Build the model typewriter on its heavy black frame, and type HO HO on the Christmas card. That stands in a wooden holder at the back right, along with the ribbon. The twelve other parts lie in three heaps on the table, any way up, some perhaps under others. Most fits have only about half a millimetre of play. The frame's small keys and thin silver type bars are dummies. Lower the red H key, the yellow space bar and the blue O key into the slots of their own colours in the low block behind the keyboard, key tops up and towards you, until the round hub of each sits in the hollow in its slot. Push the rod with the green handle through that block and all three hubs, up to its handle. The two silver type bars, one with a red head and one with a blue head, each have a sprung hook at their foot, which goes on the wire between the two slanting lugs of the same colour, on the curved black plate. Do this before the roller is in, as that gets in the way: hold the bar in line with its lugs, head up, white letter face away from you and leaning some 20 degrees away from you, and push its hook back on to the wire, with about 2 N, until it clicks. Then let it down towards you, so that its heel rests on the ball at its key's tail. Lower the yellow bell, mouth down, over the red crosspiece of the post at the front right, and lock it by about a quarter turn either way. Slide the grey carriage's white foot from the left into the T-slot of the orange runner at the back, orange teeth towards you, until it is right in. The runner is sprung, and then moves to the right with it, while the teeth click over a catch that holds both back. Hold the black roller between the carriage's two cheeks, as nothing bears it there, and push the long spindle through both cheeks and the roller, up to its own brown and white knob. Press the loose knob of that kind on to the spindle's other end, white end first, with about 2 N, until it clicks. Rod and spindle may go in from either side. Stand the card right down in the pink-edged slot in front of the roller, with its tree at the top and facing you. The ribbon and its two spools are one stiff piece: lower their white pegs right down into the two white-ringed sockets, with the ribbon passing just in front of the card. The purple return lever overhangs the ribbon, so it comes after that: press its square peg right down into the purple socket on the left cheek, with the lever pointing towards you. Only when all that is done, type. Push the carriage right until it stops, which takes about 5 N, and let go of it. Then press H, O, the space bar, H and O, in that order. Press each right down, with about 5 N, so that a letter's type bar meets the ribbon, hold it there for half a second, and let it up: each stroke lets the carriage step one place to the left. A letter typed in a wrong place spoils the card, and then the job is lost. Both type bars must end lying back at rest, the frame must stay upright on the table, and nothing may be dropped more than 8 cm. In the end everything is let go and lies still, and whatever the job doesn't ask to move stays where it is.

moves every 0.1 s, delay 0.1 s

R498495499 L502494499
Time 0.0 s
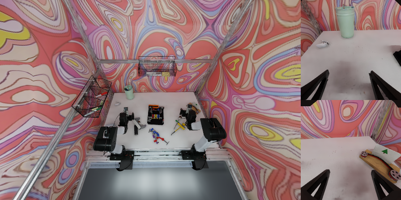C552 R595706383511532594599500489097 L439707373498540591600506499096

R496489498500498499500 L503489499500501500500
R493478493498497499500 L505477496499502501500
R490466490498496499500 L506468494498502501500
R486461484494494498500 L511462489494503501500
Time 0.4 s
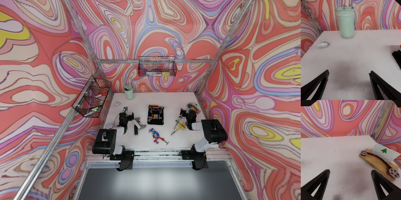C552 R594702381510534594599500489097 L439702371498540591600506499096

R482465480489492497500 L515466482488505502500
R478478472482490496500 L520480470480506502500
R475490465476489496500 L522494461473506503500
R471505455470488495500 L527508449466508504500
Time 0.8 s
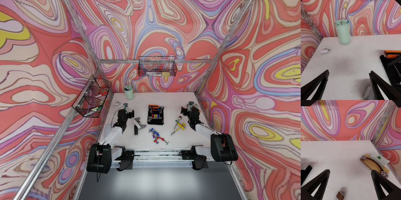C552 R589688376504539592600497497097 L446687367504546589599506492096

R469512448466487495500 L529515441461509504500
R466515439463485495500 L532517431457510504500
R466515433461485495500 L534517423454510505500
R464514426458484494500 L530517420455510507500
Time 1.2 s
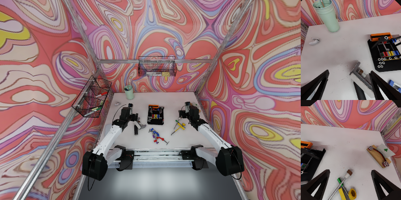C552 R578687362494564576599494513097 L459686353514572568597503476096

R463513419456483494500 L523518420455510509500
R470512418457485493500 L510517431462507510500
R477514420458487492500 L503512443470505509500
R489515432465490491500 L497507461480502506500
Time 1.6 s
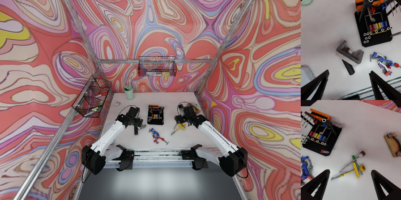C552 R564688343486588546594497534097 L468690335514592536593500464096

R496511445472493492500 L496503474487500504500
R502505463482497494500 L496500485493499503500
R503500477489499497500 L498499490495500501500
R502498487494500499500 L499498493497500501500
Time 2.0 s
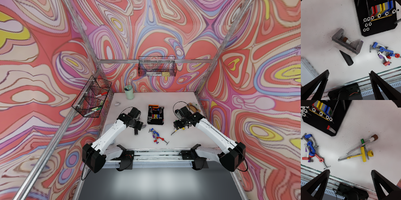C552 R563691332490596526592498540097 L467691330511595528593500463096

R501497491496500500500 L499498494
R500497494 L500498496
R500496495 L500499497
R499497497
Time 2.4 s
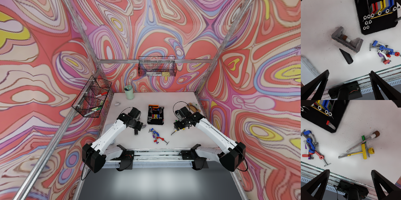C552 R564691330491597523592499540097 L467691329510596526593500463096

R500498498
hold
hold
hold
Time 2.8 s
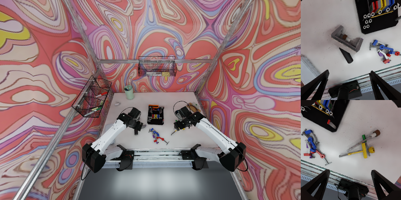C552 R564690330490597522592500540097 L467691329510596526593500464096

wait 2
R497501499501489501500
R494503497501478502500
R492505496502463504500
R491508496504453506500
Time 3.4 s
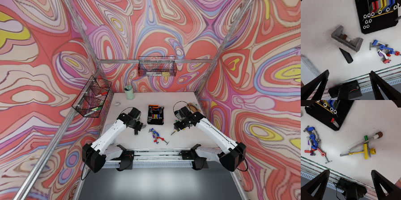C552 R562690329486597520585502553097 L467691329510596526593500464096

R492510496505446507500
R491510496507442508500
R491510496507440509500
R491513496507439508500
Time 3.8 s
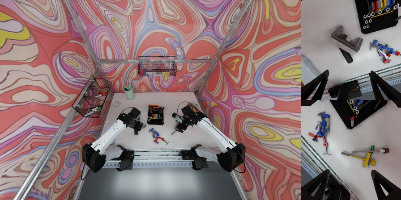C552 R561692330471595513551503586097 L467691329510596526593500464096

R492517494505439508500
R492518492505439508500
R493521491504440509460
R494523490504440509460
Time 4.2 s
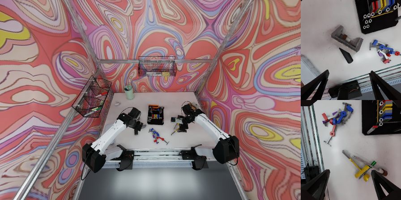C552 R559699330463593497497502600078 L467691329510596526593500464096

R495527489502445509460
R495530488501450509466
R496526489499463508475
R497522492498474506491
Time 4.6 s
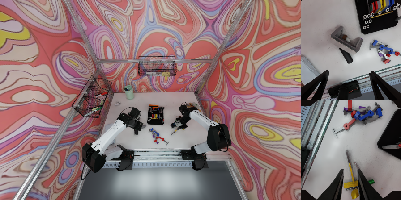C552 R557709329464591479451501587024 L467691329510596526593500464096

R498512493499485505500
R498506493499491504500
R498501492498495503500
R499501491497497503500
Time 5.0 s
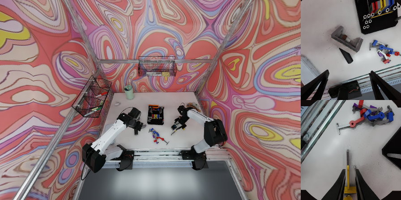C552 R557711329465591476442499581023 L467691329510596526593500464096

R499501490496498502500
R499501490496498502500
R500501490496499501500
R500502491496499501500
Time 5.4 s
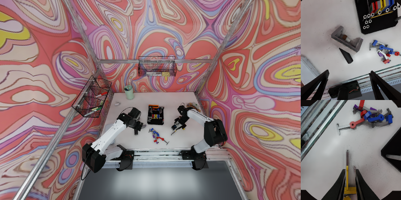C552 R557711329464590476440497580023 L467691329510596526593500464096

R501502492496500500500
R501501494
R501501496
R501500498
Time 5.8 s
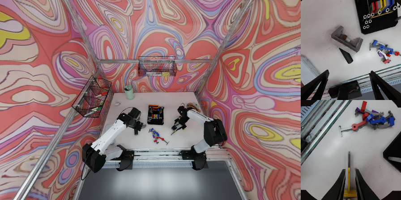C552 R557712327463589473440499580023 L467691329510596526593500464096

hold
hold
hold
hold
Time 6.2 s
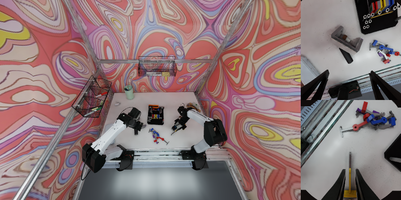C552 R557712327463589472440500580023 L467691329510596526593500464096

R500503499
R499506496500501499500
R496513494
R493516495502501498500
R493513500503501499500
R493512504505501500500
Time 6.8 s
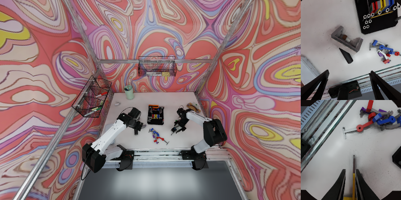C552 R556716322465588469440504580023 L467691329510596526593500464096

R494511506505501500500
R493512505505501500500
R494508506504501500500
R494508506504501500500
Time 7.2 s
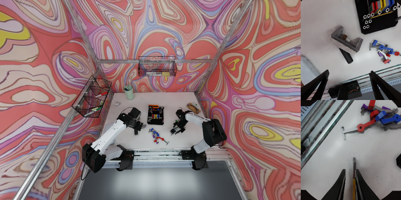C552 R555719322465589471440503580023 L467691329510596526593500464096

R495508506504500500500
R495509504503500500500
R496508504503500500500
R496507505503500500500
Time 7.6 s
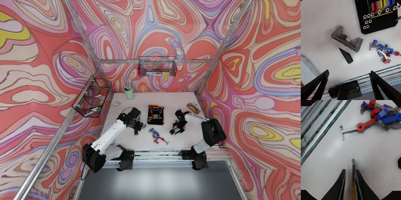C552 R554721322465589471440502580023 L467691329510596526593500464096

R495506506504500501500
R496505506504500501500
R497503505503500500500
R497502505
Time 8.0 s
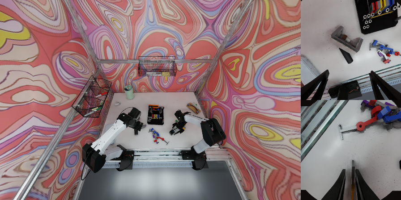C552 R553722322465589472439501580023 L467691329510596526593500464096

R497501505
R497501505
R498501505
R499501504
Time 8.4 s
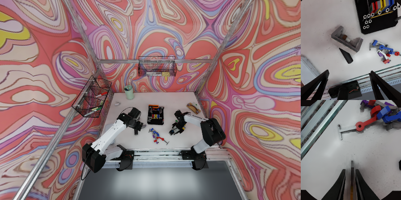C552 R553722323465590473439500580023 L467691329510596526593500464096

R500500503
hold
hold
hold
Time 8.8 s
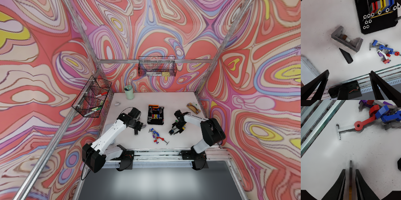C552 R553723323464590474440499580023 L467691329510596526593500464096

R500500501501500500477
R500500501501500500477
R500498501501500500493
R500496501501500500495
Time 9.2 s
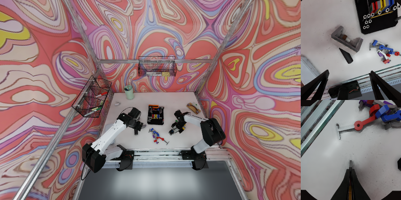C552 R553723323465590474440499580006 L467691329510596526593500464096

R500491502501500500495
R499485502501500500495
R499479502
R500474499
R501475496
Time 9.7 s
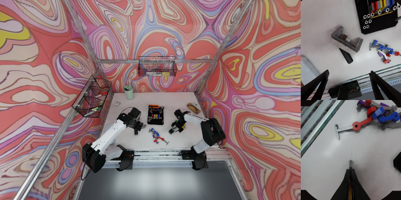C552 R552719325465590475440499580006 L467691329510596526593500464096

R502478494
R502485494
R502489495
R501492497
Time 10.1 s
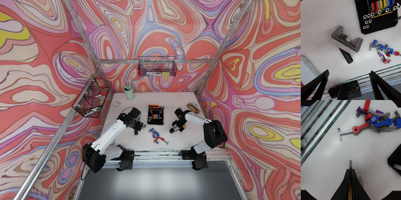C552 R552716324465590474440500580006 L467691329510596526593500464096

R500492498
R500492499
R500492499
R500493500
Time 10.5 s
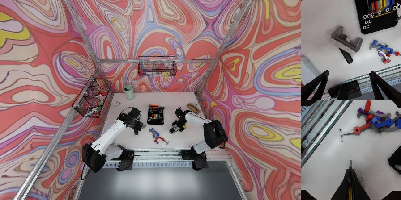C552 R553715323465590474440500580006 L467691329510596526593500464096

R500496500
hold
hold
hold
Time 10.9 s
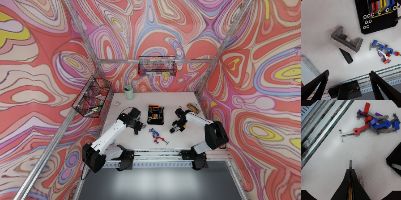C552 R553714323465590475440499580006 L467691329510596526593500464096

hold
R499496501499503500495
R498492503499505500495
R494478508498512499495
R491465512497518498495
R487450517496527497495
R485441518494533496495
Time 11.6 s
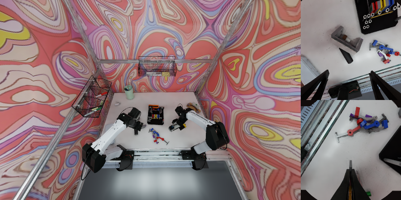C552 R550704328463591480452499587006 L467691329510596526593500464096

R483438520492540495495
R482438522491546493495
R481445526490550493495
R480453531490553492495
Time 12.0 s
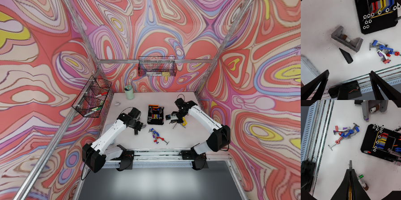C552 R543681337459591495488500599006 L467691329510596526593500464096

R480469536489555492495
R479480540490557492495
R479493542491557493495
R478500544494557493495
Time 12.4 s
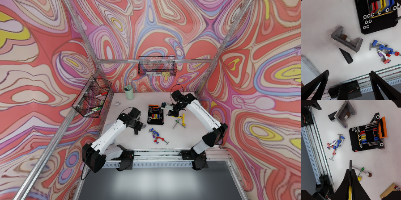C552 R536669347465594507537507593006 L467691329510596526593500464096

R476512547495557494495
R475521549497557494495
R474535550498557495495
R473544551500556495495
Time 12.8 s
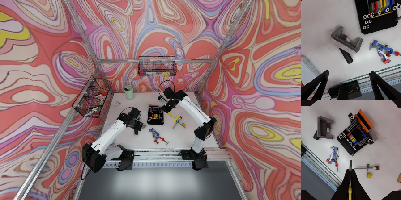C552 R529673357479597515578508562006 L467691329510596526593500464096

R472553551501553496495
R471558551503549497495
R473560547504542497495
R476560542504536498495
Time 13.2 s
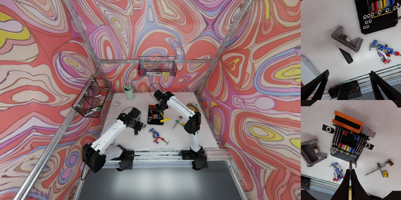C552 R521691367494598516598502520006 L467691329510596526593500464096

R479553535505527499495
R483548530505521499495
R487535524506514499495
R488526522506509500495
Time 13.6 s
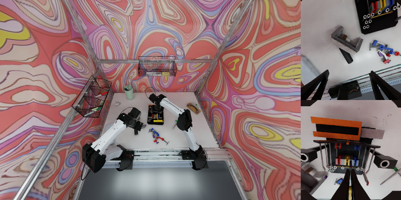C552 R516705373501599516600499498006 L467691329510596526593500464096

R492516517506505500495
R493511515506503500495
R495509514506502500495
R495510512505501499495
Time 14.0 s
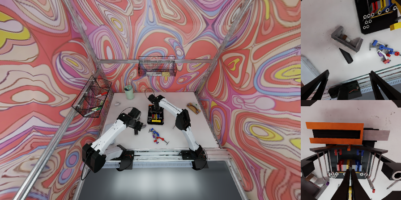C552 R515707374501599517600500494006 L467691329510596526593500464096

R496510512505501499495
R497510511504500499495
R497510509503500499495
R499509506
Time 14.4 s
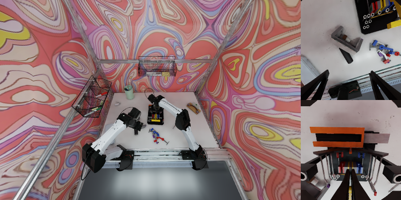C552 R514708376500598520600501494006 L467691329510596526593500464096

R500506503
hold
hold
hold
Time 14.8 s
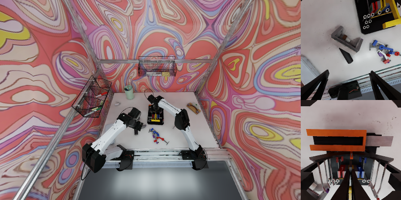C552 R514710377501598521600500494006 L467691329510596526593500464096

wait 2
R501502500
R502504501499500500495
R503506502
R504508502498500499495
R505511502
R505512501497500499495
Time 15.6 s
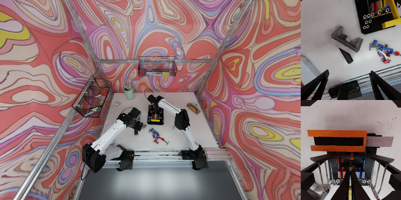C552 R514710378502598521600500494006 L467691329510596526593500464096

R504511501
R504511501
R504509501
R504509501
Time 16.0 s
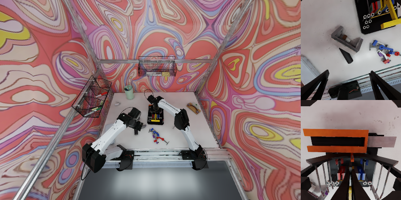C552 R514712378502598521600499494006 L467691329510596526593500464096

R504507501
R504507501
R504507500
R504507500
R504506500
R502504500
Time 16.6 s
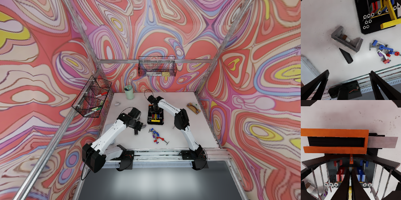C552 R515713378502598520600499494006 L467691329510596526593500464096

hold
hold
hold
hold
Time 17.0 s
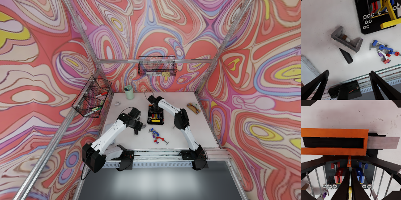C552 R515714378502598519600499494006 L467691329510596526593500463096

R501499498503500498495
R503499498506500496495
R504498499510500496495
R505498500513501496495
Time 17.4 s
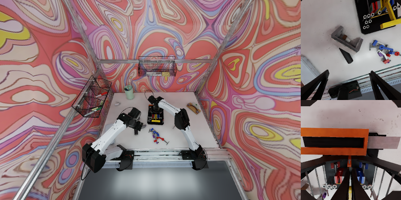C552 R515714378502598522600500494006 L467691329510596526593500463096

R504498501515501496495
R503499501516501496495
R501500502514501497495
R498502503512502499495
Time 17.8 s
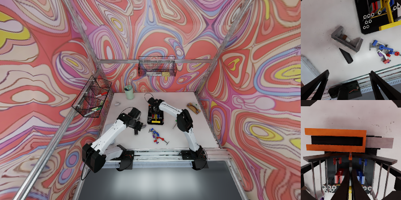C552 R515712377502594535600500496006 L467691329510596526593500463096

R499503503508502500495
R500504502505502500495
R500505502503502500495
R500500500500500500495
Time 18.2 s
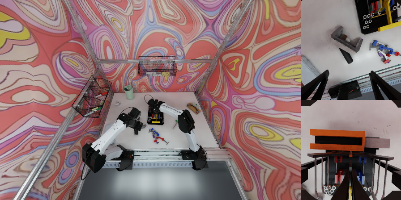C552 R515712377502592539600500496006 L467691329510596526593500463096

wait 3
R500502500501501500495
R501503501501502499495
R501504502
R500506503502502499495
R500506503
R500506503502502499495
R500506502
R500506502
R500505501
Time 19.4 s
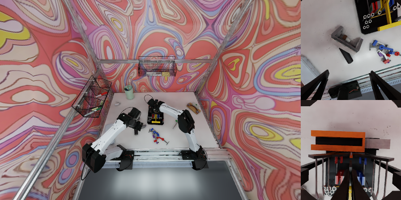C552 R515713378502592540600500495006 L467691329510596526593500463096

R501501500
R501494500
R501492501
R501493500
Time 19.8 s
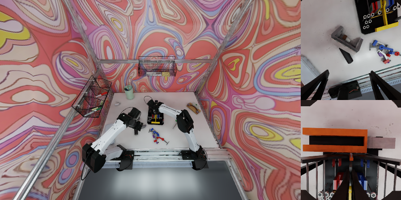C552 R515715378503592540600499495006 L467691329510596526593500463096

R501493500
R501493500
R501493500
R501494500
R501494500
R501494501
R500494501
R500494501
R500494501
R500494501
R500496501
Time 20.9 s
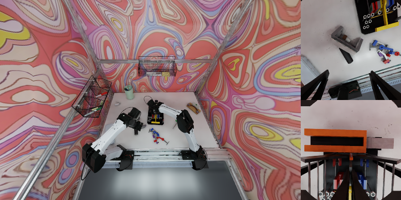C552 R515714378503591541600499494006 L467691329510596526593500463096

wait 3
R501502501
R502504502499500501495
R501504502
R500505500
R498506499
R496506498
R498508499
R500509500498500500495
R502512501
R501515499
R501516499
R501518499
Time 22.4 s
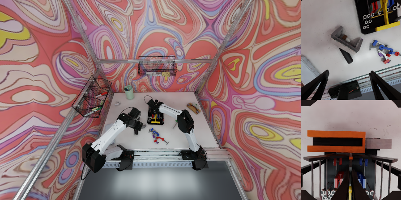C552 R515714378503591541600499494006 L467691329510596526593500463096

R500519499
R500519499
R500519500
R500520500
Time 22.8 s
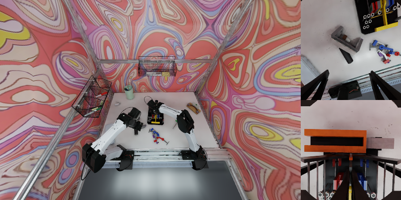C552 R515715378503591541600499494006 L467691329510596526593500463096

R500519500
R500519500
R500518500
R500518500
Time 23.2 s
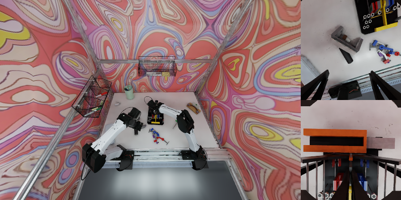C552 R515715378503591542600500494006 L467691329510596526593500463096

R500518500
R500518500
R500517500
R500515500
R500513499
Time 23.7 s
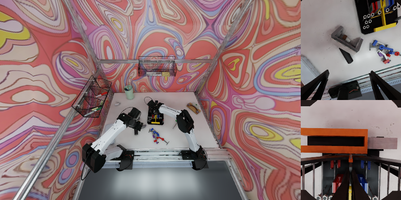C552 R515717379503591542600500494006 L467691329510596526593500463096

R500510497
R500500500500500500495
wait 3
R500502499
R499503499499500500495
R499505498498500500495
R500508497497499500495
R500509497497500499495
R500510496496500499495
R500510496496500499495
R500510496497500499495
R500510496497500499495
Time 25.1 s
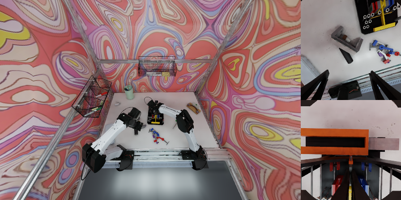C552 R515717379503591542600500494006 L467691329510596526593500463096

R500510496497500499495
R500510496497500499495
R501510496497500499495
R500510496497500499495
R500510496497500499495
R500510496496500499495
R500510496495500499495
R500510496495500499495
R500510496496500500495
R500510496497500500495
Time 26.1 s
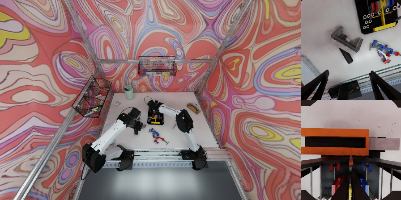C552 R515718379503591540600499494006 L467691329510596526593500463096

R500510496497500500495
R500510496497500500495
R500510496497500500495
R500510496497500500495
R500510496497500500495
R500508496
R499506496498499499495
R499504496
R499501497499500499495
R499499497
R498497497500499500495
R500499498499500500495
R500501498498500500495
R500504497497500500495
R500507497496500500495
R500507496496500500495
R500509496496500499495
R500510496496500499495
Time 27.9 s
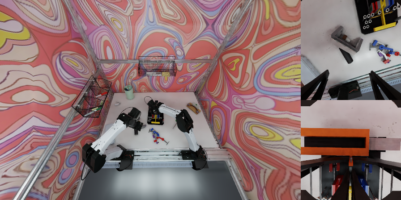C552 R515718379503592540600500494006 L467691329510596526593500463096

R500510496496500499495
R500510496497500499495
R500510496497500499495
R500510496497500499495
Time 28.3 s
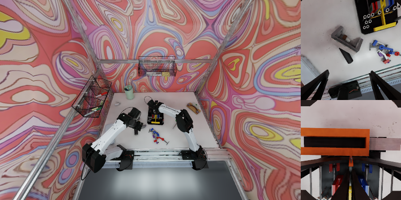C552 R515718379503592539600499494006 L467691329510596526593500463096

R501510496497500499495
R500510496497500500495
R500510496497500499495
R500510496497500499495
R501508497
R501506498
R500504497498500499495
R499501497499499499495
R499499497
R498497497500499500495
R499499498
R500501498499500500495
R501504498498500500495
R500507497497500500495
R500507497497500500495
R500509497497500500495
R500510496496500499495
R500510496497500499495
R500510496497500499495
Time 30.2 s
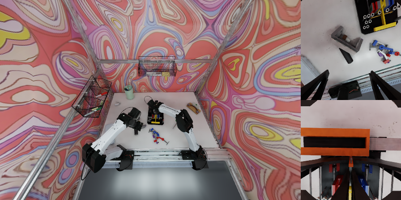C552 R515718379503592538600499494006 L467691329510596526593500463096

R501510496497500500495
R500510496497500500495
R500510496497500500495
R500510496497500499495
R500510496497500499495
R500510496497500499495
R499508496
R499507496498499499495
R499504496
R499501497499499499495
R499499497
R498497497500499500495
R499499498499500500495
R501501498
R501504498498500500495
R500507497
R500507497497500500495
R500509496497500500495
R500511496497500499495
R500511496497500499495
R500510497497500499495
R500510496497500499495
R500510497497500499495
R500510497497500499495
R500510497497500499495
R500510496497500500495
R500510496497500500495
R500509496
R499507496498499499495
R499504496
R499501497499499499495
R499499497
R498497498500500500495
R499499498
R501501498498500500495
R501504498
R500507497497500500495
R500508497
R500509497497500500495
R500511497497500499495
R500511497497500499495
R500510497497500499495
R501511497497500499495
R500510497497500499495
R500511496497500499495
R500511497497500499495
R500510497497500499495
R500511496497500499495
R501508498
R501505499499500499495
R501500501500500499514
R501495502501500500514
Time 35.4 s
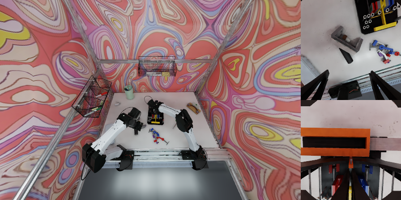C552 R515718379503593538600500494007 L467691329510596526593500463096

R500494501501500500511
R498488501
R497482498
R496477496
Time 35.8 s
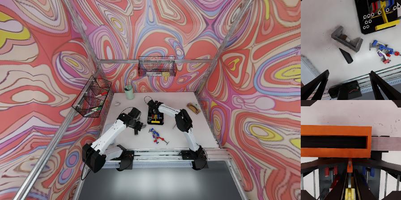C552 R515720379504593537600498494018 L467691329510596526593500463096

R496466492503500502533
R496455490503500503533
R497444491503501504518
R502436492502502504500
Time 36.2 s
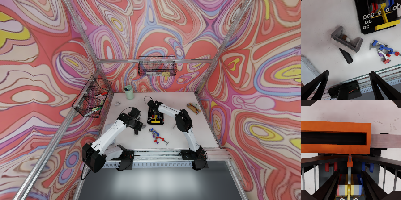C552 R516718376506594534600496495051 L467691329510596526593500463096

R504432494502502506500
R506428497504503506500
R511425497504504508500
R517422499504505509500
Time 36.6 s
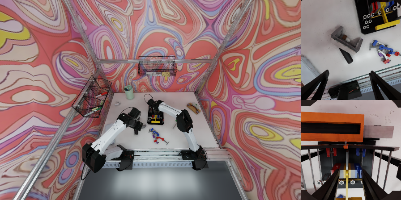C552 R516713372504597525600497494051 L467691329510596526593500463096

R533419495501507510500
R548414489498509509500
R572415482493513508500
R594416474490515505500
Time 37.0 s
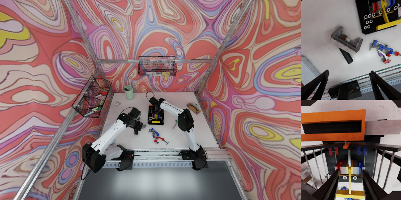C552 R518706371491598517599511489051 L467691329510596526593500463096

R500500500500500500500
R500500500500500500500
R488504504503498498500
R488495499503498501500
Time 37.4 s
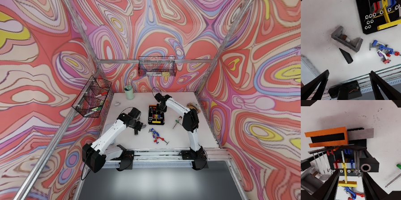C552 R524704374493598518598510485051 L467691329510596526593500463096

R489493499502498503500
R489493499502498503500
R487492499502498503500 L496498502500500497500
R485490500503498503500 L492496505500500495500
R484482501503499503500 L479491514502496490500
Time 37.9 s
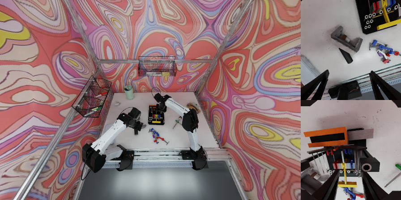C552 R524704374494598518598509485051 L466691329512596525593498464096

R482475502504499503500 L469486521504492486500
R484466499504500503500 L460481528507488484500
R493463492502503501500 L458479532509486484500
R501473475500507497500 L464480530509488487500
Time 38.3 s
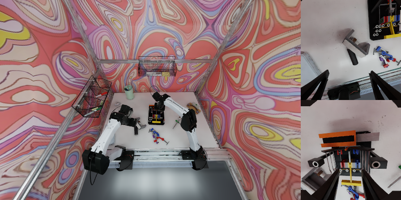C552 R519697375490597522598513487051 L451688336518593531598487483096

R505485459498509493500 L472482526509491490500
R502498440498510490500 L487489517506497494500
R499497429500510490500 L496492511505500496500
R496493427503511492500 L501493508504502498500
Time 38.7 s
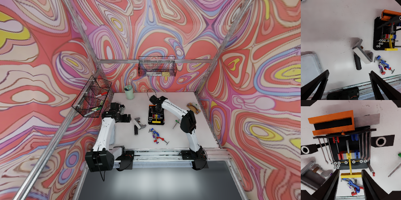C552 R517703359502599515598501482051 L443685341521591537598481491096

R495493429505512493500 L501493507504502498500
R496496431505513493500 L500494506503501499500
R497500431504513493500 L500494506503501499500
R499501434503511492500 L499494506503500499500
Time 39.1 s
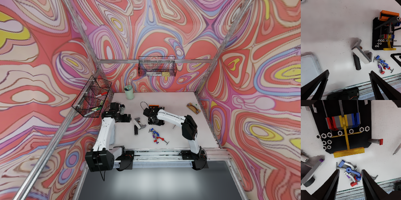C552 R512708334512598514597491477051 L444685342522590537598480490096

R502500436503509491500 L499495505
R506495452503506492482 L500498503
R510494466502504492482 L500499502
R513492484502504494490
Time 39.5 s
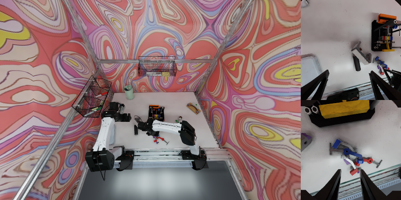C552 R509711315518597513596485476034 L444683343523589539597480490096

R514492494502504494500
R514492499502503495500
R513492500502503495500
R513492500502502496500
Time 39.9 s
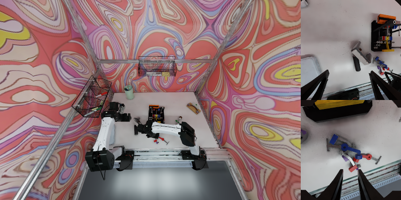C552 R509711314520597513595484473034 L444683343523589539597480489096

R512492500502502496500
R511493500502501496500
R508493501
R504494500
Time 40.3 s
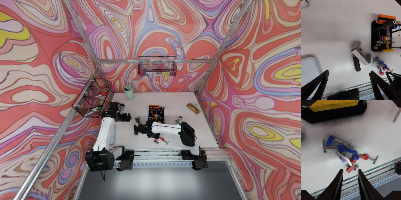C552 R512710314524596514594480471034 L443683343523589539597480490096

R501495500
R499496500
R498496500
R498496500
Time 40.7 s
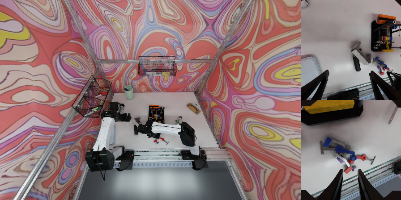C552 R513710314526596514593479471034 L443683343523589539597480490096

R498496500
R498497500
R498498500
R498499500
hold
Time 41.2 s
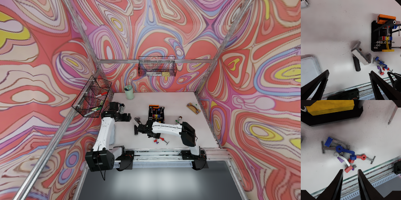C552 R513709314525596515594480471034 L443683343523589539597480490096

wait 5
R501504501
R504507502499500500500
R509515503499501499500
R513521503498501498500
R510518503
R507517505
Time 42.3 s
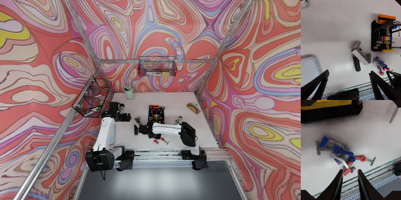C552 R515713313527595514593478472034 L443683343523589539597480490096

R505515506
R506516505
R504512505
R503510505
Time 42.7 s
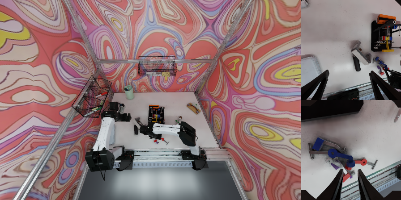C552 R516717314526595514593478472034 L443683343523589539597480490096

R504511504
R506512504
R505511504
R504510504
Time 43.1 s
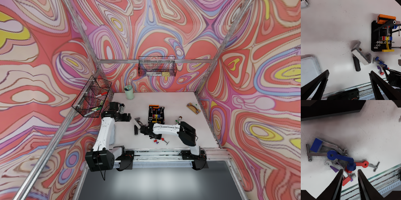C552 R517719315526596514594479472034 L443683343523589539597480490096

R504510504
R505509504
R505508503
R505507503
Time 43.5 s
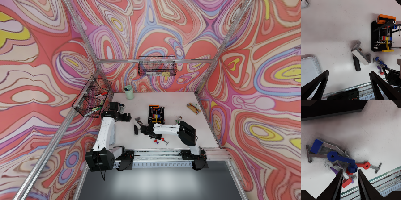C552 R516720315524596514594480472034 L443683343523589539597480490096

R505507502
R506507502
R506507502
R505506502
R503505501
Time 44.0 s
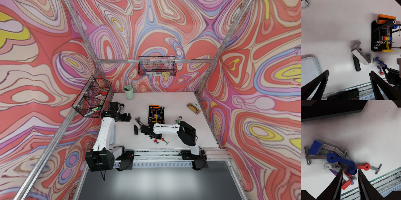C552 R517721316525596514594480471034 L443683343523589539597480490096

R501504500
R501504499
R501503499
R501503499
R501503499
R501503499
R501502499
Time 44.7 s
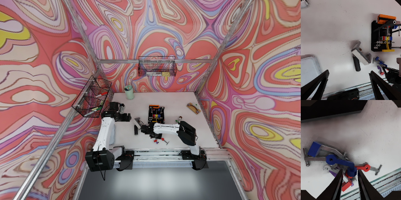C552 R517721316525596514594479471034 L443683343523589539597480490096

hold
hold
hold
R500500499500501500466
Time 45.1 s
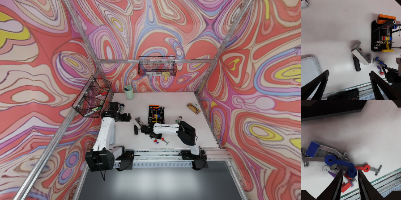C552 R517721316526596513593479471034 L443683343523589539597480490096

R500500500500501500466
R500498500501501500480
R500497500501501500480
R499491500501501500480
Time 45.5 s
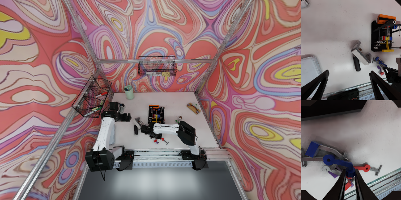C552 R517721316526596513593479471021 L443683343523589539597480490096

R498486500
R499479500
R498473501
R500474500
R501475500
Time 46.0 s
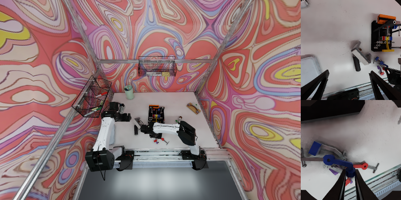C552 R517718316527595513593477471021 L443683343523589539597480490096

R501480500
R499481501
R497482501502501503490
R496483502502501504490
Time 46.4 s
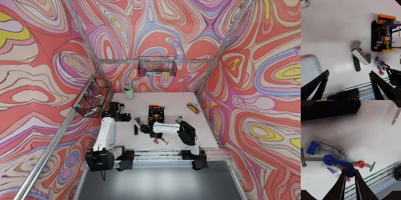C552 R519717315530595512592475472021 L443683343523589539597480490096

R495483502502501504490
R496484502502501504490
R496485502502501504490
R498489501502500503490
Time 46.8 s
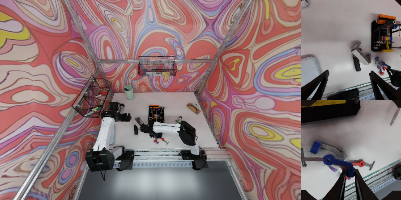C552 R518714316527595512593477471021 L443683343523589539597480490096

R499494500
hold
hold
R500502501
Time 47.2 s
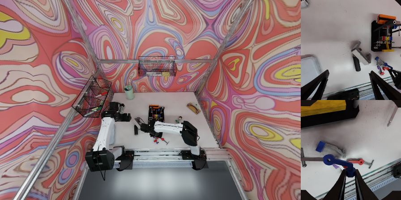C552 R518712316526596513593479470021 L443683343523589539597480490096

R500502501
R500502501
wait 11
R505498497500500500490 L513497498500500494500
R509495494500501501490 L525493496500500488500
R520486491501502505490 L544486491499500479500
R527474490503503509490 L560479487499500472500
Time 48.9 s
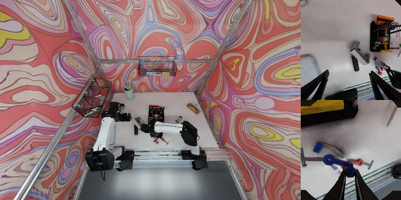C552 R521714315527595513593477471021 L447683343528588539596473491096

R527460494507504519490 L571474482499501467500
R522454499509505526490 L575473480498500465500
R511455508511506533490 L576476481497500465500
R502457517512507537490 L575478484497499465500
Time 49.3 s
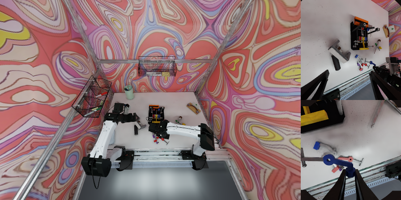C552 R530700313507598520594500467021 L468675337553576538584447488096

R487461527513508540490 L572477490500500467500
R476464532514507543490 L570474496504500468500
R468470532513505538490 L562475503508501473500
R464472530513503534490 L555477509510502477500
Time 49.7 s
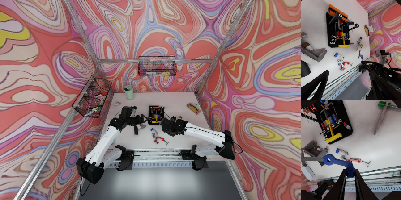C552 R531691321476591535583538459021 L489672332573559535566426486096

R467477521510500525490 L542483514510501484460
R473481514507499518490 L534489516509500489460
R481484508504498513490 L524494514507499493460
R486486505503498510490 L518497510506500494471
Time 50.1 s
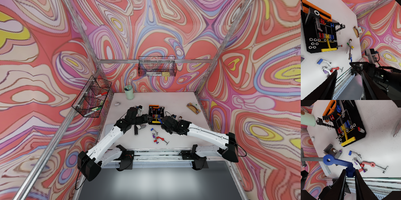C552 R525688326464584541575552460021 L500669335579548537557420480048

R489489503502498508490 L511497506505500496481
R490490501502498507490 L507498503504500497495
R491490501502498506490 L505498501503501497500
R492490501502498506490 L505499500502501498500
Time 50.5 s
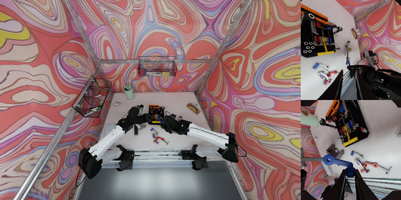C552 R524688327462583542574554461021 L502668337580545539556420479029

R493491500502498506490 L504500499
R495493500501498504490 L504501499
R497497500 L503501499
L503500499
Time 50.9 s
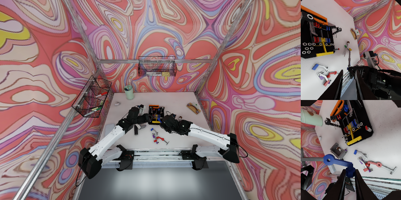C552 R522685327457580542572559462021 L503669337581544539555419478029

L502499499
hold
hold
hold
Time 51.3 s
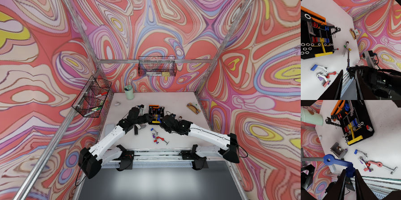C552 R522685327457580542572559463021 L503668337581543539554419477029

hold
L502504502499499501500
L504508505
L508511507
L510511508499498501500
L511507507
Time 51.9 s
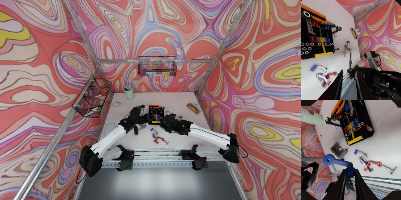C552 R522685327457580542572559463021 L505672338580545538556420479029

L510503507
L508501507
L507501507
L507501507
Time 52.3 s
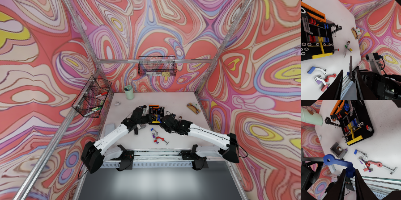C552 R522686327457580542572558463021 L509674339580546539556420479029

L507500506502500499500
L507500506
L505498504
L503498503
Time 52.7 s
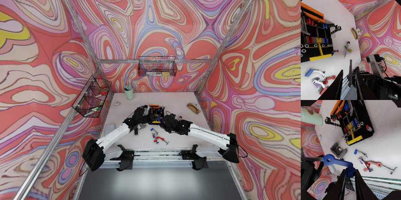C552 R522686327457580542572558463021 L511675340581545538555419479029

L501497502
L500498502
L500498502
L500498502
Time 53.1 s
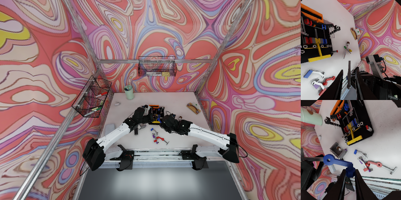C552 R522686327457580542572558463021 L511674341581545539555419478029

L500499502
L500499501
L500498501
L500498501
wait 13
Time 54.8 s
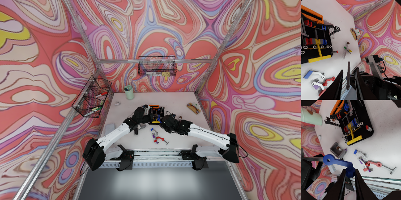C552 R522686327457580542572558463021 L511674341581544539555419478029

hold
L500500500500500500471
L500501500500500500471
L500500500500500500489
L500500499500500500495
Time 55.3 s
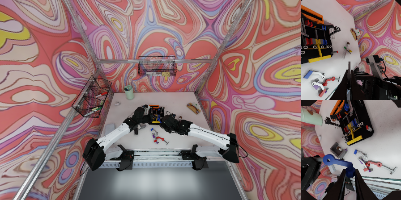C552 R522686327457580542572558463021 L511674341580544540555419478006

L500500499500500500495
L500500500500500500495
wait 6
R500498499500500500514
R500496498500500501514
R504488495501500501523
R508481491502500501512
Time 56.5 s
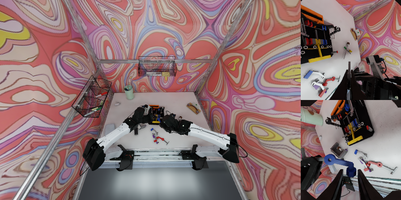C552 R522685327457580542572558463039 L511674341580544540555419478006

R518471484505497497506 L499500503502498502495
R527463478508494494500 L498500506503497503495
R535467473513488486500 L497497510504492510495
R541476472516484478500 L498495513505488517495
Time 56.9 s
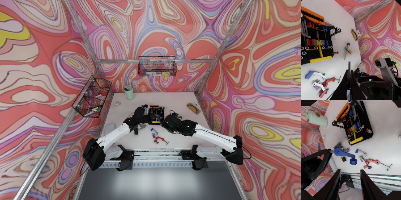C552 R527673323456577547574560471045 L510674342578546543558421479006

R542488472519480470500 L500493511502486527495
R541493474521478466500 L499498508499483536495
R537495476523475463500 L496507502495483542495
R535495479524474462500 L492516495491483547495
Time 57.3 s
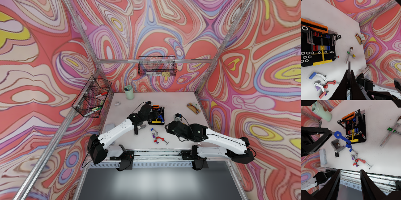C552 R535669313465578552591541500045 L518665345561560551576438482006

R531496483525473462500 L483525489489486545495
R529497486525473461500 L477527486488489542495
R524500490525473460500 L469526485490492533495
R519501492526472458500 L470520487492494524495
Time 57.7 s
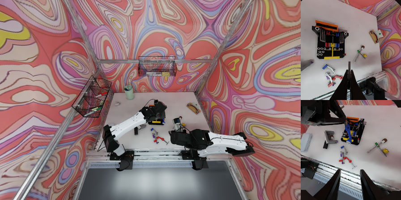C552 R540667306474575561594505535045 L521668343533581549594467492006

R513503496527472457500 L473515490495495516495
R509503499527471457500 L480510494497496511495
R504503503527471456500 L487507496499497507495
R500505505528471455500 L490506497499497506495
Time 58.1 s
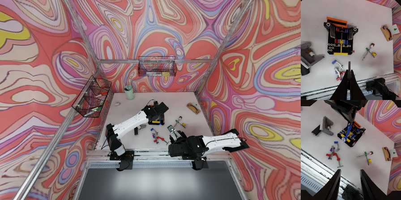C552 R540667304481568571573462556045 L516670341524585546597476495006

R495510507529471453500 L492505498499498505495
R490512508529471452500 L492505498499498505495
R484513511529472451500 L494505499500498504495
R478513513529472451500 L496503499
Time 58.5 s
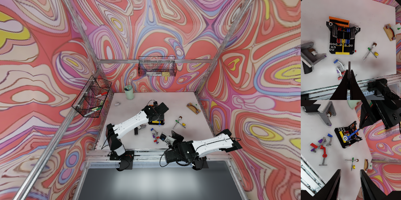C552 R535671306487555583530423556045 L515671341520586546598479497006

R473517514526474454500 L498502500
R469520516524476457500 L498502500
R470521519518483469500
R471521521513487479500
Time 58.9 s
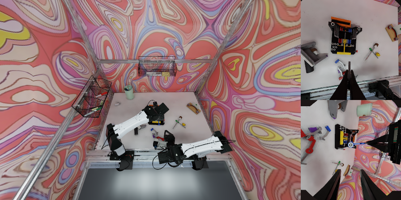C552 R526678310487541590483409539045 L514671341519586547598480498006

R477516521508493492500
R482512522505496500500
R486506517503499504500
R490502513502500507500
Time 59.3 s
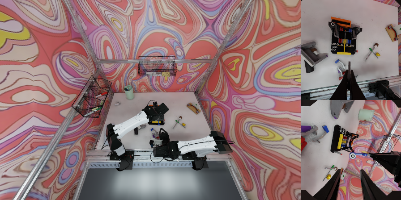C552 R521683317486538592476409534045 L514671341519586547598480498006

R493499506502499506500
R499501503501499503500
R502502501
R504501501
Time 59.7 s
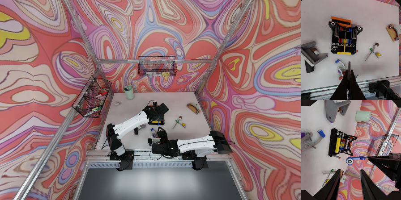C552 R518682318483536592480407532045 L514672340519587546598480498006

R505502500
R506502500
R506502500
R504500500
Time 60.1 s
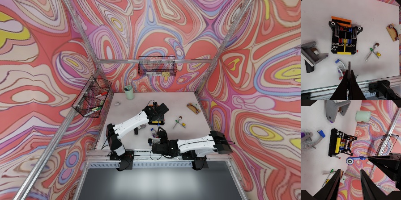C552 R518683318483536592480407532045 L514672340519587546598480498006

hold
hold
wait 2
R500504503500499498500
R500507506500498496500
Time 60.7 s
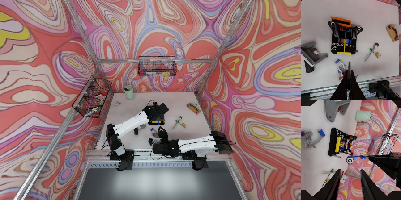C552 R519683319483536592480407532045 L514672341519587547598480498006

R498509511500499497500
R494508513499498500500
R491507512498498502500
R490505510498497503500
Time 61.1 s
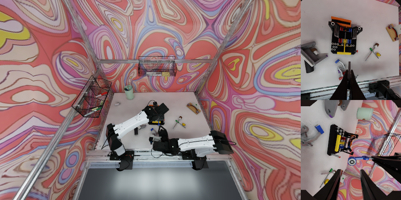C552 R520686323485535592478408532045 L514672341519587547598480498006

R489503507498497504500
R489503506499498504500
R490502506499498503500
R490502506499498504500
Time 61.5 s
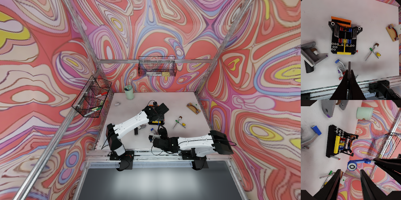C552 R519686326484534593481407531045 L514672341519587547598480498006

R491504507499499504500
R491504504498498503500
R492504501498498502500
R492505499498497500500
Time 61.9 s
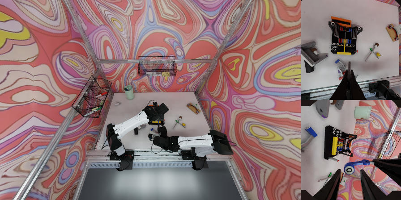C552 R519686328484534593484406531045 L514672341519587547598480498006

R493505499498498500500
R494505499
R494505499
R494505499
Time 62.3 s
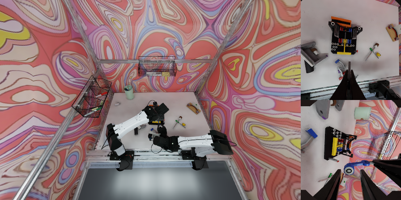C552 R518686328483534592484407532045 L514672341519587547598480498006

R495504499
R497501499
R498499500
R498498500
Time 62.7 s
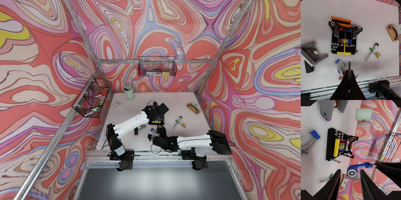C552 R517688327483536592483407533045 L514672341519587547598480498006

R499497500
R499497500
R499498500
R499498500
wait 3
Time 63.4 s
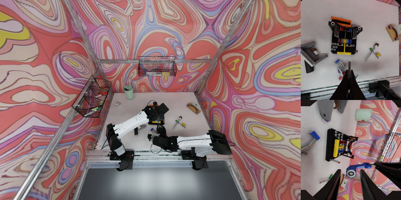C552 R517687327482535592484407533045 L514672341519587547598480498006

hold
hold
R501500500500500500460
R501500500500500500460
R501500500500500500477
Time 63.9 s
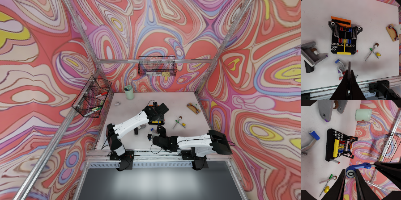C552 R517687328482535592484407533022 L514672340519587546598480498006

R501500500500500500480
R501500500500500500480
R500500500500500500480
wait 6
L500498500500500499514
L500496499500500499514
L500487496500499499511
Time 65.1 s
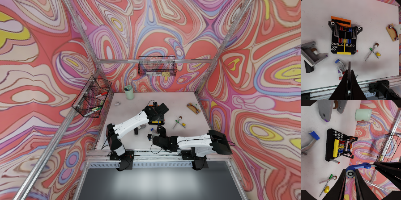C552 R517687328482535592484407533021 L514672340519587546598480498019

L499479492501499498500
R498502499498499502490 L495467489500501499500
R495504498495498504490 L491462485499503500500
R490507501485496506490 L477467490498504502500
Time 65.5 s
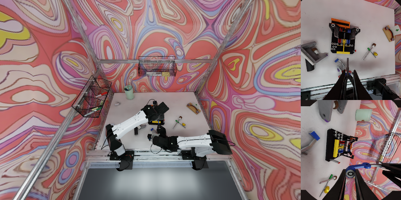C552 R516687327482536591484407533021 L514664339521585547597477497019

R487510504476496508490 L465476494496505504500
R489508514465497509490 L449493503494506505500
R492508518458498508490 L440501512493506505500
R497511521453498506490 L436513517494506504500
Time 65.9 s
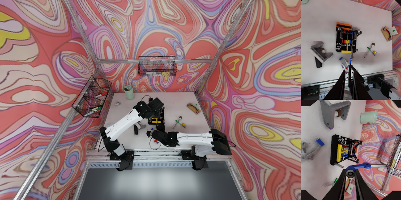C552 R514687334477556579493418556021 L500657341521587545597478497019

R498516518449497504490 L438521517494507503500
R501525514448496503490 L443528519494507502500
R503530512448497502490 L447527524496506500500
R506535508451498502490 L459523523498505499500
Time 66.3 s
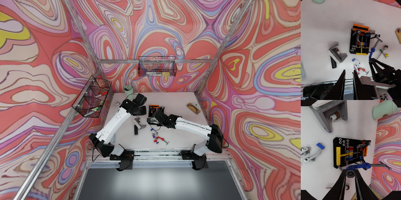C552 R514688349476583550502449586021 L476665347517591539598481502019

R506536505454498502490 L468519520500503498500
R507535498462498501490 L485511514501504498500
R507532495468498500490 L496505509502504498500
R505524491476497500490 L503500505502505498500
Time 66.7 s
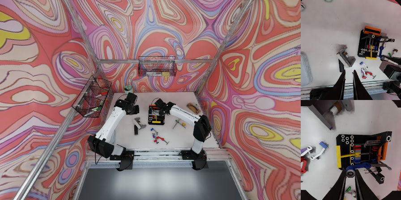C552 R518699357477596518508484598021 L467670352516591538598481503019

R503517490483497500490 L503500503501503498500
R501510488488497501490 L502500502
R502510487490497500490 L502500502
R502508489492498499490 L501501501
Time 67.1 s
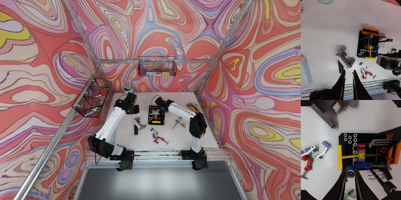C552 R518702356476597508507493600021 L467670352518590539598480501019

R502506492494498500490 L501501501
R501505493495498500490
R500504494495498500490
R500504494496499500490
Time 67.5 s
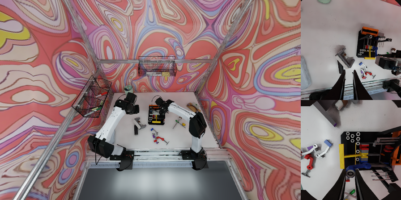C552 R518703355477597505506496600021 L467670353519590539598479500019

R500503496497499500490
R500501498
hold
hold
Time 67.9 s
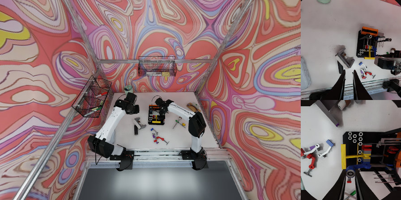C552 R518703354476597503505499600021 L467670353519590539598479500019

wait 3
R503501502
R505502503500499500490
R507502503
R507504502
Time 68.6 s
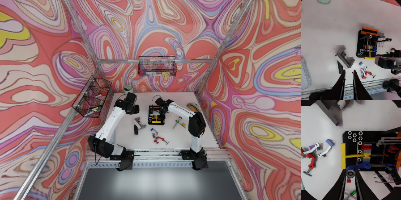C552 R519703355476597503505498600021 L467670353519590539598479500019

R507506500498499500490
R508508498
R507508497
R505510496
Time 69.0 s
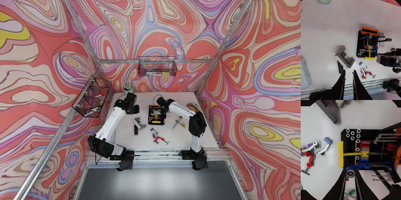C552 R521704356476597502505499600021 L467670353519590539598479500019

R503510496
R502509496
R501508497
R501506498
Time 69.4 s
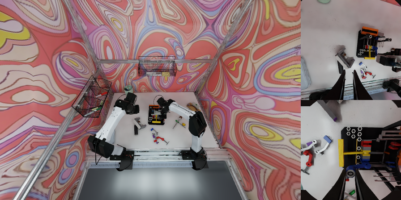C552 R522705356476597501504500600021 L467670353519590539598479500019

R501506498
R501505497
R501505498
R501504498
R501503499
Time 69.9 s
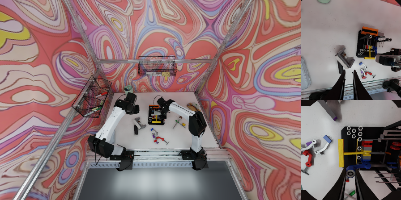C552 R522706356476597501504500600021 L467670353519590539598479500019

R501502499
hold
hold
hold
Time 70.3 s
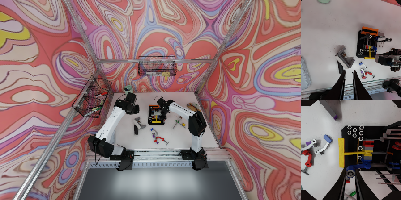C552 R522707355476597500504501600021 L467670353519590539598479500019

hold
R500500500
R500502500
R499502500
R497503500501500500490
R496502500
R496502499
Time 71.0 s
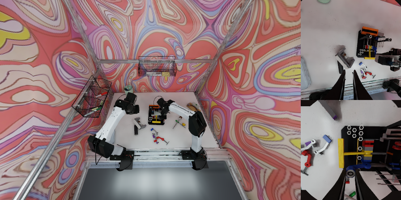C552 R522707356476597501504500600021 L467670353519590539598479500019

R497503499
R497503499
R499505500
R500506500
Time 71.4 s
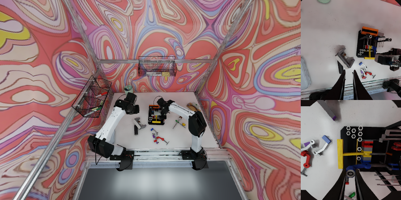C552 R521707356475597501504500600021 L467670353519590539598479500019

R501509500
R501510501
R500509501
R500509502
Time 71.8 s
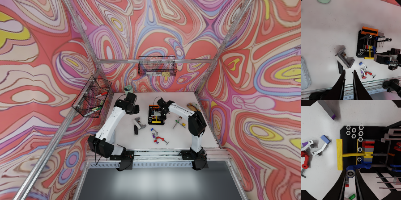C552 R521709356476597501504500600021 L467670353519590539598479500019

R500509503
R500507503
R500507504
R500506504
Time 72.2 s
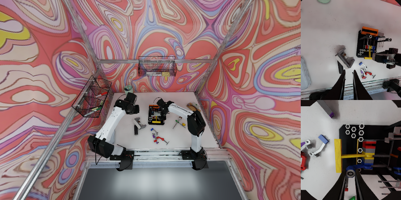C552 R521711356476597501504500600021 L467670353519590539598479500019

R500505503
R500503502
R500502501
R500502501
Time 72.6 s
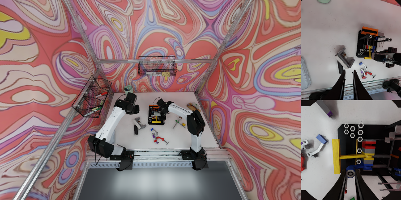C552 R521712357476597501504500600021 L467670353519590539598479500019

R500502501
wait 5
R500500500500500500514
R500499500500500500514
R500497500500500500513
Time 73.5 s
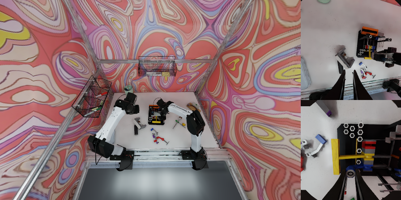C552 R521713357476597501504500600034 L467670353519590539598479500019

R501496500
R503489500
R504482501501501500500
R504472495500507500500
R505463489498512499500
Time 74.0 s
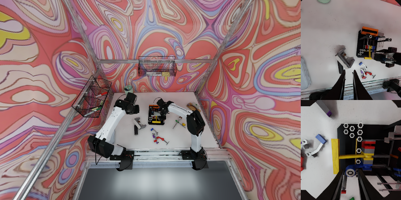C552 R522712357476597501504500600034 L467670353519590539598479500019

R503460471496521497507
R501458456496528495507
R500468436495532494500
R504482423494534492500
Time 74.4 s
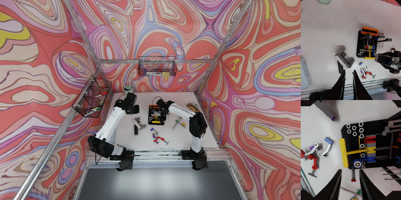C552 R521704347480598501523504597041 L467670353519590539598479500019

R513500423494537491500
R517510429496538491500
R519517439499534493500
R517519449502530496500
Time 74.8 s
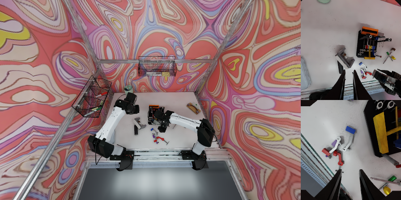C552 R526709320493600496549506587041 L467670353519590539598479500019

R510514466505522499500
R503509480506515502500
R497500495506510504500
R496495502505507505500
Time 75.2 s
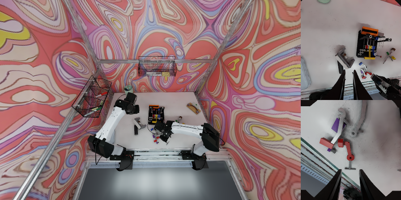C552 R530716309497600498562504579041 L467670353519590539598479500019

R496490504504505504500
R497490503504503503500
R499490502504503503500
R499490502503502503500
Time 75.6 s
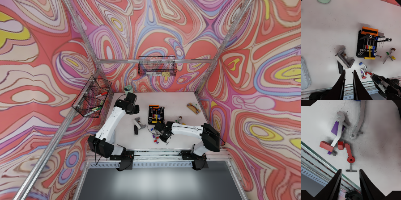C552 R529716310495600499564503577041 L467670353519590539598479500019

R499491501503501502500
R500495500
hold
hold
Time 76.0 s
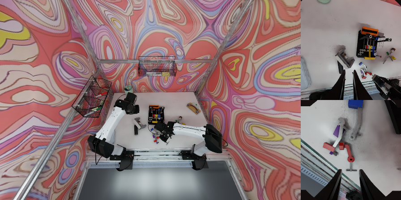C552 R529714310493600502565503576041 L467670353519590539598479500019

hold
hold
hold
hold
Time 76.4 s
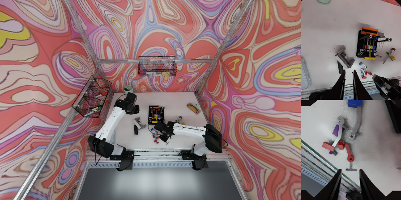C552 R529714310494600502565502576041 L467670353519590539598479500019

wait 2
R500504500
R501507501499501500500
R501515500499501499500
R502522500498501498500
R503522499498501498500
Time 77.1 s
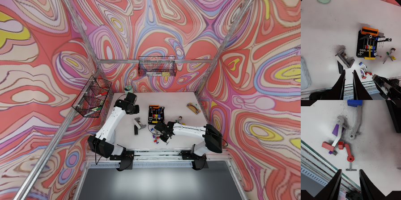C552 R529715310494600502565502576041 L467670353519590539598479500019

R502523500
R501521500
R500521501
R500518501
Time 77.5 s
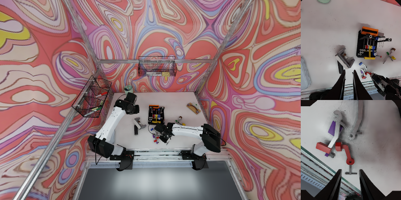C552 R530720310494600502565502576041 L467670353519590539598479500019

R500517501
R500517500
R502518500
R502517499
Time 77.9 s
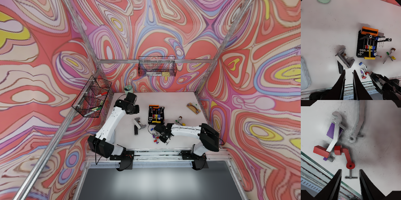C552 R529722310494600502565502576041 L467670353519590539598479500019

R501515499
R501515499498500499500
R501513498
R503512498
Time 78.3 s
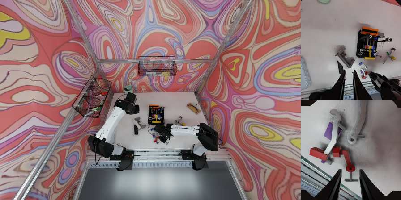C552 R528724311493600502565503576041 L467670353519590539598479500019

R503510498
R504510498
R504510498
R504510498
R504509498
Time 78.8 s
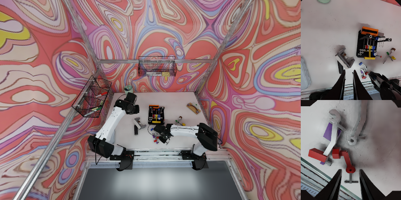C552 R528725310494600502565502576041 L467670353519590539598479500019

R502505499
R500502499
hold
hold
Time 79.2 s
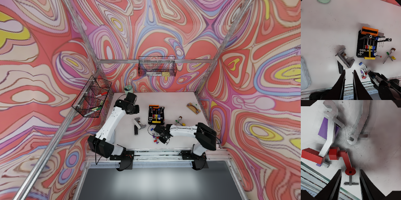C552 R529726310495600501565503576041 L467670353519590539598479500019

hold
hold
R500500500500500500460
R500500500500500500460
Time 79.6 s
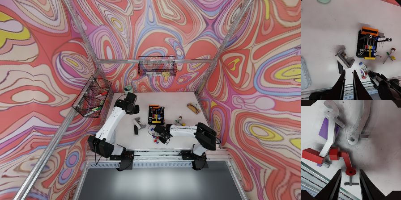C552 R529726310495600501565503576023 L467670353519590539598479500019

R500498500501500500478
R499496501501500501478
R499491501501500501478
R499485502
R499478502
R498472502
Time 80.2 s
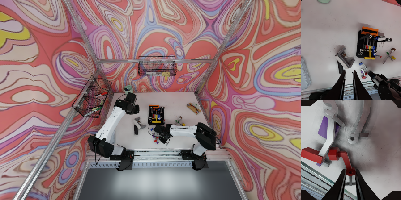C552 R529726309496600500565502576023 L467670353519590539598479500019

R497471502
R499473501501500502490
R501480501
R500485501
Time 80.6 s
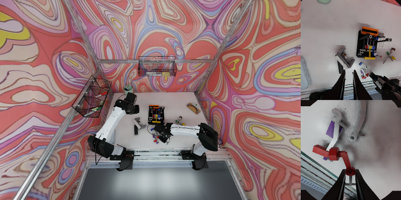C552 R529721310496600500565503576023 L467670353519590539598479500019

R499488501
R497488502
R496488502502500503490
R496488502502500503490
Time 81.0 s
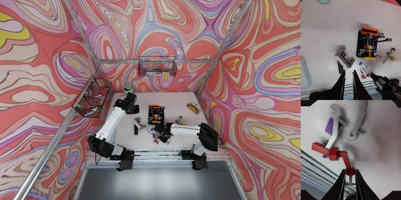C552 R530720309497600499565502576023 L467670353519590539598479500019

R496489502502500503490
R497492502
R499497501
hold
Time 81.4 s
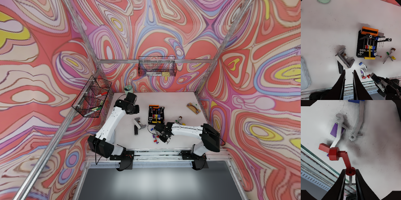C552 R529717310494600501565503576023 L467670353519590539598479500019

hold
hold
R498496505501496501490 L501494499504507505526
R495490509501491502490 L501489497507514509526
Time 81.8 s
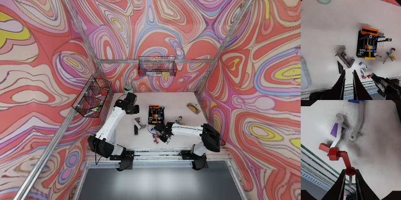C552 R529717310494600501564503576023 L467670353519590539598480500031

R489474520502484505490 L504478493514524515514
R485461529503480507490 L507467488519532520500
R482449536503476509490 L510459484525537522500
R482444538502474509490 L509457483528539523500
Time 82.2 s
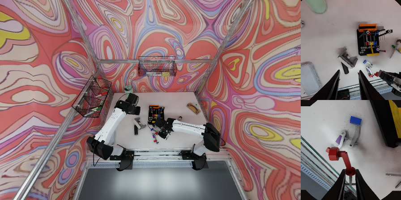C552 R523705320485599505553504585023 L470666349516588544596496472044

R484444538502473507490 L508461484529539525500
R485449537501473505490 L509467485530538526500
R490461530498476502490 L510475486530537528500
R493469524497480500490 L511477488532536528500
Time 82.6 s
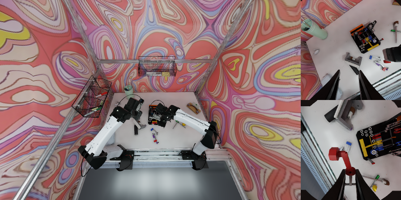C552 R516682336473596508534501594023 L475657341519579559575528439044

R499485510494486498490 L512479489534535528500
R502497501493491496490 L513479489536533528500
R503507494493495496490 L514482489537531528500
R501511495494497497490 L515484489539530527500
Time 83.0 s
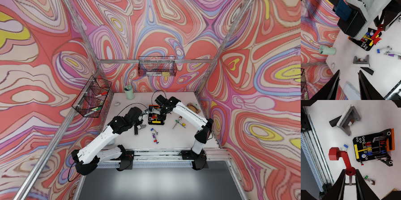C552 R516676340473596505524502597023 L479656333524566571535563430044

R499511497495498498490 L515489489540527527500
R497510499496498499490 L517493487541526527500
R496510500496499499490 L520500485542524526500
R496510500496499500490 L522505483542522525500
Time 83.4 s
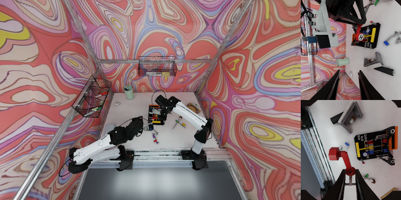C552 R517676339474597503523503597023 L485662326533548581489587452044

R496508501 L524512482539519519500
R497505501 L527514481535517513500
R498502501 L527507490527512502500
L527499497520509494500
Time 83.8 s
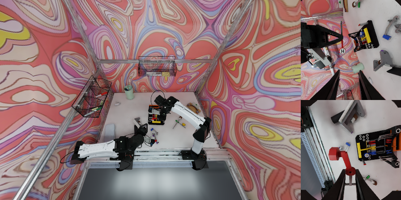C552 R516678339475597500523506597023 L492677318545532583458590488044

L523485510513503487500
L519479518509500486500
L514475519506498485500
L510476514504499486500
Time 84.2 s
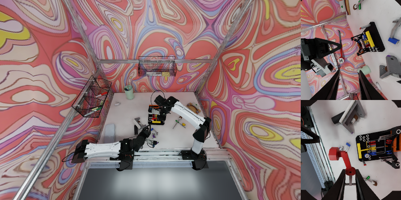C552 R516678339474597500522506597023 L497678323545523586460592496044

L508480506503501489500
L505482502503502491500
L504486500502502493500
L504488500502501494500
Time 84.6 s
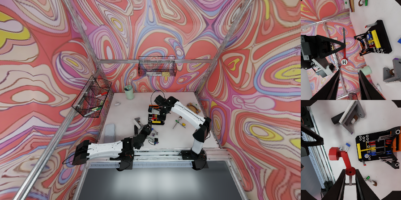C552 R516678339474597500523506597023 L499676324546520587464593498044

L503489500501501494500
L502489500501501494500
L502491500501501495500
L501492500501500496500
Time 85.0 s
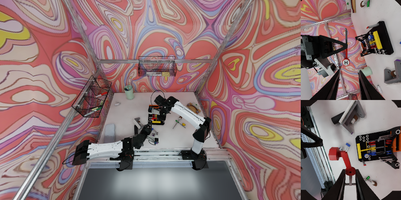C552 R516678339474597500523506597023 L499674324547518586467594498044

L500495500
L500497500
hold
hold
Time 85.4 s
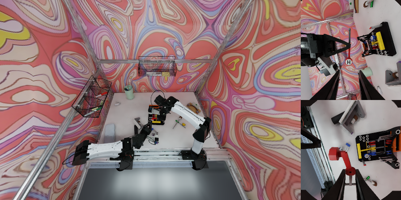C552 R516678339474597500523506597023 L499673324548516586469595499044

hold
L503500502
L507501505499501501500
L510501511
L511500514
L512495513499501500500
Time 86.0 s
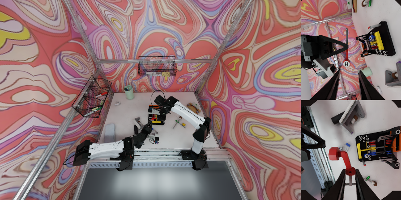C552 R516678339474597500523506597023 L500676327546519587466594497044

L511493510
L510492509500501498500
L508495509
L507496509
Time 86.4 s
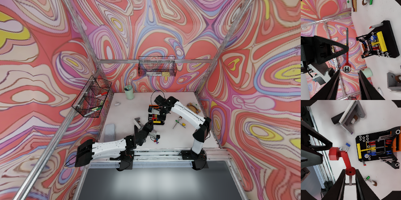C552 R516678339474597500523506597023 L502675330546520587466594496044

L506495509501500498500
L506493508501499497500
L506493506501500497500
L505492504
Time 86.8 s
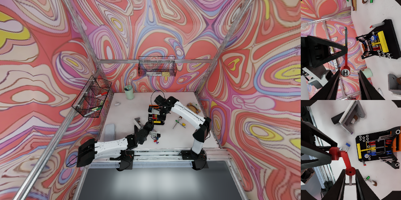C552 R516678339474597500523506597023 L503676332545520587467594496044

L503492503
L503493502
L503494502
L503494501
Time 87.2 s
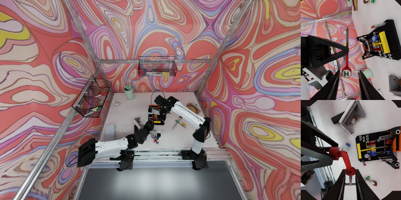C552 R516678339474597500523506597023 L503675333546519587468595497044

L502496501
L501499501
hold
hold
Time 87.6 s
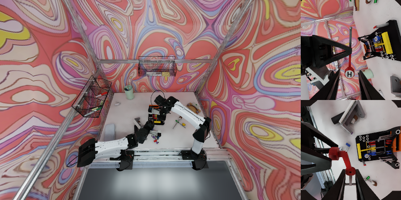C552 R516678339474597500523506597023 L504674333546518587469595497044

hold
hold
hold
L500500500500500500460
L500500500500500500460
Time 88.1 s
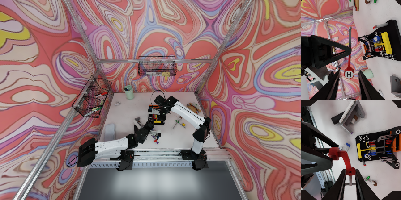C552 R516678339474597500523506597023 L504674333546518587469595497024

L500500500500500500476
L500500500500500500479
L500500500500500500479
L500500500500500500479
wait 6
R500498500501500500514
R501496500501500500514
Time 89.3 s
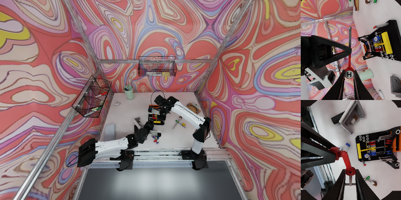C552 R516678339474597500523506597024 L504674333546518587469595497022

R503486501501500500512
R505476501501500501500
R517467504500506502500 L499499500499497497490
R531465504499511503500 L497499501498495494490
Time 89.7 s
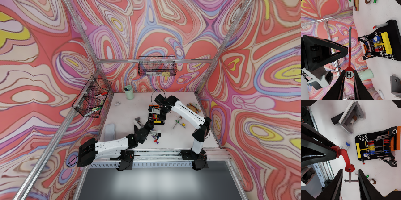C552 R517674341473596502524505597036 L504674333546518587469595497022

R551476508497521503500 L497499505492487484490
R564481509497528506500 L495499509487480474490
R572484511500533509500 L501501511481474467490
R570487516502536512500 L503506511477471463490
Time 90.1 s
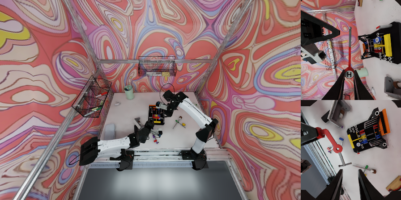C552 R538671346475597505549509586036 L505674336537520591486598484022

R559489520505533512500 L503512512473469464490
R550491523505529511500 L500519512471468466490
R531492518506520509500 L497526511469467471490
R517491513506512507500 L493533509468467475490
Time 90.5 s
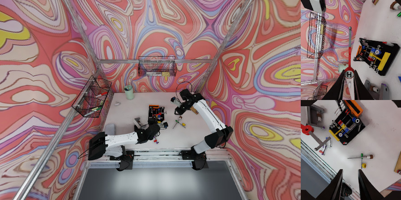C552 R560672352473595516576511564036 L512673341522534591528588461022

R504489505505505506500 L488537507466466479490
R497487502505502506500 L485539504465466481490
R495487499505501505500 L485538501464466481490
R496487499504501504500 L485538498464466481490
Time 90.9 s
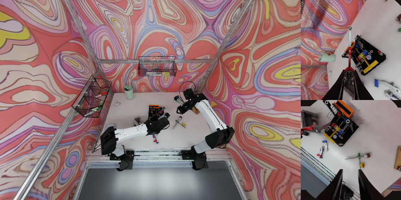C552 R561672354472594518578512561036 L514679347507558581562562451022

R496488498504500504500 L484539497463465481490
R496488498504500504500 L485539495463465481490
R496489498504500503500 L486539495465466482490
R497492499503500502500 L488539494466468483490
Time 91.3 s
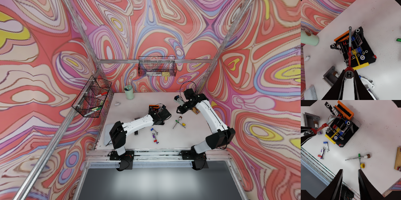C552 R561670354470593521578512561036 L513687352501580560588528461022

R498497500 L490537493470472486490
L491535494473475487490
L492531493478479490490
L493528494482483492490
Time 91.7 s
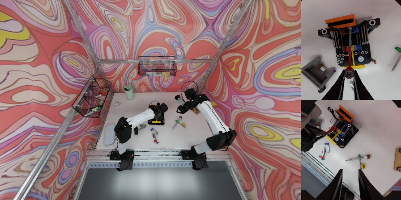C552 R560669354469592522578512561036 L511696355504592539598504482022

L493522494487488496490
L494517495491492499490
L494512495494495501490
L494510494496497502490
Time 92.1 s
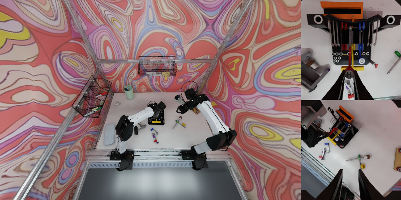C552 R560669354469592522578512561036 L511700355507595531599496491022

L493508495496498503490
L492508495497498504490
L491508494497498505490
L491508494497498505490
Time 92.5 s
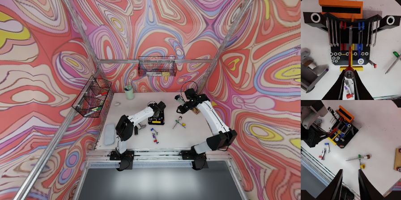C552 R560669354469592522578512561036 L511700355508595531600494492022

L491508494497499505490
L492507495497499505490
L494505496498499504490
L495503498
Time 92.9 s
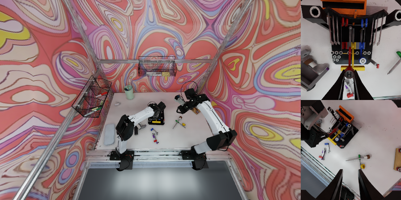C552 R560669354469592522578512561036 L510702354504596528600497493022

L498500500
hold
hold
L501498501
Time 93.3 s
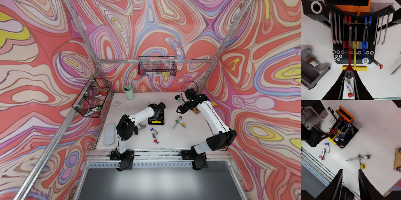C552 R560669354469592522578512561036 L509702354503596528600499494022

L502499501
L502499501
L502499501
hold
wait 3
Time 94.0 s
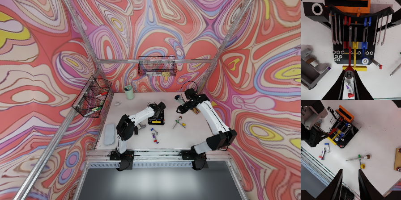C552 R560669354469592522578512561036 L509702354503596528600499494022

hold
L497501501
L495502502500501500490
L493503502
L491505503
L490507503
L491507502
L494505502
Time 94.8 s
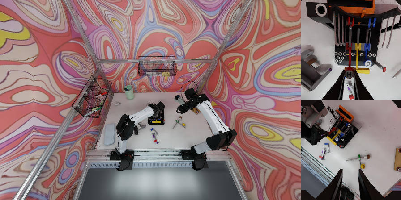C552 R560669354469592522578512561036 L507704356502596528600500495022

L497504501
L499502500
L498502499
L498501499
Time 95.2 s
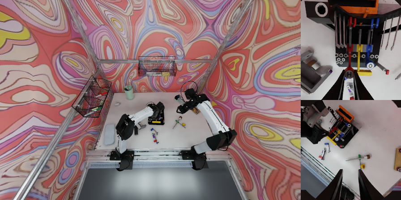C552 R560669354469592522578512561036 L506705356502596528600499495022

L498501498
L498501498
L498501498
L498500498
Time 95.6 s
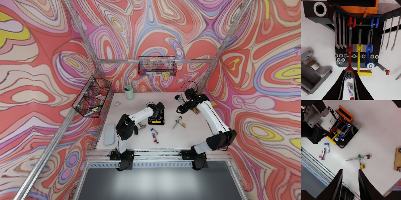C552 R560669354469592522578512561036 L506706356502596528600500494022

L499497499
L499496499
L499495499
L499496499
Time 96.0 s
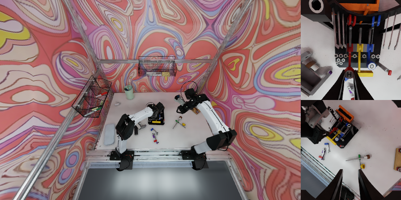C552 R560669354469592522578512561036 L506706356503596528600499493022

L499497499
hold
hold
hold
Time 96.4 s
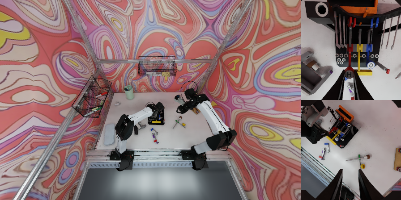C552 R560669354469592522578512561036 L506705356503596528600499493022

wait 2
L500502500
L500504500500499499490
L502504499
L504504499
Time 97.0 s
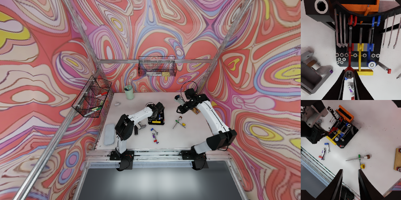C552 R560669354469592522578512561036 L505706355503596528600499493022

L505503500
L506503500
L506503500
L506504500
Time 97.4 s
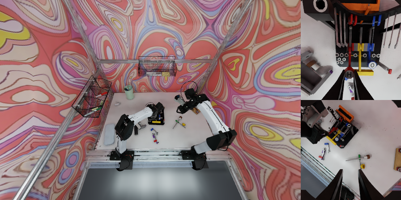C552 R560669354469592522578512561036 L505706356503596528600499493022

L503506502
L501508503
L501508502
L502511501
L501512502
L501510503
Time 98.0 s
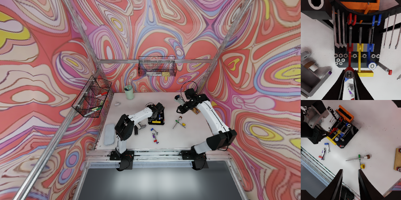C552 R560669354469592522578512561036 L506707356504596528600498493022

L501511504
L501513506
L501513505
L501513506
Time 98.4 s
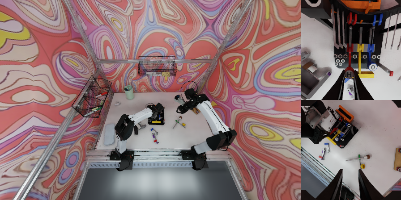C552 R560669354469592522578512561036 L506708356505596529600497493022

L502514506
L502514505
L502514504
L501513503
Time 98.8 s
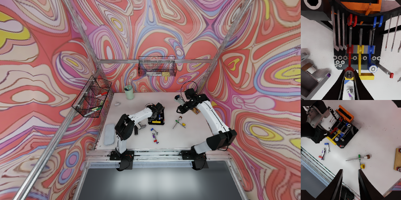C552 R560669354469592522578512561036 L506708357505596529600497494022

L501512503
L501512503
L501510502
L501506502
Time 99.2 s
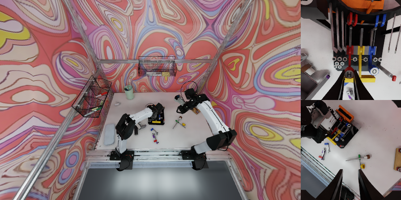C552 R560669354469592522578512561036 L506711357504596528600498494022

L501502501
hold
hold
R504506502496508500510 L500500500500500500514
R509511505493515500510 L500500499500500500514
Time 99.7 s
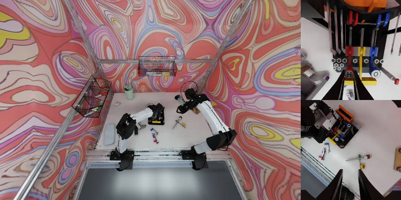C552 R560669354469592522579512560040 L506711358504596528600498494022

R516525509486526499505 L501498498500500499513
R522536512481535498500 L502496497
R527546515476541497500 L502488495
R529550515474544497500 L502479493
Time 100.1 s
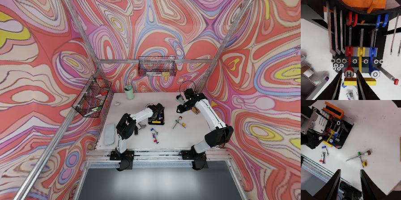C552 R566678357476596514592518534045 L506711358504596529600497494034

R529551515474546497500 L500472492
R529548514474547496500 L500465491
R528546515475547496500 L500468491
R527543517476546496500 L500471491
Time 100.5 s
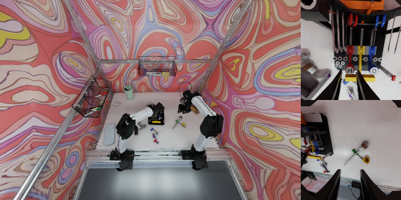C552 R574696363482598496597517485045 L506708357503596527600499494034

R527540514476543496500 L501477494
R525538511476539496500 L502481495
R519528505480529497500 L503482497
R513519499484520498500 L503481497502500498500
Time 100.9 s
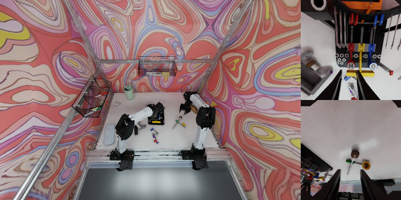C552 R583711370482597482584506446045 L505707356502596527600499494034

R506506494489512499500 L503481498502500497500
R501499492493507500500 L503483498502500497500
R500496492495504500500 L502489499
R499497492496502501500 L501496499
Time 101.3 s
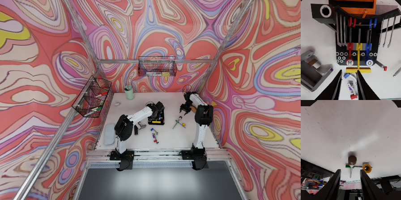C552 R585713370481596478579501438045 L506702355505596529600497494034

R500497492496502501500
R500497492496501501500 L500503499
R500497493497501500500 L500503500
R500498495 L500502500
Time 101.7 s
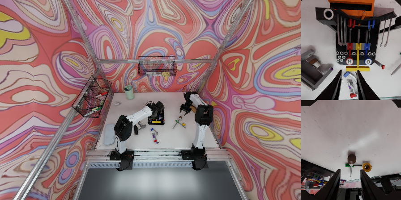C552 R585712369480595476578500438045 L506701355505596529600497494034

R500499498 L500502500
L500502500
L500502500
L500502500
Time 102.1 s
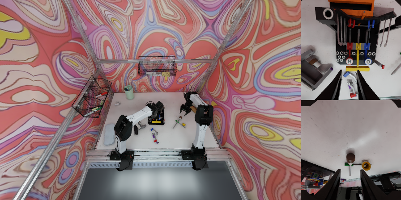C552 R585712368480595475578500437045 L506702355505596528600497494035

L500502500
L500502500
L500502500
L500502500
L500502500
L500502500
L500502500
hold
L499502500
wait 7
R498503498499500500500
R497506497
R496513495
R496518495499501501500
R496514497
R495512501
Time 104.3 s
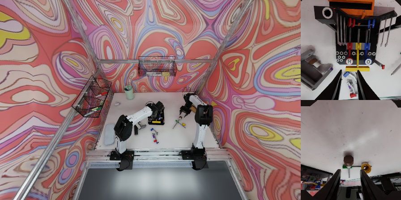C552 R584717365480594472577497437045 L506702355505596528600497494035

R494511502
R494511501
R494508501
R494506502
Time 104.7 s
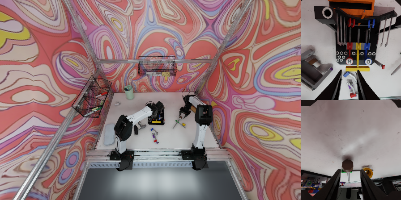C552 R584721365480594473577498436045 L506702355505596528600497494035

R493507501
R493508500
R493507500
R493506501501499501500
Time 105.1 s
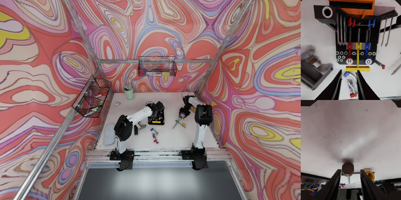C552 R584723365480594473577498436045 L506702355505596528600497494035

R493506501
R494505500
R495503500
R495502500
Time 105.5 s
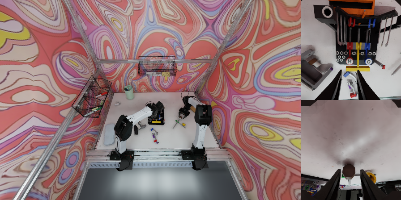C552 R583724365480595474577499437045 L506702355505596528600497494035

R495501500
R495501499
R495501499
R496501499
R497501499
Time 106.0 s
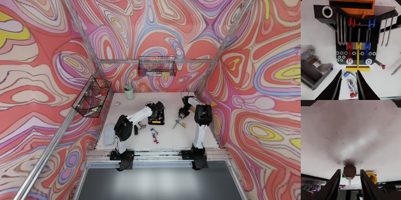C552 R583724365480595474578499437045 L506702355505596528600497494035

hold
hold
hold
hold
R500501500500500500460
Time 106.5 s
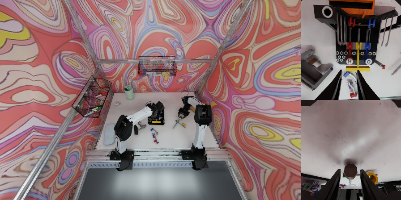C552 R582724365480594474578500437045 L506702355505596528600497494035

R500501500501500500460
R500499500501500500474
R500498501501500500474
R500492501501500500474
R500487502
R500480502
R501473501
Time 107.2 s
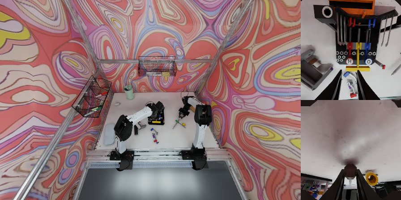C552 R582724365479594474578499437027 L506702355505596528600497494035

R500472501
R500473499
R501477499
R500480500
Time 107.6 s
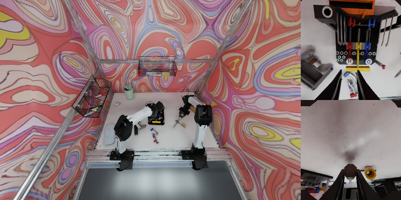C552 R582720365479594473578499437027 L506702355505596528600497494035

R501483501
R500484502
R500484502
R501484502
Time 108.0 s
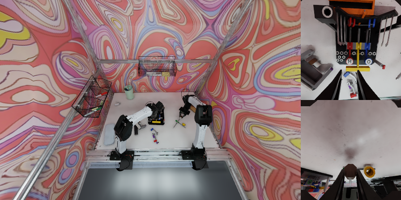C552 R582719365479594473578499437027 L506702355505596528600497494035

R501486502
R501491501
R500497500
R500502500
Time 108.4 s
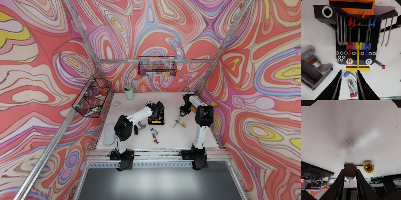C552 R582715365479595476577501437027 L506702355505596528600497494035

R500503500
R500503501
R500503501
R500503501
R500503501
R500503501
R500503500
R500503500
R500503500
R500502500
R500503500
R500502500
R500502500
R500502500
R501502500
R496498493498508498490
R492495485497516496490
R483487466497526494490
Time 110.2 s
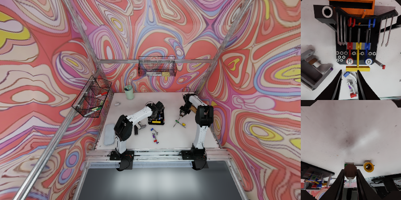C552 R582716364480594474574498433027 L506702355505596528600497494035

R477475453500533492490
R474467443505537491490
R474468441508540492490
R480489438507540494490
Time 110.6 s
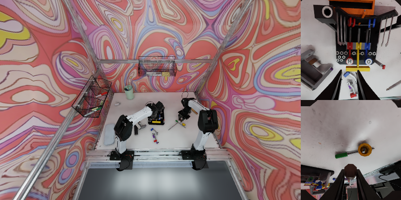C552 R573710344482596479552491415027 L506702355505596528600497494035

R485507438506539496490
R490525450506532498490
R492532463507525500490
R494531485508517501490
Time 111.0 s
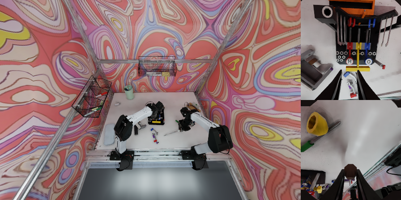C552 R570715322482597486525491404027 L506702355505596528600497494035

R495527499509511502490
R495518510509507503490
R496512512508504503490
R496507511507502502490
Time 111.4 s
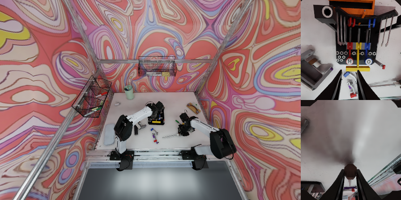C552 R569723320480598492517495402027 L506702355505596528600497494035

R498505507505502501490
R499504503
R500503500
R500502499
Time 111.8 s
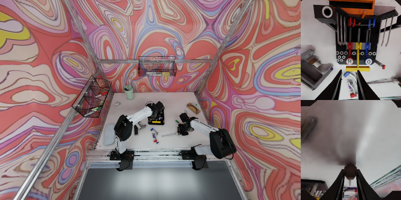C552 R568724322479598496516499401027 L506702355505596528600497494035

R501502498
R501502498
R501501498
R501501498
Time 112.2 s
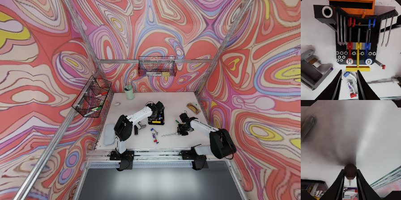C552 R568724322478598496515499401027 L506702355505596528600497494035

R501501498
hold
hold
hold
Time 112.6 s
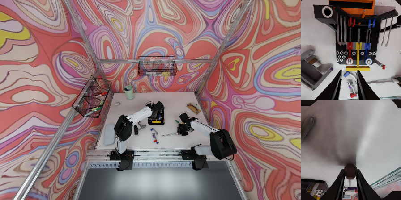C552 R568724322478598497515500401027 L506702355505596528600497494035

hold
R501500500499500500514
R501500500499500500514
R501499501500500500513
R501497503
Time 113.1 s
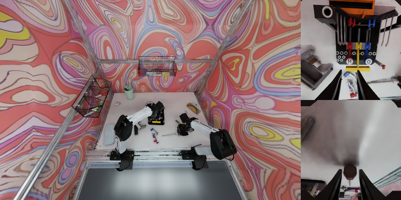C552 R568724322478598497515500401040 L506702355505596528600497494035

R502491504
R502486506501499501500
R504473508502494501500
R504461511504488501500
R504457515504475501500
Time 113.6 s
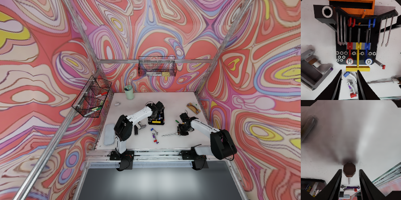C552 R568720323478598496518500402040 L506702355505596528600497494035

R505459515502464500500
R504471516499454498500
R503481516497448497500
R503490517497444497500
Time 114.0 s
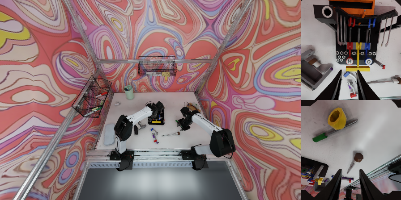C552 R568710331480598492552503415040 L506702355505596528600497494035

R504493519498442497500
R505495522499442498500
R504496523499441498500
R503497523499440498500
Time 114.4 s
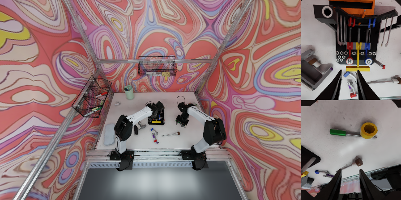C552 R568710339489598482588501452040 L506702355505596528600497494035

R503498523498440498500
R503500524498440498490
R504501524497440499490
R503502524497442499494
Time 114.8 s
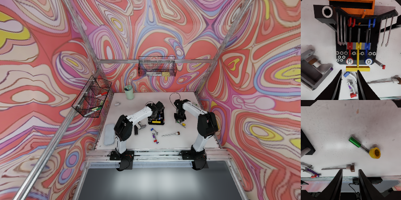C552 R567711347501598479600500506031 L506702355505596528600497494035

R503502524497445499500
R502503522497450499500
R502503520497455499500
R501503517498463499500
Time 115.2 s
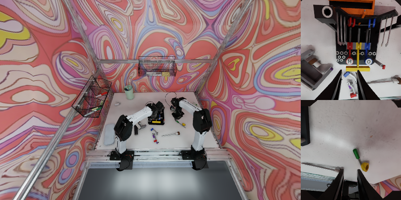C552 R567713355512598481585500552031 L506702355505596528600497494035

R501503515498469499500
R500503513499478499500
R499502512500485500500
R499501509500491500500
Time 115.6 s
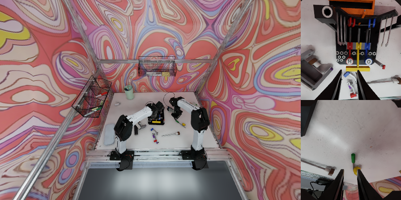C552 R567714357517597483571500570031 L506702355505596528600497494035

R499500508500494500500
R499500507500496500500
R499500507500497501500
R499500506
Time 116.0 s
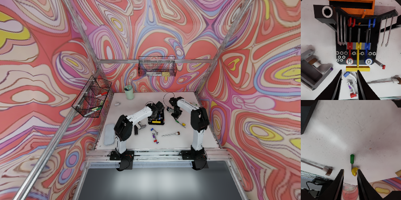C552 R567714358517597484569500573031 L506702355505596528600497494035

R499499505
R500500502
hold
hold
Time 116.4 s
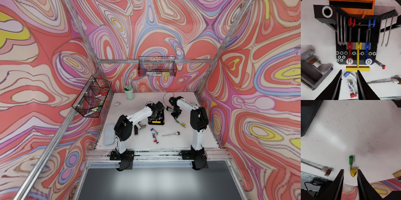C552 R566714360517597485567500574031 L506702355505596528600497494035

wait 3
R503503498499501499500
R505507497
R506514495499501498500
R507520494
R506518496499502499500
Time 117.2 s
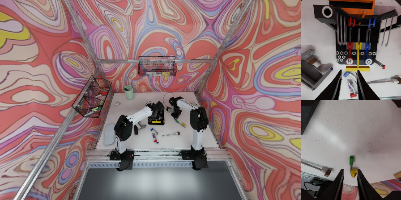C552 R567717358518597483567501574031 L506702355505596528600497494035

R505517499
R504515501
R504516499
R503512500
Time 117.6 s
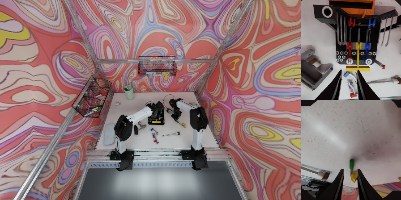C552 R568721357518597482567501574031 L506702355505596528600497494035

R503511500
R503511500
R503512499
R503511499
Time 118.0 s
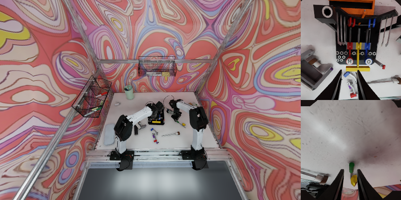C552 R568723357518597483568501574031 L506702355505596528600497494035

R503510500
R503509500501501500500
R503508499
R503506499
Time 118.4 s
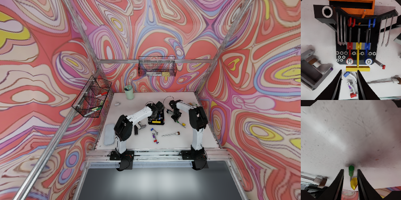C552 R568725357518597483568500573031 L506702355505596528600497494035

R502504499
R502503499
R502503498
R503503498
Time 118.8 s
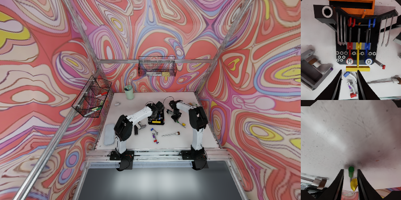C552 R568725358517597483568500573031 L506702355505596528600497494035

R502503499
R502501500
hold
hold
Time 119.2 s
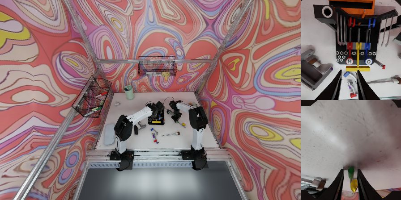C552 R569726357518597483568500573031 L506702355505596528600497494035

hold
hold
R500499500500500500470
R500499500501500500469
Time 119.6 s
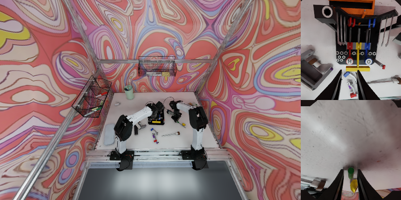C552 R569726357518597483568500573013 L506702355505596528600497494035

R498498499501500500488
R496497498501500500489
R495492496501500500489
R494488495
R494480495
R494473495
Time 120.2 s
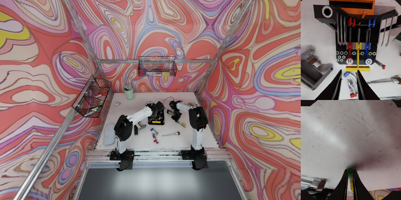C552 R569726357518597483569500573012 L506702355505596528600497494035

R494469496
R494468499
R495474499
R495480499
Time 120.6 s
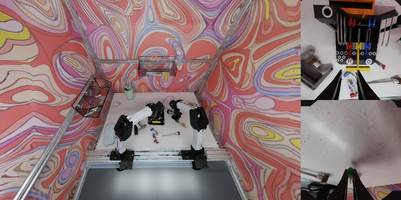C552 R569721356518597482569500573012 L506702355505596528600497494035

R495484499
R495486500
R494486501
R494486501
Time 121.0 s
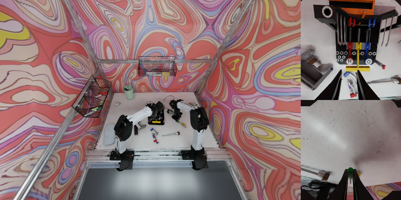C552 R569721355519597482569501573012 L506702355505596528600497494035

R495487502
R496491502
R499496501
hold
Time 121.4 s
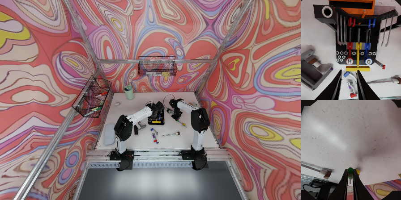C552 R568717356518597485568499573012 L506702355505596528600497494035

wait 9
R499498501500501501490
R498495501500503502490
R494484501501508504490 L500499500501499501500
R490473500502512507490 L499498500502499501500
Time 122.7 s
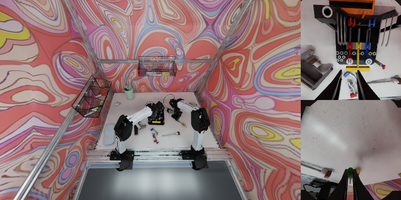C552 R567716356517597485570499572012 L506702355505596528600497494035

R485457498503519511490 L499488497509498501500
R481444496504524514490 L500478494516497500500
R476431494503530519490 L507459486528499497500
R473426491501534522490 L516441483539500492500
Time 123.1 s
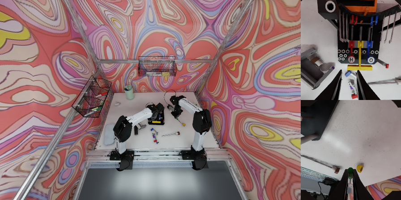C552 R562702358503599490581504558012 L505700351502593536600501493035

R471426488497538526490 L523432480547502488500
R470429485493541529490 L528431480551502485500
R468438484489542531490 L530438480551502484500
R467446484486541532490 L531443480549501482500
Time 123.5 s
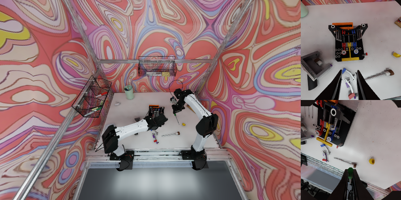C552 R553680356475597495593526526012 L513684338516569570598497480035

R465465487487534529490 L536448478541500479500
R464480492489528525490 L540449476534500476500
R466496498495518519490 L539456483523500479494
R469505504500510514490 L534468489514500484494
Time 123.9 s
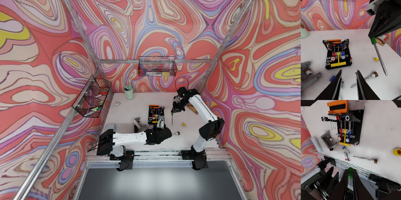C552 R546673351453588495588546493012 L526674328531539587595489470033

R474505509503504510490 L523482506508498490500
R482500511505502508490 L516490518505497493500
R489496510505502507490 L511489519504497493500
R492497507504501505490 L509487518504497492500
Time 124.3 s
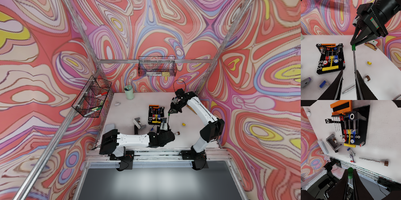C552 R541675352449586497586551490012 L530674329532533589595487471029

R494497504503500505490 L509487511503498493500
R494495503503500504490 L508488506502500494500
R494496503503499504490 L507489504502500495500
R495496502502499503490 L506489504502500496500
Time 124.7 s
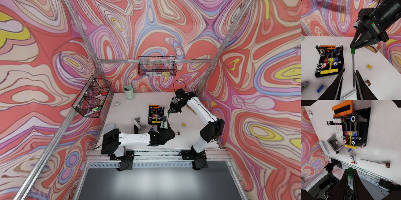C552 R540675352447585499585552490012 L531673331531531590595485472029

R497498501501499503490 L506490504502500496500
R498499500 L505491504501500496500
L505492503501500496500
L504494502
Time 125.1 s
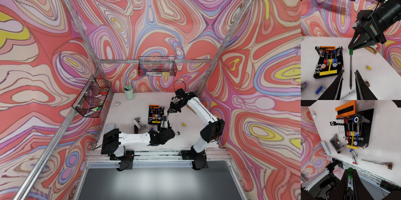C552 R539674353445584499583554491012 L531671332532529590595483472029

L503497500
hold
hold
hold
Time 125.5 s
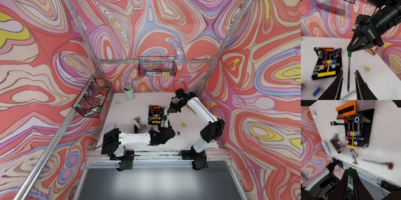C552 R539674353445584499583555491012 L532670332533529590594482472029

hold
L502502503499501501500
L504504507498502502500
L505506512498501503500
L504507515499501503500
L504507513
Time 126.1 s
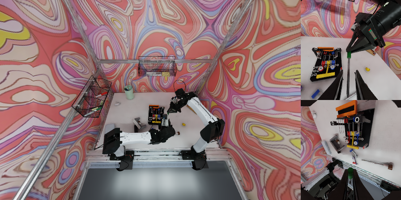C552 R539674353445584499583555491012 L533671336532530590594483472029

L503506511
L504504509
L504502508
L504502508500500499500
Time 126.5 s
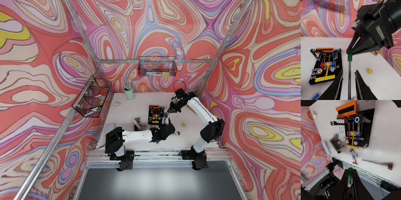C552 R539674353445584499583555491012 L534673339532531589595485471029

L503500508
L503500508500499498500
L502500505
L501499503
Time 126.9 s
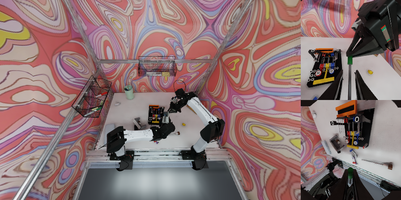C552 R539674352445584499583555491012 L535674342532531590595484472029

hold
hold
hold
L500499500500500499471
L500499500500500499471
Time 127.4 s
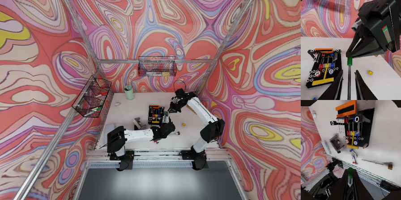C552 R539674352445584499583555491012 L535674342532531590595483472011

L500499500500500499489
L500500500500500500495
L500499500500500500495
L500500500500500500495
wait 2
R502498502501500500514
R503496502502500500514
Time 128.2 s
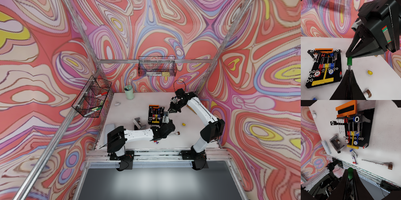C552 R539674352445584499583555491013 L535674342532531589594483472006

R507487503504498500523
R512479502505496501512
R516473499509488502506 L500502499501503503495
R518474494512481502500 L501504497501507507495
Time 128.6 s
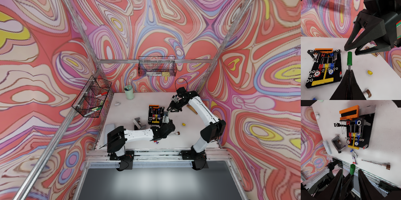C552 R542667354444583503583556497036 L535674342533531589594483471006

R511484488517471503500 L499507492504519512495
R505493485522463504500 L495511487507530516495
R499498486527458506500 L486506483513540516495
R496501488531456507500 L485493481517548511495
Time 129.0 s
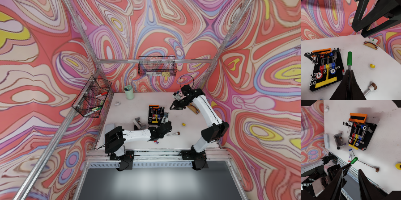C552 R545662352441580503576555533036 L532680340546535582588499452006

R495502491533455508500 L483483480521551508495
R494502494535454509500 L483480479523552506495
R494501496536454510500 L483484482521544506495
R494501496536454510500 L483490485518536507495
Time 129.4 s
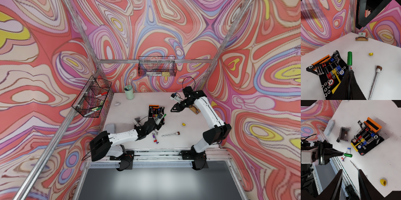C552 R544662350435576501549542577036 L521677340572529563561515423006

R494501494536454510500 L490496486512525506495
R494502494536454510500 L493501488507517504495
R494505492534454509500 L499505487503512503495
R495507492533455508500 L500506488500508502495
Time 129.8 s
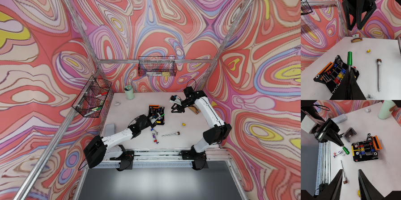C552 R543660350429571499507508599036 L518675339581526552547526415006

R494509491528457507500 L500505490500505502495
R494510492525458507500 L499504492500503501495
R492512491516467506500 L499503493
R490514488508475505500 L499502493
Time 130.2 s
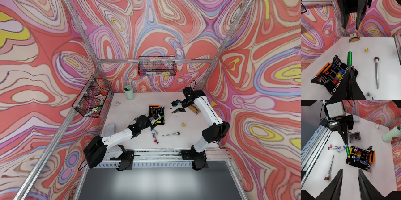C552 R541661348428569492468478592036 L518676339582528551544526414006

R486518488501485503500 L499502494
R480522488497491502500 L499501496
R480523491495494502500 L500501498
R484518495497497502500
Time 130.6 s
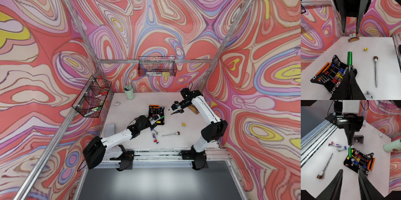C552 R537665345429569485456473586036 L517676337582527550543526414006

R490511498498499503500
R493508498496500502500
R495504496495500502500
R495503495495500502500
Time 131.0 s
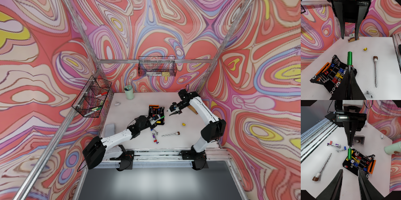C552 R536667346429569486455471584036 L517676337582528549543526414006

R495503494495500502500
R495503494495500502500
R496503494495501501500
R498502496496501500500
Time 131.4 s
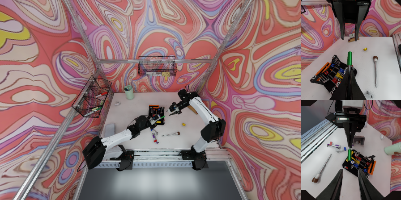C552 R535667346428568484455472585036 L517676337582528549543526414006

R499501498
hold
hold
R498503498498500500500
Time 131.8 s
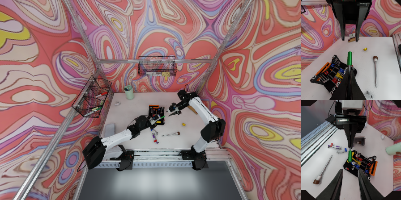C552 R535668345428567484456473586036 L517676337582528549543526414006

R496505497497500500500
R492510495496500500500
R489512496496500501500
R492509498
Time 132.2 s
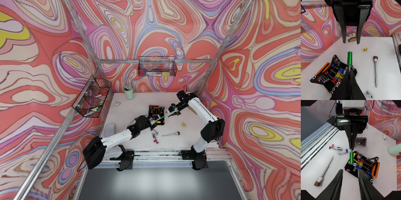C552 R533670343428567480456478587036 L517676337582528549543526414006

R492507501
R492506502
R491507501
R493504501
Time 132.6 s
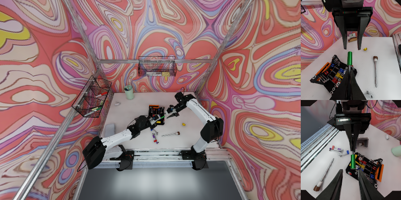C552 R530673342428566479456480587036 L517676337582528549543526414006

R495502502503500501500
R495502502504500501500
R494503502504500501500
R494502502504499501500
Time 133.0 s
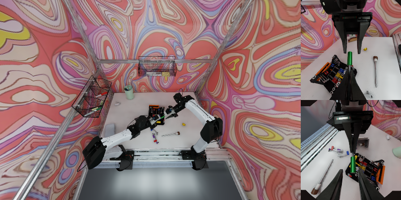C552 R528675342428566479455479587036 L517676337582528549543526414006

R494501503504499501500
R497500503504500501500
R498500503
R500499502
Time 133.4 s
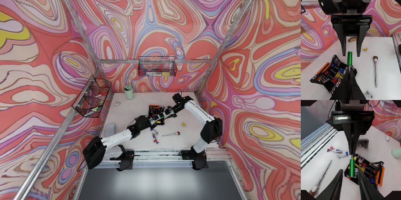C552 R527676342427565480455477586036 L517676337582528549543526414006

R500498502
R500498502
R500498502
R500498501
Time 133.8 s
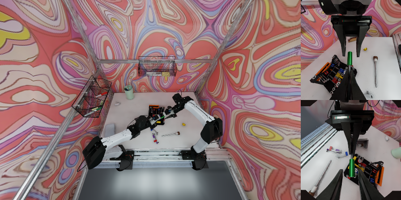C552 R527676342427565480456476586036 L517676337582528549543526414006

hold
hold
hold
hold
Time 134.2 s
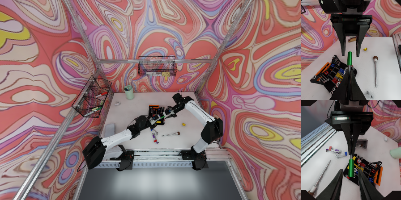C552 R527675342426565481456475586036 L517676337582527549543526414006

hold
R501501501500500499464
R501501501500500499464
R501501501500500499486
R501501501500500499489
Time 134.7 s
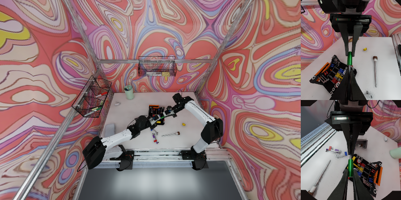C552 R527675342426565481456475586013 L517676337583528549543526413006

R501501500500500499489
R501501500500500499489
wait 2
L499498499500500500514
L497497498500501500514
L490493493501501499511
L484489488
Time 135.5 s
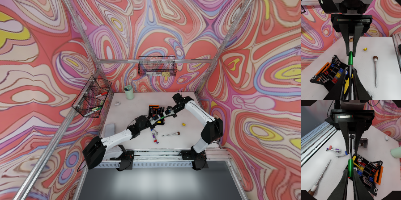C552 R527676342428567481455476586013 L517676337583527550543526414019

R499498501 L476489482
R500498502499501502490 L473492481
R508504506500505505490 L478503483497502503500
R516511510500510507490 L484511487495502505500
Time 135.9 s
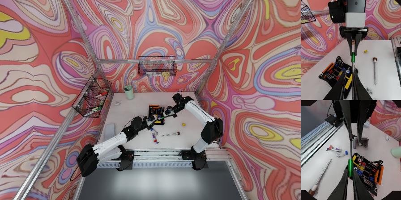C552 R527676342428567482455476586013 L509668333583521552546528416019

R528525519503516511490 L492516490494502506500
R534532528507521514490 L496515493495502505500
R534538535511522516490 L498511494496502504500
R531540540515521517490 L498508494497502503500
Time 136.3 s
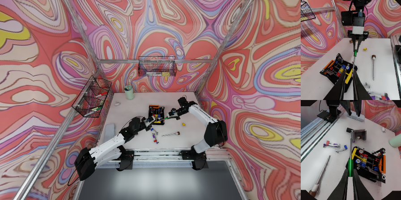C552 R540689346422562496475474593013 L508671332582525551545527415019

R526538541518518516490 L498507495497502502500
R524534541520516515490 L499505495498502502500
R520528539521511513490 L499504496
R518527537520507510490 L499503497
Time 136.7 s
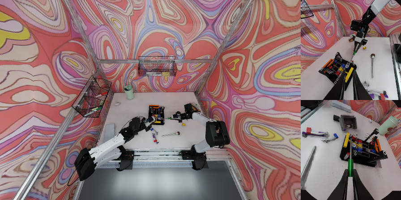C552 R550704355417553519497462593013 L508672331582527550544526414019

R516525532517504507490 L499502498
R515524526513502506490
R513522519510500505490
R512522514507499504490
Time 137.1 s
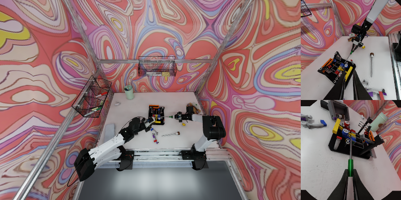C552 R555714363417548528503454589013 L507672331583528549542526413019

R508517509505499503490
R506511508504499503490
R503503506505499503490
R502499505504499503490
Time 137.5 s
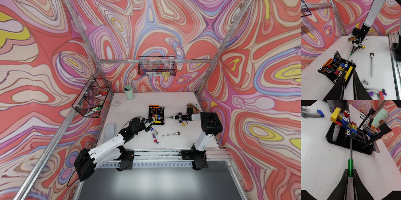C552 R557719365417547529504452588013 L507673331583528549542526413019

R501499503503499503490
R501499502503499503490
R501499502502499503490
R501500501502499503490
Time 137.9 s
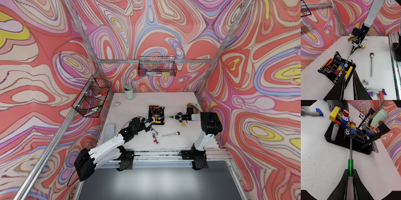C552 R557719366416546529503451587013 L507673331583528549542526413019

hold
hold
hold
hold
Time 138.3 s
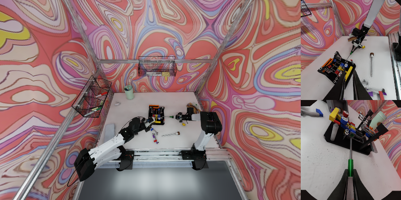C552 R557719366415544530504450586013 L507673331583528549542526413019

hold
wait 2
R498501500499500501490
R495500500
R493499501
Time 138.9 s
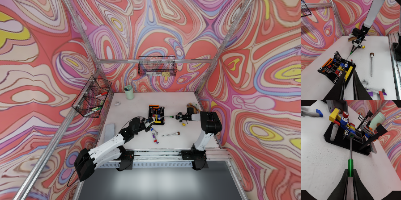C552 R557719366415544530504449586013 L507673331583528549542526413019

R491499502499500501490
R491499501500499501490
R490500500
R493500499
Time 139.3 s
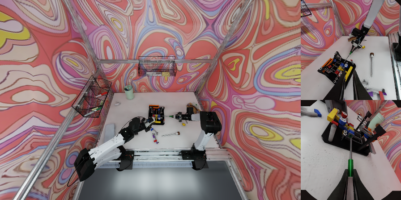C552 R556718367415543530504448585013 L507672331583528549543526413019

R494500499
R495500498
R495500498
R495501498
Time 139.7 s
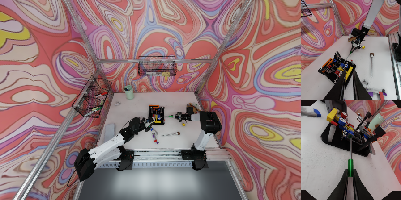C552 R556718368415542530504448585013 L507672331583528549543526413019

R495501497
R497501498
R499501498
hold
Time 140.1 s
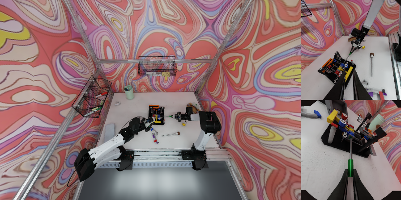C552 R555718367414542529504448586013 L507672331583528549543526413019

hold
R499501498
R499501498
hold
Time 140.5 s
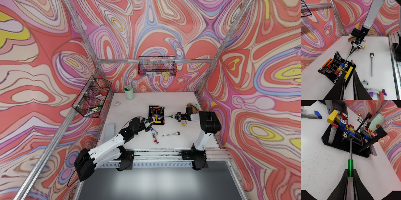C552 R555719366414542529504450586013 L507672331583528549543526413019

hold
R500499502
R500499502
hold
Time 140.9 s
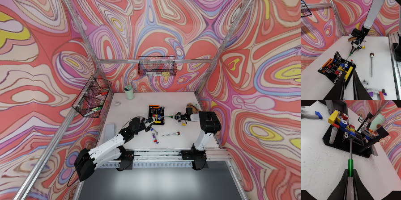C552 R554719366414542529504450586013 L507672331583528549543526413019

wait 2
R501499502501501498490
R501499502
hold
R501498501
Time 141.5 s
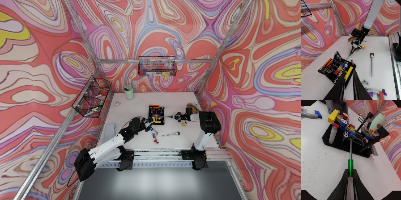C552 R554719367415543529504449586013 L507672331583528549543526413019

R501498501
R500497501
R500497500
R500497500
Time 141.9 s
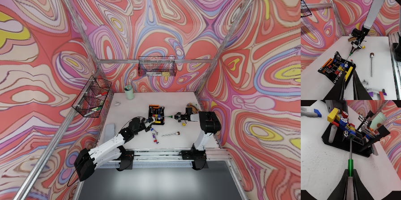C552 R555719367415544530504449586013 L507672331583528549543526413019

R500498500
hold
hold
hold
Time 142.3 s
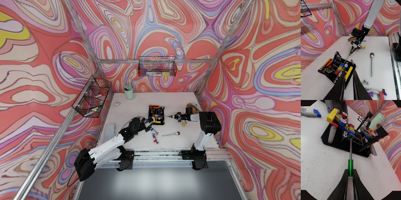C552 R554718367415544530504449586013 L507672331583528549543526413019

R499500499
R499501499498500501490
R497500500
R496500500
R495500500
R494500501499501500490
R493501502
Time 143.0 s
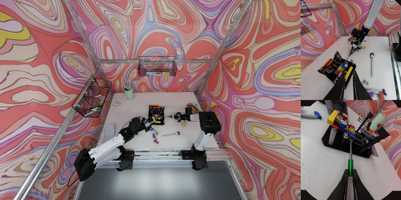C552 R553718366415544529504450587013 L507672331583528549543526413019

R492501502
R493501502
R493501501
R492501501
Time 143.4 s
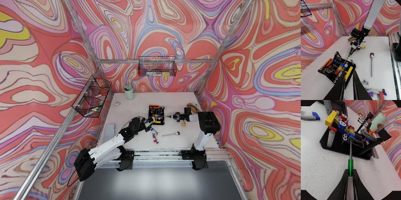C552 R551718367415544529505451587013 L507672331583528549543526413019

R493501501
R492501501
R492501501
R493501501
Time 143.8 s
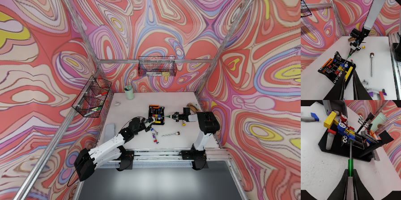C552 R548718367415544529505451587013 L507672331583528549543526413019

R492501501
R492501502
R492501502
R492501502
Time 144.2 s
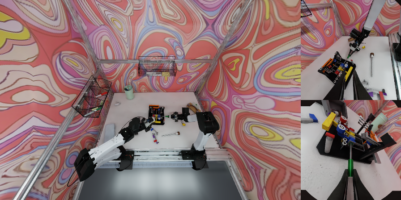C552 R546718367415544530505451587013 L507672331583528549543526413019

R492501502
R493501502
R491501502
R488501502
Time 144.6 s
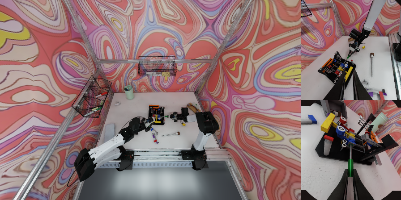C552 R545718367415544530505452587013 L507672331583528549543526413019

R487501503
R500500500500500500490
R500500500
hold
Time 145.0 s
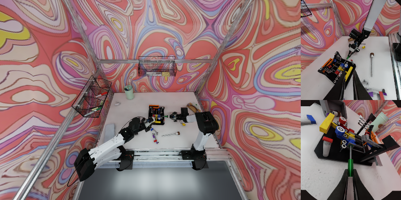C552 R544718367416544530506451587013 L507672331583528549543526413019

hold
R501500500500500500514
R501499500501500500514
R504497499502499500512
R507494498504498500500
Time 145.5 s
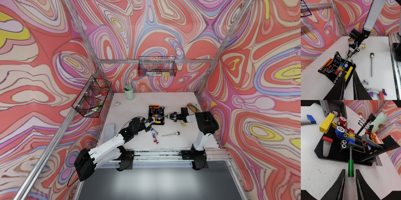C552 R544718367416545530505452587025 L507672331583528549543526413019

R514489496504498501500
R520484494503498502500
R523481493495500505500
R521480493488500508500
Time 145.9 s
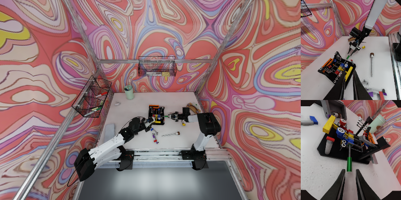C552 R549714366415543531506450586025 L507672331583528549543526413019

R514485495479500512500
R509490499473500515500
R505504499470501515500
R504520498467501515500
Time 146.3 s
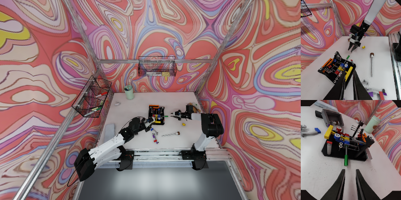C552 R553709368411539525512466593025 L507672331583528549543526413019

R501530496468502513500
R499530497472502511500
R495520499482502508500
R492513502489501505500
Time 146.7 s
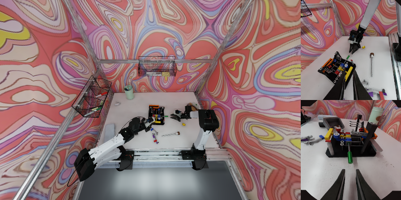C552 R553718366408536517516495599025 L507672331583528549543526413019

R491506503496500504475
R491504503500499503475
R493505501500499503491
R496507499
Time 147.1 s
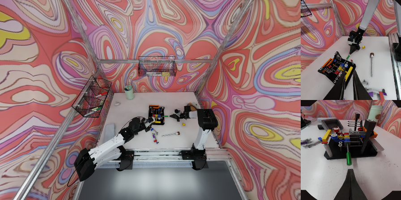C552 R551718368408535518517494598000 L507672331583528549543526413019

R498508498497499502500
R498508497497499502500
R498508497497499502500
R498508497497499502500
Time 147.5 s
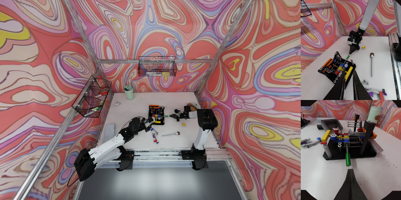C552 R551718368408535518517494598000 L507672331583528549543526413019

R498507497497499501500
R498503498
hold
hold
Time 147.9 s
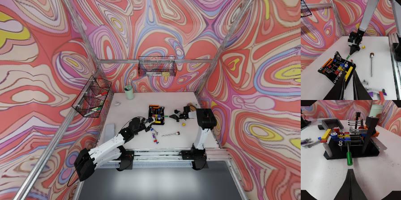C552 R550720367407534516516497599000 L507672331583528549543526413019

hold
hold
R498501500498501500500
R496501500497501500500
R494501500497501500500
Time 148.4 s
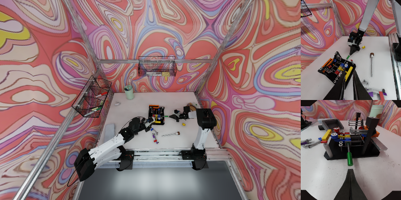C552 R550720367407534516516499599000 L507672331583528549543526413019

R492501501
R494502501
R493503501
R493503501
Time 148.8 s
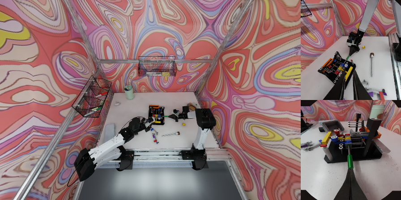C552 R547719367407533515516500599000 L507672331583528549543526413019

R494503502
R494503503501502498500
R494504503501503498500
R494505503501503497500
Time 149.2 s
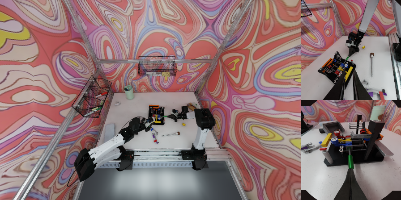C552 R544719367406532514515501599000 L507672331583528549543526413019

R494505504501503497500
R494504506502503497500
R495504505502503497500
R495505504501503497500
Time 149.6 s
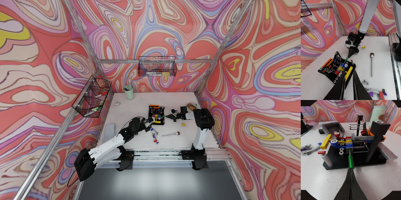C552 R542719367406532514515501599000 L507672331583528549543526413019

R494505504501503497500
R495505505501503497500
R495505505501503497500
R495505505502503497500
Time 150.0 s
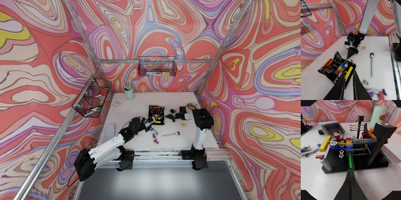C552 R539719367406532514515501599000 L507672331583528549543526413019

R495505505502503497500
R495505504502502498500
R495504503502502498500
R495503503503502498500
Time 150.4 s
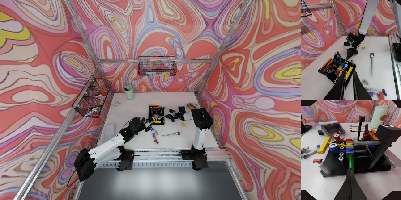C552 R537719367406532513514501599000 L507672331583528549543526413019

R494502503503501498500
R495501502504501498500
R496502503503501498500
R496501503504501498500
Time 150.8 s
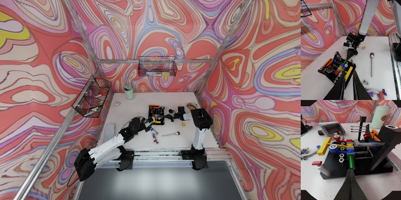C552 R536719367406532513514501599000 L507672331583528549543526413019

R496502503504501498500
R496502503504501498500
R496502503504501498500
R496502503504501498500
R496501503503501498500
R496501503503501498500
R497501503503501498500
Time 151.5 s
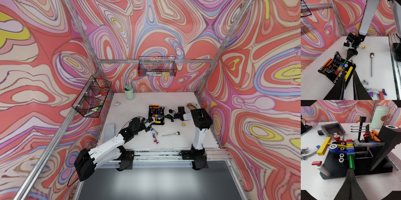C552 R536719367406532513514500599000 L507672331583528549543526413019

R500501504505501498500 L493498503497497499500
R504502505507501497500 L486497507494494498500
R511501506508502496500 L468498514488488499500
R517500507508503495500 L455500518483484500500
R519491507506504495500 L442503522477480502500
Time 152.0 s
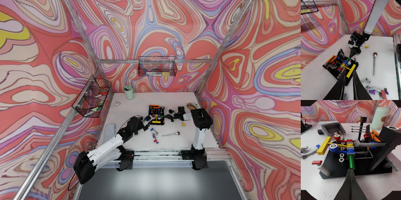C552 R536719367406532513513497599000 L498672336576531558554521418019

R519482506505505494500 L437505522474478503500
R513465504506504493531 L433511521471476504500
R506453501508502492531 L432517519469476504500
R501447497508501488520 L433520516467476504500
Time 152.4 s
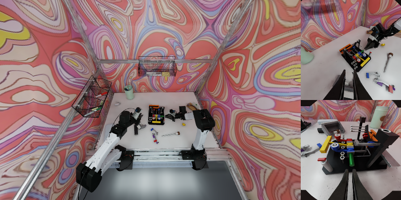C552 R539713366408536516515494599030 L474671348554546570577507436019

R498447493508500484500 L435521514467477503500
R492453479504499477500 L449517507472482501500
R489459468501499471500 L463514501476487500500
R486472454498498464500 L483510494483494499500
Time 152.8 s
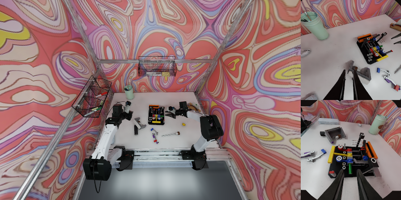C552 R534695362414548516509484598031 L453677355534567566591495458019

R485483444497497458500 L494505492489498499500
R485500437497496455500 L501502492494500499500
R486511435497496453500 L502500494496501499500
R489523437499497454500 L502498497
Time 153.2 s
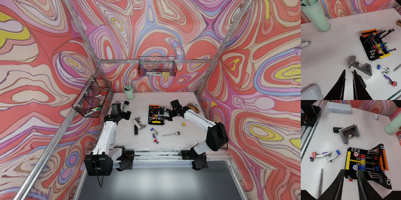C552 R520690342436577505489485598031 L452679354533572562592492461019

R489527442501497455500 L502497498
R489536448502497457500 L502497499
R489541453503496458500 L502499499
R492542459504495463500 L502500499
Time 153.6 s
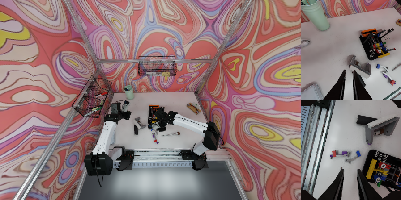C552 R509700318472596497470494595031 L452678354533572561592491461019

R493539463504494467500
R499530476504496475500
R503521486504498481500
R508507498504500489500
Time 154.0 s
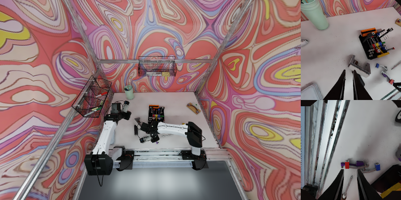C552 R503714305500600496460504591031 L452678353534573560591490460019

R508498505504502494500
R507494508503502497500
R505494508503501498500
R505494508503501498500
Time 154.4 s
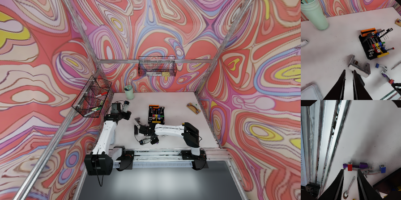C552 R504715304504600497460505592031 L452678353534573560591490460019

R505495508503501498500
R505495507502501498500
R504497505
R502498503
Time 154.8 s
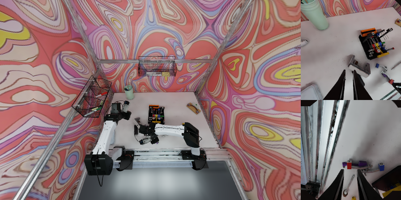C552 R505714305505600499460503592031 L452678353534573560591490460019

R501499502
hold
hold
hold
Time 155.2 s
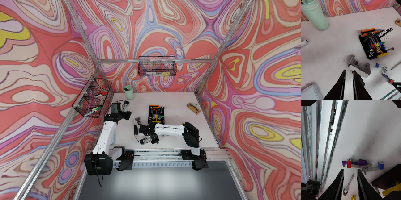C552 R505714306506600499461503592031 L452678353534573560591490460019

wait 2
R502504498498500501500
R505507497496499502500
R507514497496500503500
R507517496496499504500
R503514496497499505500
R497508496498498507500
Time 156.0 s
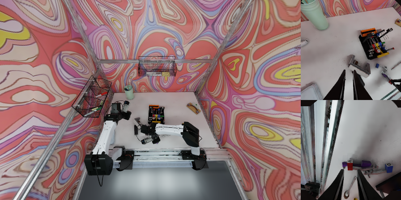C552 R509720306508600496463507592031 L452678354534572560591490460019

R494505496499498507500
R494504496500498506500
R495504496500498505500
R496502496499498504500
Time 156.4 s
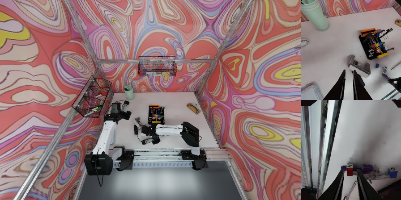C552 R508722306504600496462506592031 L452678354534572560591490460019

R497503496499498504500
R497504496499498503500
R499504495499498503500
R499503495499498502500
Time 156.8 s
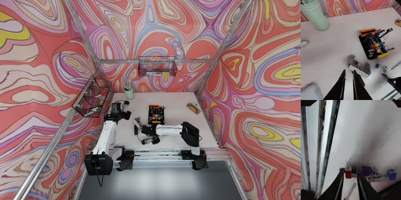C552 R507723306503600496462504593031 L452678354534572560591490460019

R500502495
R500501495
R500501495
R500501495
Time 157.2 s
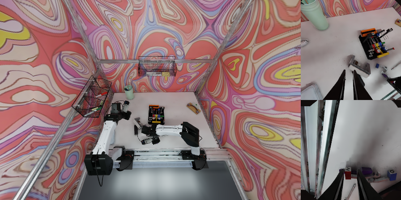C552 R507723306502600496462504593031 L452678354534572560591490460019

R500500496
R500499496
R499498497
R499498498
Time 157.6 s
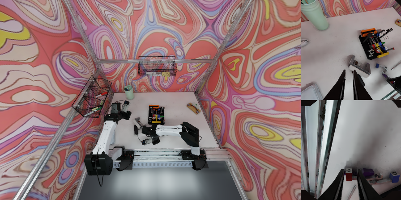C552 R507724306502600495462505592031 L452678354534572560591490460019

R499497499
R499498499
hold
hold
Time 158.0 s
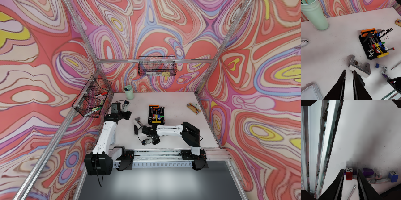C552 R507724305501600495461505592031 L452678354534572560591490460019

hold
hold
hold
R501500500500500500470
R501500500500500500470
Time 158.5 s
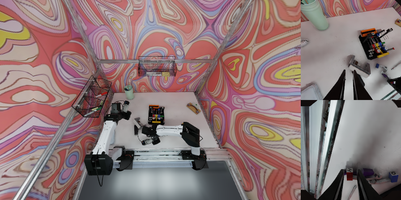C552 R507724305501600495461505592013 L452678354534572560591490460019

R500498501500500500488
R500497501500500500488
R499491501500500501488
R499485501
R499479502
R499474503
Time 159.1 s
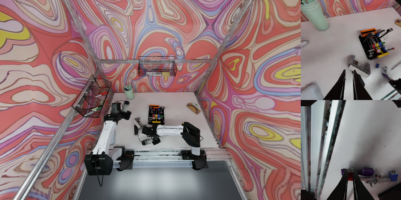C552 R507722305501600495461505592013 L452678354534572560591490460019

R499476503
R501480502500501499490
R503487501
R502492502
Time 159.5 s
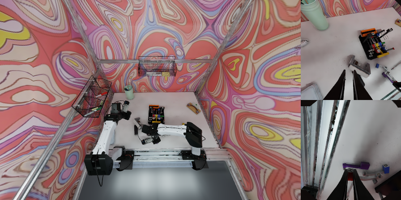C552 R507716305501600495460504592013 L452678354534572560591490460019

R501494502
R499495503
R498495503
R498495503
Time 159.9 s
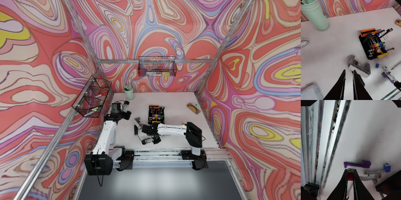C552 R508716305502600495460505592013 L452678354534572560591490460019

R498496503
R500498502
R500499502
hold
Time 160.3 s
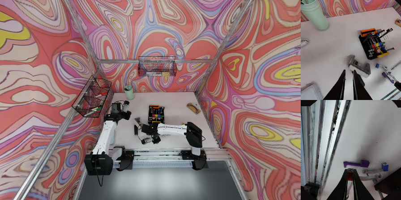C552 R507715305501600495460505592013 L452678354534572560591490460019

hold
hold
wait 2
R503496506504500502490 L510497498499501496510
R507492511509501504490 L520493496497503493510
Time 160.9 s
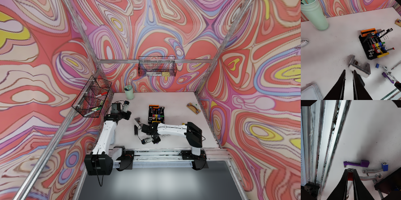C552 R507715305501600495460505592013 L452678354534572560591490460023

R510482519517501512490 L538487490492507487506
R512475526523501518490 L555484484487511483500
R508468533528501526490 L567484476481514480500
R502464538532501531490 L571486470477516479500
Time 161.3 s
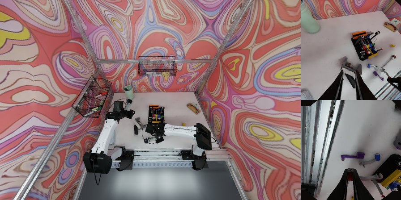C552 R513707309487598512462484591013 L466672352548570552584478451028

R496462540533500534490 L572486466474516479500
R491459540534499536490 L571486464473516479500
R486453542530500534490 L567487466474515482500
R484448543527500532490 L562488469475514484500
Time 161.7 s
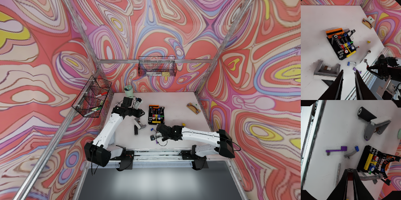C552 R517696318458582538474448582013 L489667345569567527567453443028

R484451539520502525490 L551495476480510489500
R489459533515502518490 L543502482484507492500
R491475521509501510490 L532509488489504495500
R493485513506500506490 L526510494494502496500
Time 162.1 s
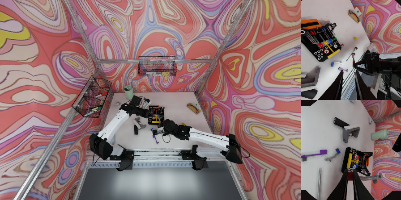C552 R515685328446567551487433574013 L504667340576564509557440444028

R491488507505499505490 L519509498497501497500
R491489506505499505490 L514510498498501497500
R491489506504499505490 L508510498497501499500
R491489506504499505490 L505510497497500500500
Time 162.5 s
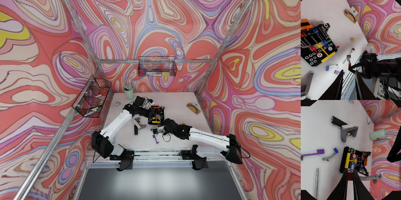C552 R515684328445566551487432573013 L508667341579561509554439443028

R493490505503500505490 L503509496496500500500
R494493504502500504490 L502508495496500500500
R496496503 L501509495496500501500
R498498501 L501510495496500501500
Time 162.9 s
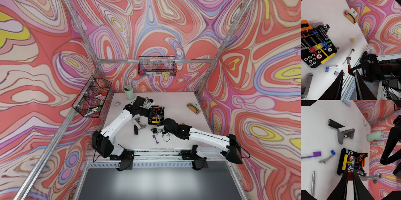C552 R513682329442562553490430571013 L509667341579561509554438443028

L501508495496501501500
L501505497
R500502499 L500502498
L500501498
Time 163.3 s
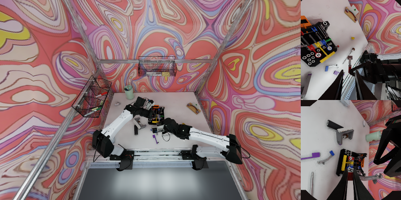C552 R513682329442561553490430570013 L509669340578562507555437444028

L500500498
hold
hold
hold
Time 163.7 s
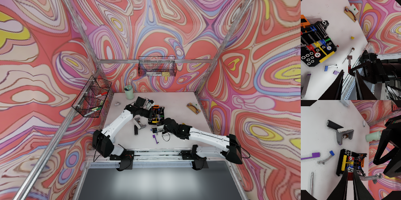C552 R513682329442561553490430570013 L509669340579562507554437445028

hold
hold
hold
hold
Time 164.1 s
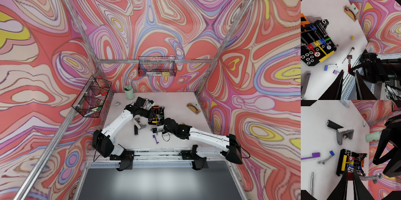C552 R513682329442562553490430571013 L509669340578562506554437445028

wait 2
L503502501500499500500
L506506502499499501500
L510510502
L512513504
L512512506
L510511507501497501500
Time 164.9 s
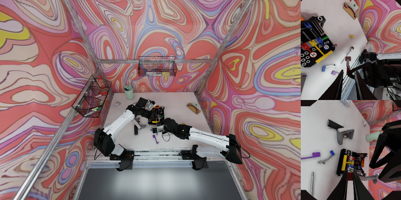C552 R513682329442562553490430571013 L513672339578562503554435446028

L509509507502497501500
L507508507502497501500
L507508506502498501500
L506508506503498501500
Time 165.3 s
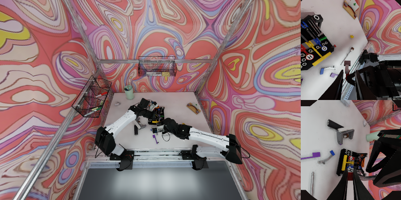C552 R513682329442562553490430571013 L516674339578562503554435446028

L506508506503498500500
L504506506503498500500
L502504506502498500500
L501503506502497501500
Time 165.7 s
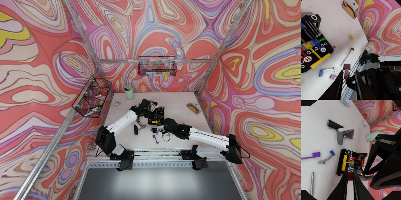C552 R513682329442562553490430571013 L517675339578562504553436445028

L500503505502497501500
L500503505502498501500
L500503505
L499503504
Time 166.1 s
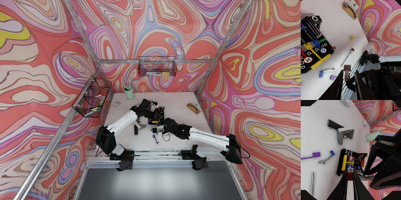C552 R513682329442562553490430571013 L517675340578562505554436445028

L499503503
L500502501
hold
hold
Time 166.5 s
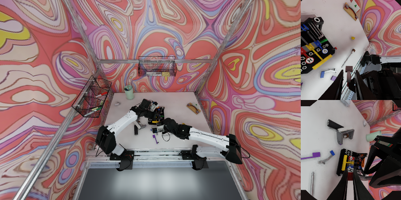C552 R513682329442562553490430571013 L517676341578562506555437445028

hold
hold
L500500499499500500472
L500500499499500500472
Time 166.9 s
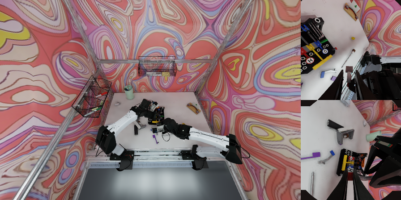C552 R513682329442562553490430571013 L517676341578562506555437445012

L500500500500500500488
L499501500500499500490
L499501501500499500490
L499501501500499501490
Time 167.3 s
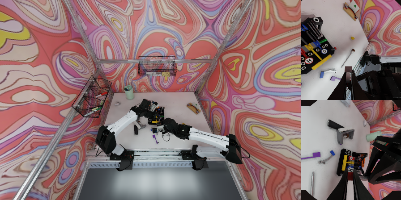C552 R513682329442562553490430571013 L518676341578562506554437445010

hold
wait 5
L499500500500500500519
L499500500500500500519
L499500500500500500516
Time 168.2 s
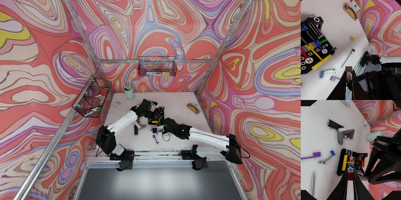C552 R513682329442562553490430571013 L517677341577563507556438445027

L501498498
L501497498
L502497498
L502497498
L502497498
L499494499
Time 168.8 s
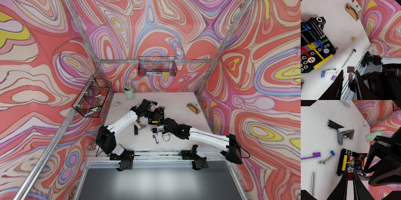C552 R513682329442562553490430571013 L517677341577563507556438445028

L495492501501502498500
L489486501502501498500
L484480501503502498500
L479474501504501498500
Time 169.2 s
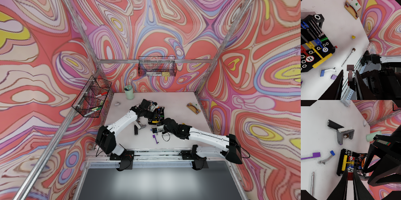C552 R513682329442562553490430571013 L515677340577563505556436446028

L478469500504501498500
L481474497503501498500
L485481496
L490489495501501500500
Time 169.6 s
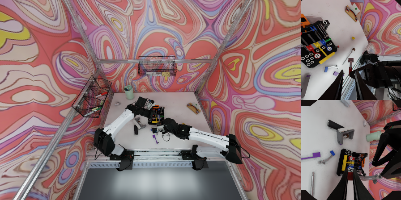C552 R513682329442562553490430571013 L510670341578562506555437446028

L494491497
L496490499
L497489500503501499500
L497489500503501498500
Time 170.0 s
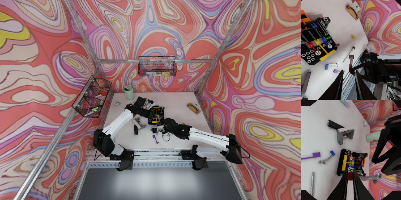C552 R513682329442562553490430571013 L509671340577564505556436447028

L498490501503500498500
L498491501503500498500
L499493500
L500496501
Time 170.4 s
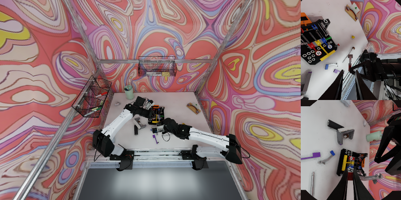C552 R513682329442562553490430571013 L508668340578562506555437445028

hold
hold
hold
L499505499499495500500
L499509497498492500500
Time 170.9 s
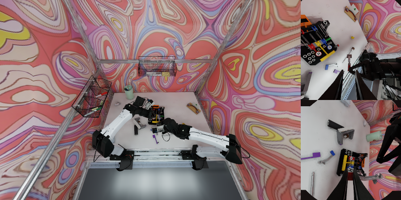C552 R513682329442562553490430571013 L508668340578562507555437445028

L499510496498491501500
L500513498502490499500
L503513499505489497500
L504515499507489496500
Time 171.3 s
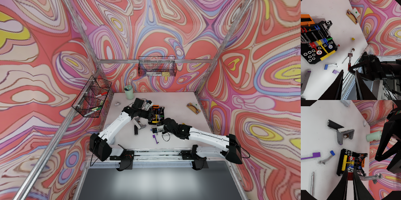C552 R513682329442562553490430571013 L507670338579560513557436449028

L505509503507490496500
L507503506509492494500
L509500506511494493500
L508500504510495494500
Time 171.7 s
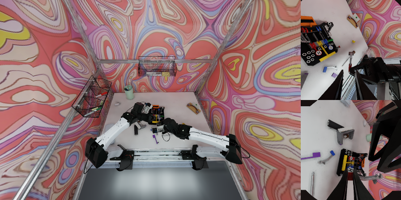C552 R513682329442562553490430571013 L508671337581554522557437447028

L507500505507496496500
L505500506504497497500
L503503505502497499500
L502506503
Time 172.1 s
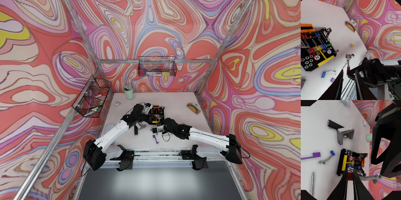C552 R513682329442562553490430571013 L509669337583549526555438444028

L501508502
L501507501
L501504501
L501502500
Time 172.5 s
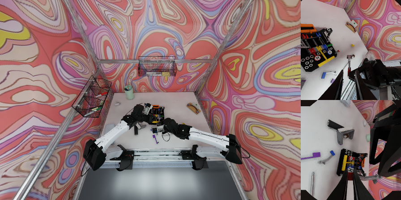C552 R513682329442562553490430571013 L509671338582550528556438445028

hold
hold
hold
hold
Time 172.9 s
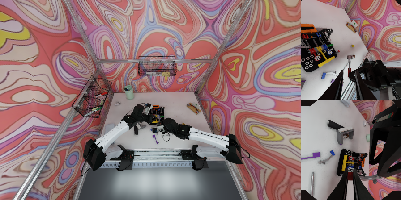C552 R513682329442562553490430571013 L509671338582550529556438445028

hold
L502504501499500500500
L505506502498500500500
L509509504
L512511506
L512510506
L510508506
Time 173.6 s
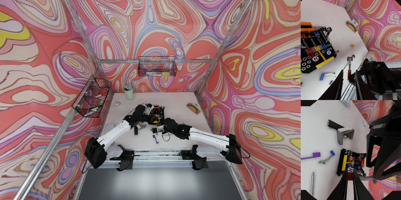C552 R513682329442562553490430571013 L512674339582550527556438446028

L509505505
L509505505
L508505505
L508505505
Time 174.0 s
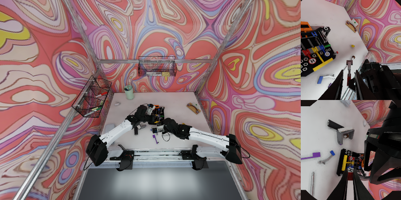C552 R513682329442562553490430571013 L515675339582550527556437446028

L507504505500500499500
L505503504
L503502503
L502502502
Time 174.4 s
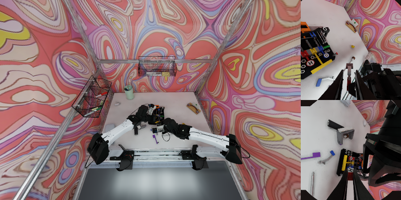C552 R513682329442562553490430571013 L517676340583549528556437445028

L502502501
L502503501
L501503500
hold
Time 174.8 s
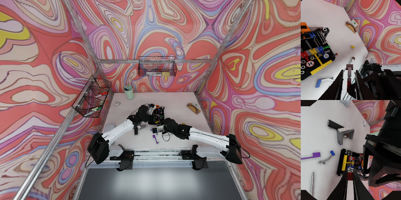C552 R513682329442562553490430571013 L517676341583549528556437446028

hold
hold
hold
L500500500500500500472
L500500499500500500472
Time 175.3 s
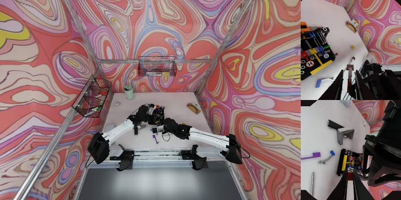C552 R513682329442562553490430571013 L517676341583549528556437446012

L500500499500500500489
L500500500500500501495
L500500500500500501495
L500500500500500501495
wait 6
R500498499501500500514
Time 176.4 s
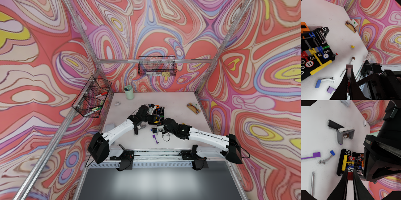C552 R513682329442562553490430571013 L517676340583549527556437446006

R501497498501500500514
R506490493501498500520
R510484487502497501509 L500496502
R517482477504488501505 L500494502499499497495
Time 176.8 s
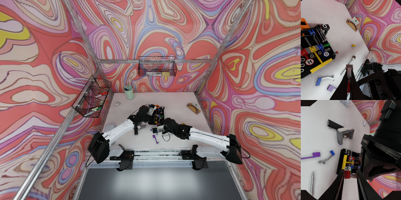C552 R514680329441561553491429570034 L517678340582552526557437447006

R521485469506479501500 L500494502497498495495
R522497471510470504500 L500496498487496488495
R521512475512464507500 L500498494479494482495
R516517485515463510500 L500501493472493474495
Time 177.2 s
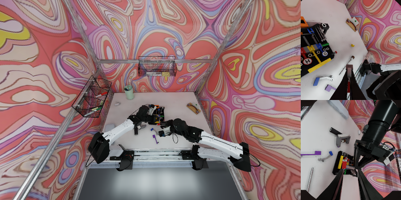C552 R522673323427550547485421559034 L517678339584549524554430453006

R508509487518461515500 L498501495469492468495
R504500487520460519500 L500493498470494464495
R504495485522459521500 L502485500472497463495
R506495485522459521500 L503481502475501464495
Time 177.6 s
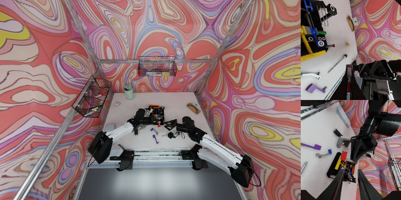C552 R529677326411532532483411542034 L516684338592532520536408485006

R508496485522459521500 L502482501476504466495
R509499491519464519500 L501480501484506470495
R509500495517469517500 L499476500491507474495
R502497496517478513500 L498473499500505480495
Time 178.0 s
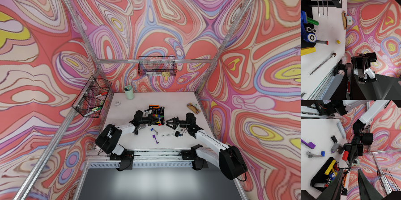C552 R532678330401512509490403524034 L517685341598511515510401507006

R495495497518485511500 L496475498505504485495
R487495492515490507500 L495481496505503490495
R481498489509492505500 L495490496503502494495
R482500486504493502500 L494496496501501497495
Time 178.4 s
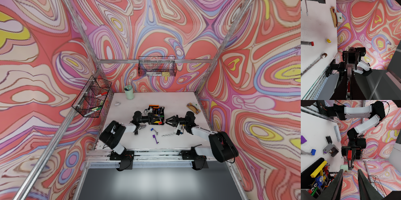C552 R529675330400502498498400503034 L518678341599499512499400503006

R486504490499496501500 L495499496
R493507495496499499500 L494501497
R496509498494500499500 L494502497
R498510499493500498500 L495501497
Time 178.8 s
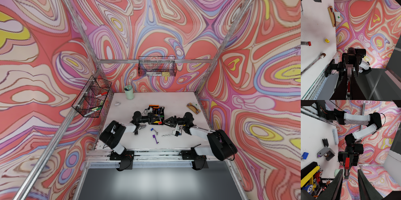C552 R526674328400500494500400498034 L517678341599498512498400503006

R499510498493500498500 L497500498
R499511498492500498500 L499499499
R499511498492500498500
R499511498493500498500
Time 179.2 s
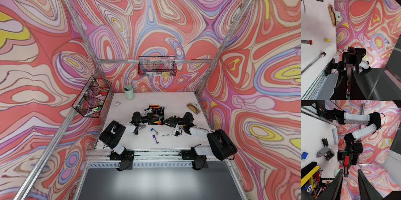C552 R526674328400500494500400499034 L517678340599497511497400503006

R499509498494500498500
R500506498496500499500
R500504499
R500503499
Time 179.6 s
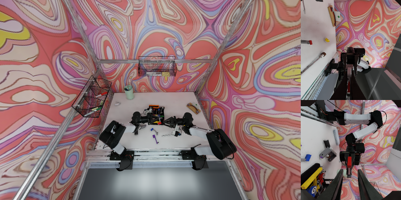C552 R526676328400501494499400504034 L517678340599497511497400503006

hold
hold
hold
R496499501
R492499502500501500500
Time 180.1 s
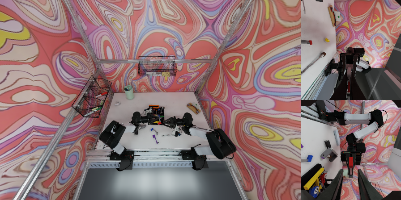C552 R526677328400501494499400505034 L517678340599497511497400503006

R487499501
R485497502501502501500
R485496503502502502500
R487495504503502502500
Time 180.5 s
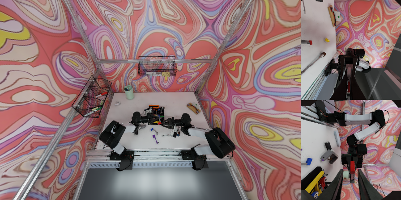C552 R521678326400502493498400507034 L517678340599497511497400503006

R489493504503501502500
R490491504504501502500
R491491504504501502500
R491491504504500502500
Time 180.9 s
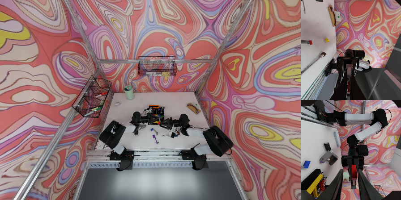C552 R518679326400501494498400507034 L517678340599497511497400503006

R491492503503500502500
R494492504503500501500
R496492504503500501500
R498492504503500501500
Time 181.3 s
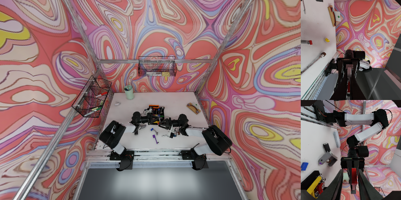C552 R517678325400501493498400507034 L517678340599497511497400503006

R498492504503500501500
R499493503503500501500
R499492503503500502500
R499494502503500501500
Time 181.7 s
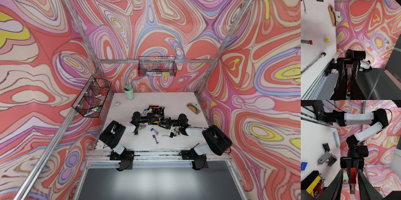C552 R516678326400501493498400506034 L517678340599498511497400503006

R499495502
R500497501
hold
hold
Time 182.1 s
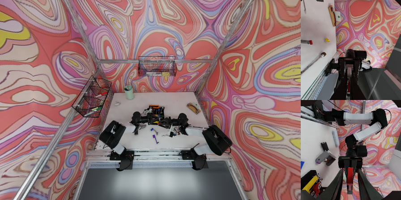C552 R516677327400501493499400504034 L517678340599498511497400503006

hold
R501500499500500500466
R501500500500500500466
R501500500500500500486
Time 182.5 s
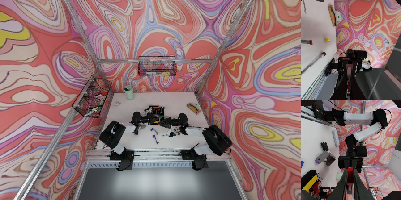C552 R516677327400501493499400504011 L517678340599498511497400503006

R501499500500501500490
R500499500500501501490
R500500500500500501490
hold
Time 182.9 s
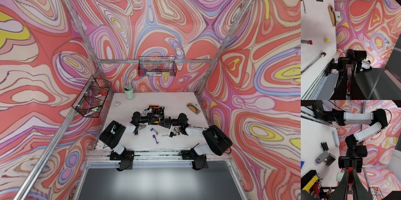C552 R516677326400501493499400504011 L517678340599497511497400503006

hold
hold
hold
hold
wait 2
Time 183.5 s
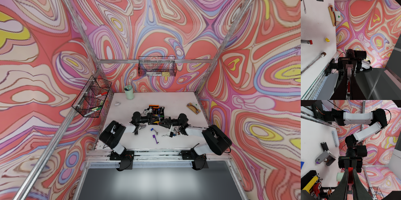C552 R516677326400500493500400505011 L517678340599498511497400503006

hold
hold
L498499498500501500514
L497500497500502500514
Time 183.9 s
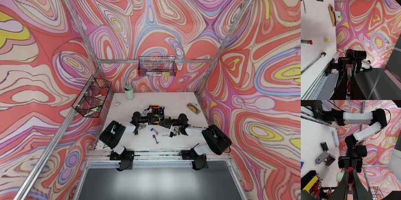C552 R516677326400500493500400504011 L517678340599498511497400503008

L487500496501502500512
R500502500 L479501493502503500500
R500503502496502498490 L465497503510497502500
R500502504494503498490 L456495514517491503500
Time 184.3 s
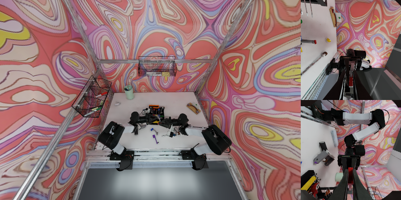C552 R516676326400499493501400503011 L510679341599498513498400501019

R500502512484508498490 L450495534521482510500
R500500519476513497490 L449499547520475516500
R500499527465518497490 L452506553513474521500
R501498532458522497490 L455508558507474523500
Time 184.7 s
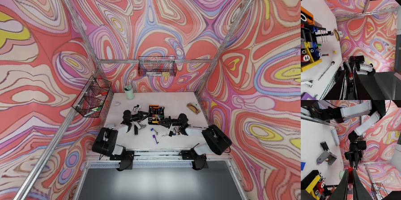C552 R516677330400501501499402520011 L492674353593502537510403480019

R501497536454525499490 L465513547499480520500
R501497538452527500490 L473517533494486517500
R501499537451528502490 L486517516493493511500
R502500537450529503490 L493513507494497507500
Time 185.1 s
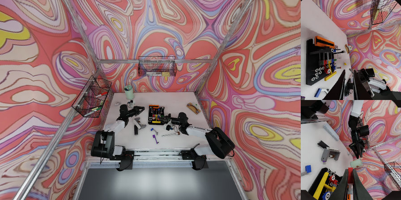C552 R516677340403508524507418557011 L482676366583517554530406484019

R503501537451531505490 L498508503496499504500
R504501538451532507490 L500503503498499502500
R505502537453534509490 L500498504
R506501537455535510490 L500496504
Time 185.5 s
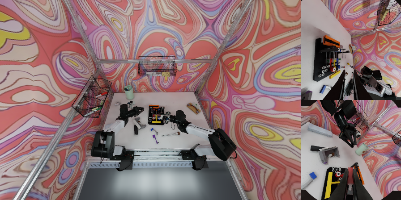C552 R516677351413520545531451582011 L481679366581522554533406488019

R507503537457537512490 L501496503
R507505537458539513490 L501498502
R508510538460541515490
R509514537462542515490
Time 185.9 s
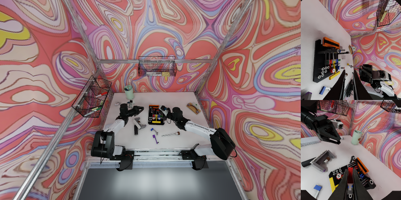C552 R517677362429531563563488577011 L481678367581521554533407487019

R510516537466544517490
R510515537470546518490
R509517536475546519490
R509518535479546519490
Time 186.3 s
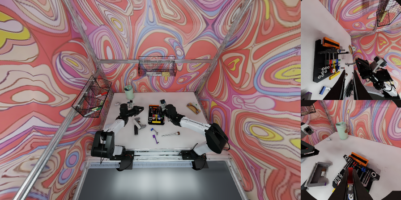C552 R517682373452544576587519545011 L481678367581521554533407487019

R509520531484542517490
R507520528487538515490
R505520522491530511490
R502520518494524508490
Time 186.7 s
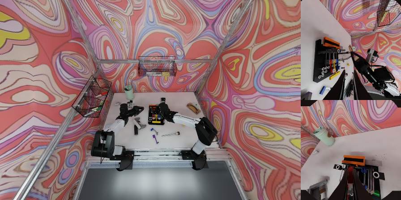C552 R518690382474551582593536507011 L481678367581522554533407487019

R502518513496517504490
R501516512498512502490
R500510511499508501490
R499505511500505500490
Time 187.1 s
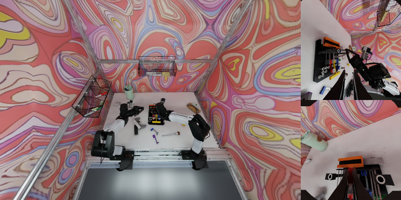C552 R518697385483555582592538494011 L481678367581522554533407487019

R499501511501504500490
R500499511501503500490
R501499509501503500490
R501498508501503500490
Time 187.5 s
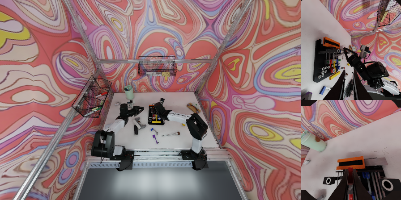C552 R516698386483555582592538494011 L481678367581522554533407487019

R502498507501503500490
R503497507501503500490
R503498506501503500490
R503498506501503500490
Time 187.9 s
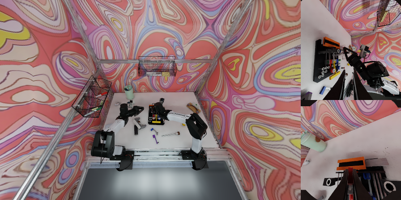C552 R516698387483555582592539493011 L481678367581522554533407487019

R503498505
R503498505501503499490
R503498505
R502499503
R502500501
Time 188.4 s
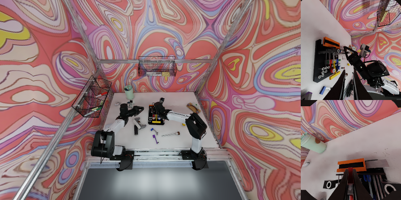C552 R516697388485554583592539492011 L481678367581522554533407487019

R502501500
hold
hold
hold
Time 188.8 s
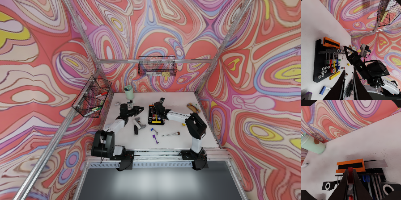C552 R517697388486554583592538491011 L481678367581522554533407487019

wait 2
R499500500
R499501501500499500490
R499502503
R500502504
R500500504
R500498504
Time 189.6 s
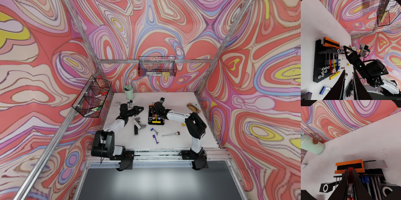C552 R517698389486555583592537490011 L481678367581522554533407487019

R498496504
R497495504501500501490
R495494504
R494493504
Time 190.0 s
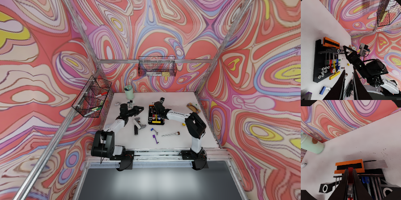C552 R517698389486556582592537490011 L481678367581522554533407487019

R493492504
R492492503503500502490
R493491503503500502490
R493491503503500502490
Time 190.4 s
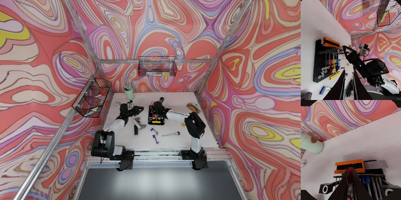C552 R517699389487557581593536490011 L481678367581522554533407487019

R494493503503497502490
R495495502503495501490
R496495503505495503490
R499495502506495503490
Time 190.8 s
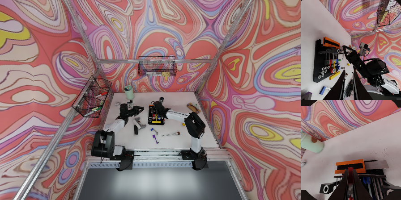C552 R516698390485557581593536492011 L481678367581522554533407487019

R500496502505496503490
R500496500503497502490
R501496500502498501490
R501497500502498502490
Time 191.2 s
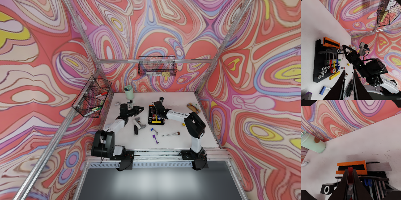C552 R516698390483554582593537494011 L481678367581522554533407487019

R501496500502498502490
R501496500502498502490
R501497499502498502490
R501496499502498502490
R500496498502498501490
R500495497
R500496498
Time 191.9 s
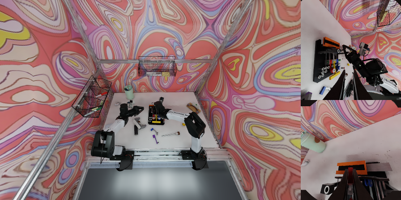C552 R516698390483554582593537495011 L481678367581522554533407487019

R501496500503499501490
R501496500503499501490
R501496500503499501490
R501496500
R501496500
R501496500
R501497500
R501497500
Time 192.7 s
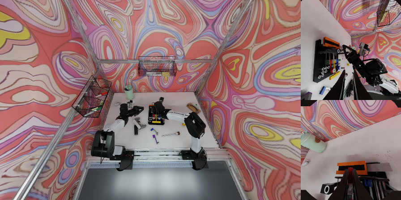C552 R516698390482554583593537496011 L481678367581522554533407487019

R501497500
R501497500
R501498500
R502497501502500502490
R503497503503501502490
R505495504503502502490
R506494506504503502490
R508492508504504502490
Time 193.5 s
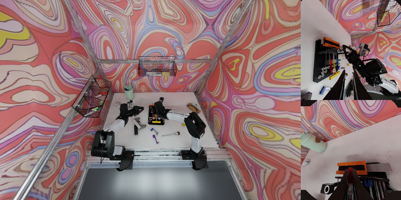C552 R516698390482553583593538496011 L481678367581522554533407487019

R510490510505505502490
R511490511506505502490
R511490512506505502490
R511489513506506503490
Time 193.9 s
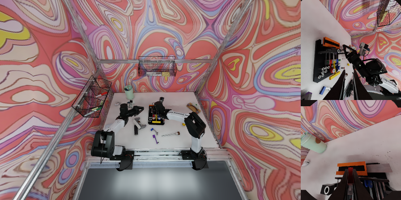C552 R516698391482553583592538496011 L481678367581522554533407487019

R511489515506506503490
R511489514506506503490
R511489514506506503490
R511489514506506503490
R511489514506506503490
R511489514506506503490
R511489514506506503490
R511489514506506503490
R511489514506506503490
R511487514507506503490
R511485514507506503490
R510483515508506504490
R510481515508506504490
R510481515508506504490
R510481515508506504490
R510482515508506504490
R510482515508506504490
R510481515508506504490
R510482514508506504490
R510482515508506504490
R510482514508506504490
R511479515508506504490
R512476515509507504490
R512474516510507505490
R512471516510507505490
R512471516510507505490
R512471516510507505490
R512471516510507505490
R512472516510507505490
R510473514509506505490
R510474513509506504490
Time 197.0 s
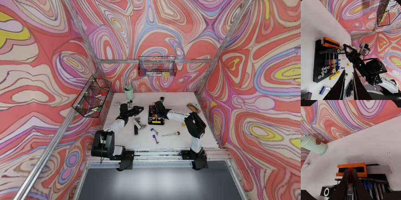C552 R516697392482552584592539495011 L481678367581522554533407487019

R509474513509506504490
R500500500500500500490
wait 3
R502500502
R503501502500502500490
R504503503
R504504504
R504504503
R504504503
R504504503
R504504503
R504504503
R504504503
R504503503
R503503500
R502503499
R502503499
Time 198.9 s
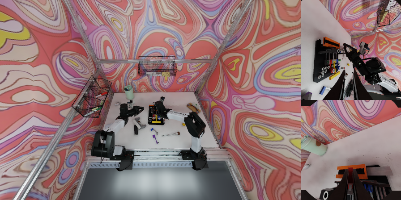C552 R517698393483551584591540495011 L481678367581522554533407487019

R506500500502503496490
R510496501505506494490
R514492499511510492490
R517488497517514491490
R517488492522516490490
R517488488525516491490
R515490486527517491490
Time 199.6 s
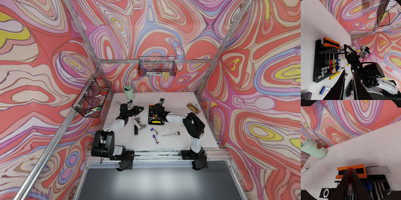C552 R517696390490537593592538495011 L481678367581522554533407487019

R514491486526516490490
R514492490519514491490
R512494492516512493490
R511495493514511495490
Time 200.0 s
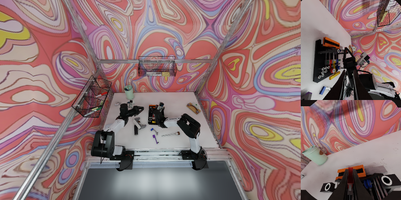C552 R516695386499516599593535495011 L481678367581522554533407487019

R510496493514511496490
R509496494512509497490
R507493495513507502490
R505490495514505506490
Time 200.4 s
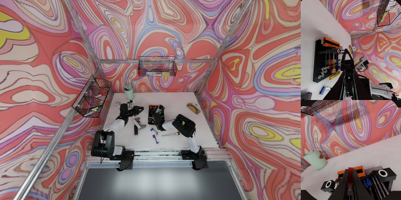C552 R516695383505504600593536494011 L481678367581522554533407487019

R505490497511504506490
R504489498507502504490
R503489499504501502490
R502490499503501502490
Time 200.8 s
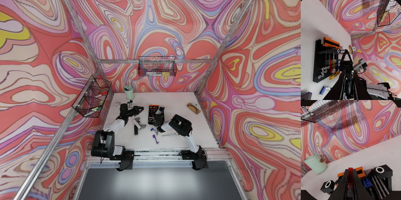C552 R517695383508497600592539494011 L481678367581522554533407487019

R502490499503501502490
R503490499503501502490
R503490499503501502490
R502490499503501502490
R501491499503500502514
R500492499503500502512
R499492498502500501510
R487498494499495497500
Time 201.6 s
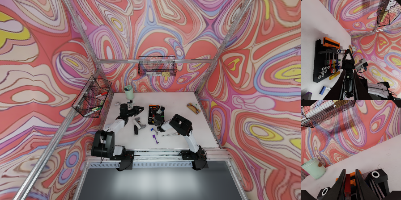C552 R521692384513494599590543491023 L481678367581522554533407487019

R484492491497494496500
R482485487497493495500
R481482486496492494500
R476483485496489493500
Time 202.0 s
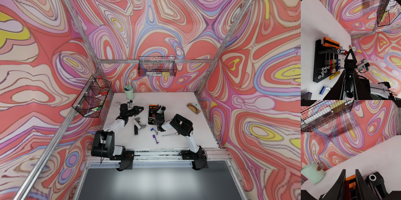C552 R524687383520493598588546486023 L481678367581522554533407487019

R473494488495487491500
R471505489494486490500
R470511490494486490500
R469510490494486491500
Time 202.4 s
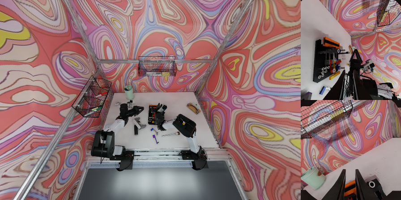C552 R525684383522494597587546484023 L481678367581522554533407487019

R469509489495485491500
R469508490495485492500
R471506491496486493500
R478503495498488495500
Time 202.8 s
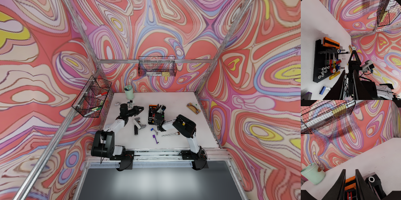C552 R521685380516496599590542487023 L481678367581522554533407487019

R485503499499491497500
R491502501499494498500
R494501501500496499500
R498500501
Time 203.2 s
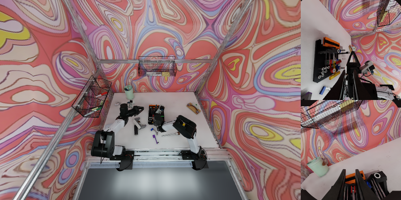C552 R517686380509497600592539493023 L481678367581522554533407487019

R500499500
R502499500
R502498500
R502498500
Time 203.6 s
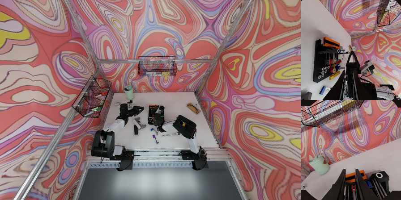C552 R517686380507497600592538494023 L481678367581522554533407487019

R502498500
R502499500
hold
hold
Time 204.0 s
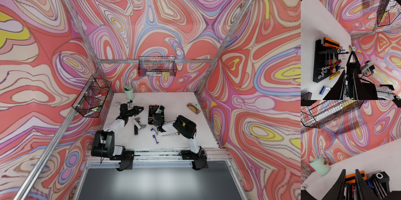C552 R517686380507496600592539495023 L481678367581522554533407487019

hold
hold
R498499496498497498500
R494498492497493496500
R491497481492485490500
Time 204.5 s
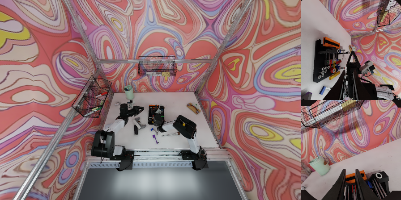C552 R517686379507497600592538495023 L481678367581522554533407487019

R486497472488479485500
R484504463482474479506
R482514460478472476506
R483528458473472473500
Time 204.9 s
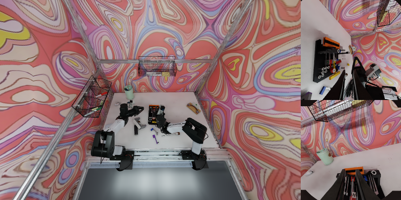C552 R516680370487508599596525511028 L481678367581522554533407487019

R485540457470472470500
R487549453467473470500
R490552450465473470500
R491550447462474471500
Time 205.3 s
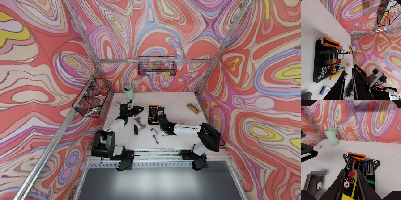C552 R513688358468539586595505532028 L481678367581522554533407487019

R493547444460475472500
R496549440457477473500
R501553436455478472500
R507558437455482471500
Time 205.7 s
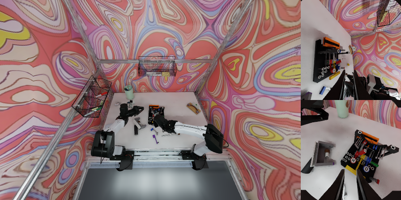C552 R509696345464572559585499553028 L481678367581522554533407487019

R513563439456486469500
R518555448464490472500
R520542459472494476500
R516524472482497484500
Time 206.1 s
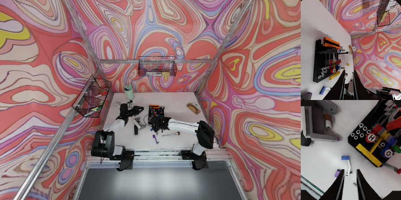C552 R511711332480595526578499563028 L481678367581522554533407487019

R510513482489498490500
R505507488493499494500
R502506492495499496500
R501505494496499497500
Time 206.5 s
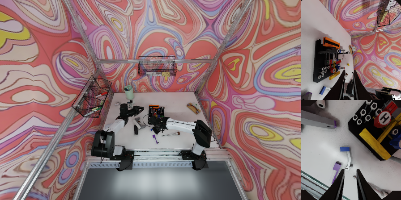C552 R514713329485597519577499563028 L481678367581522554533407487019

R500505494497499497500
R500505495497499497500
R501505496498500497500
R501503499
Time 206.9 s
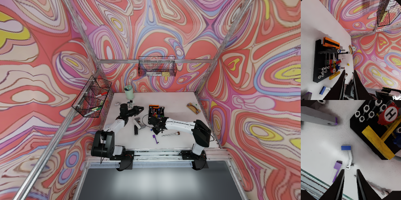C552 R513714327487598517577499564028 L481678367581522554533407487019

hold
hold
hold
hold
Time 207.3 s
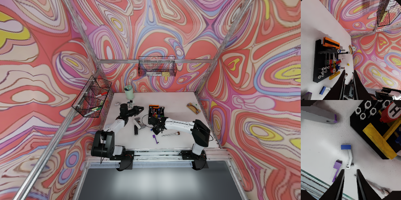C552 R514714327488598516577499564028 L481678367581522554533407487019

hold
R500504501
R501507502499500500500
R499515504
R498520505
R499518505
R500518504500500502500
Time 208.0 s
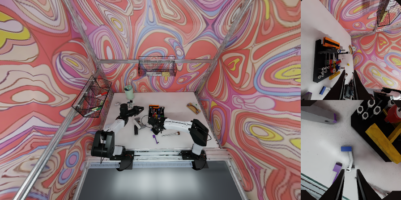C552 R512718328489598516577499564028 L481678367581522554533407487019

R501516504
R501516505
R501513505
R501512504
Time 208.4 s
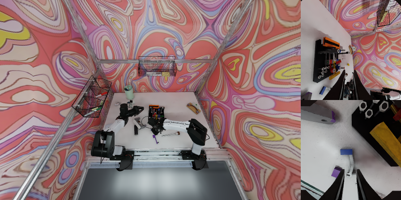C552 R511721329487598516577500564028 L481678367581522554533407487019

R502513503
R503514503
R504513502
R504512503
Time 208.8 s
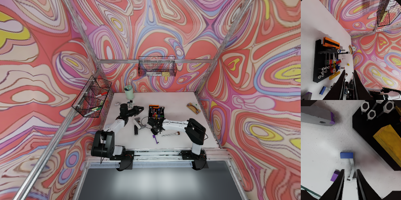C552 R510723329487598516577500564028 L481678367581522554533407487019

R504510503
R505509502
R505508502
R506507501
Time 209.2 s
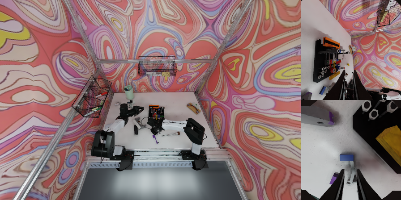C552 R510724330486598516577500564028 L481678367581522554533407487019

R506507501
R506506501
R506507501
R505505501
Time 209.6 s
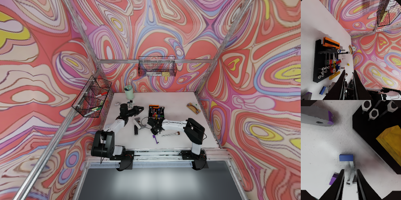C552 R511725330487598516577500564028 L481678367581522554533407487019

R503504500
hold
hold
hold
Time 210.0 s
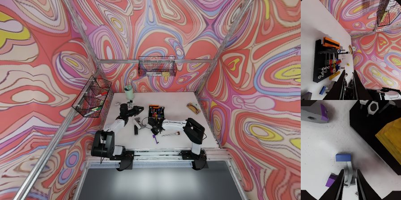C552 R511726330487598516577500564028 L481678367581522554533407487019

hold
R500499500500500500472
R500499500500500500472
R500498500500500501490
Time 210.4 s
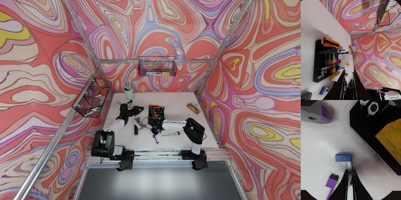C552 R511726330487598516576500564009 L481678367581522554533407487019

R500496500500500501492
R500490501501500501492
R499485501501501501492
R499478500
R498471500501500501492
R497469500
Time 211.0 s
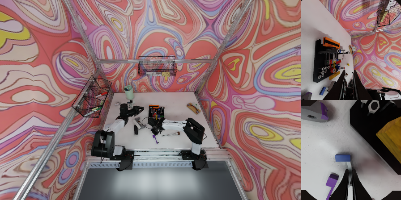C552 R512726329489598514576499565009 L481678367581522554533407487019

R496468501502500503492
R497472501502500503492
R497477501502500503492
R496481502502500503492
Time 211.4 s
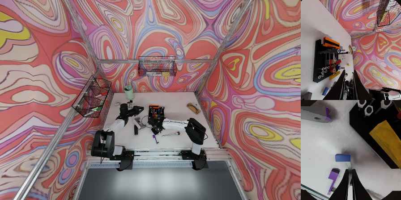C552 R513722329490598514576499565009 L481678367581522554533407487019

R495482502502500503492
R494481502502500504492
R493481502502500504492
R494483503502500504492
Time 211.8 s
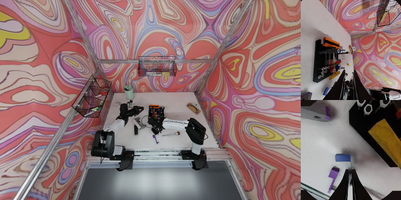C552 R512720329489598514576499565009 L481678367581522554533407487019

R496489502502500503492
R499496500
hold
R501503500
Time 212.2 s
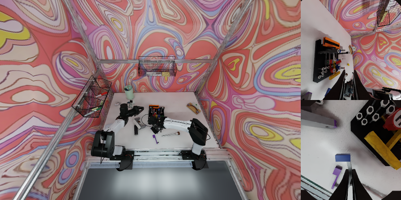C552 R511717330486598516576500565009 L481678367581522554533407487019

R501502500
R501502500
R501502500
R501502499
R501502499
R501502500
R501502500
R501502500
R501502499
R501502500
R501502500
R501502500
R501502499
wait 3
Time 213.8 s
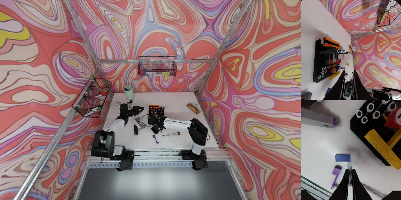C552 R512717330487598516576500565009 L481678367581522554533407487019

hold
R505495503505496498492 L501498500496499499514
R511490504511492495492 L503496499492498499514
R520476504520484492492 L504493496482496499508
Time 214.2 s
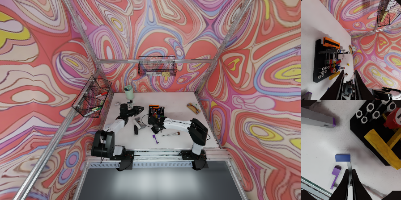C552 R513718330489598517575497566009 L481679367581523554533406490033

R524460502528478491492 L506490493473494499500
R523448502535473489492 L508491486463493499500
R522443504539471487492 L508497480454493499500
R519445508541472483492 L508507475446492500500
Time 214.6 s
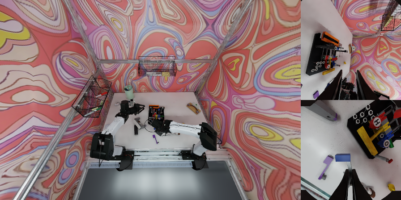C552 R520705328489590542556471577009 L484672366580534550531406514033

R519448510542474479492 L507512470442492501500
R514448514543477476492 L508517467439493502500
R511448515544480473492 L507520464437493503500
R503448519544483470492 L507517462437493503500
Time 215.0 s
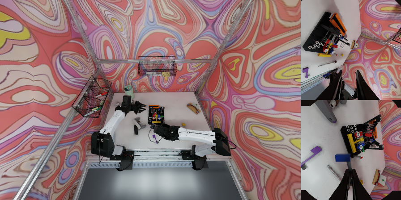C552 R524692329489571570525434571009 L488670362578553533528423557033

R499449521544486468492 L507513459437493503500
R489455523540491472492 L507508457437493502500
R481461524536495476492 L508505455437493501500
R477470521527499488492 L507503454438493501500
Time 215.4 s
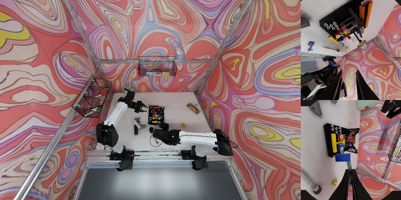C552 R521680334493543590495410542009 L490672356576565507524462589033

R476478517520501497492 L507501453438493502500
R484483511513502502492 L509501454445494503500
R490486507508502503492 L511502455452495504500
R496490504505502502492 L514505460465497503500
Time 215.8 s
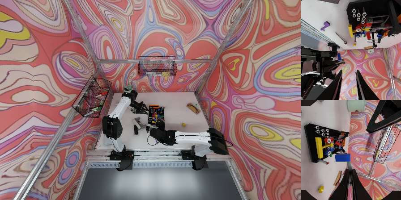C552 R516676338493530595491405529009 L493674348575564481520506598033

R498494503504502501492 L515506467476498502500
R499495502503502501492 L513507476484499501500
R499496502503502501492 L510508482489499500500
R499498502 L506502488493499499500
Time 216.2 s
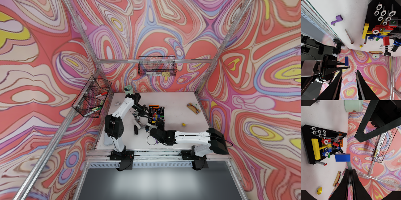C552 R515675338493528596492404527009 L497677343574562473520519596033

R499499501 L503499489493499500500
L502496488493499500500
L501496487493499500500
L501496487493499500500
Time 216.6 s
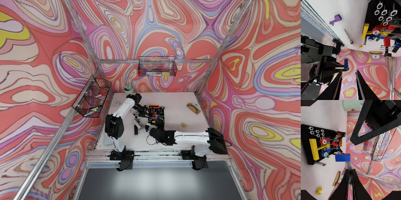C552 R515675338494526596493404526009 L498678343574562474519518596033

L500496486493499500500
L500495487493500500500
L499496490494500500500
L499497493496500500500
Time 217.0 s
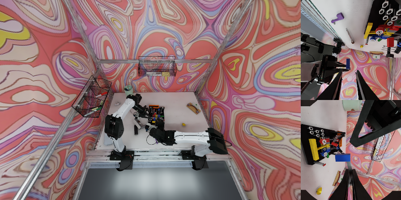C552 R515675338494526596493404526009 L498677341575560471519522596033

L499499497
hold
hold
hold
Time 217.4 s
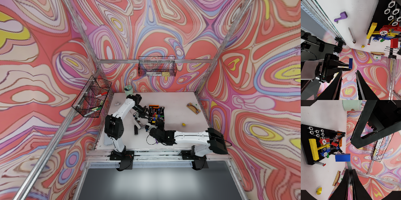C552 R515675338494526596493404526009 L498677340575559470519524595033

hold
L502503499499499501500
L504505497498498503500
L508509496499497503500
L512511497501497502500
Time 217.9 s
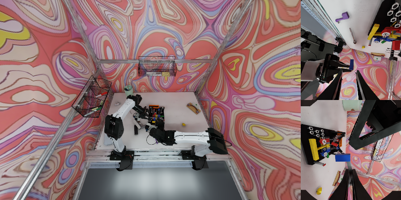C552 R515675338494526596493404526009 L499677338574559469518528594033

L509509501502498502500
L510509506504498501500
L509509508505499500500
L510510506505499500500
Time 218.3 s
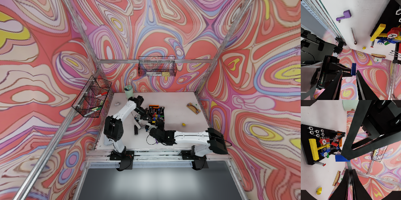C552 R515675338494526596493404526009 L502680336574560469516528594033

L507507506505499500500
L507506506505500500500
L507505506506500500500
L507507504505500500500
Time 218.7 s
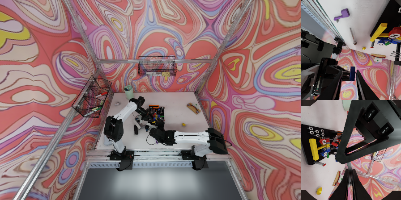C552 R515675338494526596493404526009 L504681336575560470517527595033

L507507504505500500500
L506506506506500500500
L504504507506500500500
L503503507505500500500
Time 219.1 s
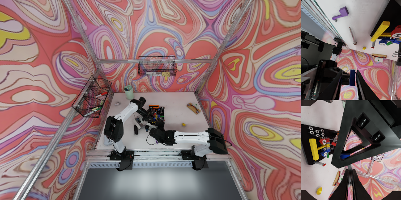C552 R515675338494526596493404526009 L506682336575559470518525595033

L501503506504500501500
L501503506504500501500
L501503505504500501500
L501503505504500501500
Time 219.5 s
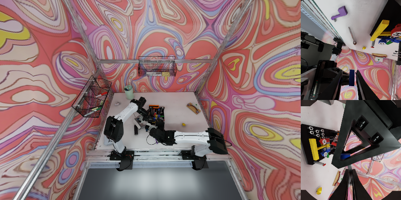C552 R515675338494526596492404526009 L506683336575560471518524595033

L501503505503499501500
L500502504
L500501502
hold
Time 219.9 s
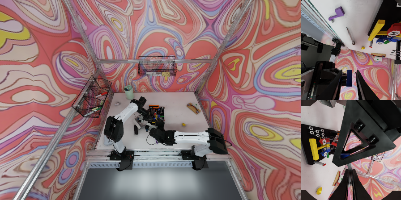C552 R515675338494526596492404526009 L507683337575561473517522596033

hold
hold
hold
L500500499500501500467
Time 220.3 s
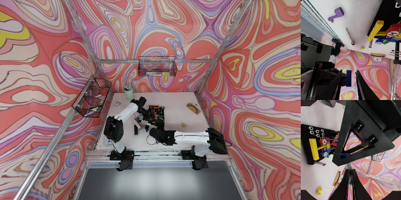C552 R515675338494526596492404526009 L507683337575561473517522596033

L500500500500501500467
L500500500500501500487
L500500500500500500490
L500500500500500500490
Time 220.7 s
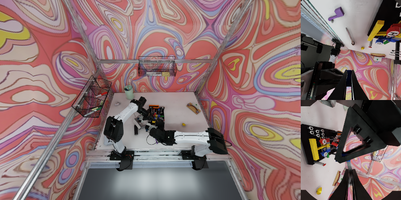C552 R515675338494526596492404526009 L507683337575561473517522596011

L500500500500500500490
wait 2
R500498498500501502514
R500496496501501504514
R500493488501502507512
R502490482501503509500
R504485476499504511500 L499502502503502501490
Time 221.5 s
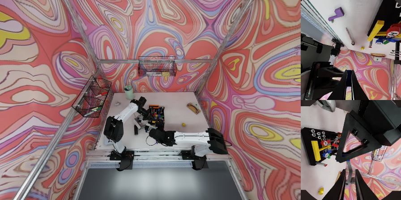C552 R514674335492527596497404527022 L507683337574561473517522596011

R508483474498505512500 L498503503506504501490
R524478484492509510500 L498505512515510504490
R538476495487512508500 L498506521523515507490
R557473509480516509500 L500505532531521510490
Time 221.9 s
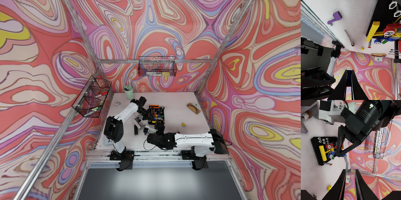C552 R514667329492532594512406533022 L506683340571566476523511597011

R571474517475519511500 L500507537535525513490
R582482521470521514500 L499508539537528515490
R582491519468521516500 L498508540538529516490
R577508516467520518500 L497508540538530517490
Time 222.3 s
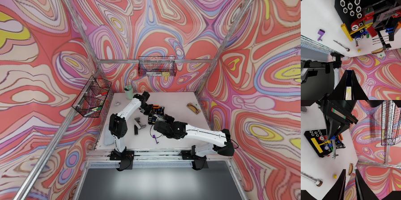C552 R536656338504553585538421548022 L508681352559580487546480586011

R570519514467519520500 L497508541538530518490
R561531513469517521500 L498510542539530518490
R553536513472516523500 L498512543540531518490
R547543512476514523500 L500515545540530516490
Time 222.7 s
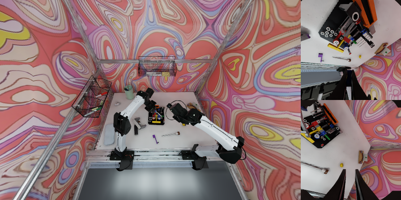C552 R561661347511576564568448551022 L508682362544590503573462558011

R543551513478513522500 L503515550541530515490
R533548512484510518500 L507517551539527512490
R525541513489508514500 L508520548537525511490
R510529511494503509500 L509519545533520508490
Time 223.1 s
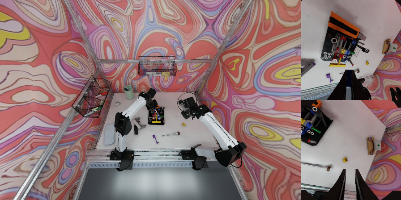C552 R578674351508588546586470541022 L509687371536591522589459522011

R502520508497500505500 L510515542530516505490
R498512504499498503500 L512509540526510501490
R499508501499497502500 L512506537522506499490
R501508500498498501500 L512505533516502498490
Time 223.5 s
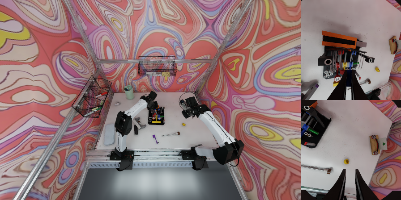C552 R578678353505589545588475540022 L511694378535587534592462502011

R502508499 L512507530512499498490
R501508498 L509509527508498498490
R501508498 L506512526506498499490
R501507498 L505509524505498499490
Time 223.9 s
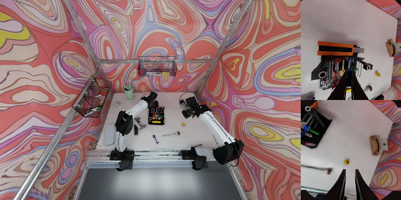C552 R578678353504589544588476541022 L513696383536585538592461500011

R501505499 L504504524506498499490
R500502500 L504499524506498499490
L504497523506498499490
L503498520506499499490
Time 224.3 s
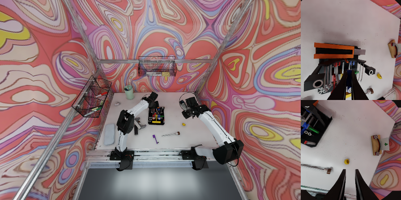C552 R578679353504590543587476542022 L514697385537585539592461500011

L502500517505499499490
L501501515505499499490
L501501515505499499490
L501501515505499499490
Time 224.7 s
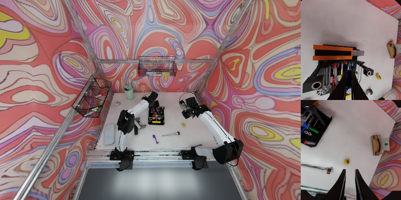C552 R578679353504590543587476542022 L514697386537584540592460499011

L500501513504499500490
L499501510
L499499507
L500496504
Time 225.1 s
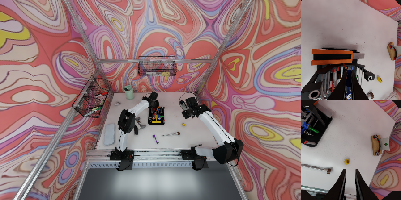C552 R578679353504590543587476542022 L514698388536583542592460499011

L501496502
L500498500
L500499499
hold
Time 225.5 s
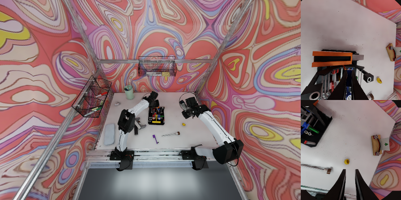C552 R578679353504590543587476542022 L514697389537582543592460498011

hold
L500499500
L500499501
L500499503
L499502503
L498504502498499501490
L497505502
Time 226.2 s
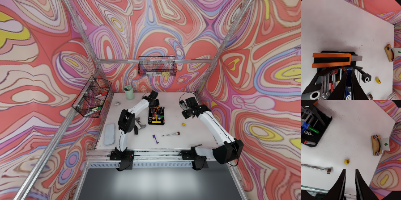C552 R578679353504590543587476542022 L515696390537582544591459498011

L499504501
L500503500
L502504499498499501490
L503503498
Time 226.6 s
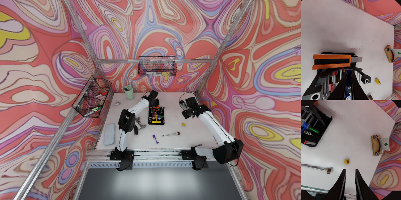C552 R578679353504590543587476542022 L515695391537582544592460499011

L505502498
L505502498
L505502498
L504503499
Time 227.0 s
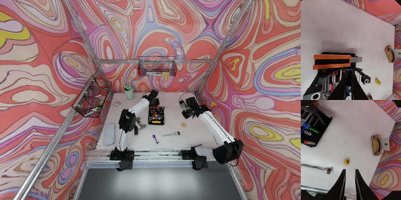C552 R578679353504590543587476542022 L515695392536582544592460499011

L504504497499502500490
L504506495499505500490
L503506496500505500490
L500508497501505499490
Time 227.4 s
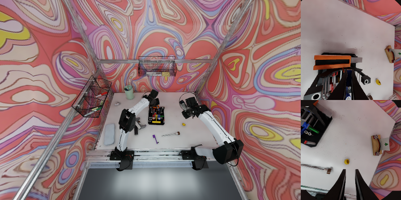C552 R578679353504590543587476542022 L515695392536582545592461497011

L501508496500503499490
L502508495
L502508495
L502508495
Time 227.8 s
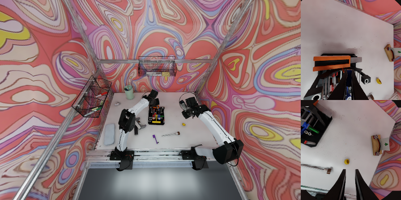C552 R578679353504590543587476542022 L515695392537581545592461495011

L502508495
L502508495
L502508496
L501508496
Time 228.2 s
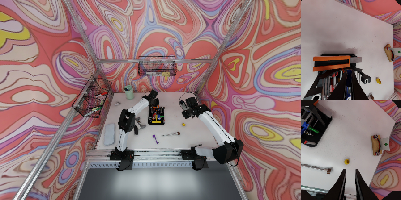C552 R578679353504590543587476542022 L515695392538581545592460495011

L501508496
L500505497
L499502499500501500490
L498501500
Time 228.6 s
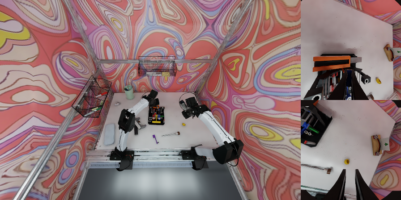C552 R578679353504590543587476542022 L515695392538581545591460495011

L500500496
L503499493498502500490
L503498492
L501499490497501501490
L500500488496501501490
L499501485495500501490
L498504485494499502490
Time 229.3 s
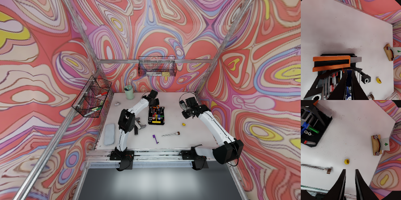C552 R578679353504590543587476542022 L515695392539581544591460494011

L497506485493498502490
L497507486493496502490
L495506490495496502490
L494506494496496502490
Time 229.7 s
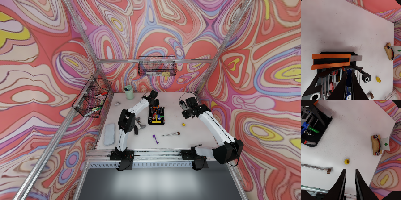C552 R578679353504590543587476542022 L515696390538582542591460496011

L495505495497497502490
L497502498498497501490
L497502499499497500490
L498502499
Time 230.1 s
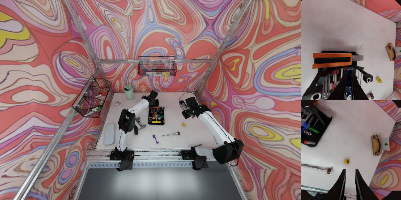C552 R578679353504590543587476542022 L514697390537583542592460498011

L498502499
hold
hold
hold
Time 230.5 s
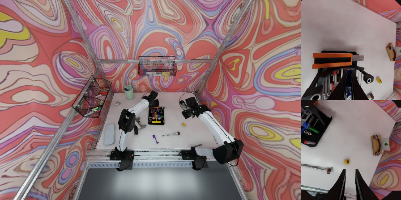C552 R578679353504590543587476542022 L514697390537583542592460498011

L499500499
hold
hold
hold
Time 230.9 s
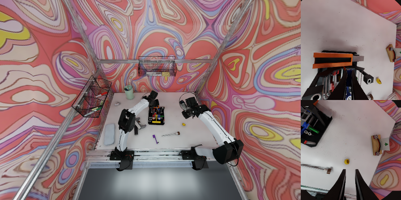C552 R578679353504590543587476542022 L514697390536583543592460500011

hold
hold
hold
hold
hold
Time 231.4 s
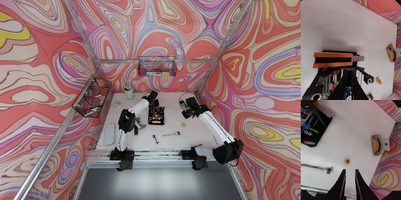C552 R578679353504590543587476542022 L514698390536583542592460500011

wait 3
L501499500
L502499500
L502499501
L502498502
L503497503501500500490
L504496504
L505496504
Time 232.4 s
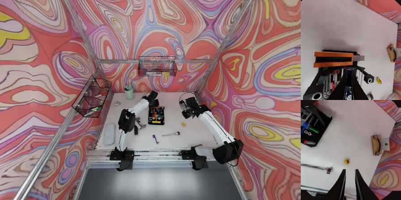C552 R578679353504590543587476542022 L514697390536583542592460500011

L507498503
L508500502
L509501502
L508502502
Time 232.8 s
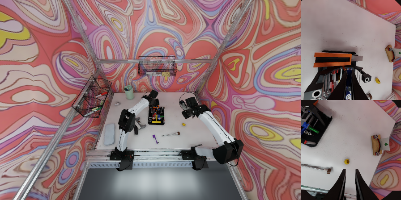C552 R578679353504590543587476542022 L515695391536583543592460500011

L507503501
L507504500501503500490
L507504499501505500490
L505505500502506499490
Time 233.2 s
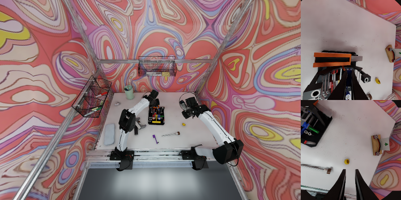C552 R578679353504590543587476542022 L515695391535583543592461500011

L503506501503506499490
L502506501502505499490
L502502501502504499490
L503497502502503498490
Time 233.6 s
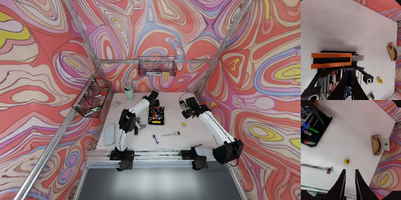C552 R578679353504590543587476542022 L515697390536583542592461497011

L503497502502502499490
L503498501502502499490
L503498501502502499490
L502498501
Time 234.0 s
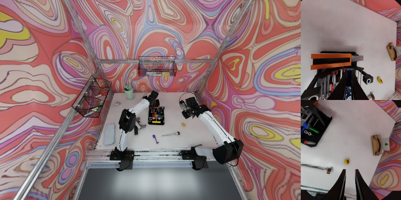C552 R578679353504590543587476542022 L515697390537583542592461496011

L501498501
L501497501
L501497501
L500497501
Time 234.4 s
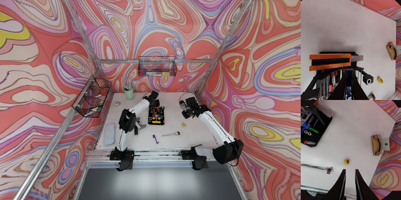C552 R578679353504590543587476542022 L516698390538582542592461494011

L500497501
L500497501
L500497501
L500497501
L500497501
L501497500
L500497500
L500497501
L500497500
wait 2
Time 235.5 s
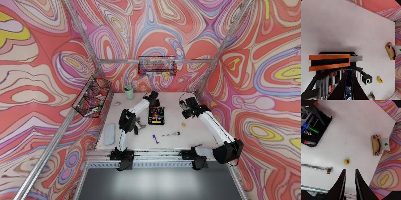C552 R578679353504590543587476542022 L516697391538582543592460494011

hold
L498500500499497500490
L497501500498495500490
L497501499498495500490
L498501498498495500490
L499501498498496500490
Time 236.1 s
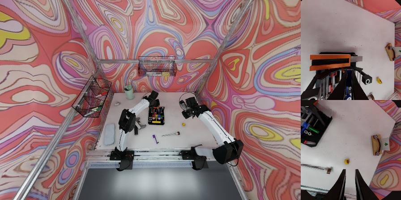C552 R578679353504590543587476542022 L515697391537582544592460496011

L500501498498497500490
L502501498
L503500498
L505500498
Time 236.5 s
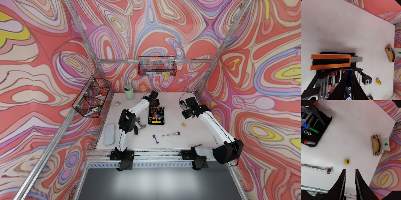C552 R578679353504590543587476542022 L515697391537582544592460498011

L505500498
L506499498
L507500497
L506502497499503501490
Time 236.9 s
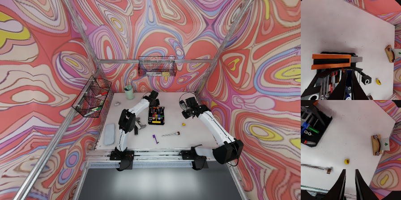C552 R578679353504590543587476542022 L515696391536582545592460499011

L504504496500505501490
L502504498500505500490
L500504499501504500490
L500504499500503500490
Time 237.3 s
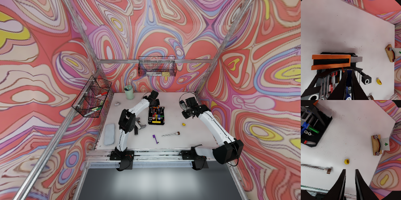C552 R578679353504590543587476542022 L515696391537581545592461496011

L501503499
L501503499
L501503499
L501503498
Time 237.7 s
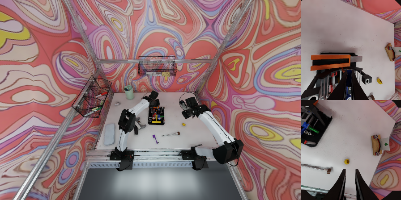C552 R578679353504590543587476542022 L516696391537581545592461495011

L502503498
L501503498
L501503499
L501503499
L501503499
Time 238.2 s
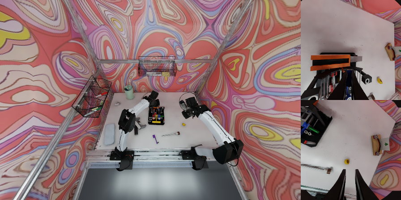C552 R578679353504590543587476542022 L516696391538581544592461494011

L501502499
L500502499
L500502499
L501502499
L501502499
L500502500
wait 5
L499501500500498500490
L498502500499495499490
L498502500498495500490
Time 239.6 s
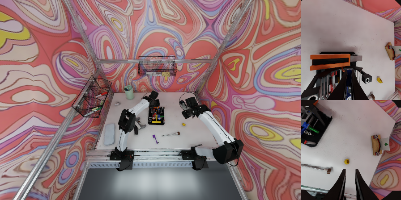C552 R578679353504590543587476542022 L516696390538582544592460494011

L497502500498495500490
L499501500499496501490
L500501501499496501490
L501500502500497501490
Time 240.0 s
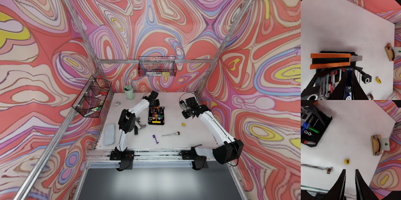C552 R578679353504590543587476542022 L515696390538582543591459498011

L502500502
L502501502
L503502501
L502503501
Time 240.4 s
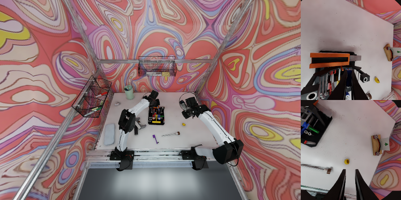C552 R578679353504590543587476542022 L516695390538582543591459498011

L502503501
L500505501501501503490
L498506501501503503490
L496506502502503503490
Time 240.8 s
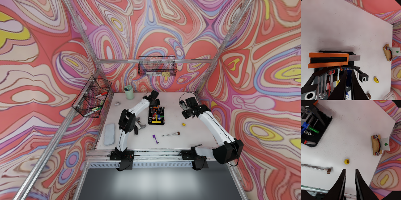C552 R578679353504590543587476542022 L517695390539581543591458497011

L494507503503503502490
L495507503502501502490
L495507501502501502490
L495503502
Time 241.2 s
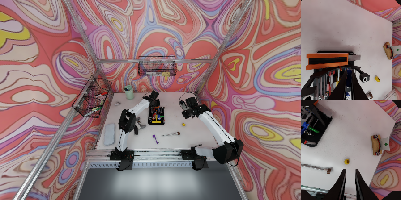C552 R578679353504590543587476542022 L517696390540581543591458494011

L495503502
L494502502
L494502502501499502490
L494501502
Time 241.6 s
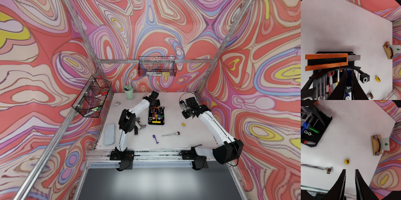C552 R578679353504590543587476542022 L517697390540581543591459493011

L495499502
L496499501
L498499501
L499498500
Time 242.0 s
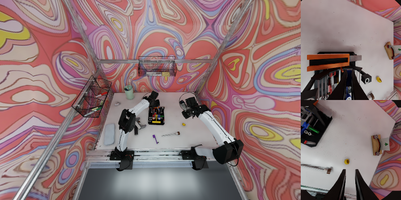C552 R578679353504590543587476542022 L516697390539581543591459494011

L499498500
L500497500
L500498500
L500498500
L500498500
L500498500
L500498500
L500498500
L500498500
L500498500
L500498500
L500498500
L501498500
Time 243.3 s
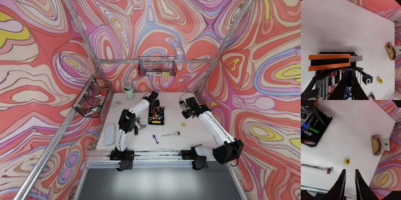C552 R578679353504590543587476542022 L516697390538581544592460494011

L501499499
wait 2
L503499498501503500490
L504499498501505500490
L504499498501506500490
L503500498501505500490
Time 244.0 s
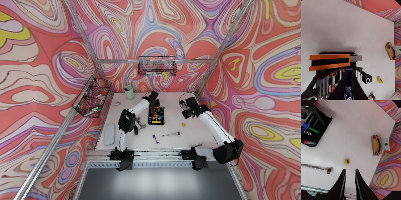C552 R578679353504590543587476542022 L516697390539581544592461492011

L502501498501504500490
L500501499501503499490
L498502499
L497503500
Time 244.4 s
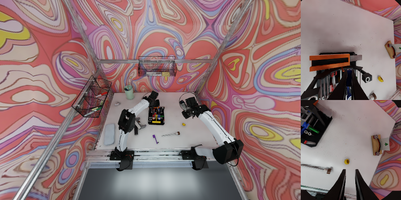C552 R578679353504590543587476542022 L516696390539581544591461490011

L497504501
L497504502
L499503501
L500503501
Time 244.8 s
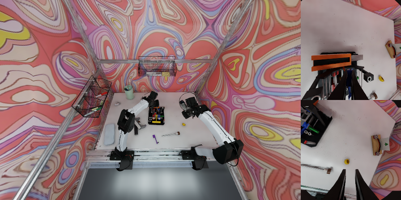C552 R578679353504590543587476542022 L515697390539581544591461490011

L501501502500498499490
L502500503499496499490
L504500502499496499490
L506499501498497500490
L505500502
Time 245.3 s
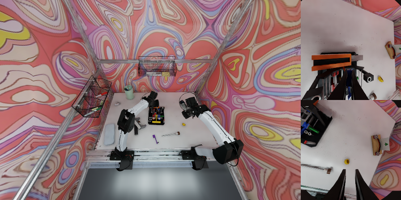C552 R578679353504590543587476542022 L514696390539581544591460492011

L504501503
L504506502
L503508501
L503509501
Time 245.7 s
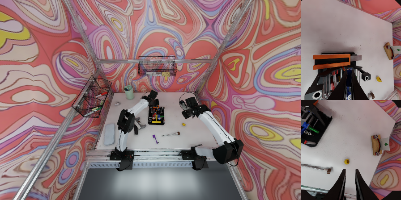C552 R578679353504590543587476542022 L515695390539581544591460493011

L503509501
L503509501
L503509501
L503509500
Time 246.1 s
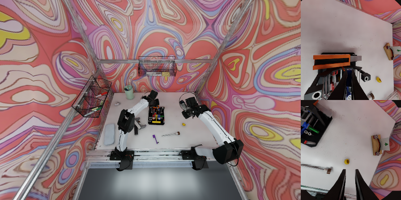C552 R578679353504590543587476542022 L515695391538581545591460494011

L502506500
L500503500
hold
hold
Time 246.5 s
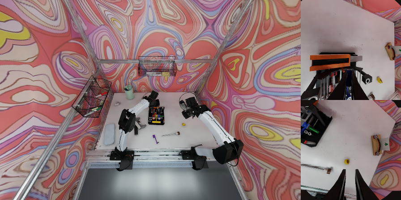C552 R578679353504590543587476542022 L516697391538581544592460494011

hold
L501500498
L503499496500501499490
L502500494498500499490
L501500491497499500490
L499501489495498500490
L496502488495497501490
L497500490496498501490
L496499495498498501490
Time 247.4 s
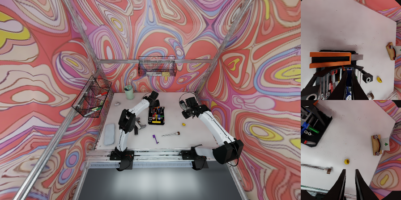C552 R578679353504590543587476542022 L515698389537583541592461498011

L496498499
L497497500500498500490
L498497502
L498497503501499499490
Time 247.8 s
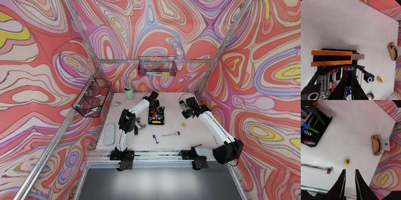C552 R578679353504590543587476542022 L515698389536584541592461499011

L498497503
L499497502
L499497502
L500497501
L499497502
L500497501
L500497501
L501498500
L501498500
hold
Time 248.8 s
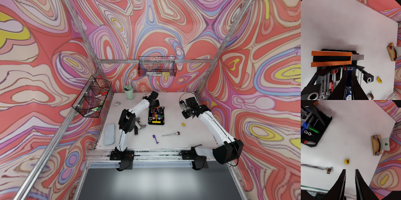C552 R578679353504590543587476542022 L515698389536583542592461499011

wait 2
L500499500
L499499501
L498498502501499500490
L497498504
L497498505502498500490
L497497506
L498497505
L499497505
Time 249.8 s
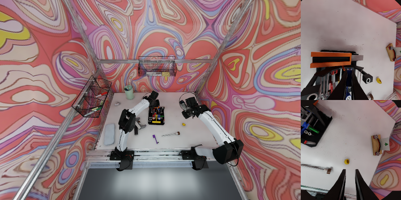C552 R578679353504590543587476542022 L515697390536583543592460499011

L500496505
L501495505502498500490
L502498503
L503499503
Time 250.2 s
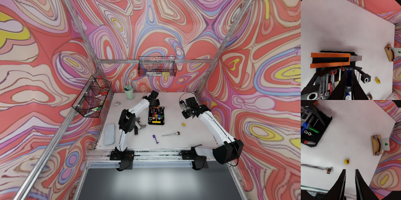C552 R578679353504590543587476542022 L516696390537582543591460499011

L502499504
L501499505
L501501503501501501490
L501502502502504501490
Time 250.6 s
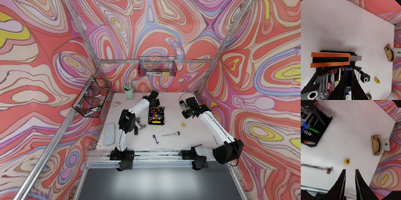C552 R578679353504590543587476542022 L515696390537582543591459499011

L499503503502504501490
L497505504503504501490
L498505503503503500490
L499504502502503500490
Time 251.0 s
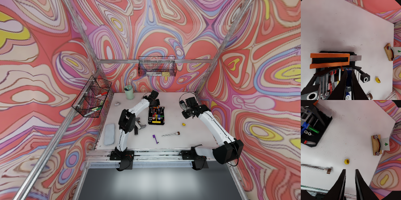C552 R578679353504590543587476542022 L516696390538582543591460496011

L498501502
L498499502
L497499502
L497499502
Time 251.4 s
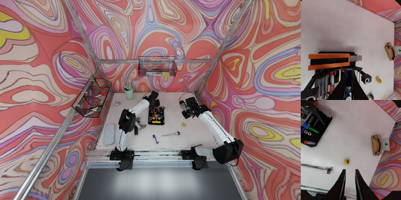C552 R578679353504590543587476542022 L516697390539582543591460495011

L497499502
L498499502
L498498502
L498498501
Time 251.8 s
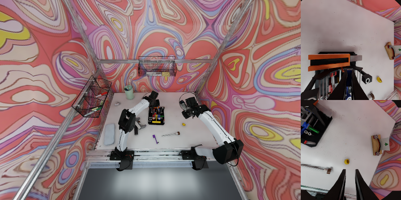C552 R578679353504590543587476542022 L516697390539581543591459494011

L498498501
L499498501
hold
L500499498
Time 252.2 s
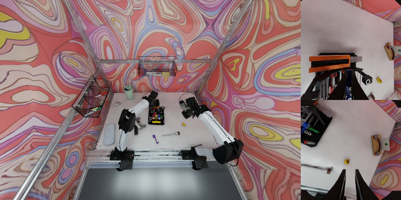C552 R578679353504590543587476542022 L516697391539581544591459493011

L500499498
L500499498
L500499498
L500499498
L500500498
L500501498
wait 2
L499501499
L499502500500499501490
L499502501
L499501502501499500490
L498501503
L499502502
L499502502
L500502502
L499502502
L500502502
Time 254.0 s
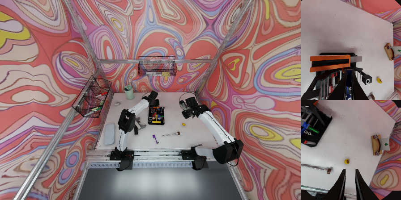C552 R578679353504590543587476542022 L515697391539581544591459494011

L500501502
L500501502
L499501502
L500501501
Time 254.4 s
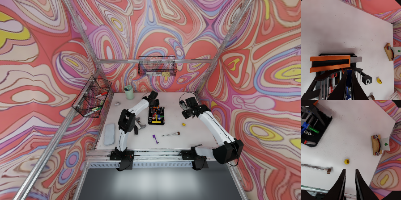C552 R578679353504590543587476542022 L515696391539580545591459494011

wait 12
L500502500
L500502499
L499501500500499501490
L498501502
L496499504501498502490
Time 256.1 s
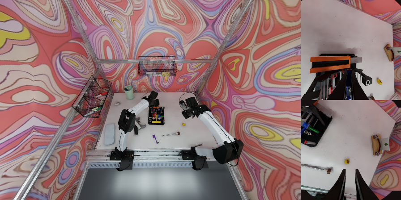C552 R578679353504590543587476542022 L515697392539580546591459494011

L495498506502498502490
L496498505
L495497507502498501490
L493496510503497502490
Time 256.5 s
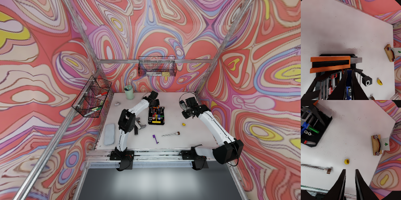C552 R578679353504590543587476542022 L515697392538580546591460495011

L493496510503497502490
L493494512504497502490
L492493514505496501490
L492492515505496501490
L492492516506496501490
L492492516506496501490
L492492516506496501490
L492492516506496501490
L492492516506496501490
L493492516506496501490
L493492515506496501490
L493492515506496501490
L493492515506497501490
L496493514505497500490
L498493513505497499490
L499493513505497499490
L501493514505497498490
L501493514505497498490
L501493514505497498490
L501493513505498499490
L501494509503499499490
L501494509503499498490
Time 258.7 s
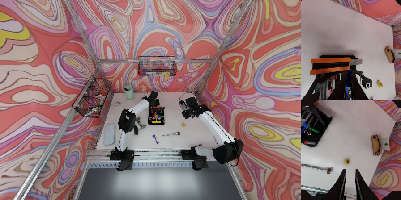C552 R578679353504590543587476542022 L515696393537579548592460495011

L501494508504499498490
L501494508504499498490
L501494508504499498490
L494493507507495501490
L487493505511492504490
L485490500518488504490
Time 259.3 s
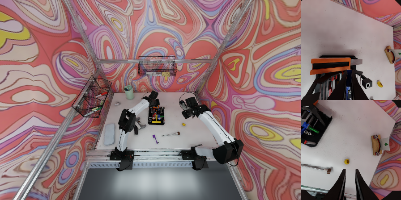C552 R578679353504590543587476542022 L515696393537579549591460495011

L483487496524486505490
L482485494528484504490
L482485492529483503490
L482485491529482503490
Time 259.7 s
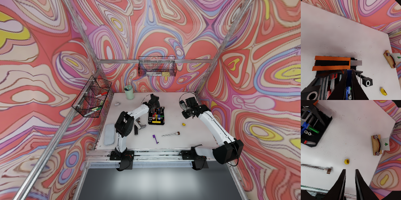C552 R578679353504590543587476542022 L515695389531566569592461495011

L481485491529482503490
L483487489529483502490
L484488487529484501490
L489486490526487498490
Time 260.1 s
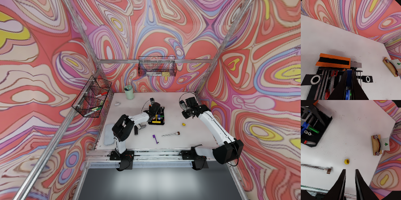C552 R578679353504590543587476542022 L514694383523545586592462496011

L494484492522490496490
L495484497515493497490
L495484500511495498490
L495484502508496498490
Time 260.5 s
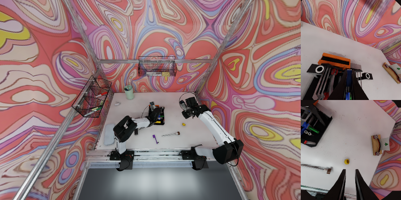C552 R578679353504590543587476542022 L514694381519533592592462495011

L495484502507497497490
L495484502507496497490
L495484502507497497490
L495484503506496497490
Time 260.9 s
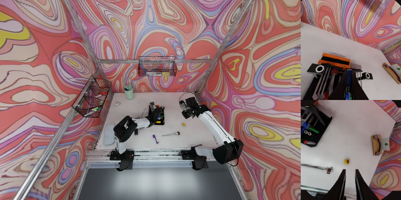C552 R578679353504590543587476542022 L514694381518533593592462495011

L495484503506497497490
L497486501505498497514
L500488500504499497512
L501491498503500498510
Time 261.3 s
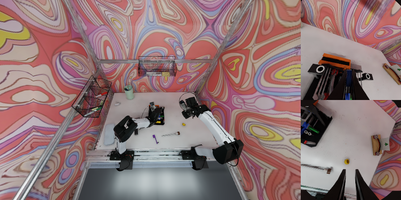C552 R578679353504590543587476542022 L511690383512527596591460500022

L514506488496508501500
L521503479492512503500
L522495475491514503500
L521491473490514504500
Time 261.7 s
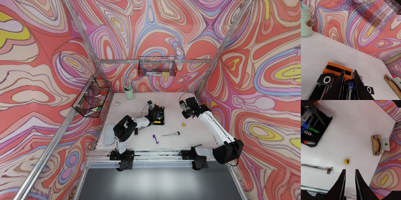C552 R578679353504590543587476542022 L508686385508523597591458503022

L521492470489515505500
L522506472489515506500
L522519474488515506500
L521526476488514506500
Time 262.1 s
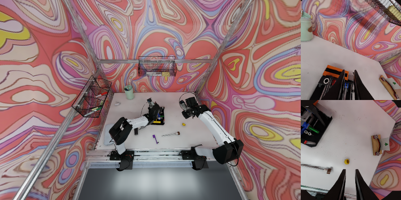C552 R578679353504590543587476542022 L508678383508523597591458502022

L522525477488514505500
L522523478489514505500
L523522478490514504500
L521519480491513503500
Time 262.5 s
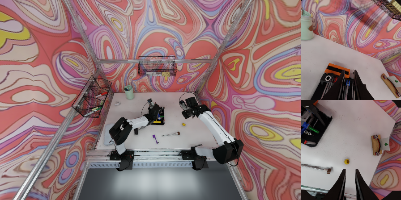C552 R578679353504590543587476542022 L510680381510526596592460501022

L515516485492511503500
L508514490494508502500
L504512494495506502500
L503509496497504501500
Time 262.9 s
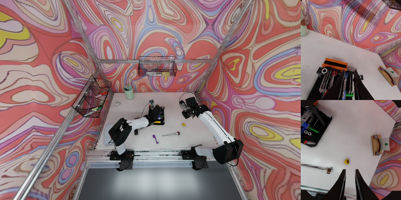C552 R578679353504590543587476542022 L513683378517532593592462496022

L502504499
hold
hold
L499499501
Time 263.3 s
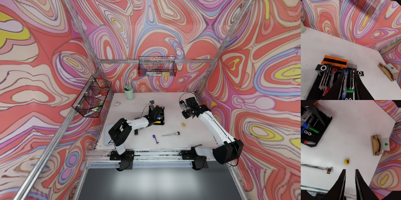C552 R578679353504590543587476542022 L514684377519534592592462495022

L499499501
L499499501
L499498502
L499498502
L499498501
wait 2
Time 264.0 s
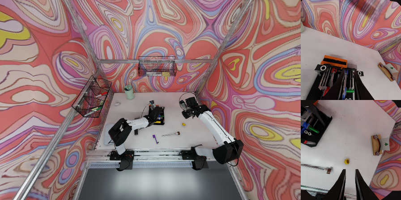C552 R578679353504590543587476542022 L514684377519533592592461494022

hold
hold
hold
R501504500498506503529
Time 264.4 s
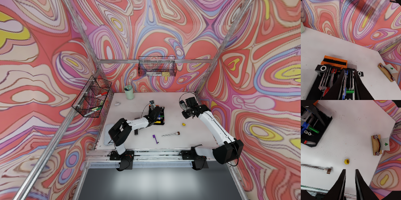C552 R578679353504590543587476542022 L514684377519533593592461495022

R502508500495513506529
R504518500488522509515
R507527499481530511500
R509532497476535513500
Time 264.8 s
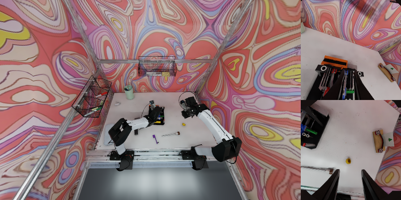C552 R580684354505594534594484529051 L514684377519533593592461495022

R510535493473538513500
R510536490471539514500
R509535489470539514500
R508535488470540514500
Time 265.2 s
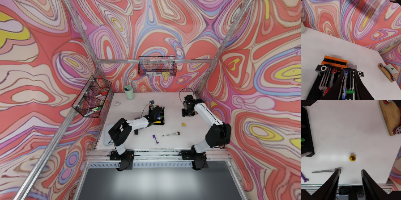C552 R584696355501600506600499494051 L514684377519533593592461495022

R507534487469540514500
R507532486470537512500
R508529486471534511500
R506521485476526508500
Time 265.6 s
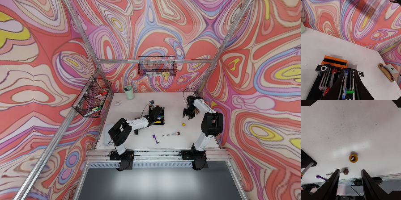C552 R589709354487597481590503457051 L514684377519533593592461495022

R504513486481518506500
R499504487487510504500
R497499489491506503500
R497497489493503502500
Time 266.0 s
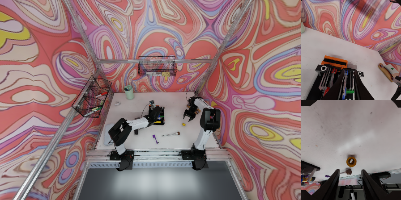C552 R590713352480594472583501444051 L514684377519533593592461495022

R498497490494502502500
R498498490494502502500
R498498490494502501500
R499498492495501501500
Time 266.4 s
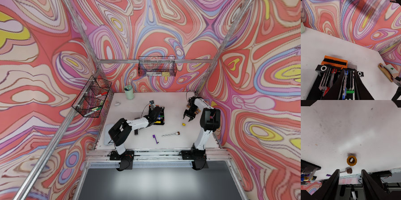C552 R590712351479593471582501443051 L514684377519533593592461495022

R500499494496501501500
R500500497
R500501498
hold
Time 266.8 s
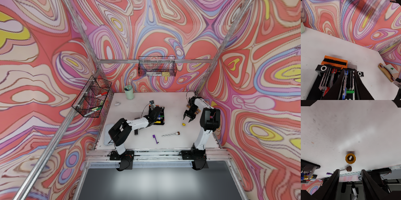C552 R590712350478592467582500442051 L514684377519533593592461495022

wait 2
R498503499
R496506497499500500500
R494514494
R494520492
R495518494
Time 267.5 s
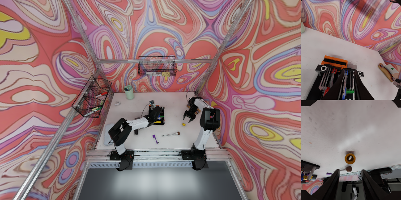C552 R589714348477591466581498441051 L514684377519533593592461495022

R494516498
R494515500
R493516499
R495513499
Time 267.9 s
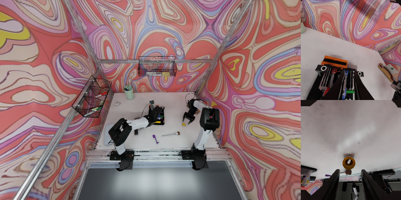C552 R589718346477591465581498441051 L514684377519533593592461495022

R495511500
R495512500
R495513498
R495511499
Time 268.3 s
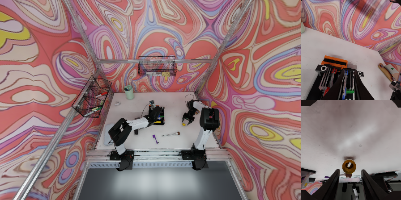C552 R588720346477591466581499441051 L514684377519533593592461495022

R496511499
R496510500
R496509499
R496507499
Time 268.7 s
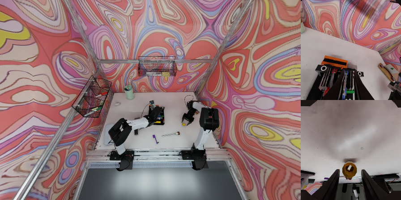C552 R588722346477591467581499441051 L514684377519533593592461495022

R496505499
R496505498
R497505498
R497505498
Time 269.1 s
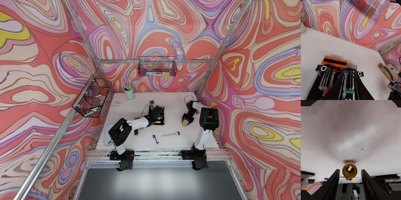C552 R588723346477592467581499441051 L514684377519533593592461495022

R497503499
R498502500
hold
hold
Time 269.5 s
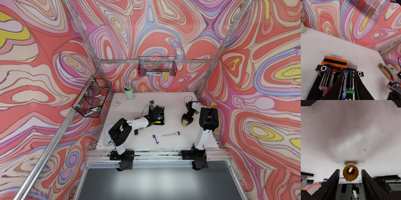C552 R587724346477592467581499442051 L514684377519533593592461495022

hold
hold
R500500500500499500460
R500500500500499500460
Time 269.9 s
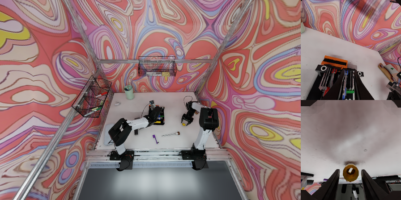C552 R587724346477592467581499442033 L514684377519533593592461495022

R500498500500499500468
R500497500500499500468
R501491501501499500468
R500486501
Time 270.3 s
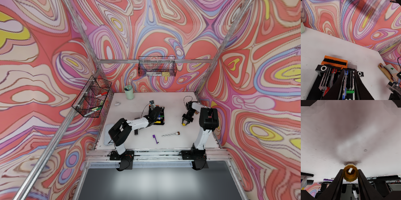C552 R587724346477592467581499442033 L514684377519533593592461495022

R500479501
R500472501
R500471502
R500472500501500499490
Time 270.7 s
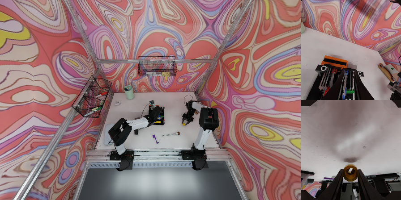C552 R587721346477591465581498442033 L514684377519533593592461495022

R500476499
R500480500
R501483500
R501484502503499499490
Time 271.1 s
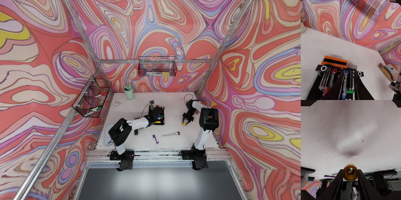C552 R587719345477590464581497442033 L514684377519533593592461495022

R501485503504499500490
R501485503504499499490
R501487503504500499490
R501491502
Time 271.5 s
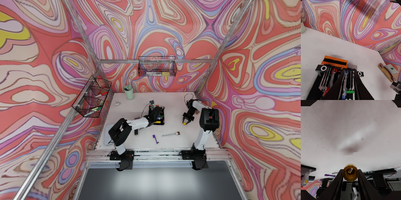C552 R586716346478591466582499442033 L514684377519533593592461495022

R501497500
hold
R501502500
R501502500
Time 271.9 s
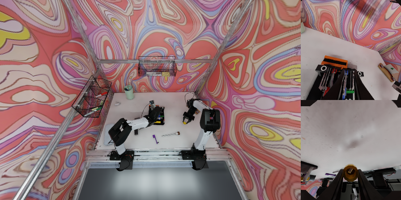C552 R587714346478592467582499442033 L514684377519533593592461495022

R501502500
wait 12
R489495499499509504490 L509503500500509504535
R478489499498519507490 L517505500501519508535
R461475496496531512490 L529504499506532511519
R447461494495540516490 L536501499511540511500
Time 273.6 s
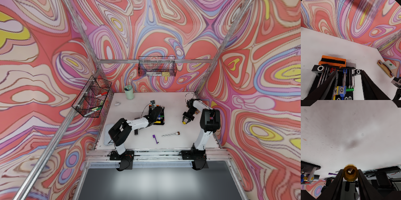C552 R583714345471590468573499432033 L517685377529534589593466483057

R436446492493545520490 L538493498519545510500
R430438491490546524490 L540487495525547509500
R428437490482545527490 L537486490531547509500
R428438489476542530490 L534484484536546509500
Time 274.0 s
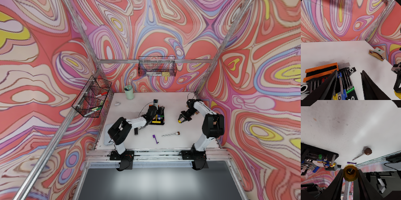C552 R565698342445581481539504408033 L524683377560525577580480444057

R429440489471537531490 L527482478540544508500
R431440488468532531490 L522479474543542507500
R442447491474522527490 L515479469546539506500
R452455494480515523490 L511480466548537505500
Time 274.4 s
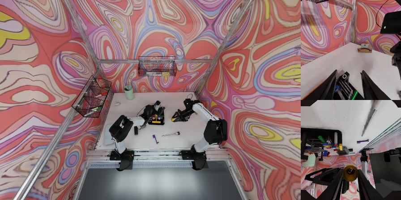C552 R545684338422560484509485402033 L529678372584507554553510416057

R468468499489509517490 L505485462549535504500
R480478501495504512490 L500488460550533503500
R488484501499502509490 L494493457551532503500
R492486500501501507490 L491496454551530502500
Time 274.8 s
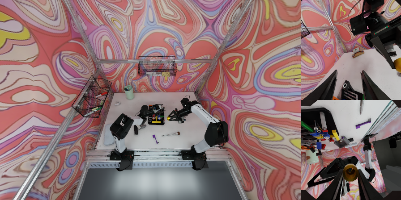C552 R539679339415551484503476403033 L529674363596493526526549417057

R493488499502500506490 L487501453552529501500
R494489497502499506490 L483506452552528501500
R495489496502499505490 L480511456550525500500
R496490496502499505490 L479513459549522499500
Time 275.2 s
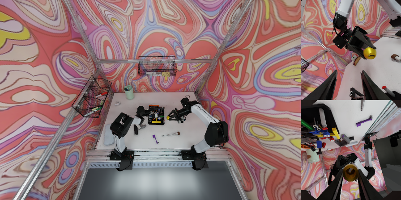C552 R538678339414548485503476403033 L524672350599489496507583445057

R497493498501499503490 L488512467540516498500
R498497499 L496511474532512498500
L508509482520508499500
L516509488510505500500
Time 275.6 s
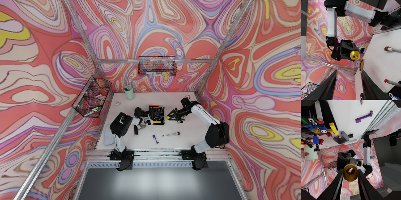C552 R537676338412546485505477403033 L520673342598490480505597477057

L518509491503504501500
L517509494499503502500
L511507500
L508506504
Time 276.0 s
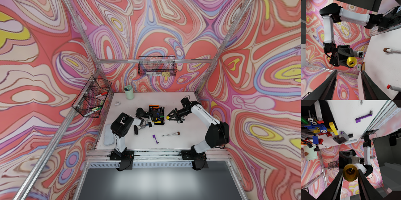C552 R537676338412546485505477403033 L524674339597492476503598480057

L506505505
L505504504
L505504504
L505504503
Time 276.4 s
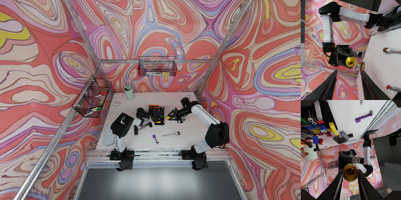C552 R537676338412546485505477403033 L525674339597492476503598480057

L505504503
L503506502
L502506502
L500504501
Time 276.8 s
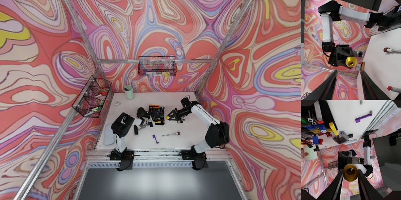C552 R537676338412546485505477403033 L526675340597492476503598479057

hold
hold
hold
L503498499502500500500
L507497499503500500500
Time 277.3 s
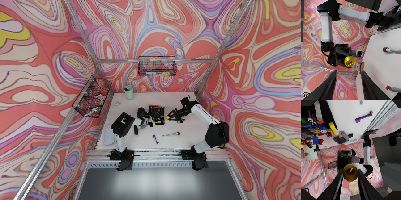C552 R537676338412546485505477403033 L526675340597492477503598479057

L513496497
L515495496
L514496496500500501500
L512496498
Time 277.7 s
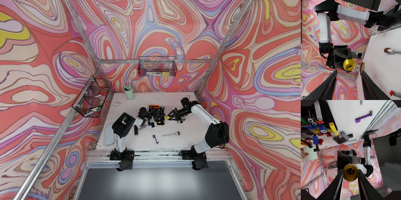C552 R537676338412546485505477403033 L530675339597493475502598480057

L510496499
L509496498
L508496497
L507496497500500500500
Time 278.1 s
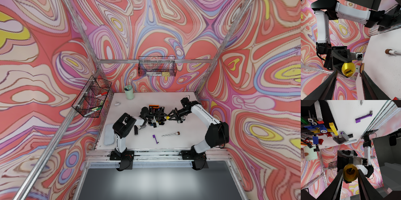C552 R537676338413546485505477403033 L534675338597494476501598480057

L506496497
L504496498
L502496498
L501496500
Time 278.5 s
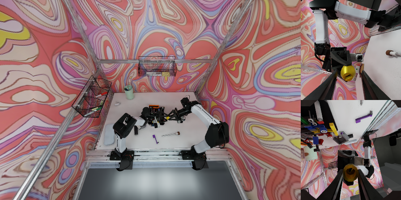C552 R537676338413546485505477403033 L535675337597494476500598479057

L500496499
L500495499
L500496499
L500496499
L500496499
L500496499
L499497499
L499497499500501500460
L499497499500501500460
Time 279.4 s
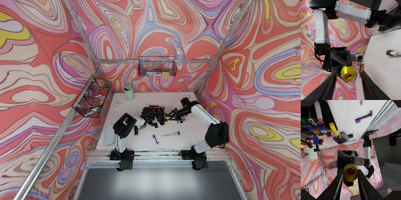C552 R537676338413546485505477403033 L535675338597494476500598479039

L499497499500501500461
L499498499500501500467
L499498499500501500467
L499498499500501500467
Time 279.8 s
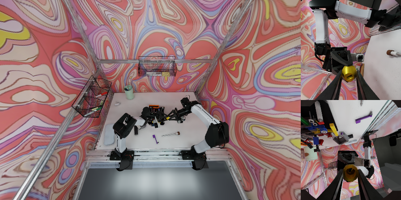C552 R537676338413547485505477403033 L535675338597494476501598479034

L499498499
hold
hold
hold
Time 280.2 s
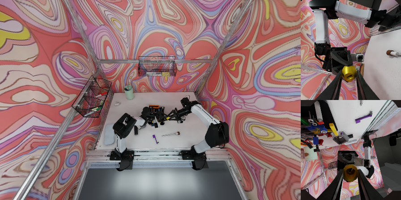C552 R537676338413546485505476403033 L535675338597494476500598479034

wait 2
R502498502503500501514
R505497504505499501514
R514494507509497501513
R522490509511496500500
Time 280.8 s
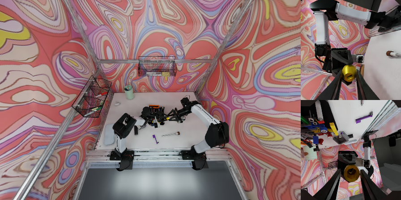C552 R538675339413546485507481402046 L535674337596494474500598479034

R536492507513494495500 L501501503502497499490
R546495504515491491500 L500502502503498500490
R548502496520485485500 L500502505504495503490
R546509489524480481500 L501502507504493506490
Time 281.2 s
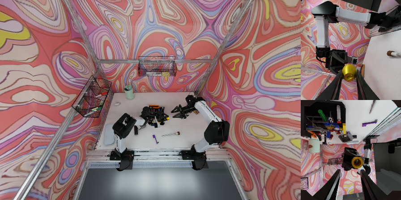C552 R549671345415552491510498401046 L535674337596495474500598481034

R543514487530475478500 L502506511499490512490
R543515490535473477500 L502512514494488518490
R543513494540473477500 L503520517489486524490
R543509497544472478500 L503527517486485529490
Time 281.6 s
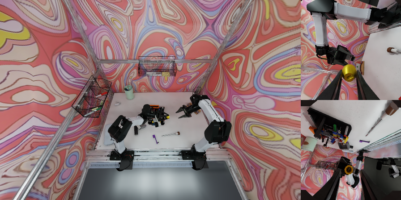C552 R561676344429570492534524409046 L535671340598505483492598480034

R542509498547472478500 L501533516483484533490
R542512501547471478500 L499538514481484537490
R539513505544475479500 L496541512479483540490
R537511510542479480500 L493543511478482543490
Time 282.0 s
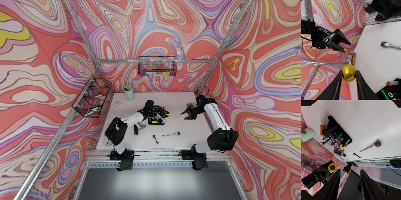C552 R572678343442581510560551438046 L537673346595530496471588464034

R529508511532486484500 L491548509476480547490
R523505512525491488500 L489557508473480550490
R515502510516495492500 L486569505470479553490
R510502507510497494500 L481574502468479555490
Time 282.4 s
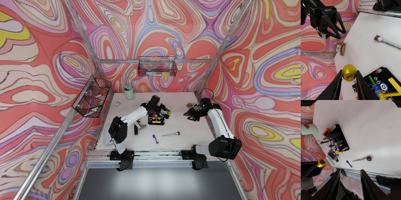C552 R578680345448582524571557459046 L540676352578562503451565443034

R507501504506499495500 L478573496470481552490
R506501502504500496500 L476570491472484549490
R506501501503500496500 L473564485475487543490
R505501500503500497500 L474556483478490537490
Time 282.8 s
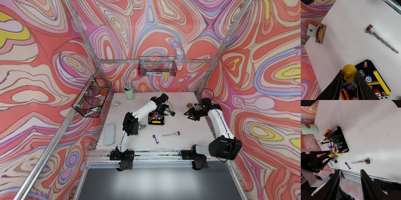C552 R579680346449582526572557462046 L540691356548588497443528422034

R504501500503500497500 L474545481482494529490
R503500500 L478534481485497522490
R502500500 L482525483489499516490
L487519486492500511490
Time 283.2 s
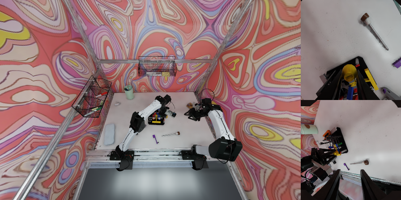C552 R580680346451583528574556463046 L537699354532594489445509417034

L490518488493501509490
L493517489494501508490
L494517490495501507490
L494518491495501507490
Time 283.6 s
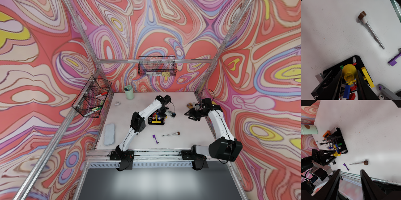C552 R580680346451583528574556463046 L535699353529595487445506416034

L495517492495501506490
L495514494496501504490
L497507497498501502490
hold
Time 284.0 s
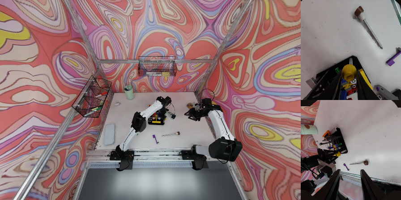C552 R580680346451583528574556463046 L534704351524596483445499417034

L500498500
L500498500
L500498500
L500498500
L500498500
L500498500
L500498500
L500497501
L501496501
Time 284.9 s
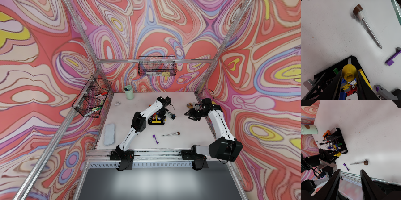C552 R580680346451583528574556463046 L534704351523596482444498417034

L501496501
L501496501
L501496501
L501496501
L501496501
L501496501
L500499501501499500490
L500502501
L500505501
L500507500
L500508501
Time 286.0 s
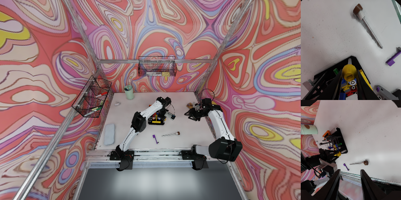C552 R580680346451583528574556463046 L534705351524596482444499417034

L501508501
L501508502
L501508502
L501506501
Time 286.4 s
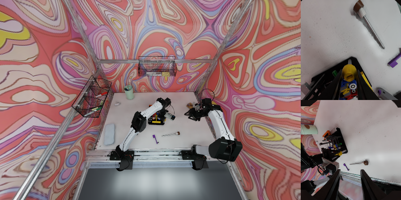C552 R580680346451583528574556463046 L534708351524596482444498417034

L501505502502499500490
L501503501
hold
hold
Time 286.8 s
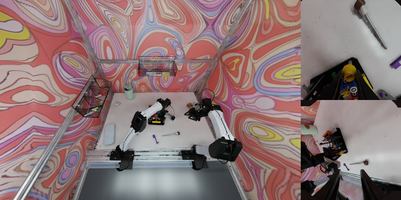C552 R580680346451583528574556463046 L534710351524596483444499417034

hold
hold
hold
hold
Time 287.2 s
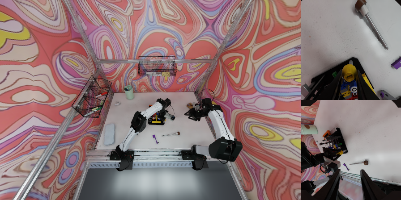C552 R580680346451583528574556463046 L534710352524596484444500417034

hold
hold
hold
hold
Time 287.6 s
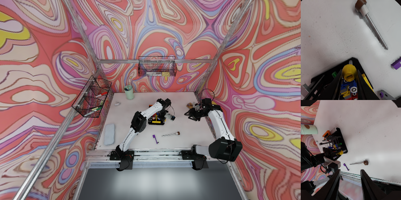C552 R580680346451583528574556463046 L534710352524596484445500417034

L499500500
L499501499
hold
hold
hold
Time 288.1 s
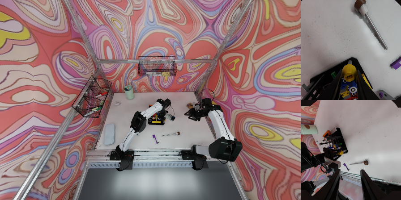C552 R580680346451583528574556463046 L534710351524596484445500417034

hold
L500501500
L499502499
L498503501
L498503502499500501490
L499503503
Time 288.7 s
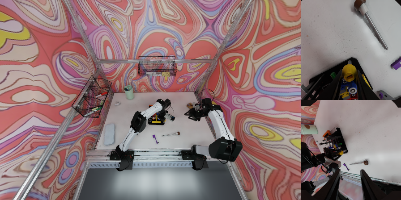C552 R580680346451583528574556463046 L534710351523596484445500417034

L498504503
L498508502
L497511502
L498513502
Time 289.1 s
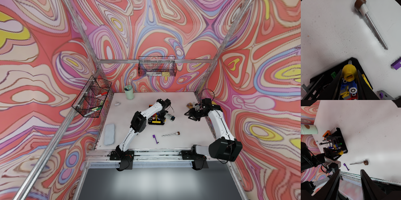C552 R580680346451583528574556463046 L534711351524596484445500417034

L498512502
L498508503
L498507503
L498506503
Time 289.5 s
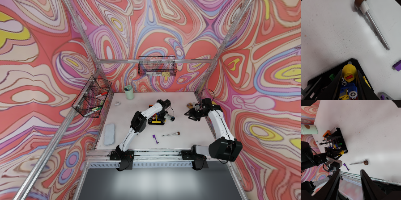C552 R580680346451583528574556463046 L534712351523596484445500417034

L498506503
L498506503
L499506502
L499506501
L500506501
L500506501
L500506500
L500505500
L500505500
L500505500
L500503500
hold
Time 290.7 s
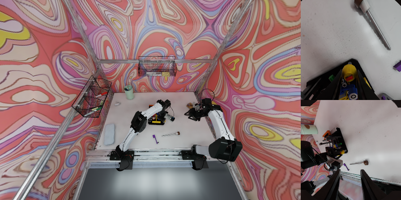C552 R580680346451583528574556463046 L534713351523596484444499417034

L500500500
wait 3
L498501499498492501490
L497502499497484501490
L497502498497472501490
L497503498497462502490
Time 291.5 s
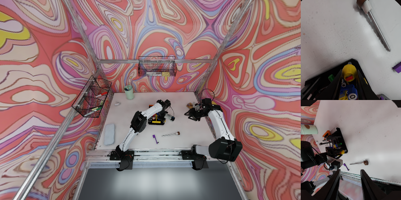C552 R580680346451583528574556463046 L534713351525596485453499412034

L497503499498455502490
L496503501499451502490
L496503503500449502490
L496502503501448503490
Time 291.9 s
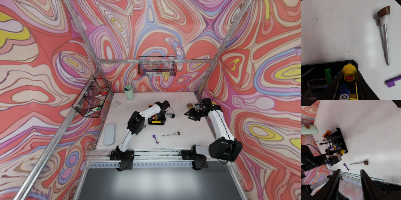C552 R580680346451583528574556463046 L534713352531595495493497400034

L496501503501448502490
L496501503501447502490
L496501503501447501490
L497501503501447500490
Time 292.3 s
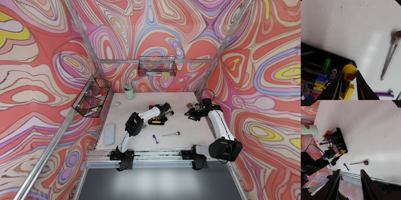C552 R580680346451583528574556463046 L534713353528596510539498408034

L498500503501449499490
L499500502501451498490
L499500501501462499490
L500500499501473500490
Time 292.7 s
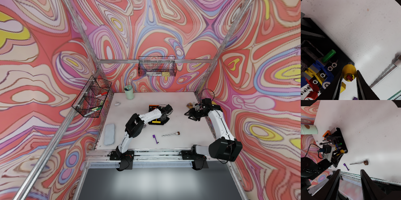C552 R580680346451583528574556463046 L534713353521596520574498433034

L499500499501483500490
L499500499501490501490
L499500499501494501490
L499500499501496501490
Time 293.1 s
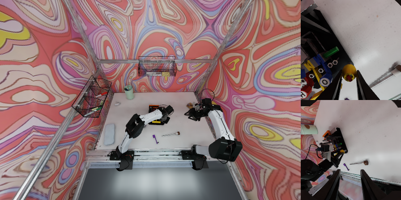C552 R580680346451583528574556463046 L533713353519595523582497442034

L499500499501497501490
hold
hold
hold
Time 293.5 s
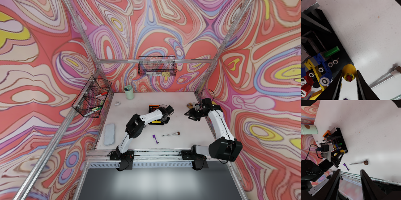C552 R580680346451583528574556463046 L533713353518595524583498444034

hold
hold
hold
L500499500
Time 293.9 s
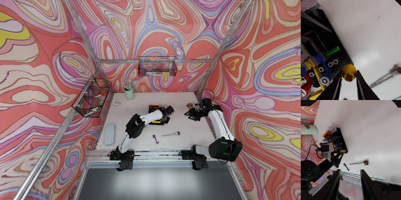C552 R580680346451583528574556463046 L533713353518595525583499445034

L501497500500501500490
L501496500501501499524
L502494501501501499524
L502495501501501499522
L502495501
L502492501
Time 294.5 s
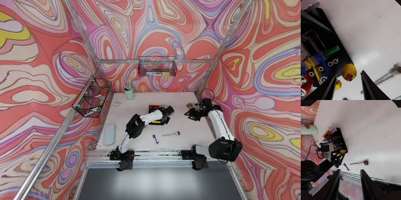C552 R580680346451583528574556463046 L533713352518595524583499445057

L502490501
R498500500499500501500 L500480499
R496500500 L499471498501500498500
R482500499499497502500 L499464497502500497500
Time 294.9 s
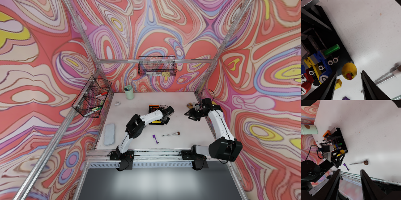C552 R580680345451583528574556463046 L532713351516596523583500445057

R469500499499494502500 L499460497502500497500
R447502499500487503500 L491462498502499496500
R433502501502482503500 L484464501503497495500
R425505503504480503500 L466464502503494493500
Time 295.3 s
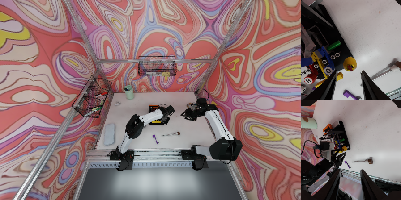C552 R566680344446582520577557472046 L531708350515596522583500445057

R423508506505479503500 L451467503503492492500
R423513510505480503500 L437466507504490490500
R422515512506480503500 L434463511505489487500
R421513514508479504500 L434462511507490486500
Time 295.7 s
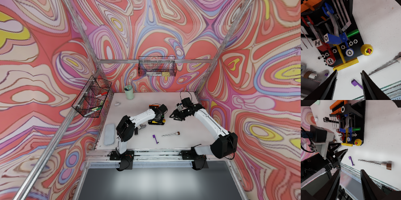C552 R541684342440580506580560494046 L510702349515596523589498454057

R419510516510479505500 L436463510507491486500
R417509517511479507487 L436466508507493487500
R416511515510478507487 L436468507507493487500
R416514512510477507493 L435469506507494488500
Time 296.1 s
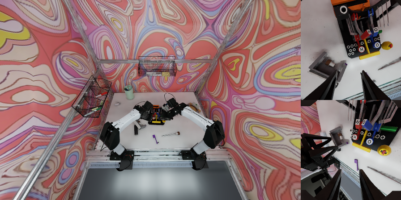C552 R517690343438578495577562515034 L486694351519593530594491468057

R415516511510476507500 L435469505507495488500
R416519509510476508500 L434469504507496489500
R417521507509476508500 L433471501506497490500
R427522505507479506500 L435474499506496491500
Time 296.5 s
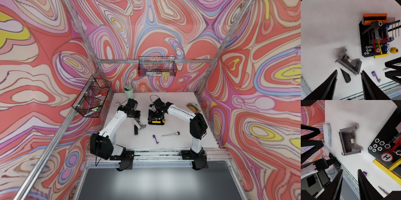C552 R491697346436575485568564536034 L460687354522590538597483482057

R436522503506482505500 L437475498505495492500
R458517501504487503500 L453478497505496494500
R474514498502491501500 L467477498505498495500
R488509497501495500500 L487480500506502496500
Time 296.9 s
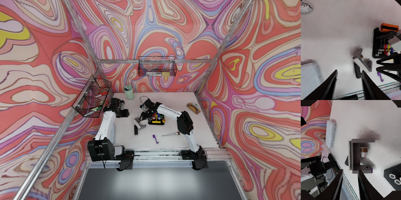C552 R476702348436574479560565547034 L439684353521589540598479496057

R492507498501496500500 L499483501506504497500
R493507497501497500500 L503486502506504498500
R493507497501497500500 L503486503506503498500
R492507498501497500500 L502486503506503498500
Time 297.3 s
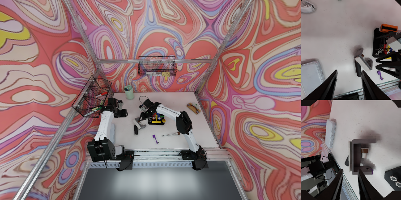C552 R476702348436574479559565547034 L439683352523589539597477495057

R492507498501497500500 L502486504506503498500
R493507498 L501487504506502499500
R497506498 L501490502505501499500
R499503500 L500493501503501500500
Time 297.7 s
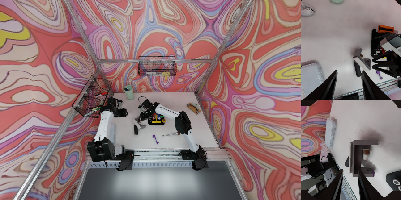C552 R474703347437574478558565549034 L440681353525587542597476492057

L499496502
L499499502
hold
hold
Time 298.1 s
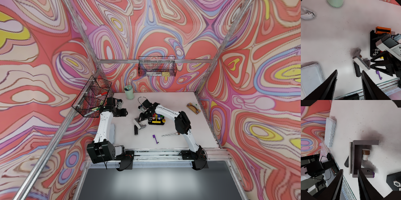C552 R473703347437574478558564550034 L440679353525587543597476491057

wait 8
R499503499
R497506498499501500500
R492513496
R488518495
R490518494
R490518493
R491515494
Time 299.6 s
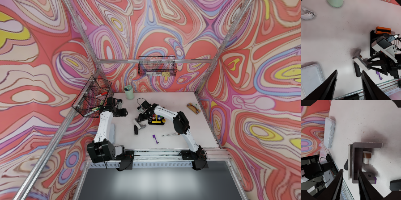C552 R470707346436574477557565550034 L440679353525587543597476491057

R491514495
R493512495
R494512496
R494511496
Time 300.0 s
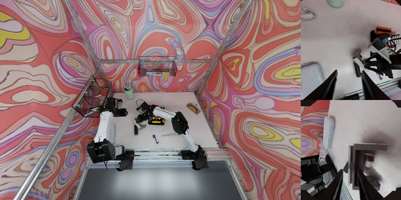C552 R468710345436573477557565549034 L439679353525587543597477491057

R493511497
R494510497
R494509497501501499500
R494507498
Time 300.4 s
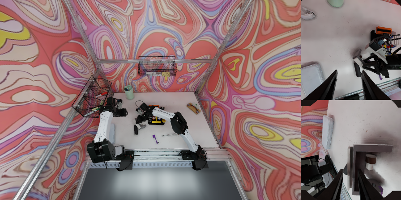C552 R467712344436573476557566549034 L439679353525587543597477491057

R495505499
R497505500
R498504500
R498504501
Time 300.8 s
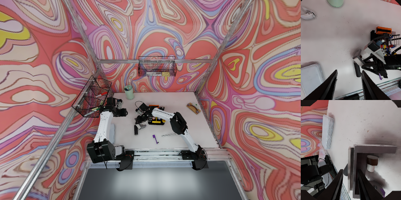C552 R466712344436573476557566550034 L439679353525587543597477491057

R498504500
R498504500
R499503500
R499503500
R500503500
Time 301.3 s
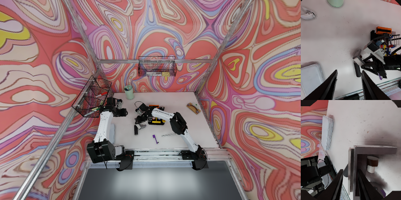C552 R465712344436574478557565550034 L439679353525587543597477491057

R501503500
R501502499
hold
hold
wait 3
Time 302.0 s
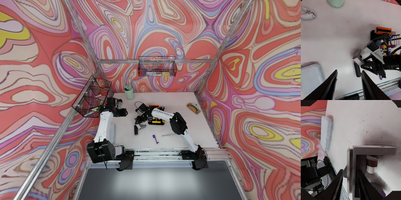C552 R466713344436574478558565549034 L439679353525587543597477491057

hold
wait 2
R500499500500499501466
R500499500500499501466
R500497500500499501484
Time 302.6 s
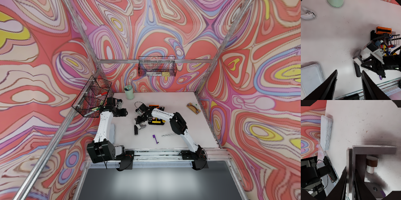C552 R466713344437574478558565549017 L439679353525587543597477491057

R500495500500500501484
R500489501500500501484
R499484501
R499477501
R499470501
R498468502
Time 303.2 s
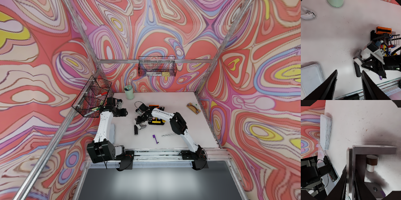C552 R466712344438575477559564548017 L439679353525587543597477491057

R498470502501500503490
R499475502501499503490
R498477502502500503490
R496477503503500504490
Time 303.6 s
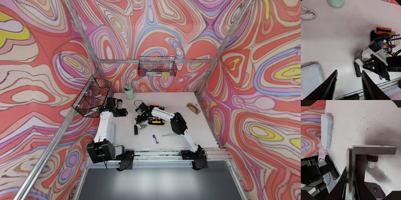C552 R467710343439576476561564548017 L439679353525587543597477491057

R496477504503500505490
R496477504503499505490
R495477504503499505490
R495478503503499505490
R496481503502499504490
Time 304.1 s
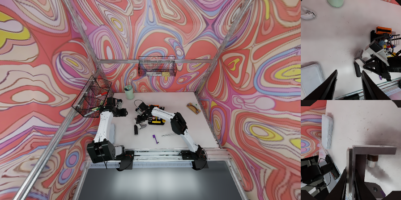C552 R466708344438575477560564548017 L439679353525587543597477491057

R499486501501499503490
R499488501
R500491500
R500492500
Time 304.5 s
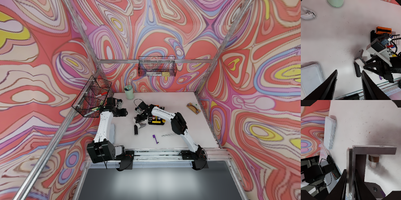C552 R466707344438575477559564549017 L439679353525587543597477491057

R500493500
R500495500
R500498500
hold
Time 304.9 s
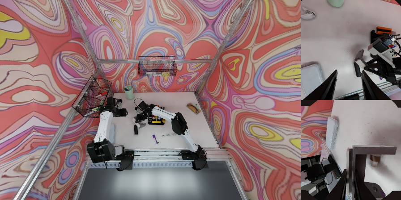C552 R466704344436574477557565550017 L439679353525587543597477491057

hold
hold
R500502501
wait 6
R504497501495505500490 L503501496503502504500
R507493502490509499490 L506501492506504508500
R518480504480516499490 L514497486515508516500
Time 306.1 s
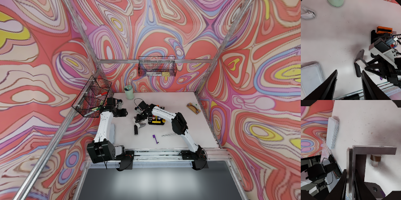C552 R465704344436573476558566547017 L440682352524587542597478490057

R528468507472522498490 L522488484525513523500
R539455508464527497490 L529481485534517527500
R545447506459529496490 L529477490539517528500
R548446500455530495490 L528476495541516527500
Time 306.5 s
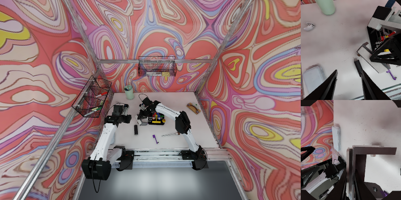C552 R475691349430566475565574514017 L452681342517579560594505467057

R549448494452529494490 L527475498541515526500
R548453490449528493490 L526473498540514525500
R548457487447528493490 L527471497540514525500
R547466485446527493490 L530471494540515526500
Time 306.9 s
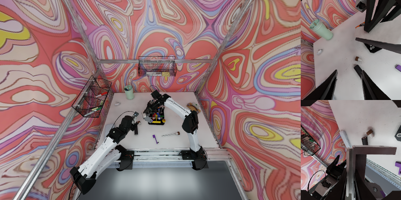C552 R490673351423557472564568465017 L466679336519558579577542451057

R547473483445527493490 L533472491541517527500
R546491481444525494490 L537472488541519526479
R544506481443525494490 L540473486541520525479
R538526484449522496490 L541471485540520521488
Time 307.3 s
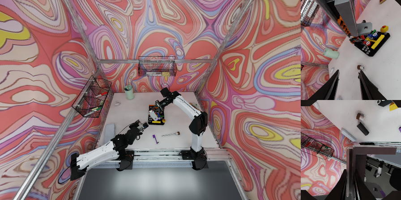C552 R505666347417547470550539423017 L481678329532535588544577454037

R532537488457519497490 L543468484538520516500
R520535494471513500490 L543465484537520513500
R511528498481508502490 L545464482537521512500
R504514499490504503490 L544461479537521508500
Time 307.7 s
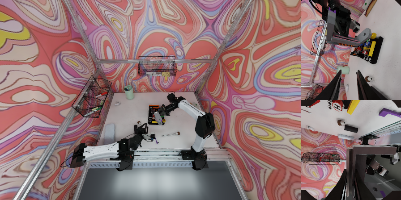C552 R514677345414541471536510407017 L495678323549516586513596475036

R501505497493502503490 L546458476536523504500
R501502496493501502490 L540455483529519497500
R501502494493501501490 L533453491523515492500
R502503493492501501490 L524455502516509488500
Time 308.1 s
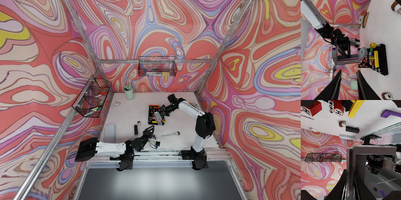C552 R514678346412539472535512407017 L508676318565503576497600499036

R502504493492501500490 L519459510511505488500
R502503494493501500490 L514463512507502489500
R501502497495500500490 L510465510506501489500
R501501498497500500490 L506471504504501490500
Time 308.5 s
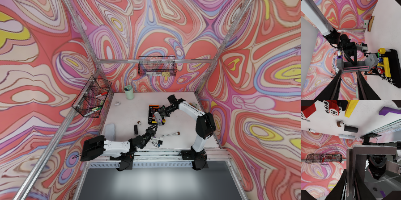C552 R514678345412537471534507406017 L513671321566495575501600506036

R501501498 L504477502503501492500
R501502499 L503479501503501493500
R500502499 L503479501503501493500
R500502499 L502480501502501494500
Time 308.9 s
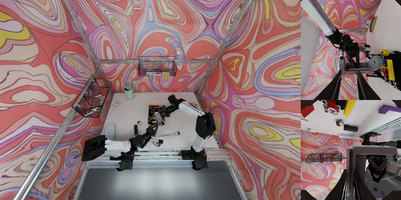C552 R514678345412536470534506406017 L513670321567494574502600507036

L502480501502500494500
L501483501502500494500
L500489500502500496500
L499494500
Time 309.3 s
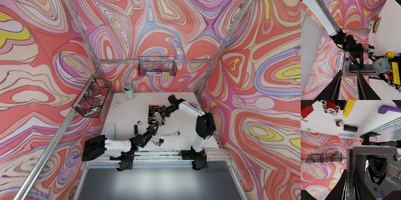C552 R514678345412536470534506406017 L514666322566489574507599508036

L499498500
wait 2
L503499502
L507498504500501500500
L511497509
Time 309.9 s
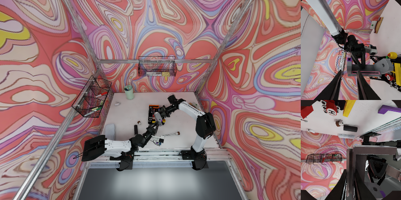C552 R514678345412536470534506406017 L514665322566488574508599509036

L513500511
L513502510
L511502508
L510501506
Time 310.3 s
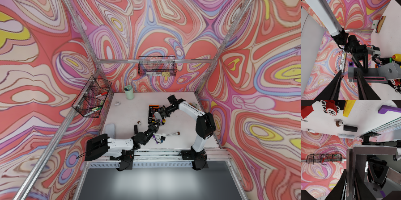C552 R514678345412536470534506406017 L518664326566488574507599510036

L508502506
L508503506
L507504507499500500500
L507503507
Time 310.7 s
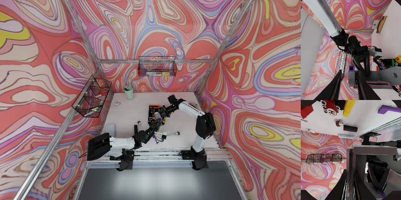C552 R514678345412536470534506406017 L519663328566487574507599510036

L505503504
L503503502
L502503500
L502504500
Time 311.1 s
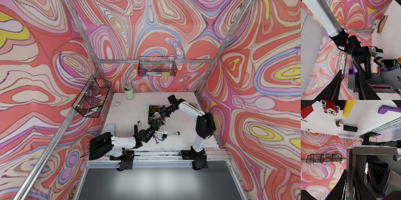C552 R514678345412536470534506406017 L520663329566487574508599511036

L502505501
L502505501
L502504501
L501503500
hold
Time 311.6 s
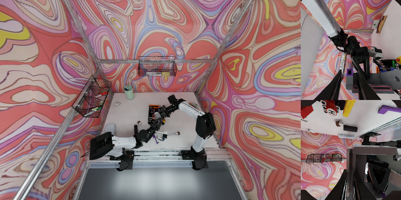C552 R514678345412536470534506406017 L520664329566488574507599510036

hold
L500500500499499500464
L500500500499499501464
L500500500500499501485
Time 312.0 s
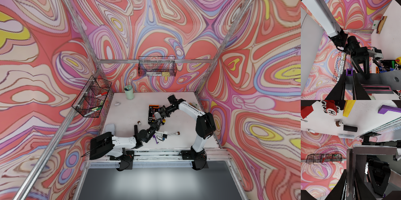C552 R514678345412536470534506406017 L521664329566488574508599509014

L500500500500499501487
L500500501500499501487
L500500501500500501487
hold
hold
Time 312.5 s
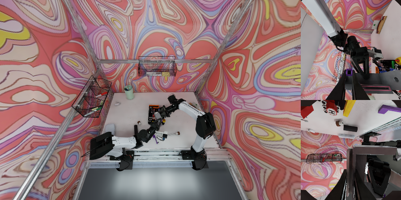C552 R514678345412536470534506406017 L521664329566488574508599509014

hold
R502500502502500500514
R503499503504499501514
R511495507507498502512
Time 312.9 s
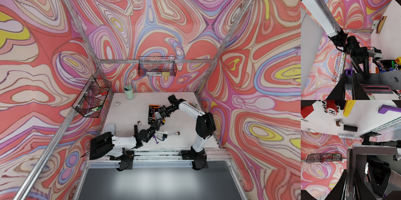C552 R515678345412536470534506406029 L521665329566491574505600508014

R517491510509497503500 L499495499
R525488512505499501500 L496493501500499494490
R529490510500499499500 L493493503497498491490
R523498503493499498500 L480495511491495483490
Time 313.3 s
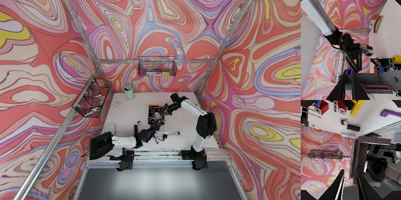C552 R521673349411537474533515407029 L521666329566492574505600507014

R516503497490499497500 L467498519485492476490
R508505493491499498500 L447500529480488468490
R503504495494499499500 L434501533477486464490
R501503498497499500500 L429502533476486462490
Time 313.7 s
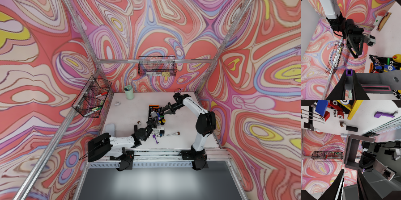C552 R525673349411537472533508406029 L508665338555490583528596493014

R500503499 L430506532475487462490
R500503500 L434515532473489464490
R499504500 L439523532470491466490
R499504500 L442532536468491467490
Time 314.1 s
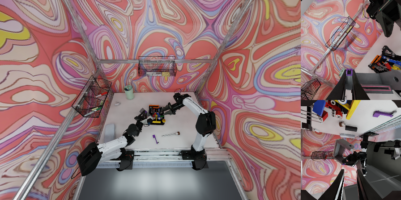C552 R526673348411537472533507406029 L482663350532491594564575486014

R499503501 L446537540466490467490
L454537548466488465490
L460537553468486463490
L474541559470486463490
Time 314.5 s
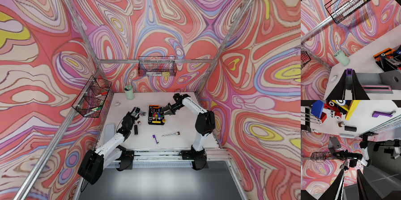C552 R525674348412536471534506406029 L461672367513515598587546482014

L484543562473485464490
L499541561478487469490
L508537558482488473490
L516531548487491479490
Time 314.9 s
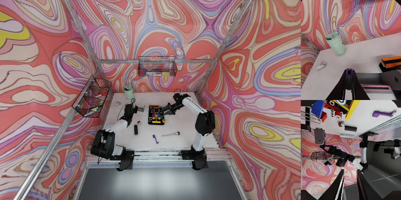C552 R525673348412536471534506406029 L457686388505539592598516488014

L519526540490493484490
L516519525493496489490
L513513516495498493490
L510508507497499495490
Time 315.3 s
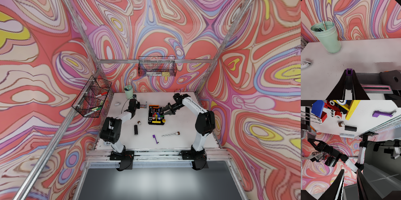C552 R525673348412536471534506406029 L460693398504546588600504493014

L507504504499499496490
L506503502
L505503502
L505503502
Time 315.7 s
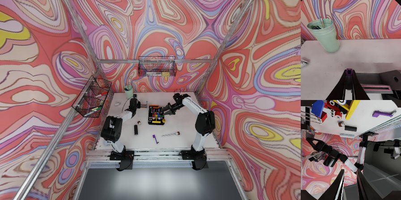C552 R525673348412536471534506406029 L461693399505547588600502494014

L505503502
L504502502
L502500502
L500497502
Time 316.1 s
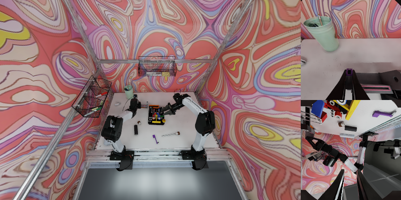C552 R525673348412536471534506406029 L462695399505548587600500494014

L500497502
L500497502
L500498501
hold
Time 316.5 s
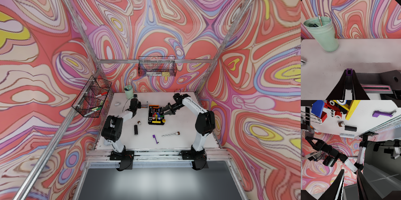C552 R525673348412536471534506406029 L462695399505548588600500494014

hold
hold
hold
hold
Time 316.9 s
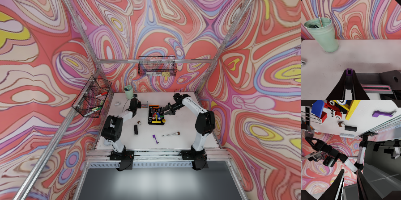C552 R525673348412536471534506406029 L462694399505547588600500494014

hold
L501501500
L502501500500499500490
L505500500
L508499500
L507499500
L506498501
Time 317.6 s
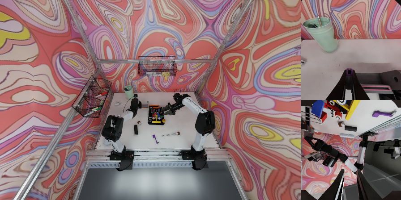C552 R525673348412536471534506406029 L464694399505547588600500494014

L502499501
hold
hold
hold
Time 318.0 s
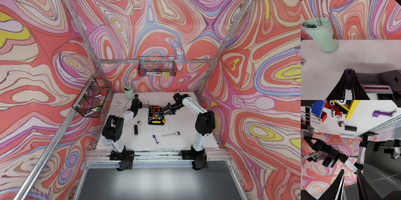C552 R525673348412536471534506406029 L465694399505546588600500495014

L501499500
hold
L503500499
L504501499
L505501499
L505501499
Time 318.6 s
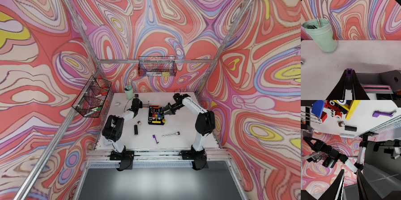C552 R525673349412536471534506406029 L466694399505546589600500495014

L505501499
L506501499
L508502498
L510502498
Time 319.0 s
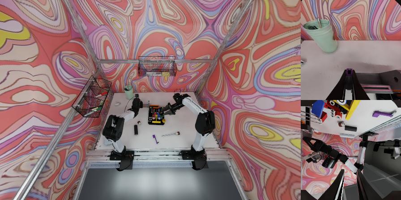C552 R525673349412536471534506406029 L466693400502546589600501497014

L512502498
L514502498499503499490
L516502497499503498490
L519502497499503498490
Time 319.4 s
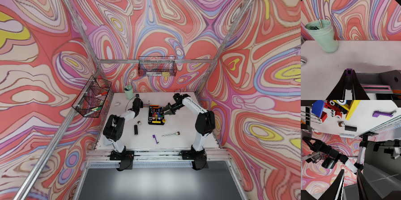C552 R525673349412536471534506406029 L467693400500546589600503498014

L521502497499504497490
L522502497499504497490
L520502497498504497490
L520502497498504497490
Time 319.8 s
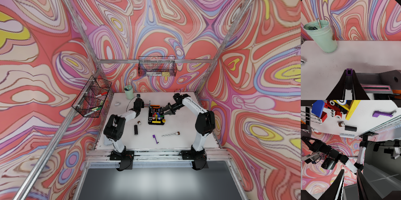C552 R525673349412536471534506406029 L470693399500545589600503499014

L521503497498504497490
L520503497499504497490
L521503497499504497490
L521502497499504497490
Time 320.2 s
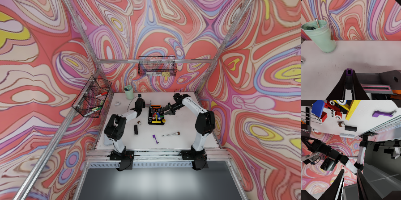C552 R525673349412536471534506406029 L472693399499546589600503499014

L521502497499504497490
L521503497499505497490
L521503497498505497490
L518503497498505497490
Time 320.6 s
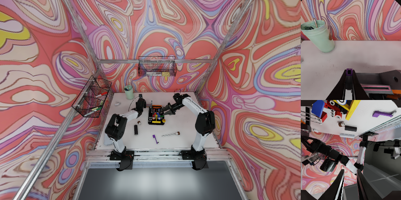C552 R525673349412536471534506406029 L474693399500545589600503499014

L516503497498505497490
L514503497499505497490
L514503497499505497490
L514503497499505497490
L514503497499505497490
L514503497499505497490
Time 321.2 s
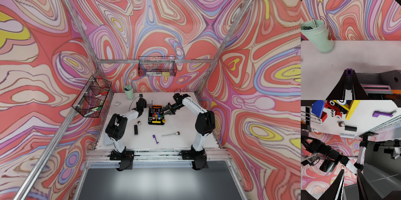C552 R525673349412536471534506406029 L475693399500546589600503499014

L512502497499505498490
L510502497499504498490
L508502498499504498490
L505501498499503499490
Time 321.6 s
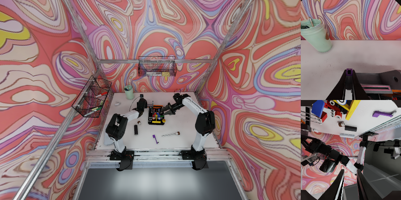C552 R525673349412536471534506406029 L478694399503546589600501496014

L503501499
L502501499
hold
hold
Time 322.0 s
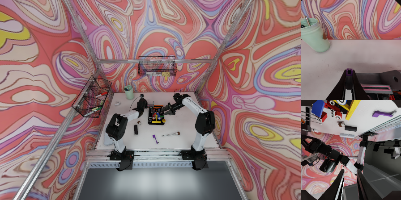C552 R525673349412536471534506406029 L480694399507546588600499493014

L494500501
L492500501500497502490
L492499501500497502490
L492499501500497502490
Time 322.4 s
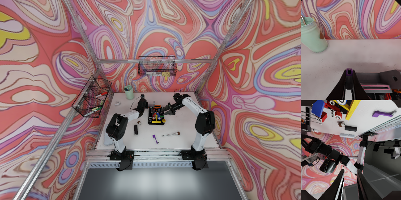C552 R525673349412536471534506406029 L481694399508546588600499492014

L492500501500497502490
L493500501500497502490
L493500501500497502490
L494500500500498502490
L494500500
L494500500
L493500501500498501514
L492500501499498501507
L496500500499498500506
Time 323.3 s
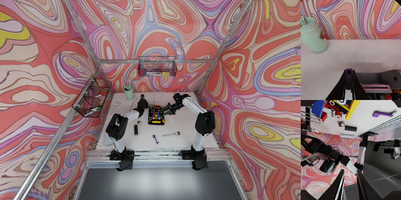C552 R525673349412536471534506406029 L480694399507546588600499493023

L503500499
L503500499
L503501499
L506504497
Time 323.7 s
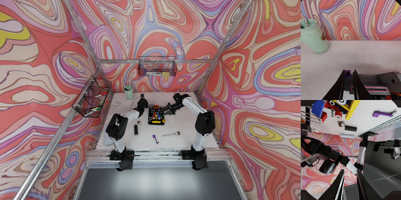C552 R525673349412536471534506406029 L480692399506545589600499494021

L509505496
L511506496
L512507497
L512508497
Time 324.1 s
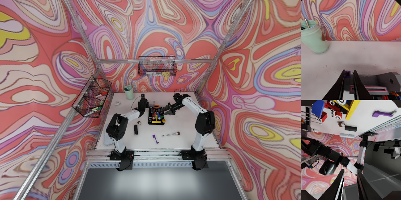C552 R525673349412536471534506406029 L482691399505545589600499495021

L512510497
L512512497497500501500
L510513498497500501500
L510514497496501501500
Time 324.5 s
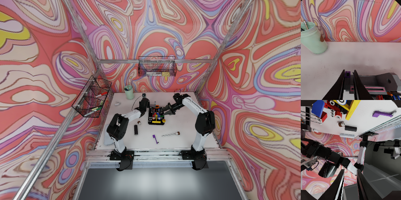C552 R525673349412536471534506406029 L485690399505544590600499495021

L510514497496501501500
L512515497496501501500
L513515497496501501500
L512515497496501500500
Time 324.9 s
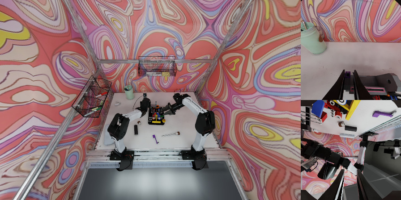C552 R525673349412536471534506406029 L487690399505544590600499495021

L511515496496501501500
L511516496496501501500
L512516496496501501500
L513516496496501501500
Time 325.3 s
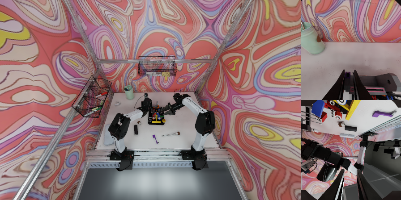C552 R525673349412536471534506406029 L490689399505543590600498495021

L511516496496501501500
L511516496495501501500
L511516496495501501500
L512516496495501501500
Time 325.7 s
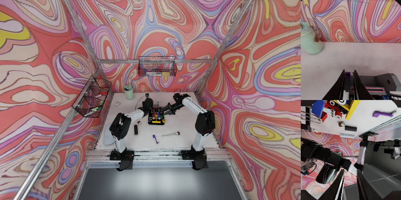C552 R525673349412536471534506406029 L493689399506543590600498495021

L512517496496501501500
L511517496496501501500
L515517495496502501500
L517517495496503501500
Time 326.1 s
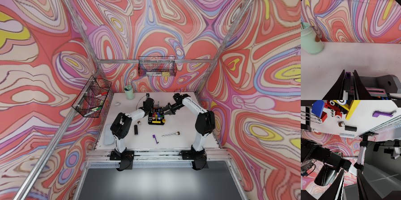C552 R525673349412536471534506406029 L493689399503543590600499497021

L519517494495503501500
L522517494495504500500
L523517494495505499500
L526516493495506498500
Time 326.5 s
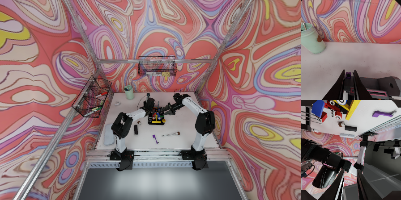C552 R525673349412536471534506406029 L493689399499543590600502501021

L528517493496507498500
L531516493496508497500
L532517493496508497500
L528517493496508497500
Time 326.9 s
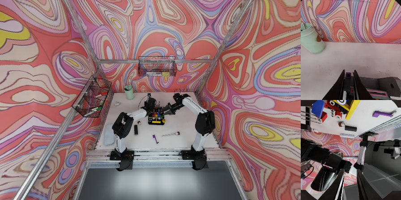C552 R525673349412536471534506406029 L496689399499543590600502500021

L525517494495507498500
L527517493495508498500
L527517493495508498500
L526517493495508497500
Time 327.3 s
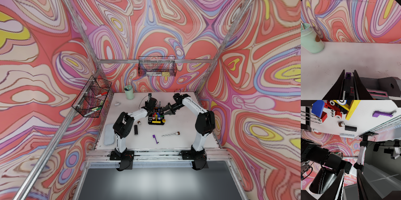C552 R525673349412536471534506406029 L497689399499544590600502500021

L523517493495508497500
L520517493495507498500
L519517493495507498500
L519517494495507498500
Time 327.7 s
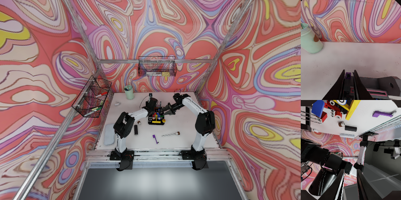C552 R525673349412536471534506406029 L499689399500543590600502500021

L517517494495507498500
L516516494495507498500
L513516494496506499500
L508513495496504500500
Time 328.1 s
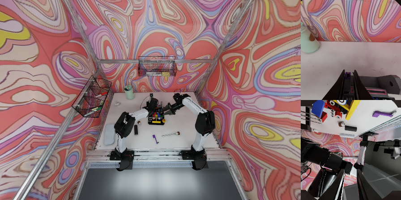C552 R525673349412536471534506406029 L502691399504545589600499496021

L504511496497503500500
L504511496497503500500
L504511496497503500500
L504511496497502501500
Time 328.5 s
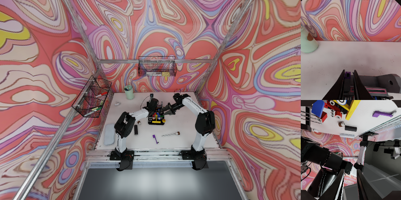C552 R525673349412536471534506406029 L502691399504545589600499496021

L503511496497502501500
L503511496497502501500
R508504502509497497500 L500511497497502501500
R516508504519494494500 L497511497497502501500
R532510504530492490500 L493511496497502501500
R545511504537490486500 L489510495497501501500
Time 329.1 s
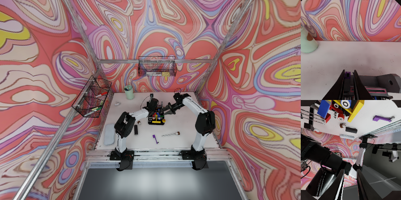C552 R528675350414542473537517409029 L503691399505545589600499495021

R556508502544489484500 L487506489
R560502499548488484500 L486498483498500501500
R559500496549488484500 L488485474500501501500
R557501499549488484500 L492473467501502501500
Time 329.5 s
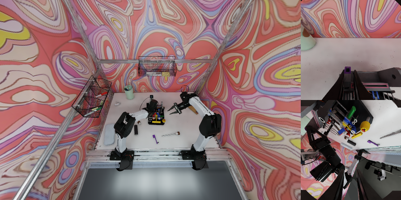C552 R546677352422561489546546424029 L502695395508549587600498492021

R547503503542491486500 L505467456500510504500
R538502506535493489500 L516463450499518505500
R523501507524495492500 L530467441498529507500
R513501505516496495500 L530476439496533511500
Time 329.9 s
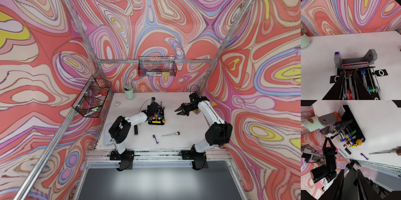C552 R558677352428570507555562444029 L512687379526551582596497471021

R506500503511497496500 L525493439495534515500
R504499501508498497500 L525505438494536517500
R504498500507499497500 L525514438495537517500
R503497499506499498500 L525518439495537517500
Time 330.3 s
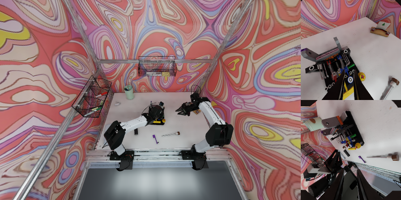C552 R559678354430570509557564448029 L527688357551562560576501435021

R503497499505499498500 L524522442496536515500
R502498500503499499500 L525526445497535514500
L526533451497534513500
L527537455498533512500
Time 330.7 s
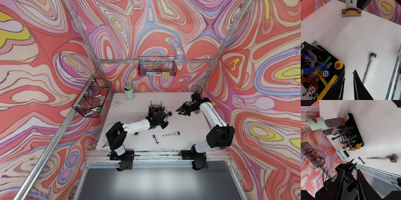C552 R560677353431571512558565452029 L540698335561573530543501410021

L524537462499529511500
L523535468500525509500
L515526483502517506500
L509518494503511504500
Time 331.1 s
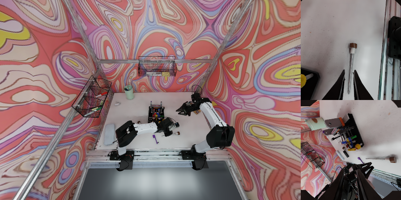C552 R560677353431571512559565452029 L550713319559581505514495401021

L502505507505504502500
L500495514507501500500
L498491516507499500500
L497491516507498500500
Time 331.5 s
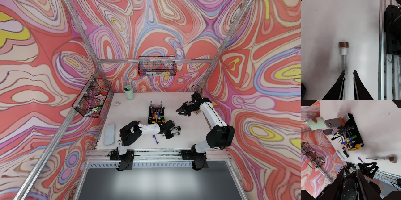C552 R560677353431571512559565452029 L551716317558582500508494401021

L497491517507498500500
L496492516507498500500
L496493516506497500500
L496494513505497500500
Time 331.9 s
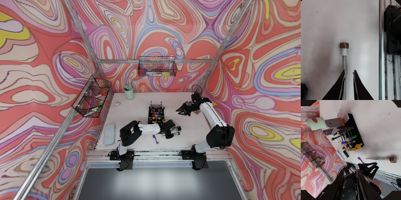C552 R560677353431571512559565452029 L551716318558582502508497400021

L498493510504498500500
L498493507
L499493505
L499494502
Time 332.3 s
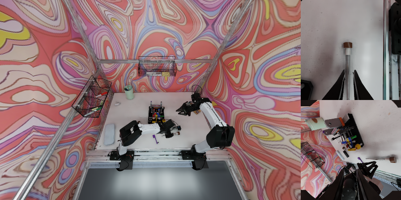C552 R560677353431571512559565452029 L550715320557582506509501400021

L500497500
hold
hold
hold
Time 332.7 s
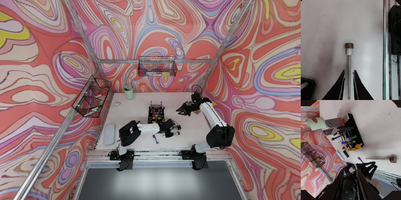C552 R560677353431571512559565452029 L550714320558581506509501400021

R503508496494505499516
R507516493489510497516
R513530484480518495509
R518538479476523492500
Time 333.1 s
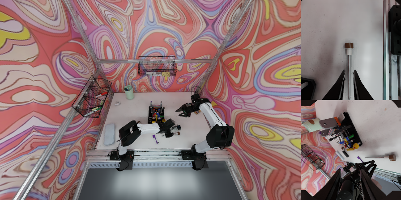C552 R561682351432573508556559441045 L550714320558581506509501400021

R522545471473528490500
R523545467473530488500
R524545463474531486500
R524545462475531486500
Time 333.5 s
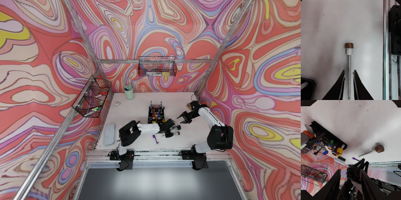C552 R567699338441581499541529414045 L550714320558581506509501400021

R522541463478527486500
R519537466481524487500
R514525476487517490500
R511517484492512492500
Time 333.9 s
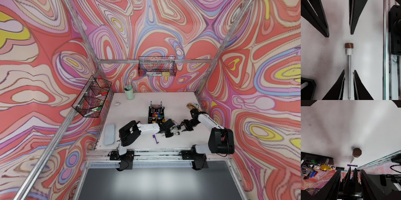C552 R571712324449585491522502402045 L550714320558581506509501400021

R508507495498508495500
R505502499501505496500
R504498502502503497500
R503497502502502497500
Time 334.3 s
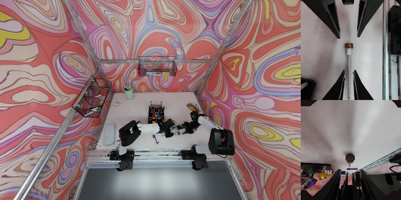C552 R572714323450586491516499401045 L550714320558581506509501400021

R503497501501501497500
R503497500501501497500
R502497500
R501498500
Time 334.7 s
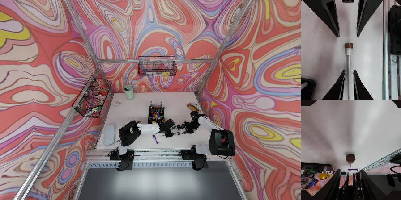C552 R573714323452587493515500401045 L550714320558581506509501400021

hold
hold
hold
hold
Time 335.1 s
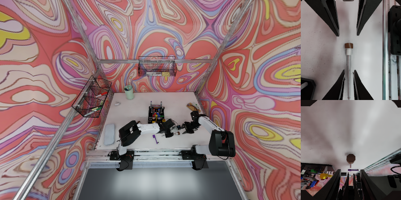C552 R573714323453588493514500401045 L550714320558581506509501400021

R498502498499500500500
R496505497498501500500
R492512496
R490518495
R491516496
R492515500
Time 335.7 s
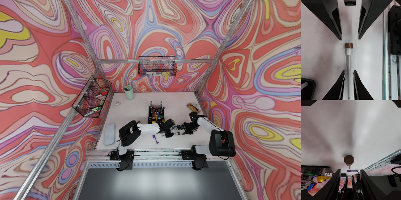C552 R571717321453588491514497401045 L550714320558581506509501400021

R493514503
R493515502
R494513501
R494512501
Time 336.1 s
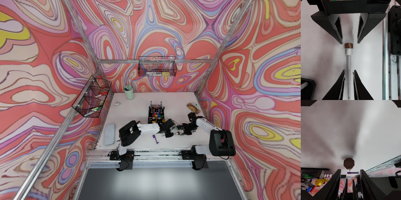C552 R570720322453588492513498401045 L550714320558581506509501400021

R494512500500499501500
R494513499
R495512499
R495511500
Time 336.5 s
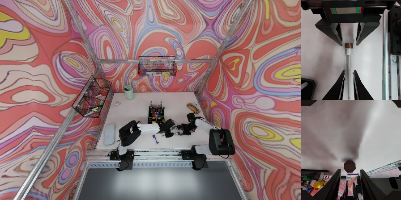C552 R569722322453588493514499401045 L550714320558581506509501400021

R495510501501498501500
R495509500
R496507499
R497506498
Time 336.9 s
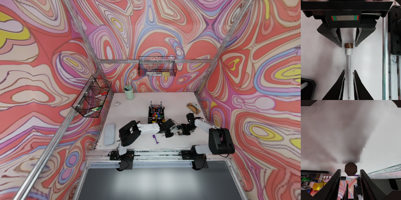C552 R568723323453588494514501401045 L550714320558581506509501400021

R497506497
R497506497
R497506497
R498504498
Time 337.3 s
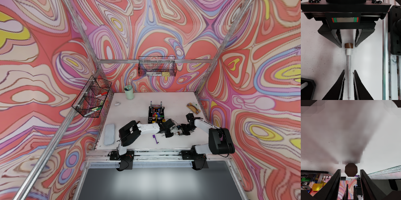C552 R568724322454588493515500401045 L550714320558581506509501400021

R498502499
hold
hold
hold
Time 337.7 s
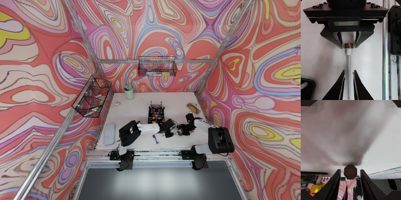C552 R568724322453588493515500401045 L550714320558581506509501400021

hold
hold
R500500499499500500460
R501500499499500500460
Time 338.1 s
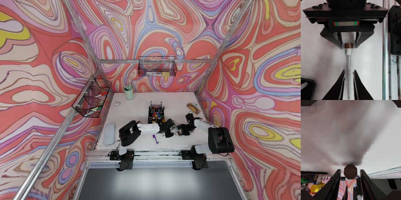C552 R568724322453588493515500401028 L550714320558581506509501400021

R501499500500500500473
R501497501500500500473
R500491501500500500473
R500486502
R500479503
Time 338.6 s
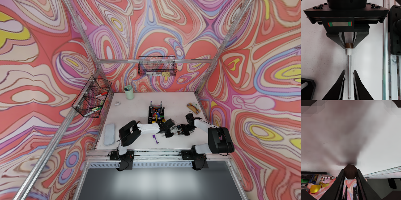C552 R568724321453588491515498401028 L550714320558581506509501400021

R500473504
R500474502
R500477499
R500485498
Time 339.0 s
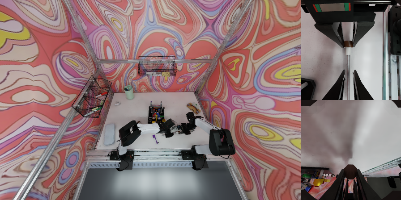C552 R568718322453588492515499401028 L550714320558581506509501400021

R500489500
R500491502
R500491504
R500491505
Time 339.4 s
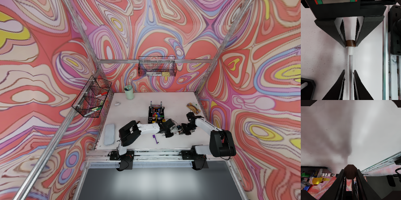C552 R568718321453588490515497401028 L550714320558581506509501400021

R500492506
R500493505
R500496503
hold
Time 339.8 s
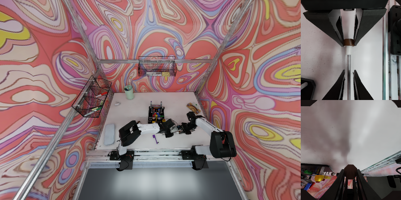C552 R568716322453588493515500401028 L550714320558581506509501400021

hold
hold
hold
L499495501500499500530
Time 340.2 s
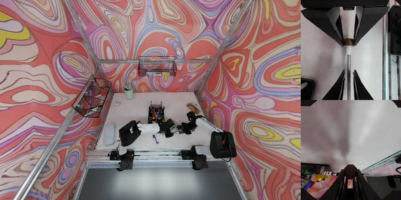C552 R568716322453588492515500401028 L550714320558581506509501400021

L498489502500497499530
L492476505501492499517
L486464507501488499500
L469451512503478498500
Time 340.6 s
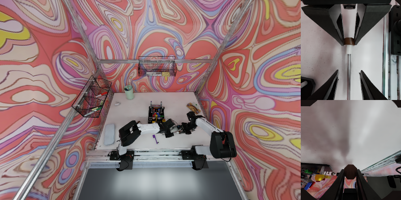C552 R568716322453588492515500401028 L549713320556582507513500401051

L455444516504470497500
L436453517505462497500
L421470516504456499500
L412490516503453500500
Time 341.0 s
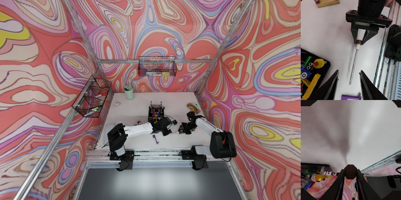C552 R568716322453588492515500401028 L535695323557578528541503409051

L410499517504451499500
L411506517505450498500
L412510517506450497500
L413514517507451496500
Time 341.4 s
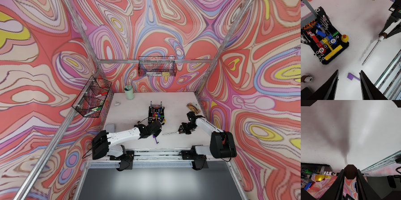C552 R568716322453588492515500401028 L510696326540576551576504435051

L412518516507451497500
L413522514507453498500
L415525512507455498500
L421527510507459500500
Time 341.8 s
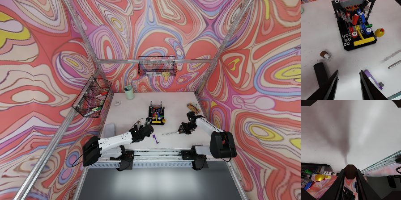C552 R568716322453588492515500401028 L486704329516573566596503474051

L427526508506463501500
L441522506506471501500
L452518505506476501500
L468511504506484500500
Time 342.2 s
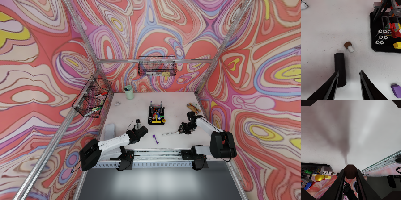C552 R568716322453588493515500401028 L467714330494572569600505504051

L478506505506488500500
L485502504505493500500
L488501503505495501500
L489500501504496502500
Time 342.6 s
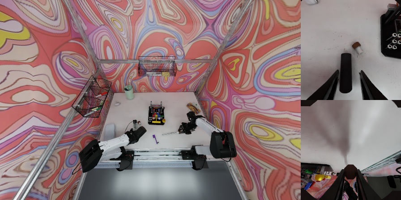C552 R568716322453588493515500401028 L464715332491571570599502511051

L489500500503496503500
L489500500503496503500
L489500499503497503500
L490500499502497503500
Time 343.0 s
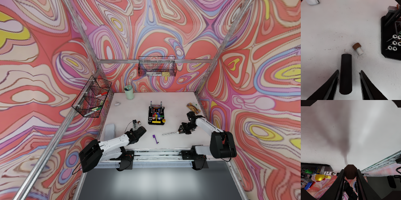C552 R568716322453588493515500401028 L463715332489570571599502513051

L493499499502498502500
L496499500
L498500499
hold
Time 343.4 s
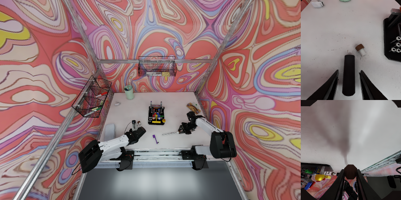C552 R568716322453588493515500401028 L462715332487568572599503515051

hold
hold
hold
hold
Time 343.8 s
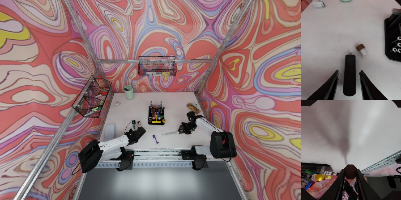C552 R568716322453588493515500401028 L461715332486568572599504515051

L499504501498502501500
L499508503497504503500
L499513507497504503500
L501516512497504501500
L504512511498504500500
L507509512500504498500
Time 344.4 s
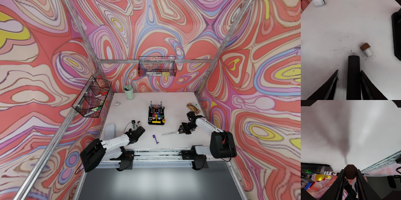C552 R568716322453588493515500401028 L459719334483569570598508516051

L508509512500504497500
L506509512500503497500
L507505510500503497500
L508504509501503497500
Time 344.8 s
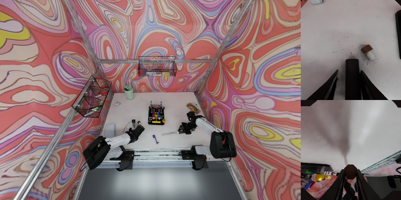C552 R568716322453588493515500401028 L458722336483570570598508515051

L508504509501503497500
L506506510501502497500
L505504508501502497500
L506503508501502497500
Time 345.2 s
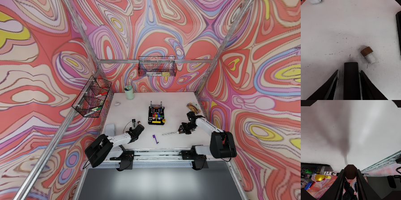C552 R568716322453588493515500401028 L458723338484569570598507516051

L507502508502502496500
L506502507501502497500
L506501505501503497500
L506500504500503498500
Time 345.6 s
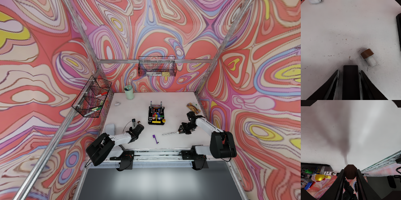C552 R568716322453588493515500401028 L459723340484568571598506516051

L506501503500503498500
L506501502500503498500
L506501502500502498500
L504501501
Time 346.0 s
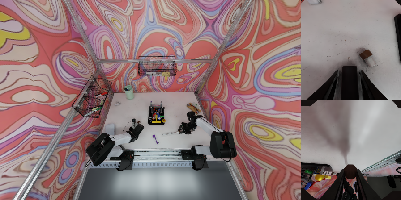C552 R568716322453588493515500401028 L459723340486568572599505515051

L503501501
L502500501
hold
hold
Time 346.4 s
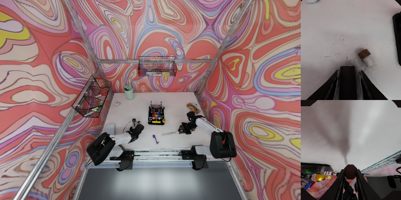C552 R568716322453588493515500401028 L460724340487569572599504514051

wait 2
L501497500
L502495499501500499500
L502490495
L503485493
L503484489
L502484487499500502500
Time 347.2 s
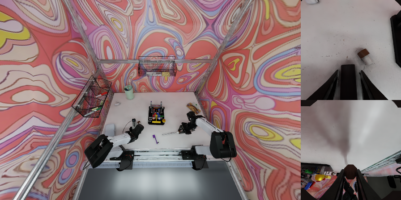C552 R568716322453588493515500401028 L461721339489568572599502513051

L499488488498500503500
L496491490498499504500
L496494493499499503500
L497495496
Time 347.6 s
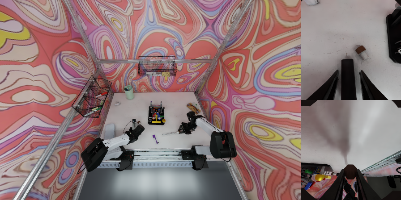C552 R568716322453588493515500401028 L461719335489570570599505511051

L499494499
L500493500
L500493501
L500493501
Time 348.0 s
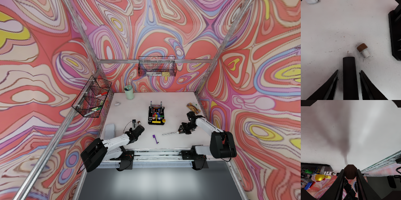C552 R568716322453588493515500401028 L460719335488571570599506511051

L501493502
L501495502
L500497501
hold
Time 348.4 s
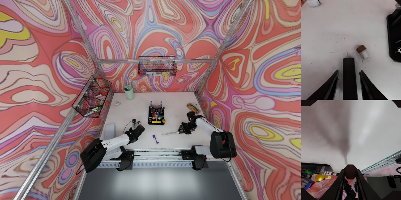C552 R568716322453588493515500401028 L461718335487569571599505512051

hold
hold
hold
L499503502500497500500
L497505504500494500500
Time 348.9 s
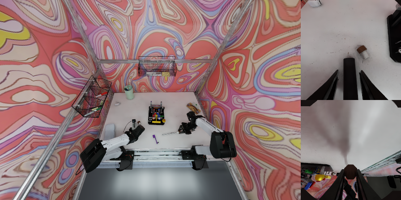C552 R568716322453588493515500401028 L460718335487569571599506513051

L496509507500494501500
L497510509500495500500
L498508510500497500500
L498506510501497499500
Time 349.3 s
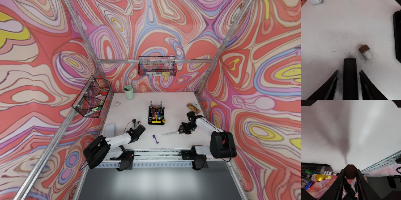C552 R568716322453588493515500401028 L460721336482570569598508517051

L499506510
L500506510
L499506509501500498500
L499506508501500498500
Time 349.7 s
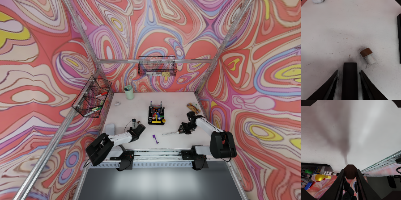C552 R568716322453588493515500401028 L459722339481569570598507520051

L500506508501500498500
L500508504
L499508501
L499507499
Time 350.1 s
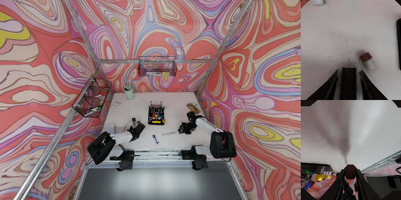C552 R568716322453588493515500401028 L459722341481568571598505521051

L499507498
L498508497
L498508497
L498507497
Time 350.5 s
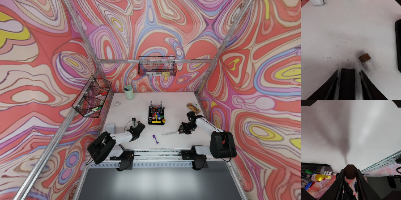C552 R568716322453588493515500401028 L459722341482568571598504521051

L499505498
L500503499
hold
hold
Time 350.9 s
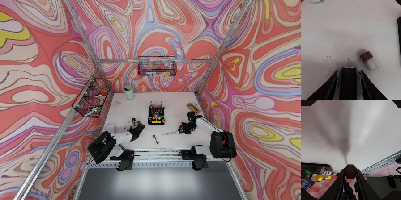C552 R568716322453588493515500401028 L459723341482569570598505520051

hold
hold
hold
L500499500500500500460
L500499500500500500460
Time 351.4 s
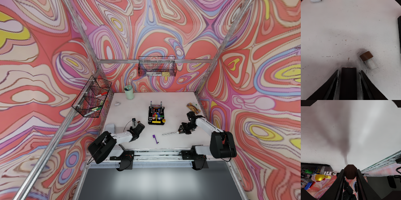C552 R568716322453588493515500401028 L459723341482569570598505520034

L500498500501500500467
L500496501501500499467
L502490501501500499467
L503484501
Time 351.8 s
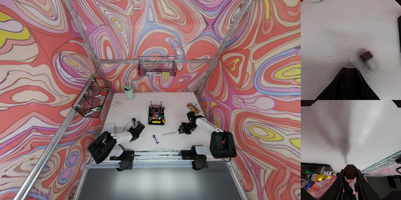C552 R568716322453588493515500401028 L459723341482569570598505520034

L503477501
L504473502
L502476502
L500482499500500501490
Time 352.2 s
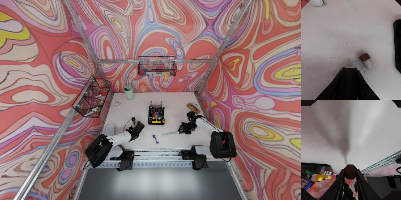C552 R568716322453588493515500401028 L459717341483569571598504520034

L500489499
L501491500
L502491502
L503490503
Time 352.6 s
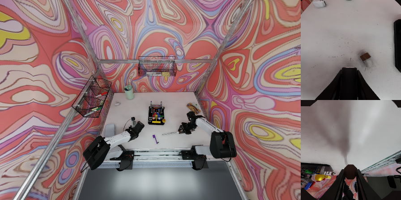C552 R568716322453588493515500401028 L458717340481570569598507519034

L504489504
L505489505503500498490
L504490505503500498490
L502494503
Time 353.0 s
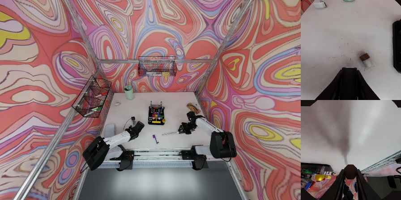C552 R568716322453588493515500401028 L459715340482569570598505520034

L501498501
hold
hold
L507494504498505501490
L515489508495510502490
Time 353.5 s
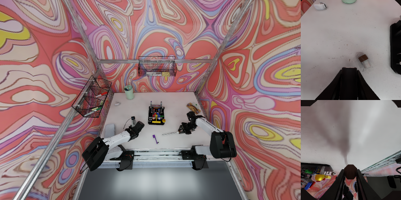C552 R568716322453588493515500401028 L459714341483569570598505519034

L531477517491520503490
L542470523487527505490
L550466528484535507490
L553467530483539508490
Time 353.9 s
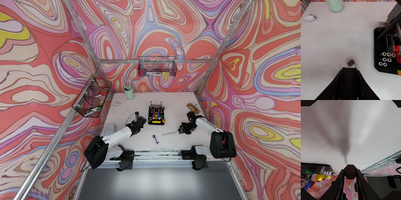C552 R568716322453588493515500401028 L472701350496572569600507499034

L556471529483545509490
L558474529484548509490
L560477529487552507490
L561479530490555505490
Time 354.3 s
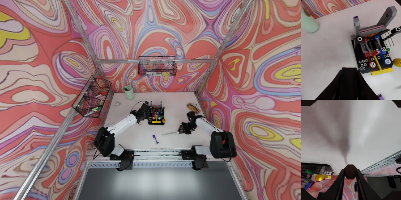C552 R568716322453588493515500401028 L490687365517579559590511459034

L560483531494558503490
L560485531497560500490
L556491529501560497490
L553496527504560495490
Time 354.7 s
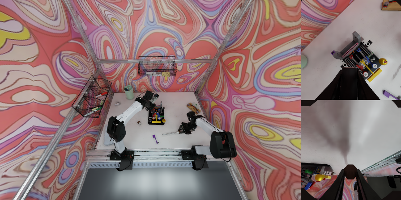C552 R568716322453588493515500401028 L508678381541580543558514419034

L545503522507557493490
L540508521509554491490
L530515514509545490490
L523517511508538490490
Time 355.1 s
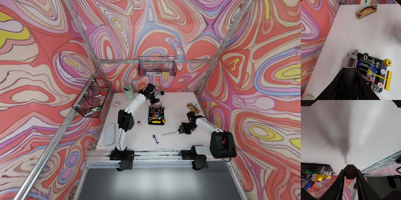C552 R568716322453588493515500401028 L520678392561574526515522404034

L515517504504527491490
L512512504503519492490
L508508499500512493490
L506504498499508494490
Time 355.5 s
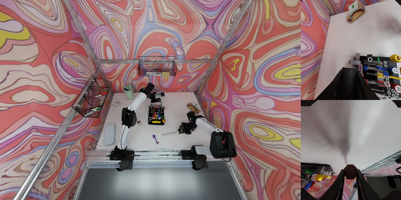C552 R568716322453588493515500401028 L523683394568571518497527404034

L505503497498506494490
L504503498498505495490
L504504498497504495490
L504504499497504495490
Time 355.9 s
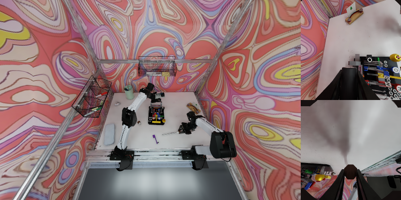C552 R568716322453588493515500401028 L523682394569570517495528404034

L503504499497503496490
L503504499498502497490
L502501499
L502499499
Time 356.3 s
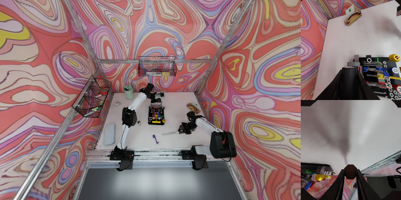C552 R568716322453588493515500401028 L524683394572568513494525403034

hold
hold
hold
hold
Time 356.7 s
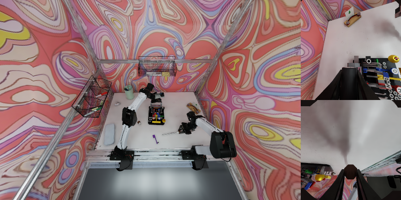C552 R568716322453588493515500401028 L524683394572568513494526404034

R503497507503500500490
R507494514506499501490
R513489525511499502490
R519484533515500502490
R519483533516499503490
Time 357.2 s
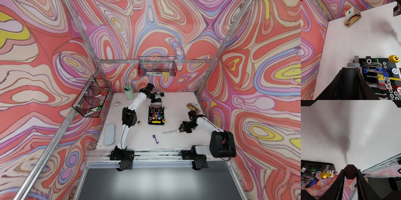C552 R571713328452588500514507401028 L524683394572568513494526404034

R519481534517500503490
R520479533517500504490
R521477535517501504490
R516481528514500503490
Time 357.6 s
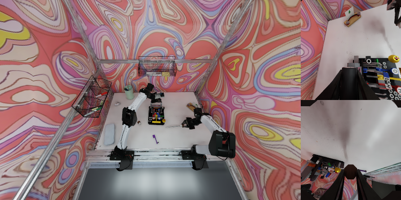C552 R579708338451586515509522403028 L524683394572568513494525403034

R515481529514500503490
R516480530514501504490
R520476536516503504490
R515480530513502503490
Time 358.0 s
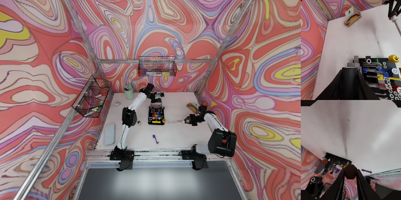C552 R585703346451583526505532405028 L524683394572568513494525403034

R511482533514503503490
R509483538514504503490
R510482544515506503490
R505482551516506502490
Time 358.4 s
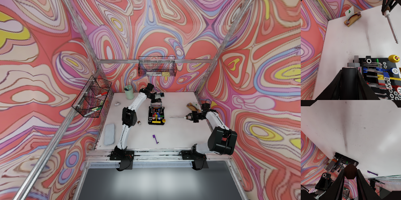C552 R588699355451579536501541409028 L524683394572568513494525404034

R499485554517506501490
R494487556517505501490
R494489543514503501490
R492489544514503500490
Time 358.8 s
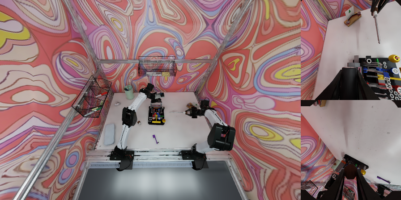C552 R587698367452575546496551414028 L524683394572568513494525404034

R489490546515503499490
R484491549516502498490
R488491542514502498490
R491489538514502499490
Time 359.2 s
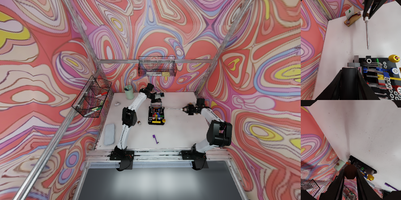C552 R582700377453571552496557418028 L524683394572568513494525404034

R492487534514501499490
R490488532513500499490
R490489528511500499490
R492489525510500499490
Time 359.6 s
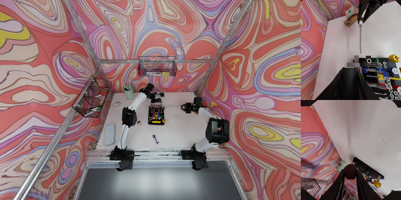C552 R579700383453568556496562421028 L524683394572568513494525404034

R494488522510500499490
R494488520510500499490
R494489519510500499490
R493489519509499499490
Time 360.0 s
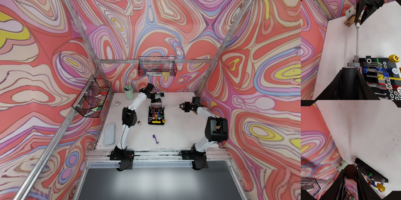C552 R577699386453566558497565424028 L524683394572568513494525404034

R493490518509499499490
R495490516508500500490
R497489514508500500490
R499489512507500500490
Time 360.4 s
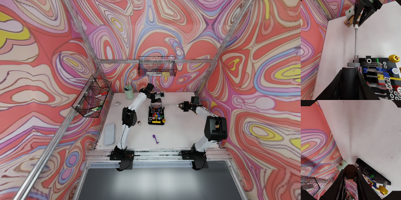C552 R576699388453565559497566425028 L524683394572568513494525404034

R499490511506500499490
R499491510506500499490
R499491510506500499490
R499492509505500500490
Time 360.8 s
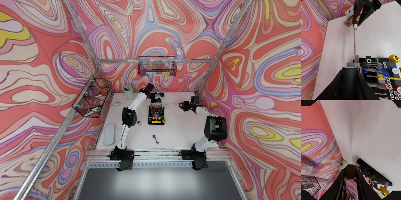C552 R576698389453564561497568427028 L524683394572568513494525404034

R499494507504500500490
R500496504
R500498501
hold
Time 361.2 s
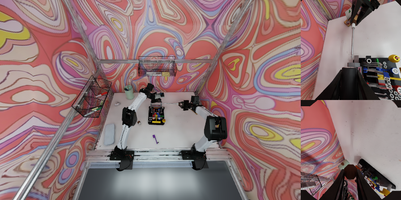C552 R576697391453562563497570429028 L524683394572568513494525404034

hold
hold
L500501499
L500503499
L500505500
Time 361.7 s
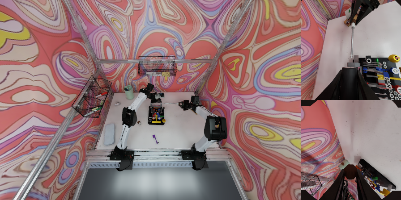C552 R576697391453562563497570429028 L524685393571569512494524403034

L500502502
L500499503503500498490
L501496504504500498490
L501492503504500498490
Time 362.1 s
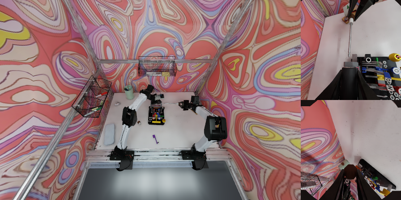C552 R576697391453562563497570429028 L523690393571570511493522403034

L501487504504500497490
L501486503504500498490
L501486503504500498490
L501486503504500498490
L501486503504500498490
L501487503504500498490
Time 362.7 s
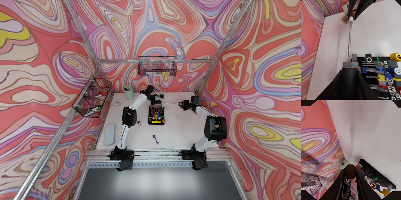C552 R576697391453562563497570429028 L524690393571569512493523403034

L500488502503500498490
L500492501
L500497501
hold
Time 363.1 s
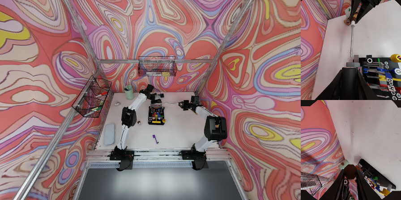C552 R576697391453562563497570429028 L524686394572568514494527404034

L500503500
L500503499
L500503500
L500503499
L500503499
L500503499
L500503499
L500503499
L500503500
L500503500
L500503500
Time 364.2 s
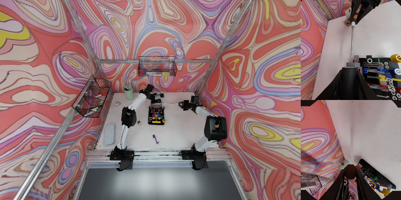C552 R576697391453562563497570429028 L524686394573567514494527404034

L500503500
L500503500
L500503500
L500504501
L500505501
L501506500499500501490
L502508499
L502510499499500502490
L502512499
L502515499
L501518499498500503490
L501518499498500503490
L501519499
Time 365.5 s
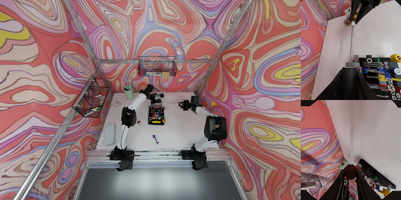C552 R576697391453562563497570429028 L524686394572568513494526404034

L501520499
L501520499
L501521500
L501520500
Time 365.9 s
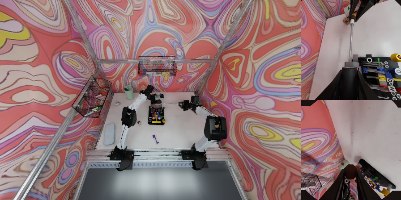C552 R576697391453562563497570429028 L524689393572568513494524403034

L501519501
L501519500
L502517501
L502517500
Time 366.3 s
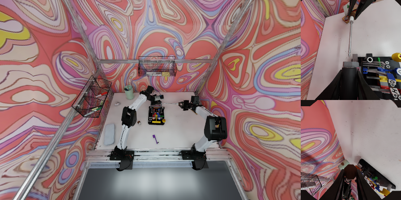C552 R576697391453562563497570429028 L524692393572569512494524403034

L501516501
L501516501
L501514501
L502514500
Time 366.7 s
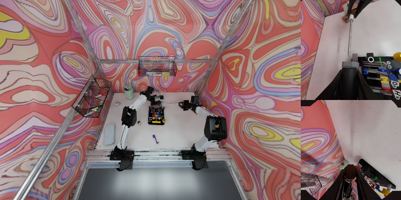C552 R576697391453562563497570429028 L524693394572568512494524403034

L501513500
L501513500
L501512500
L501512499
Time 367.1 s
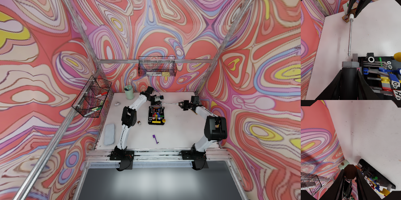C552 R576697391453562563497570429028 L524694394572568513494524403034

L500511500
L500508501
L500504501
L500503500
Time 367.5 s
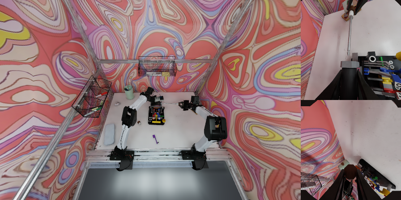C552 R576697391453562563497570429028 L523696394571569513494525403034

L500502500
hold
hold
hold
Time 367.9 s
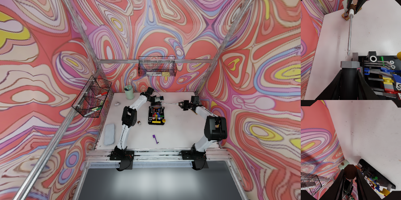C552 R576697391453562563497570429028 L524696394571569513494525403034

hold
hold
L499500499
L499499499
hold
hold
hold
hold
hold
L499498499
L500498498
L500498499
L500498499
L500498499
L500498499
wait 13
R497499500501498500490
R495498499501497500490
R493498499501497500490
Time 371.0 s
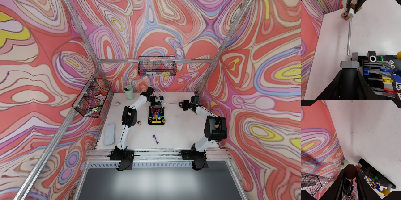C552 R576697391453562563497570429028 L524696394571570513494525403034

R492499499
R491499499
R492499500
R494499500
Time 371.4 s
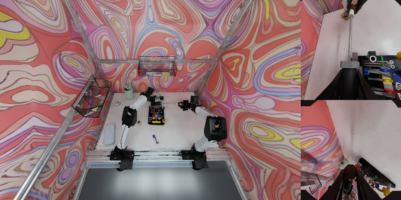C552 R574697390451562562499570429028 L524696394571570513494525403034

R497499501
R498499501
hold
R499499501
hold
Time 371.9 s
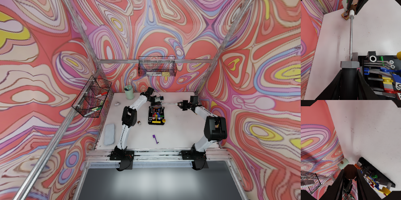C552 R573697390451562562499570429028 L524696394571570513494525403034

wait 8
R499500501
hold
R498500501
R497500501
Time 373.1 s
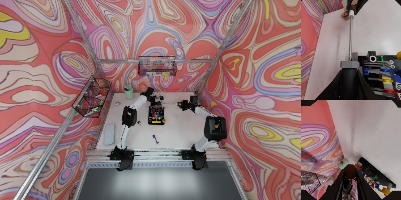C552 R573696391451561562500571429028 L523696394571570513494524403034

R496500501501500500490
R496500501
R496500501
R495501501
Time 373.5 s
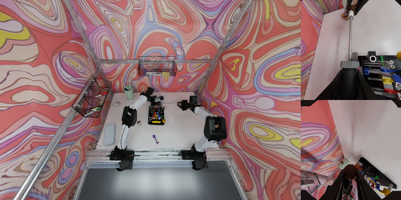C552 R572696391452561563500572430028 L523696394571570513494524403034

R494500500
R492500500
R491500500
R490500499
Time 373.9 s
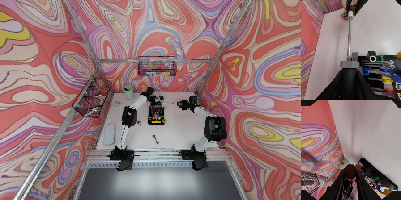C552 R572696391453562563499572430028 L523696394571570513494524403034

R490500499500497502490
R490500499500497502490
R490500499500497502490
R490500499500497502490
R490500499500497502490
R490500499500497502490
R491500499500497502490
R491500499500497502490
R494500500500497502490
R496501501500497502490
R499501503500497502490
R501502505500497502490
R504502506501497502490
R507502506501497502490
R509502506501497501490
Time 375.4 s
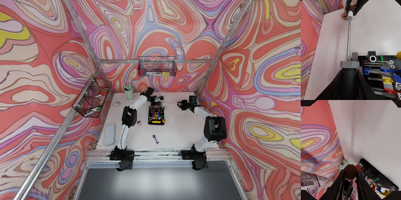C552 R572696392453561564500572430028 L523696394571570513494524403034

R511502505
R514503505499499500490
R514505505
R512506505
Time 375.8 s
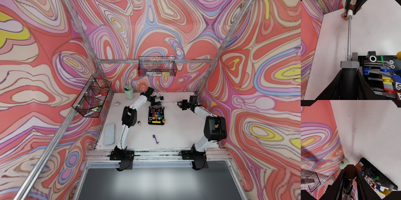C552 R572695392451560563500573432028 L523696394571570513494524403034

R513508504
R513509504
R513508504498502499490
R514508504498502499490
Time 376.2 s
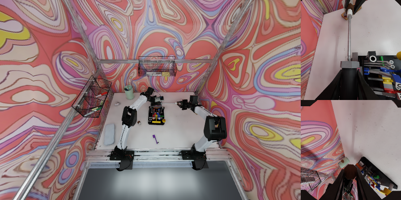C552 R572695392449559563501573432028 L523696394571570513494524403034

R514508504497502499490
R512508503498502499490
R507505502
R502503499
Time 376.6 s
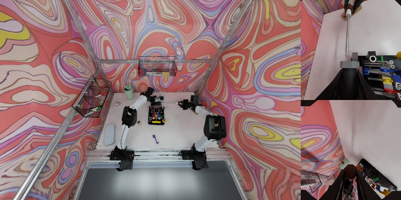C552 R575696393451560563500572431028 L523696394571570513494524403034

R501502499
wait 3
R502501499
R504501499
R504500496
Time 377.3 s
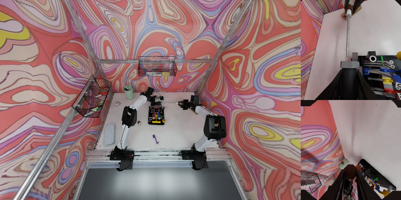C552 R575697393451560563500572431028 L523696394571570513494524403034

R503499494
R499499492499500500490
R495498491
R493497491
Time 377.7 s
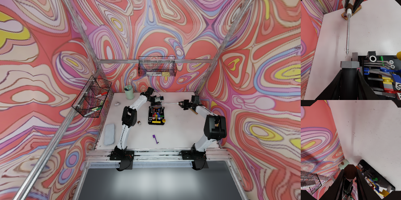C552 R576697392452561563500571430028 L523696394571570513494524403034

R492496492
R492494494
R490493495
R489492495
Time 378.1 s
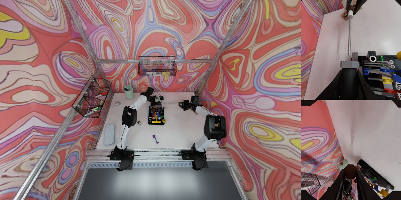C552 R576698392451562562500570429028 L523696394571570513494524403034

R489491496501500500490
R492490496
R494490497
R496490497
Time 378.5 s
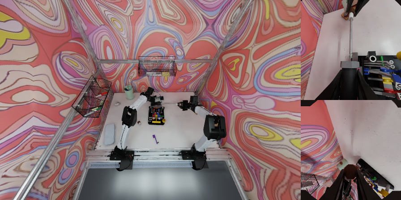C552 R574699391451562561501570429028 L523696394571570513494524403034

R496490497
R496490497
R496490497
R496491497
R497494497
R499499498
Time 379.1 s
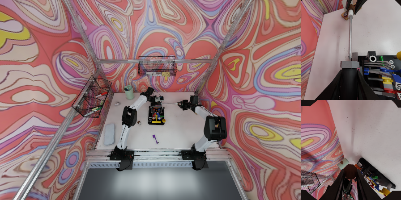C552 R573696391451561562500572430028 L523696394571570513494524403034

R500503499
R500503499
R500502500
hold
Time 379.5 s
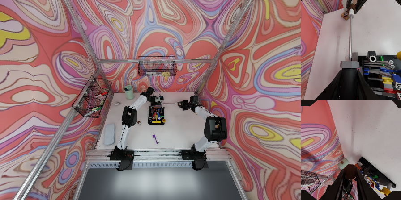C552 R573696391452561562500571430028 L523696394571570513494524403034

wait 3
R499501500
R498501500
R496501500
R496501501
R496501501
R496501501
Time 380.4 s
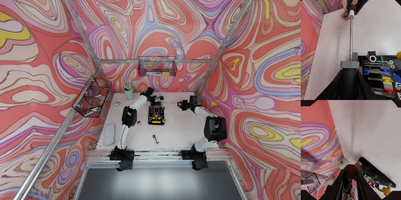C552 R572696390451562562500571430028 L523696394571570513494524403034

R495501501
R494501502
R492501502
R491500502
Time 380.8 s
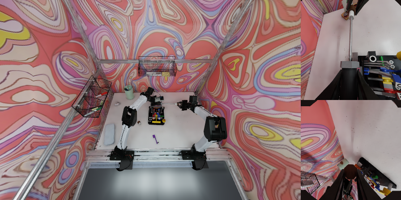C552 R572696391453562562500571429028 L523696394571570513494524403034

R490500502
R490500502502498501490
R490500501502498502490
R490499501502497502490
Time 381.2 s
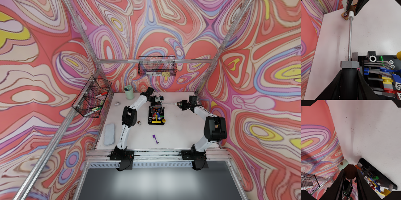C552 R572697391454563563499571429028 L523696394571570513494524403034

R490499501502497502490
R490498501502497502490
R490498501502497502490
R490498501501497502490
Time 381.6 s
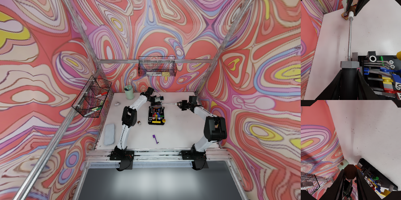C552 R572697391454562563499571430028 L523696394571570513494524403034

R491498500501497502490
R491498500501497502490
R493499501501497502490
R496500502501497502490
R499502504501497502490
R501503505501497502490
R504503505501497502490
R507503505501497502490
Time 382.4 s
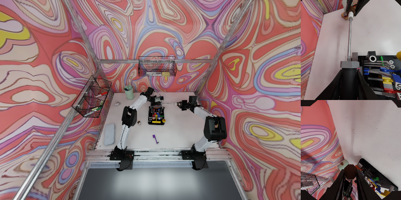C552 R572697391454562563499571430028 L523696394571570513494524403034

R509502504501497501490
R511502503
R514502503500499500490
R514502503
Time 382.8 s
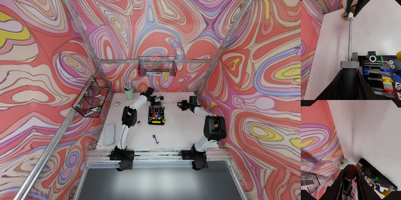C552 R572697391451561563500572430028 L523696394571570513494524403034

R512503503
R512503503
R512503504
R512503504
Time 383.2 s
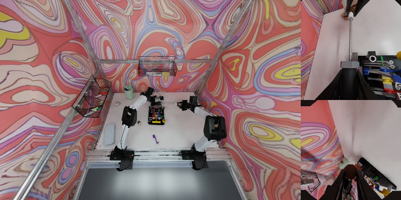C552 R572697391450560562500572431028 L523696394571570513494524403034

R512503504
R511502503
R508502501
R504501500
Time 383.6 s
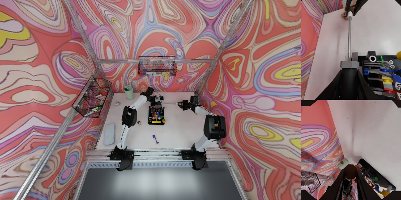C552 R575698392451561562500572430028 L523696394571570513494524403034

hold
hold
hold
R502499500
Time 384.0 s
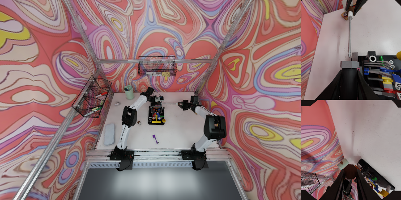C552 R575698392451561562500571430028 L523696394571570513494524403034

R504498500
R504496499
R504495497
R500494495
R497493494
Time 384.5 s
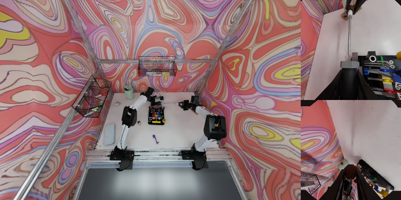C552 R576698392452562562500571429028 L523696394571570513494524403034

R494492495
R492492496
R491492496
R490491496
R489491495
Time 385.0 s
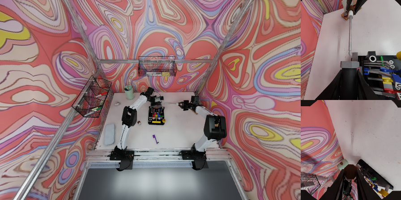C552 R575698391451562561500570429028 L523696394571570513494524403034

R490490495
R493490496
R495490496503502500490
R497490496503502500490
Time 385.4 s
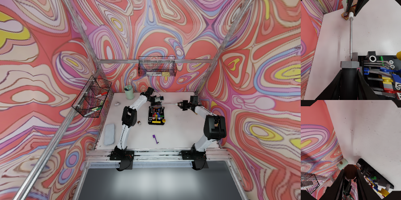C552 R574698391451562561501570429028 L523696394571570513494524403034

R497491496
R496491496
R496491496
R497492497
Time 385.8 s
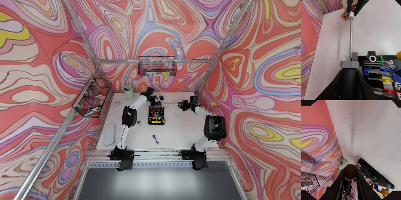C552 R573697390451562562500571429028 L523696394571570513494524403034

R499494500
hold
hold
R500502499
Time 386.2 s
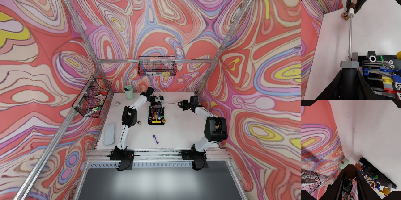C552 R573695391452560564499572431028 L523696394571570513494524403034

R499502499
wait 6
R499501500
R498501500
R497501500
R496501500
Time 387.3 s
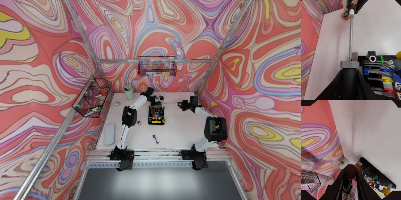C552 R572696390452561563500572431028 L523696394571570513494524403034

R496501501
R496501501
R495501501
R494501501
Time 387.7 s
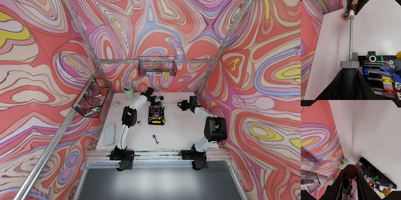C552 R572696390453561564500572431028 L523696394571570513494524403034

R492502502
R491502502
R490501502
R490501501
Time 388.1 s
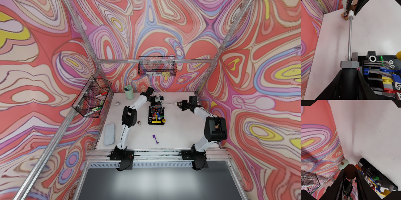C552 R572696391454561564499572431028 L523696394571570513494524403034

R490501501499497502490
R490501501499497502490
R490501501499497502490
R490501501499497502490
R491501501499497502490
R491501501499497502490
R491501501500497502490
R494501502500497502490
R496501503500497502490
R499502504500497502490
R502503506500497502490
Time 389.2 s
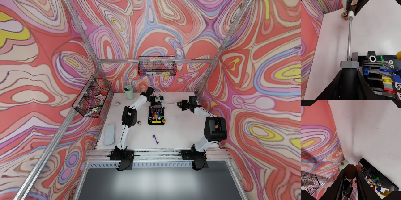C552 R572696391455562564499572430028 L523696394571570513494524403034

R504502505500496502490
R507501504500497501490
R509500502
R512500501
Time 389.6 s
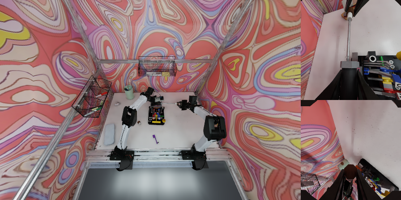C552 R572697392453561563500572430028 L523696394571570513494524403034

R514501501
R514501501
R512502501
R512503501
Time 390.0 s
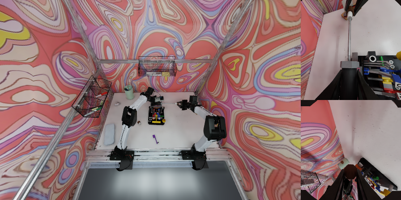C552 R572697392450560562500572431028 L523696394571570513494524403034

R512503502
R512503502
R512503502
R511503501
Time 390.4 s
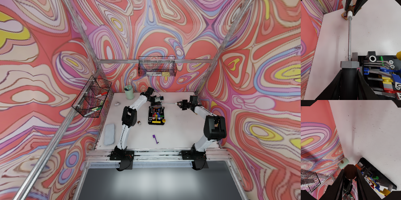C552 R573697392450560562500572431028 L523696394571570513494524403034

R508502501
R504501500
hold
hold
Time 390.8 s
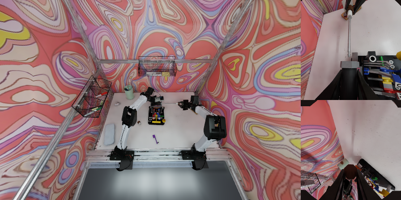C552 R575697392451561562501572430028 L523696394571570513494524403034

hold
R503499500
R504499500
R504498498500501500490
R503497496
R499496495
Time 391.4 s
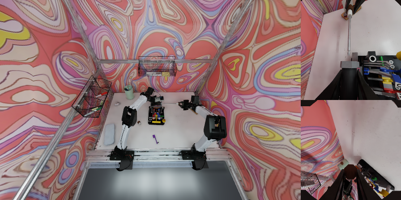C552 R576697392452561562500571430028 L523696394571570513494524403034

R496496494
R494496494
R492496495
R492495494
R490494494
R490493493
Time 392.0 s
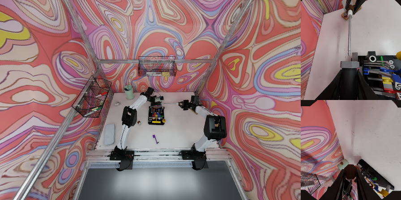C552 R575698392451562562501571430028 L523696394571570513494524403034

R491492492
R494492493
R496493493
R497494494
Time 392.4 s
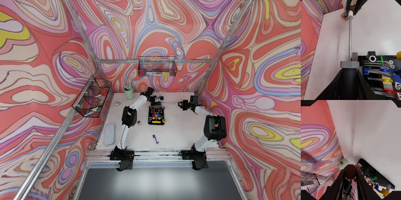C552 R574697392451562562501571430028 L523696394571570513494524403034

R497494494
R497494494
R497494496
R498496498
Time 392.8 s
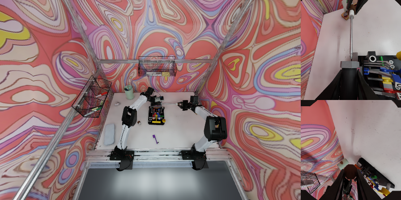C552 R573696390452562562500571430028 L523696394571570513494524403034

hold
hold
hold
hold
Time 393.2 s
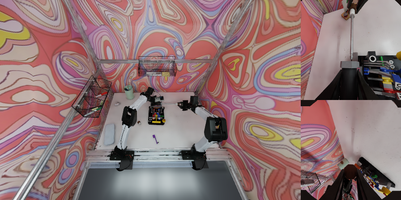C552 R573696390452562563500571430028 L523696394571570513494524403034

hold
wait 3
R499500500
R498500500
R497500500
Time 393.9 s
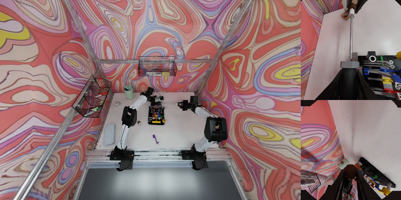C552 R573696390452561563500572430028 L523696394571570513494524403034

R497500501
R497500501
R497500501
R496500501
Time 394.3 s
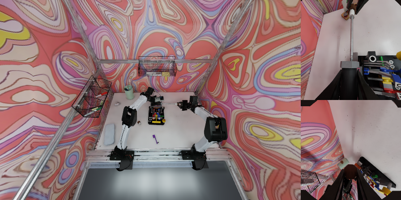C552 R572696390452561563500572430028 L523696394571570513494524403034

R495501501
R494501502
R492502502
R491502503
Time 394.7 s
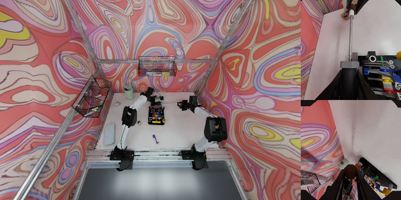C552 R572696390454562564500572430028 L523696394571570513494524403034

R490503503
R490503502
R490502502
R490503501500498502490
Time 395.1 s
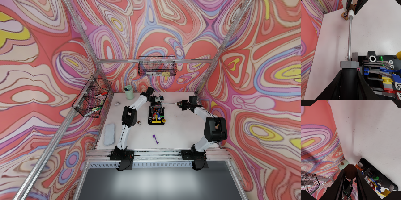C552 R572696391455562564500572431028 L523696394571570513494524403034

R490502501500497502490
R490502501499497502490
R490502500499497502490
R491503500499497502490
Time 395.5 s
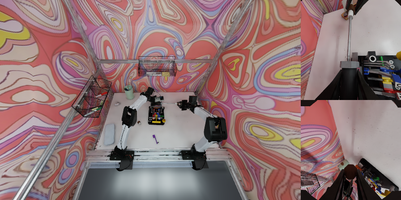C552 R572696391455562565500572431028 L523696394571570513494524403034

R491502501499497502490
R494502502500497502490
R496502503500497502490
R499502504500497502490
R502502506499497502490
R505502505499497502490
R507501504499497502490
R509500502
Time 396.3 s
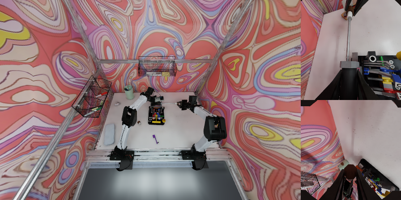C552 R572697392454562564499572430028 L523696394571570513494524403034

R512499502
R515500501499499500490
R514501501
R512502501
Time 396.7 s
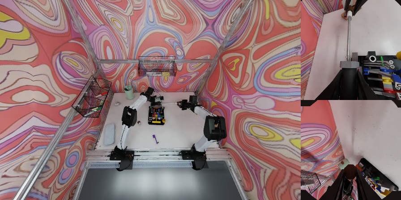C552 R572696392451560563500572431028 L523696394571570513494524403034

R513503501
R513502502
R512503502
R513503502
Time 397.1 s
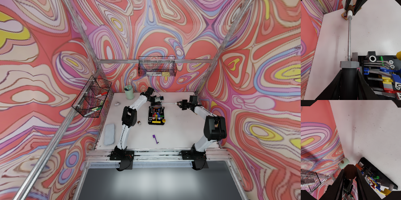C552 R572696392450560563500572431028 L523696394571570513494524403034

R512503501
R508503500
R503502500
hold
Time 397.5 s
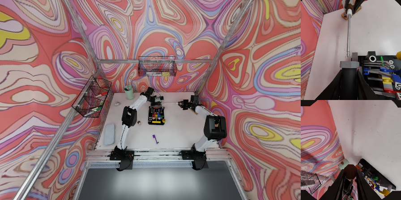C552 R575696392452562562500571430028 L523696394571570513494524403034

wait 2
R503499500
R504499499
R505498498
R504498496
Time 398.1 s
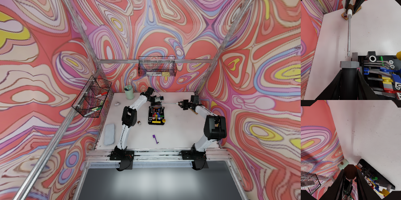C552 R576697392452562562500571430028 L523696394571570513494524403034

R499498495
R495497494
R493497495
R492497495
R491496494
R490494493
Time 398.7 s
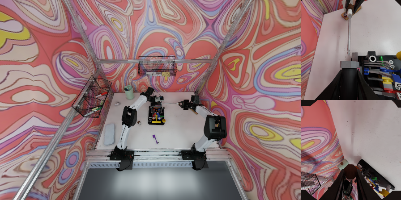C552 R575697392452562562501571429028 L523696394571570513494524403034

R491493492
R493492492
R494492492
R495493492
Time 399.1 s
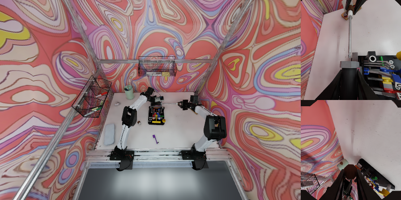C552 R574697392452562562501571429028 L523696394571570513494524403034

R496494493
R496495493
R496494493
R496494493
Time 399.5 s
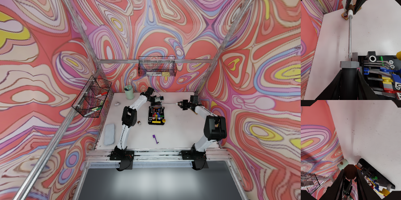C552 R574697391452563562501570429028 L523696394571570513494524403034

R497494495
R499496498
hold
hold
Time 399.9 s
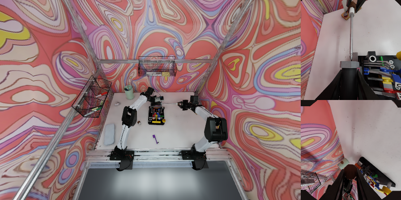C552 R573695390452562563500571430028 L523696394571570513494524403034

hold
hold
hold
R499500501
R499500501
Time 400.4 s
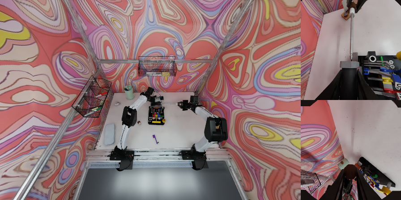C552 R573695390453562563500571430028 L523696394571570513494524403034

R498500502
R498500502
R498500502
R498500503
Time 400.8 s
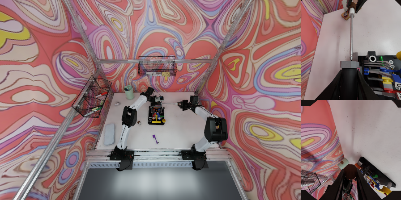C552 R572695390452562563500571430028 L523696394571570513494524403034

R499500503
R500500503
R500500503
R500500503
R500500503
R500500503
R500500502
R500500502
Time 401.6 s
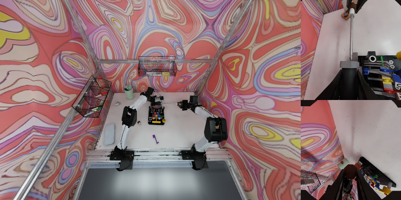C552 R572695390453562563500571430028 L523696394571570513494524403034

hold
hold
hold
hold
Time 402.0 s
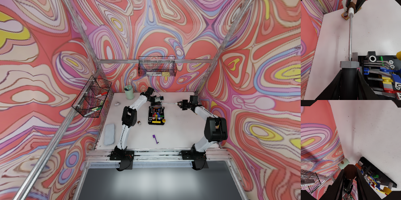C552 R572695390453562563500571430028 L523696394571570513494524403034

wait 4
R499500500
R498500500
R497501500
R496500500
R496500501
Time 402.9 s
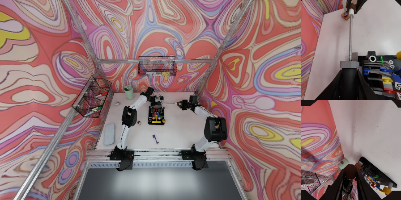C552 R571695390452562563500571430028 L523696394571570513494524403034

R496501501
R496501500
R497501500
R497501500
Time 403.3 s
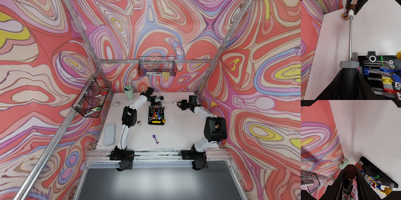C552 R570695391452562563500571430028 L523696394571570513494524403034

R498501499
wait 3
R500502499499500501490 L500499500
R500502499499500502490
R501504499499499503490 L500498500
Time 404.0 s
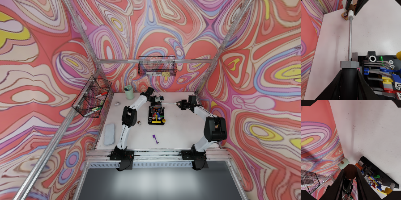C552 R570695391453562563500571430028 L523696394571570513494524403034

R501505500500499504490 L500498499
R501505500500499504490 L499498500
R501505500500499503490 L499498500
R502504499 L500498499
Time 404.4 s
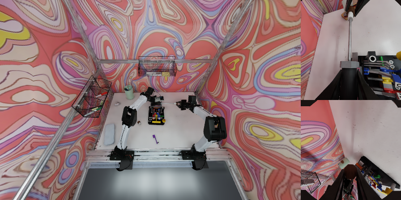C552 R569696391451561563499571430028 L523696394571570513494524403034

R503504498 L500498500
R503503498 L500498500
R503503498 L500498500
R503503498 L499498500
R503503498 L500498500
R503503498 L500498500
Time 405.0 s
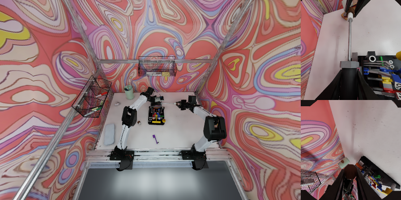C552 R569696391450560563499572430028 L523696394571570513493524403034

R502502498
R500502499
hold
hold
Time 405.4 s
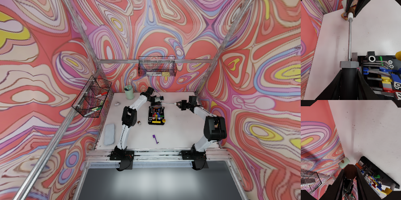C552 R570696391450560563498572430028 L523696393571570512493524403034

hold
R497501499
R495501499
R494500500
R494500501499501500490
R492500501
R491499502
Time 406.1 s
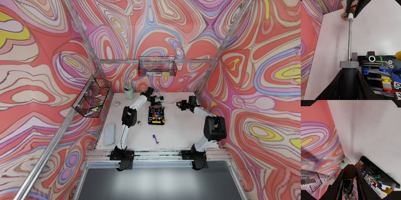C552 R569697391449560562497571429028 L523696393571570512493524403034

R490499502
R489499503499501499490
R490498503
R490498503
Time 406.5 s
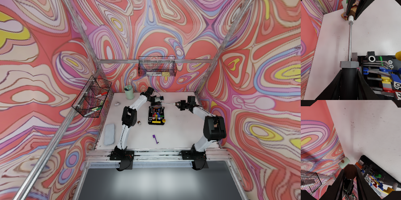C552 R567697391449560562496570429028 L523695394571570513493524403034

R490498503
R488497503
R488497503
R489497503
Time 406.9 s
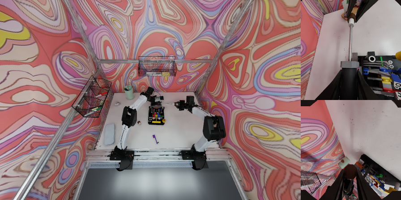C552 R564697391449560561496569428028 L523695394571570513494524403034

R490497504
R489497504
R489497504
R489497504
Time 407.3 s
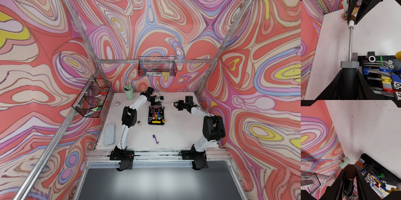C552 R562697391449560561495569428028 L523695394571570513494524403034

R489497504
R488497504
R489497504
R489497504
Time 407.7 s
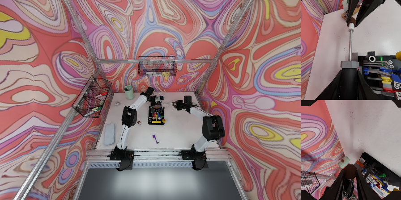C552 R559697391449560561496569428028 L523695394571570513494524403034

R489497504
R489497503
R488497504
R488497504
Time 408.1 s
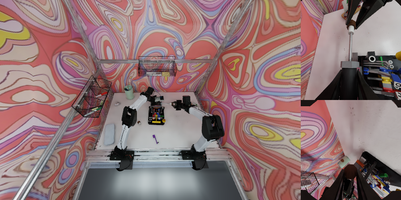C552 R557697391449560561496569428028 L523695394570570513494524403034

R488497504
R488497503
R488497503
R489497503
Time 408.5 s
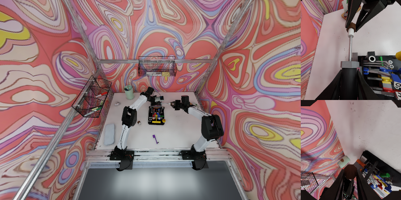C552 R554697391449560561496569428028 L523695394570570513494524403034

R487498504
R485497504
R483497504
R486497503
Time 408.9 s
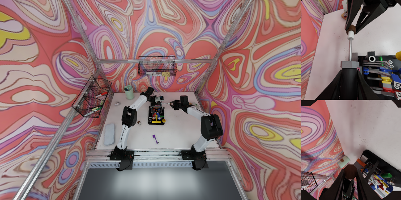C552 R551697392449560561496569428028 L523695394571570513494524403034

R488497503
R489497503
R489497503
R489497503
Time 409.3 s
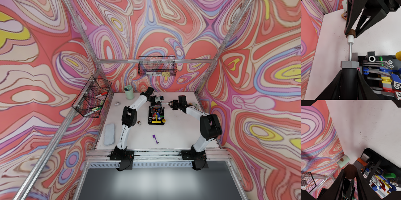C552 R548697392449560561496570428028 L523695394571570513494524403034

R490497503
R490497503
R490497502
R490497503
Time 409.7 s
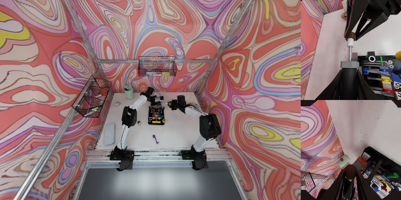C552 R546697392449560561496569428028 L523695394571570513494524403034

R489497503
R489497503
R489497503
R490497502501500498490
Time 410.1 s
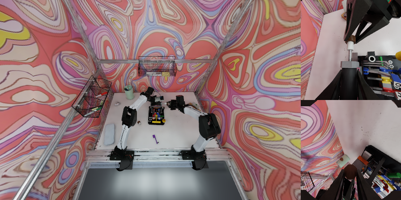C552 R544697392449560561496569428028 L523695394571570513493524403034

R489497502
R489497502
R490497502
R490497502
R490497502
R490497502
R490497502
R500500500500500500490
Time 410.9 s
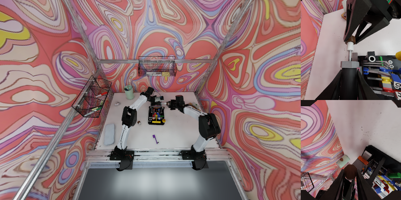C552 R544697392450561562496569428028 L523695394570570513494524403034

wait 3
L501503499
L502506498499501500490
L500506499499500500514
L498505500499500500514
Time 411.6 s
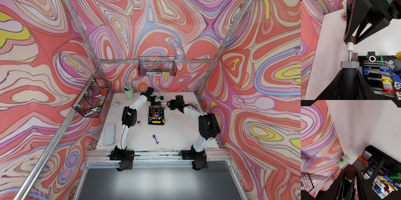C552 R544697392450561562496569428028 L524695394571570513494525403034

L498505500499500500513
L498506498
L496502496
L493499495499501501500
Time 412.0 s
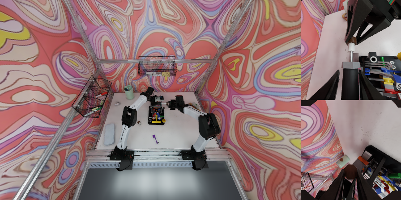C552 R544697392450561562496569428028 L524695394571569514494526404047

R497500500501500499490 L485488493
R496499500 L477481492
R496499500 L478484493
R494499500 L478488492497500501500
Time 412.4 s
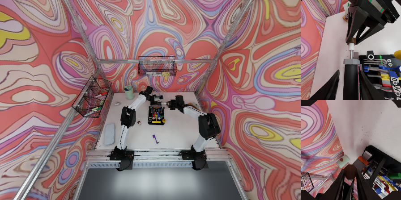C552 R543697392450561562496570428028 L520689394571568516494528404047

R492499500501500499490 L482493490495500502500
R489498500 L488499490495501502500
R486498500 L491503491495501502500
R483498500 L494504493496501501500
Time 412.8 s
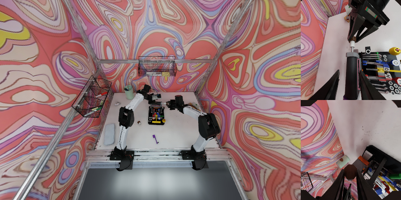C552 R542697392451561563497571429028 L516687393571569515494527404047

R484499501 L496504494496501501500
R488499501 L496503495497500501500
R489498499499499500490 L496503496497500501500
R489498498499498501490 L497502497
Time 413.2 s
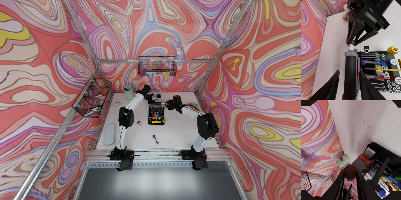C552 R538697392451560563497571430028 L516687392571570514494525404047

R488498497499497501490 L497502497
R487497497499496501490 L499501498
R485497496499496502490
R484496496499495502490
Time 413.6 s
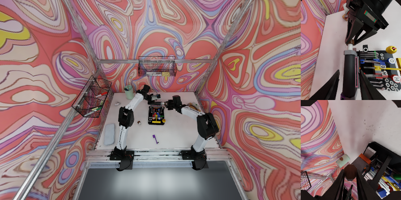C552 R538697393451560563497571430028 L515687392570570513494524403047

R485496496499495502490
R486496496499496502490
R487496496499496502490
R487496496499496502490
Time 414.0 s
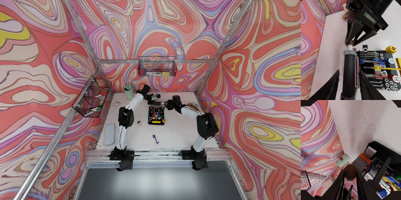C552 R537697393450560563497571430028 L515687392570570513494524403047

R487496496499496502490
R487496496499496502490
R488496496499496502490
R489496496500496502490
R489497496500496502490
R489497496500496502490
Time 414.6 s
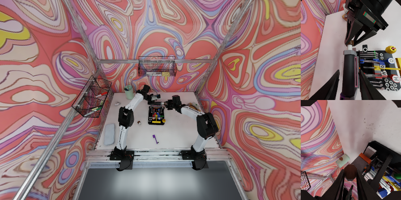C552 R537697393451560562497571429028 L515687391570570513494524403047

R492497498500497501490 L500495501499499500500
R495497499501498501490 L499490502499497500500
R499497501501500500490 L495481499495489501500
R503497503501502499490 L491473496491481502500
R506497505502503499490 L481473490486469503500
R509497506502504498490 L473476486483460504500
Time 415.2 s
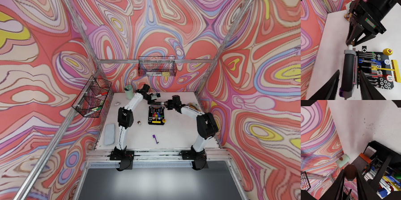C552 R537697393451561562497571429028 L513681390568571516506517402047

R509497506502504498490 L467491482481454504500
R510497507502504498490 L467503484481450504500
R510497506502504498490 L468515486481449503500
R510497506502504498490 L469519489481448503500
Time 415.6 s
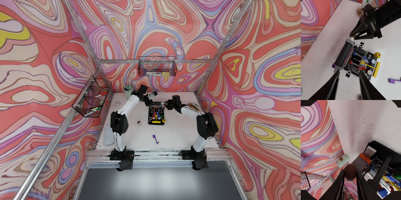C552 R537697393451561562497571429028 L502679380556578528546499411047

R510497506502504498490 L468521490482447503500
R510497506502504498490 L468521490483447503500
R510497506502504498490 L467524487483447503500
R509497506502504498490 L467526485483447503500
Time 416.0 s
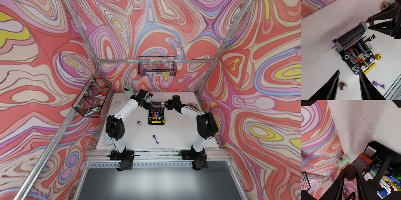C552 R537697393451561562497571429028 L493685374539586533581485443047

R509497506502504498490 L465529484483447503500
R508497506502504499490 L463531482482447504500
R508497505501503499490 L462533479480448505500
R507497505501503499490 L462534477480448505500
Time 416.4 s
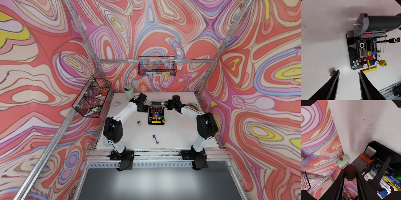C552 R537697393451561563497571429028 L484694367523593530597479490047

R506497504501503499490 L461537474479448506500
R505498504 L461539472478449507500
R504498503 L460538473479453508500
R504498503 L461540475480458509500
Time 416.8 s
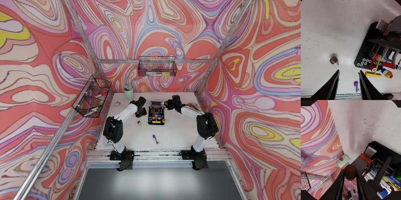C552 R537696393451561563497571429028 L476703359512598517591483537047

R504498503 L467536479483468509500
R504498503 L473532483486478509500
R504498503 L481522490491487508500
R503498502 L486516494494492507500
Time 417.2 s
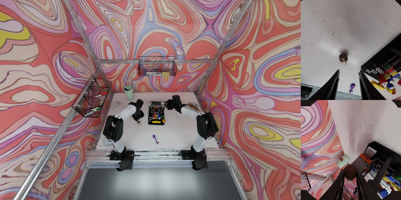C552 R537696393452561563497571429028 L470710354507599508580490560047

R503498502 L488513496495495507500
R503498502 L489512496495496507500
R503498502 L489512497495497507500
R503498502 L489512496495497507500
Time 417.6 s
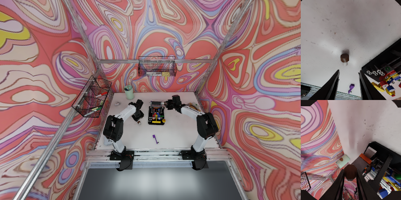C552 R537696393452561563497571429028 L469711354506600507578491562047

R502498502 L489510497496497506500
R502498502 L492505498498498505500
R502499502 L495501499499499503500
R502499502 L498500499
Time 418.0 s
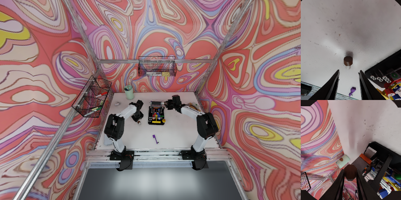C552 R538696393452561563497571429028 L467714353501600504577497564047

R502498502
R502499502
R502499502 L501499501
R502499502 L502499502
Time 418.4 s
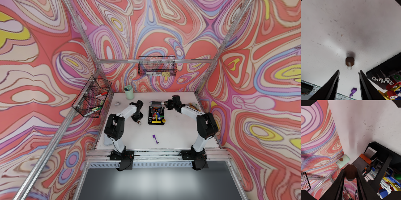C552 R538696393452561563497571429028 L466714352500600503577499564047

R502498502 L502503500501501500500
R501498502 L502506499501502500500
R501499501 L502513499501503500500
R501498501 L501520499501503500500
R501499501 L501518500501503500500
R501499501 L502517502502503500500
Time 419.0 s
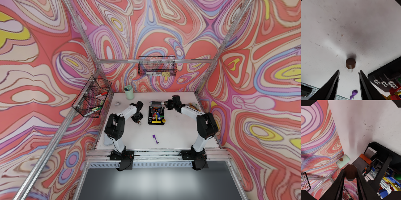C552 R538696393452561563497571429028 L466718351499600502577500564047

R501499501 L503514504503503499500
R501499501 L503514504503502499500
L503511503502502499500
L503510503502502500500
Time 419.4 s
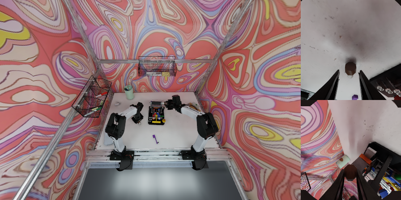C552 R538696393452561563497571429028 L466721352499600503577499564047

R501499501 L503510502502502500500
L502512501
L502511500
L503509500
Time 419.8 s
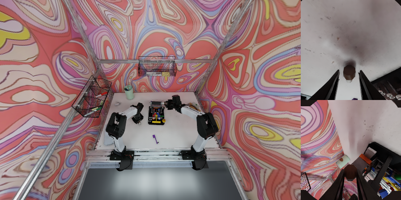C552 R538697393452561563497571429028 L466724353499600504577498564047

L503508501502503499500
L503507500502503499500
L502506499
L502504500
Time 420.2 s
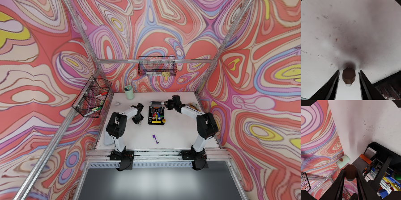C552 R538697393452561563497571429028 L466725353499600505577497564047

L503503500
L503502500
L502502499
L502502499
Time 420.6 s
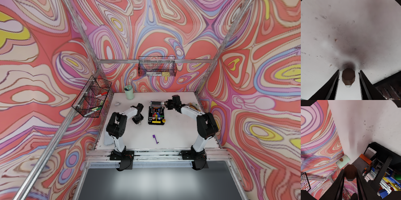C552 R538697393452561563497571429028 L466725353500600505578497563047

L502502499
L502500500
hold
hold
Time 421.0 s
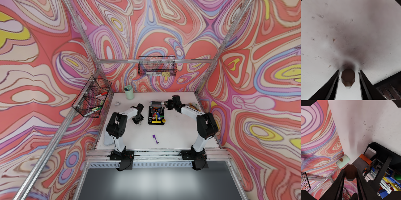C552 R538697393452561563497571429028 L467726353500600506579496562047

hold
L500500499499499500460
L500499499499499500460
L501498500500499500472
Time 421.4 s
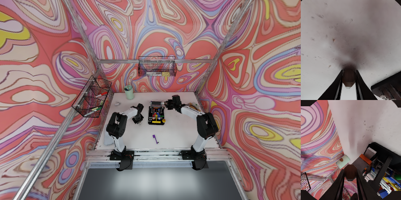C552 R538697393453561563497571429028 L467726353500600506579497562029

L501496500500499500472
L501491501500499500472
L500485501
L500478502
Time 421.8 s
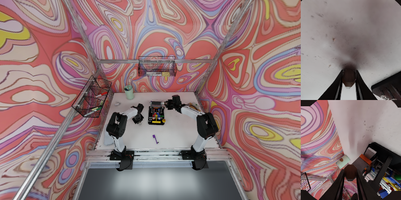C552 R538697393453561563497571429028 L467726352499600504579498561029

L501472503
L500472502
L499474500
L499480500
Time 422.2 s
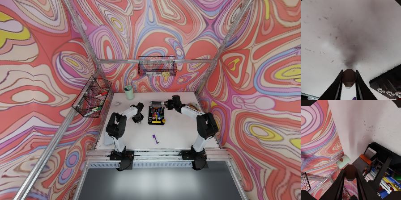C552 R538697393453561563497571429028 L467721353499600504579498561029

L500485501
L501487503
L501488504
L501488505
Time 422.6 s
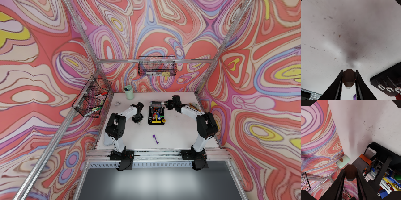C552 R538697393453561563497571429028 L466720352499600503579499561029

L501488505
L501489505
L501492503
L500497501
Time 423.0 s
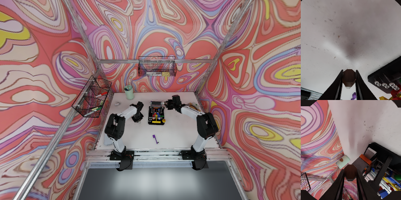C552 R538697393453561563497571429028 L467717353500600506579496562029

hold
hold
hold
hold
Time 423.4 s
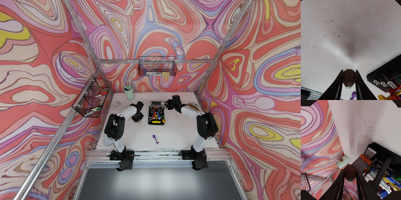C552 R538697393453561564497571429028 L467717353500600506578497562029

L501497507502493498490
L503494514505486496490
L508485533514475492490
L514478550522468488490
L519471566531463485490
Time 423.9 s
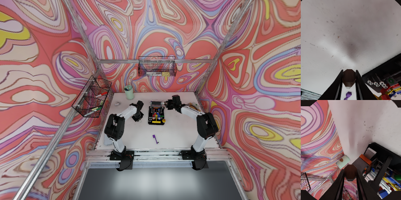C552 R538697393453561564497571429028 L469714358503599513566488574029

R499498501 L521465577536460484490
L522463582539460483490
L523461584540462482490
L525464577537468483490
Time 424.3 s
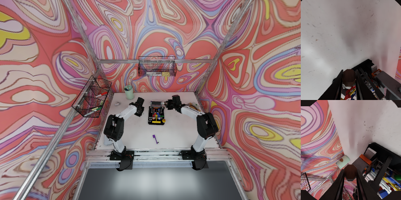C552 R538697393453561564497571429028 L474705377505589546532455583028

L523468570533473485490
L519478554524481489490
L514485540518488492490
L508490526512493495490
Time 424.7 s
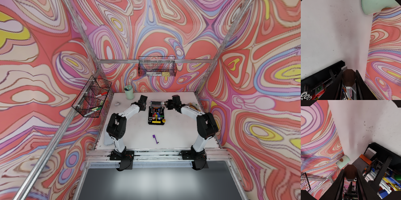C552 R538697393453561564497571429028 L480698392502574567509433574028

L505495518508496497490
L504498513506498498490
L504500511504499499490
L504501510504499500490
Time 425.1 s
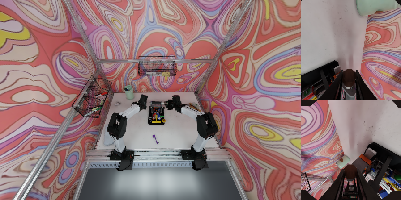C552 R538697393453561564497571429028 L480696394502571570505429571028

L504502509503499500490
L503502507
L502500505
L501498503
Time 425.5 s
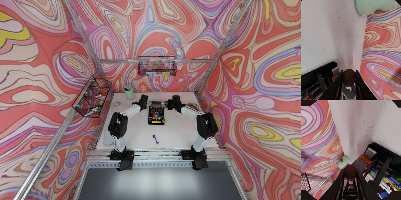C552 R538697393453561564497571429028 L481697396501570572504428569028

L501498502
R499498501
hold
L500502499
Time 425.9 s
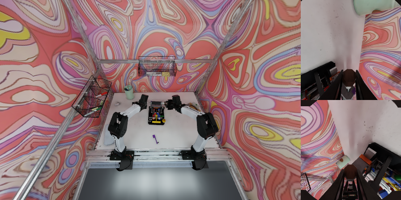C552 R538697393453561564497571429028 L481696397501569573504427569028

L500502499
R499498501 L500502499
R499498501 L500502499
hold
R499498501
R499498501
R499498501
R499498501
hold
R499498501
R499498501
R499498501
R499498501 L502501499
L505501500498501499490
R499498500 L507501500
R499498501 L507500500498500500490
R499498501 L507499499
R499498501 L506498499
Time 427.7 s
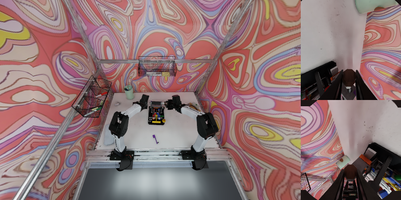C552 R538697393453561564497571429028 L483697397502570571505429570028

R499498501 L503498499
R499498501 L500498500
R499498501 L499497501
R499498500 L499497501
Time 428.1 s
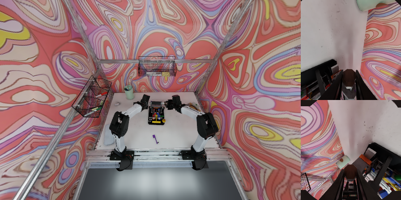C552 R538697393453561564497571429028 L484698396502571571505429570028

R499498500 L499497501
R499498501 L499497502
R499498501 L499497501
R499498501 L499498501
R499498500
hold
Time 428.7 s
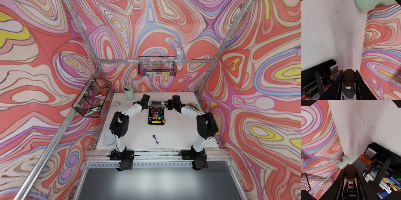C552 R538697393453561564497571429028 L484697396502570571504429570028

hold
R499498501 L500500500500499499490
R499498501 L500499501500498497490
R499498500 L498499501500498497490
R499498501 L497499502500498498490
R499498501 L497500502
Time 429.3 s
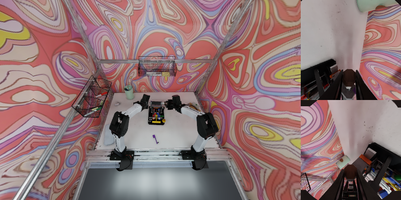C552 R538697393453561564497571429028 L484697396502570571502429570028

R499498501 L498500501
R499498501 L498500501
R499498501 L498500501
R499498501 L498500501
R499498501
R499498501
R499498501
R496498499501498501490 L501500500
R494497498501497502490 L502500499
R491497497501496502490 L504500499
R490497497501496502490 L504500499
R488496496501495503490 L505500499
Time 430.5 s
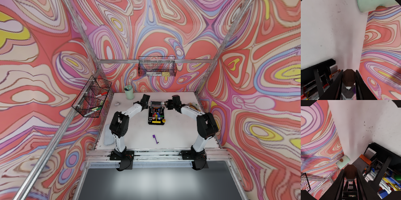C552 R538697393453561564497571429028 L484697396502570571501429570028

R486495496501495503490 L505500500
R487495496501495503490 L507500500
R487495496501495503490 L509500499
R487496496501495503490 L511501498
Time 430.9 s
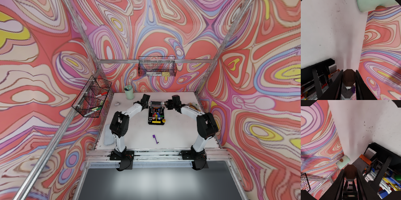C552 R538697393453561564497571429028 L485696397502570571500429570028

R487495496501495503490 L512501497
R487496496501495503490 L509502498
R487496496501495503490 L508501498500500500490
R487496496501495503490 L509501498500501500490
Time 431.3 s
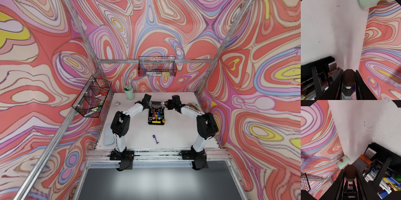C552 R538697393454561564497571429028 L487697397503570571500429570028

R487496496501495503490 L511500497500502499490
R487496496501495503490 L510500497
R487496496501495503490 L511500497
R487496496501495503490 L512499497500503499490
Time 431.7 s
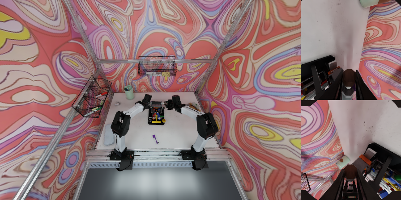C552 R538697393454561564497571429028 L488697397503570571500429570028

R487496496501495503490 L512499497
R487496496501495503490 L511499497
R487496496501495503490 L511499497
R487496496501495503490 L511499497
R487496496501494503490 L510499497
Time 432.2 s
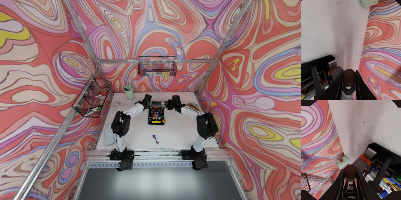C552 R538697393454561564497571429028 L489697397503570571500429570028

R487496496501494503490 L508499497
R487496496501494503490 L507499498
R487496496501495503490 L507500498
R487495496501495503490 L506500498
R487495496501495503490 L506500498
R487495496501494503490 L506500498
R487496496501494503490 L506500498
R483494493500493505490 L510499497499503497490
R479494491500491505490 L514499497499504496490
R478493491500491506490 L514499497499504496490
R476493490500490506490 L515498497499504496490
R473492489500489507490 L516498497500505496490
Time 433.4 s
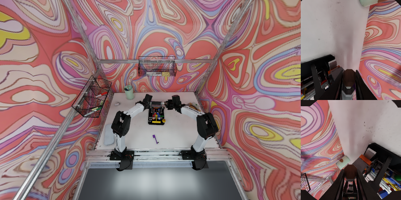C552 R538697393454562564497571430028 L489697396502570571501429570028

R471491487500488508490 L516497497500505495490
R471491487500488508490 L517498497500505495490
R470490487500487508490 L517497497500505495490
R468489486500486508490 L516498497500505495490
R468489486500486508490 L516497497500505495490
R468489486500486508490 L516497497500505495490
R468489486500486508490 L517498497500505495490
R468489486500486508490 L516497497500505495490
R468489486500486508490 L516497497500505495490
R468489486500486508490 L516497497500505495490
R468489486500486508490 L516497497500505495490
R468489486500486509490 L516498497500505495490
R473490489500488508490 L512497499500503496490
R477490491500491507490 L507497501501501497490
R482491493500493506490 L500497503501499499490
R487491495500495506490 L494497504502497501490
R488492496500496505514 L491498505502496501514
R489493496500496504514 L487498506502495502514
R490493496500496504513 L488498506502495502513
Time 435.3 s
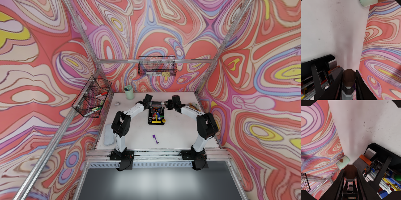C552 R539696394456561566494572431040 L491697396505570571501429571040

R487497491499493503500 L481499508502494503500
R488497490499492503500 L477499509501493503500
R489496489500492502500 L478500507501493503500
R494491484500492502500 L478496504501493503500
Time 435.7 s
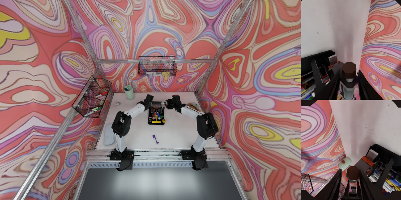C552 R539696395457561567493572430041 L494696395507570571502429570041

R498486480500492501500 L477493501501492503500
R497486480500492501500 L477493501501492503500
R497486479500492502500 L477489497501493503500
R496489479500491502500 L476485495502493503500
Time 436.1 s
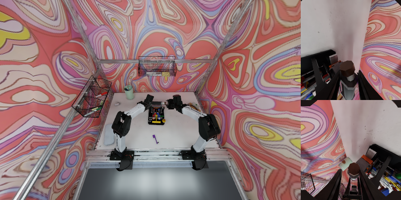C552 R542691393459559569492573432041 L494697395507571570502430571041

R494497476498490502500 L477482493502493503500
R486510470493487501500 L476483493502493503500
R481519468490485501500 L475487494501492503500
R480522469489484501500 L472492495500492504500
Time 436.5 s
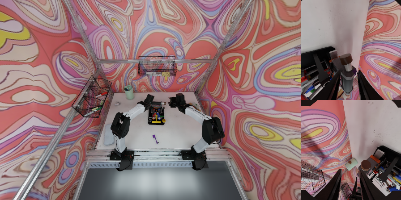C552 R547683394463554576488578439041 L496692392509570571502428570041

R480523468489484501500 L470494494500492505500
R481523468488484501500 L471493493500492505500
R480523468488484501500 L471494494500492505500
R479524470489484501500 L471496497500492505500
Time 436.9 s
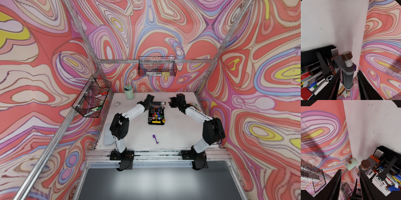C552 R548683393463554576488578438041 L496690390510570571503429570041

R477524470489484501500 L470498500500491505500
R477525471489484501500 L470499501500491505500
R477524472489484501500 L470499501500491505500
R476524471489483501500 L470498502501491505500
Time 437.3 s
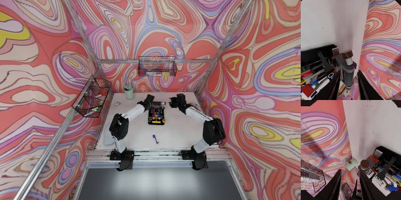C552 R548684393464555575489577438041 L495690389509571570503430571041

R478521474490484502500 L473498502501492504500
R479514479492486503500 L478498503501493504500
R481506484495489504500 L485499504501495503500
R483500489497491505500 L493500502
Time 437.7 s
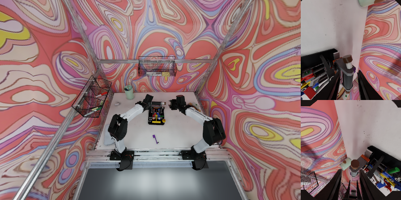C552 R546689388460561568495573431041 L489689389502570571501429570041

R487498493498494504500
R492498497499496504500
R495498499500498502500
R498498501
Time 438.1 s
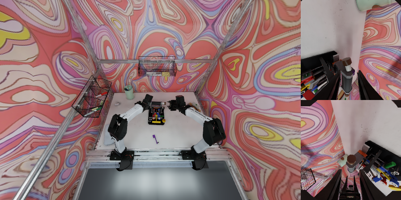C552 R543689386454561564497571430041 L489689389501570571501429570041

R500498502
R500498502
R501498502
R501498502
R501498502
R500498502
R500499502
R500499502
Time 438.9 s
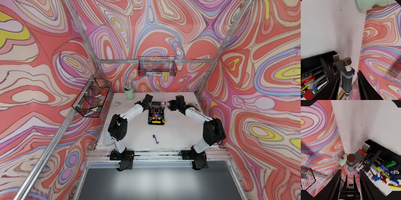C552 R543689386453561564496571430041 L489689389501570571501429570041

hold
hold
hold
R499498495500494503500 L502501500498502496513
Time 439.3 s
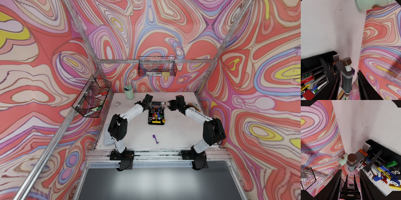C552 R543689386453560564496572430041 L489689389501570571501429570041

R499497489501487505500 L504502500496504493513
R507494484504479510500 L504501501492506489507
R517493480508473515500 L502500501490506486500
R522497486510470520500 L501498502488507485500
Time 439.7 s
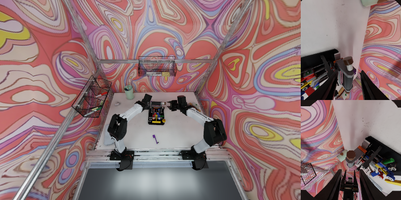C552 R546688383441555559499573431041 L489691389509574567498433574054

R518499492513468523500 L503497502487508483500
R503508505514468523500 L504499501486508483500
R493522514512468523500 L503504500484509483500
R482526520512473518500 L503509499483509484500
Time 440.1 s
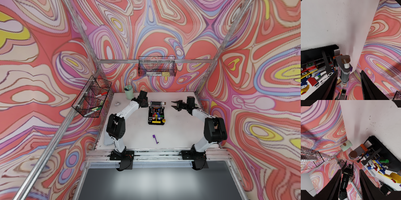C552 R553692386419535547498578438041 L487687391525577558492442581054

R477516524515477515500 L503510498482509484500
R481499520517484510500 L501509498483508486500
R485493516515488507500 L500508498484507487500
R490494506510492505460 L499509497487506491500
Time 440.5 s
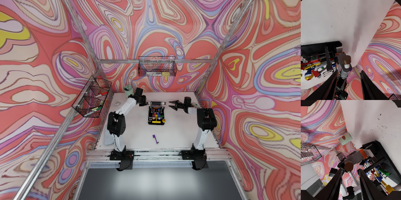C552 R548697394409521537498585447041 L485688392539580546488455589054

R494499502505494503460 L498510497489504494500
R497505499501496502481 L500509496492504497500
R498508498498497502500 L501507498495503498500
R498509499498497502500 L502506499497502499500
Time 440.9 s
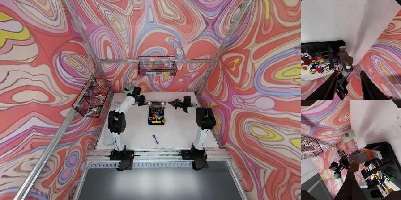C552 R547694395408517536498588453000 L485690391543582539488463592054

R498510498497497502500 L501505501498502499500
R498509498497497501500 L501505501
R499505499 L501505502
L501505502
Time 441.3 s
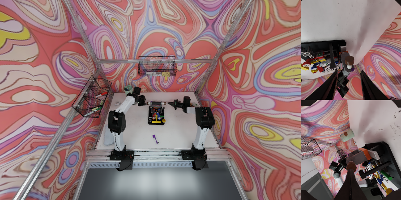C552 R546697394407517533498587451000 L485690391544582537489463592054

L500503502
R500502499
R500503499
R501502500
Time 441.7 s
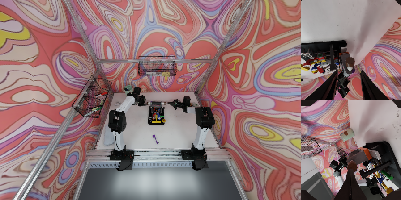C552 R546696394407516532498587451000 L485691392544582536490464593054

hold
hold
hold
hold
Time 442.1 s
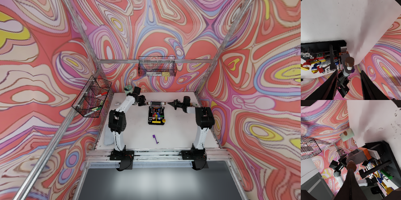C552 R546697394407517532499587450000 L485691392544582536490464593054

hold
L503504500499500500500
L506507501
L509512503
L510514505499499500500
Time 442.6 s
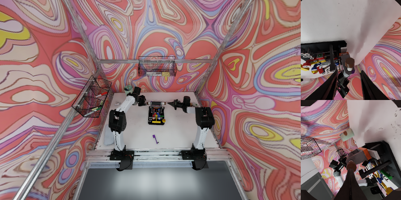C552 R546697394407517532499587451000 L485693392544582535490465593054

L510514507
L509509505
L510507504
L510505504
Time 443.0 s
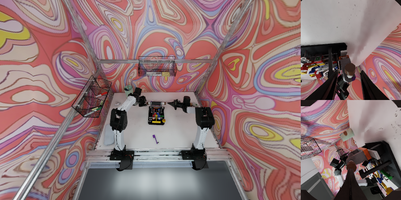C552 R546697394407517532499587451000 L486696393544583535490466594054

L510507504
L509510504
L508508503
L507506504500499500493
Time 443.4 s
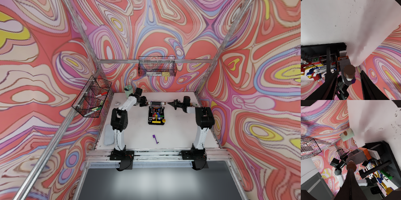C552 R546697394407517532499587451000 L488698394545582535490466594054

L508506503501500500493
L507504503501500500495
L507502502
L506501501
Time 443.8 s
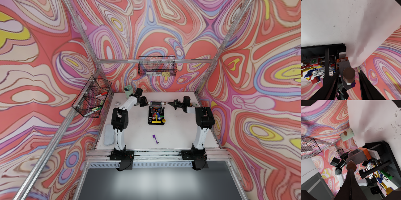C552 R546697394407517532499587451000 L488699395545583535490466594047

L506501501
L506501500
L505501500
L503502500
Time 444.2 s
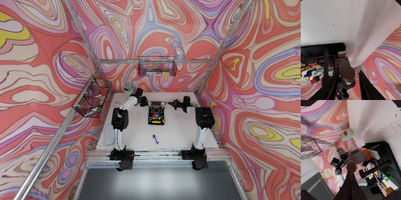C552 R546697394407517532499587451000 L490699395545582535490465593047

L500502500
L499502500
L499502499
L499502499
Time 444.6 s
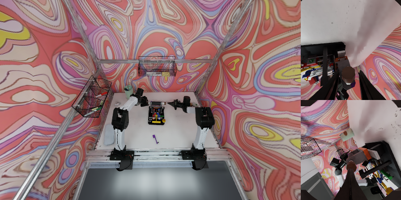C552 R546697394407517532499587451000 L490699396545582536490465593047

L499502499
L499502498
L499502498
L499502497
L499501498
hold
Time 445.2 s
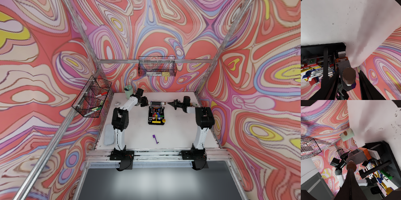C552 R546697394407517532499587451000 L490700395544582535490466593047

hold
L500499499500500500460
L500498499500500500460
L500499499500500500473
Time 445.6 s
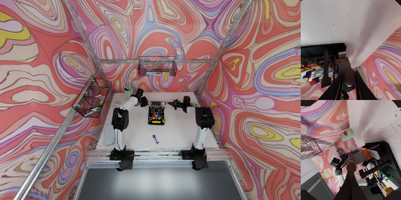C552 R546697394407517532499587451000 L490700395544582535489466593028

L500499499500500500472
L500499499500500500472
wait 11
L497500501501499504490
L495500504502499508490
L495500504502499509490
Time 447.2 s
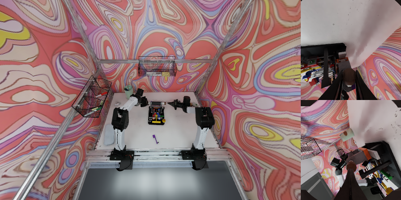C552 R546697394407517532499587451000 L490700395543583536490465593028

L494499504501499512490
L494498504501499515490
R499500500 L494497504501500517490
R498501501499501500500 L494498505501501518490
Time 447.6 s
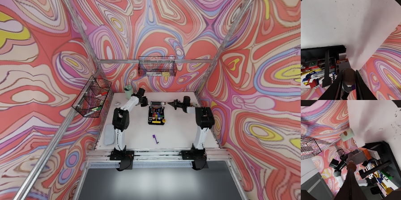C552 R546697394407517532499587451000 L489699395532587537492464593028

R496501501 L494498505501501518490
R493502500 L494498505502501517490
R491502499 L495498505502501514490
R489503498 L496498505501501513490
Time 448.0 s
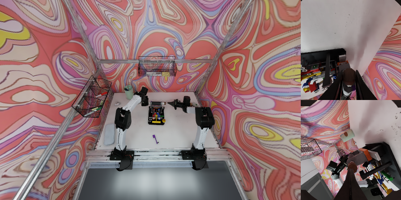C552 R545697395407517534498587451000 L488698395519591537498462593028

R488503498 L497498504500501512490
R488503498 L497498504500501512490
R489503496 L498499503500501509490
R489502495499498501500 L499500502500502506490
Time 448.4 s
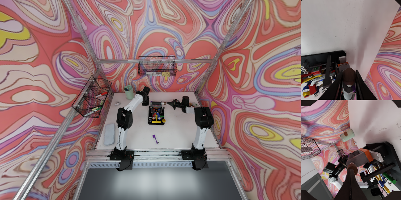C552 R543697395407517534498587451000 L488697395510592537502463593028

R489502494 L500500501499502504490
R489502493499497501500 L500500502500502503490
R489503492498497501500 L500500503500502503490
R490504492498497500500 L501500503
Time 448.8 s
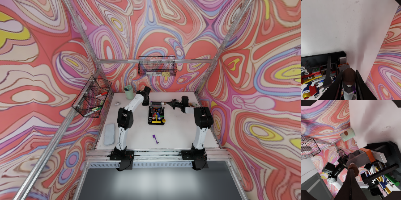C552 R541696395407516533498588452000 L488697395508593537502463593028

R491504493498497500500 L502500503
R492504493498497500500 L503500503
R492504493498497500500 L502501502
R492504493498497500500 L502501501
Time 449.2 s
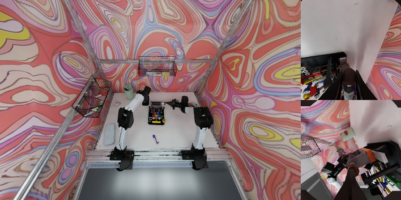C552 R541696395407516533498588452000 L488697395507593536504463593028

R492504493498497500500 L501501501
R493504493498497500500 L502501501
R493504494498497500500 L502501501
R494504494498498500500
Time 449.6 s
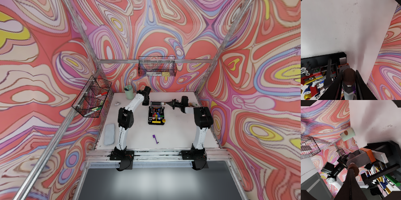C552 R541696395407516533498588452000 L488697395507593536505463593028

R494504494498498500500
R494504494498498500500 L504500500499500498490
R494504494 L507500499
R494504494 L510500498499501497490
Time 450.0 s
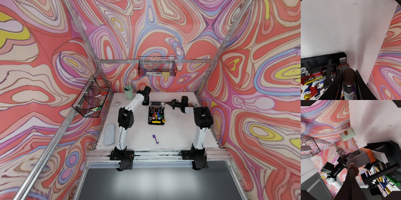C552 R541696395407516533498588452000 L488697395507593536505464593028

R494504494498498500500 L511500497499502496490
R494504494498498500500 L512499496499502495490
R494504494498498500500 L511499496498502495490
R494503494498498500500 L511499496498502496490
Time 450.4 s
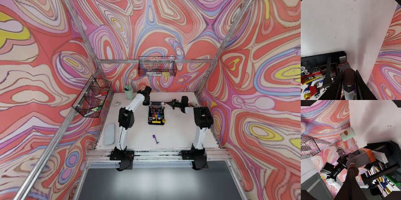C552 R541696395407516533498588452000 L489697395508593536506464593028

R494503494498498501500 L513499495498502495490
R494504494498498500500 L513499495499502495490
R494503494498498500500 L513499495499502495490
R494503494498498500500 L513499495499502495490
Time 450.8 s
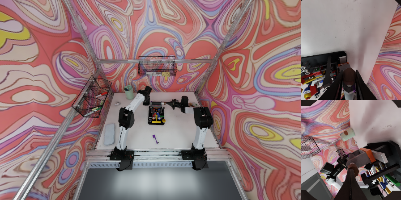C552 R541696395407516533498588452000 L489697395507593536506464593028

R494503494498498501500 L513499495499502495490
R494503494498498501500 L513499495499502495490
R494504494498498500500 L513499495499502495490
R494503494498498500500 L513499496499502495490
R494503494498498500500 L512499496499502495490
R498503495 L508499498500501497490
R502502495500498500500 L503499500500500498490
R510501497500499500500 L499498502501499499490
R517501499501500500500 L495497504502499500490
R522500500 L494497505502498500514
R526499503500502500500 L493497505502498500514
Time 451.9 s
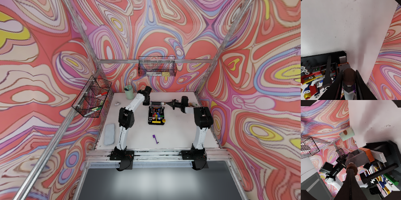C552 R541697394406517531500588452000 L489697395508593536506464593029

R524498504500503500500 L493497504501498501513
R522497506501504500500 L485498504501496504500
R517495505502504500500 L479494504501495505500
R514494505502503500500 L478490503502495506500
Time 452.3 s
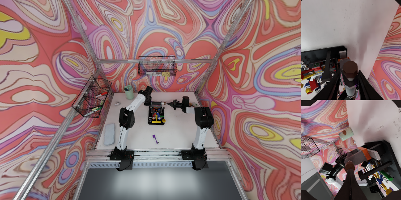C552 R544698393406517531500587451000 L494696394514593535508464593041

R514494505502503500500 L477485501502495506500
R514494505502503500500 L476480500502495506500
R514494505502503500500 L475477500502494506500
R512494505502503500500 L474475501503494506500
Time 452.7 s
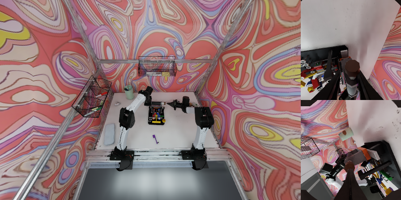C552 R545698394407517532499587451000 L495695393514593534508465593041

R508494503502502500500 L474477501503494506500
R503494501 L474478500502494506500
R500494500 L473476500503494506500
R500495500 L473475500503494506500
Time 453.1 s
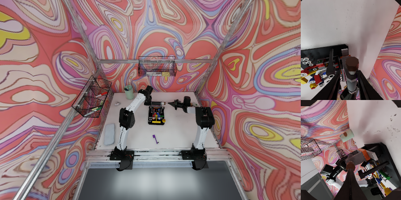C552 R547698395407517533498587451000 L494693392514593533508466594041

R500495500 L473479500503494506500
R500495500 L474480501503494506500
R500495500 L475482503503494506500
R500495500 L475482504504494505500
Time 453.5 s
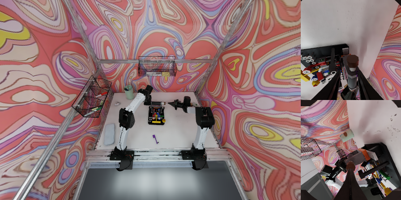C552 R547697395407517533498587451000 L494692391514594532508466594041

R500497500 L475483504504494505500
L475486504503494506500
L477488504503495506500
L481492504503496505500
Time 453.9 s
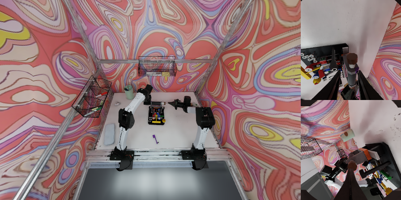C552 R547696395407517534498588452000 L492688390512593534508465593041

L485496505502497504500
L490499503501498503500
L496502501
L501502501
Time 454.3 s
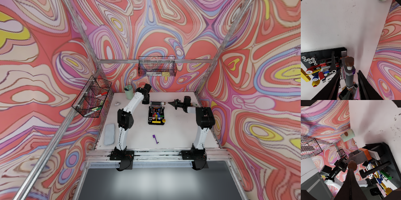C552 R547696395407517534498588452000 L488687392507593536506463593041

L502502501
L503502501
L503503501
L502503501
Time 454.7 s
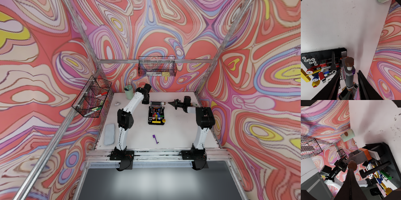C552 R547696395407517534498588452000 L488686392507593537506463593041

L502503500
L502504500
L502504500
L501504500
L501504500
L501504500
L501504500
L500504500
L500502500
L501501499
hold
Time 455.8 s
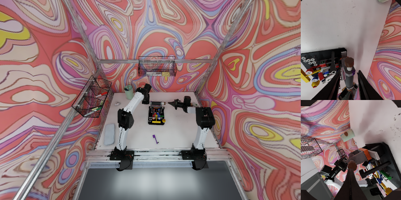C552 R547696395407517534498588452000 L488687392507593536506464593041

R510502505504507494500
R520503510508513489500
R541503513510523479500
R558501514510531471500
R571502511507535464540
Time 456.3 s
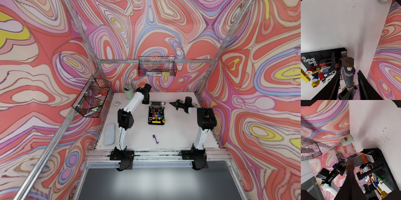C552 R556697396417526549504591459000 L488687392508593536506464593041

R577506507504536459540
R579513504498534455540
R581519500493533453540
R581520496488530451540
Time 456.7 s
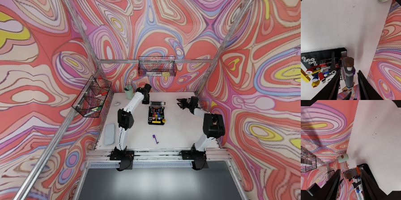C552 R577695398453548574526588460066 L488687392508593536506464593041

R582516495486528450529
R580507495484525449513
R579502493482522448505
R577501491479520448500
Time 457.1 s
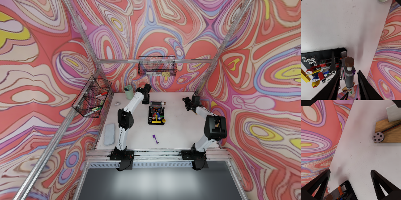C552 R598698398498568573550564442095 L488687392507593536506464593041

R576505489475518448500
R572515488471517453500
R566520486469515458500
R550519486473512468500
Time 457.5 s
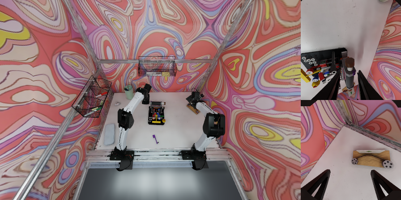C552 R617697398539572557561526425095 L488687392507593536506464593041

R536514488479508477500
R524508490486506486500
R517505492491505491500
R512504495494504494500
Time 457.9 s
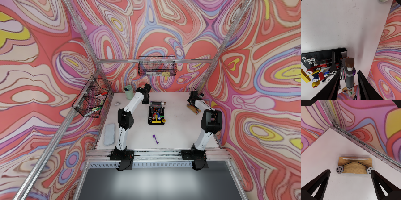C552 R623699396552572545561506421095 L488687392507593536506464593041

R509504496495504495500
R508504497496504496500
R508504498496504497500
R506505498497503497500
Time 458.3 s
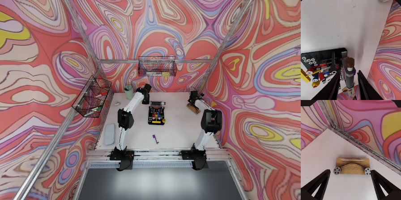C552 R625699396555572543560502420095 L488687392507593536506464593041

R504504498498502498500
R502502498
hold
hold
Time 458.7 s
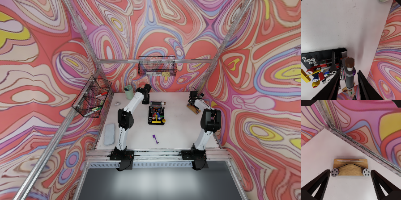C552 R626700395557571541559499419095 L488687392507593536506464593041

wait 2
R501504501499499501500
R503508503
R507513506
R509515509500498501500
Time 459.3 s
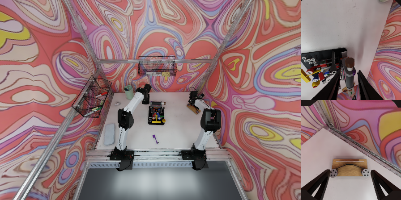C552 R627702395558572539558498418095 L488687392507593536506464593041

R506510510501497501500
R505507512502497501500
R503505513503497501500
R503505513503497502500
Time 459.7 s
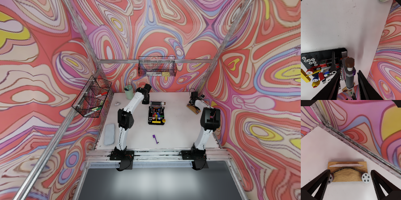C552 R630706396558572538557496418095 L488687392507593536506464593041

R502503512503497502500
R501501512503497502500
R501500512503497501500
R501501512503497501500
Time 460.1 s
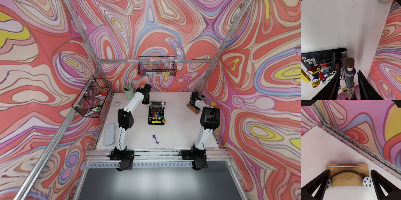C552 R632708397558572538557497418095 L488687392507593536506464593041

R501501510503497501500
R501501510503498501500
R502500510503498501500
R501500510503498501500
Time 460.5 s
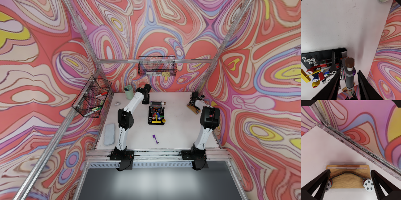C552 R633710398558572538558497418095 L488687392507593536506464593041

R500498509503498501500
R499497508503498501500
R499496508503498501500
R499496508503498501500
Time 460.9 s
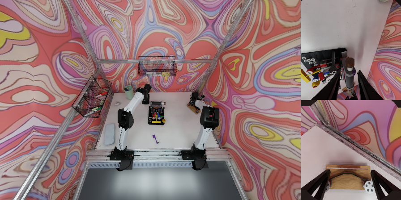C552 R633710399557572538558497419095 L488687392507593536506464593041

R499496508503498501500
R499497507503498501500
R499498504
R498500501
hold
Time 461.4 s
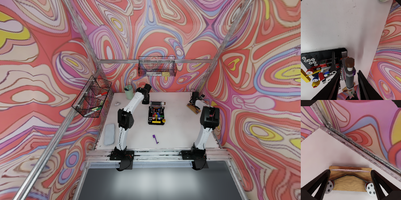C552 R633709401556572541559500419095 L488687392507593536506464593041

hold
hold
hold
hold
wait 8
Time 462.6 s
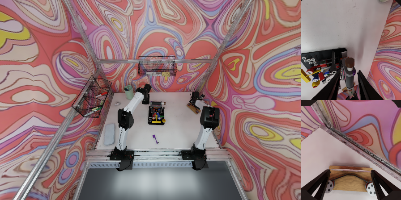C552 R633709401556572541559500420095 L488687392507593536506464593041

hold
hold
R500499500500500500483
R500499500500500500483
R500497500500500500490
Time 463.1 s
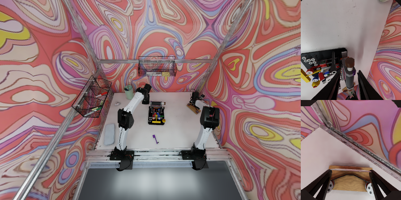C552 R633710401556572541559500420083 L488687392507593536506464593041

R500495501500500500495
R500490501501500500495
R501484501501500500495
R501477501501500500505
R500470501
R501468501
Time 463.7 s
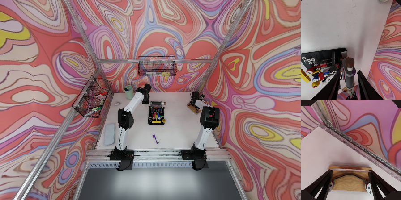C552 R633709400556573539559498420083 L488687392507593536506464593041

R501467503
R501468505505500499500
R502469507506501499500
R502470508507501498500
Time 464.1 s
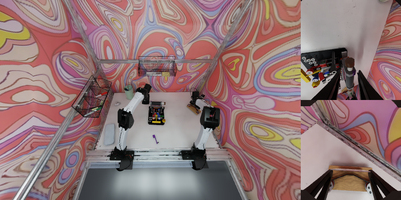C552 R632708398555575536559495420083 L488687392507593536506464593041

R502470509507501498500
R502471509507500498500
R503471509508501498500
R503474508507501498500
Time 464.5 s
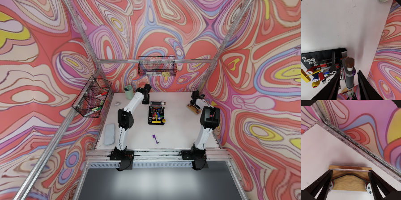C552 R632706399555575537559496420083 L488687392507593536506464593041

R502481506506501499500
R502490503503501499500
hold
R501503500
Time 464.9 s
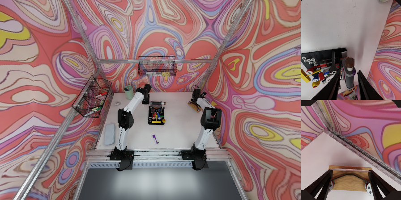C552 R633700400556572541559500420083 L488687392507593536506464593041

R501503500
R501503500
R501503500
R500503500
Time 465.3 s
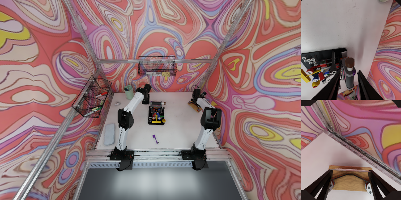C552 R633700401557572541559500419083 L488687392507593536506464593041

R500503500
R500503500
R500503500
R500503500
R500503500
R500504500
R500504500
R500503500
R500504499
R500504500
R500506499
R499509498
R499511498
R499514497
R498515497
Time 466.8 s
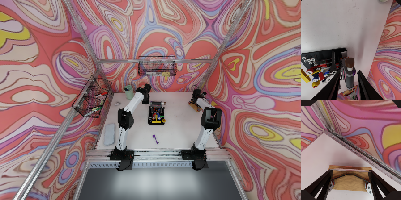C552 R633701401557571541559500419083 L488687392507593536506464593041

R498515498
R498516498
R498517498
R498519497
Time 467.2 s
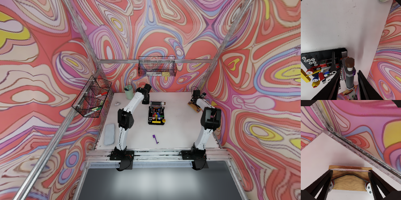C552 R633703400557571542559501419083 L488687392507593536506464593041

R498519497497499499500
R498519497497499499500
R498517497
R498515498499499497500
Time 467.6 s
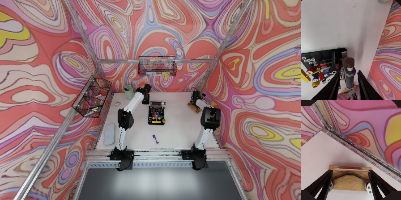C552 R633706400557571541558500419083 L488687392507593536506464593041

R497515497499499496500
R495514498500499495500
R494512499500498495500
R493509502501497496500
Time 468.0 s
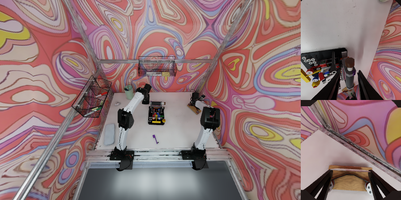C552 R633709399560569542558500418083 L488687392507593536506464593041

R494508502501497497500
R495508500499498498500
R495508500498498499500
R495508499498497499500
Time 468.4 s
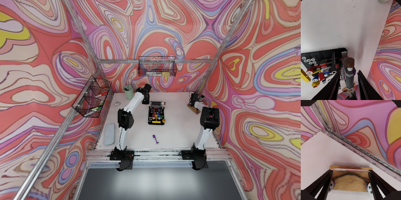C552 R633709400561566544558500418083 L488687392507593536506464593041

R495508499497497500500
R495509499497497500500
R495508498497498500500
R495508498497498500500
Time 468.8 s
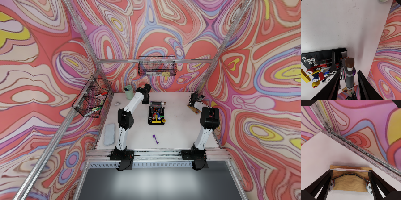C552 R633709400562565544558500419083 L488687392507593536506464593041

R496507498497498501500
R497507498
R497507498
R498507498
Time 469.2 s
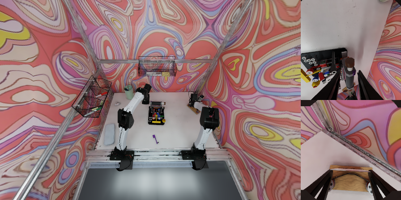C552 R632709400562565544559499419083 L488687392507593536506464593041

R498506498
R498505498
R498504498
R498504498
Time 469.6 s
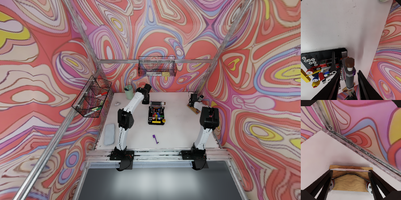C552 R632710400561565544559499419083 L488687392507593536506464593041

R499504498
R499503498
R499503498
R499503498
R499503498
R499503498
R499503498
R499502499
R499502499
R499502499
R499501499
R499499499
R501495499500500500500
R503492499
R502488498
R502484498
R503483498
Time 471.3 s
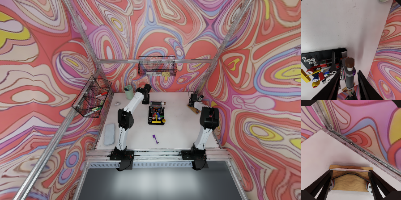C552 R632709400561566544560499420083 L488687392507593536506464593041

R503481498
R504481498
R504482498
R505482498502502498500
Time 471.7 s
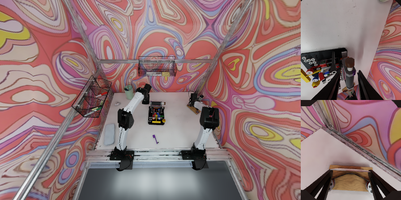C552 R631709400560568543560498420083 L488687392507593536506464593041

R505482499502502498500
R505482499502502498500
R505482499503502498500
R505483500504502498500
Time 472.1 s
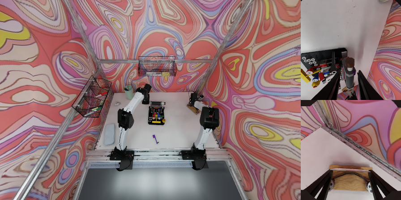C552 R631709399559569542560497420083 L488687392507593536506464593041

R505483501504502498500
R505484503505501498500
R505485505506501498500
R505486506506501498500
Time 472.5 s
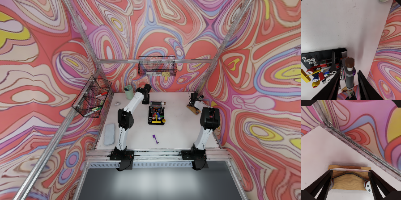C552 R631708398559570541560496420083 L488687392507593536506464593041

R504490506505501498500
R503494506504501498500
R503495505503501498500
R502496504503501498500
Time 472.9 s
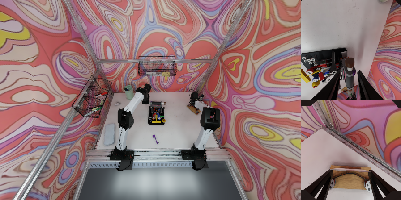C552 R631706399559568543560498420083 L488687392507593536506464593041

R502497503
R501499502
R501502499
R500503498
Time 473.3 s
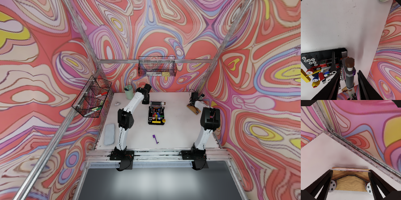C552 R632705400561566544559499419083 L488687392507593536506464593041

R499503498
R499503498
R499503498
R499503498
R499503498
R499503498
R500503499
R500502499
hold
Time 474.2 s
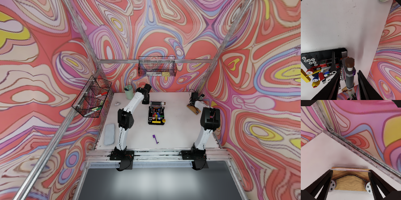C552 R632705399561566544559499419083 L488687392507593536506464593041

hold
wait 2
R496497501 L494498498501506501500
R493493502500498500500 L488497496501511502500
R488483501501497500500 L473491489503522504500
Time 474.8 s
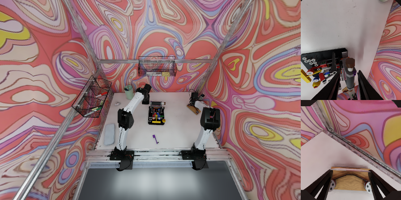C552 R632705399561567543559498419083 L487689390507594533510466593041

R482472502502496500500 L459479487506530505500
R469456502503493500500 L444469484509534505500
R460443502504491500500 L439464484512536505500
R449434500504488500500 L447471486510529505500
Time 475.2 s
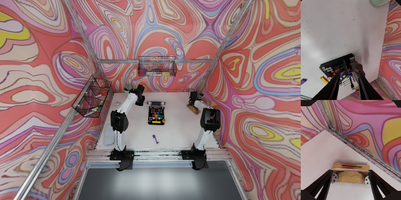C552 R625698398558567546564497423083 L470683384510593534534465587041

R442433497503487501500 L458479489507522504500
R437439493501486501500 L479489495504515503500
R434446490499485501500 L493498496502511501500
R432454487498485500500 L501500496501508500500
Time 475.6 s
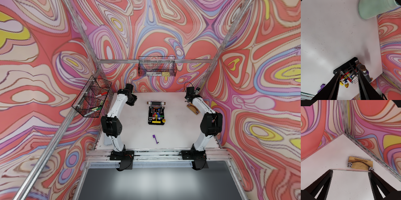C552 R605677399550565558575501434083 L457679382512592537548462579041

R431458486497485500500 L502498497501505499500
R428463485497484500500 L503494500502503499500
R428466484498485500500 L503494500502502499500
R426476483498484500500 L502494500502502499500
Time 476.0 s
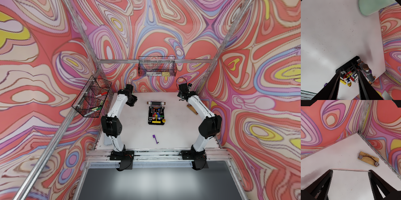C552 R580665396537566566587500451083 L458680381513593536550463578041

R425485484498484500500 L501494500
R424497486497484499500 L501495500
R423506489497484499500 L501497501
R422519492496484498500
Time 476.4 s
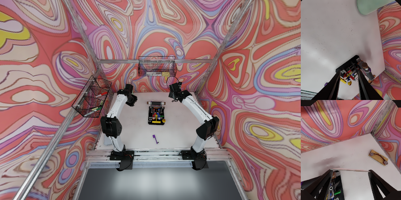C552 R554658391522566572596500471083 L458678381514592537551461577041

R423528493496484498500
R428531494498485499500
R432531496499486500500
R442528500501488501500
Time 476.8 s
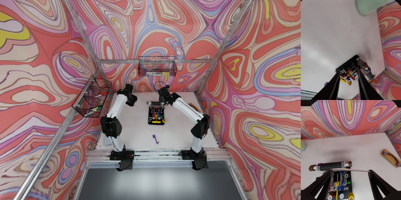C552 R532666387511568573599497488083 L459678381515592537551461577041

R450530501501490501500
R459531502500492501500
R465531502500493501500
R472527503500495502500
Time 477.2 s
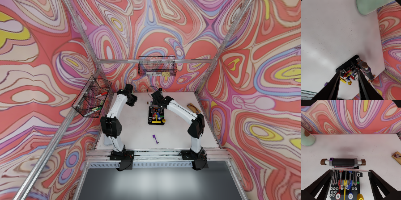C552 R520672386504567574600497497083 L459678381515592537551461577041

R478523503500496502500
R483517504500497502500
R487514503
R489513502
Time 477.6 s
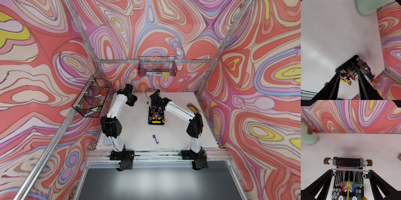C552 R517675387501566575600499499083 L459678381515592537551461576041

R490514501
R491513501
R491513501
R492512500
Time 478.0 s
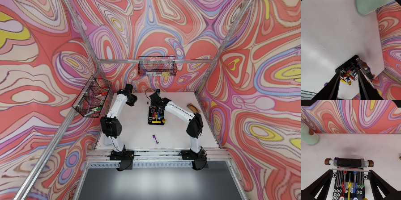C552 R516676387501566575600499500083 L459678381515592537551461576041

R494510500
R497504500
hold
R501498500
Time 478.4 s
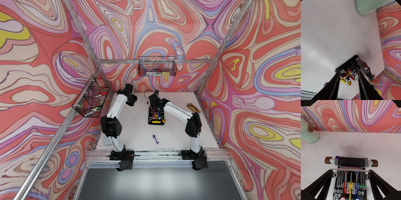C552 R514679387500568574600499501083 L459678381515592537551461576041

R501498500
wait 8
R502502500500501501500
R502505501499501503500
R503506501498501504500
R503503504500501507500
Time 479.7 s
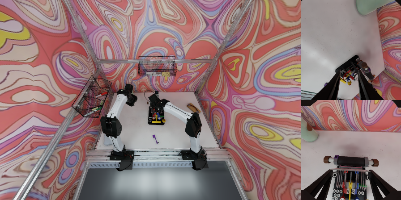C552 R515681387500569573600498502083 L459678381515592537551461577041

R503501506501501508500
R505499508503502509500
R505491509504503510500
R503486508505502510500
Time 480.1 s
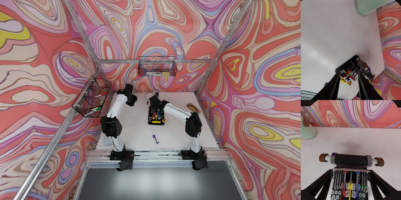C552 R516688387499570571600500502083 L459678381515592537551461577041

R501483508506502509500
R500482508506502508500
R500483508506502508500
R500483508505502507500
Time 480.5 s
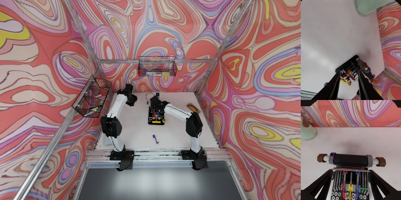C552 R516688387497570571600502502083 L459678381515592537551461577041

R500483509505502507500
R500483509505502507500
R500483509505502507500
R499483508505502507500
R500483509505502507500
R500483508505502506500
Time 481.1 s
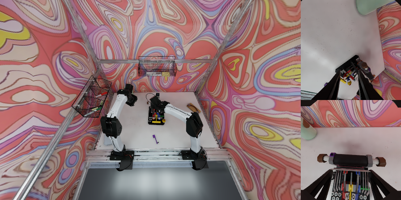C552 R516688387497570572600504501083 L459678381515592537551461577041

R499484507505502505500
R499485507505501504500
R499486506505501503500
R500488506504501502500
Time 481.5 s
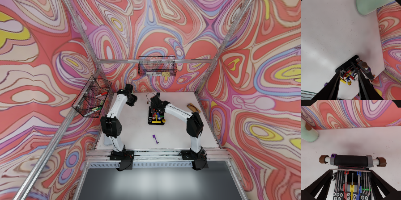C552 R515686388494568573600508500083 L459678381515592537551461577041

R501492504
R502497502
R502499501
R502499501
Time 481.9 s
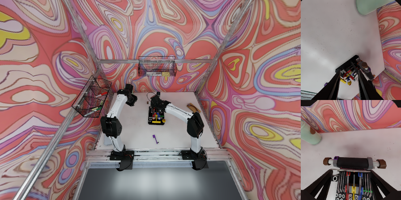C552 R515684389493567574600510500083 L459678381515592537551461577041

R502499501
R502499501
R502499501
R502499501
R502500501
R502501500
R500510494496498498500
R499511493496498498500
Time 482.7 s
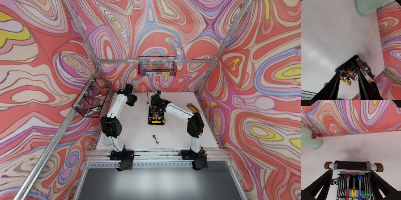C552 R516681391494564577599510499083 L459678381515592537551461577041

R499511493496499498500
R500511493496499498500
R500513492497498497500
R500514491498498496500
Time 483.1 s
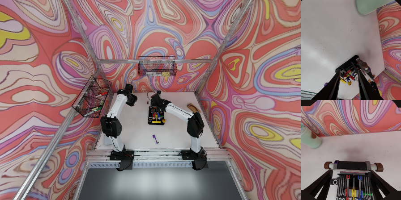C552 R516682391495564577600510499083 L459678381515592537551461577041

R500515491500498496500
R499511492503498497500
R496508493504498499500
R494508493503498500500
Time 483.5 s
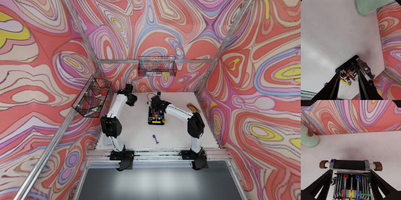C552 R517684390496562578600507499083 L459678381515592537551461577041

R494509494
R494509495
R494509494498497499500
R494509494498497500500
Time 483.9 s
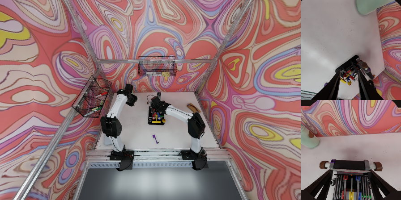C552 R517684390497560580600507499083 L459678381515592537551461577041

R494509494498497500500
R494509494497497500500
R495508494497498500500
R495508495497498500500
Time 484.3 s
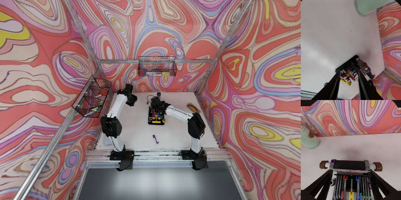C552 R517684390497559580600507499083 L459678381515592537551461577041

R496508495497498500500
R496508496497498500500
R497507496497498499500
R498507496497499499500
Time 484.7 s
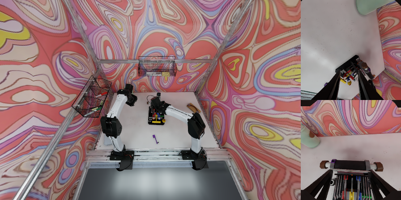C552 R516684389496559580600507499083 L459678381515592537551461577041

R498507496
R498507496
R498506496
R498506497
R498506497
R498505497
R498505498
R498505498
R498505499
R498504499
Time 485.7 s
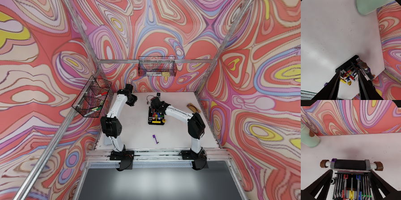C552 R516685389497560580600506500083 L459678381515592537551461577041

R499504500
R499504500
R499504501
R499505500
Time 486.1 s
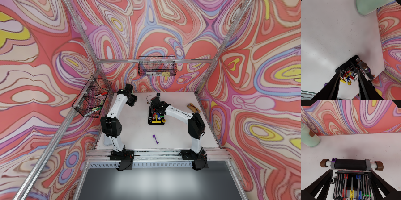C552 R516685389496560580600506500083 L459678381515592537551461577041

R499505500
R500506499499499500500
R502504499499499498500
R503505499
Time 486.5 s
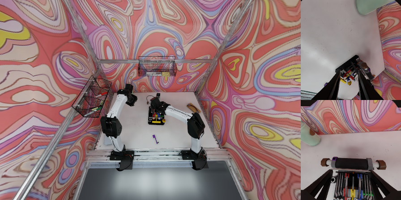C552 R515686388495562579600508500083 L459678381515592537551461577041

R503507498498499497500
R505508498498499497500
R506509499498499497500
R508509499499499497500
R510509499499499497500
R510509499499499494500
R500500500500500500500
hold
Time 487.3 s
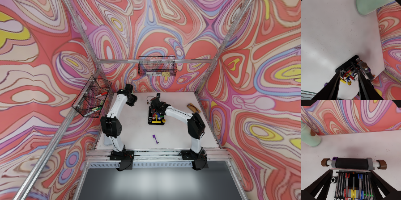C552 R515686388495561579600509500083 L459678381515592537551461577041

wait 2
R502500502
R504500503
R506500504498500499500
R507500504
R509499505
R512499506498501497500
R510499505498501494500
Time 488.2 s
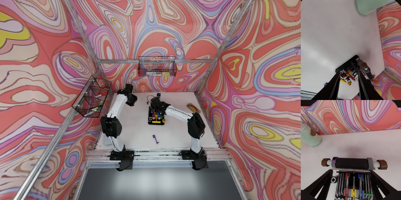C552 R515686388493562578599511500083 L459678381515592537551461577041

R508499505499501491500
R507501504500501490500
R506504504500501488500
R505507503501501488500
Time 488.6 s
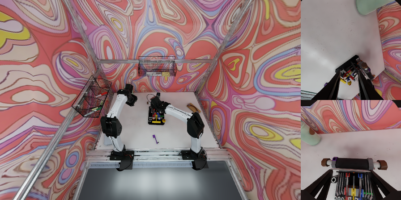C552 R515686389495565576600508500083 L459678381515592537551461577041

R504509503501501488500
R505512502500500489500
R505514502500500491500
R504516503500500492500
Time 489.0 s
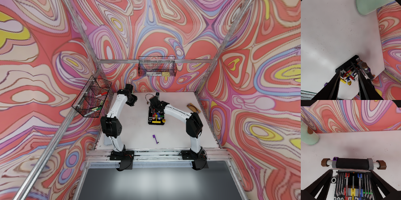C552 R514686389498564577600505499083 L459678381515592537551461577041

R504516503500500492500
R505516502499500492500
R505516502499500492500
R505516503499500493500
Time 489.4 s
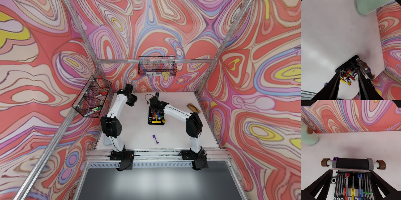C552 R514685389498564577600504499083 L459678381515592537551461577041

R505516503499500493500
R505516503499499493500
R505516502499499493500
R505516502499500493500
R506515503499500494500
R507514504498500495500
R507511504498500496500
R507508504498500498500
R507505504498499499500
R507502504498499501500
R507499504498499502500
R508497504498499503500
R508495504499500503500
R508493504
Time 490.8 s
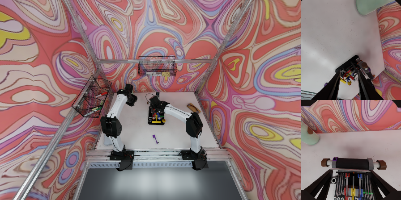C552 R515686389496565576600507499083 L459678381515592537551461577041

R508492504
R508492503
R507492504
R507492504
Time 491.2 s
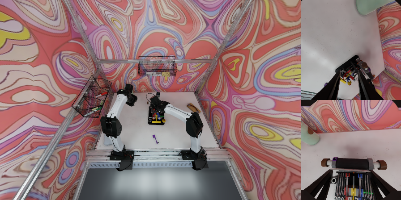C552 R515686389496566575600508499083 L459678381515592537551461577041

R507492504
R507492504
R507492504
R507492504
R505491503
R503491502501499501500
R506491503
R508491504501500500500
R508491504
R508491504
R508491504
R508491504
R508491504
R508491504
R508491504
R508491504
R505490503
R502490502
R505490503
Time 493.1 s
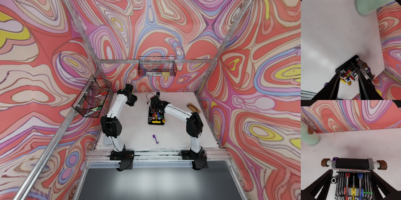C552 R515686389495566575600508499083 L459678381515592537551461577041

R508490504
R508490504
R508490504
R508490504
R508490504
R508490504
R508490504
R508490504
R508490504
R508491504
R508492504
R508494503
R508495503
R509497502
R509499502
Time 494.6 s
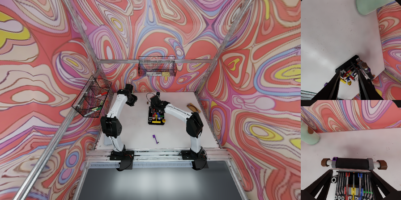C552 R515686389495566575600508499083 L459678381515592537551461577041

R511499502
R512499502
R514499503501500497500
R516498504501500496500
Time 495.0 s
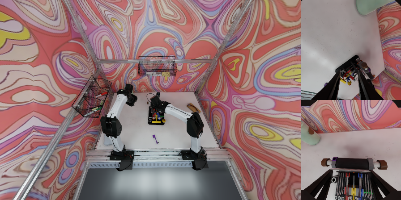C552 R515686389494566575600509499083 L459678382515592537551461577041

R513499503501500494500
R511500502501500491500
R509501503501501490500
R506502503501501488500
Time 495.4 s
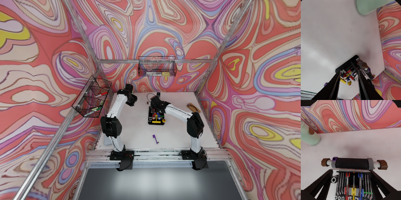C552 R515686389494566575600510499083 L459678382515592537551461577041

R505505503501500488500
R505508502501500488500
R506510502500500489500
R505512503500500490500
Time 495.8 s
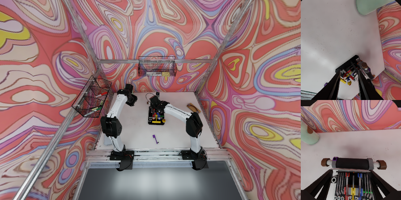C552 R515686389497566575600505499083 L459678382515592537551461577041

R505514503500500491500
R506514502500500492500
R506514503500500492500
R506514502499499492500
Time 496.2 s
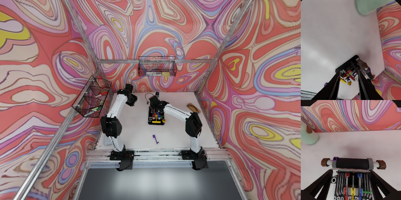C552 R514685389498565576600504499083 L459678382515592537551461577041

R506515502499499492500
R506515502499499492500
R506514502499500492500
R506515502499500492500
R506515502499499492500
R506513503499500494500
R507512504499500495500
R507509504499500497500
R507507504499499498500
R507505503499499500500
R508502503498499501500
R508500503498499502500
R507497503498499504500
R507495503499500504500
R508492503500500504500
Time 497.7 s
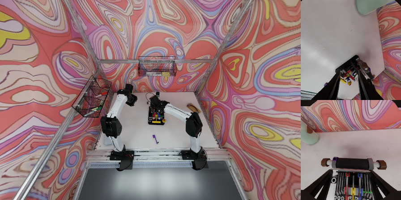C552 R515686389496567574600507499083 L459678382515592537551461577041

R509491503501500503500
R510491503501500503500
R509491502
R509490502
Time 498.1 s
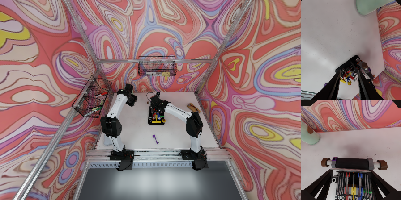C552 R515686389494568573600509499083 L459678382515592537551461577041

R508490502
R508490502
R508490502
R508490502
R508490502
R508490502
R506490502
R504489501
R506489502
R508489502
R508489503
R508489502
R508489502
R508489502
R508489502
R508489502
R508489502
R508489502
R506489502
R504489501
R506489502
R508489502
R508489503
R508489502
R508489502
R508489502
R508489502
R508489502
R508489502
R508489502
R508490502
R508491502
R508493502
R509494502
R509495502
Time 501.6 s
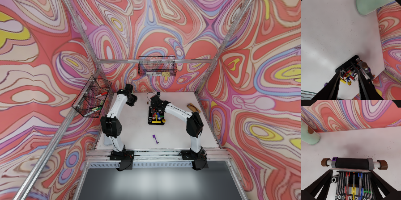C552 R515686389494568573599510499083 L459678382515592537551461577041

R509497502
R511497502
R512497502
R514497503501500498500
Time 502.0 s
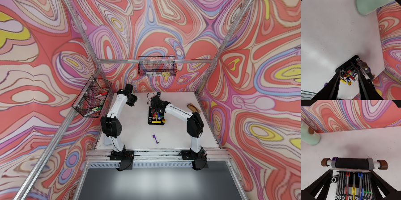C552 R515686389493567574599511499083 L459678382515592537551461577041

R516496503501501497500
R513497503502501494500
R510497502502501492500
R508498503502501490500
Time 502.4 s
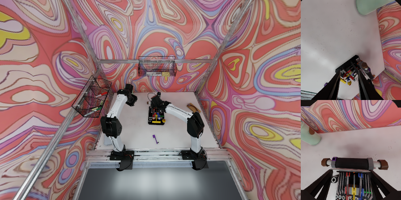C552 R516686389492567574599512499083 L459678382515592537551461577041

R505500503501501489500
R506500503502501489500
R506504502502500490500
R506507501501500490500
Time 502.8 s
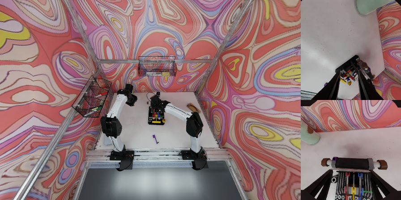C552 R515686389495567574600509499083 L459678382515592537551461577041

R505508502501500491500
R505510502501500491500
R504512503501500492500
R505512503500500492500
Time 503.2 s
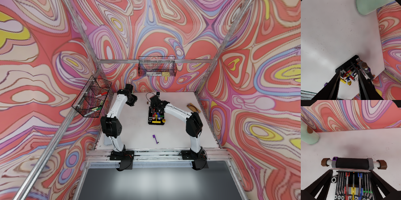C552 R515686389496567574600507499083 L459678382515592537551461577041

R505512503500500492500
R505512503500500493500
R505512503500500493500
R505512503500500493500
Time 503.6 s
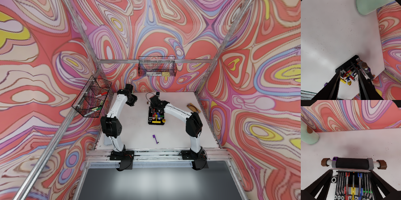C552 R515686389496567574600507499083 L459678382515592537551461577042

R505513503500500493500
R505512503500500493500
R505512502500500493500
R506511503500500494500
R507509503499500496500
R507506503499500497500
R507504503499500499500
R507503503
R506500503499500500500
R507498503499500502500
R507497503
R506494504500500503500
R507491503500500504500
R507491503500500503500
R508491503501500503500
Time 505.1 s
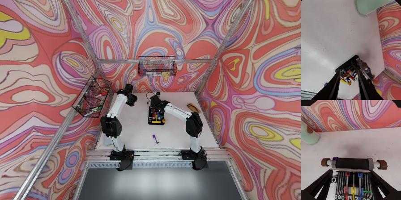C552 R515686389495568573600509499083 L459678382515592537551461577042

R509489502502500503500
R509489502
R509489502
R508489502
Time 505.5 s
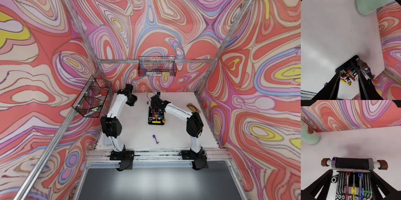C552 R515686389493568573599511499083 L459678382515592537551461577042

R508489502
R508489502
R508489502
R508489502
R508488502
R510487503502501500500
R511486503503501500500
R513484504503502500500
R515482505504502500500
R518481505505503500500
R520479506505503500500
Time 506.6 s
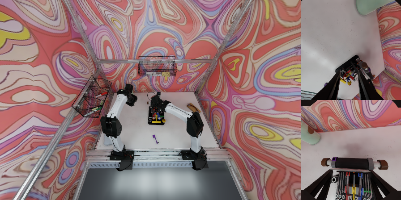C552 R516686389493569572599511499083 L459678382515592537551461577042

R521478505506504499500
R521476506506504499500
R521476506506504498500
R520476506506504498500
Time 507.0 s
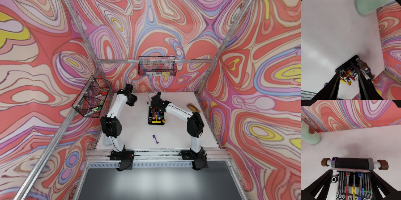C552 R516686389492569572599513499083 L459678382515592537551461577042

R520476506507504498500
R520476506507504498500
R520476506507504498500
R518476506506504498500
R515478506506504498500
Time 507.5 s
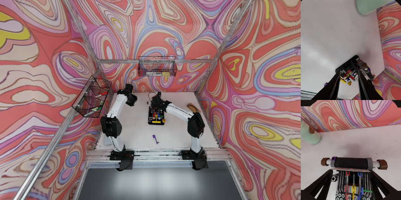C552 R517686389492569572599512500083 L459678382515592537551461577042

R511481506506503499500
R509486507505503498500
R506490507504503499500
R503494508504503500500
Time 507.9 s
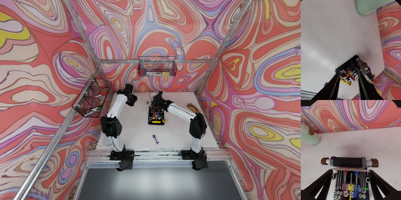C552 R520682388495568573600510498083 L459678382515592537551461577042

R498494508504501502500
R496494507504501503500
R496494507504501503500
R496494507504501503500
R496494507504501503500
R500500500500500500500
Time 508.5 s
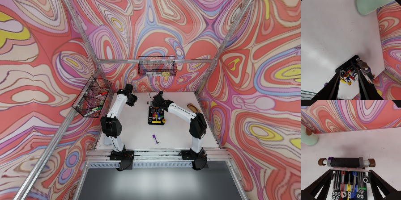C552 R521682388496567574600509498083 L459678382515592537551461577042

R500500500
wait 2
R496501499499499500500
R492501498499497501500
R492501498
R489501498498497501500
R486501499498496501500
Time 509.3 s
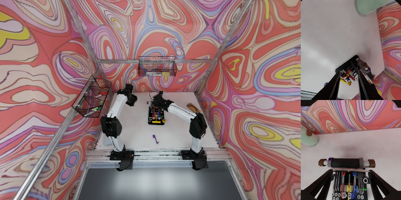C552 R521682389496567574600509497083 L459678382515592537551461577042

R485501499498496501500
R485508497496496500500
R485516496495496499500
R486519496494496499500
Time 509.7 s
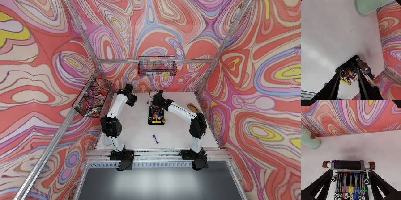C552 R520678390495565576599511498083 L459678382515592537551461577042

R487520496494496499500
R488520495494496499500
R488519494494496499500
R488519494494496499500
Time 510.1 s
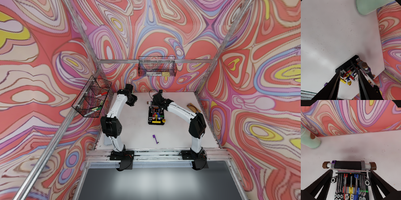C552 R519679390495565576599511498083 L459678382515592537551461577042

R488519494494496499500
R488519494494496499500
R490517494495497499500
R492513493496497499500
R494506493497498500500
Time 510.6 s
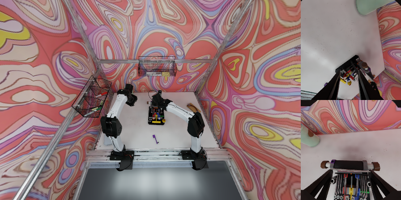C552 R518683391495568573600509499083 L459678382515592537551461577042

R497501494
R500501496
R502500497
R502500497
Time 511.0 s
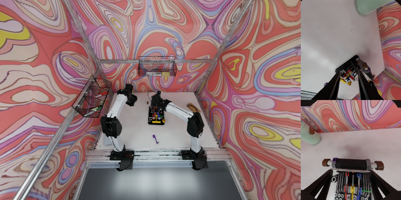C552 R516684390493568573600510501083 L459678382515592537551461577042

R502500498
R502499499
R501498499
R501498500
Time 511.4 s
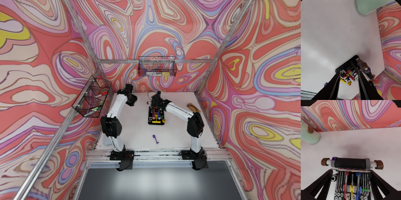C552 R517684389494569572600509500083 L459678382515592537551461577042

R501497500
R500498500
R500497500
R501498500
R501498500
R500498500
R500498500
R500498500
R500498500
R501497500
R502497499502501499500
R502497499503501499500
R502497498504501499500
R502498499505501499500
R503498499506501499500
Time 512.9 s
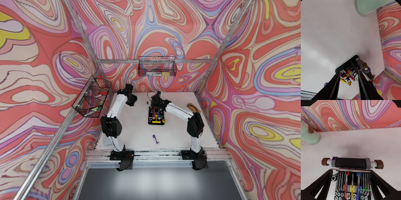C552 R516684389494568573600509500083 L459678382515592537551461577042

R503497501507501499500
R503496501507501499500
R502495502507500499500
R502495502507500499500
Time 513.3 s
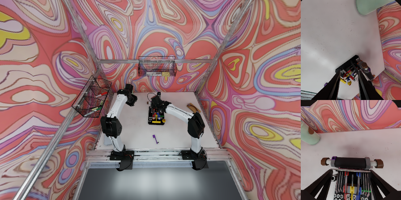C552 R516685388495566575600508500083 L459678382515592537551461577042

R502495502508500499500
R502495502508500499500
R502495503508500499500
R502495504508500499500
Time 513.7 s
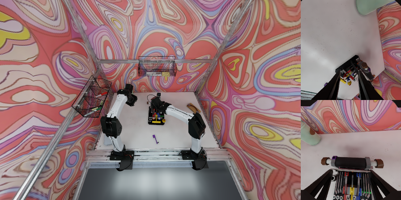C552 R516685388494563578600508501083 L459678382515592537551461577042

R502494504508501500500
R501493505508501501500
R502492505507501501500
R502492506506501501500
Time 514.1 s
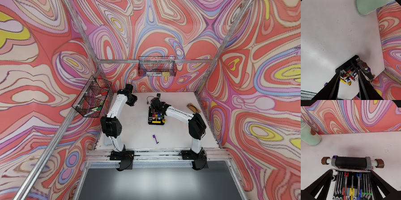C552 R516686387494560579600508501083 L459678382515592537551461577042

R502492506505501501500
R502492506505501501500
R502492506505501501500
R502492506505501501500
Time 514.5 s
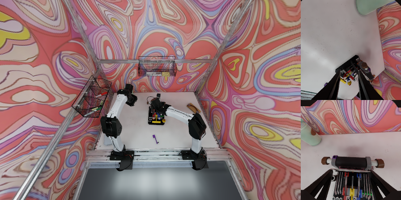C552 R516685387494560580600508502083 L459678382515592537551461577042

R502492506504501501500
R501493505504501501500
R500493504503501501500
R500493503503501501500
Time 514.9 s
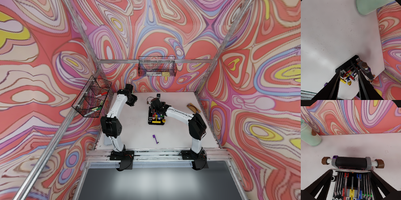C552 R516685387494559581600507502083 L459678382515592537551461577042

R500493503
R500494503
R500495502
R501495502
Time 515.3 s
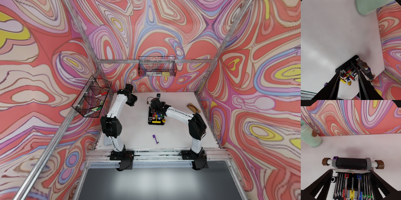C552 R516685388494557582600508502083 L459678382515592537551461577042

R501496501
R501497501
R501497501
hold
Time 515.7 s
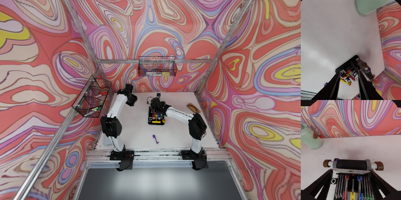C552 R516681389494553585600510501083 L459678382515592537551461577042

R501510495495498498500
R500514494494498497500
R500515494494498497500
R500514495494498498500
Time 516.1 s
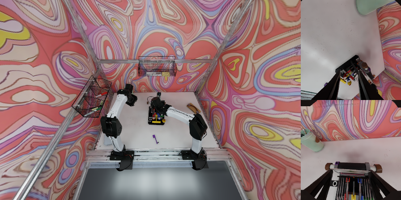C552 R516681389494553585600509501083 L459678382515592537551461577042

R499511496495498499500
R499509497497499499500
R498506499
R498504500
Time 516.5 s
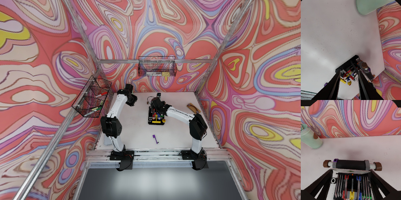C552 R516682388494556583600508502083 L459678382515592537551461577042

R498503500
R498503500
R499504501
R500505501501501499500
R500506502
R500507503503501499500
R500507504504501500500
R500508504504501500500
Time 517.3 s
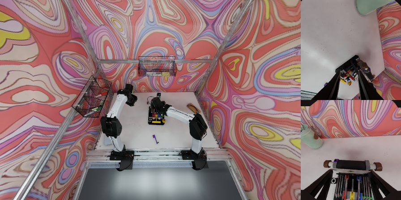C552 R516682389493554584600510502083 L459678382515592537551461577042

R502510502
R502509502
R503509501501501497500
R503509501500502497500
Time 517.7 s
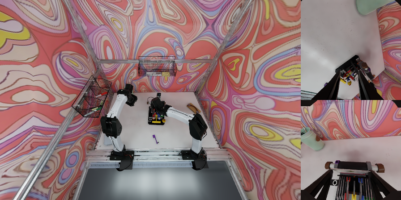C552 R515682389492553585599511502083 L459678382515592537551461577042

R503509500500501497500
R502508500
R502506500
R500502500
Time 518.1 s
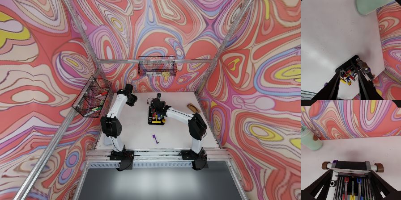C552 R516684389495553585600509501083 L459678382515592537551461577042

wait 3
R500500500
R500501500
R500502500500500499500
R500503500
R500504500500500497500
R501504500500501496500
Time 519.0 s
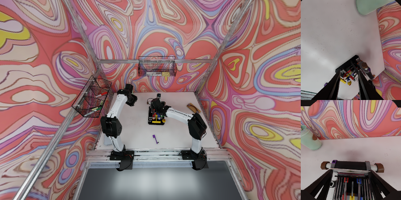C552 R516684390495553585600508501083 L459678382515592537551461577042

R500505501499501495500
R499506501499501494500
R499506501498500494500
R499507501498500495500
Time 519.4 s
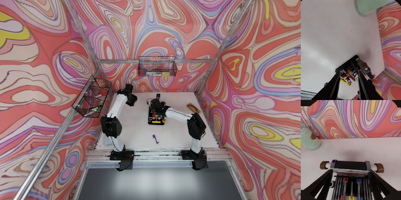C552 R516685389497552585600504501083 L459678382515592537551461577042

R499506500498500497500
R499506500498500498500
R499506500
R499505500
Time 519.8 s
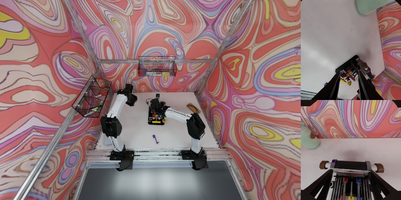C552 R516685389498552585600503501083 L459678382515592537551461577042

R499506500498500498500
R500505500
R500505499
R499505499
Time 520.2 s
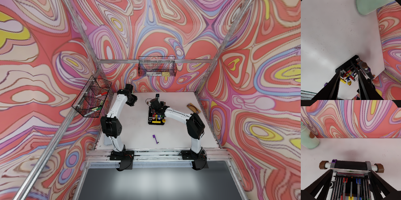C552 R515685390499552585600501501083 L459678382515592537551461577042

R499504499
R499504499
R500504499
R500504499
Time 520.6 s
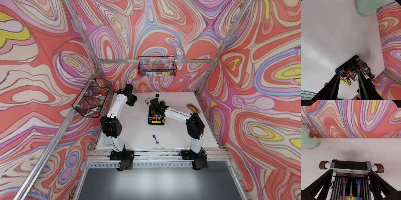C552 R515686390499553585600501500083 L459678382515592537551461577042

R499502499
R499502499
R499502499
R500503499
R500503499500499499500
R500504499
R499506499
R499508499
R499509499
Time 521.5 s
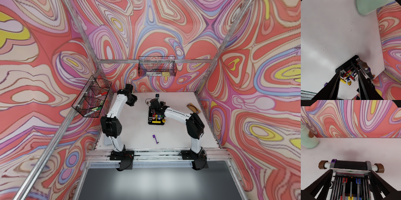C552 R515686390499553585600501500083 L459678382515592537551461577042

R500510499
R500511499
R500511499
R500511499
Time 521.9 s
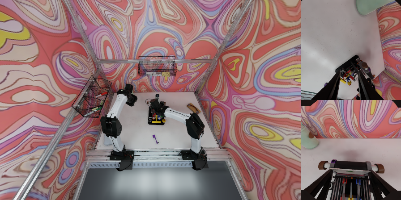C552 R515686390499552586600501500083 L459678382515592537551461577042

R500511499
R500511499
R500511499
R500511499
R500511499
R500511499
R502511499
R504511499499500498500
R504511498
R505511497498499498500
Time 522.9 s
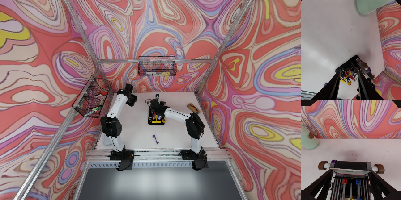C552 R515686390499551586600501500083 L459678382515592537551461577042

R505510496498499498500
R505510496497498497500
R505510496497498497500
R505510496497499497500
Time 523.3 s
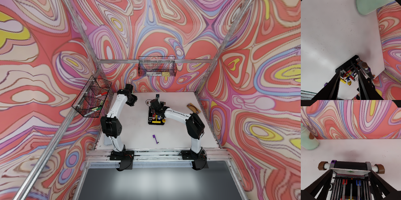C552 R516686390499550587600502500083 L459678382515592537551461577042

R505510496497499497500
R505510496497499497500
R505510496497499497500
R505510496497499497500
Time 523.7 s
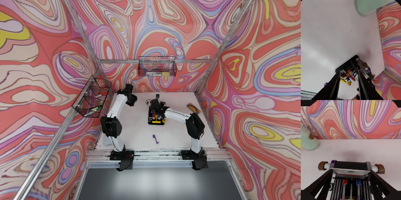C552 R516686390499550587600502500083 L459678382515592537551461577042

R505510496497499497500
R505509496497499497500
R504504497498499498500
R504503497498499498500
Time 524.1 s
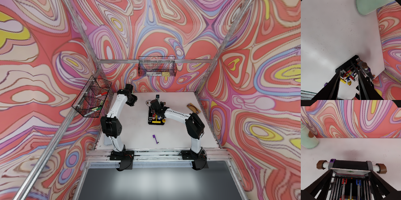C552 R516688390498551586600501501083 L459678382515592537551461577042

R505502497498500497500
R505501497498500497500
R504500498
R504500498
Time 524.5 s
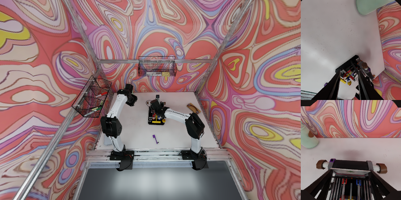C552 R516688390498551586600502501083 L459678382515592537551461577042

R504500498
R503500498
R503499498
R503499498
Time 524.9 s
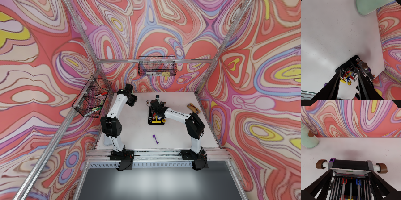C552 R516688390498552586600501501083 L459678382515592537551461577042

R503500498
R502500498
hold
hold
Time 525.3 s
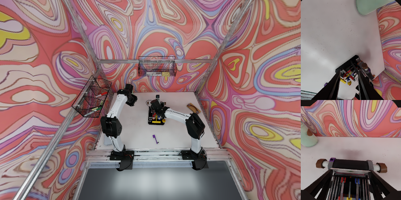C552 R517688389499553585600500502083 L459678382515592537551461577042

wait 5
R498499500
R497499500
R495500500
R495500501
R496501502
R495501502
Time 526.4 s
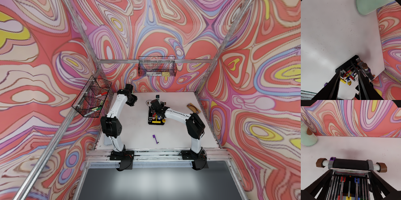C552 R516689389499553585600499502083 L459678382515592537551461577042

R495501503
R495501503
R495501503
R495501503
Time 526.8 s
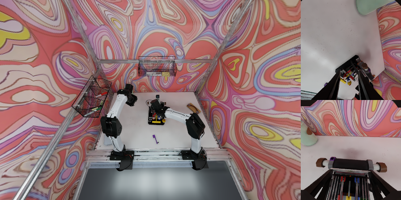C552 R516689389499554584600499502083 L459678382515592537551461577042

R495501503
R495501503
R496500503
R497500503
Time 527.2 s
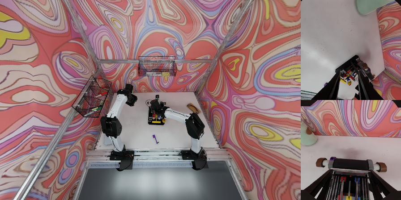C552 R516689389500554584600498502083 L459678382515592537551461577042

R498501503
R499501502
R500501502
R501501502
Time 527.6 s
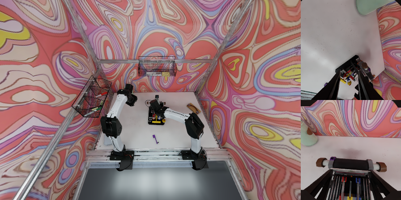C552 R515689389500553585600498502083 L459678382515592537551461577042

hold
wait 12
R498500500500499500514
R498499500500500500514
R498496499500500500510
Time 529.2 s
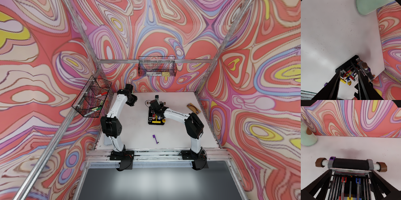C552 R515692389501555584600496501096 L459678382515592537551461577042

R497484500502500502500
R496476502504500505500
R496474503505500505500
R496474504506500506500
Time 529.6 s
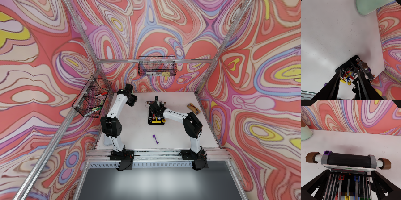C552 R516695388503557582600493502096 L459678382515592537551461577042

R496473504506500506500
R496471502506501506500
R496470499506501506500
R497465491506501506500
R498460482506501506500
R498458475506501505500
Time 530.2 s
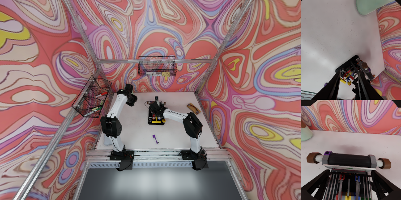C552 R515693387502556583600495501096 L459678382515592537551461577042

R500460473505501504500
R506467482503503504500
R512475490501504505500
R530477495498508507500
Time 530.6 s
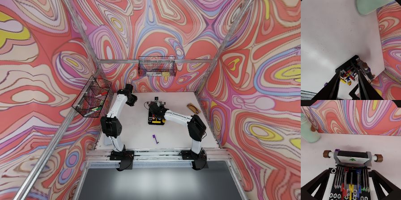C552 R515687381500556583600498502096 L459678382515592537551461577042

R544475497496512510500
R564474497492515511500
R577476497489518511500
R582485494486518510500
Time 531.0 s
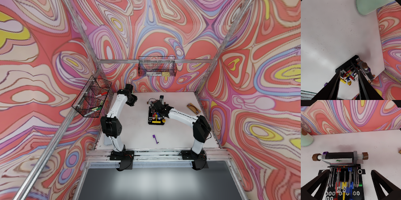C552 R531682382507562579599505487096 L459678382515592537551461577042

R582494490484517509500
R580503488483516508500
R579507487483516508500
R577509487483516509500
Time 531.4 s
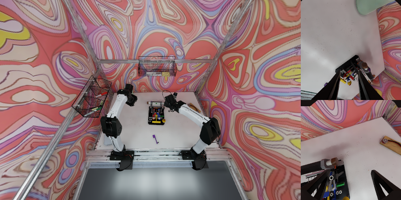C552 R559683382518574565593509465096 L459678382515592537551461577042

R575510487484516509500
R573512488485515510460
R571513489486515510460
R569516491487515509470
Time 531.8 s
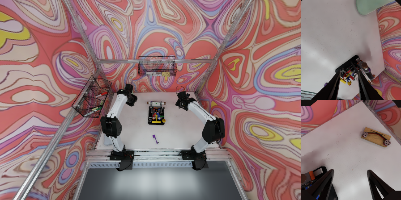C552 R586689380523585546582509443057 L459678382515592537551461577042

R567520494487514508491
R565526497486513508495
R565528498487513508500
R562529498488512507500
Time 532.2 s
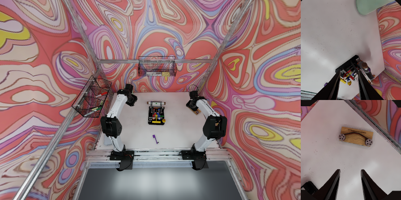C552 R611699378524593528567505426048 L459678382515592537551461577042

R558528498489511507500
R543522499491507505500
R530515500493505504500
R513505499496501502500
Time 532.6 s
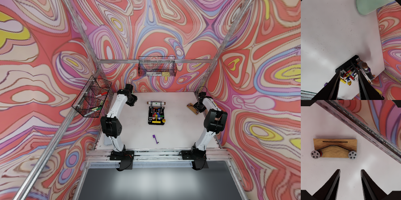C552 R629709377521597514555500416048 L459678382515592537551461577042

R502497501
R498494501
R499493501
R499493501
R499493502
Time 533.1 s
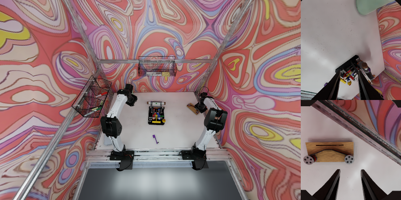C552 R630710377521597512554499416048 L459678382515592537551461577042

R499494501
R499496501
R499498500
R500498500
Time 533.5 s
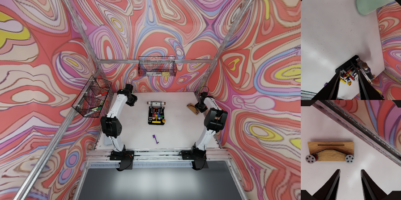C552 R630709377520597513556499417048 L459678382515592537551461577042

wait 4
R500502501
R501506501
R502514502500499500500
R503520504
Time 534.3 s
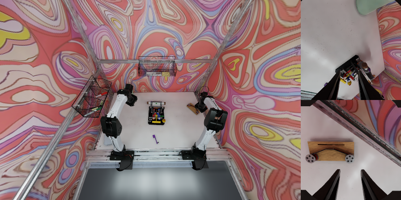C552 R630709378520597513556499417048 L459678382515592537551461577042

R503520502
R503524501499500500500
R503525501
R503525501
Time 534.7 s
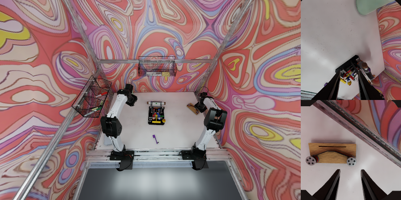C552 R630712379521597515557500418048 L459678382515592537551461577042

R503521500
R503520499
R503519499
R503521499499500500500
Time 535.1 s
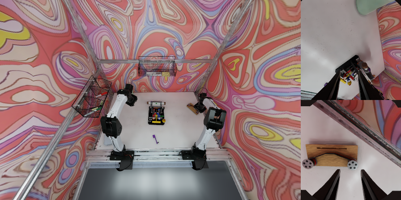C552 R630714381521596516557501418048 L459678382515592537551461577042

R503521497
R503519497
R504517498
R504516498
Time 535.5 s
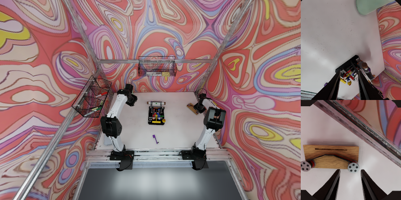C552 R631716381521596516558501418048 L459678382515592537551461577042

R503515496
R503514496
R502513495
R502513495
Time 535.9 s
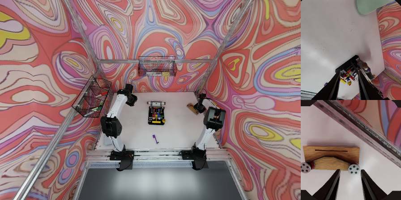C552 R631717382521596517558501418048 L459678382515592537551461577042

R502513495
R502512495
R501508497
R500503499
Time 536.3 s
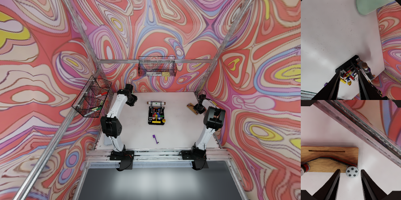C552 R631720380521597514557500418048 L459678382515592537551461577042

hold
hold
hold
hold
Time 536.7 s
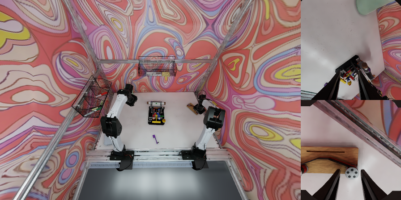C552 R631720380521597514557500418048 L459678382515592537551461577042

R500499499500500500460
R500499500500500500460
R500496500501500500472
R500494501501500500472
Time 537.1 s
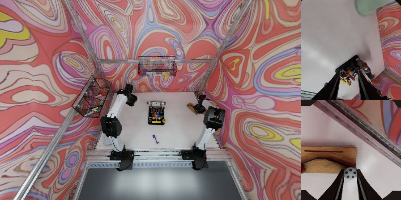C552 R631721380521597514557500418029 L459678382515592537551461577042

R500489501501500500472
R500484501
R500481500
R500478501
R501479502
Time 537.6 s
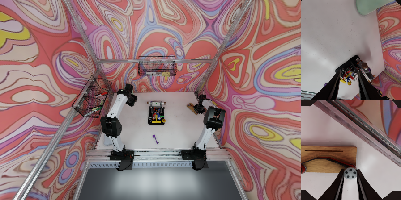C552 R631720380520597513557499418029 L459678382515592537551461577042

R501480503
R501481503
R501482504
R501482504
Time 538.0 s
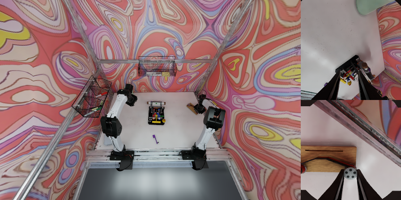C552 R631719379520597512557499418029 L459678382515592537551461577042

R501483504503500499490
R501485503
R501490503
R501496502
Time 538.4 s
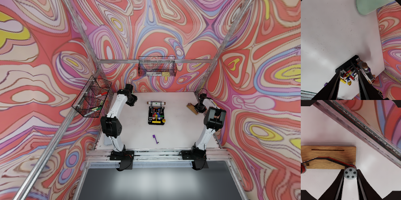C552 R631715380521597514557500418029 L459678382515592537551461577042

hold
R500502500
R500503500
R500502500
R500502500
R500502500
R500502500
R500502500
R500502500
R500502500
R500502500
R500502500
R500502500
R500502500
R500502500
hold
R497499500
R495495501500498500490
R488482502500496500490
R481469502501493500490
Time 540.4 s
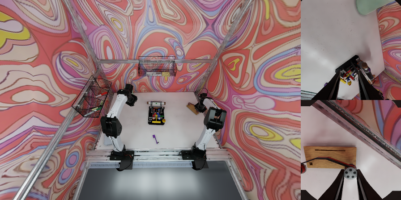C552 R631714380521597515557500418029 L459678382515592537551461577042

R467451502501489500490
R455437501502485499490
R446429498501482500490
R441429493500481500490
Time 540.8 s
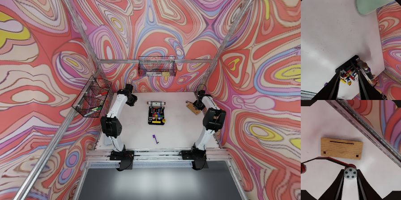C552 R620700383520596520568501427029 L459678382515592537551461577042

R438437488498480501490
R435445484495479501490
R432452482494478501490
R430455482495477501490
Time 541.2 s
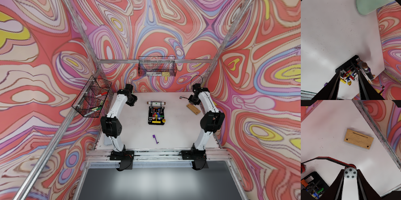C552 R600680384515595526583502444029 L459678382515592537551461577042

R427468481493475500490
R425479481492474500490
R424495483490474499490
R423507485489474498490
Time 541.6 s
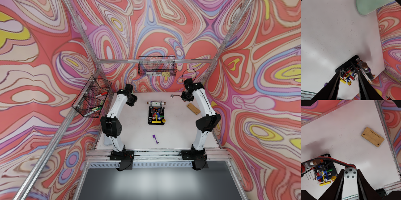C552 R575667382507595531595503469029 L459678382515592537551461577042

R425518486490478498490
R427524488492481498490
R434530490494488499490
R439532494496493500490
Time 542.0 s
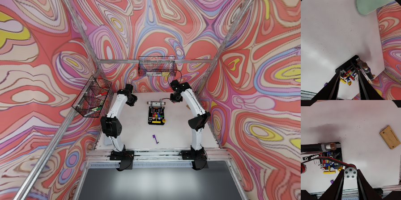C552 R550672378502597525600499493029 L459678382515592537551461577042

R449532498498498500490
R457533500498500500490
R469534503
R477534504
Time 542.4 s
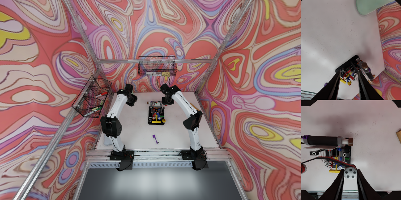C552 R535680377500597524600500498029 L459678382515592537551461577042

R486532507
R491529510
R495524510500502499490
R497520508
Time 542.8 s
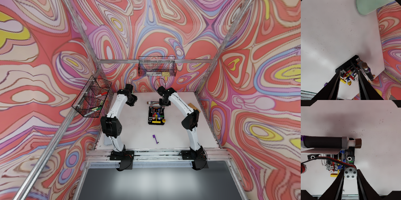C552 R532687379500597523600501497029 L459678382515592537551461577042

R499515506
R500512504
R501512502
R501512501
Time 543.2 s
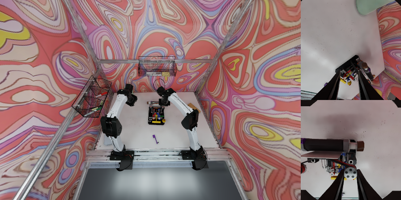C552 R532687380499597524600501497029 L459678382515592537551461577042

R501512501
R501511500
R502508500
R501503499
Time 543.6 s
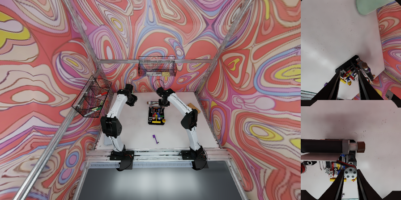C552 R532691381502597523600499496029 L459678382515592537551461577042

hold
hold
hold
hold
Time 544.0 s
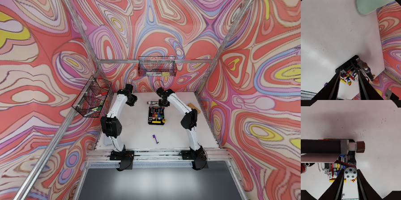C552 R532691380502597522600499496029 L459678382515592537551461577042

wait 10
R499500499501499501490
R498501499
R497501499502498501490
R497496501503498502490
R498496500503499501490
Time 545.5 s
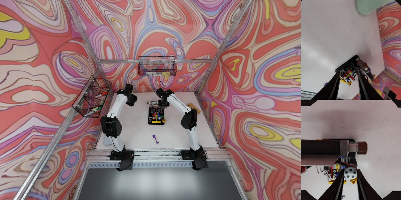C552 R532694381502597522600499496029 L459678382515592537551461577042

R498495499503499502490
R499494499503499502490
R499494499503499502490
R499496499
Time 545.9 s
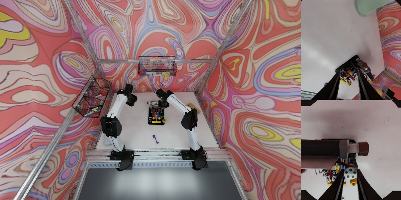C552 R532695381502597523600499496029 L459678382515592537551461577042

R499498499
R499500499
R498501499
hold
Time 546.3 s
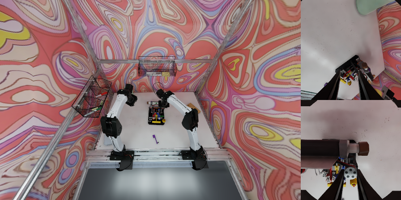C552 R532695381501597525600500496029 L459678382515592537551461577042

hold
hold
hold
hold
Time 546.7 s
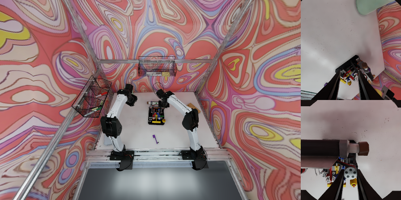C552 R532695381501597525600500496029 L459678382515592537551461577042

hold
hold
hold
R499500500500500500514
R499499500500500500514
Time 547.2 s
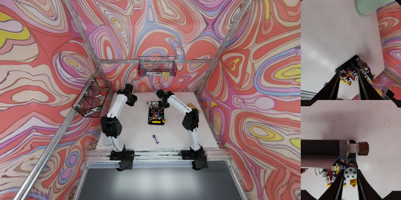C552 R532695381501597525600500496029 L459678382515592537551461577042

R498498500501500500513
R499497500
R500491499
R501484498501501500500
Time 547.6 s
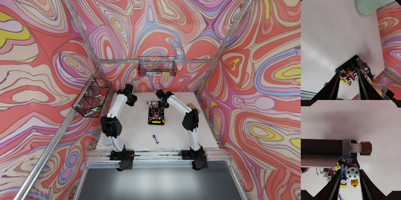C552 R530695380500597526600500497042 L459678382515592537551461577042

R502474490
R502466482
R500470461501499498500
R497472445502497498500
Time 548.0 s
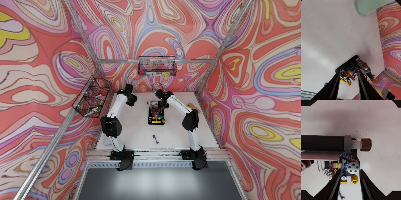C552 R529692376501597525600500499042 L459678382515592537551461577042

R494486431504496498500
R491500431505496499500
R489513436507497500500
R485519441508497501500
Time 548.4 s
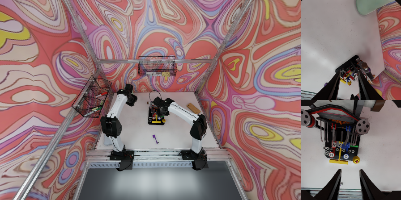C552 R526693349501597524599496510042 L459678382515592537551461577042

R483521444509498502500
R481521445509498503500
R480522446509499504500
R481523446509499504500
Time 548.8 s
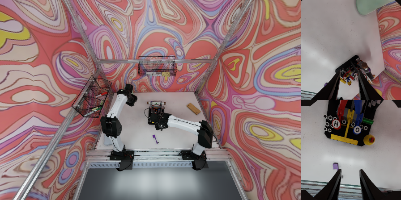C552 R521704326500596527598494520042 L459678382515592537551461577042

R481524449508498504480
R481523451507498504480
R484516466506499504489
R487511479506500503500
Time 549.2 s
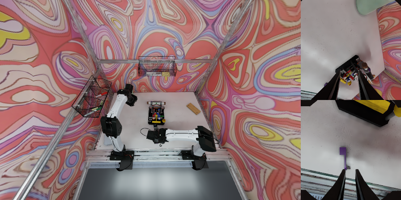C552 R515713305495595530595496530023 L459678382515592537551461577042

R494506495505502501500
R499504504504503499500
R502503507504504498500
R504503507504503497500
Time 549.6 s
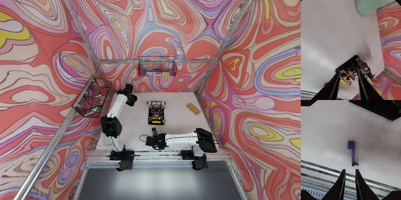C552 R512714303491595531595499531023 L459678382515592537551461577042

R505503507503503497500
R505503507503503496500
R504502506503502497500
R503501505502502498500
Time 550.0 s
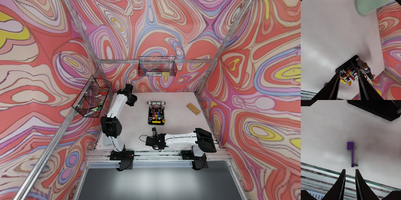C552 R513715304493594533596497529023 L459678382515592537551461577042

R502498503
R501498502
R500498501
R499498500
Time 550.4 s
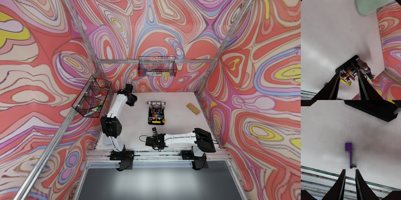C552 R513715304495594534596495528023 L459678382515592537551461577042

R498498500
R498498500
R498499500
hold
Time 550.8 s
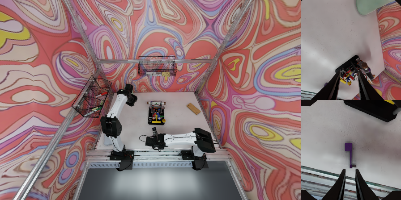C552 R513715304495594534596495528023 L459678382515592537551461577042

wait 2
R500503501
R501507503499499500500
R501514506
R501520508499499501500
R503520505
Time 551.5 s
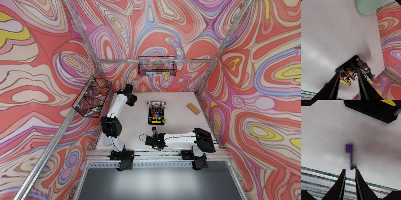C552 R513716306494594535596497527023 L459678382515592537551461577042

R501519503
R498516503
R498517503
R501515502
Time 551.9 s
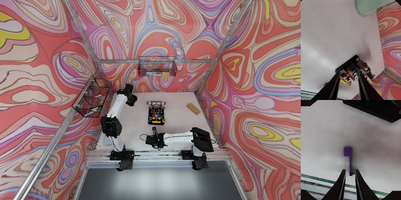C552 R512720308493593535596497527023 L459678382515592537551461577042

R501513501498499500500
R501513501
R501514501
R503514500
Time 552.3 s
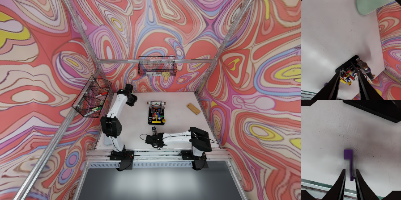C552 R512722309493593535596497526023 L459678382515592537551461577042

R503512499
R502511499498498500500
R503510499
R504509498
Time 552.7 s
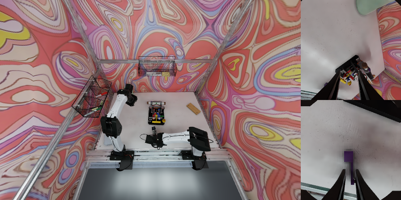C552 R511724309492593535596498526023 L459678382515592537551461577042

R504508498
R504508497
R504508497
R504508497
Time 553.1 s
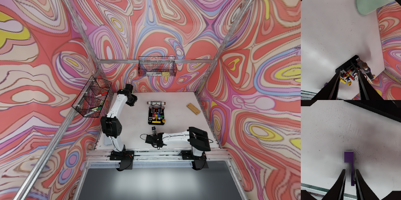C552 R511724309492593535596498527023 L459678382515592537551461577042

R504506498
R502503499
hold
hold
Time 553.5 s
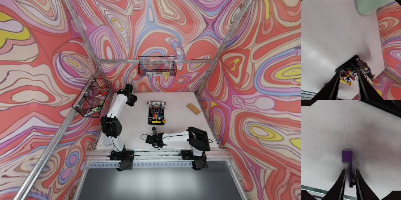C552 R512726309493594533596498528023 L459678382515592537551461577042

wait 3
R501501500
R500502501
R500502501
R499502502
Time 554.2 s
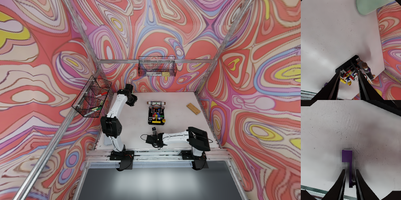C552 R512726309492594533596498528023 L459678382515592537551461577042

R499503501
R500503501
hold
hold
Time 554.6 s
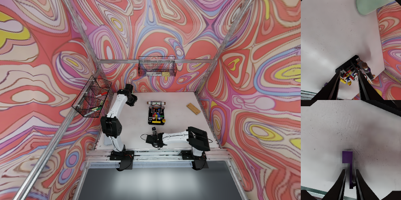C552 R512726309492594533596498528023 L459678382515592537551461577042

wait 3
R500502500
R500502500500500500478
R500502500500500500478
R501502500500500500492
R502502500
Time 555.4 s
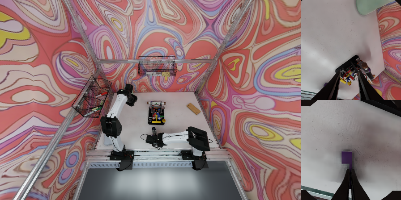C552 R512726309491594533596499528005 L459678382515592537551461577042

R503502500
R503502500
R502501500
R502501500
R502496500
R501491500
R500483500
R500475501
R499471501
R496469501
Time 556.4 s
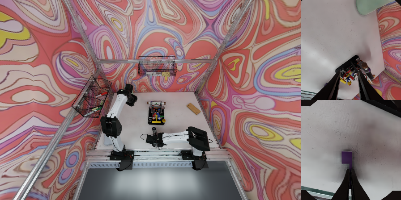C552 R513725309495594533596495528005 L459678382515592537551461577042

R494472501501500504496
R494476501501500504496
R492480501501500504496
R492481501502500505496
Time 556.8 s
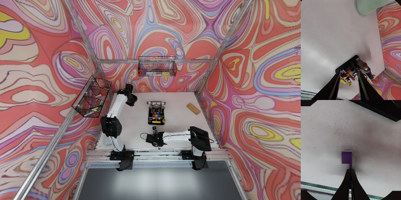C552 R514723309497595532596494528005 L459678382515592537551461577042

R490481502502500506496
R490482502502500506496
R491483502502500505496
R494489501501500504496
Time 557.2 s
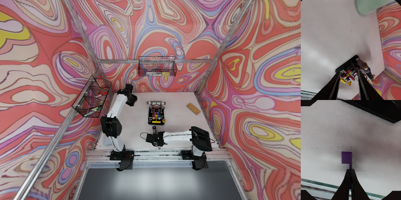C552 R513719309493594533596497528005 L459678382515592537551461577042

R498495501
hold
hold
hold
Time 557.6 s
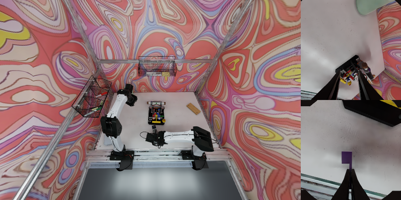C552 R512718309492594533596499528005 L459678382515592537551461577042

R505498497 L503500496503508502500
R509495494 L506500492505517505500
R521487488500497501496 L510499484510529508500
R532483483499494500496 L514492481516538509500
R541475480497486500496 L520487478522544510500
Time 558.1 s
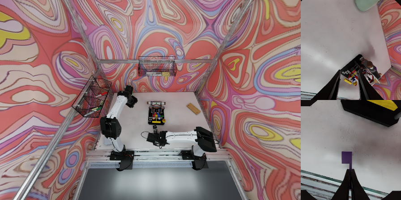C552 R516714308489593534596501529005 L459681377516592537567463564042

R542470480495479499496 L523485481526547510500
R538463487493468501496 L523486483528548511500
R534459493491459502496 L523487485529548512500
R520457512492455505496 L524487485530548513500
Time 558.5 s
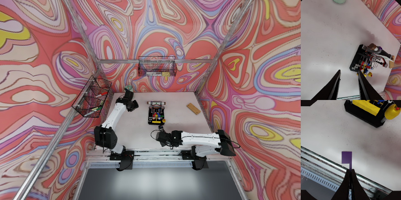C552 R528699306476593527587508549005 L464680368525585546590462521042

R505457523492453507496 L525486484531548514500
R483458537493453510496 L525485483533547515500
R470461544494453512496 L525485483534546515500
R463474545493458510496 L524485482535545515492
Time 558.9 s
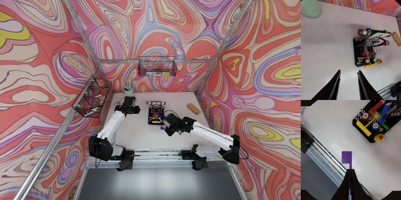C552 R529683322462591513565517574005 L470679360536577553593477472042

R461482544492463508496 L525485482536545516492
R468491530492473506496 L525485481537544516500
R476497517492481504496 L525484481538543516500
R488502501492488502496 L525484480539541516500
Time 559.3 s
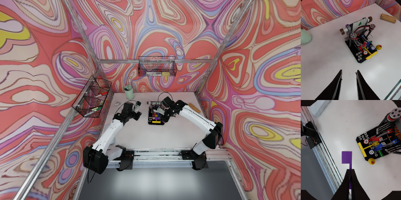C552 R519678338457590499544522587005 L476678352547568557574505433034

R493503495493492502496 L525484479540540517500
R495504494494495502496 L525485478541539517500
R495505495495496502496 L524484478542538517500
R493505497495497503496 L524485478543536517500
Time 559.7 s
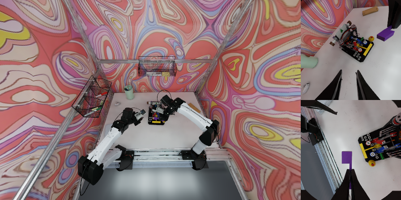C552 R519677337457590495540524589005 L482677343557557559542542419034

R493504498496498503496 L524485477544535517500
R494504499496498503496 L524485476545533516500
R495503500498499502496 L523485476546532516500
R497501501 L522484476545529514500
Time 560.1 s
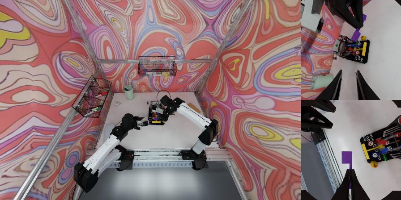C552 R518679337456589491538528588005 L488676334568546558505575434034

R498500501 L522484477544526513500
L522486485536520508500
L522489492528514505500
L521490504520508501500
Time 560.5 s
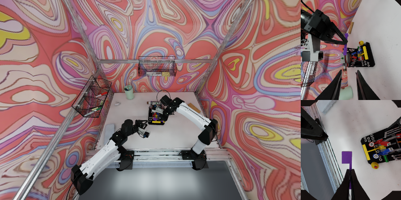C552 R517678337455589491537528588005 L494675327576535554483592464034

L523493510513505499500
L519492512509502497500
L516489510508502496500
L510486506507501495500
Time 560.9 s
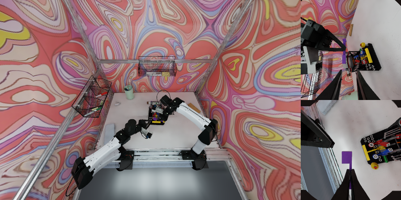C552 R517678337455589491537528589005 L499678329577535553478593470034

L506485503507501495500
L505487501506501496500
L504490500505501496500
L504492499504502497500
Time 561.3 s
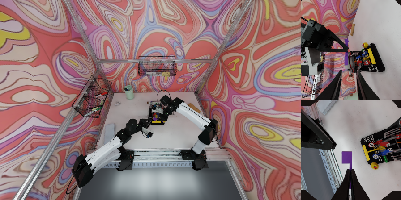C552 R517678337455589491537528589005 L500676330578532554480594473034

L503493499503502497500
L503495499502501498500
L503497498
L502498498
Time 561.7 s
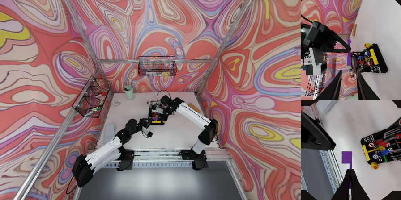C552 R517678337455589491537528588005 L501674330579529554482595476034

hold
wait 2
L502503503
L505506505498499499500
L510507509497499499500
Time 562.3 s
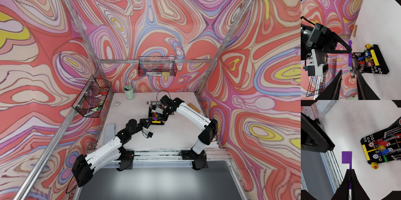C552 R517679337455589491537528588005 L501674331579528554482596476034

L512507510498499498500
L512503510
L510497510500499497500
L509496509501499497500
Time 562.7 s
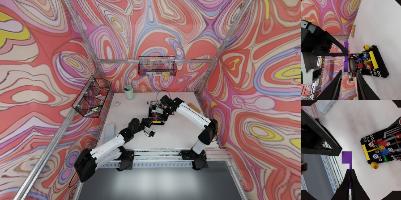C552 R517679337455589491537528588005 L505678333579530553482595474034

L509495508501499497500
L509493508501499497500
L509492507501499497500
L508491508501499497500
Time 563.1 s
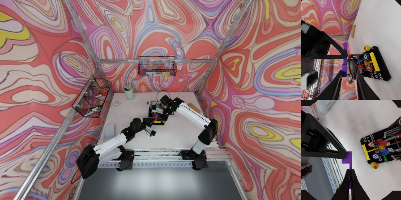C552 R517679337455589491537528588005 L507679335579530553482595474034

L506490506501499497500
L505489506501499497500
L504489504
L503490504
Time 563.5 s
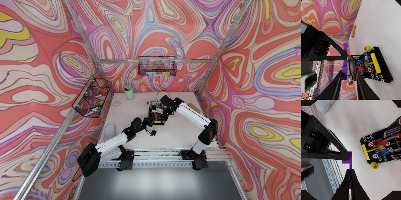C552 R517679337455589491538528588005 L508679335580529553483595474034

L503490504
L503490504
L502491503
L501495502
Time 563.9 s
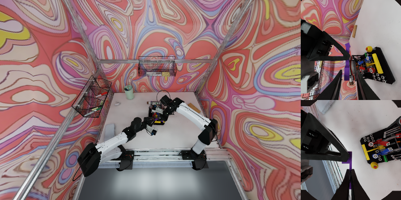C552 R517679337455589491538528588005 L509677336580527554484595475034

hold
hold
hold
L500500500500500501466
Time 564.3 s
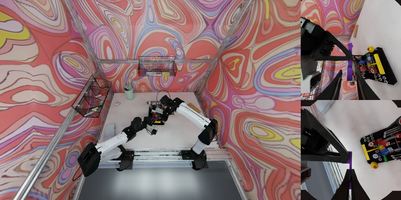C552 R517679337455589491538528588005 L509677336580527554485596474034

L500500500500500501466
L500500500500500501486
L500500500500500500490
L500500500500500500490
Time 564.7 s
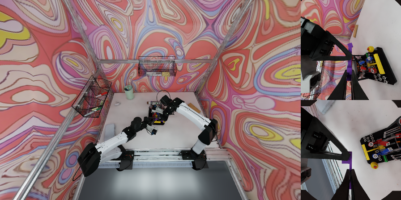C552 R517679337455589491538528588005 L509677336580527554485595474011

L500500500500500500490
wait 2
R500497500500499500514
R500496501500499501514
R504487502501499501511
R508478505
R513471506 L499500501498499499490
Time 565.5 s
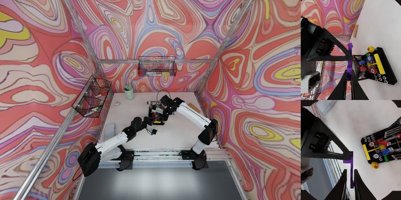C552 R518676337454588491537528588017 L509677336580527554485595474011

R517470504 L498499503496498498490
R516482499498499497500 L493495507488494494490
R514492496497499496500 L488492512481490492490
R509501495496499496500 L477490516471484490490
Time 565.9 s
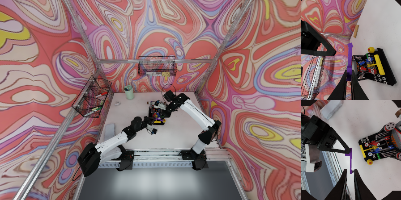C552 R521666339452588493538527589017 L508675337579528555489594467011

R506505498497499496500 L467490520464480490490
R503504500498499498500 L458492519459476490490
R501504502 L455498515456475490490
R501503503 L453505512454472490490
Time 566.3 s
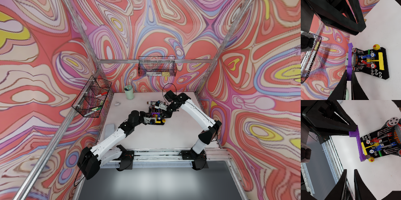C552 R523667337454588491538529588017 L498666347569536563512580441011

R501504503 L453510510453470490490
R500504503 L457514513453467489490
R500503503 L459518515453465489490
R500502502 L468522521455462489490
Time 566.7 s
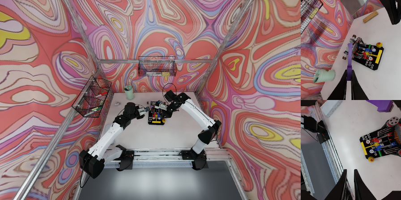C552 R523667338454588490537529588017 L485662355554554564542549424011

L474524525457459489490
L491528532461459490490
L502531538464458491490
L516533541470463494490
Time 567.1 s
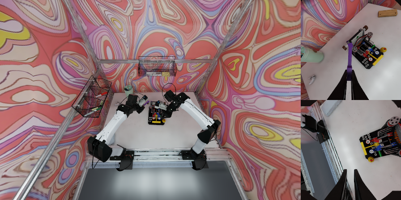C552 R523668338455589490537529588017 L483667369537573558573516434011

L526535540475469496490
L525533529481478498490
L519530520486484500490
L506523508491490501490
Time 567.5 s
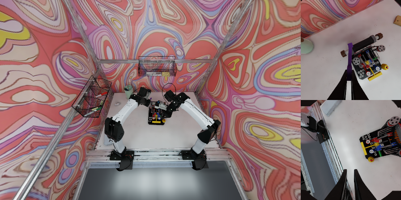C552 R523668338455589490537529588017 L493676383528582550587500451011

L500516501494494501490
L496511497496497501490
L496508497497498502490
L496508497497499502490
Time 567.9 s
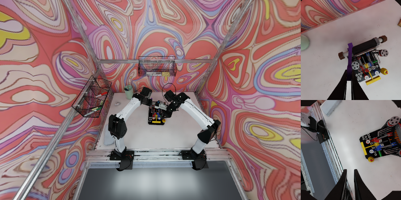C552 R523668338455589490537529588017 L494678384526583549589498455011

L496508497497499502490
L496508497497499502490
L496508497497499502490
L497508498497499502490
L497507498
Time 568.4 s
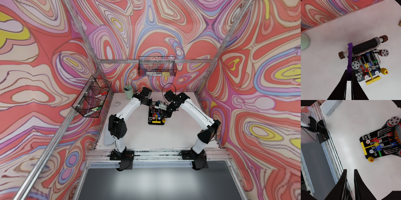C552 R523668338455589490537529588017 L494679384525584548589499455011

L498505499
L499502499
hold
hold
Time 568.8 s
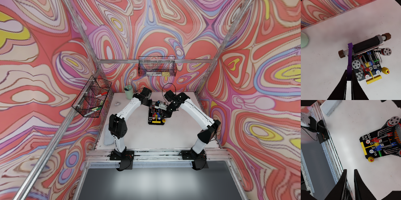C552 R523668338455589490537529588017 L493680383524585547590499456011

hold
L499502500
L499504500500499501490
L499505500
L500507500
L501507500
L501506500
L502504501
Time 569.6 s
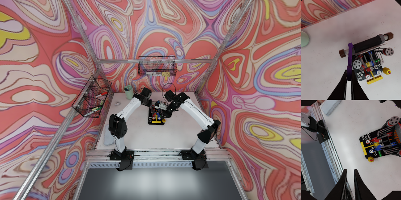C552 R523668338455589490537529588017 L493681383523586547590500457011

L502504501
L502504501
L502504501
L502504500
L502503500
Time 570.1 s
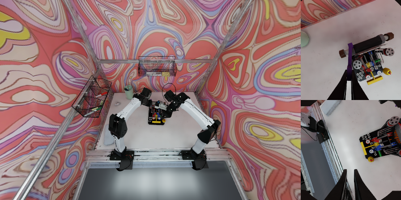C552 R523668338455589490537529588017 L493682383523585547590500457011

hold
hold
hold
hold
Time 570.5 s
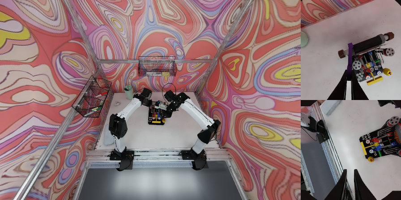C552 R523668338455589490537529588017 L493682383523585547590500456011

hold
L499501499
L499502499
L499503499
L499502500501500499490
L499502500
L499502499
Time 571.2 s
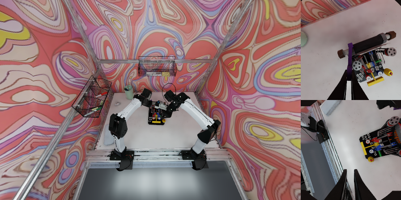C552 R523668338455589490537529588017 L493685383523586546590500456011

L499501500
L499501500
L498501500
L497503499
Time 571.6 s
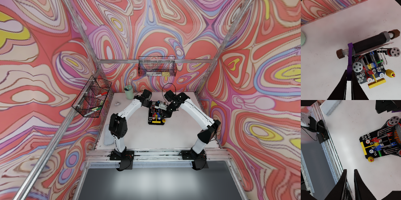C552 R523668338455589490537529588017 L493686384523585547590500457011

L497503499
L496506499499500500490
L496508498498500501490
L496508498
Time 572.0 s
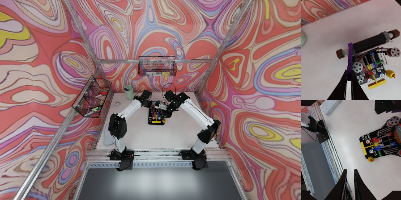C552 R523668338455589490537529588017 L493687384523585548590500457011

L497508497
L496508498
L496508498
L496508498
L496508498
L496508498
L496508498
L497506498
L499505498
L499503499499500500514
L499501500500500500514
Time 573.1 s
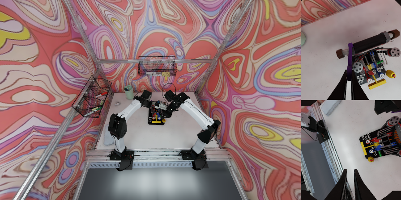C552 R523668338455589490537529588017 L493687384524585548590499457012

L499500500501500500512
L500497500
L499492498
L498486496
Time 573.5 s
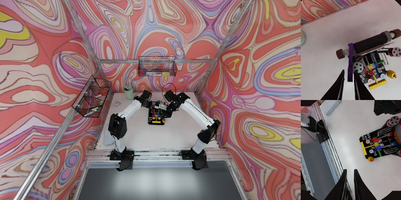C552 R523668338455589490537529588017 L493688383523585548590500457024

L496478492
L494470487
L494466486
L494462487503500498500
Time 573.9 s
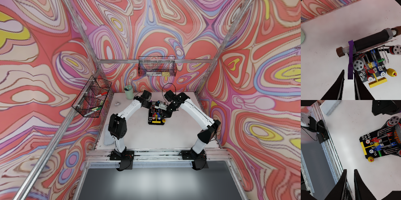C552 R523668338455589490537529588017 L492687381522586546590500457024

L496467490503500498500
L497475493
L498481495
L498482496
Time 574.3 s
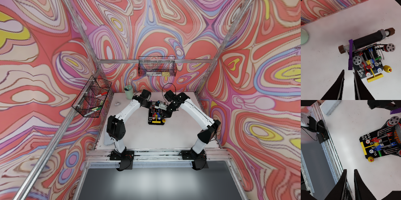C552 R523668338455589490537529588017 L492683380522586546590500457024

L499482497
L499483498503500499500
L500487499
L500494499
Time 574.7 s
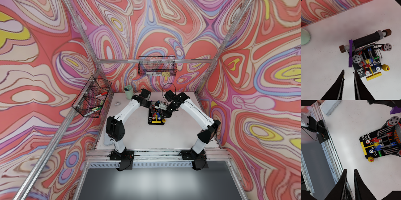C552 R523668338455589490537529588017 L491678379523584548590500457024

hold
L499503500
L499503500
L500502500
L500502501
L500502500
L500502500
L500502500
L500502501
L500502500
L500502500
L500502500
L500502500
L500502500
hold
L500502500
hold
L502501500498504495500
L505500500496507491500
L505493504495512483500
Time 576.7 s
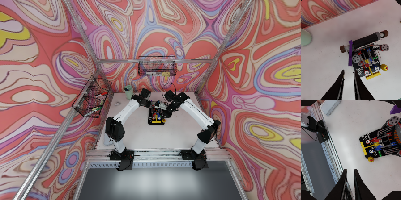C552 R523668338455589490537529588017 L492678378526584547589497455024

L503486508494516476500
L498476515496519468500
L498467518498522462500
L494478520500523459500
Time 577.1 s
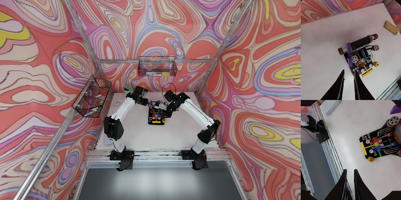C552 R523668338455589490537529588017 L488674383550577539581473448024

L492490521502523457500
L491519521505520461500
L492542520507517465500
L498553518509513473500
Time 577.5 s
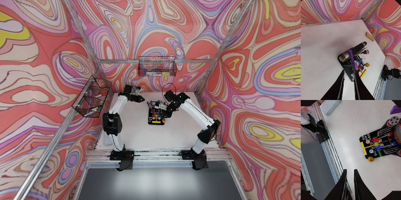C552 R523668338455589490537529588017 L480680390578555530560446441024

L501549520512510479500
L510528518515507486476
L516510515516506490476
L516496510514505492492
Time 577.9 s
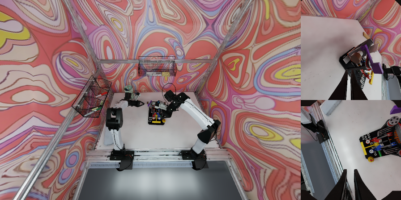C552 R523668338455589490537529588017 L481697394586542529550442436000

L516491507511505494500
L513494502507505495500
L509498499503504496500
L505501498501503496500
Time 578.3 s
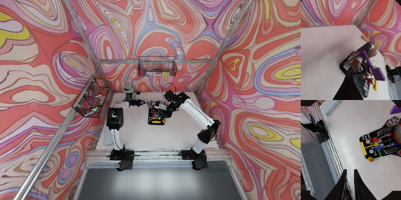C552 R523668338455589490537529588017 L484694397587537531548448429000

L503502497500503497500
L503503496500503497500
L503503496500503497500
L503503496500503497500
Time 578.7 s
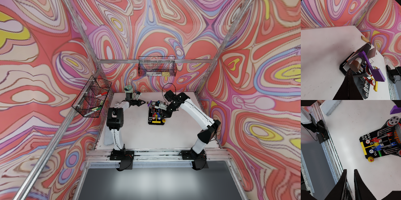C552 R523668338455589490537529588017 L484694397588536531546447429000

L502502498
hold
hold
hold
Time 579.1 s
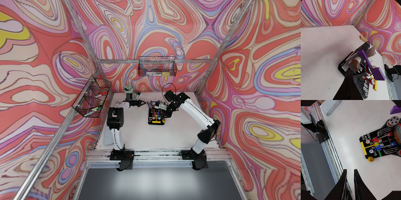C552 R523668338455589490537529588017 L485695396589534529544446428000

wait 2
L502500501499499501500
L504500501498498501500
L511500501498498501500
L517500501498498501500
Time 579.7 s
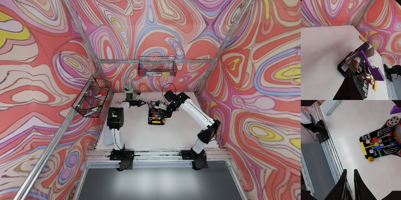C552 R523668338455589490537529588017 L486695396590534528543445429000

L521501501499498502500
L521502501499497502500
L518502500
L520501498500499501500
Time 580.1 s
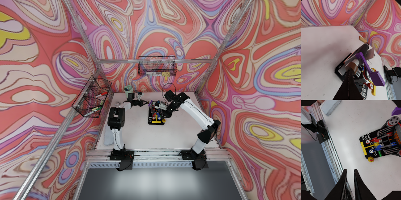C552 R523668338455589490537529588017 L490695396589534529544444430000

L520500497501500501500
L520500497
L518499497501501501500
L517499496
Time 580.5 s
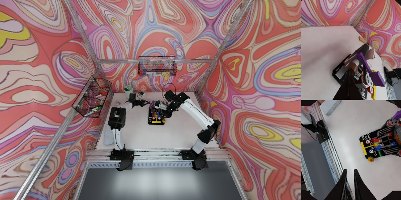C552 R523668338455589490537529588017 L493695396589534529544445430000

L518499495501503501500
L517498494501503500500
L516498494501503500500
L516498494501503500500
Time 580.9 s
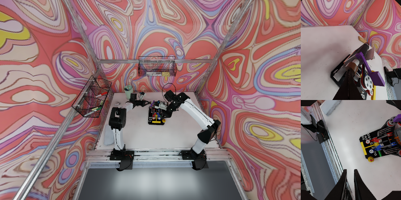C552 R523668338455589490537529588017 L495695396589534529544445429000

L515498494501503500500
L515498494501503500500
L515498494501503500500
L514498494501503500500
L514498494501503500500
L513498495
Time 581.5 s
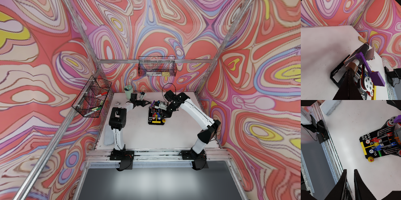C552 R523668338455589490537529588017 L497694395590534528543446428000

L508498496
L504499497
L504499497
R499510505505495496500 L501499498
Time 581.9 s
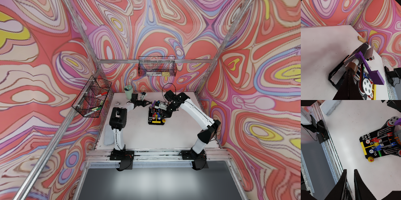C552 R523668338455589490537529588017 L498694395590534528543447427000

R498519509510491493500 L498499500500500500500
R490537521518484490500 L493499501
R482555529523477487500 L487499502501500500500
R473567537527473486500 L478497502505501500530
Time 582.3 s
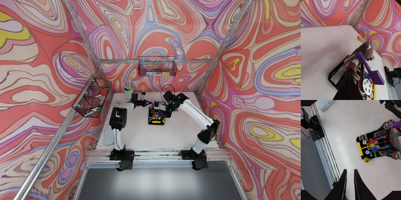C552 R522673341461592498529515594017 L498694395590534528543447427000

R467574545530472486500 L469494502508503500530
R465570546529475489500 L462487496516509500520
R464562544528477492500 L460479490523514500500
R469549536523483496500 L461475483534518499500
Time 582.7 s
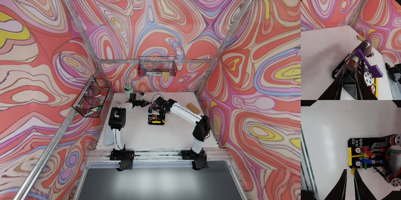C552 R512694352471595512505489599017 L493694393592531523536454419029

R474542528517488499500 L458469480542520498500
R483533519511493500500 L460477477544518496500
R488528513507495500500 L463487475543516494500
R492522507504497499483 L468497480532511494500
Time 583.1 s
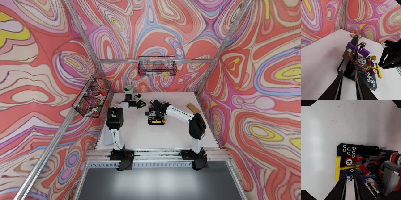C552 R507702358469593522497476597017 L484691387597522515518487402029

R494519503502497498483 L472505484521506495500
R496517501501498498495 L478504491511502497500
R498517498500498497500 L482505494504499498500
R499518497499498497500 L484504497
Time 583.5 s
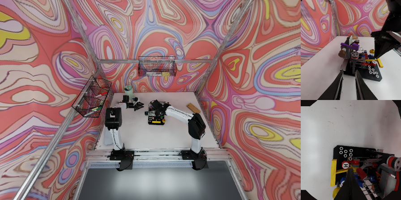C552 R506702360467591525497473596000 L481691383598516511510506401029

R499518497499498496500 L485503499498497499500
R499515497499498497500 L484501501499497499500
R500510498 L484500502499497499500
R500504499 L487500501499497499500
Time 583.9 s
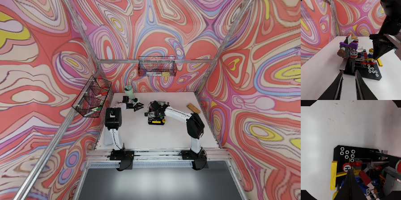C552 R506707359470593523494474596000 L479692383598515512511506401029

L492501500
L498501499
hold
hold
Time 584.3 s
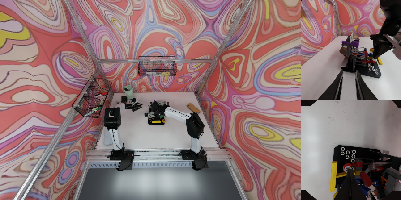C552 R506707359470592523494474596000 L477692383598515514513505401029

hold
R501503499
R501507497499501499500
R501512494
R500513493
R499512493
R499510496
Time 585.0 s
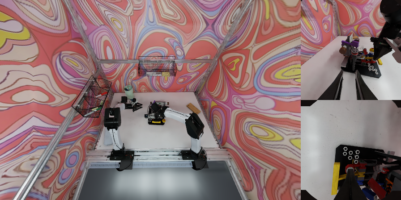C552 R506711357471593522492475596000 L477692383598515514513505401029

R500508497
R501509497
R501509497
R503507500500503500500
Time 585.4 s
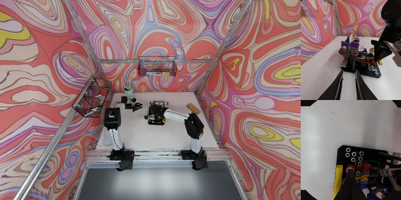C552 R505713356471593522492474596000 L477692383598515514513505401029

R505507501500503499500
R505505501500503499500
R504504501500503499500
R504504501500503499500
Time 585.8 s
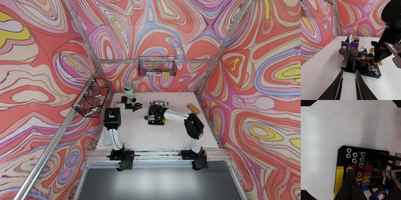C552 R506714355470593523492474596000 L477692383598515514513505401029

R504504501499503499500
R504504501499503499500
R504504501499503499500
R504504501
R504504501
R504503501
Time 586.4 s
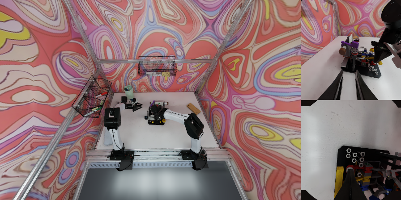C552 R506714355470593523494474596000 L477692383598515514513505401029

R504504501
R504504501
R504503501
R505505501
R506507501500501497500
R506507501500501497500
R506507501500501497500
R507507501500502497500
R507507501500502497500
R507507501500501497500
R507507501500501497500
R507507501500501497500
R507507501500501497500
R507507501500501497500
R507507501500501497500
R507507501500501497500
R507507501500501497500
R503504500500500498500
R500500498500499500500
R499493503
R498485508501499501500
R500477510
R502471512
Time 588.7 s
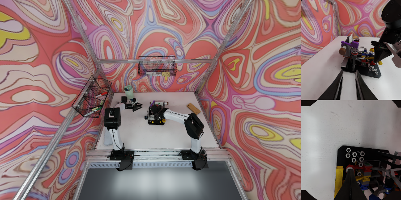C552 R505713356470593523494474596000 L477692383598515514513505401029

R514473507500498501500
R524478503499497500500
R524482499499497500500
R523482496500497501500
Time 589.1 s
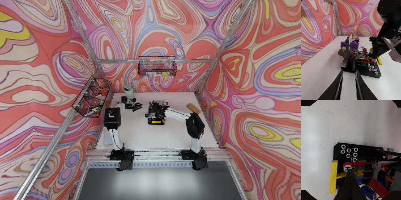C552 R510710359472593523495474597000 L477692383598515514513505401029

R518483495500497502500
R516484495500497503500
R513483498501497504500
R510482498501497504500
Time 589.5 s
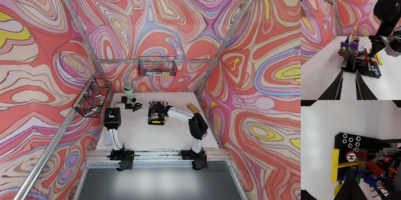C552 R516710358474594522494476597000 L477692383598515514513505401029

R507482499502497504500
R509485499501498503500
R510487500501499503500
R512489500
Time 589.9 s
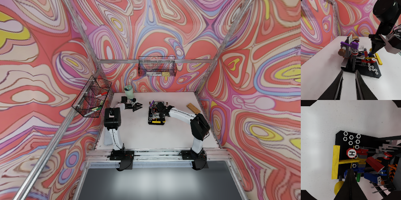C552 R517709358471593522494475597000 L477692383598515514513505401029

R512489500
R511490500
R510489500
R507488500
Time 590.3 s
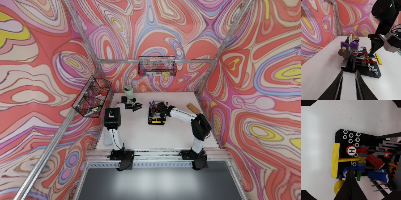C552 R519710358471593522495476597000 L477692383598515514513505401029

R504487499
R504487499
R503488500
R501491500
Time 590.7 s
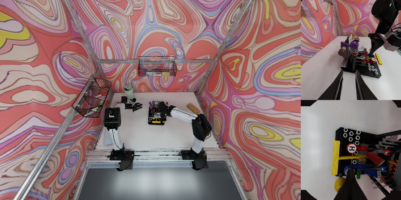C552 R520708358471593522494475597000 L477692383598515514513505401029

R499494500
R498497500
R498498501
R497498501
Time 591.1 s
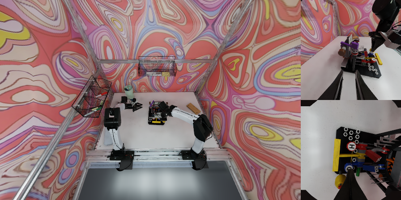C552 R521707357471593522494475597000 L477692383598515514513505401029

R497498501
R498498501
R498498501
R498498501
R498498501
R498498501
R498498501
R498498502
R499498502
R499498501
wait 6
R500504500
R501508499500501500500
R500513496
R500518492
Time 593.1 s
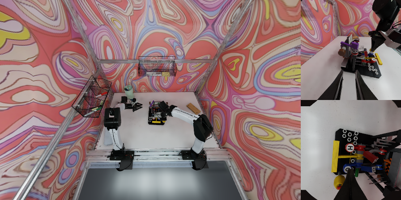C552 R519707358469592524494473596000 L477692383598515514513505401029

R502519490
R502518491
R501516491
R502517491
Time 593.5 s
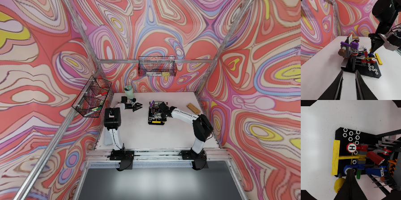C552 R520710357469592524495473596000 L477692383598515514513505401029

R503518490499501497500
R504518492499501497500
R506517494498502496500
R506517494498502496500
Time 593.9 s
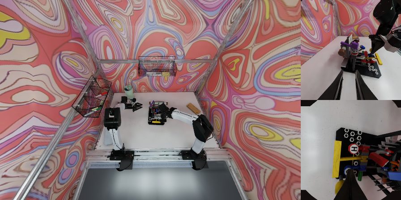C552 R520711357468591525495472596000 L477692383598515514513505401029

R506517494498501496500
R507517494498501496500
R507516493498501496500
R507516493497501496500
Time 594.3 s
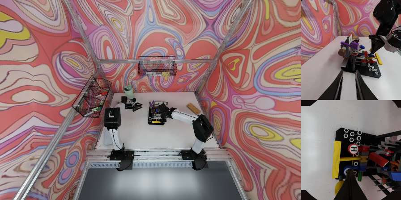C552 R520711357468591525495472596000 L477692383598515514513505401029

R507516493497501495500
R506514494497501495500
R506513495497501496500
R504511496498501497500
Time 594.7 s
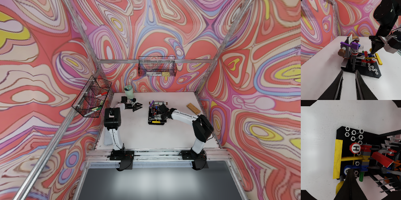C552 R520712356469592525495472596000 L477692383598515514513505401029

R504510496498501497500
R503508497498501497500
R502505499
R501504499
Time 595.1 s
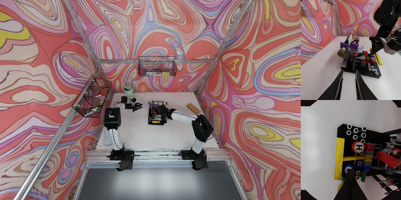C552 R521714355470592525495472596000 L477692383598515514513505401029

R501503499
R502504499
R502505500
R502505500
R502505499
R503505499
R503505499
R503505499
R503505499
R503505499
R503505499
R503505499
R503505499
R503505499
R503505499
R500502498498499500500
R497498498499498501500
R496491503
R496483509500498502500
R495475509500499502500
R494469508501501503500
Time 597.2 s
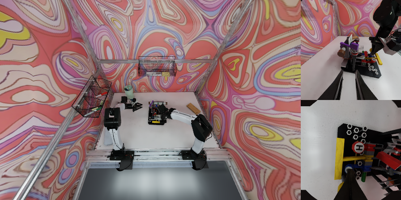C552 R521713356472593523495475597000 L477692383598515514513505401029

R487469499502501504500
R484475491502501503500
R484479487502501503500
R482481487502499504500
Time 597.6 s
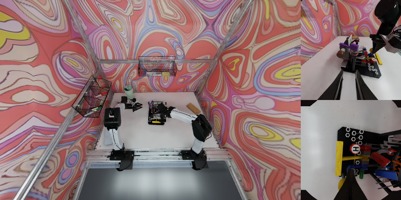C552 R518711353474594521495477597000 L477692383598515514513505401029

R484482492503499505500
R486483497504499506500
R487484498504499506500
R487485498504499506500
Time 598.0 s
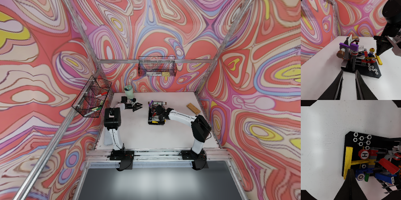C552 R516711350475595520494478597000 L477692383598515514513505401029

R488485499504499506500
R488487500504499506500
R488489502505499507500
R489490503505499507500
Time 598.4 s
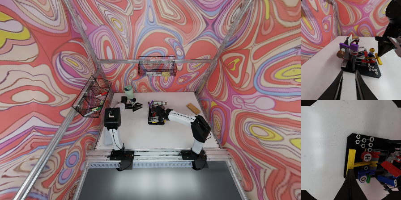C552 R515711348475595520494478597000 L477692383598515514513505401029

R489489503505499506500
R489485505505499506500
R489484505505499507500
R490484505504499507500
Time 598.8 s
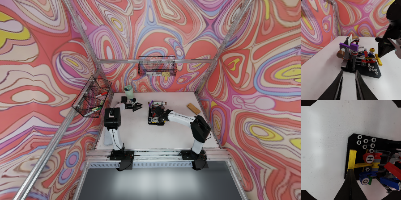C552 R515713348475595521494477597000 L477692383598515514513505401029

R490484505504499506500
R492485504503499506500
R493486503503499505500
R494487502502499504500
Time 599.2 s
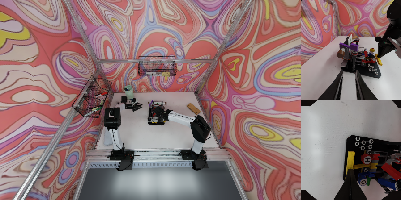C552 R513711349473593522494475597000 L477692383598515514513505401029

R496490501502499503500
R497494500
R498497500
hold
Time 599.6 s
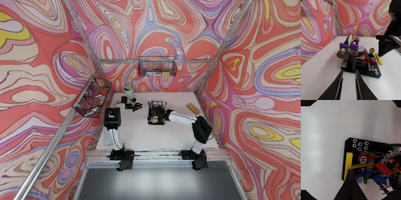C552 R513709349470592524495474596000 L477692383598515514513505401029

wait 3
R500503500
R501508499499500499500
R501514497
R501521495
R502527493
R503530493
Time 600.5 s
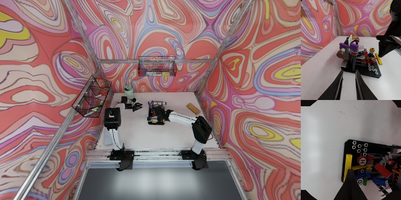C552 R511710349468592525494472596000 L477692383598515514513505401029

R503526495
R503525497
R505526498498501497500
R507528497498501496500
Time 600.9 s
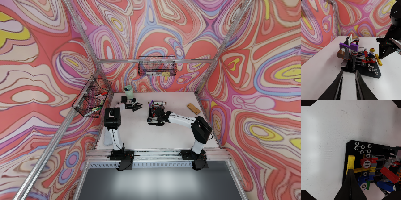C552 R511712348467591526494471596000 L477692383598515514513505401029

R507529497497501496500
R509529498497502495500
R510529498497502495500
R510526498497502495500
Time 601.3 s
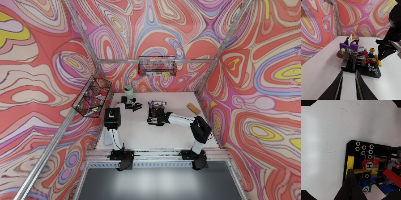C552 R511714349467591526494471595000 L477692383598515514513505401029

R511525498496502495500
R511524498496502494500
R511524497496502494500
R510524497496502494500
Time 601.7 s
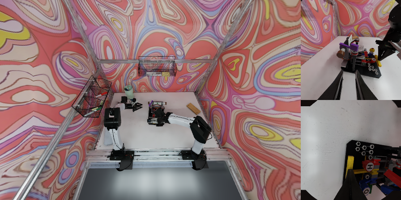C552 R511715349467591526494471595000 L477692383598515514513505401029

R510523498496502495500
R510520498497502495500
R508513498498502496500
R505505500
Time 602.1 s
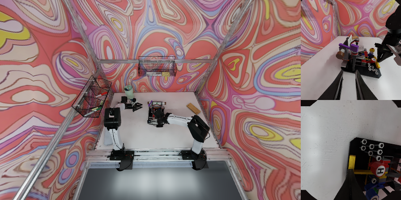C552 R512720347470592523493474596000 L477692383598515514513505401029

R504502500
R503502500
R503502500
R503502500
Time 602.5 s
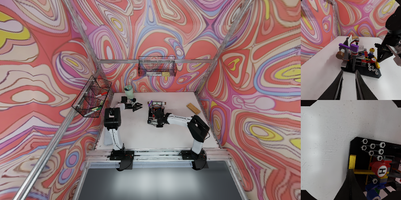C552 R512720347470592523494474596000 L477692383598515514513505401029

R504503500
R505504500
R505504500
R505504500
R505504500
R505504500
R505504500
R505504500
R505504500
R505504500
R505504500
R505504500
R505504500
R505504500
R501500499500500499500
R498496498500499501500
R498487500
R497479503501499502500
R497469505
R495460508502499503500
R489453513503498504500
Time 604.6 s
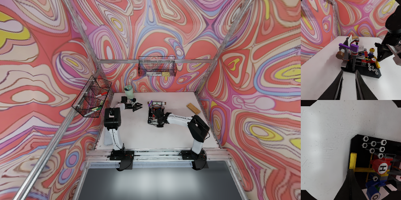C552 R514718348473594522494476597000 L477692383598515514513505401030

R485449516503498505500
R483458517502497505500
R485472516501497504500
R487487512500497502500
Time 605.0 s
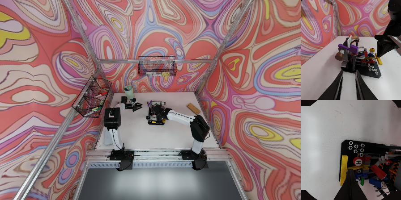C552 R510707354471592526496472596000 L477692383598515514513505401030

R489494508499497502500
R487491507500497503500
R487485508501497504500
R486485510502497505500
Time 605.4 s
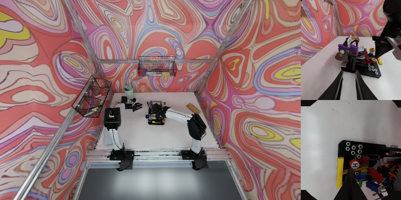C552 R509709355474594523496475597000 L477692383598515514513505401030

R486487510502497505500
R487490509501497505500
R487490508501497505500
R488488506501496505500
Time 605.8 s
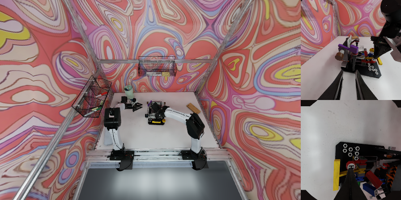C552 R508710357474594523496475597000 L477692383598515514513505401030

R489487504502496505500
R490487503502496505500
R490487503501497505500
R490487502501497505500
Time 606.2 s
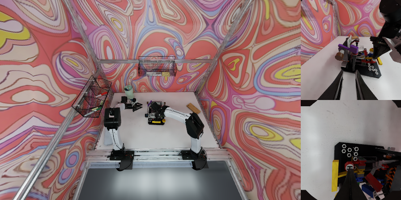C552 R508709358474594523496475597000 L477692383598515514513505401030

R490488502501497505500
R493492501501497504500
R495495500500498503500
R497495501
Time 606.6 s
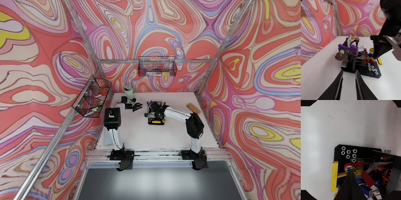C552 R506708358471593522494475597000 L477692383598515514513505401030

R498495502
R498496502
R499497501
R499498501
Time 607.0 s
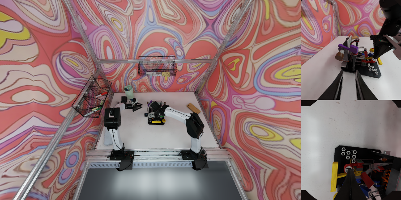C552 R505707358469593522494475597000 L477692383598515514513505401030

R500498500
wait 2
R500503498501501499500
R501507497
R501513494
R503517491
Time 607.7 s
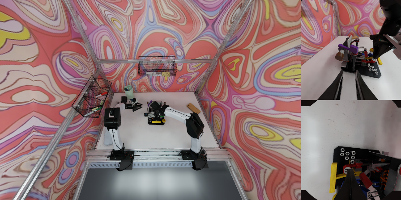C552 R505708359468592523494474596000 L477692383598515514513505401030

R503516491
R502512492
R502511493501501498500
R503512493501501497500
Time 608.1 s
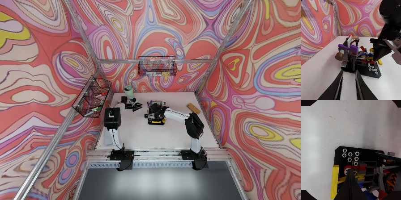C552 R505711357468592523494474596000 L477692383598515514513505401030

R504513493501502497500
R506514494500502496500
R508514495499503496500
R508512497499503496500
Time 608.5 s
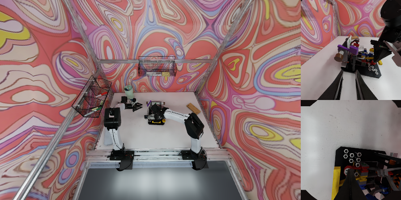C552 R505713357469592524494473596000 L477692383598515514513505401030

R508512496499502496500
R508512496499502496500
R508512496499502496500
R508512496499502496500
R508512496499502496500
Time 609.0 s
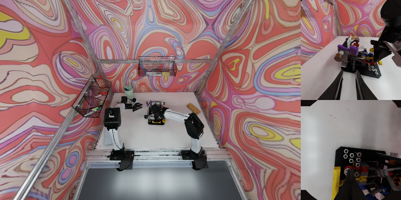C552 R505713357469592524494473596000 L477692383598515514513505401030

R507510497499502496500
R506507498499502497500
R506506498499501497500
R506506498499501497500
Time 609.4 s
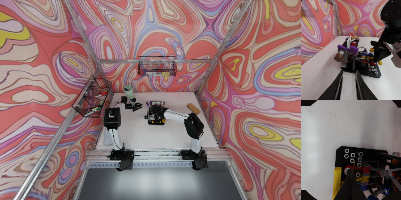C552 R505714356469592524495473596000 L477692383598515514513505401030

R506506498499501497500
R506506498499501497500
R506506498499501497500
R504502498499500498500
R501499498499499499500
R500492502500499500500
R499484506
R501477507
R502470509500497501500
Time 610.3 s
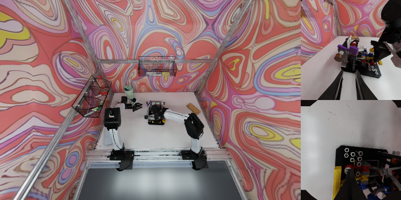C552 R506712357471593524495473596000 L477692383598515514513505401030

R513474505500496501500
R522479501499496501500
R521482497499496502500
R518484495500496503500
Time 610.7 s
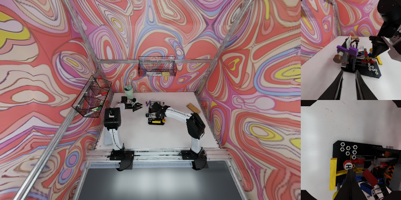C552 R512709359474593524495474596000 L477692383598515514513505401030

R512485496500496504500
R509487497500496504500
R507486499501497505500
R505486499501497505500
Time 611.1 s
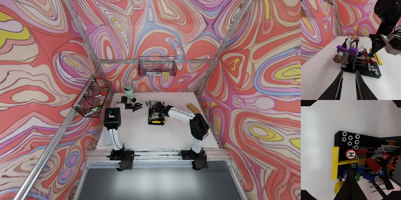C552 R517709358475594523495475597000 L477692383598515514513505401030

R503485499501496505500
R502487501501497505500
R503489501501497505500
R502489500501498506500
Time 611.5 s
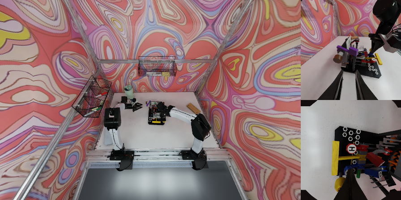C552 R520710357475594523495475597000 L477692383598515514513505401030

R499488501502497506500
R496487502502497506500
R494487502502497505500
R494487502502497505500
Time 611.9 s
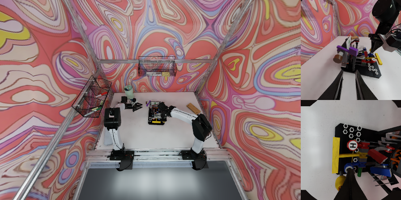C552 R521710357475594523495475597000 L477692383598515514513505401030

R494487502502497505500
R494487502502497505500
R495488501501497505500
R496490501501498504500
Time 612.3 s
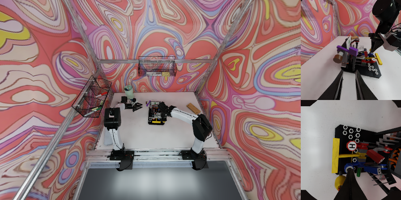C552 R521708358472593523495474596000 L477692383598515514513505401030

R497493501
R497496501
R498498501
R499498501
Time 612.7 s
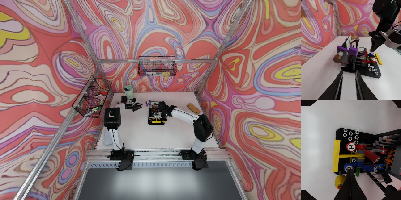C552 R520707357470593523494474596000 L477692383598515514513505401030

R499498501
R499499501
hold
R499499501
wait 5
R501503500
R501508500499501499500
R501514495
R501518491
R502520490
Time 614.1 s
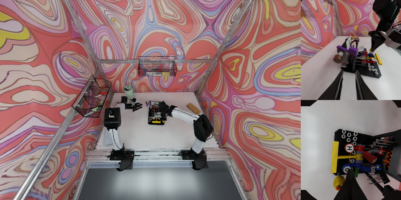C552 R520707358469592525494472596000 L477692383598515514513505401030

R503520490498500498500
R502518492
R503518492499501497500
R504518491499501497500
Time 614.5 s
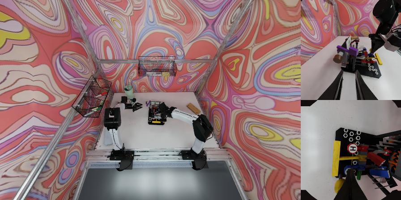C552 R520710357469592524494473596000 L477692383598515514513505401030

R506518492499501496500
R508519493498502496500
R508518494497502496500
R508517494497502495500
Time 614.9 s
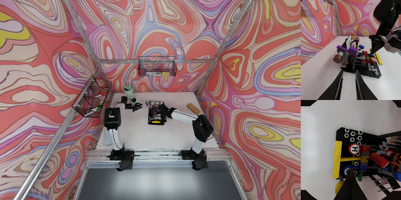C552 R520711357468591525494472596000 L477692383598515514513505401030

R508516494497502495500
R508516494497502495500
R508516494497502495500
R508516494497502495500
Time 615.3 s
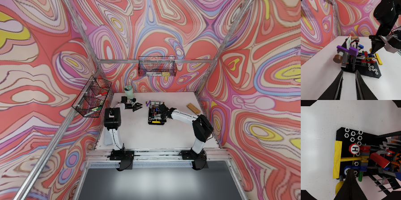C552 R520711357468591525494472596000 L477692383598515514513505401030

R508516494497501496500
R507514495497501496500
R504511496498501497500
R502507498
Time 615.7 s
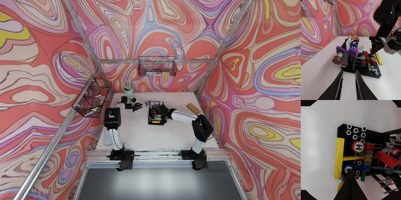C552 R521714355471592525495473596000 L477692383598515514513505401030

R502506498
R502506498
R502505498
R500502499499499500500
R497498499499498502500
R496490503499498502500
R496482508500498502500
R496471509500499502530
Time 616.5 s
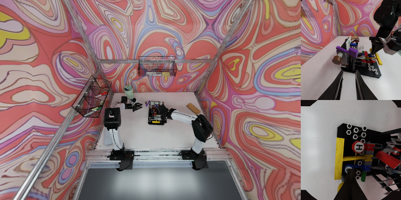C552 R521714356472593524495474596000 L477692383598515514513505401030

R495461508501499503530
R495450497502499504520
R496444485502499504500
R498446479502498504500
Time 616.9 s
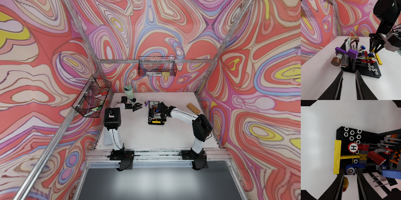C552 R521708355474594522495476597030 L477692383598515514513505401030

R497444479503498505500
R495454488503498505500
R496465495503499505500
R496473499503499505500
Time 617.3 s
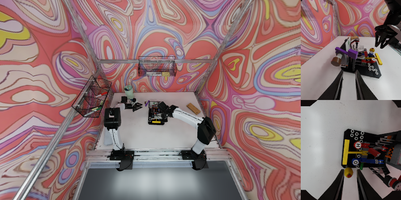C552 R521700350475595521493477597030 L477692383598515514513505401030

R495475500504499506500
R494475501504499506500
R493474502505499507500
R493476502505499507500
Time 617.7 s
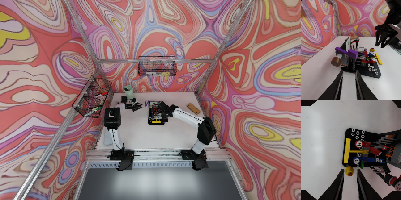C552 R522699350475595521493477597030 L477692383598515514513505401030

R493481502504499506500
R494489501502499504500
R495498501
R497502500
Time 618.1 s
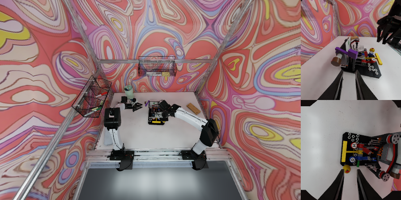C552 R521693350470592524494473596030 L477692383598515514513505401030

R498503500
R499503500
R500503500
R500503500
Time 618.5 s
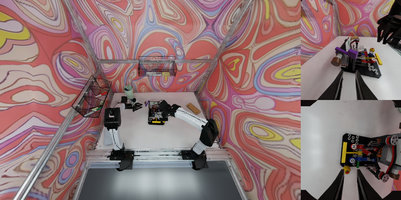C552 R520693351469592524494473596030 L477692383598515514513505401030

R501504500
R501504500
R501504500
R501504499
R501504499
R501504499
R501504499
R501503499
R501503499
R501503499
R501503499
R501502500
hold
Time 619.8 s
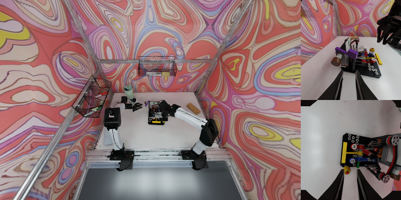C552 R520694350469592524494473596030 L477692383598515514513505401030

hold
hold
hold
hold
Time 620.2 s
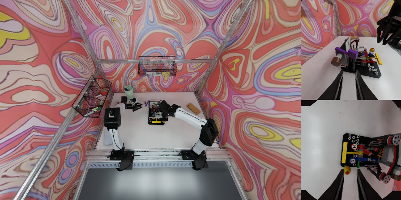C552 R520694350470592524494473596030 L477692383598515514513505401030

hold
hold
hold
hold
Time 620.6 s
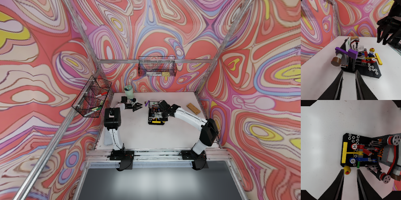C552 R520694350470592524494473596030 L477692383598515514513505401030

done
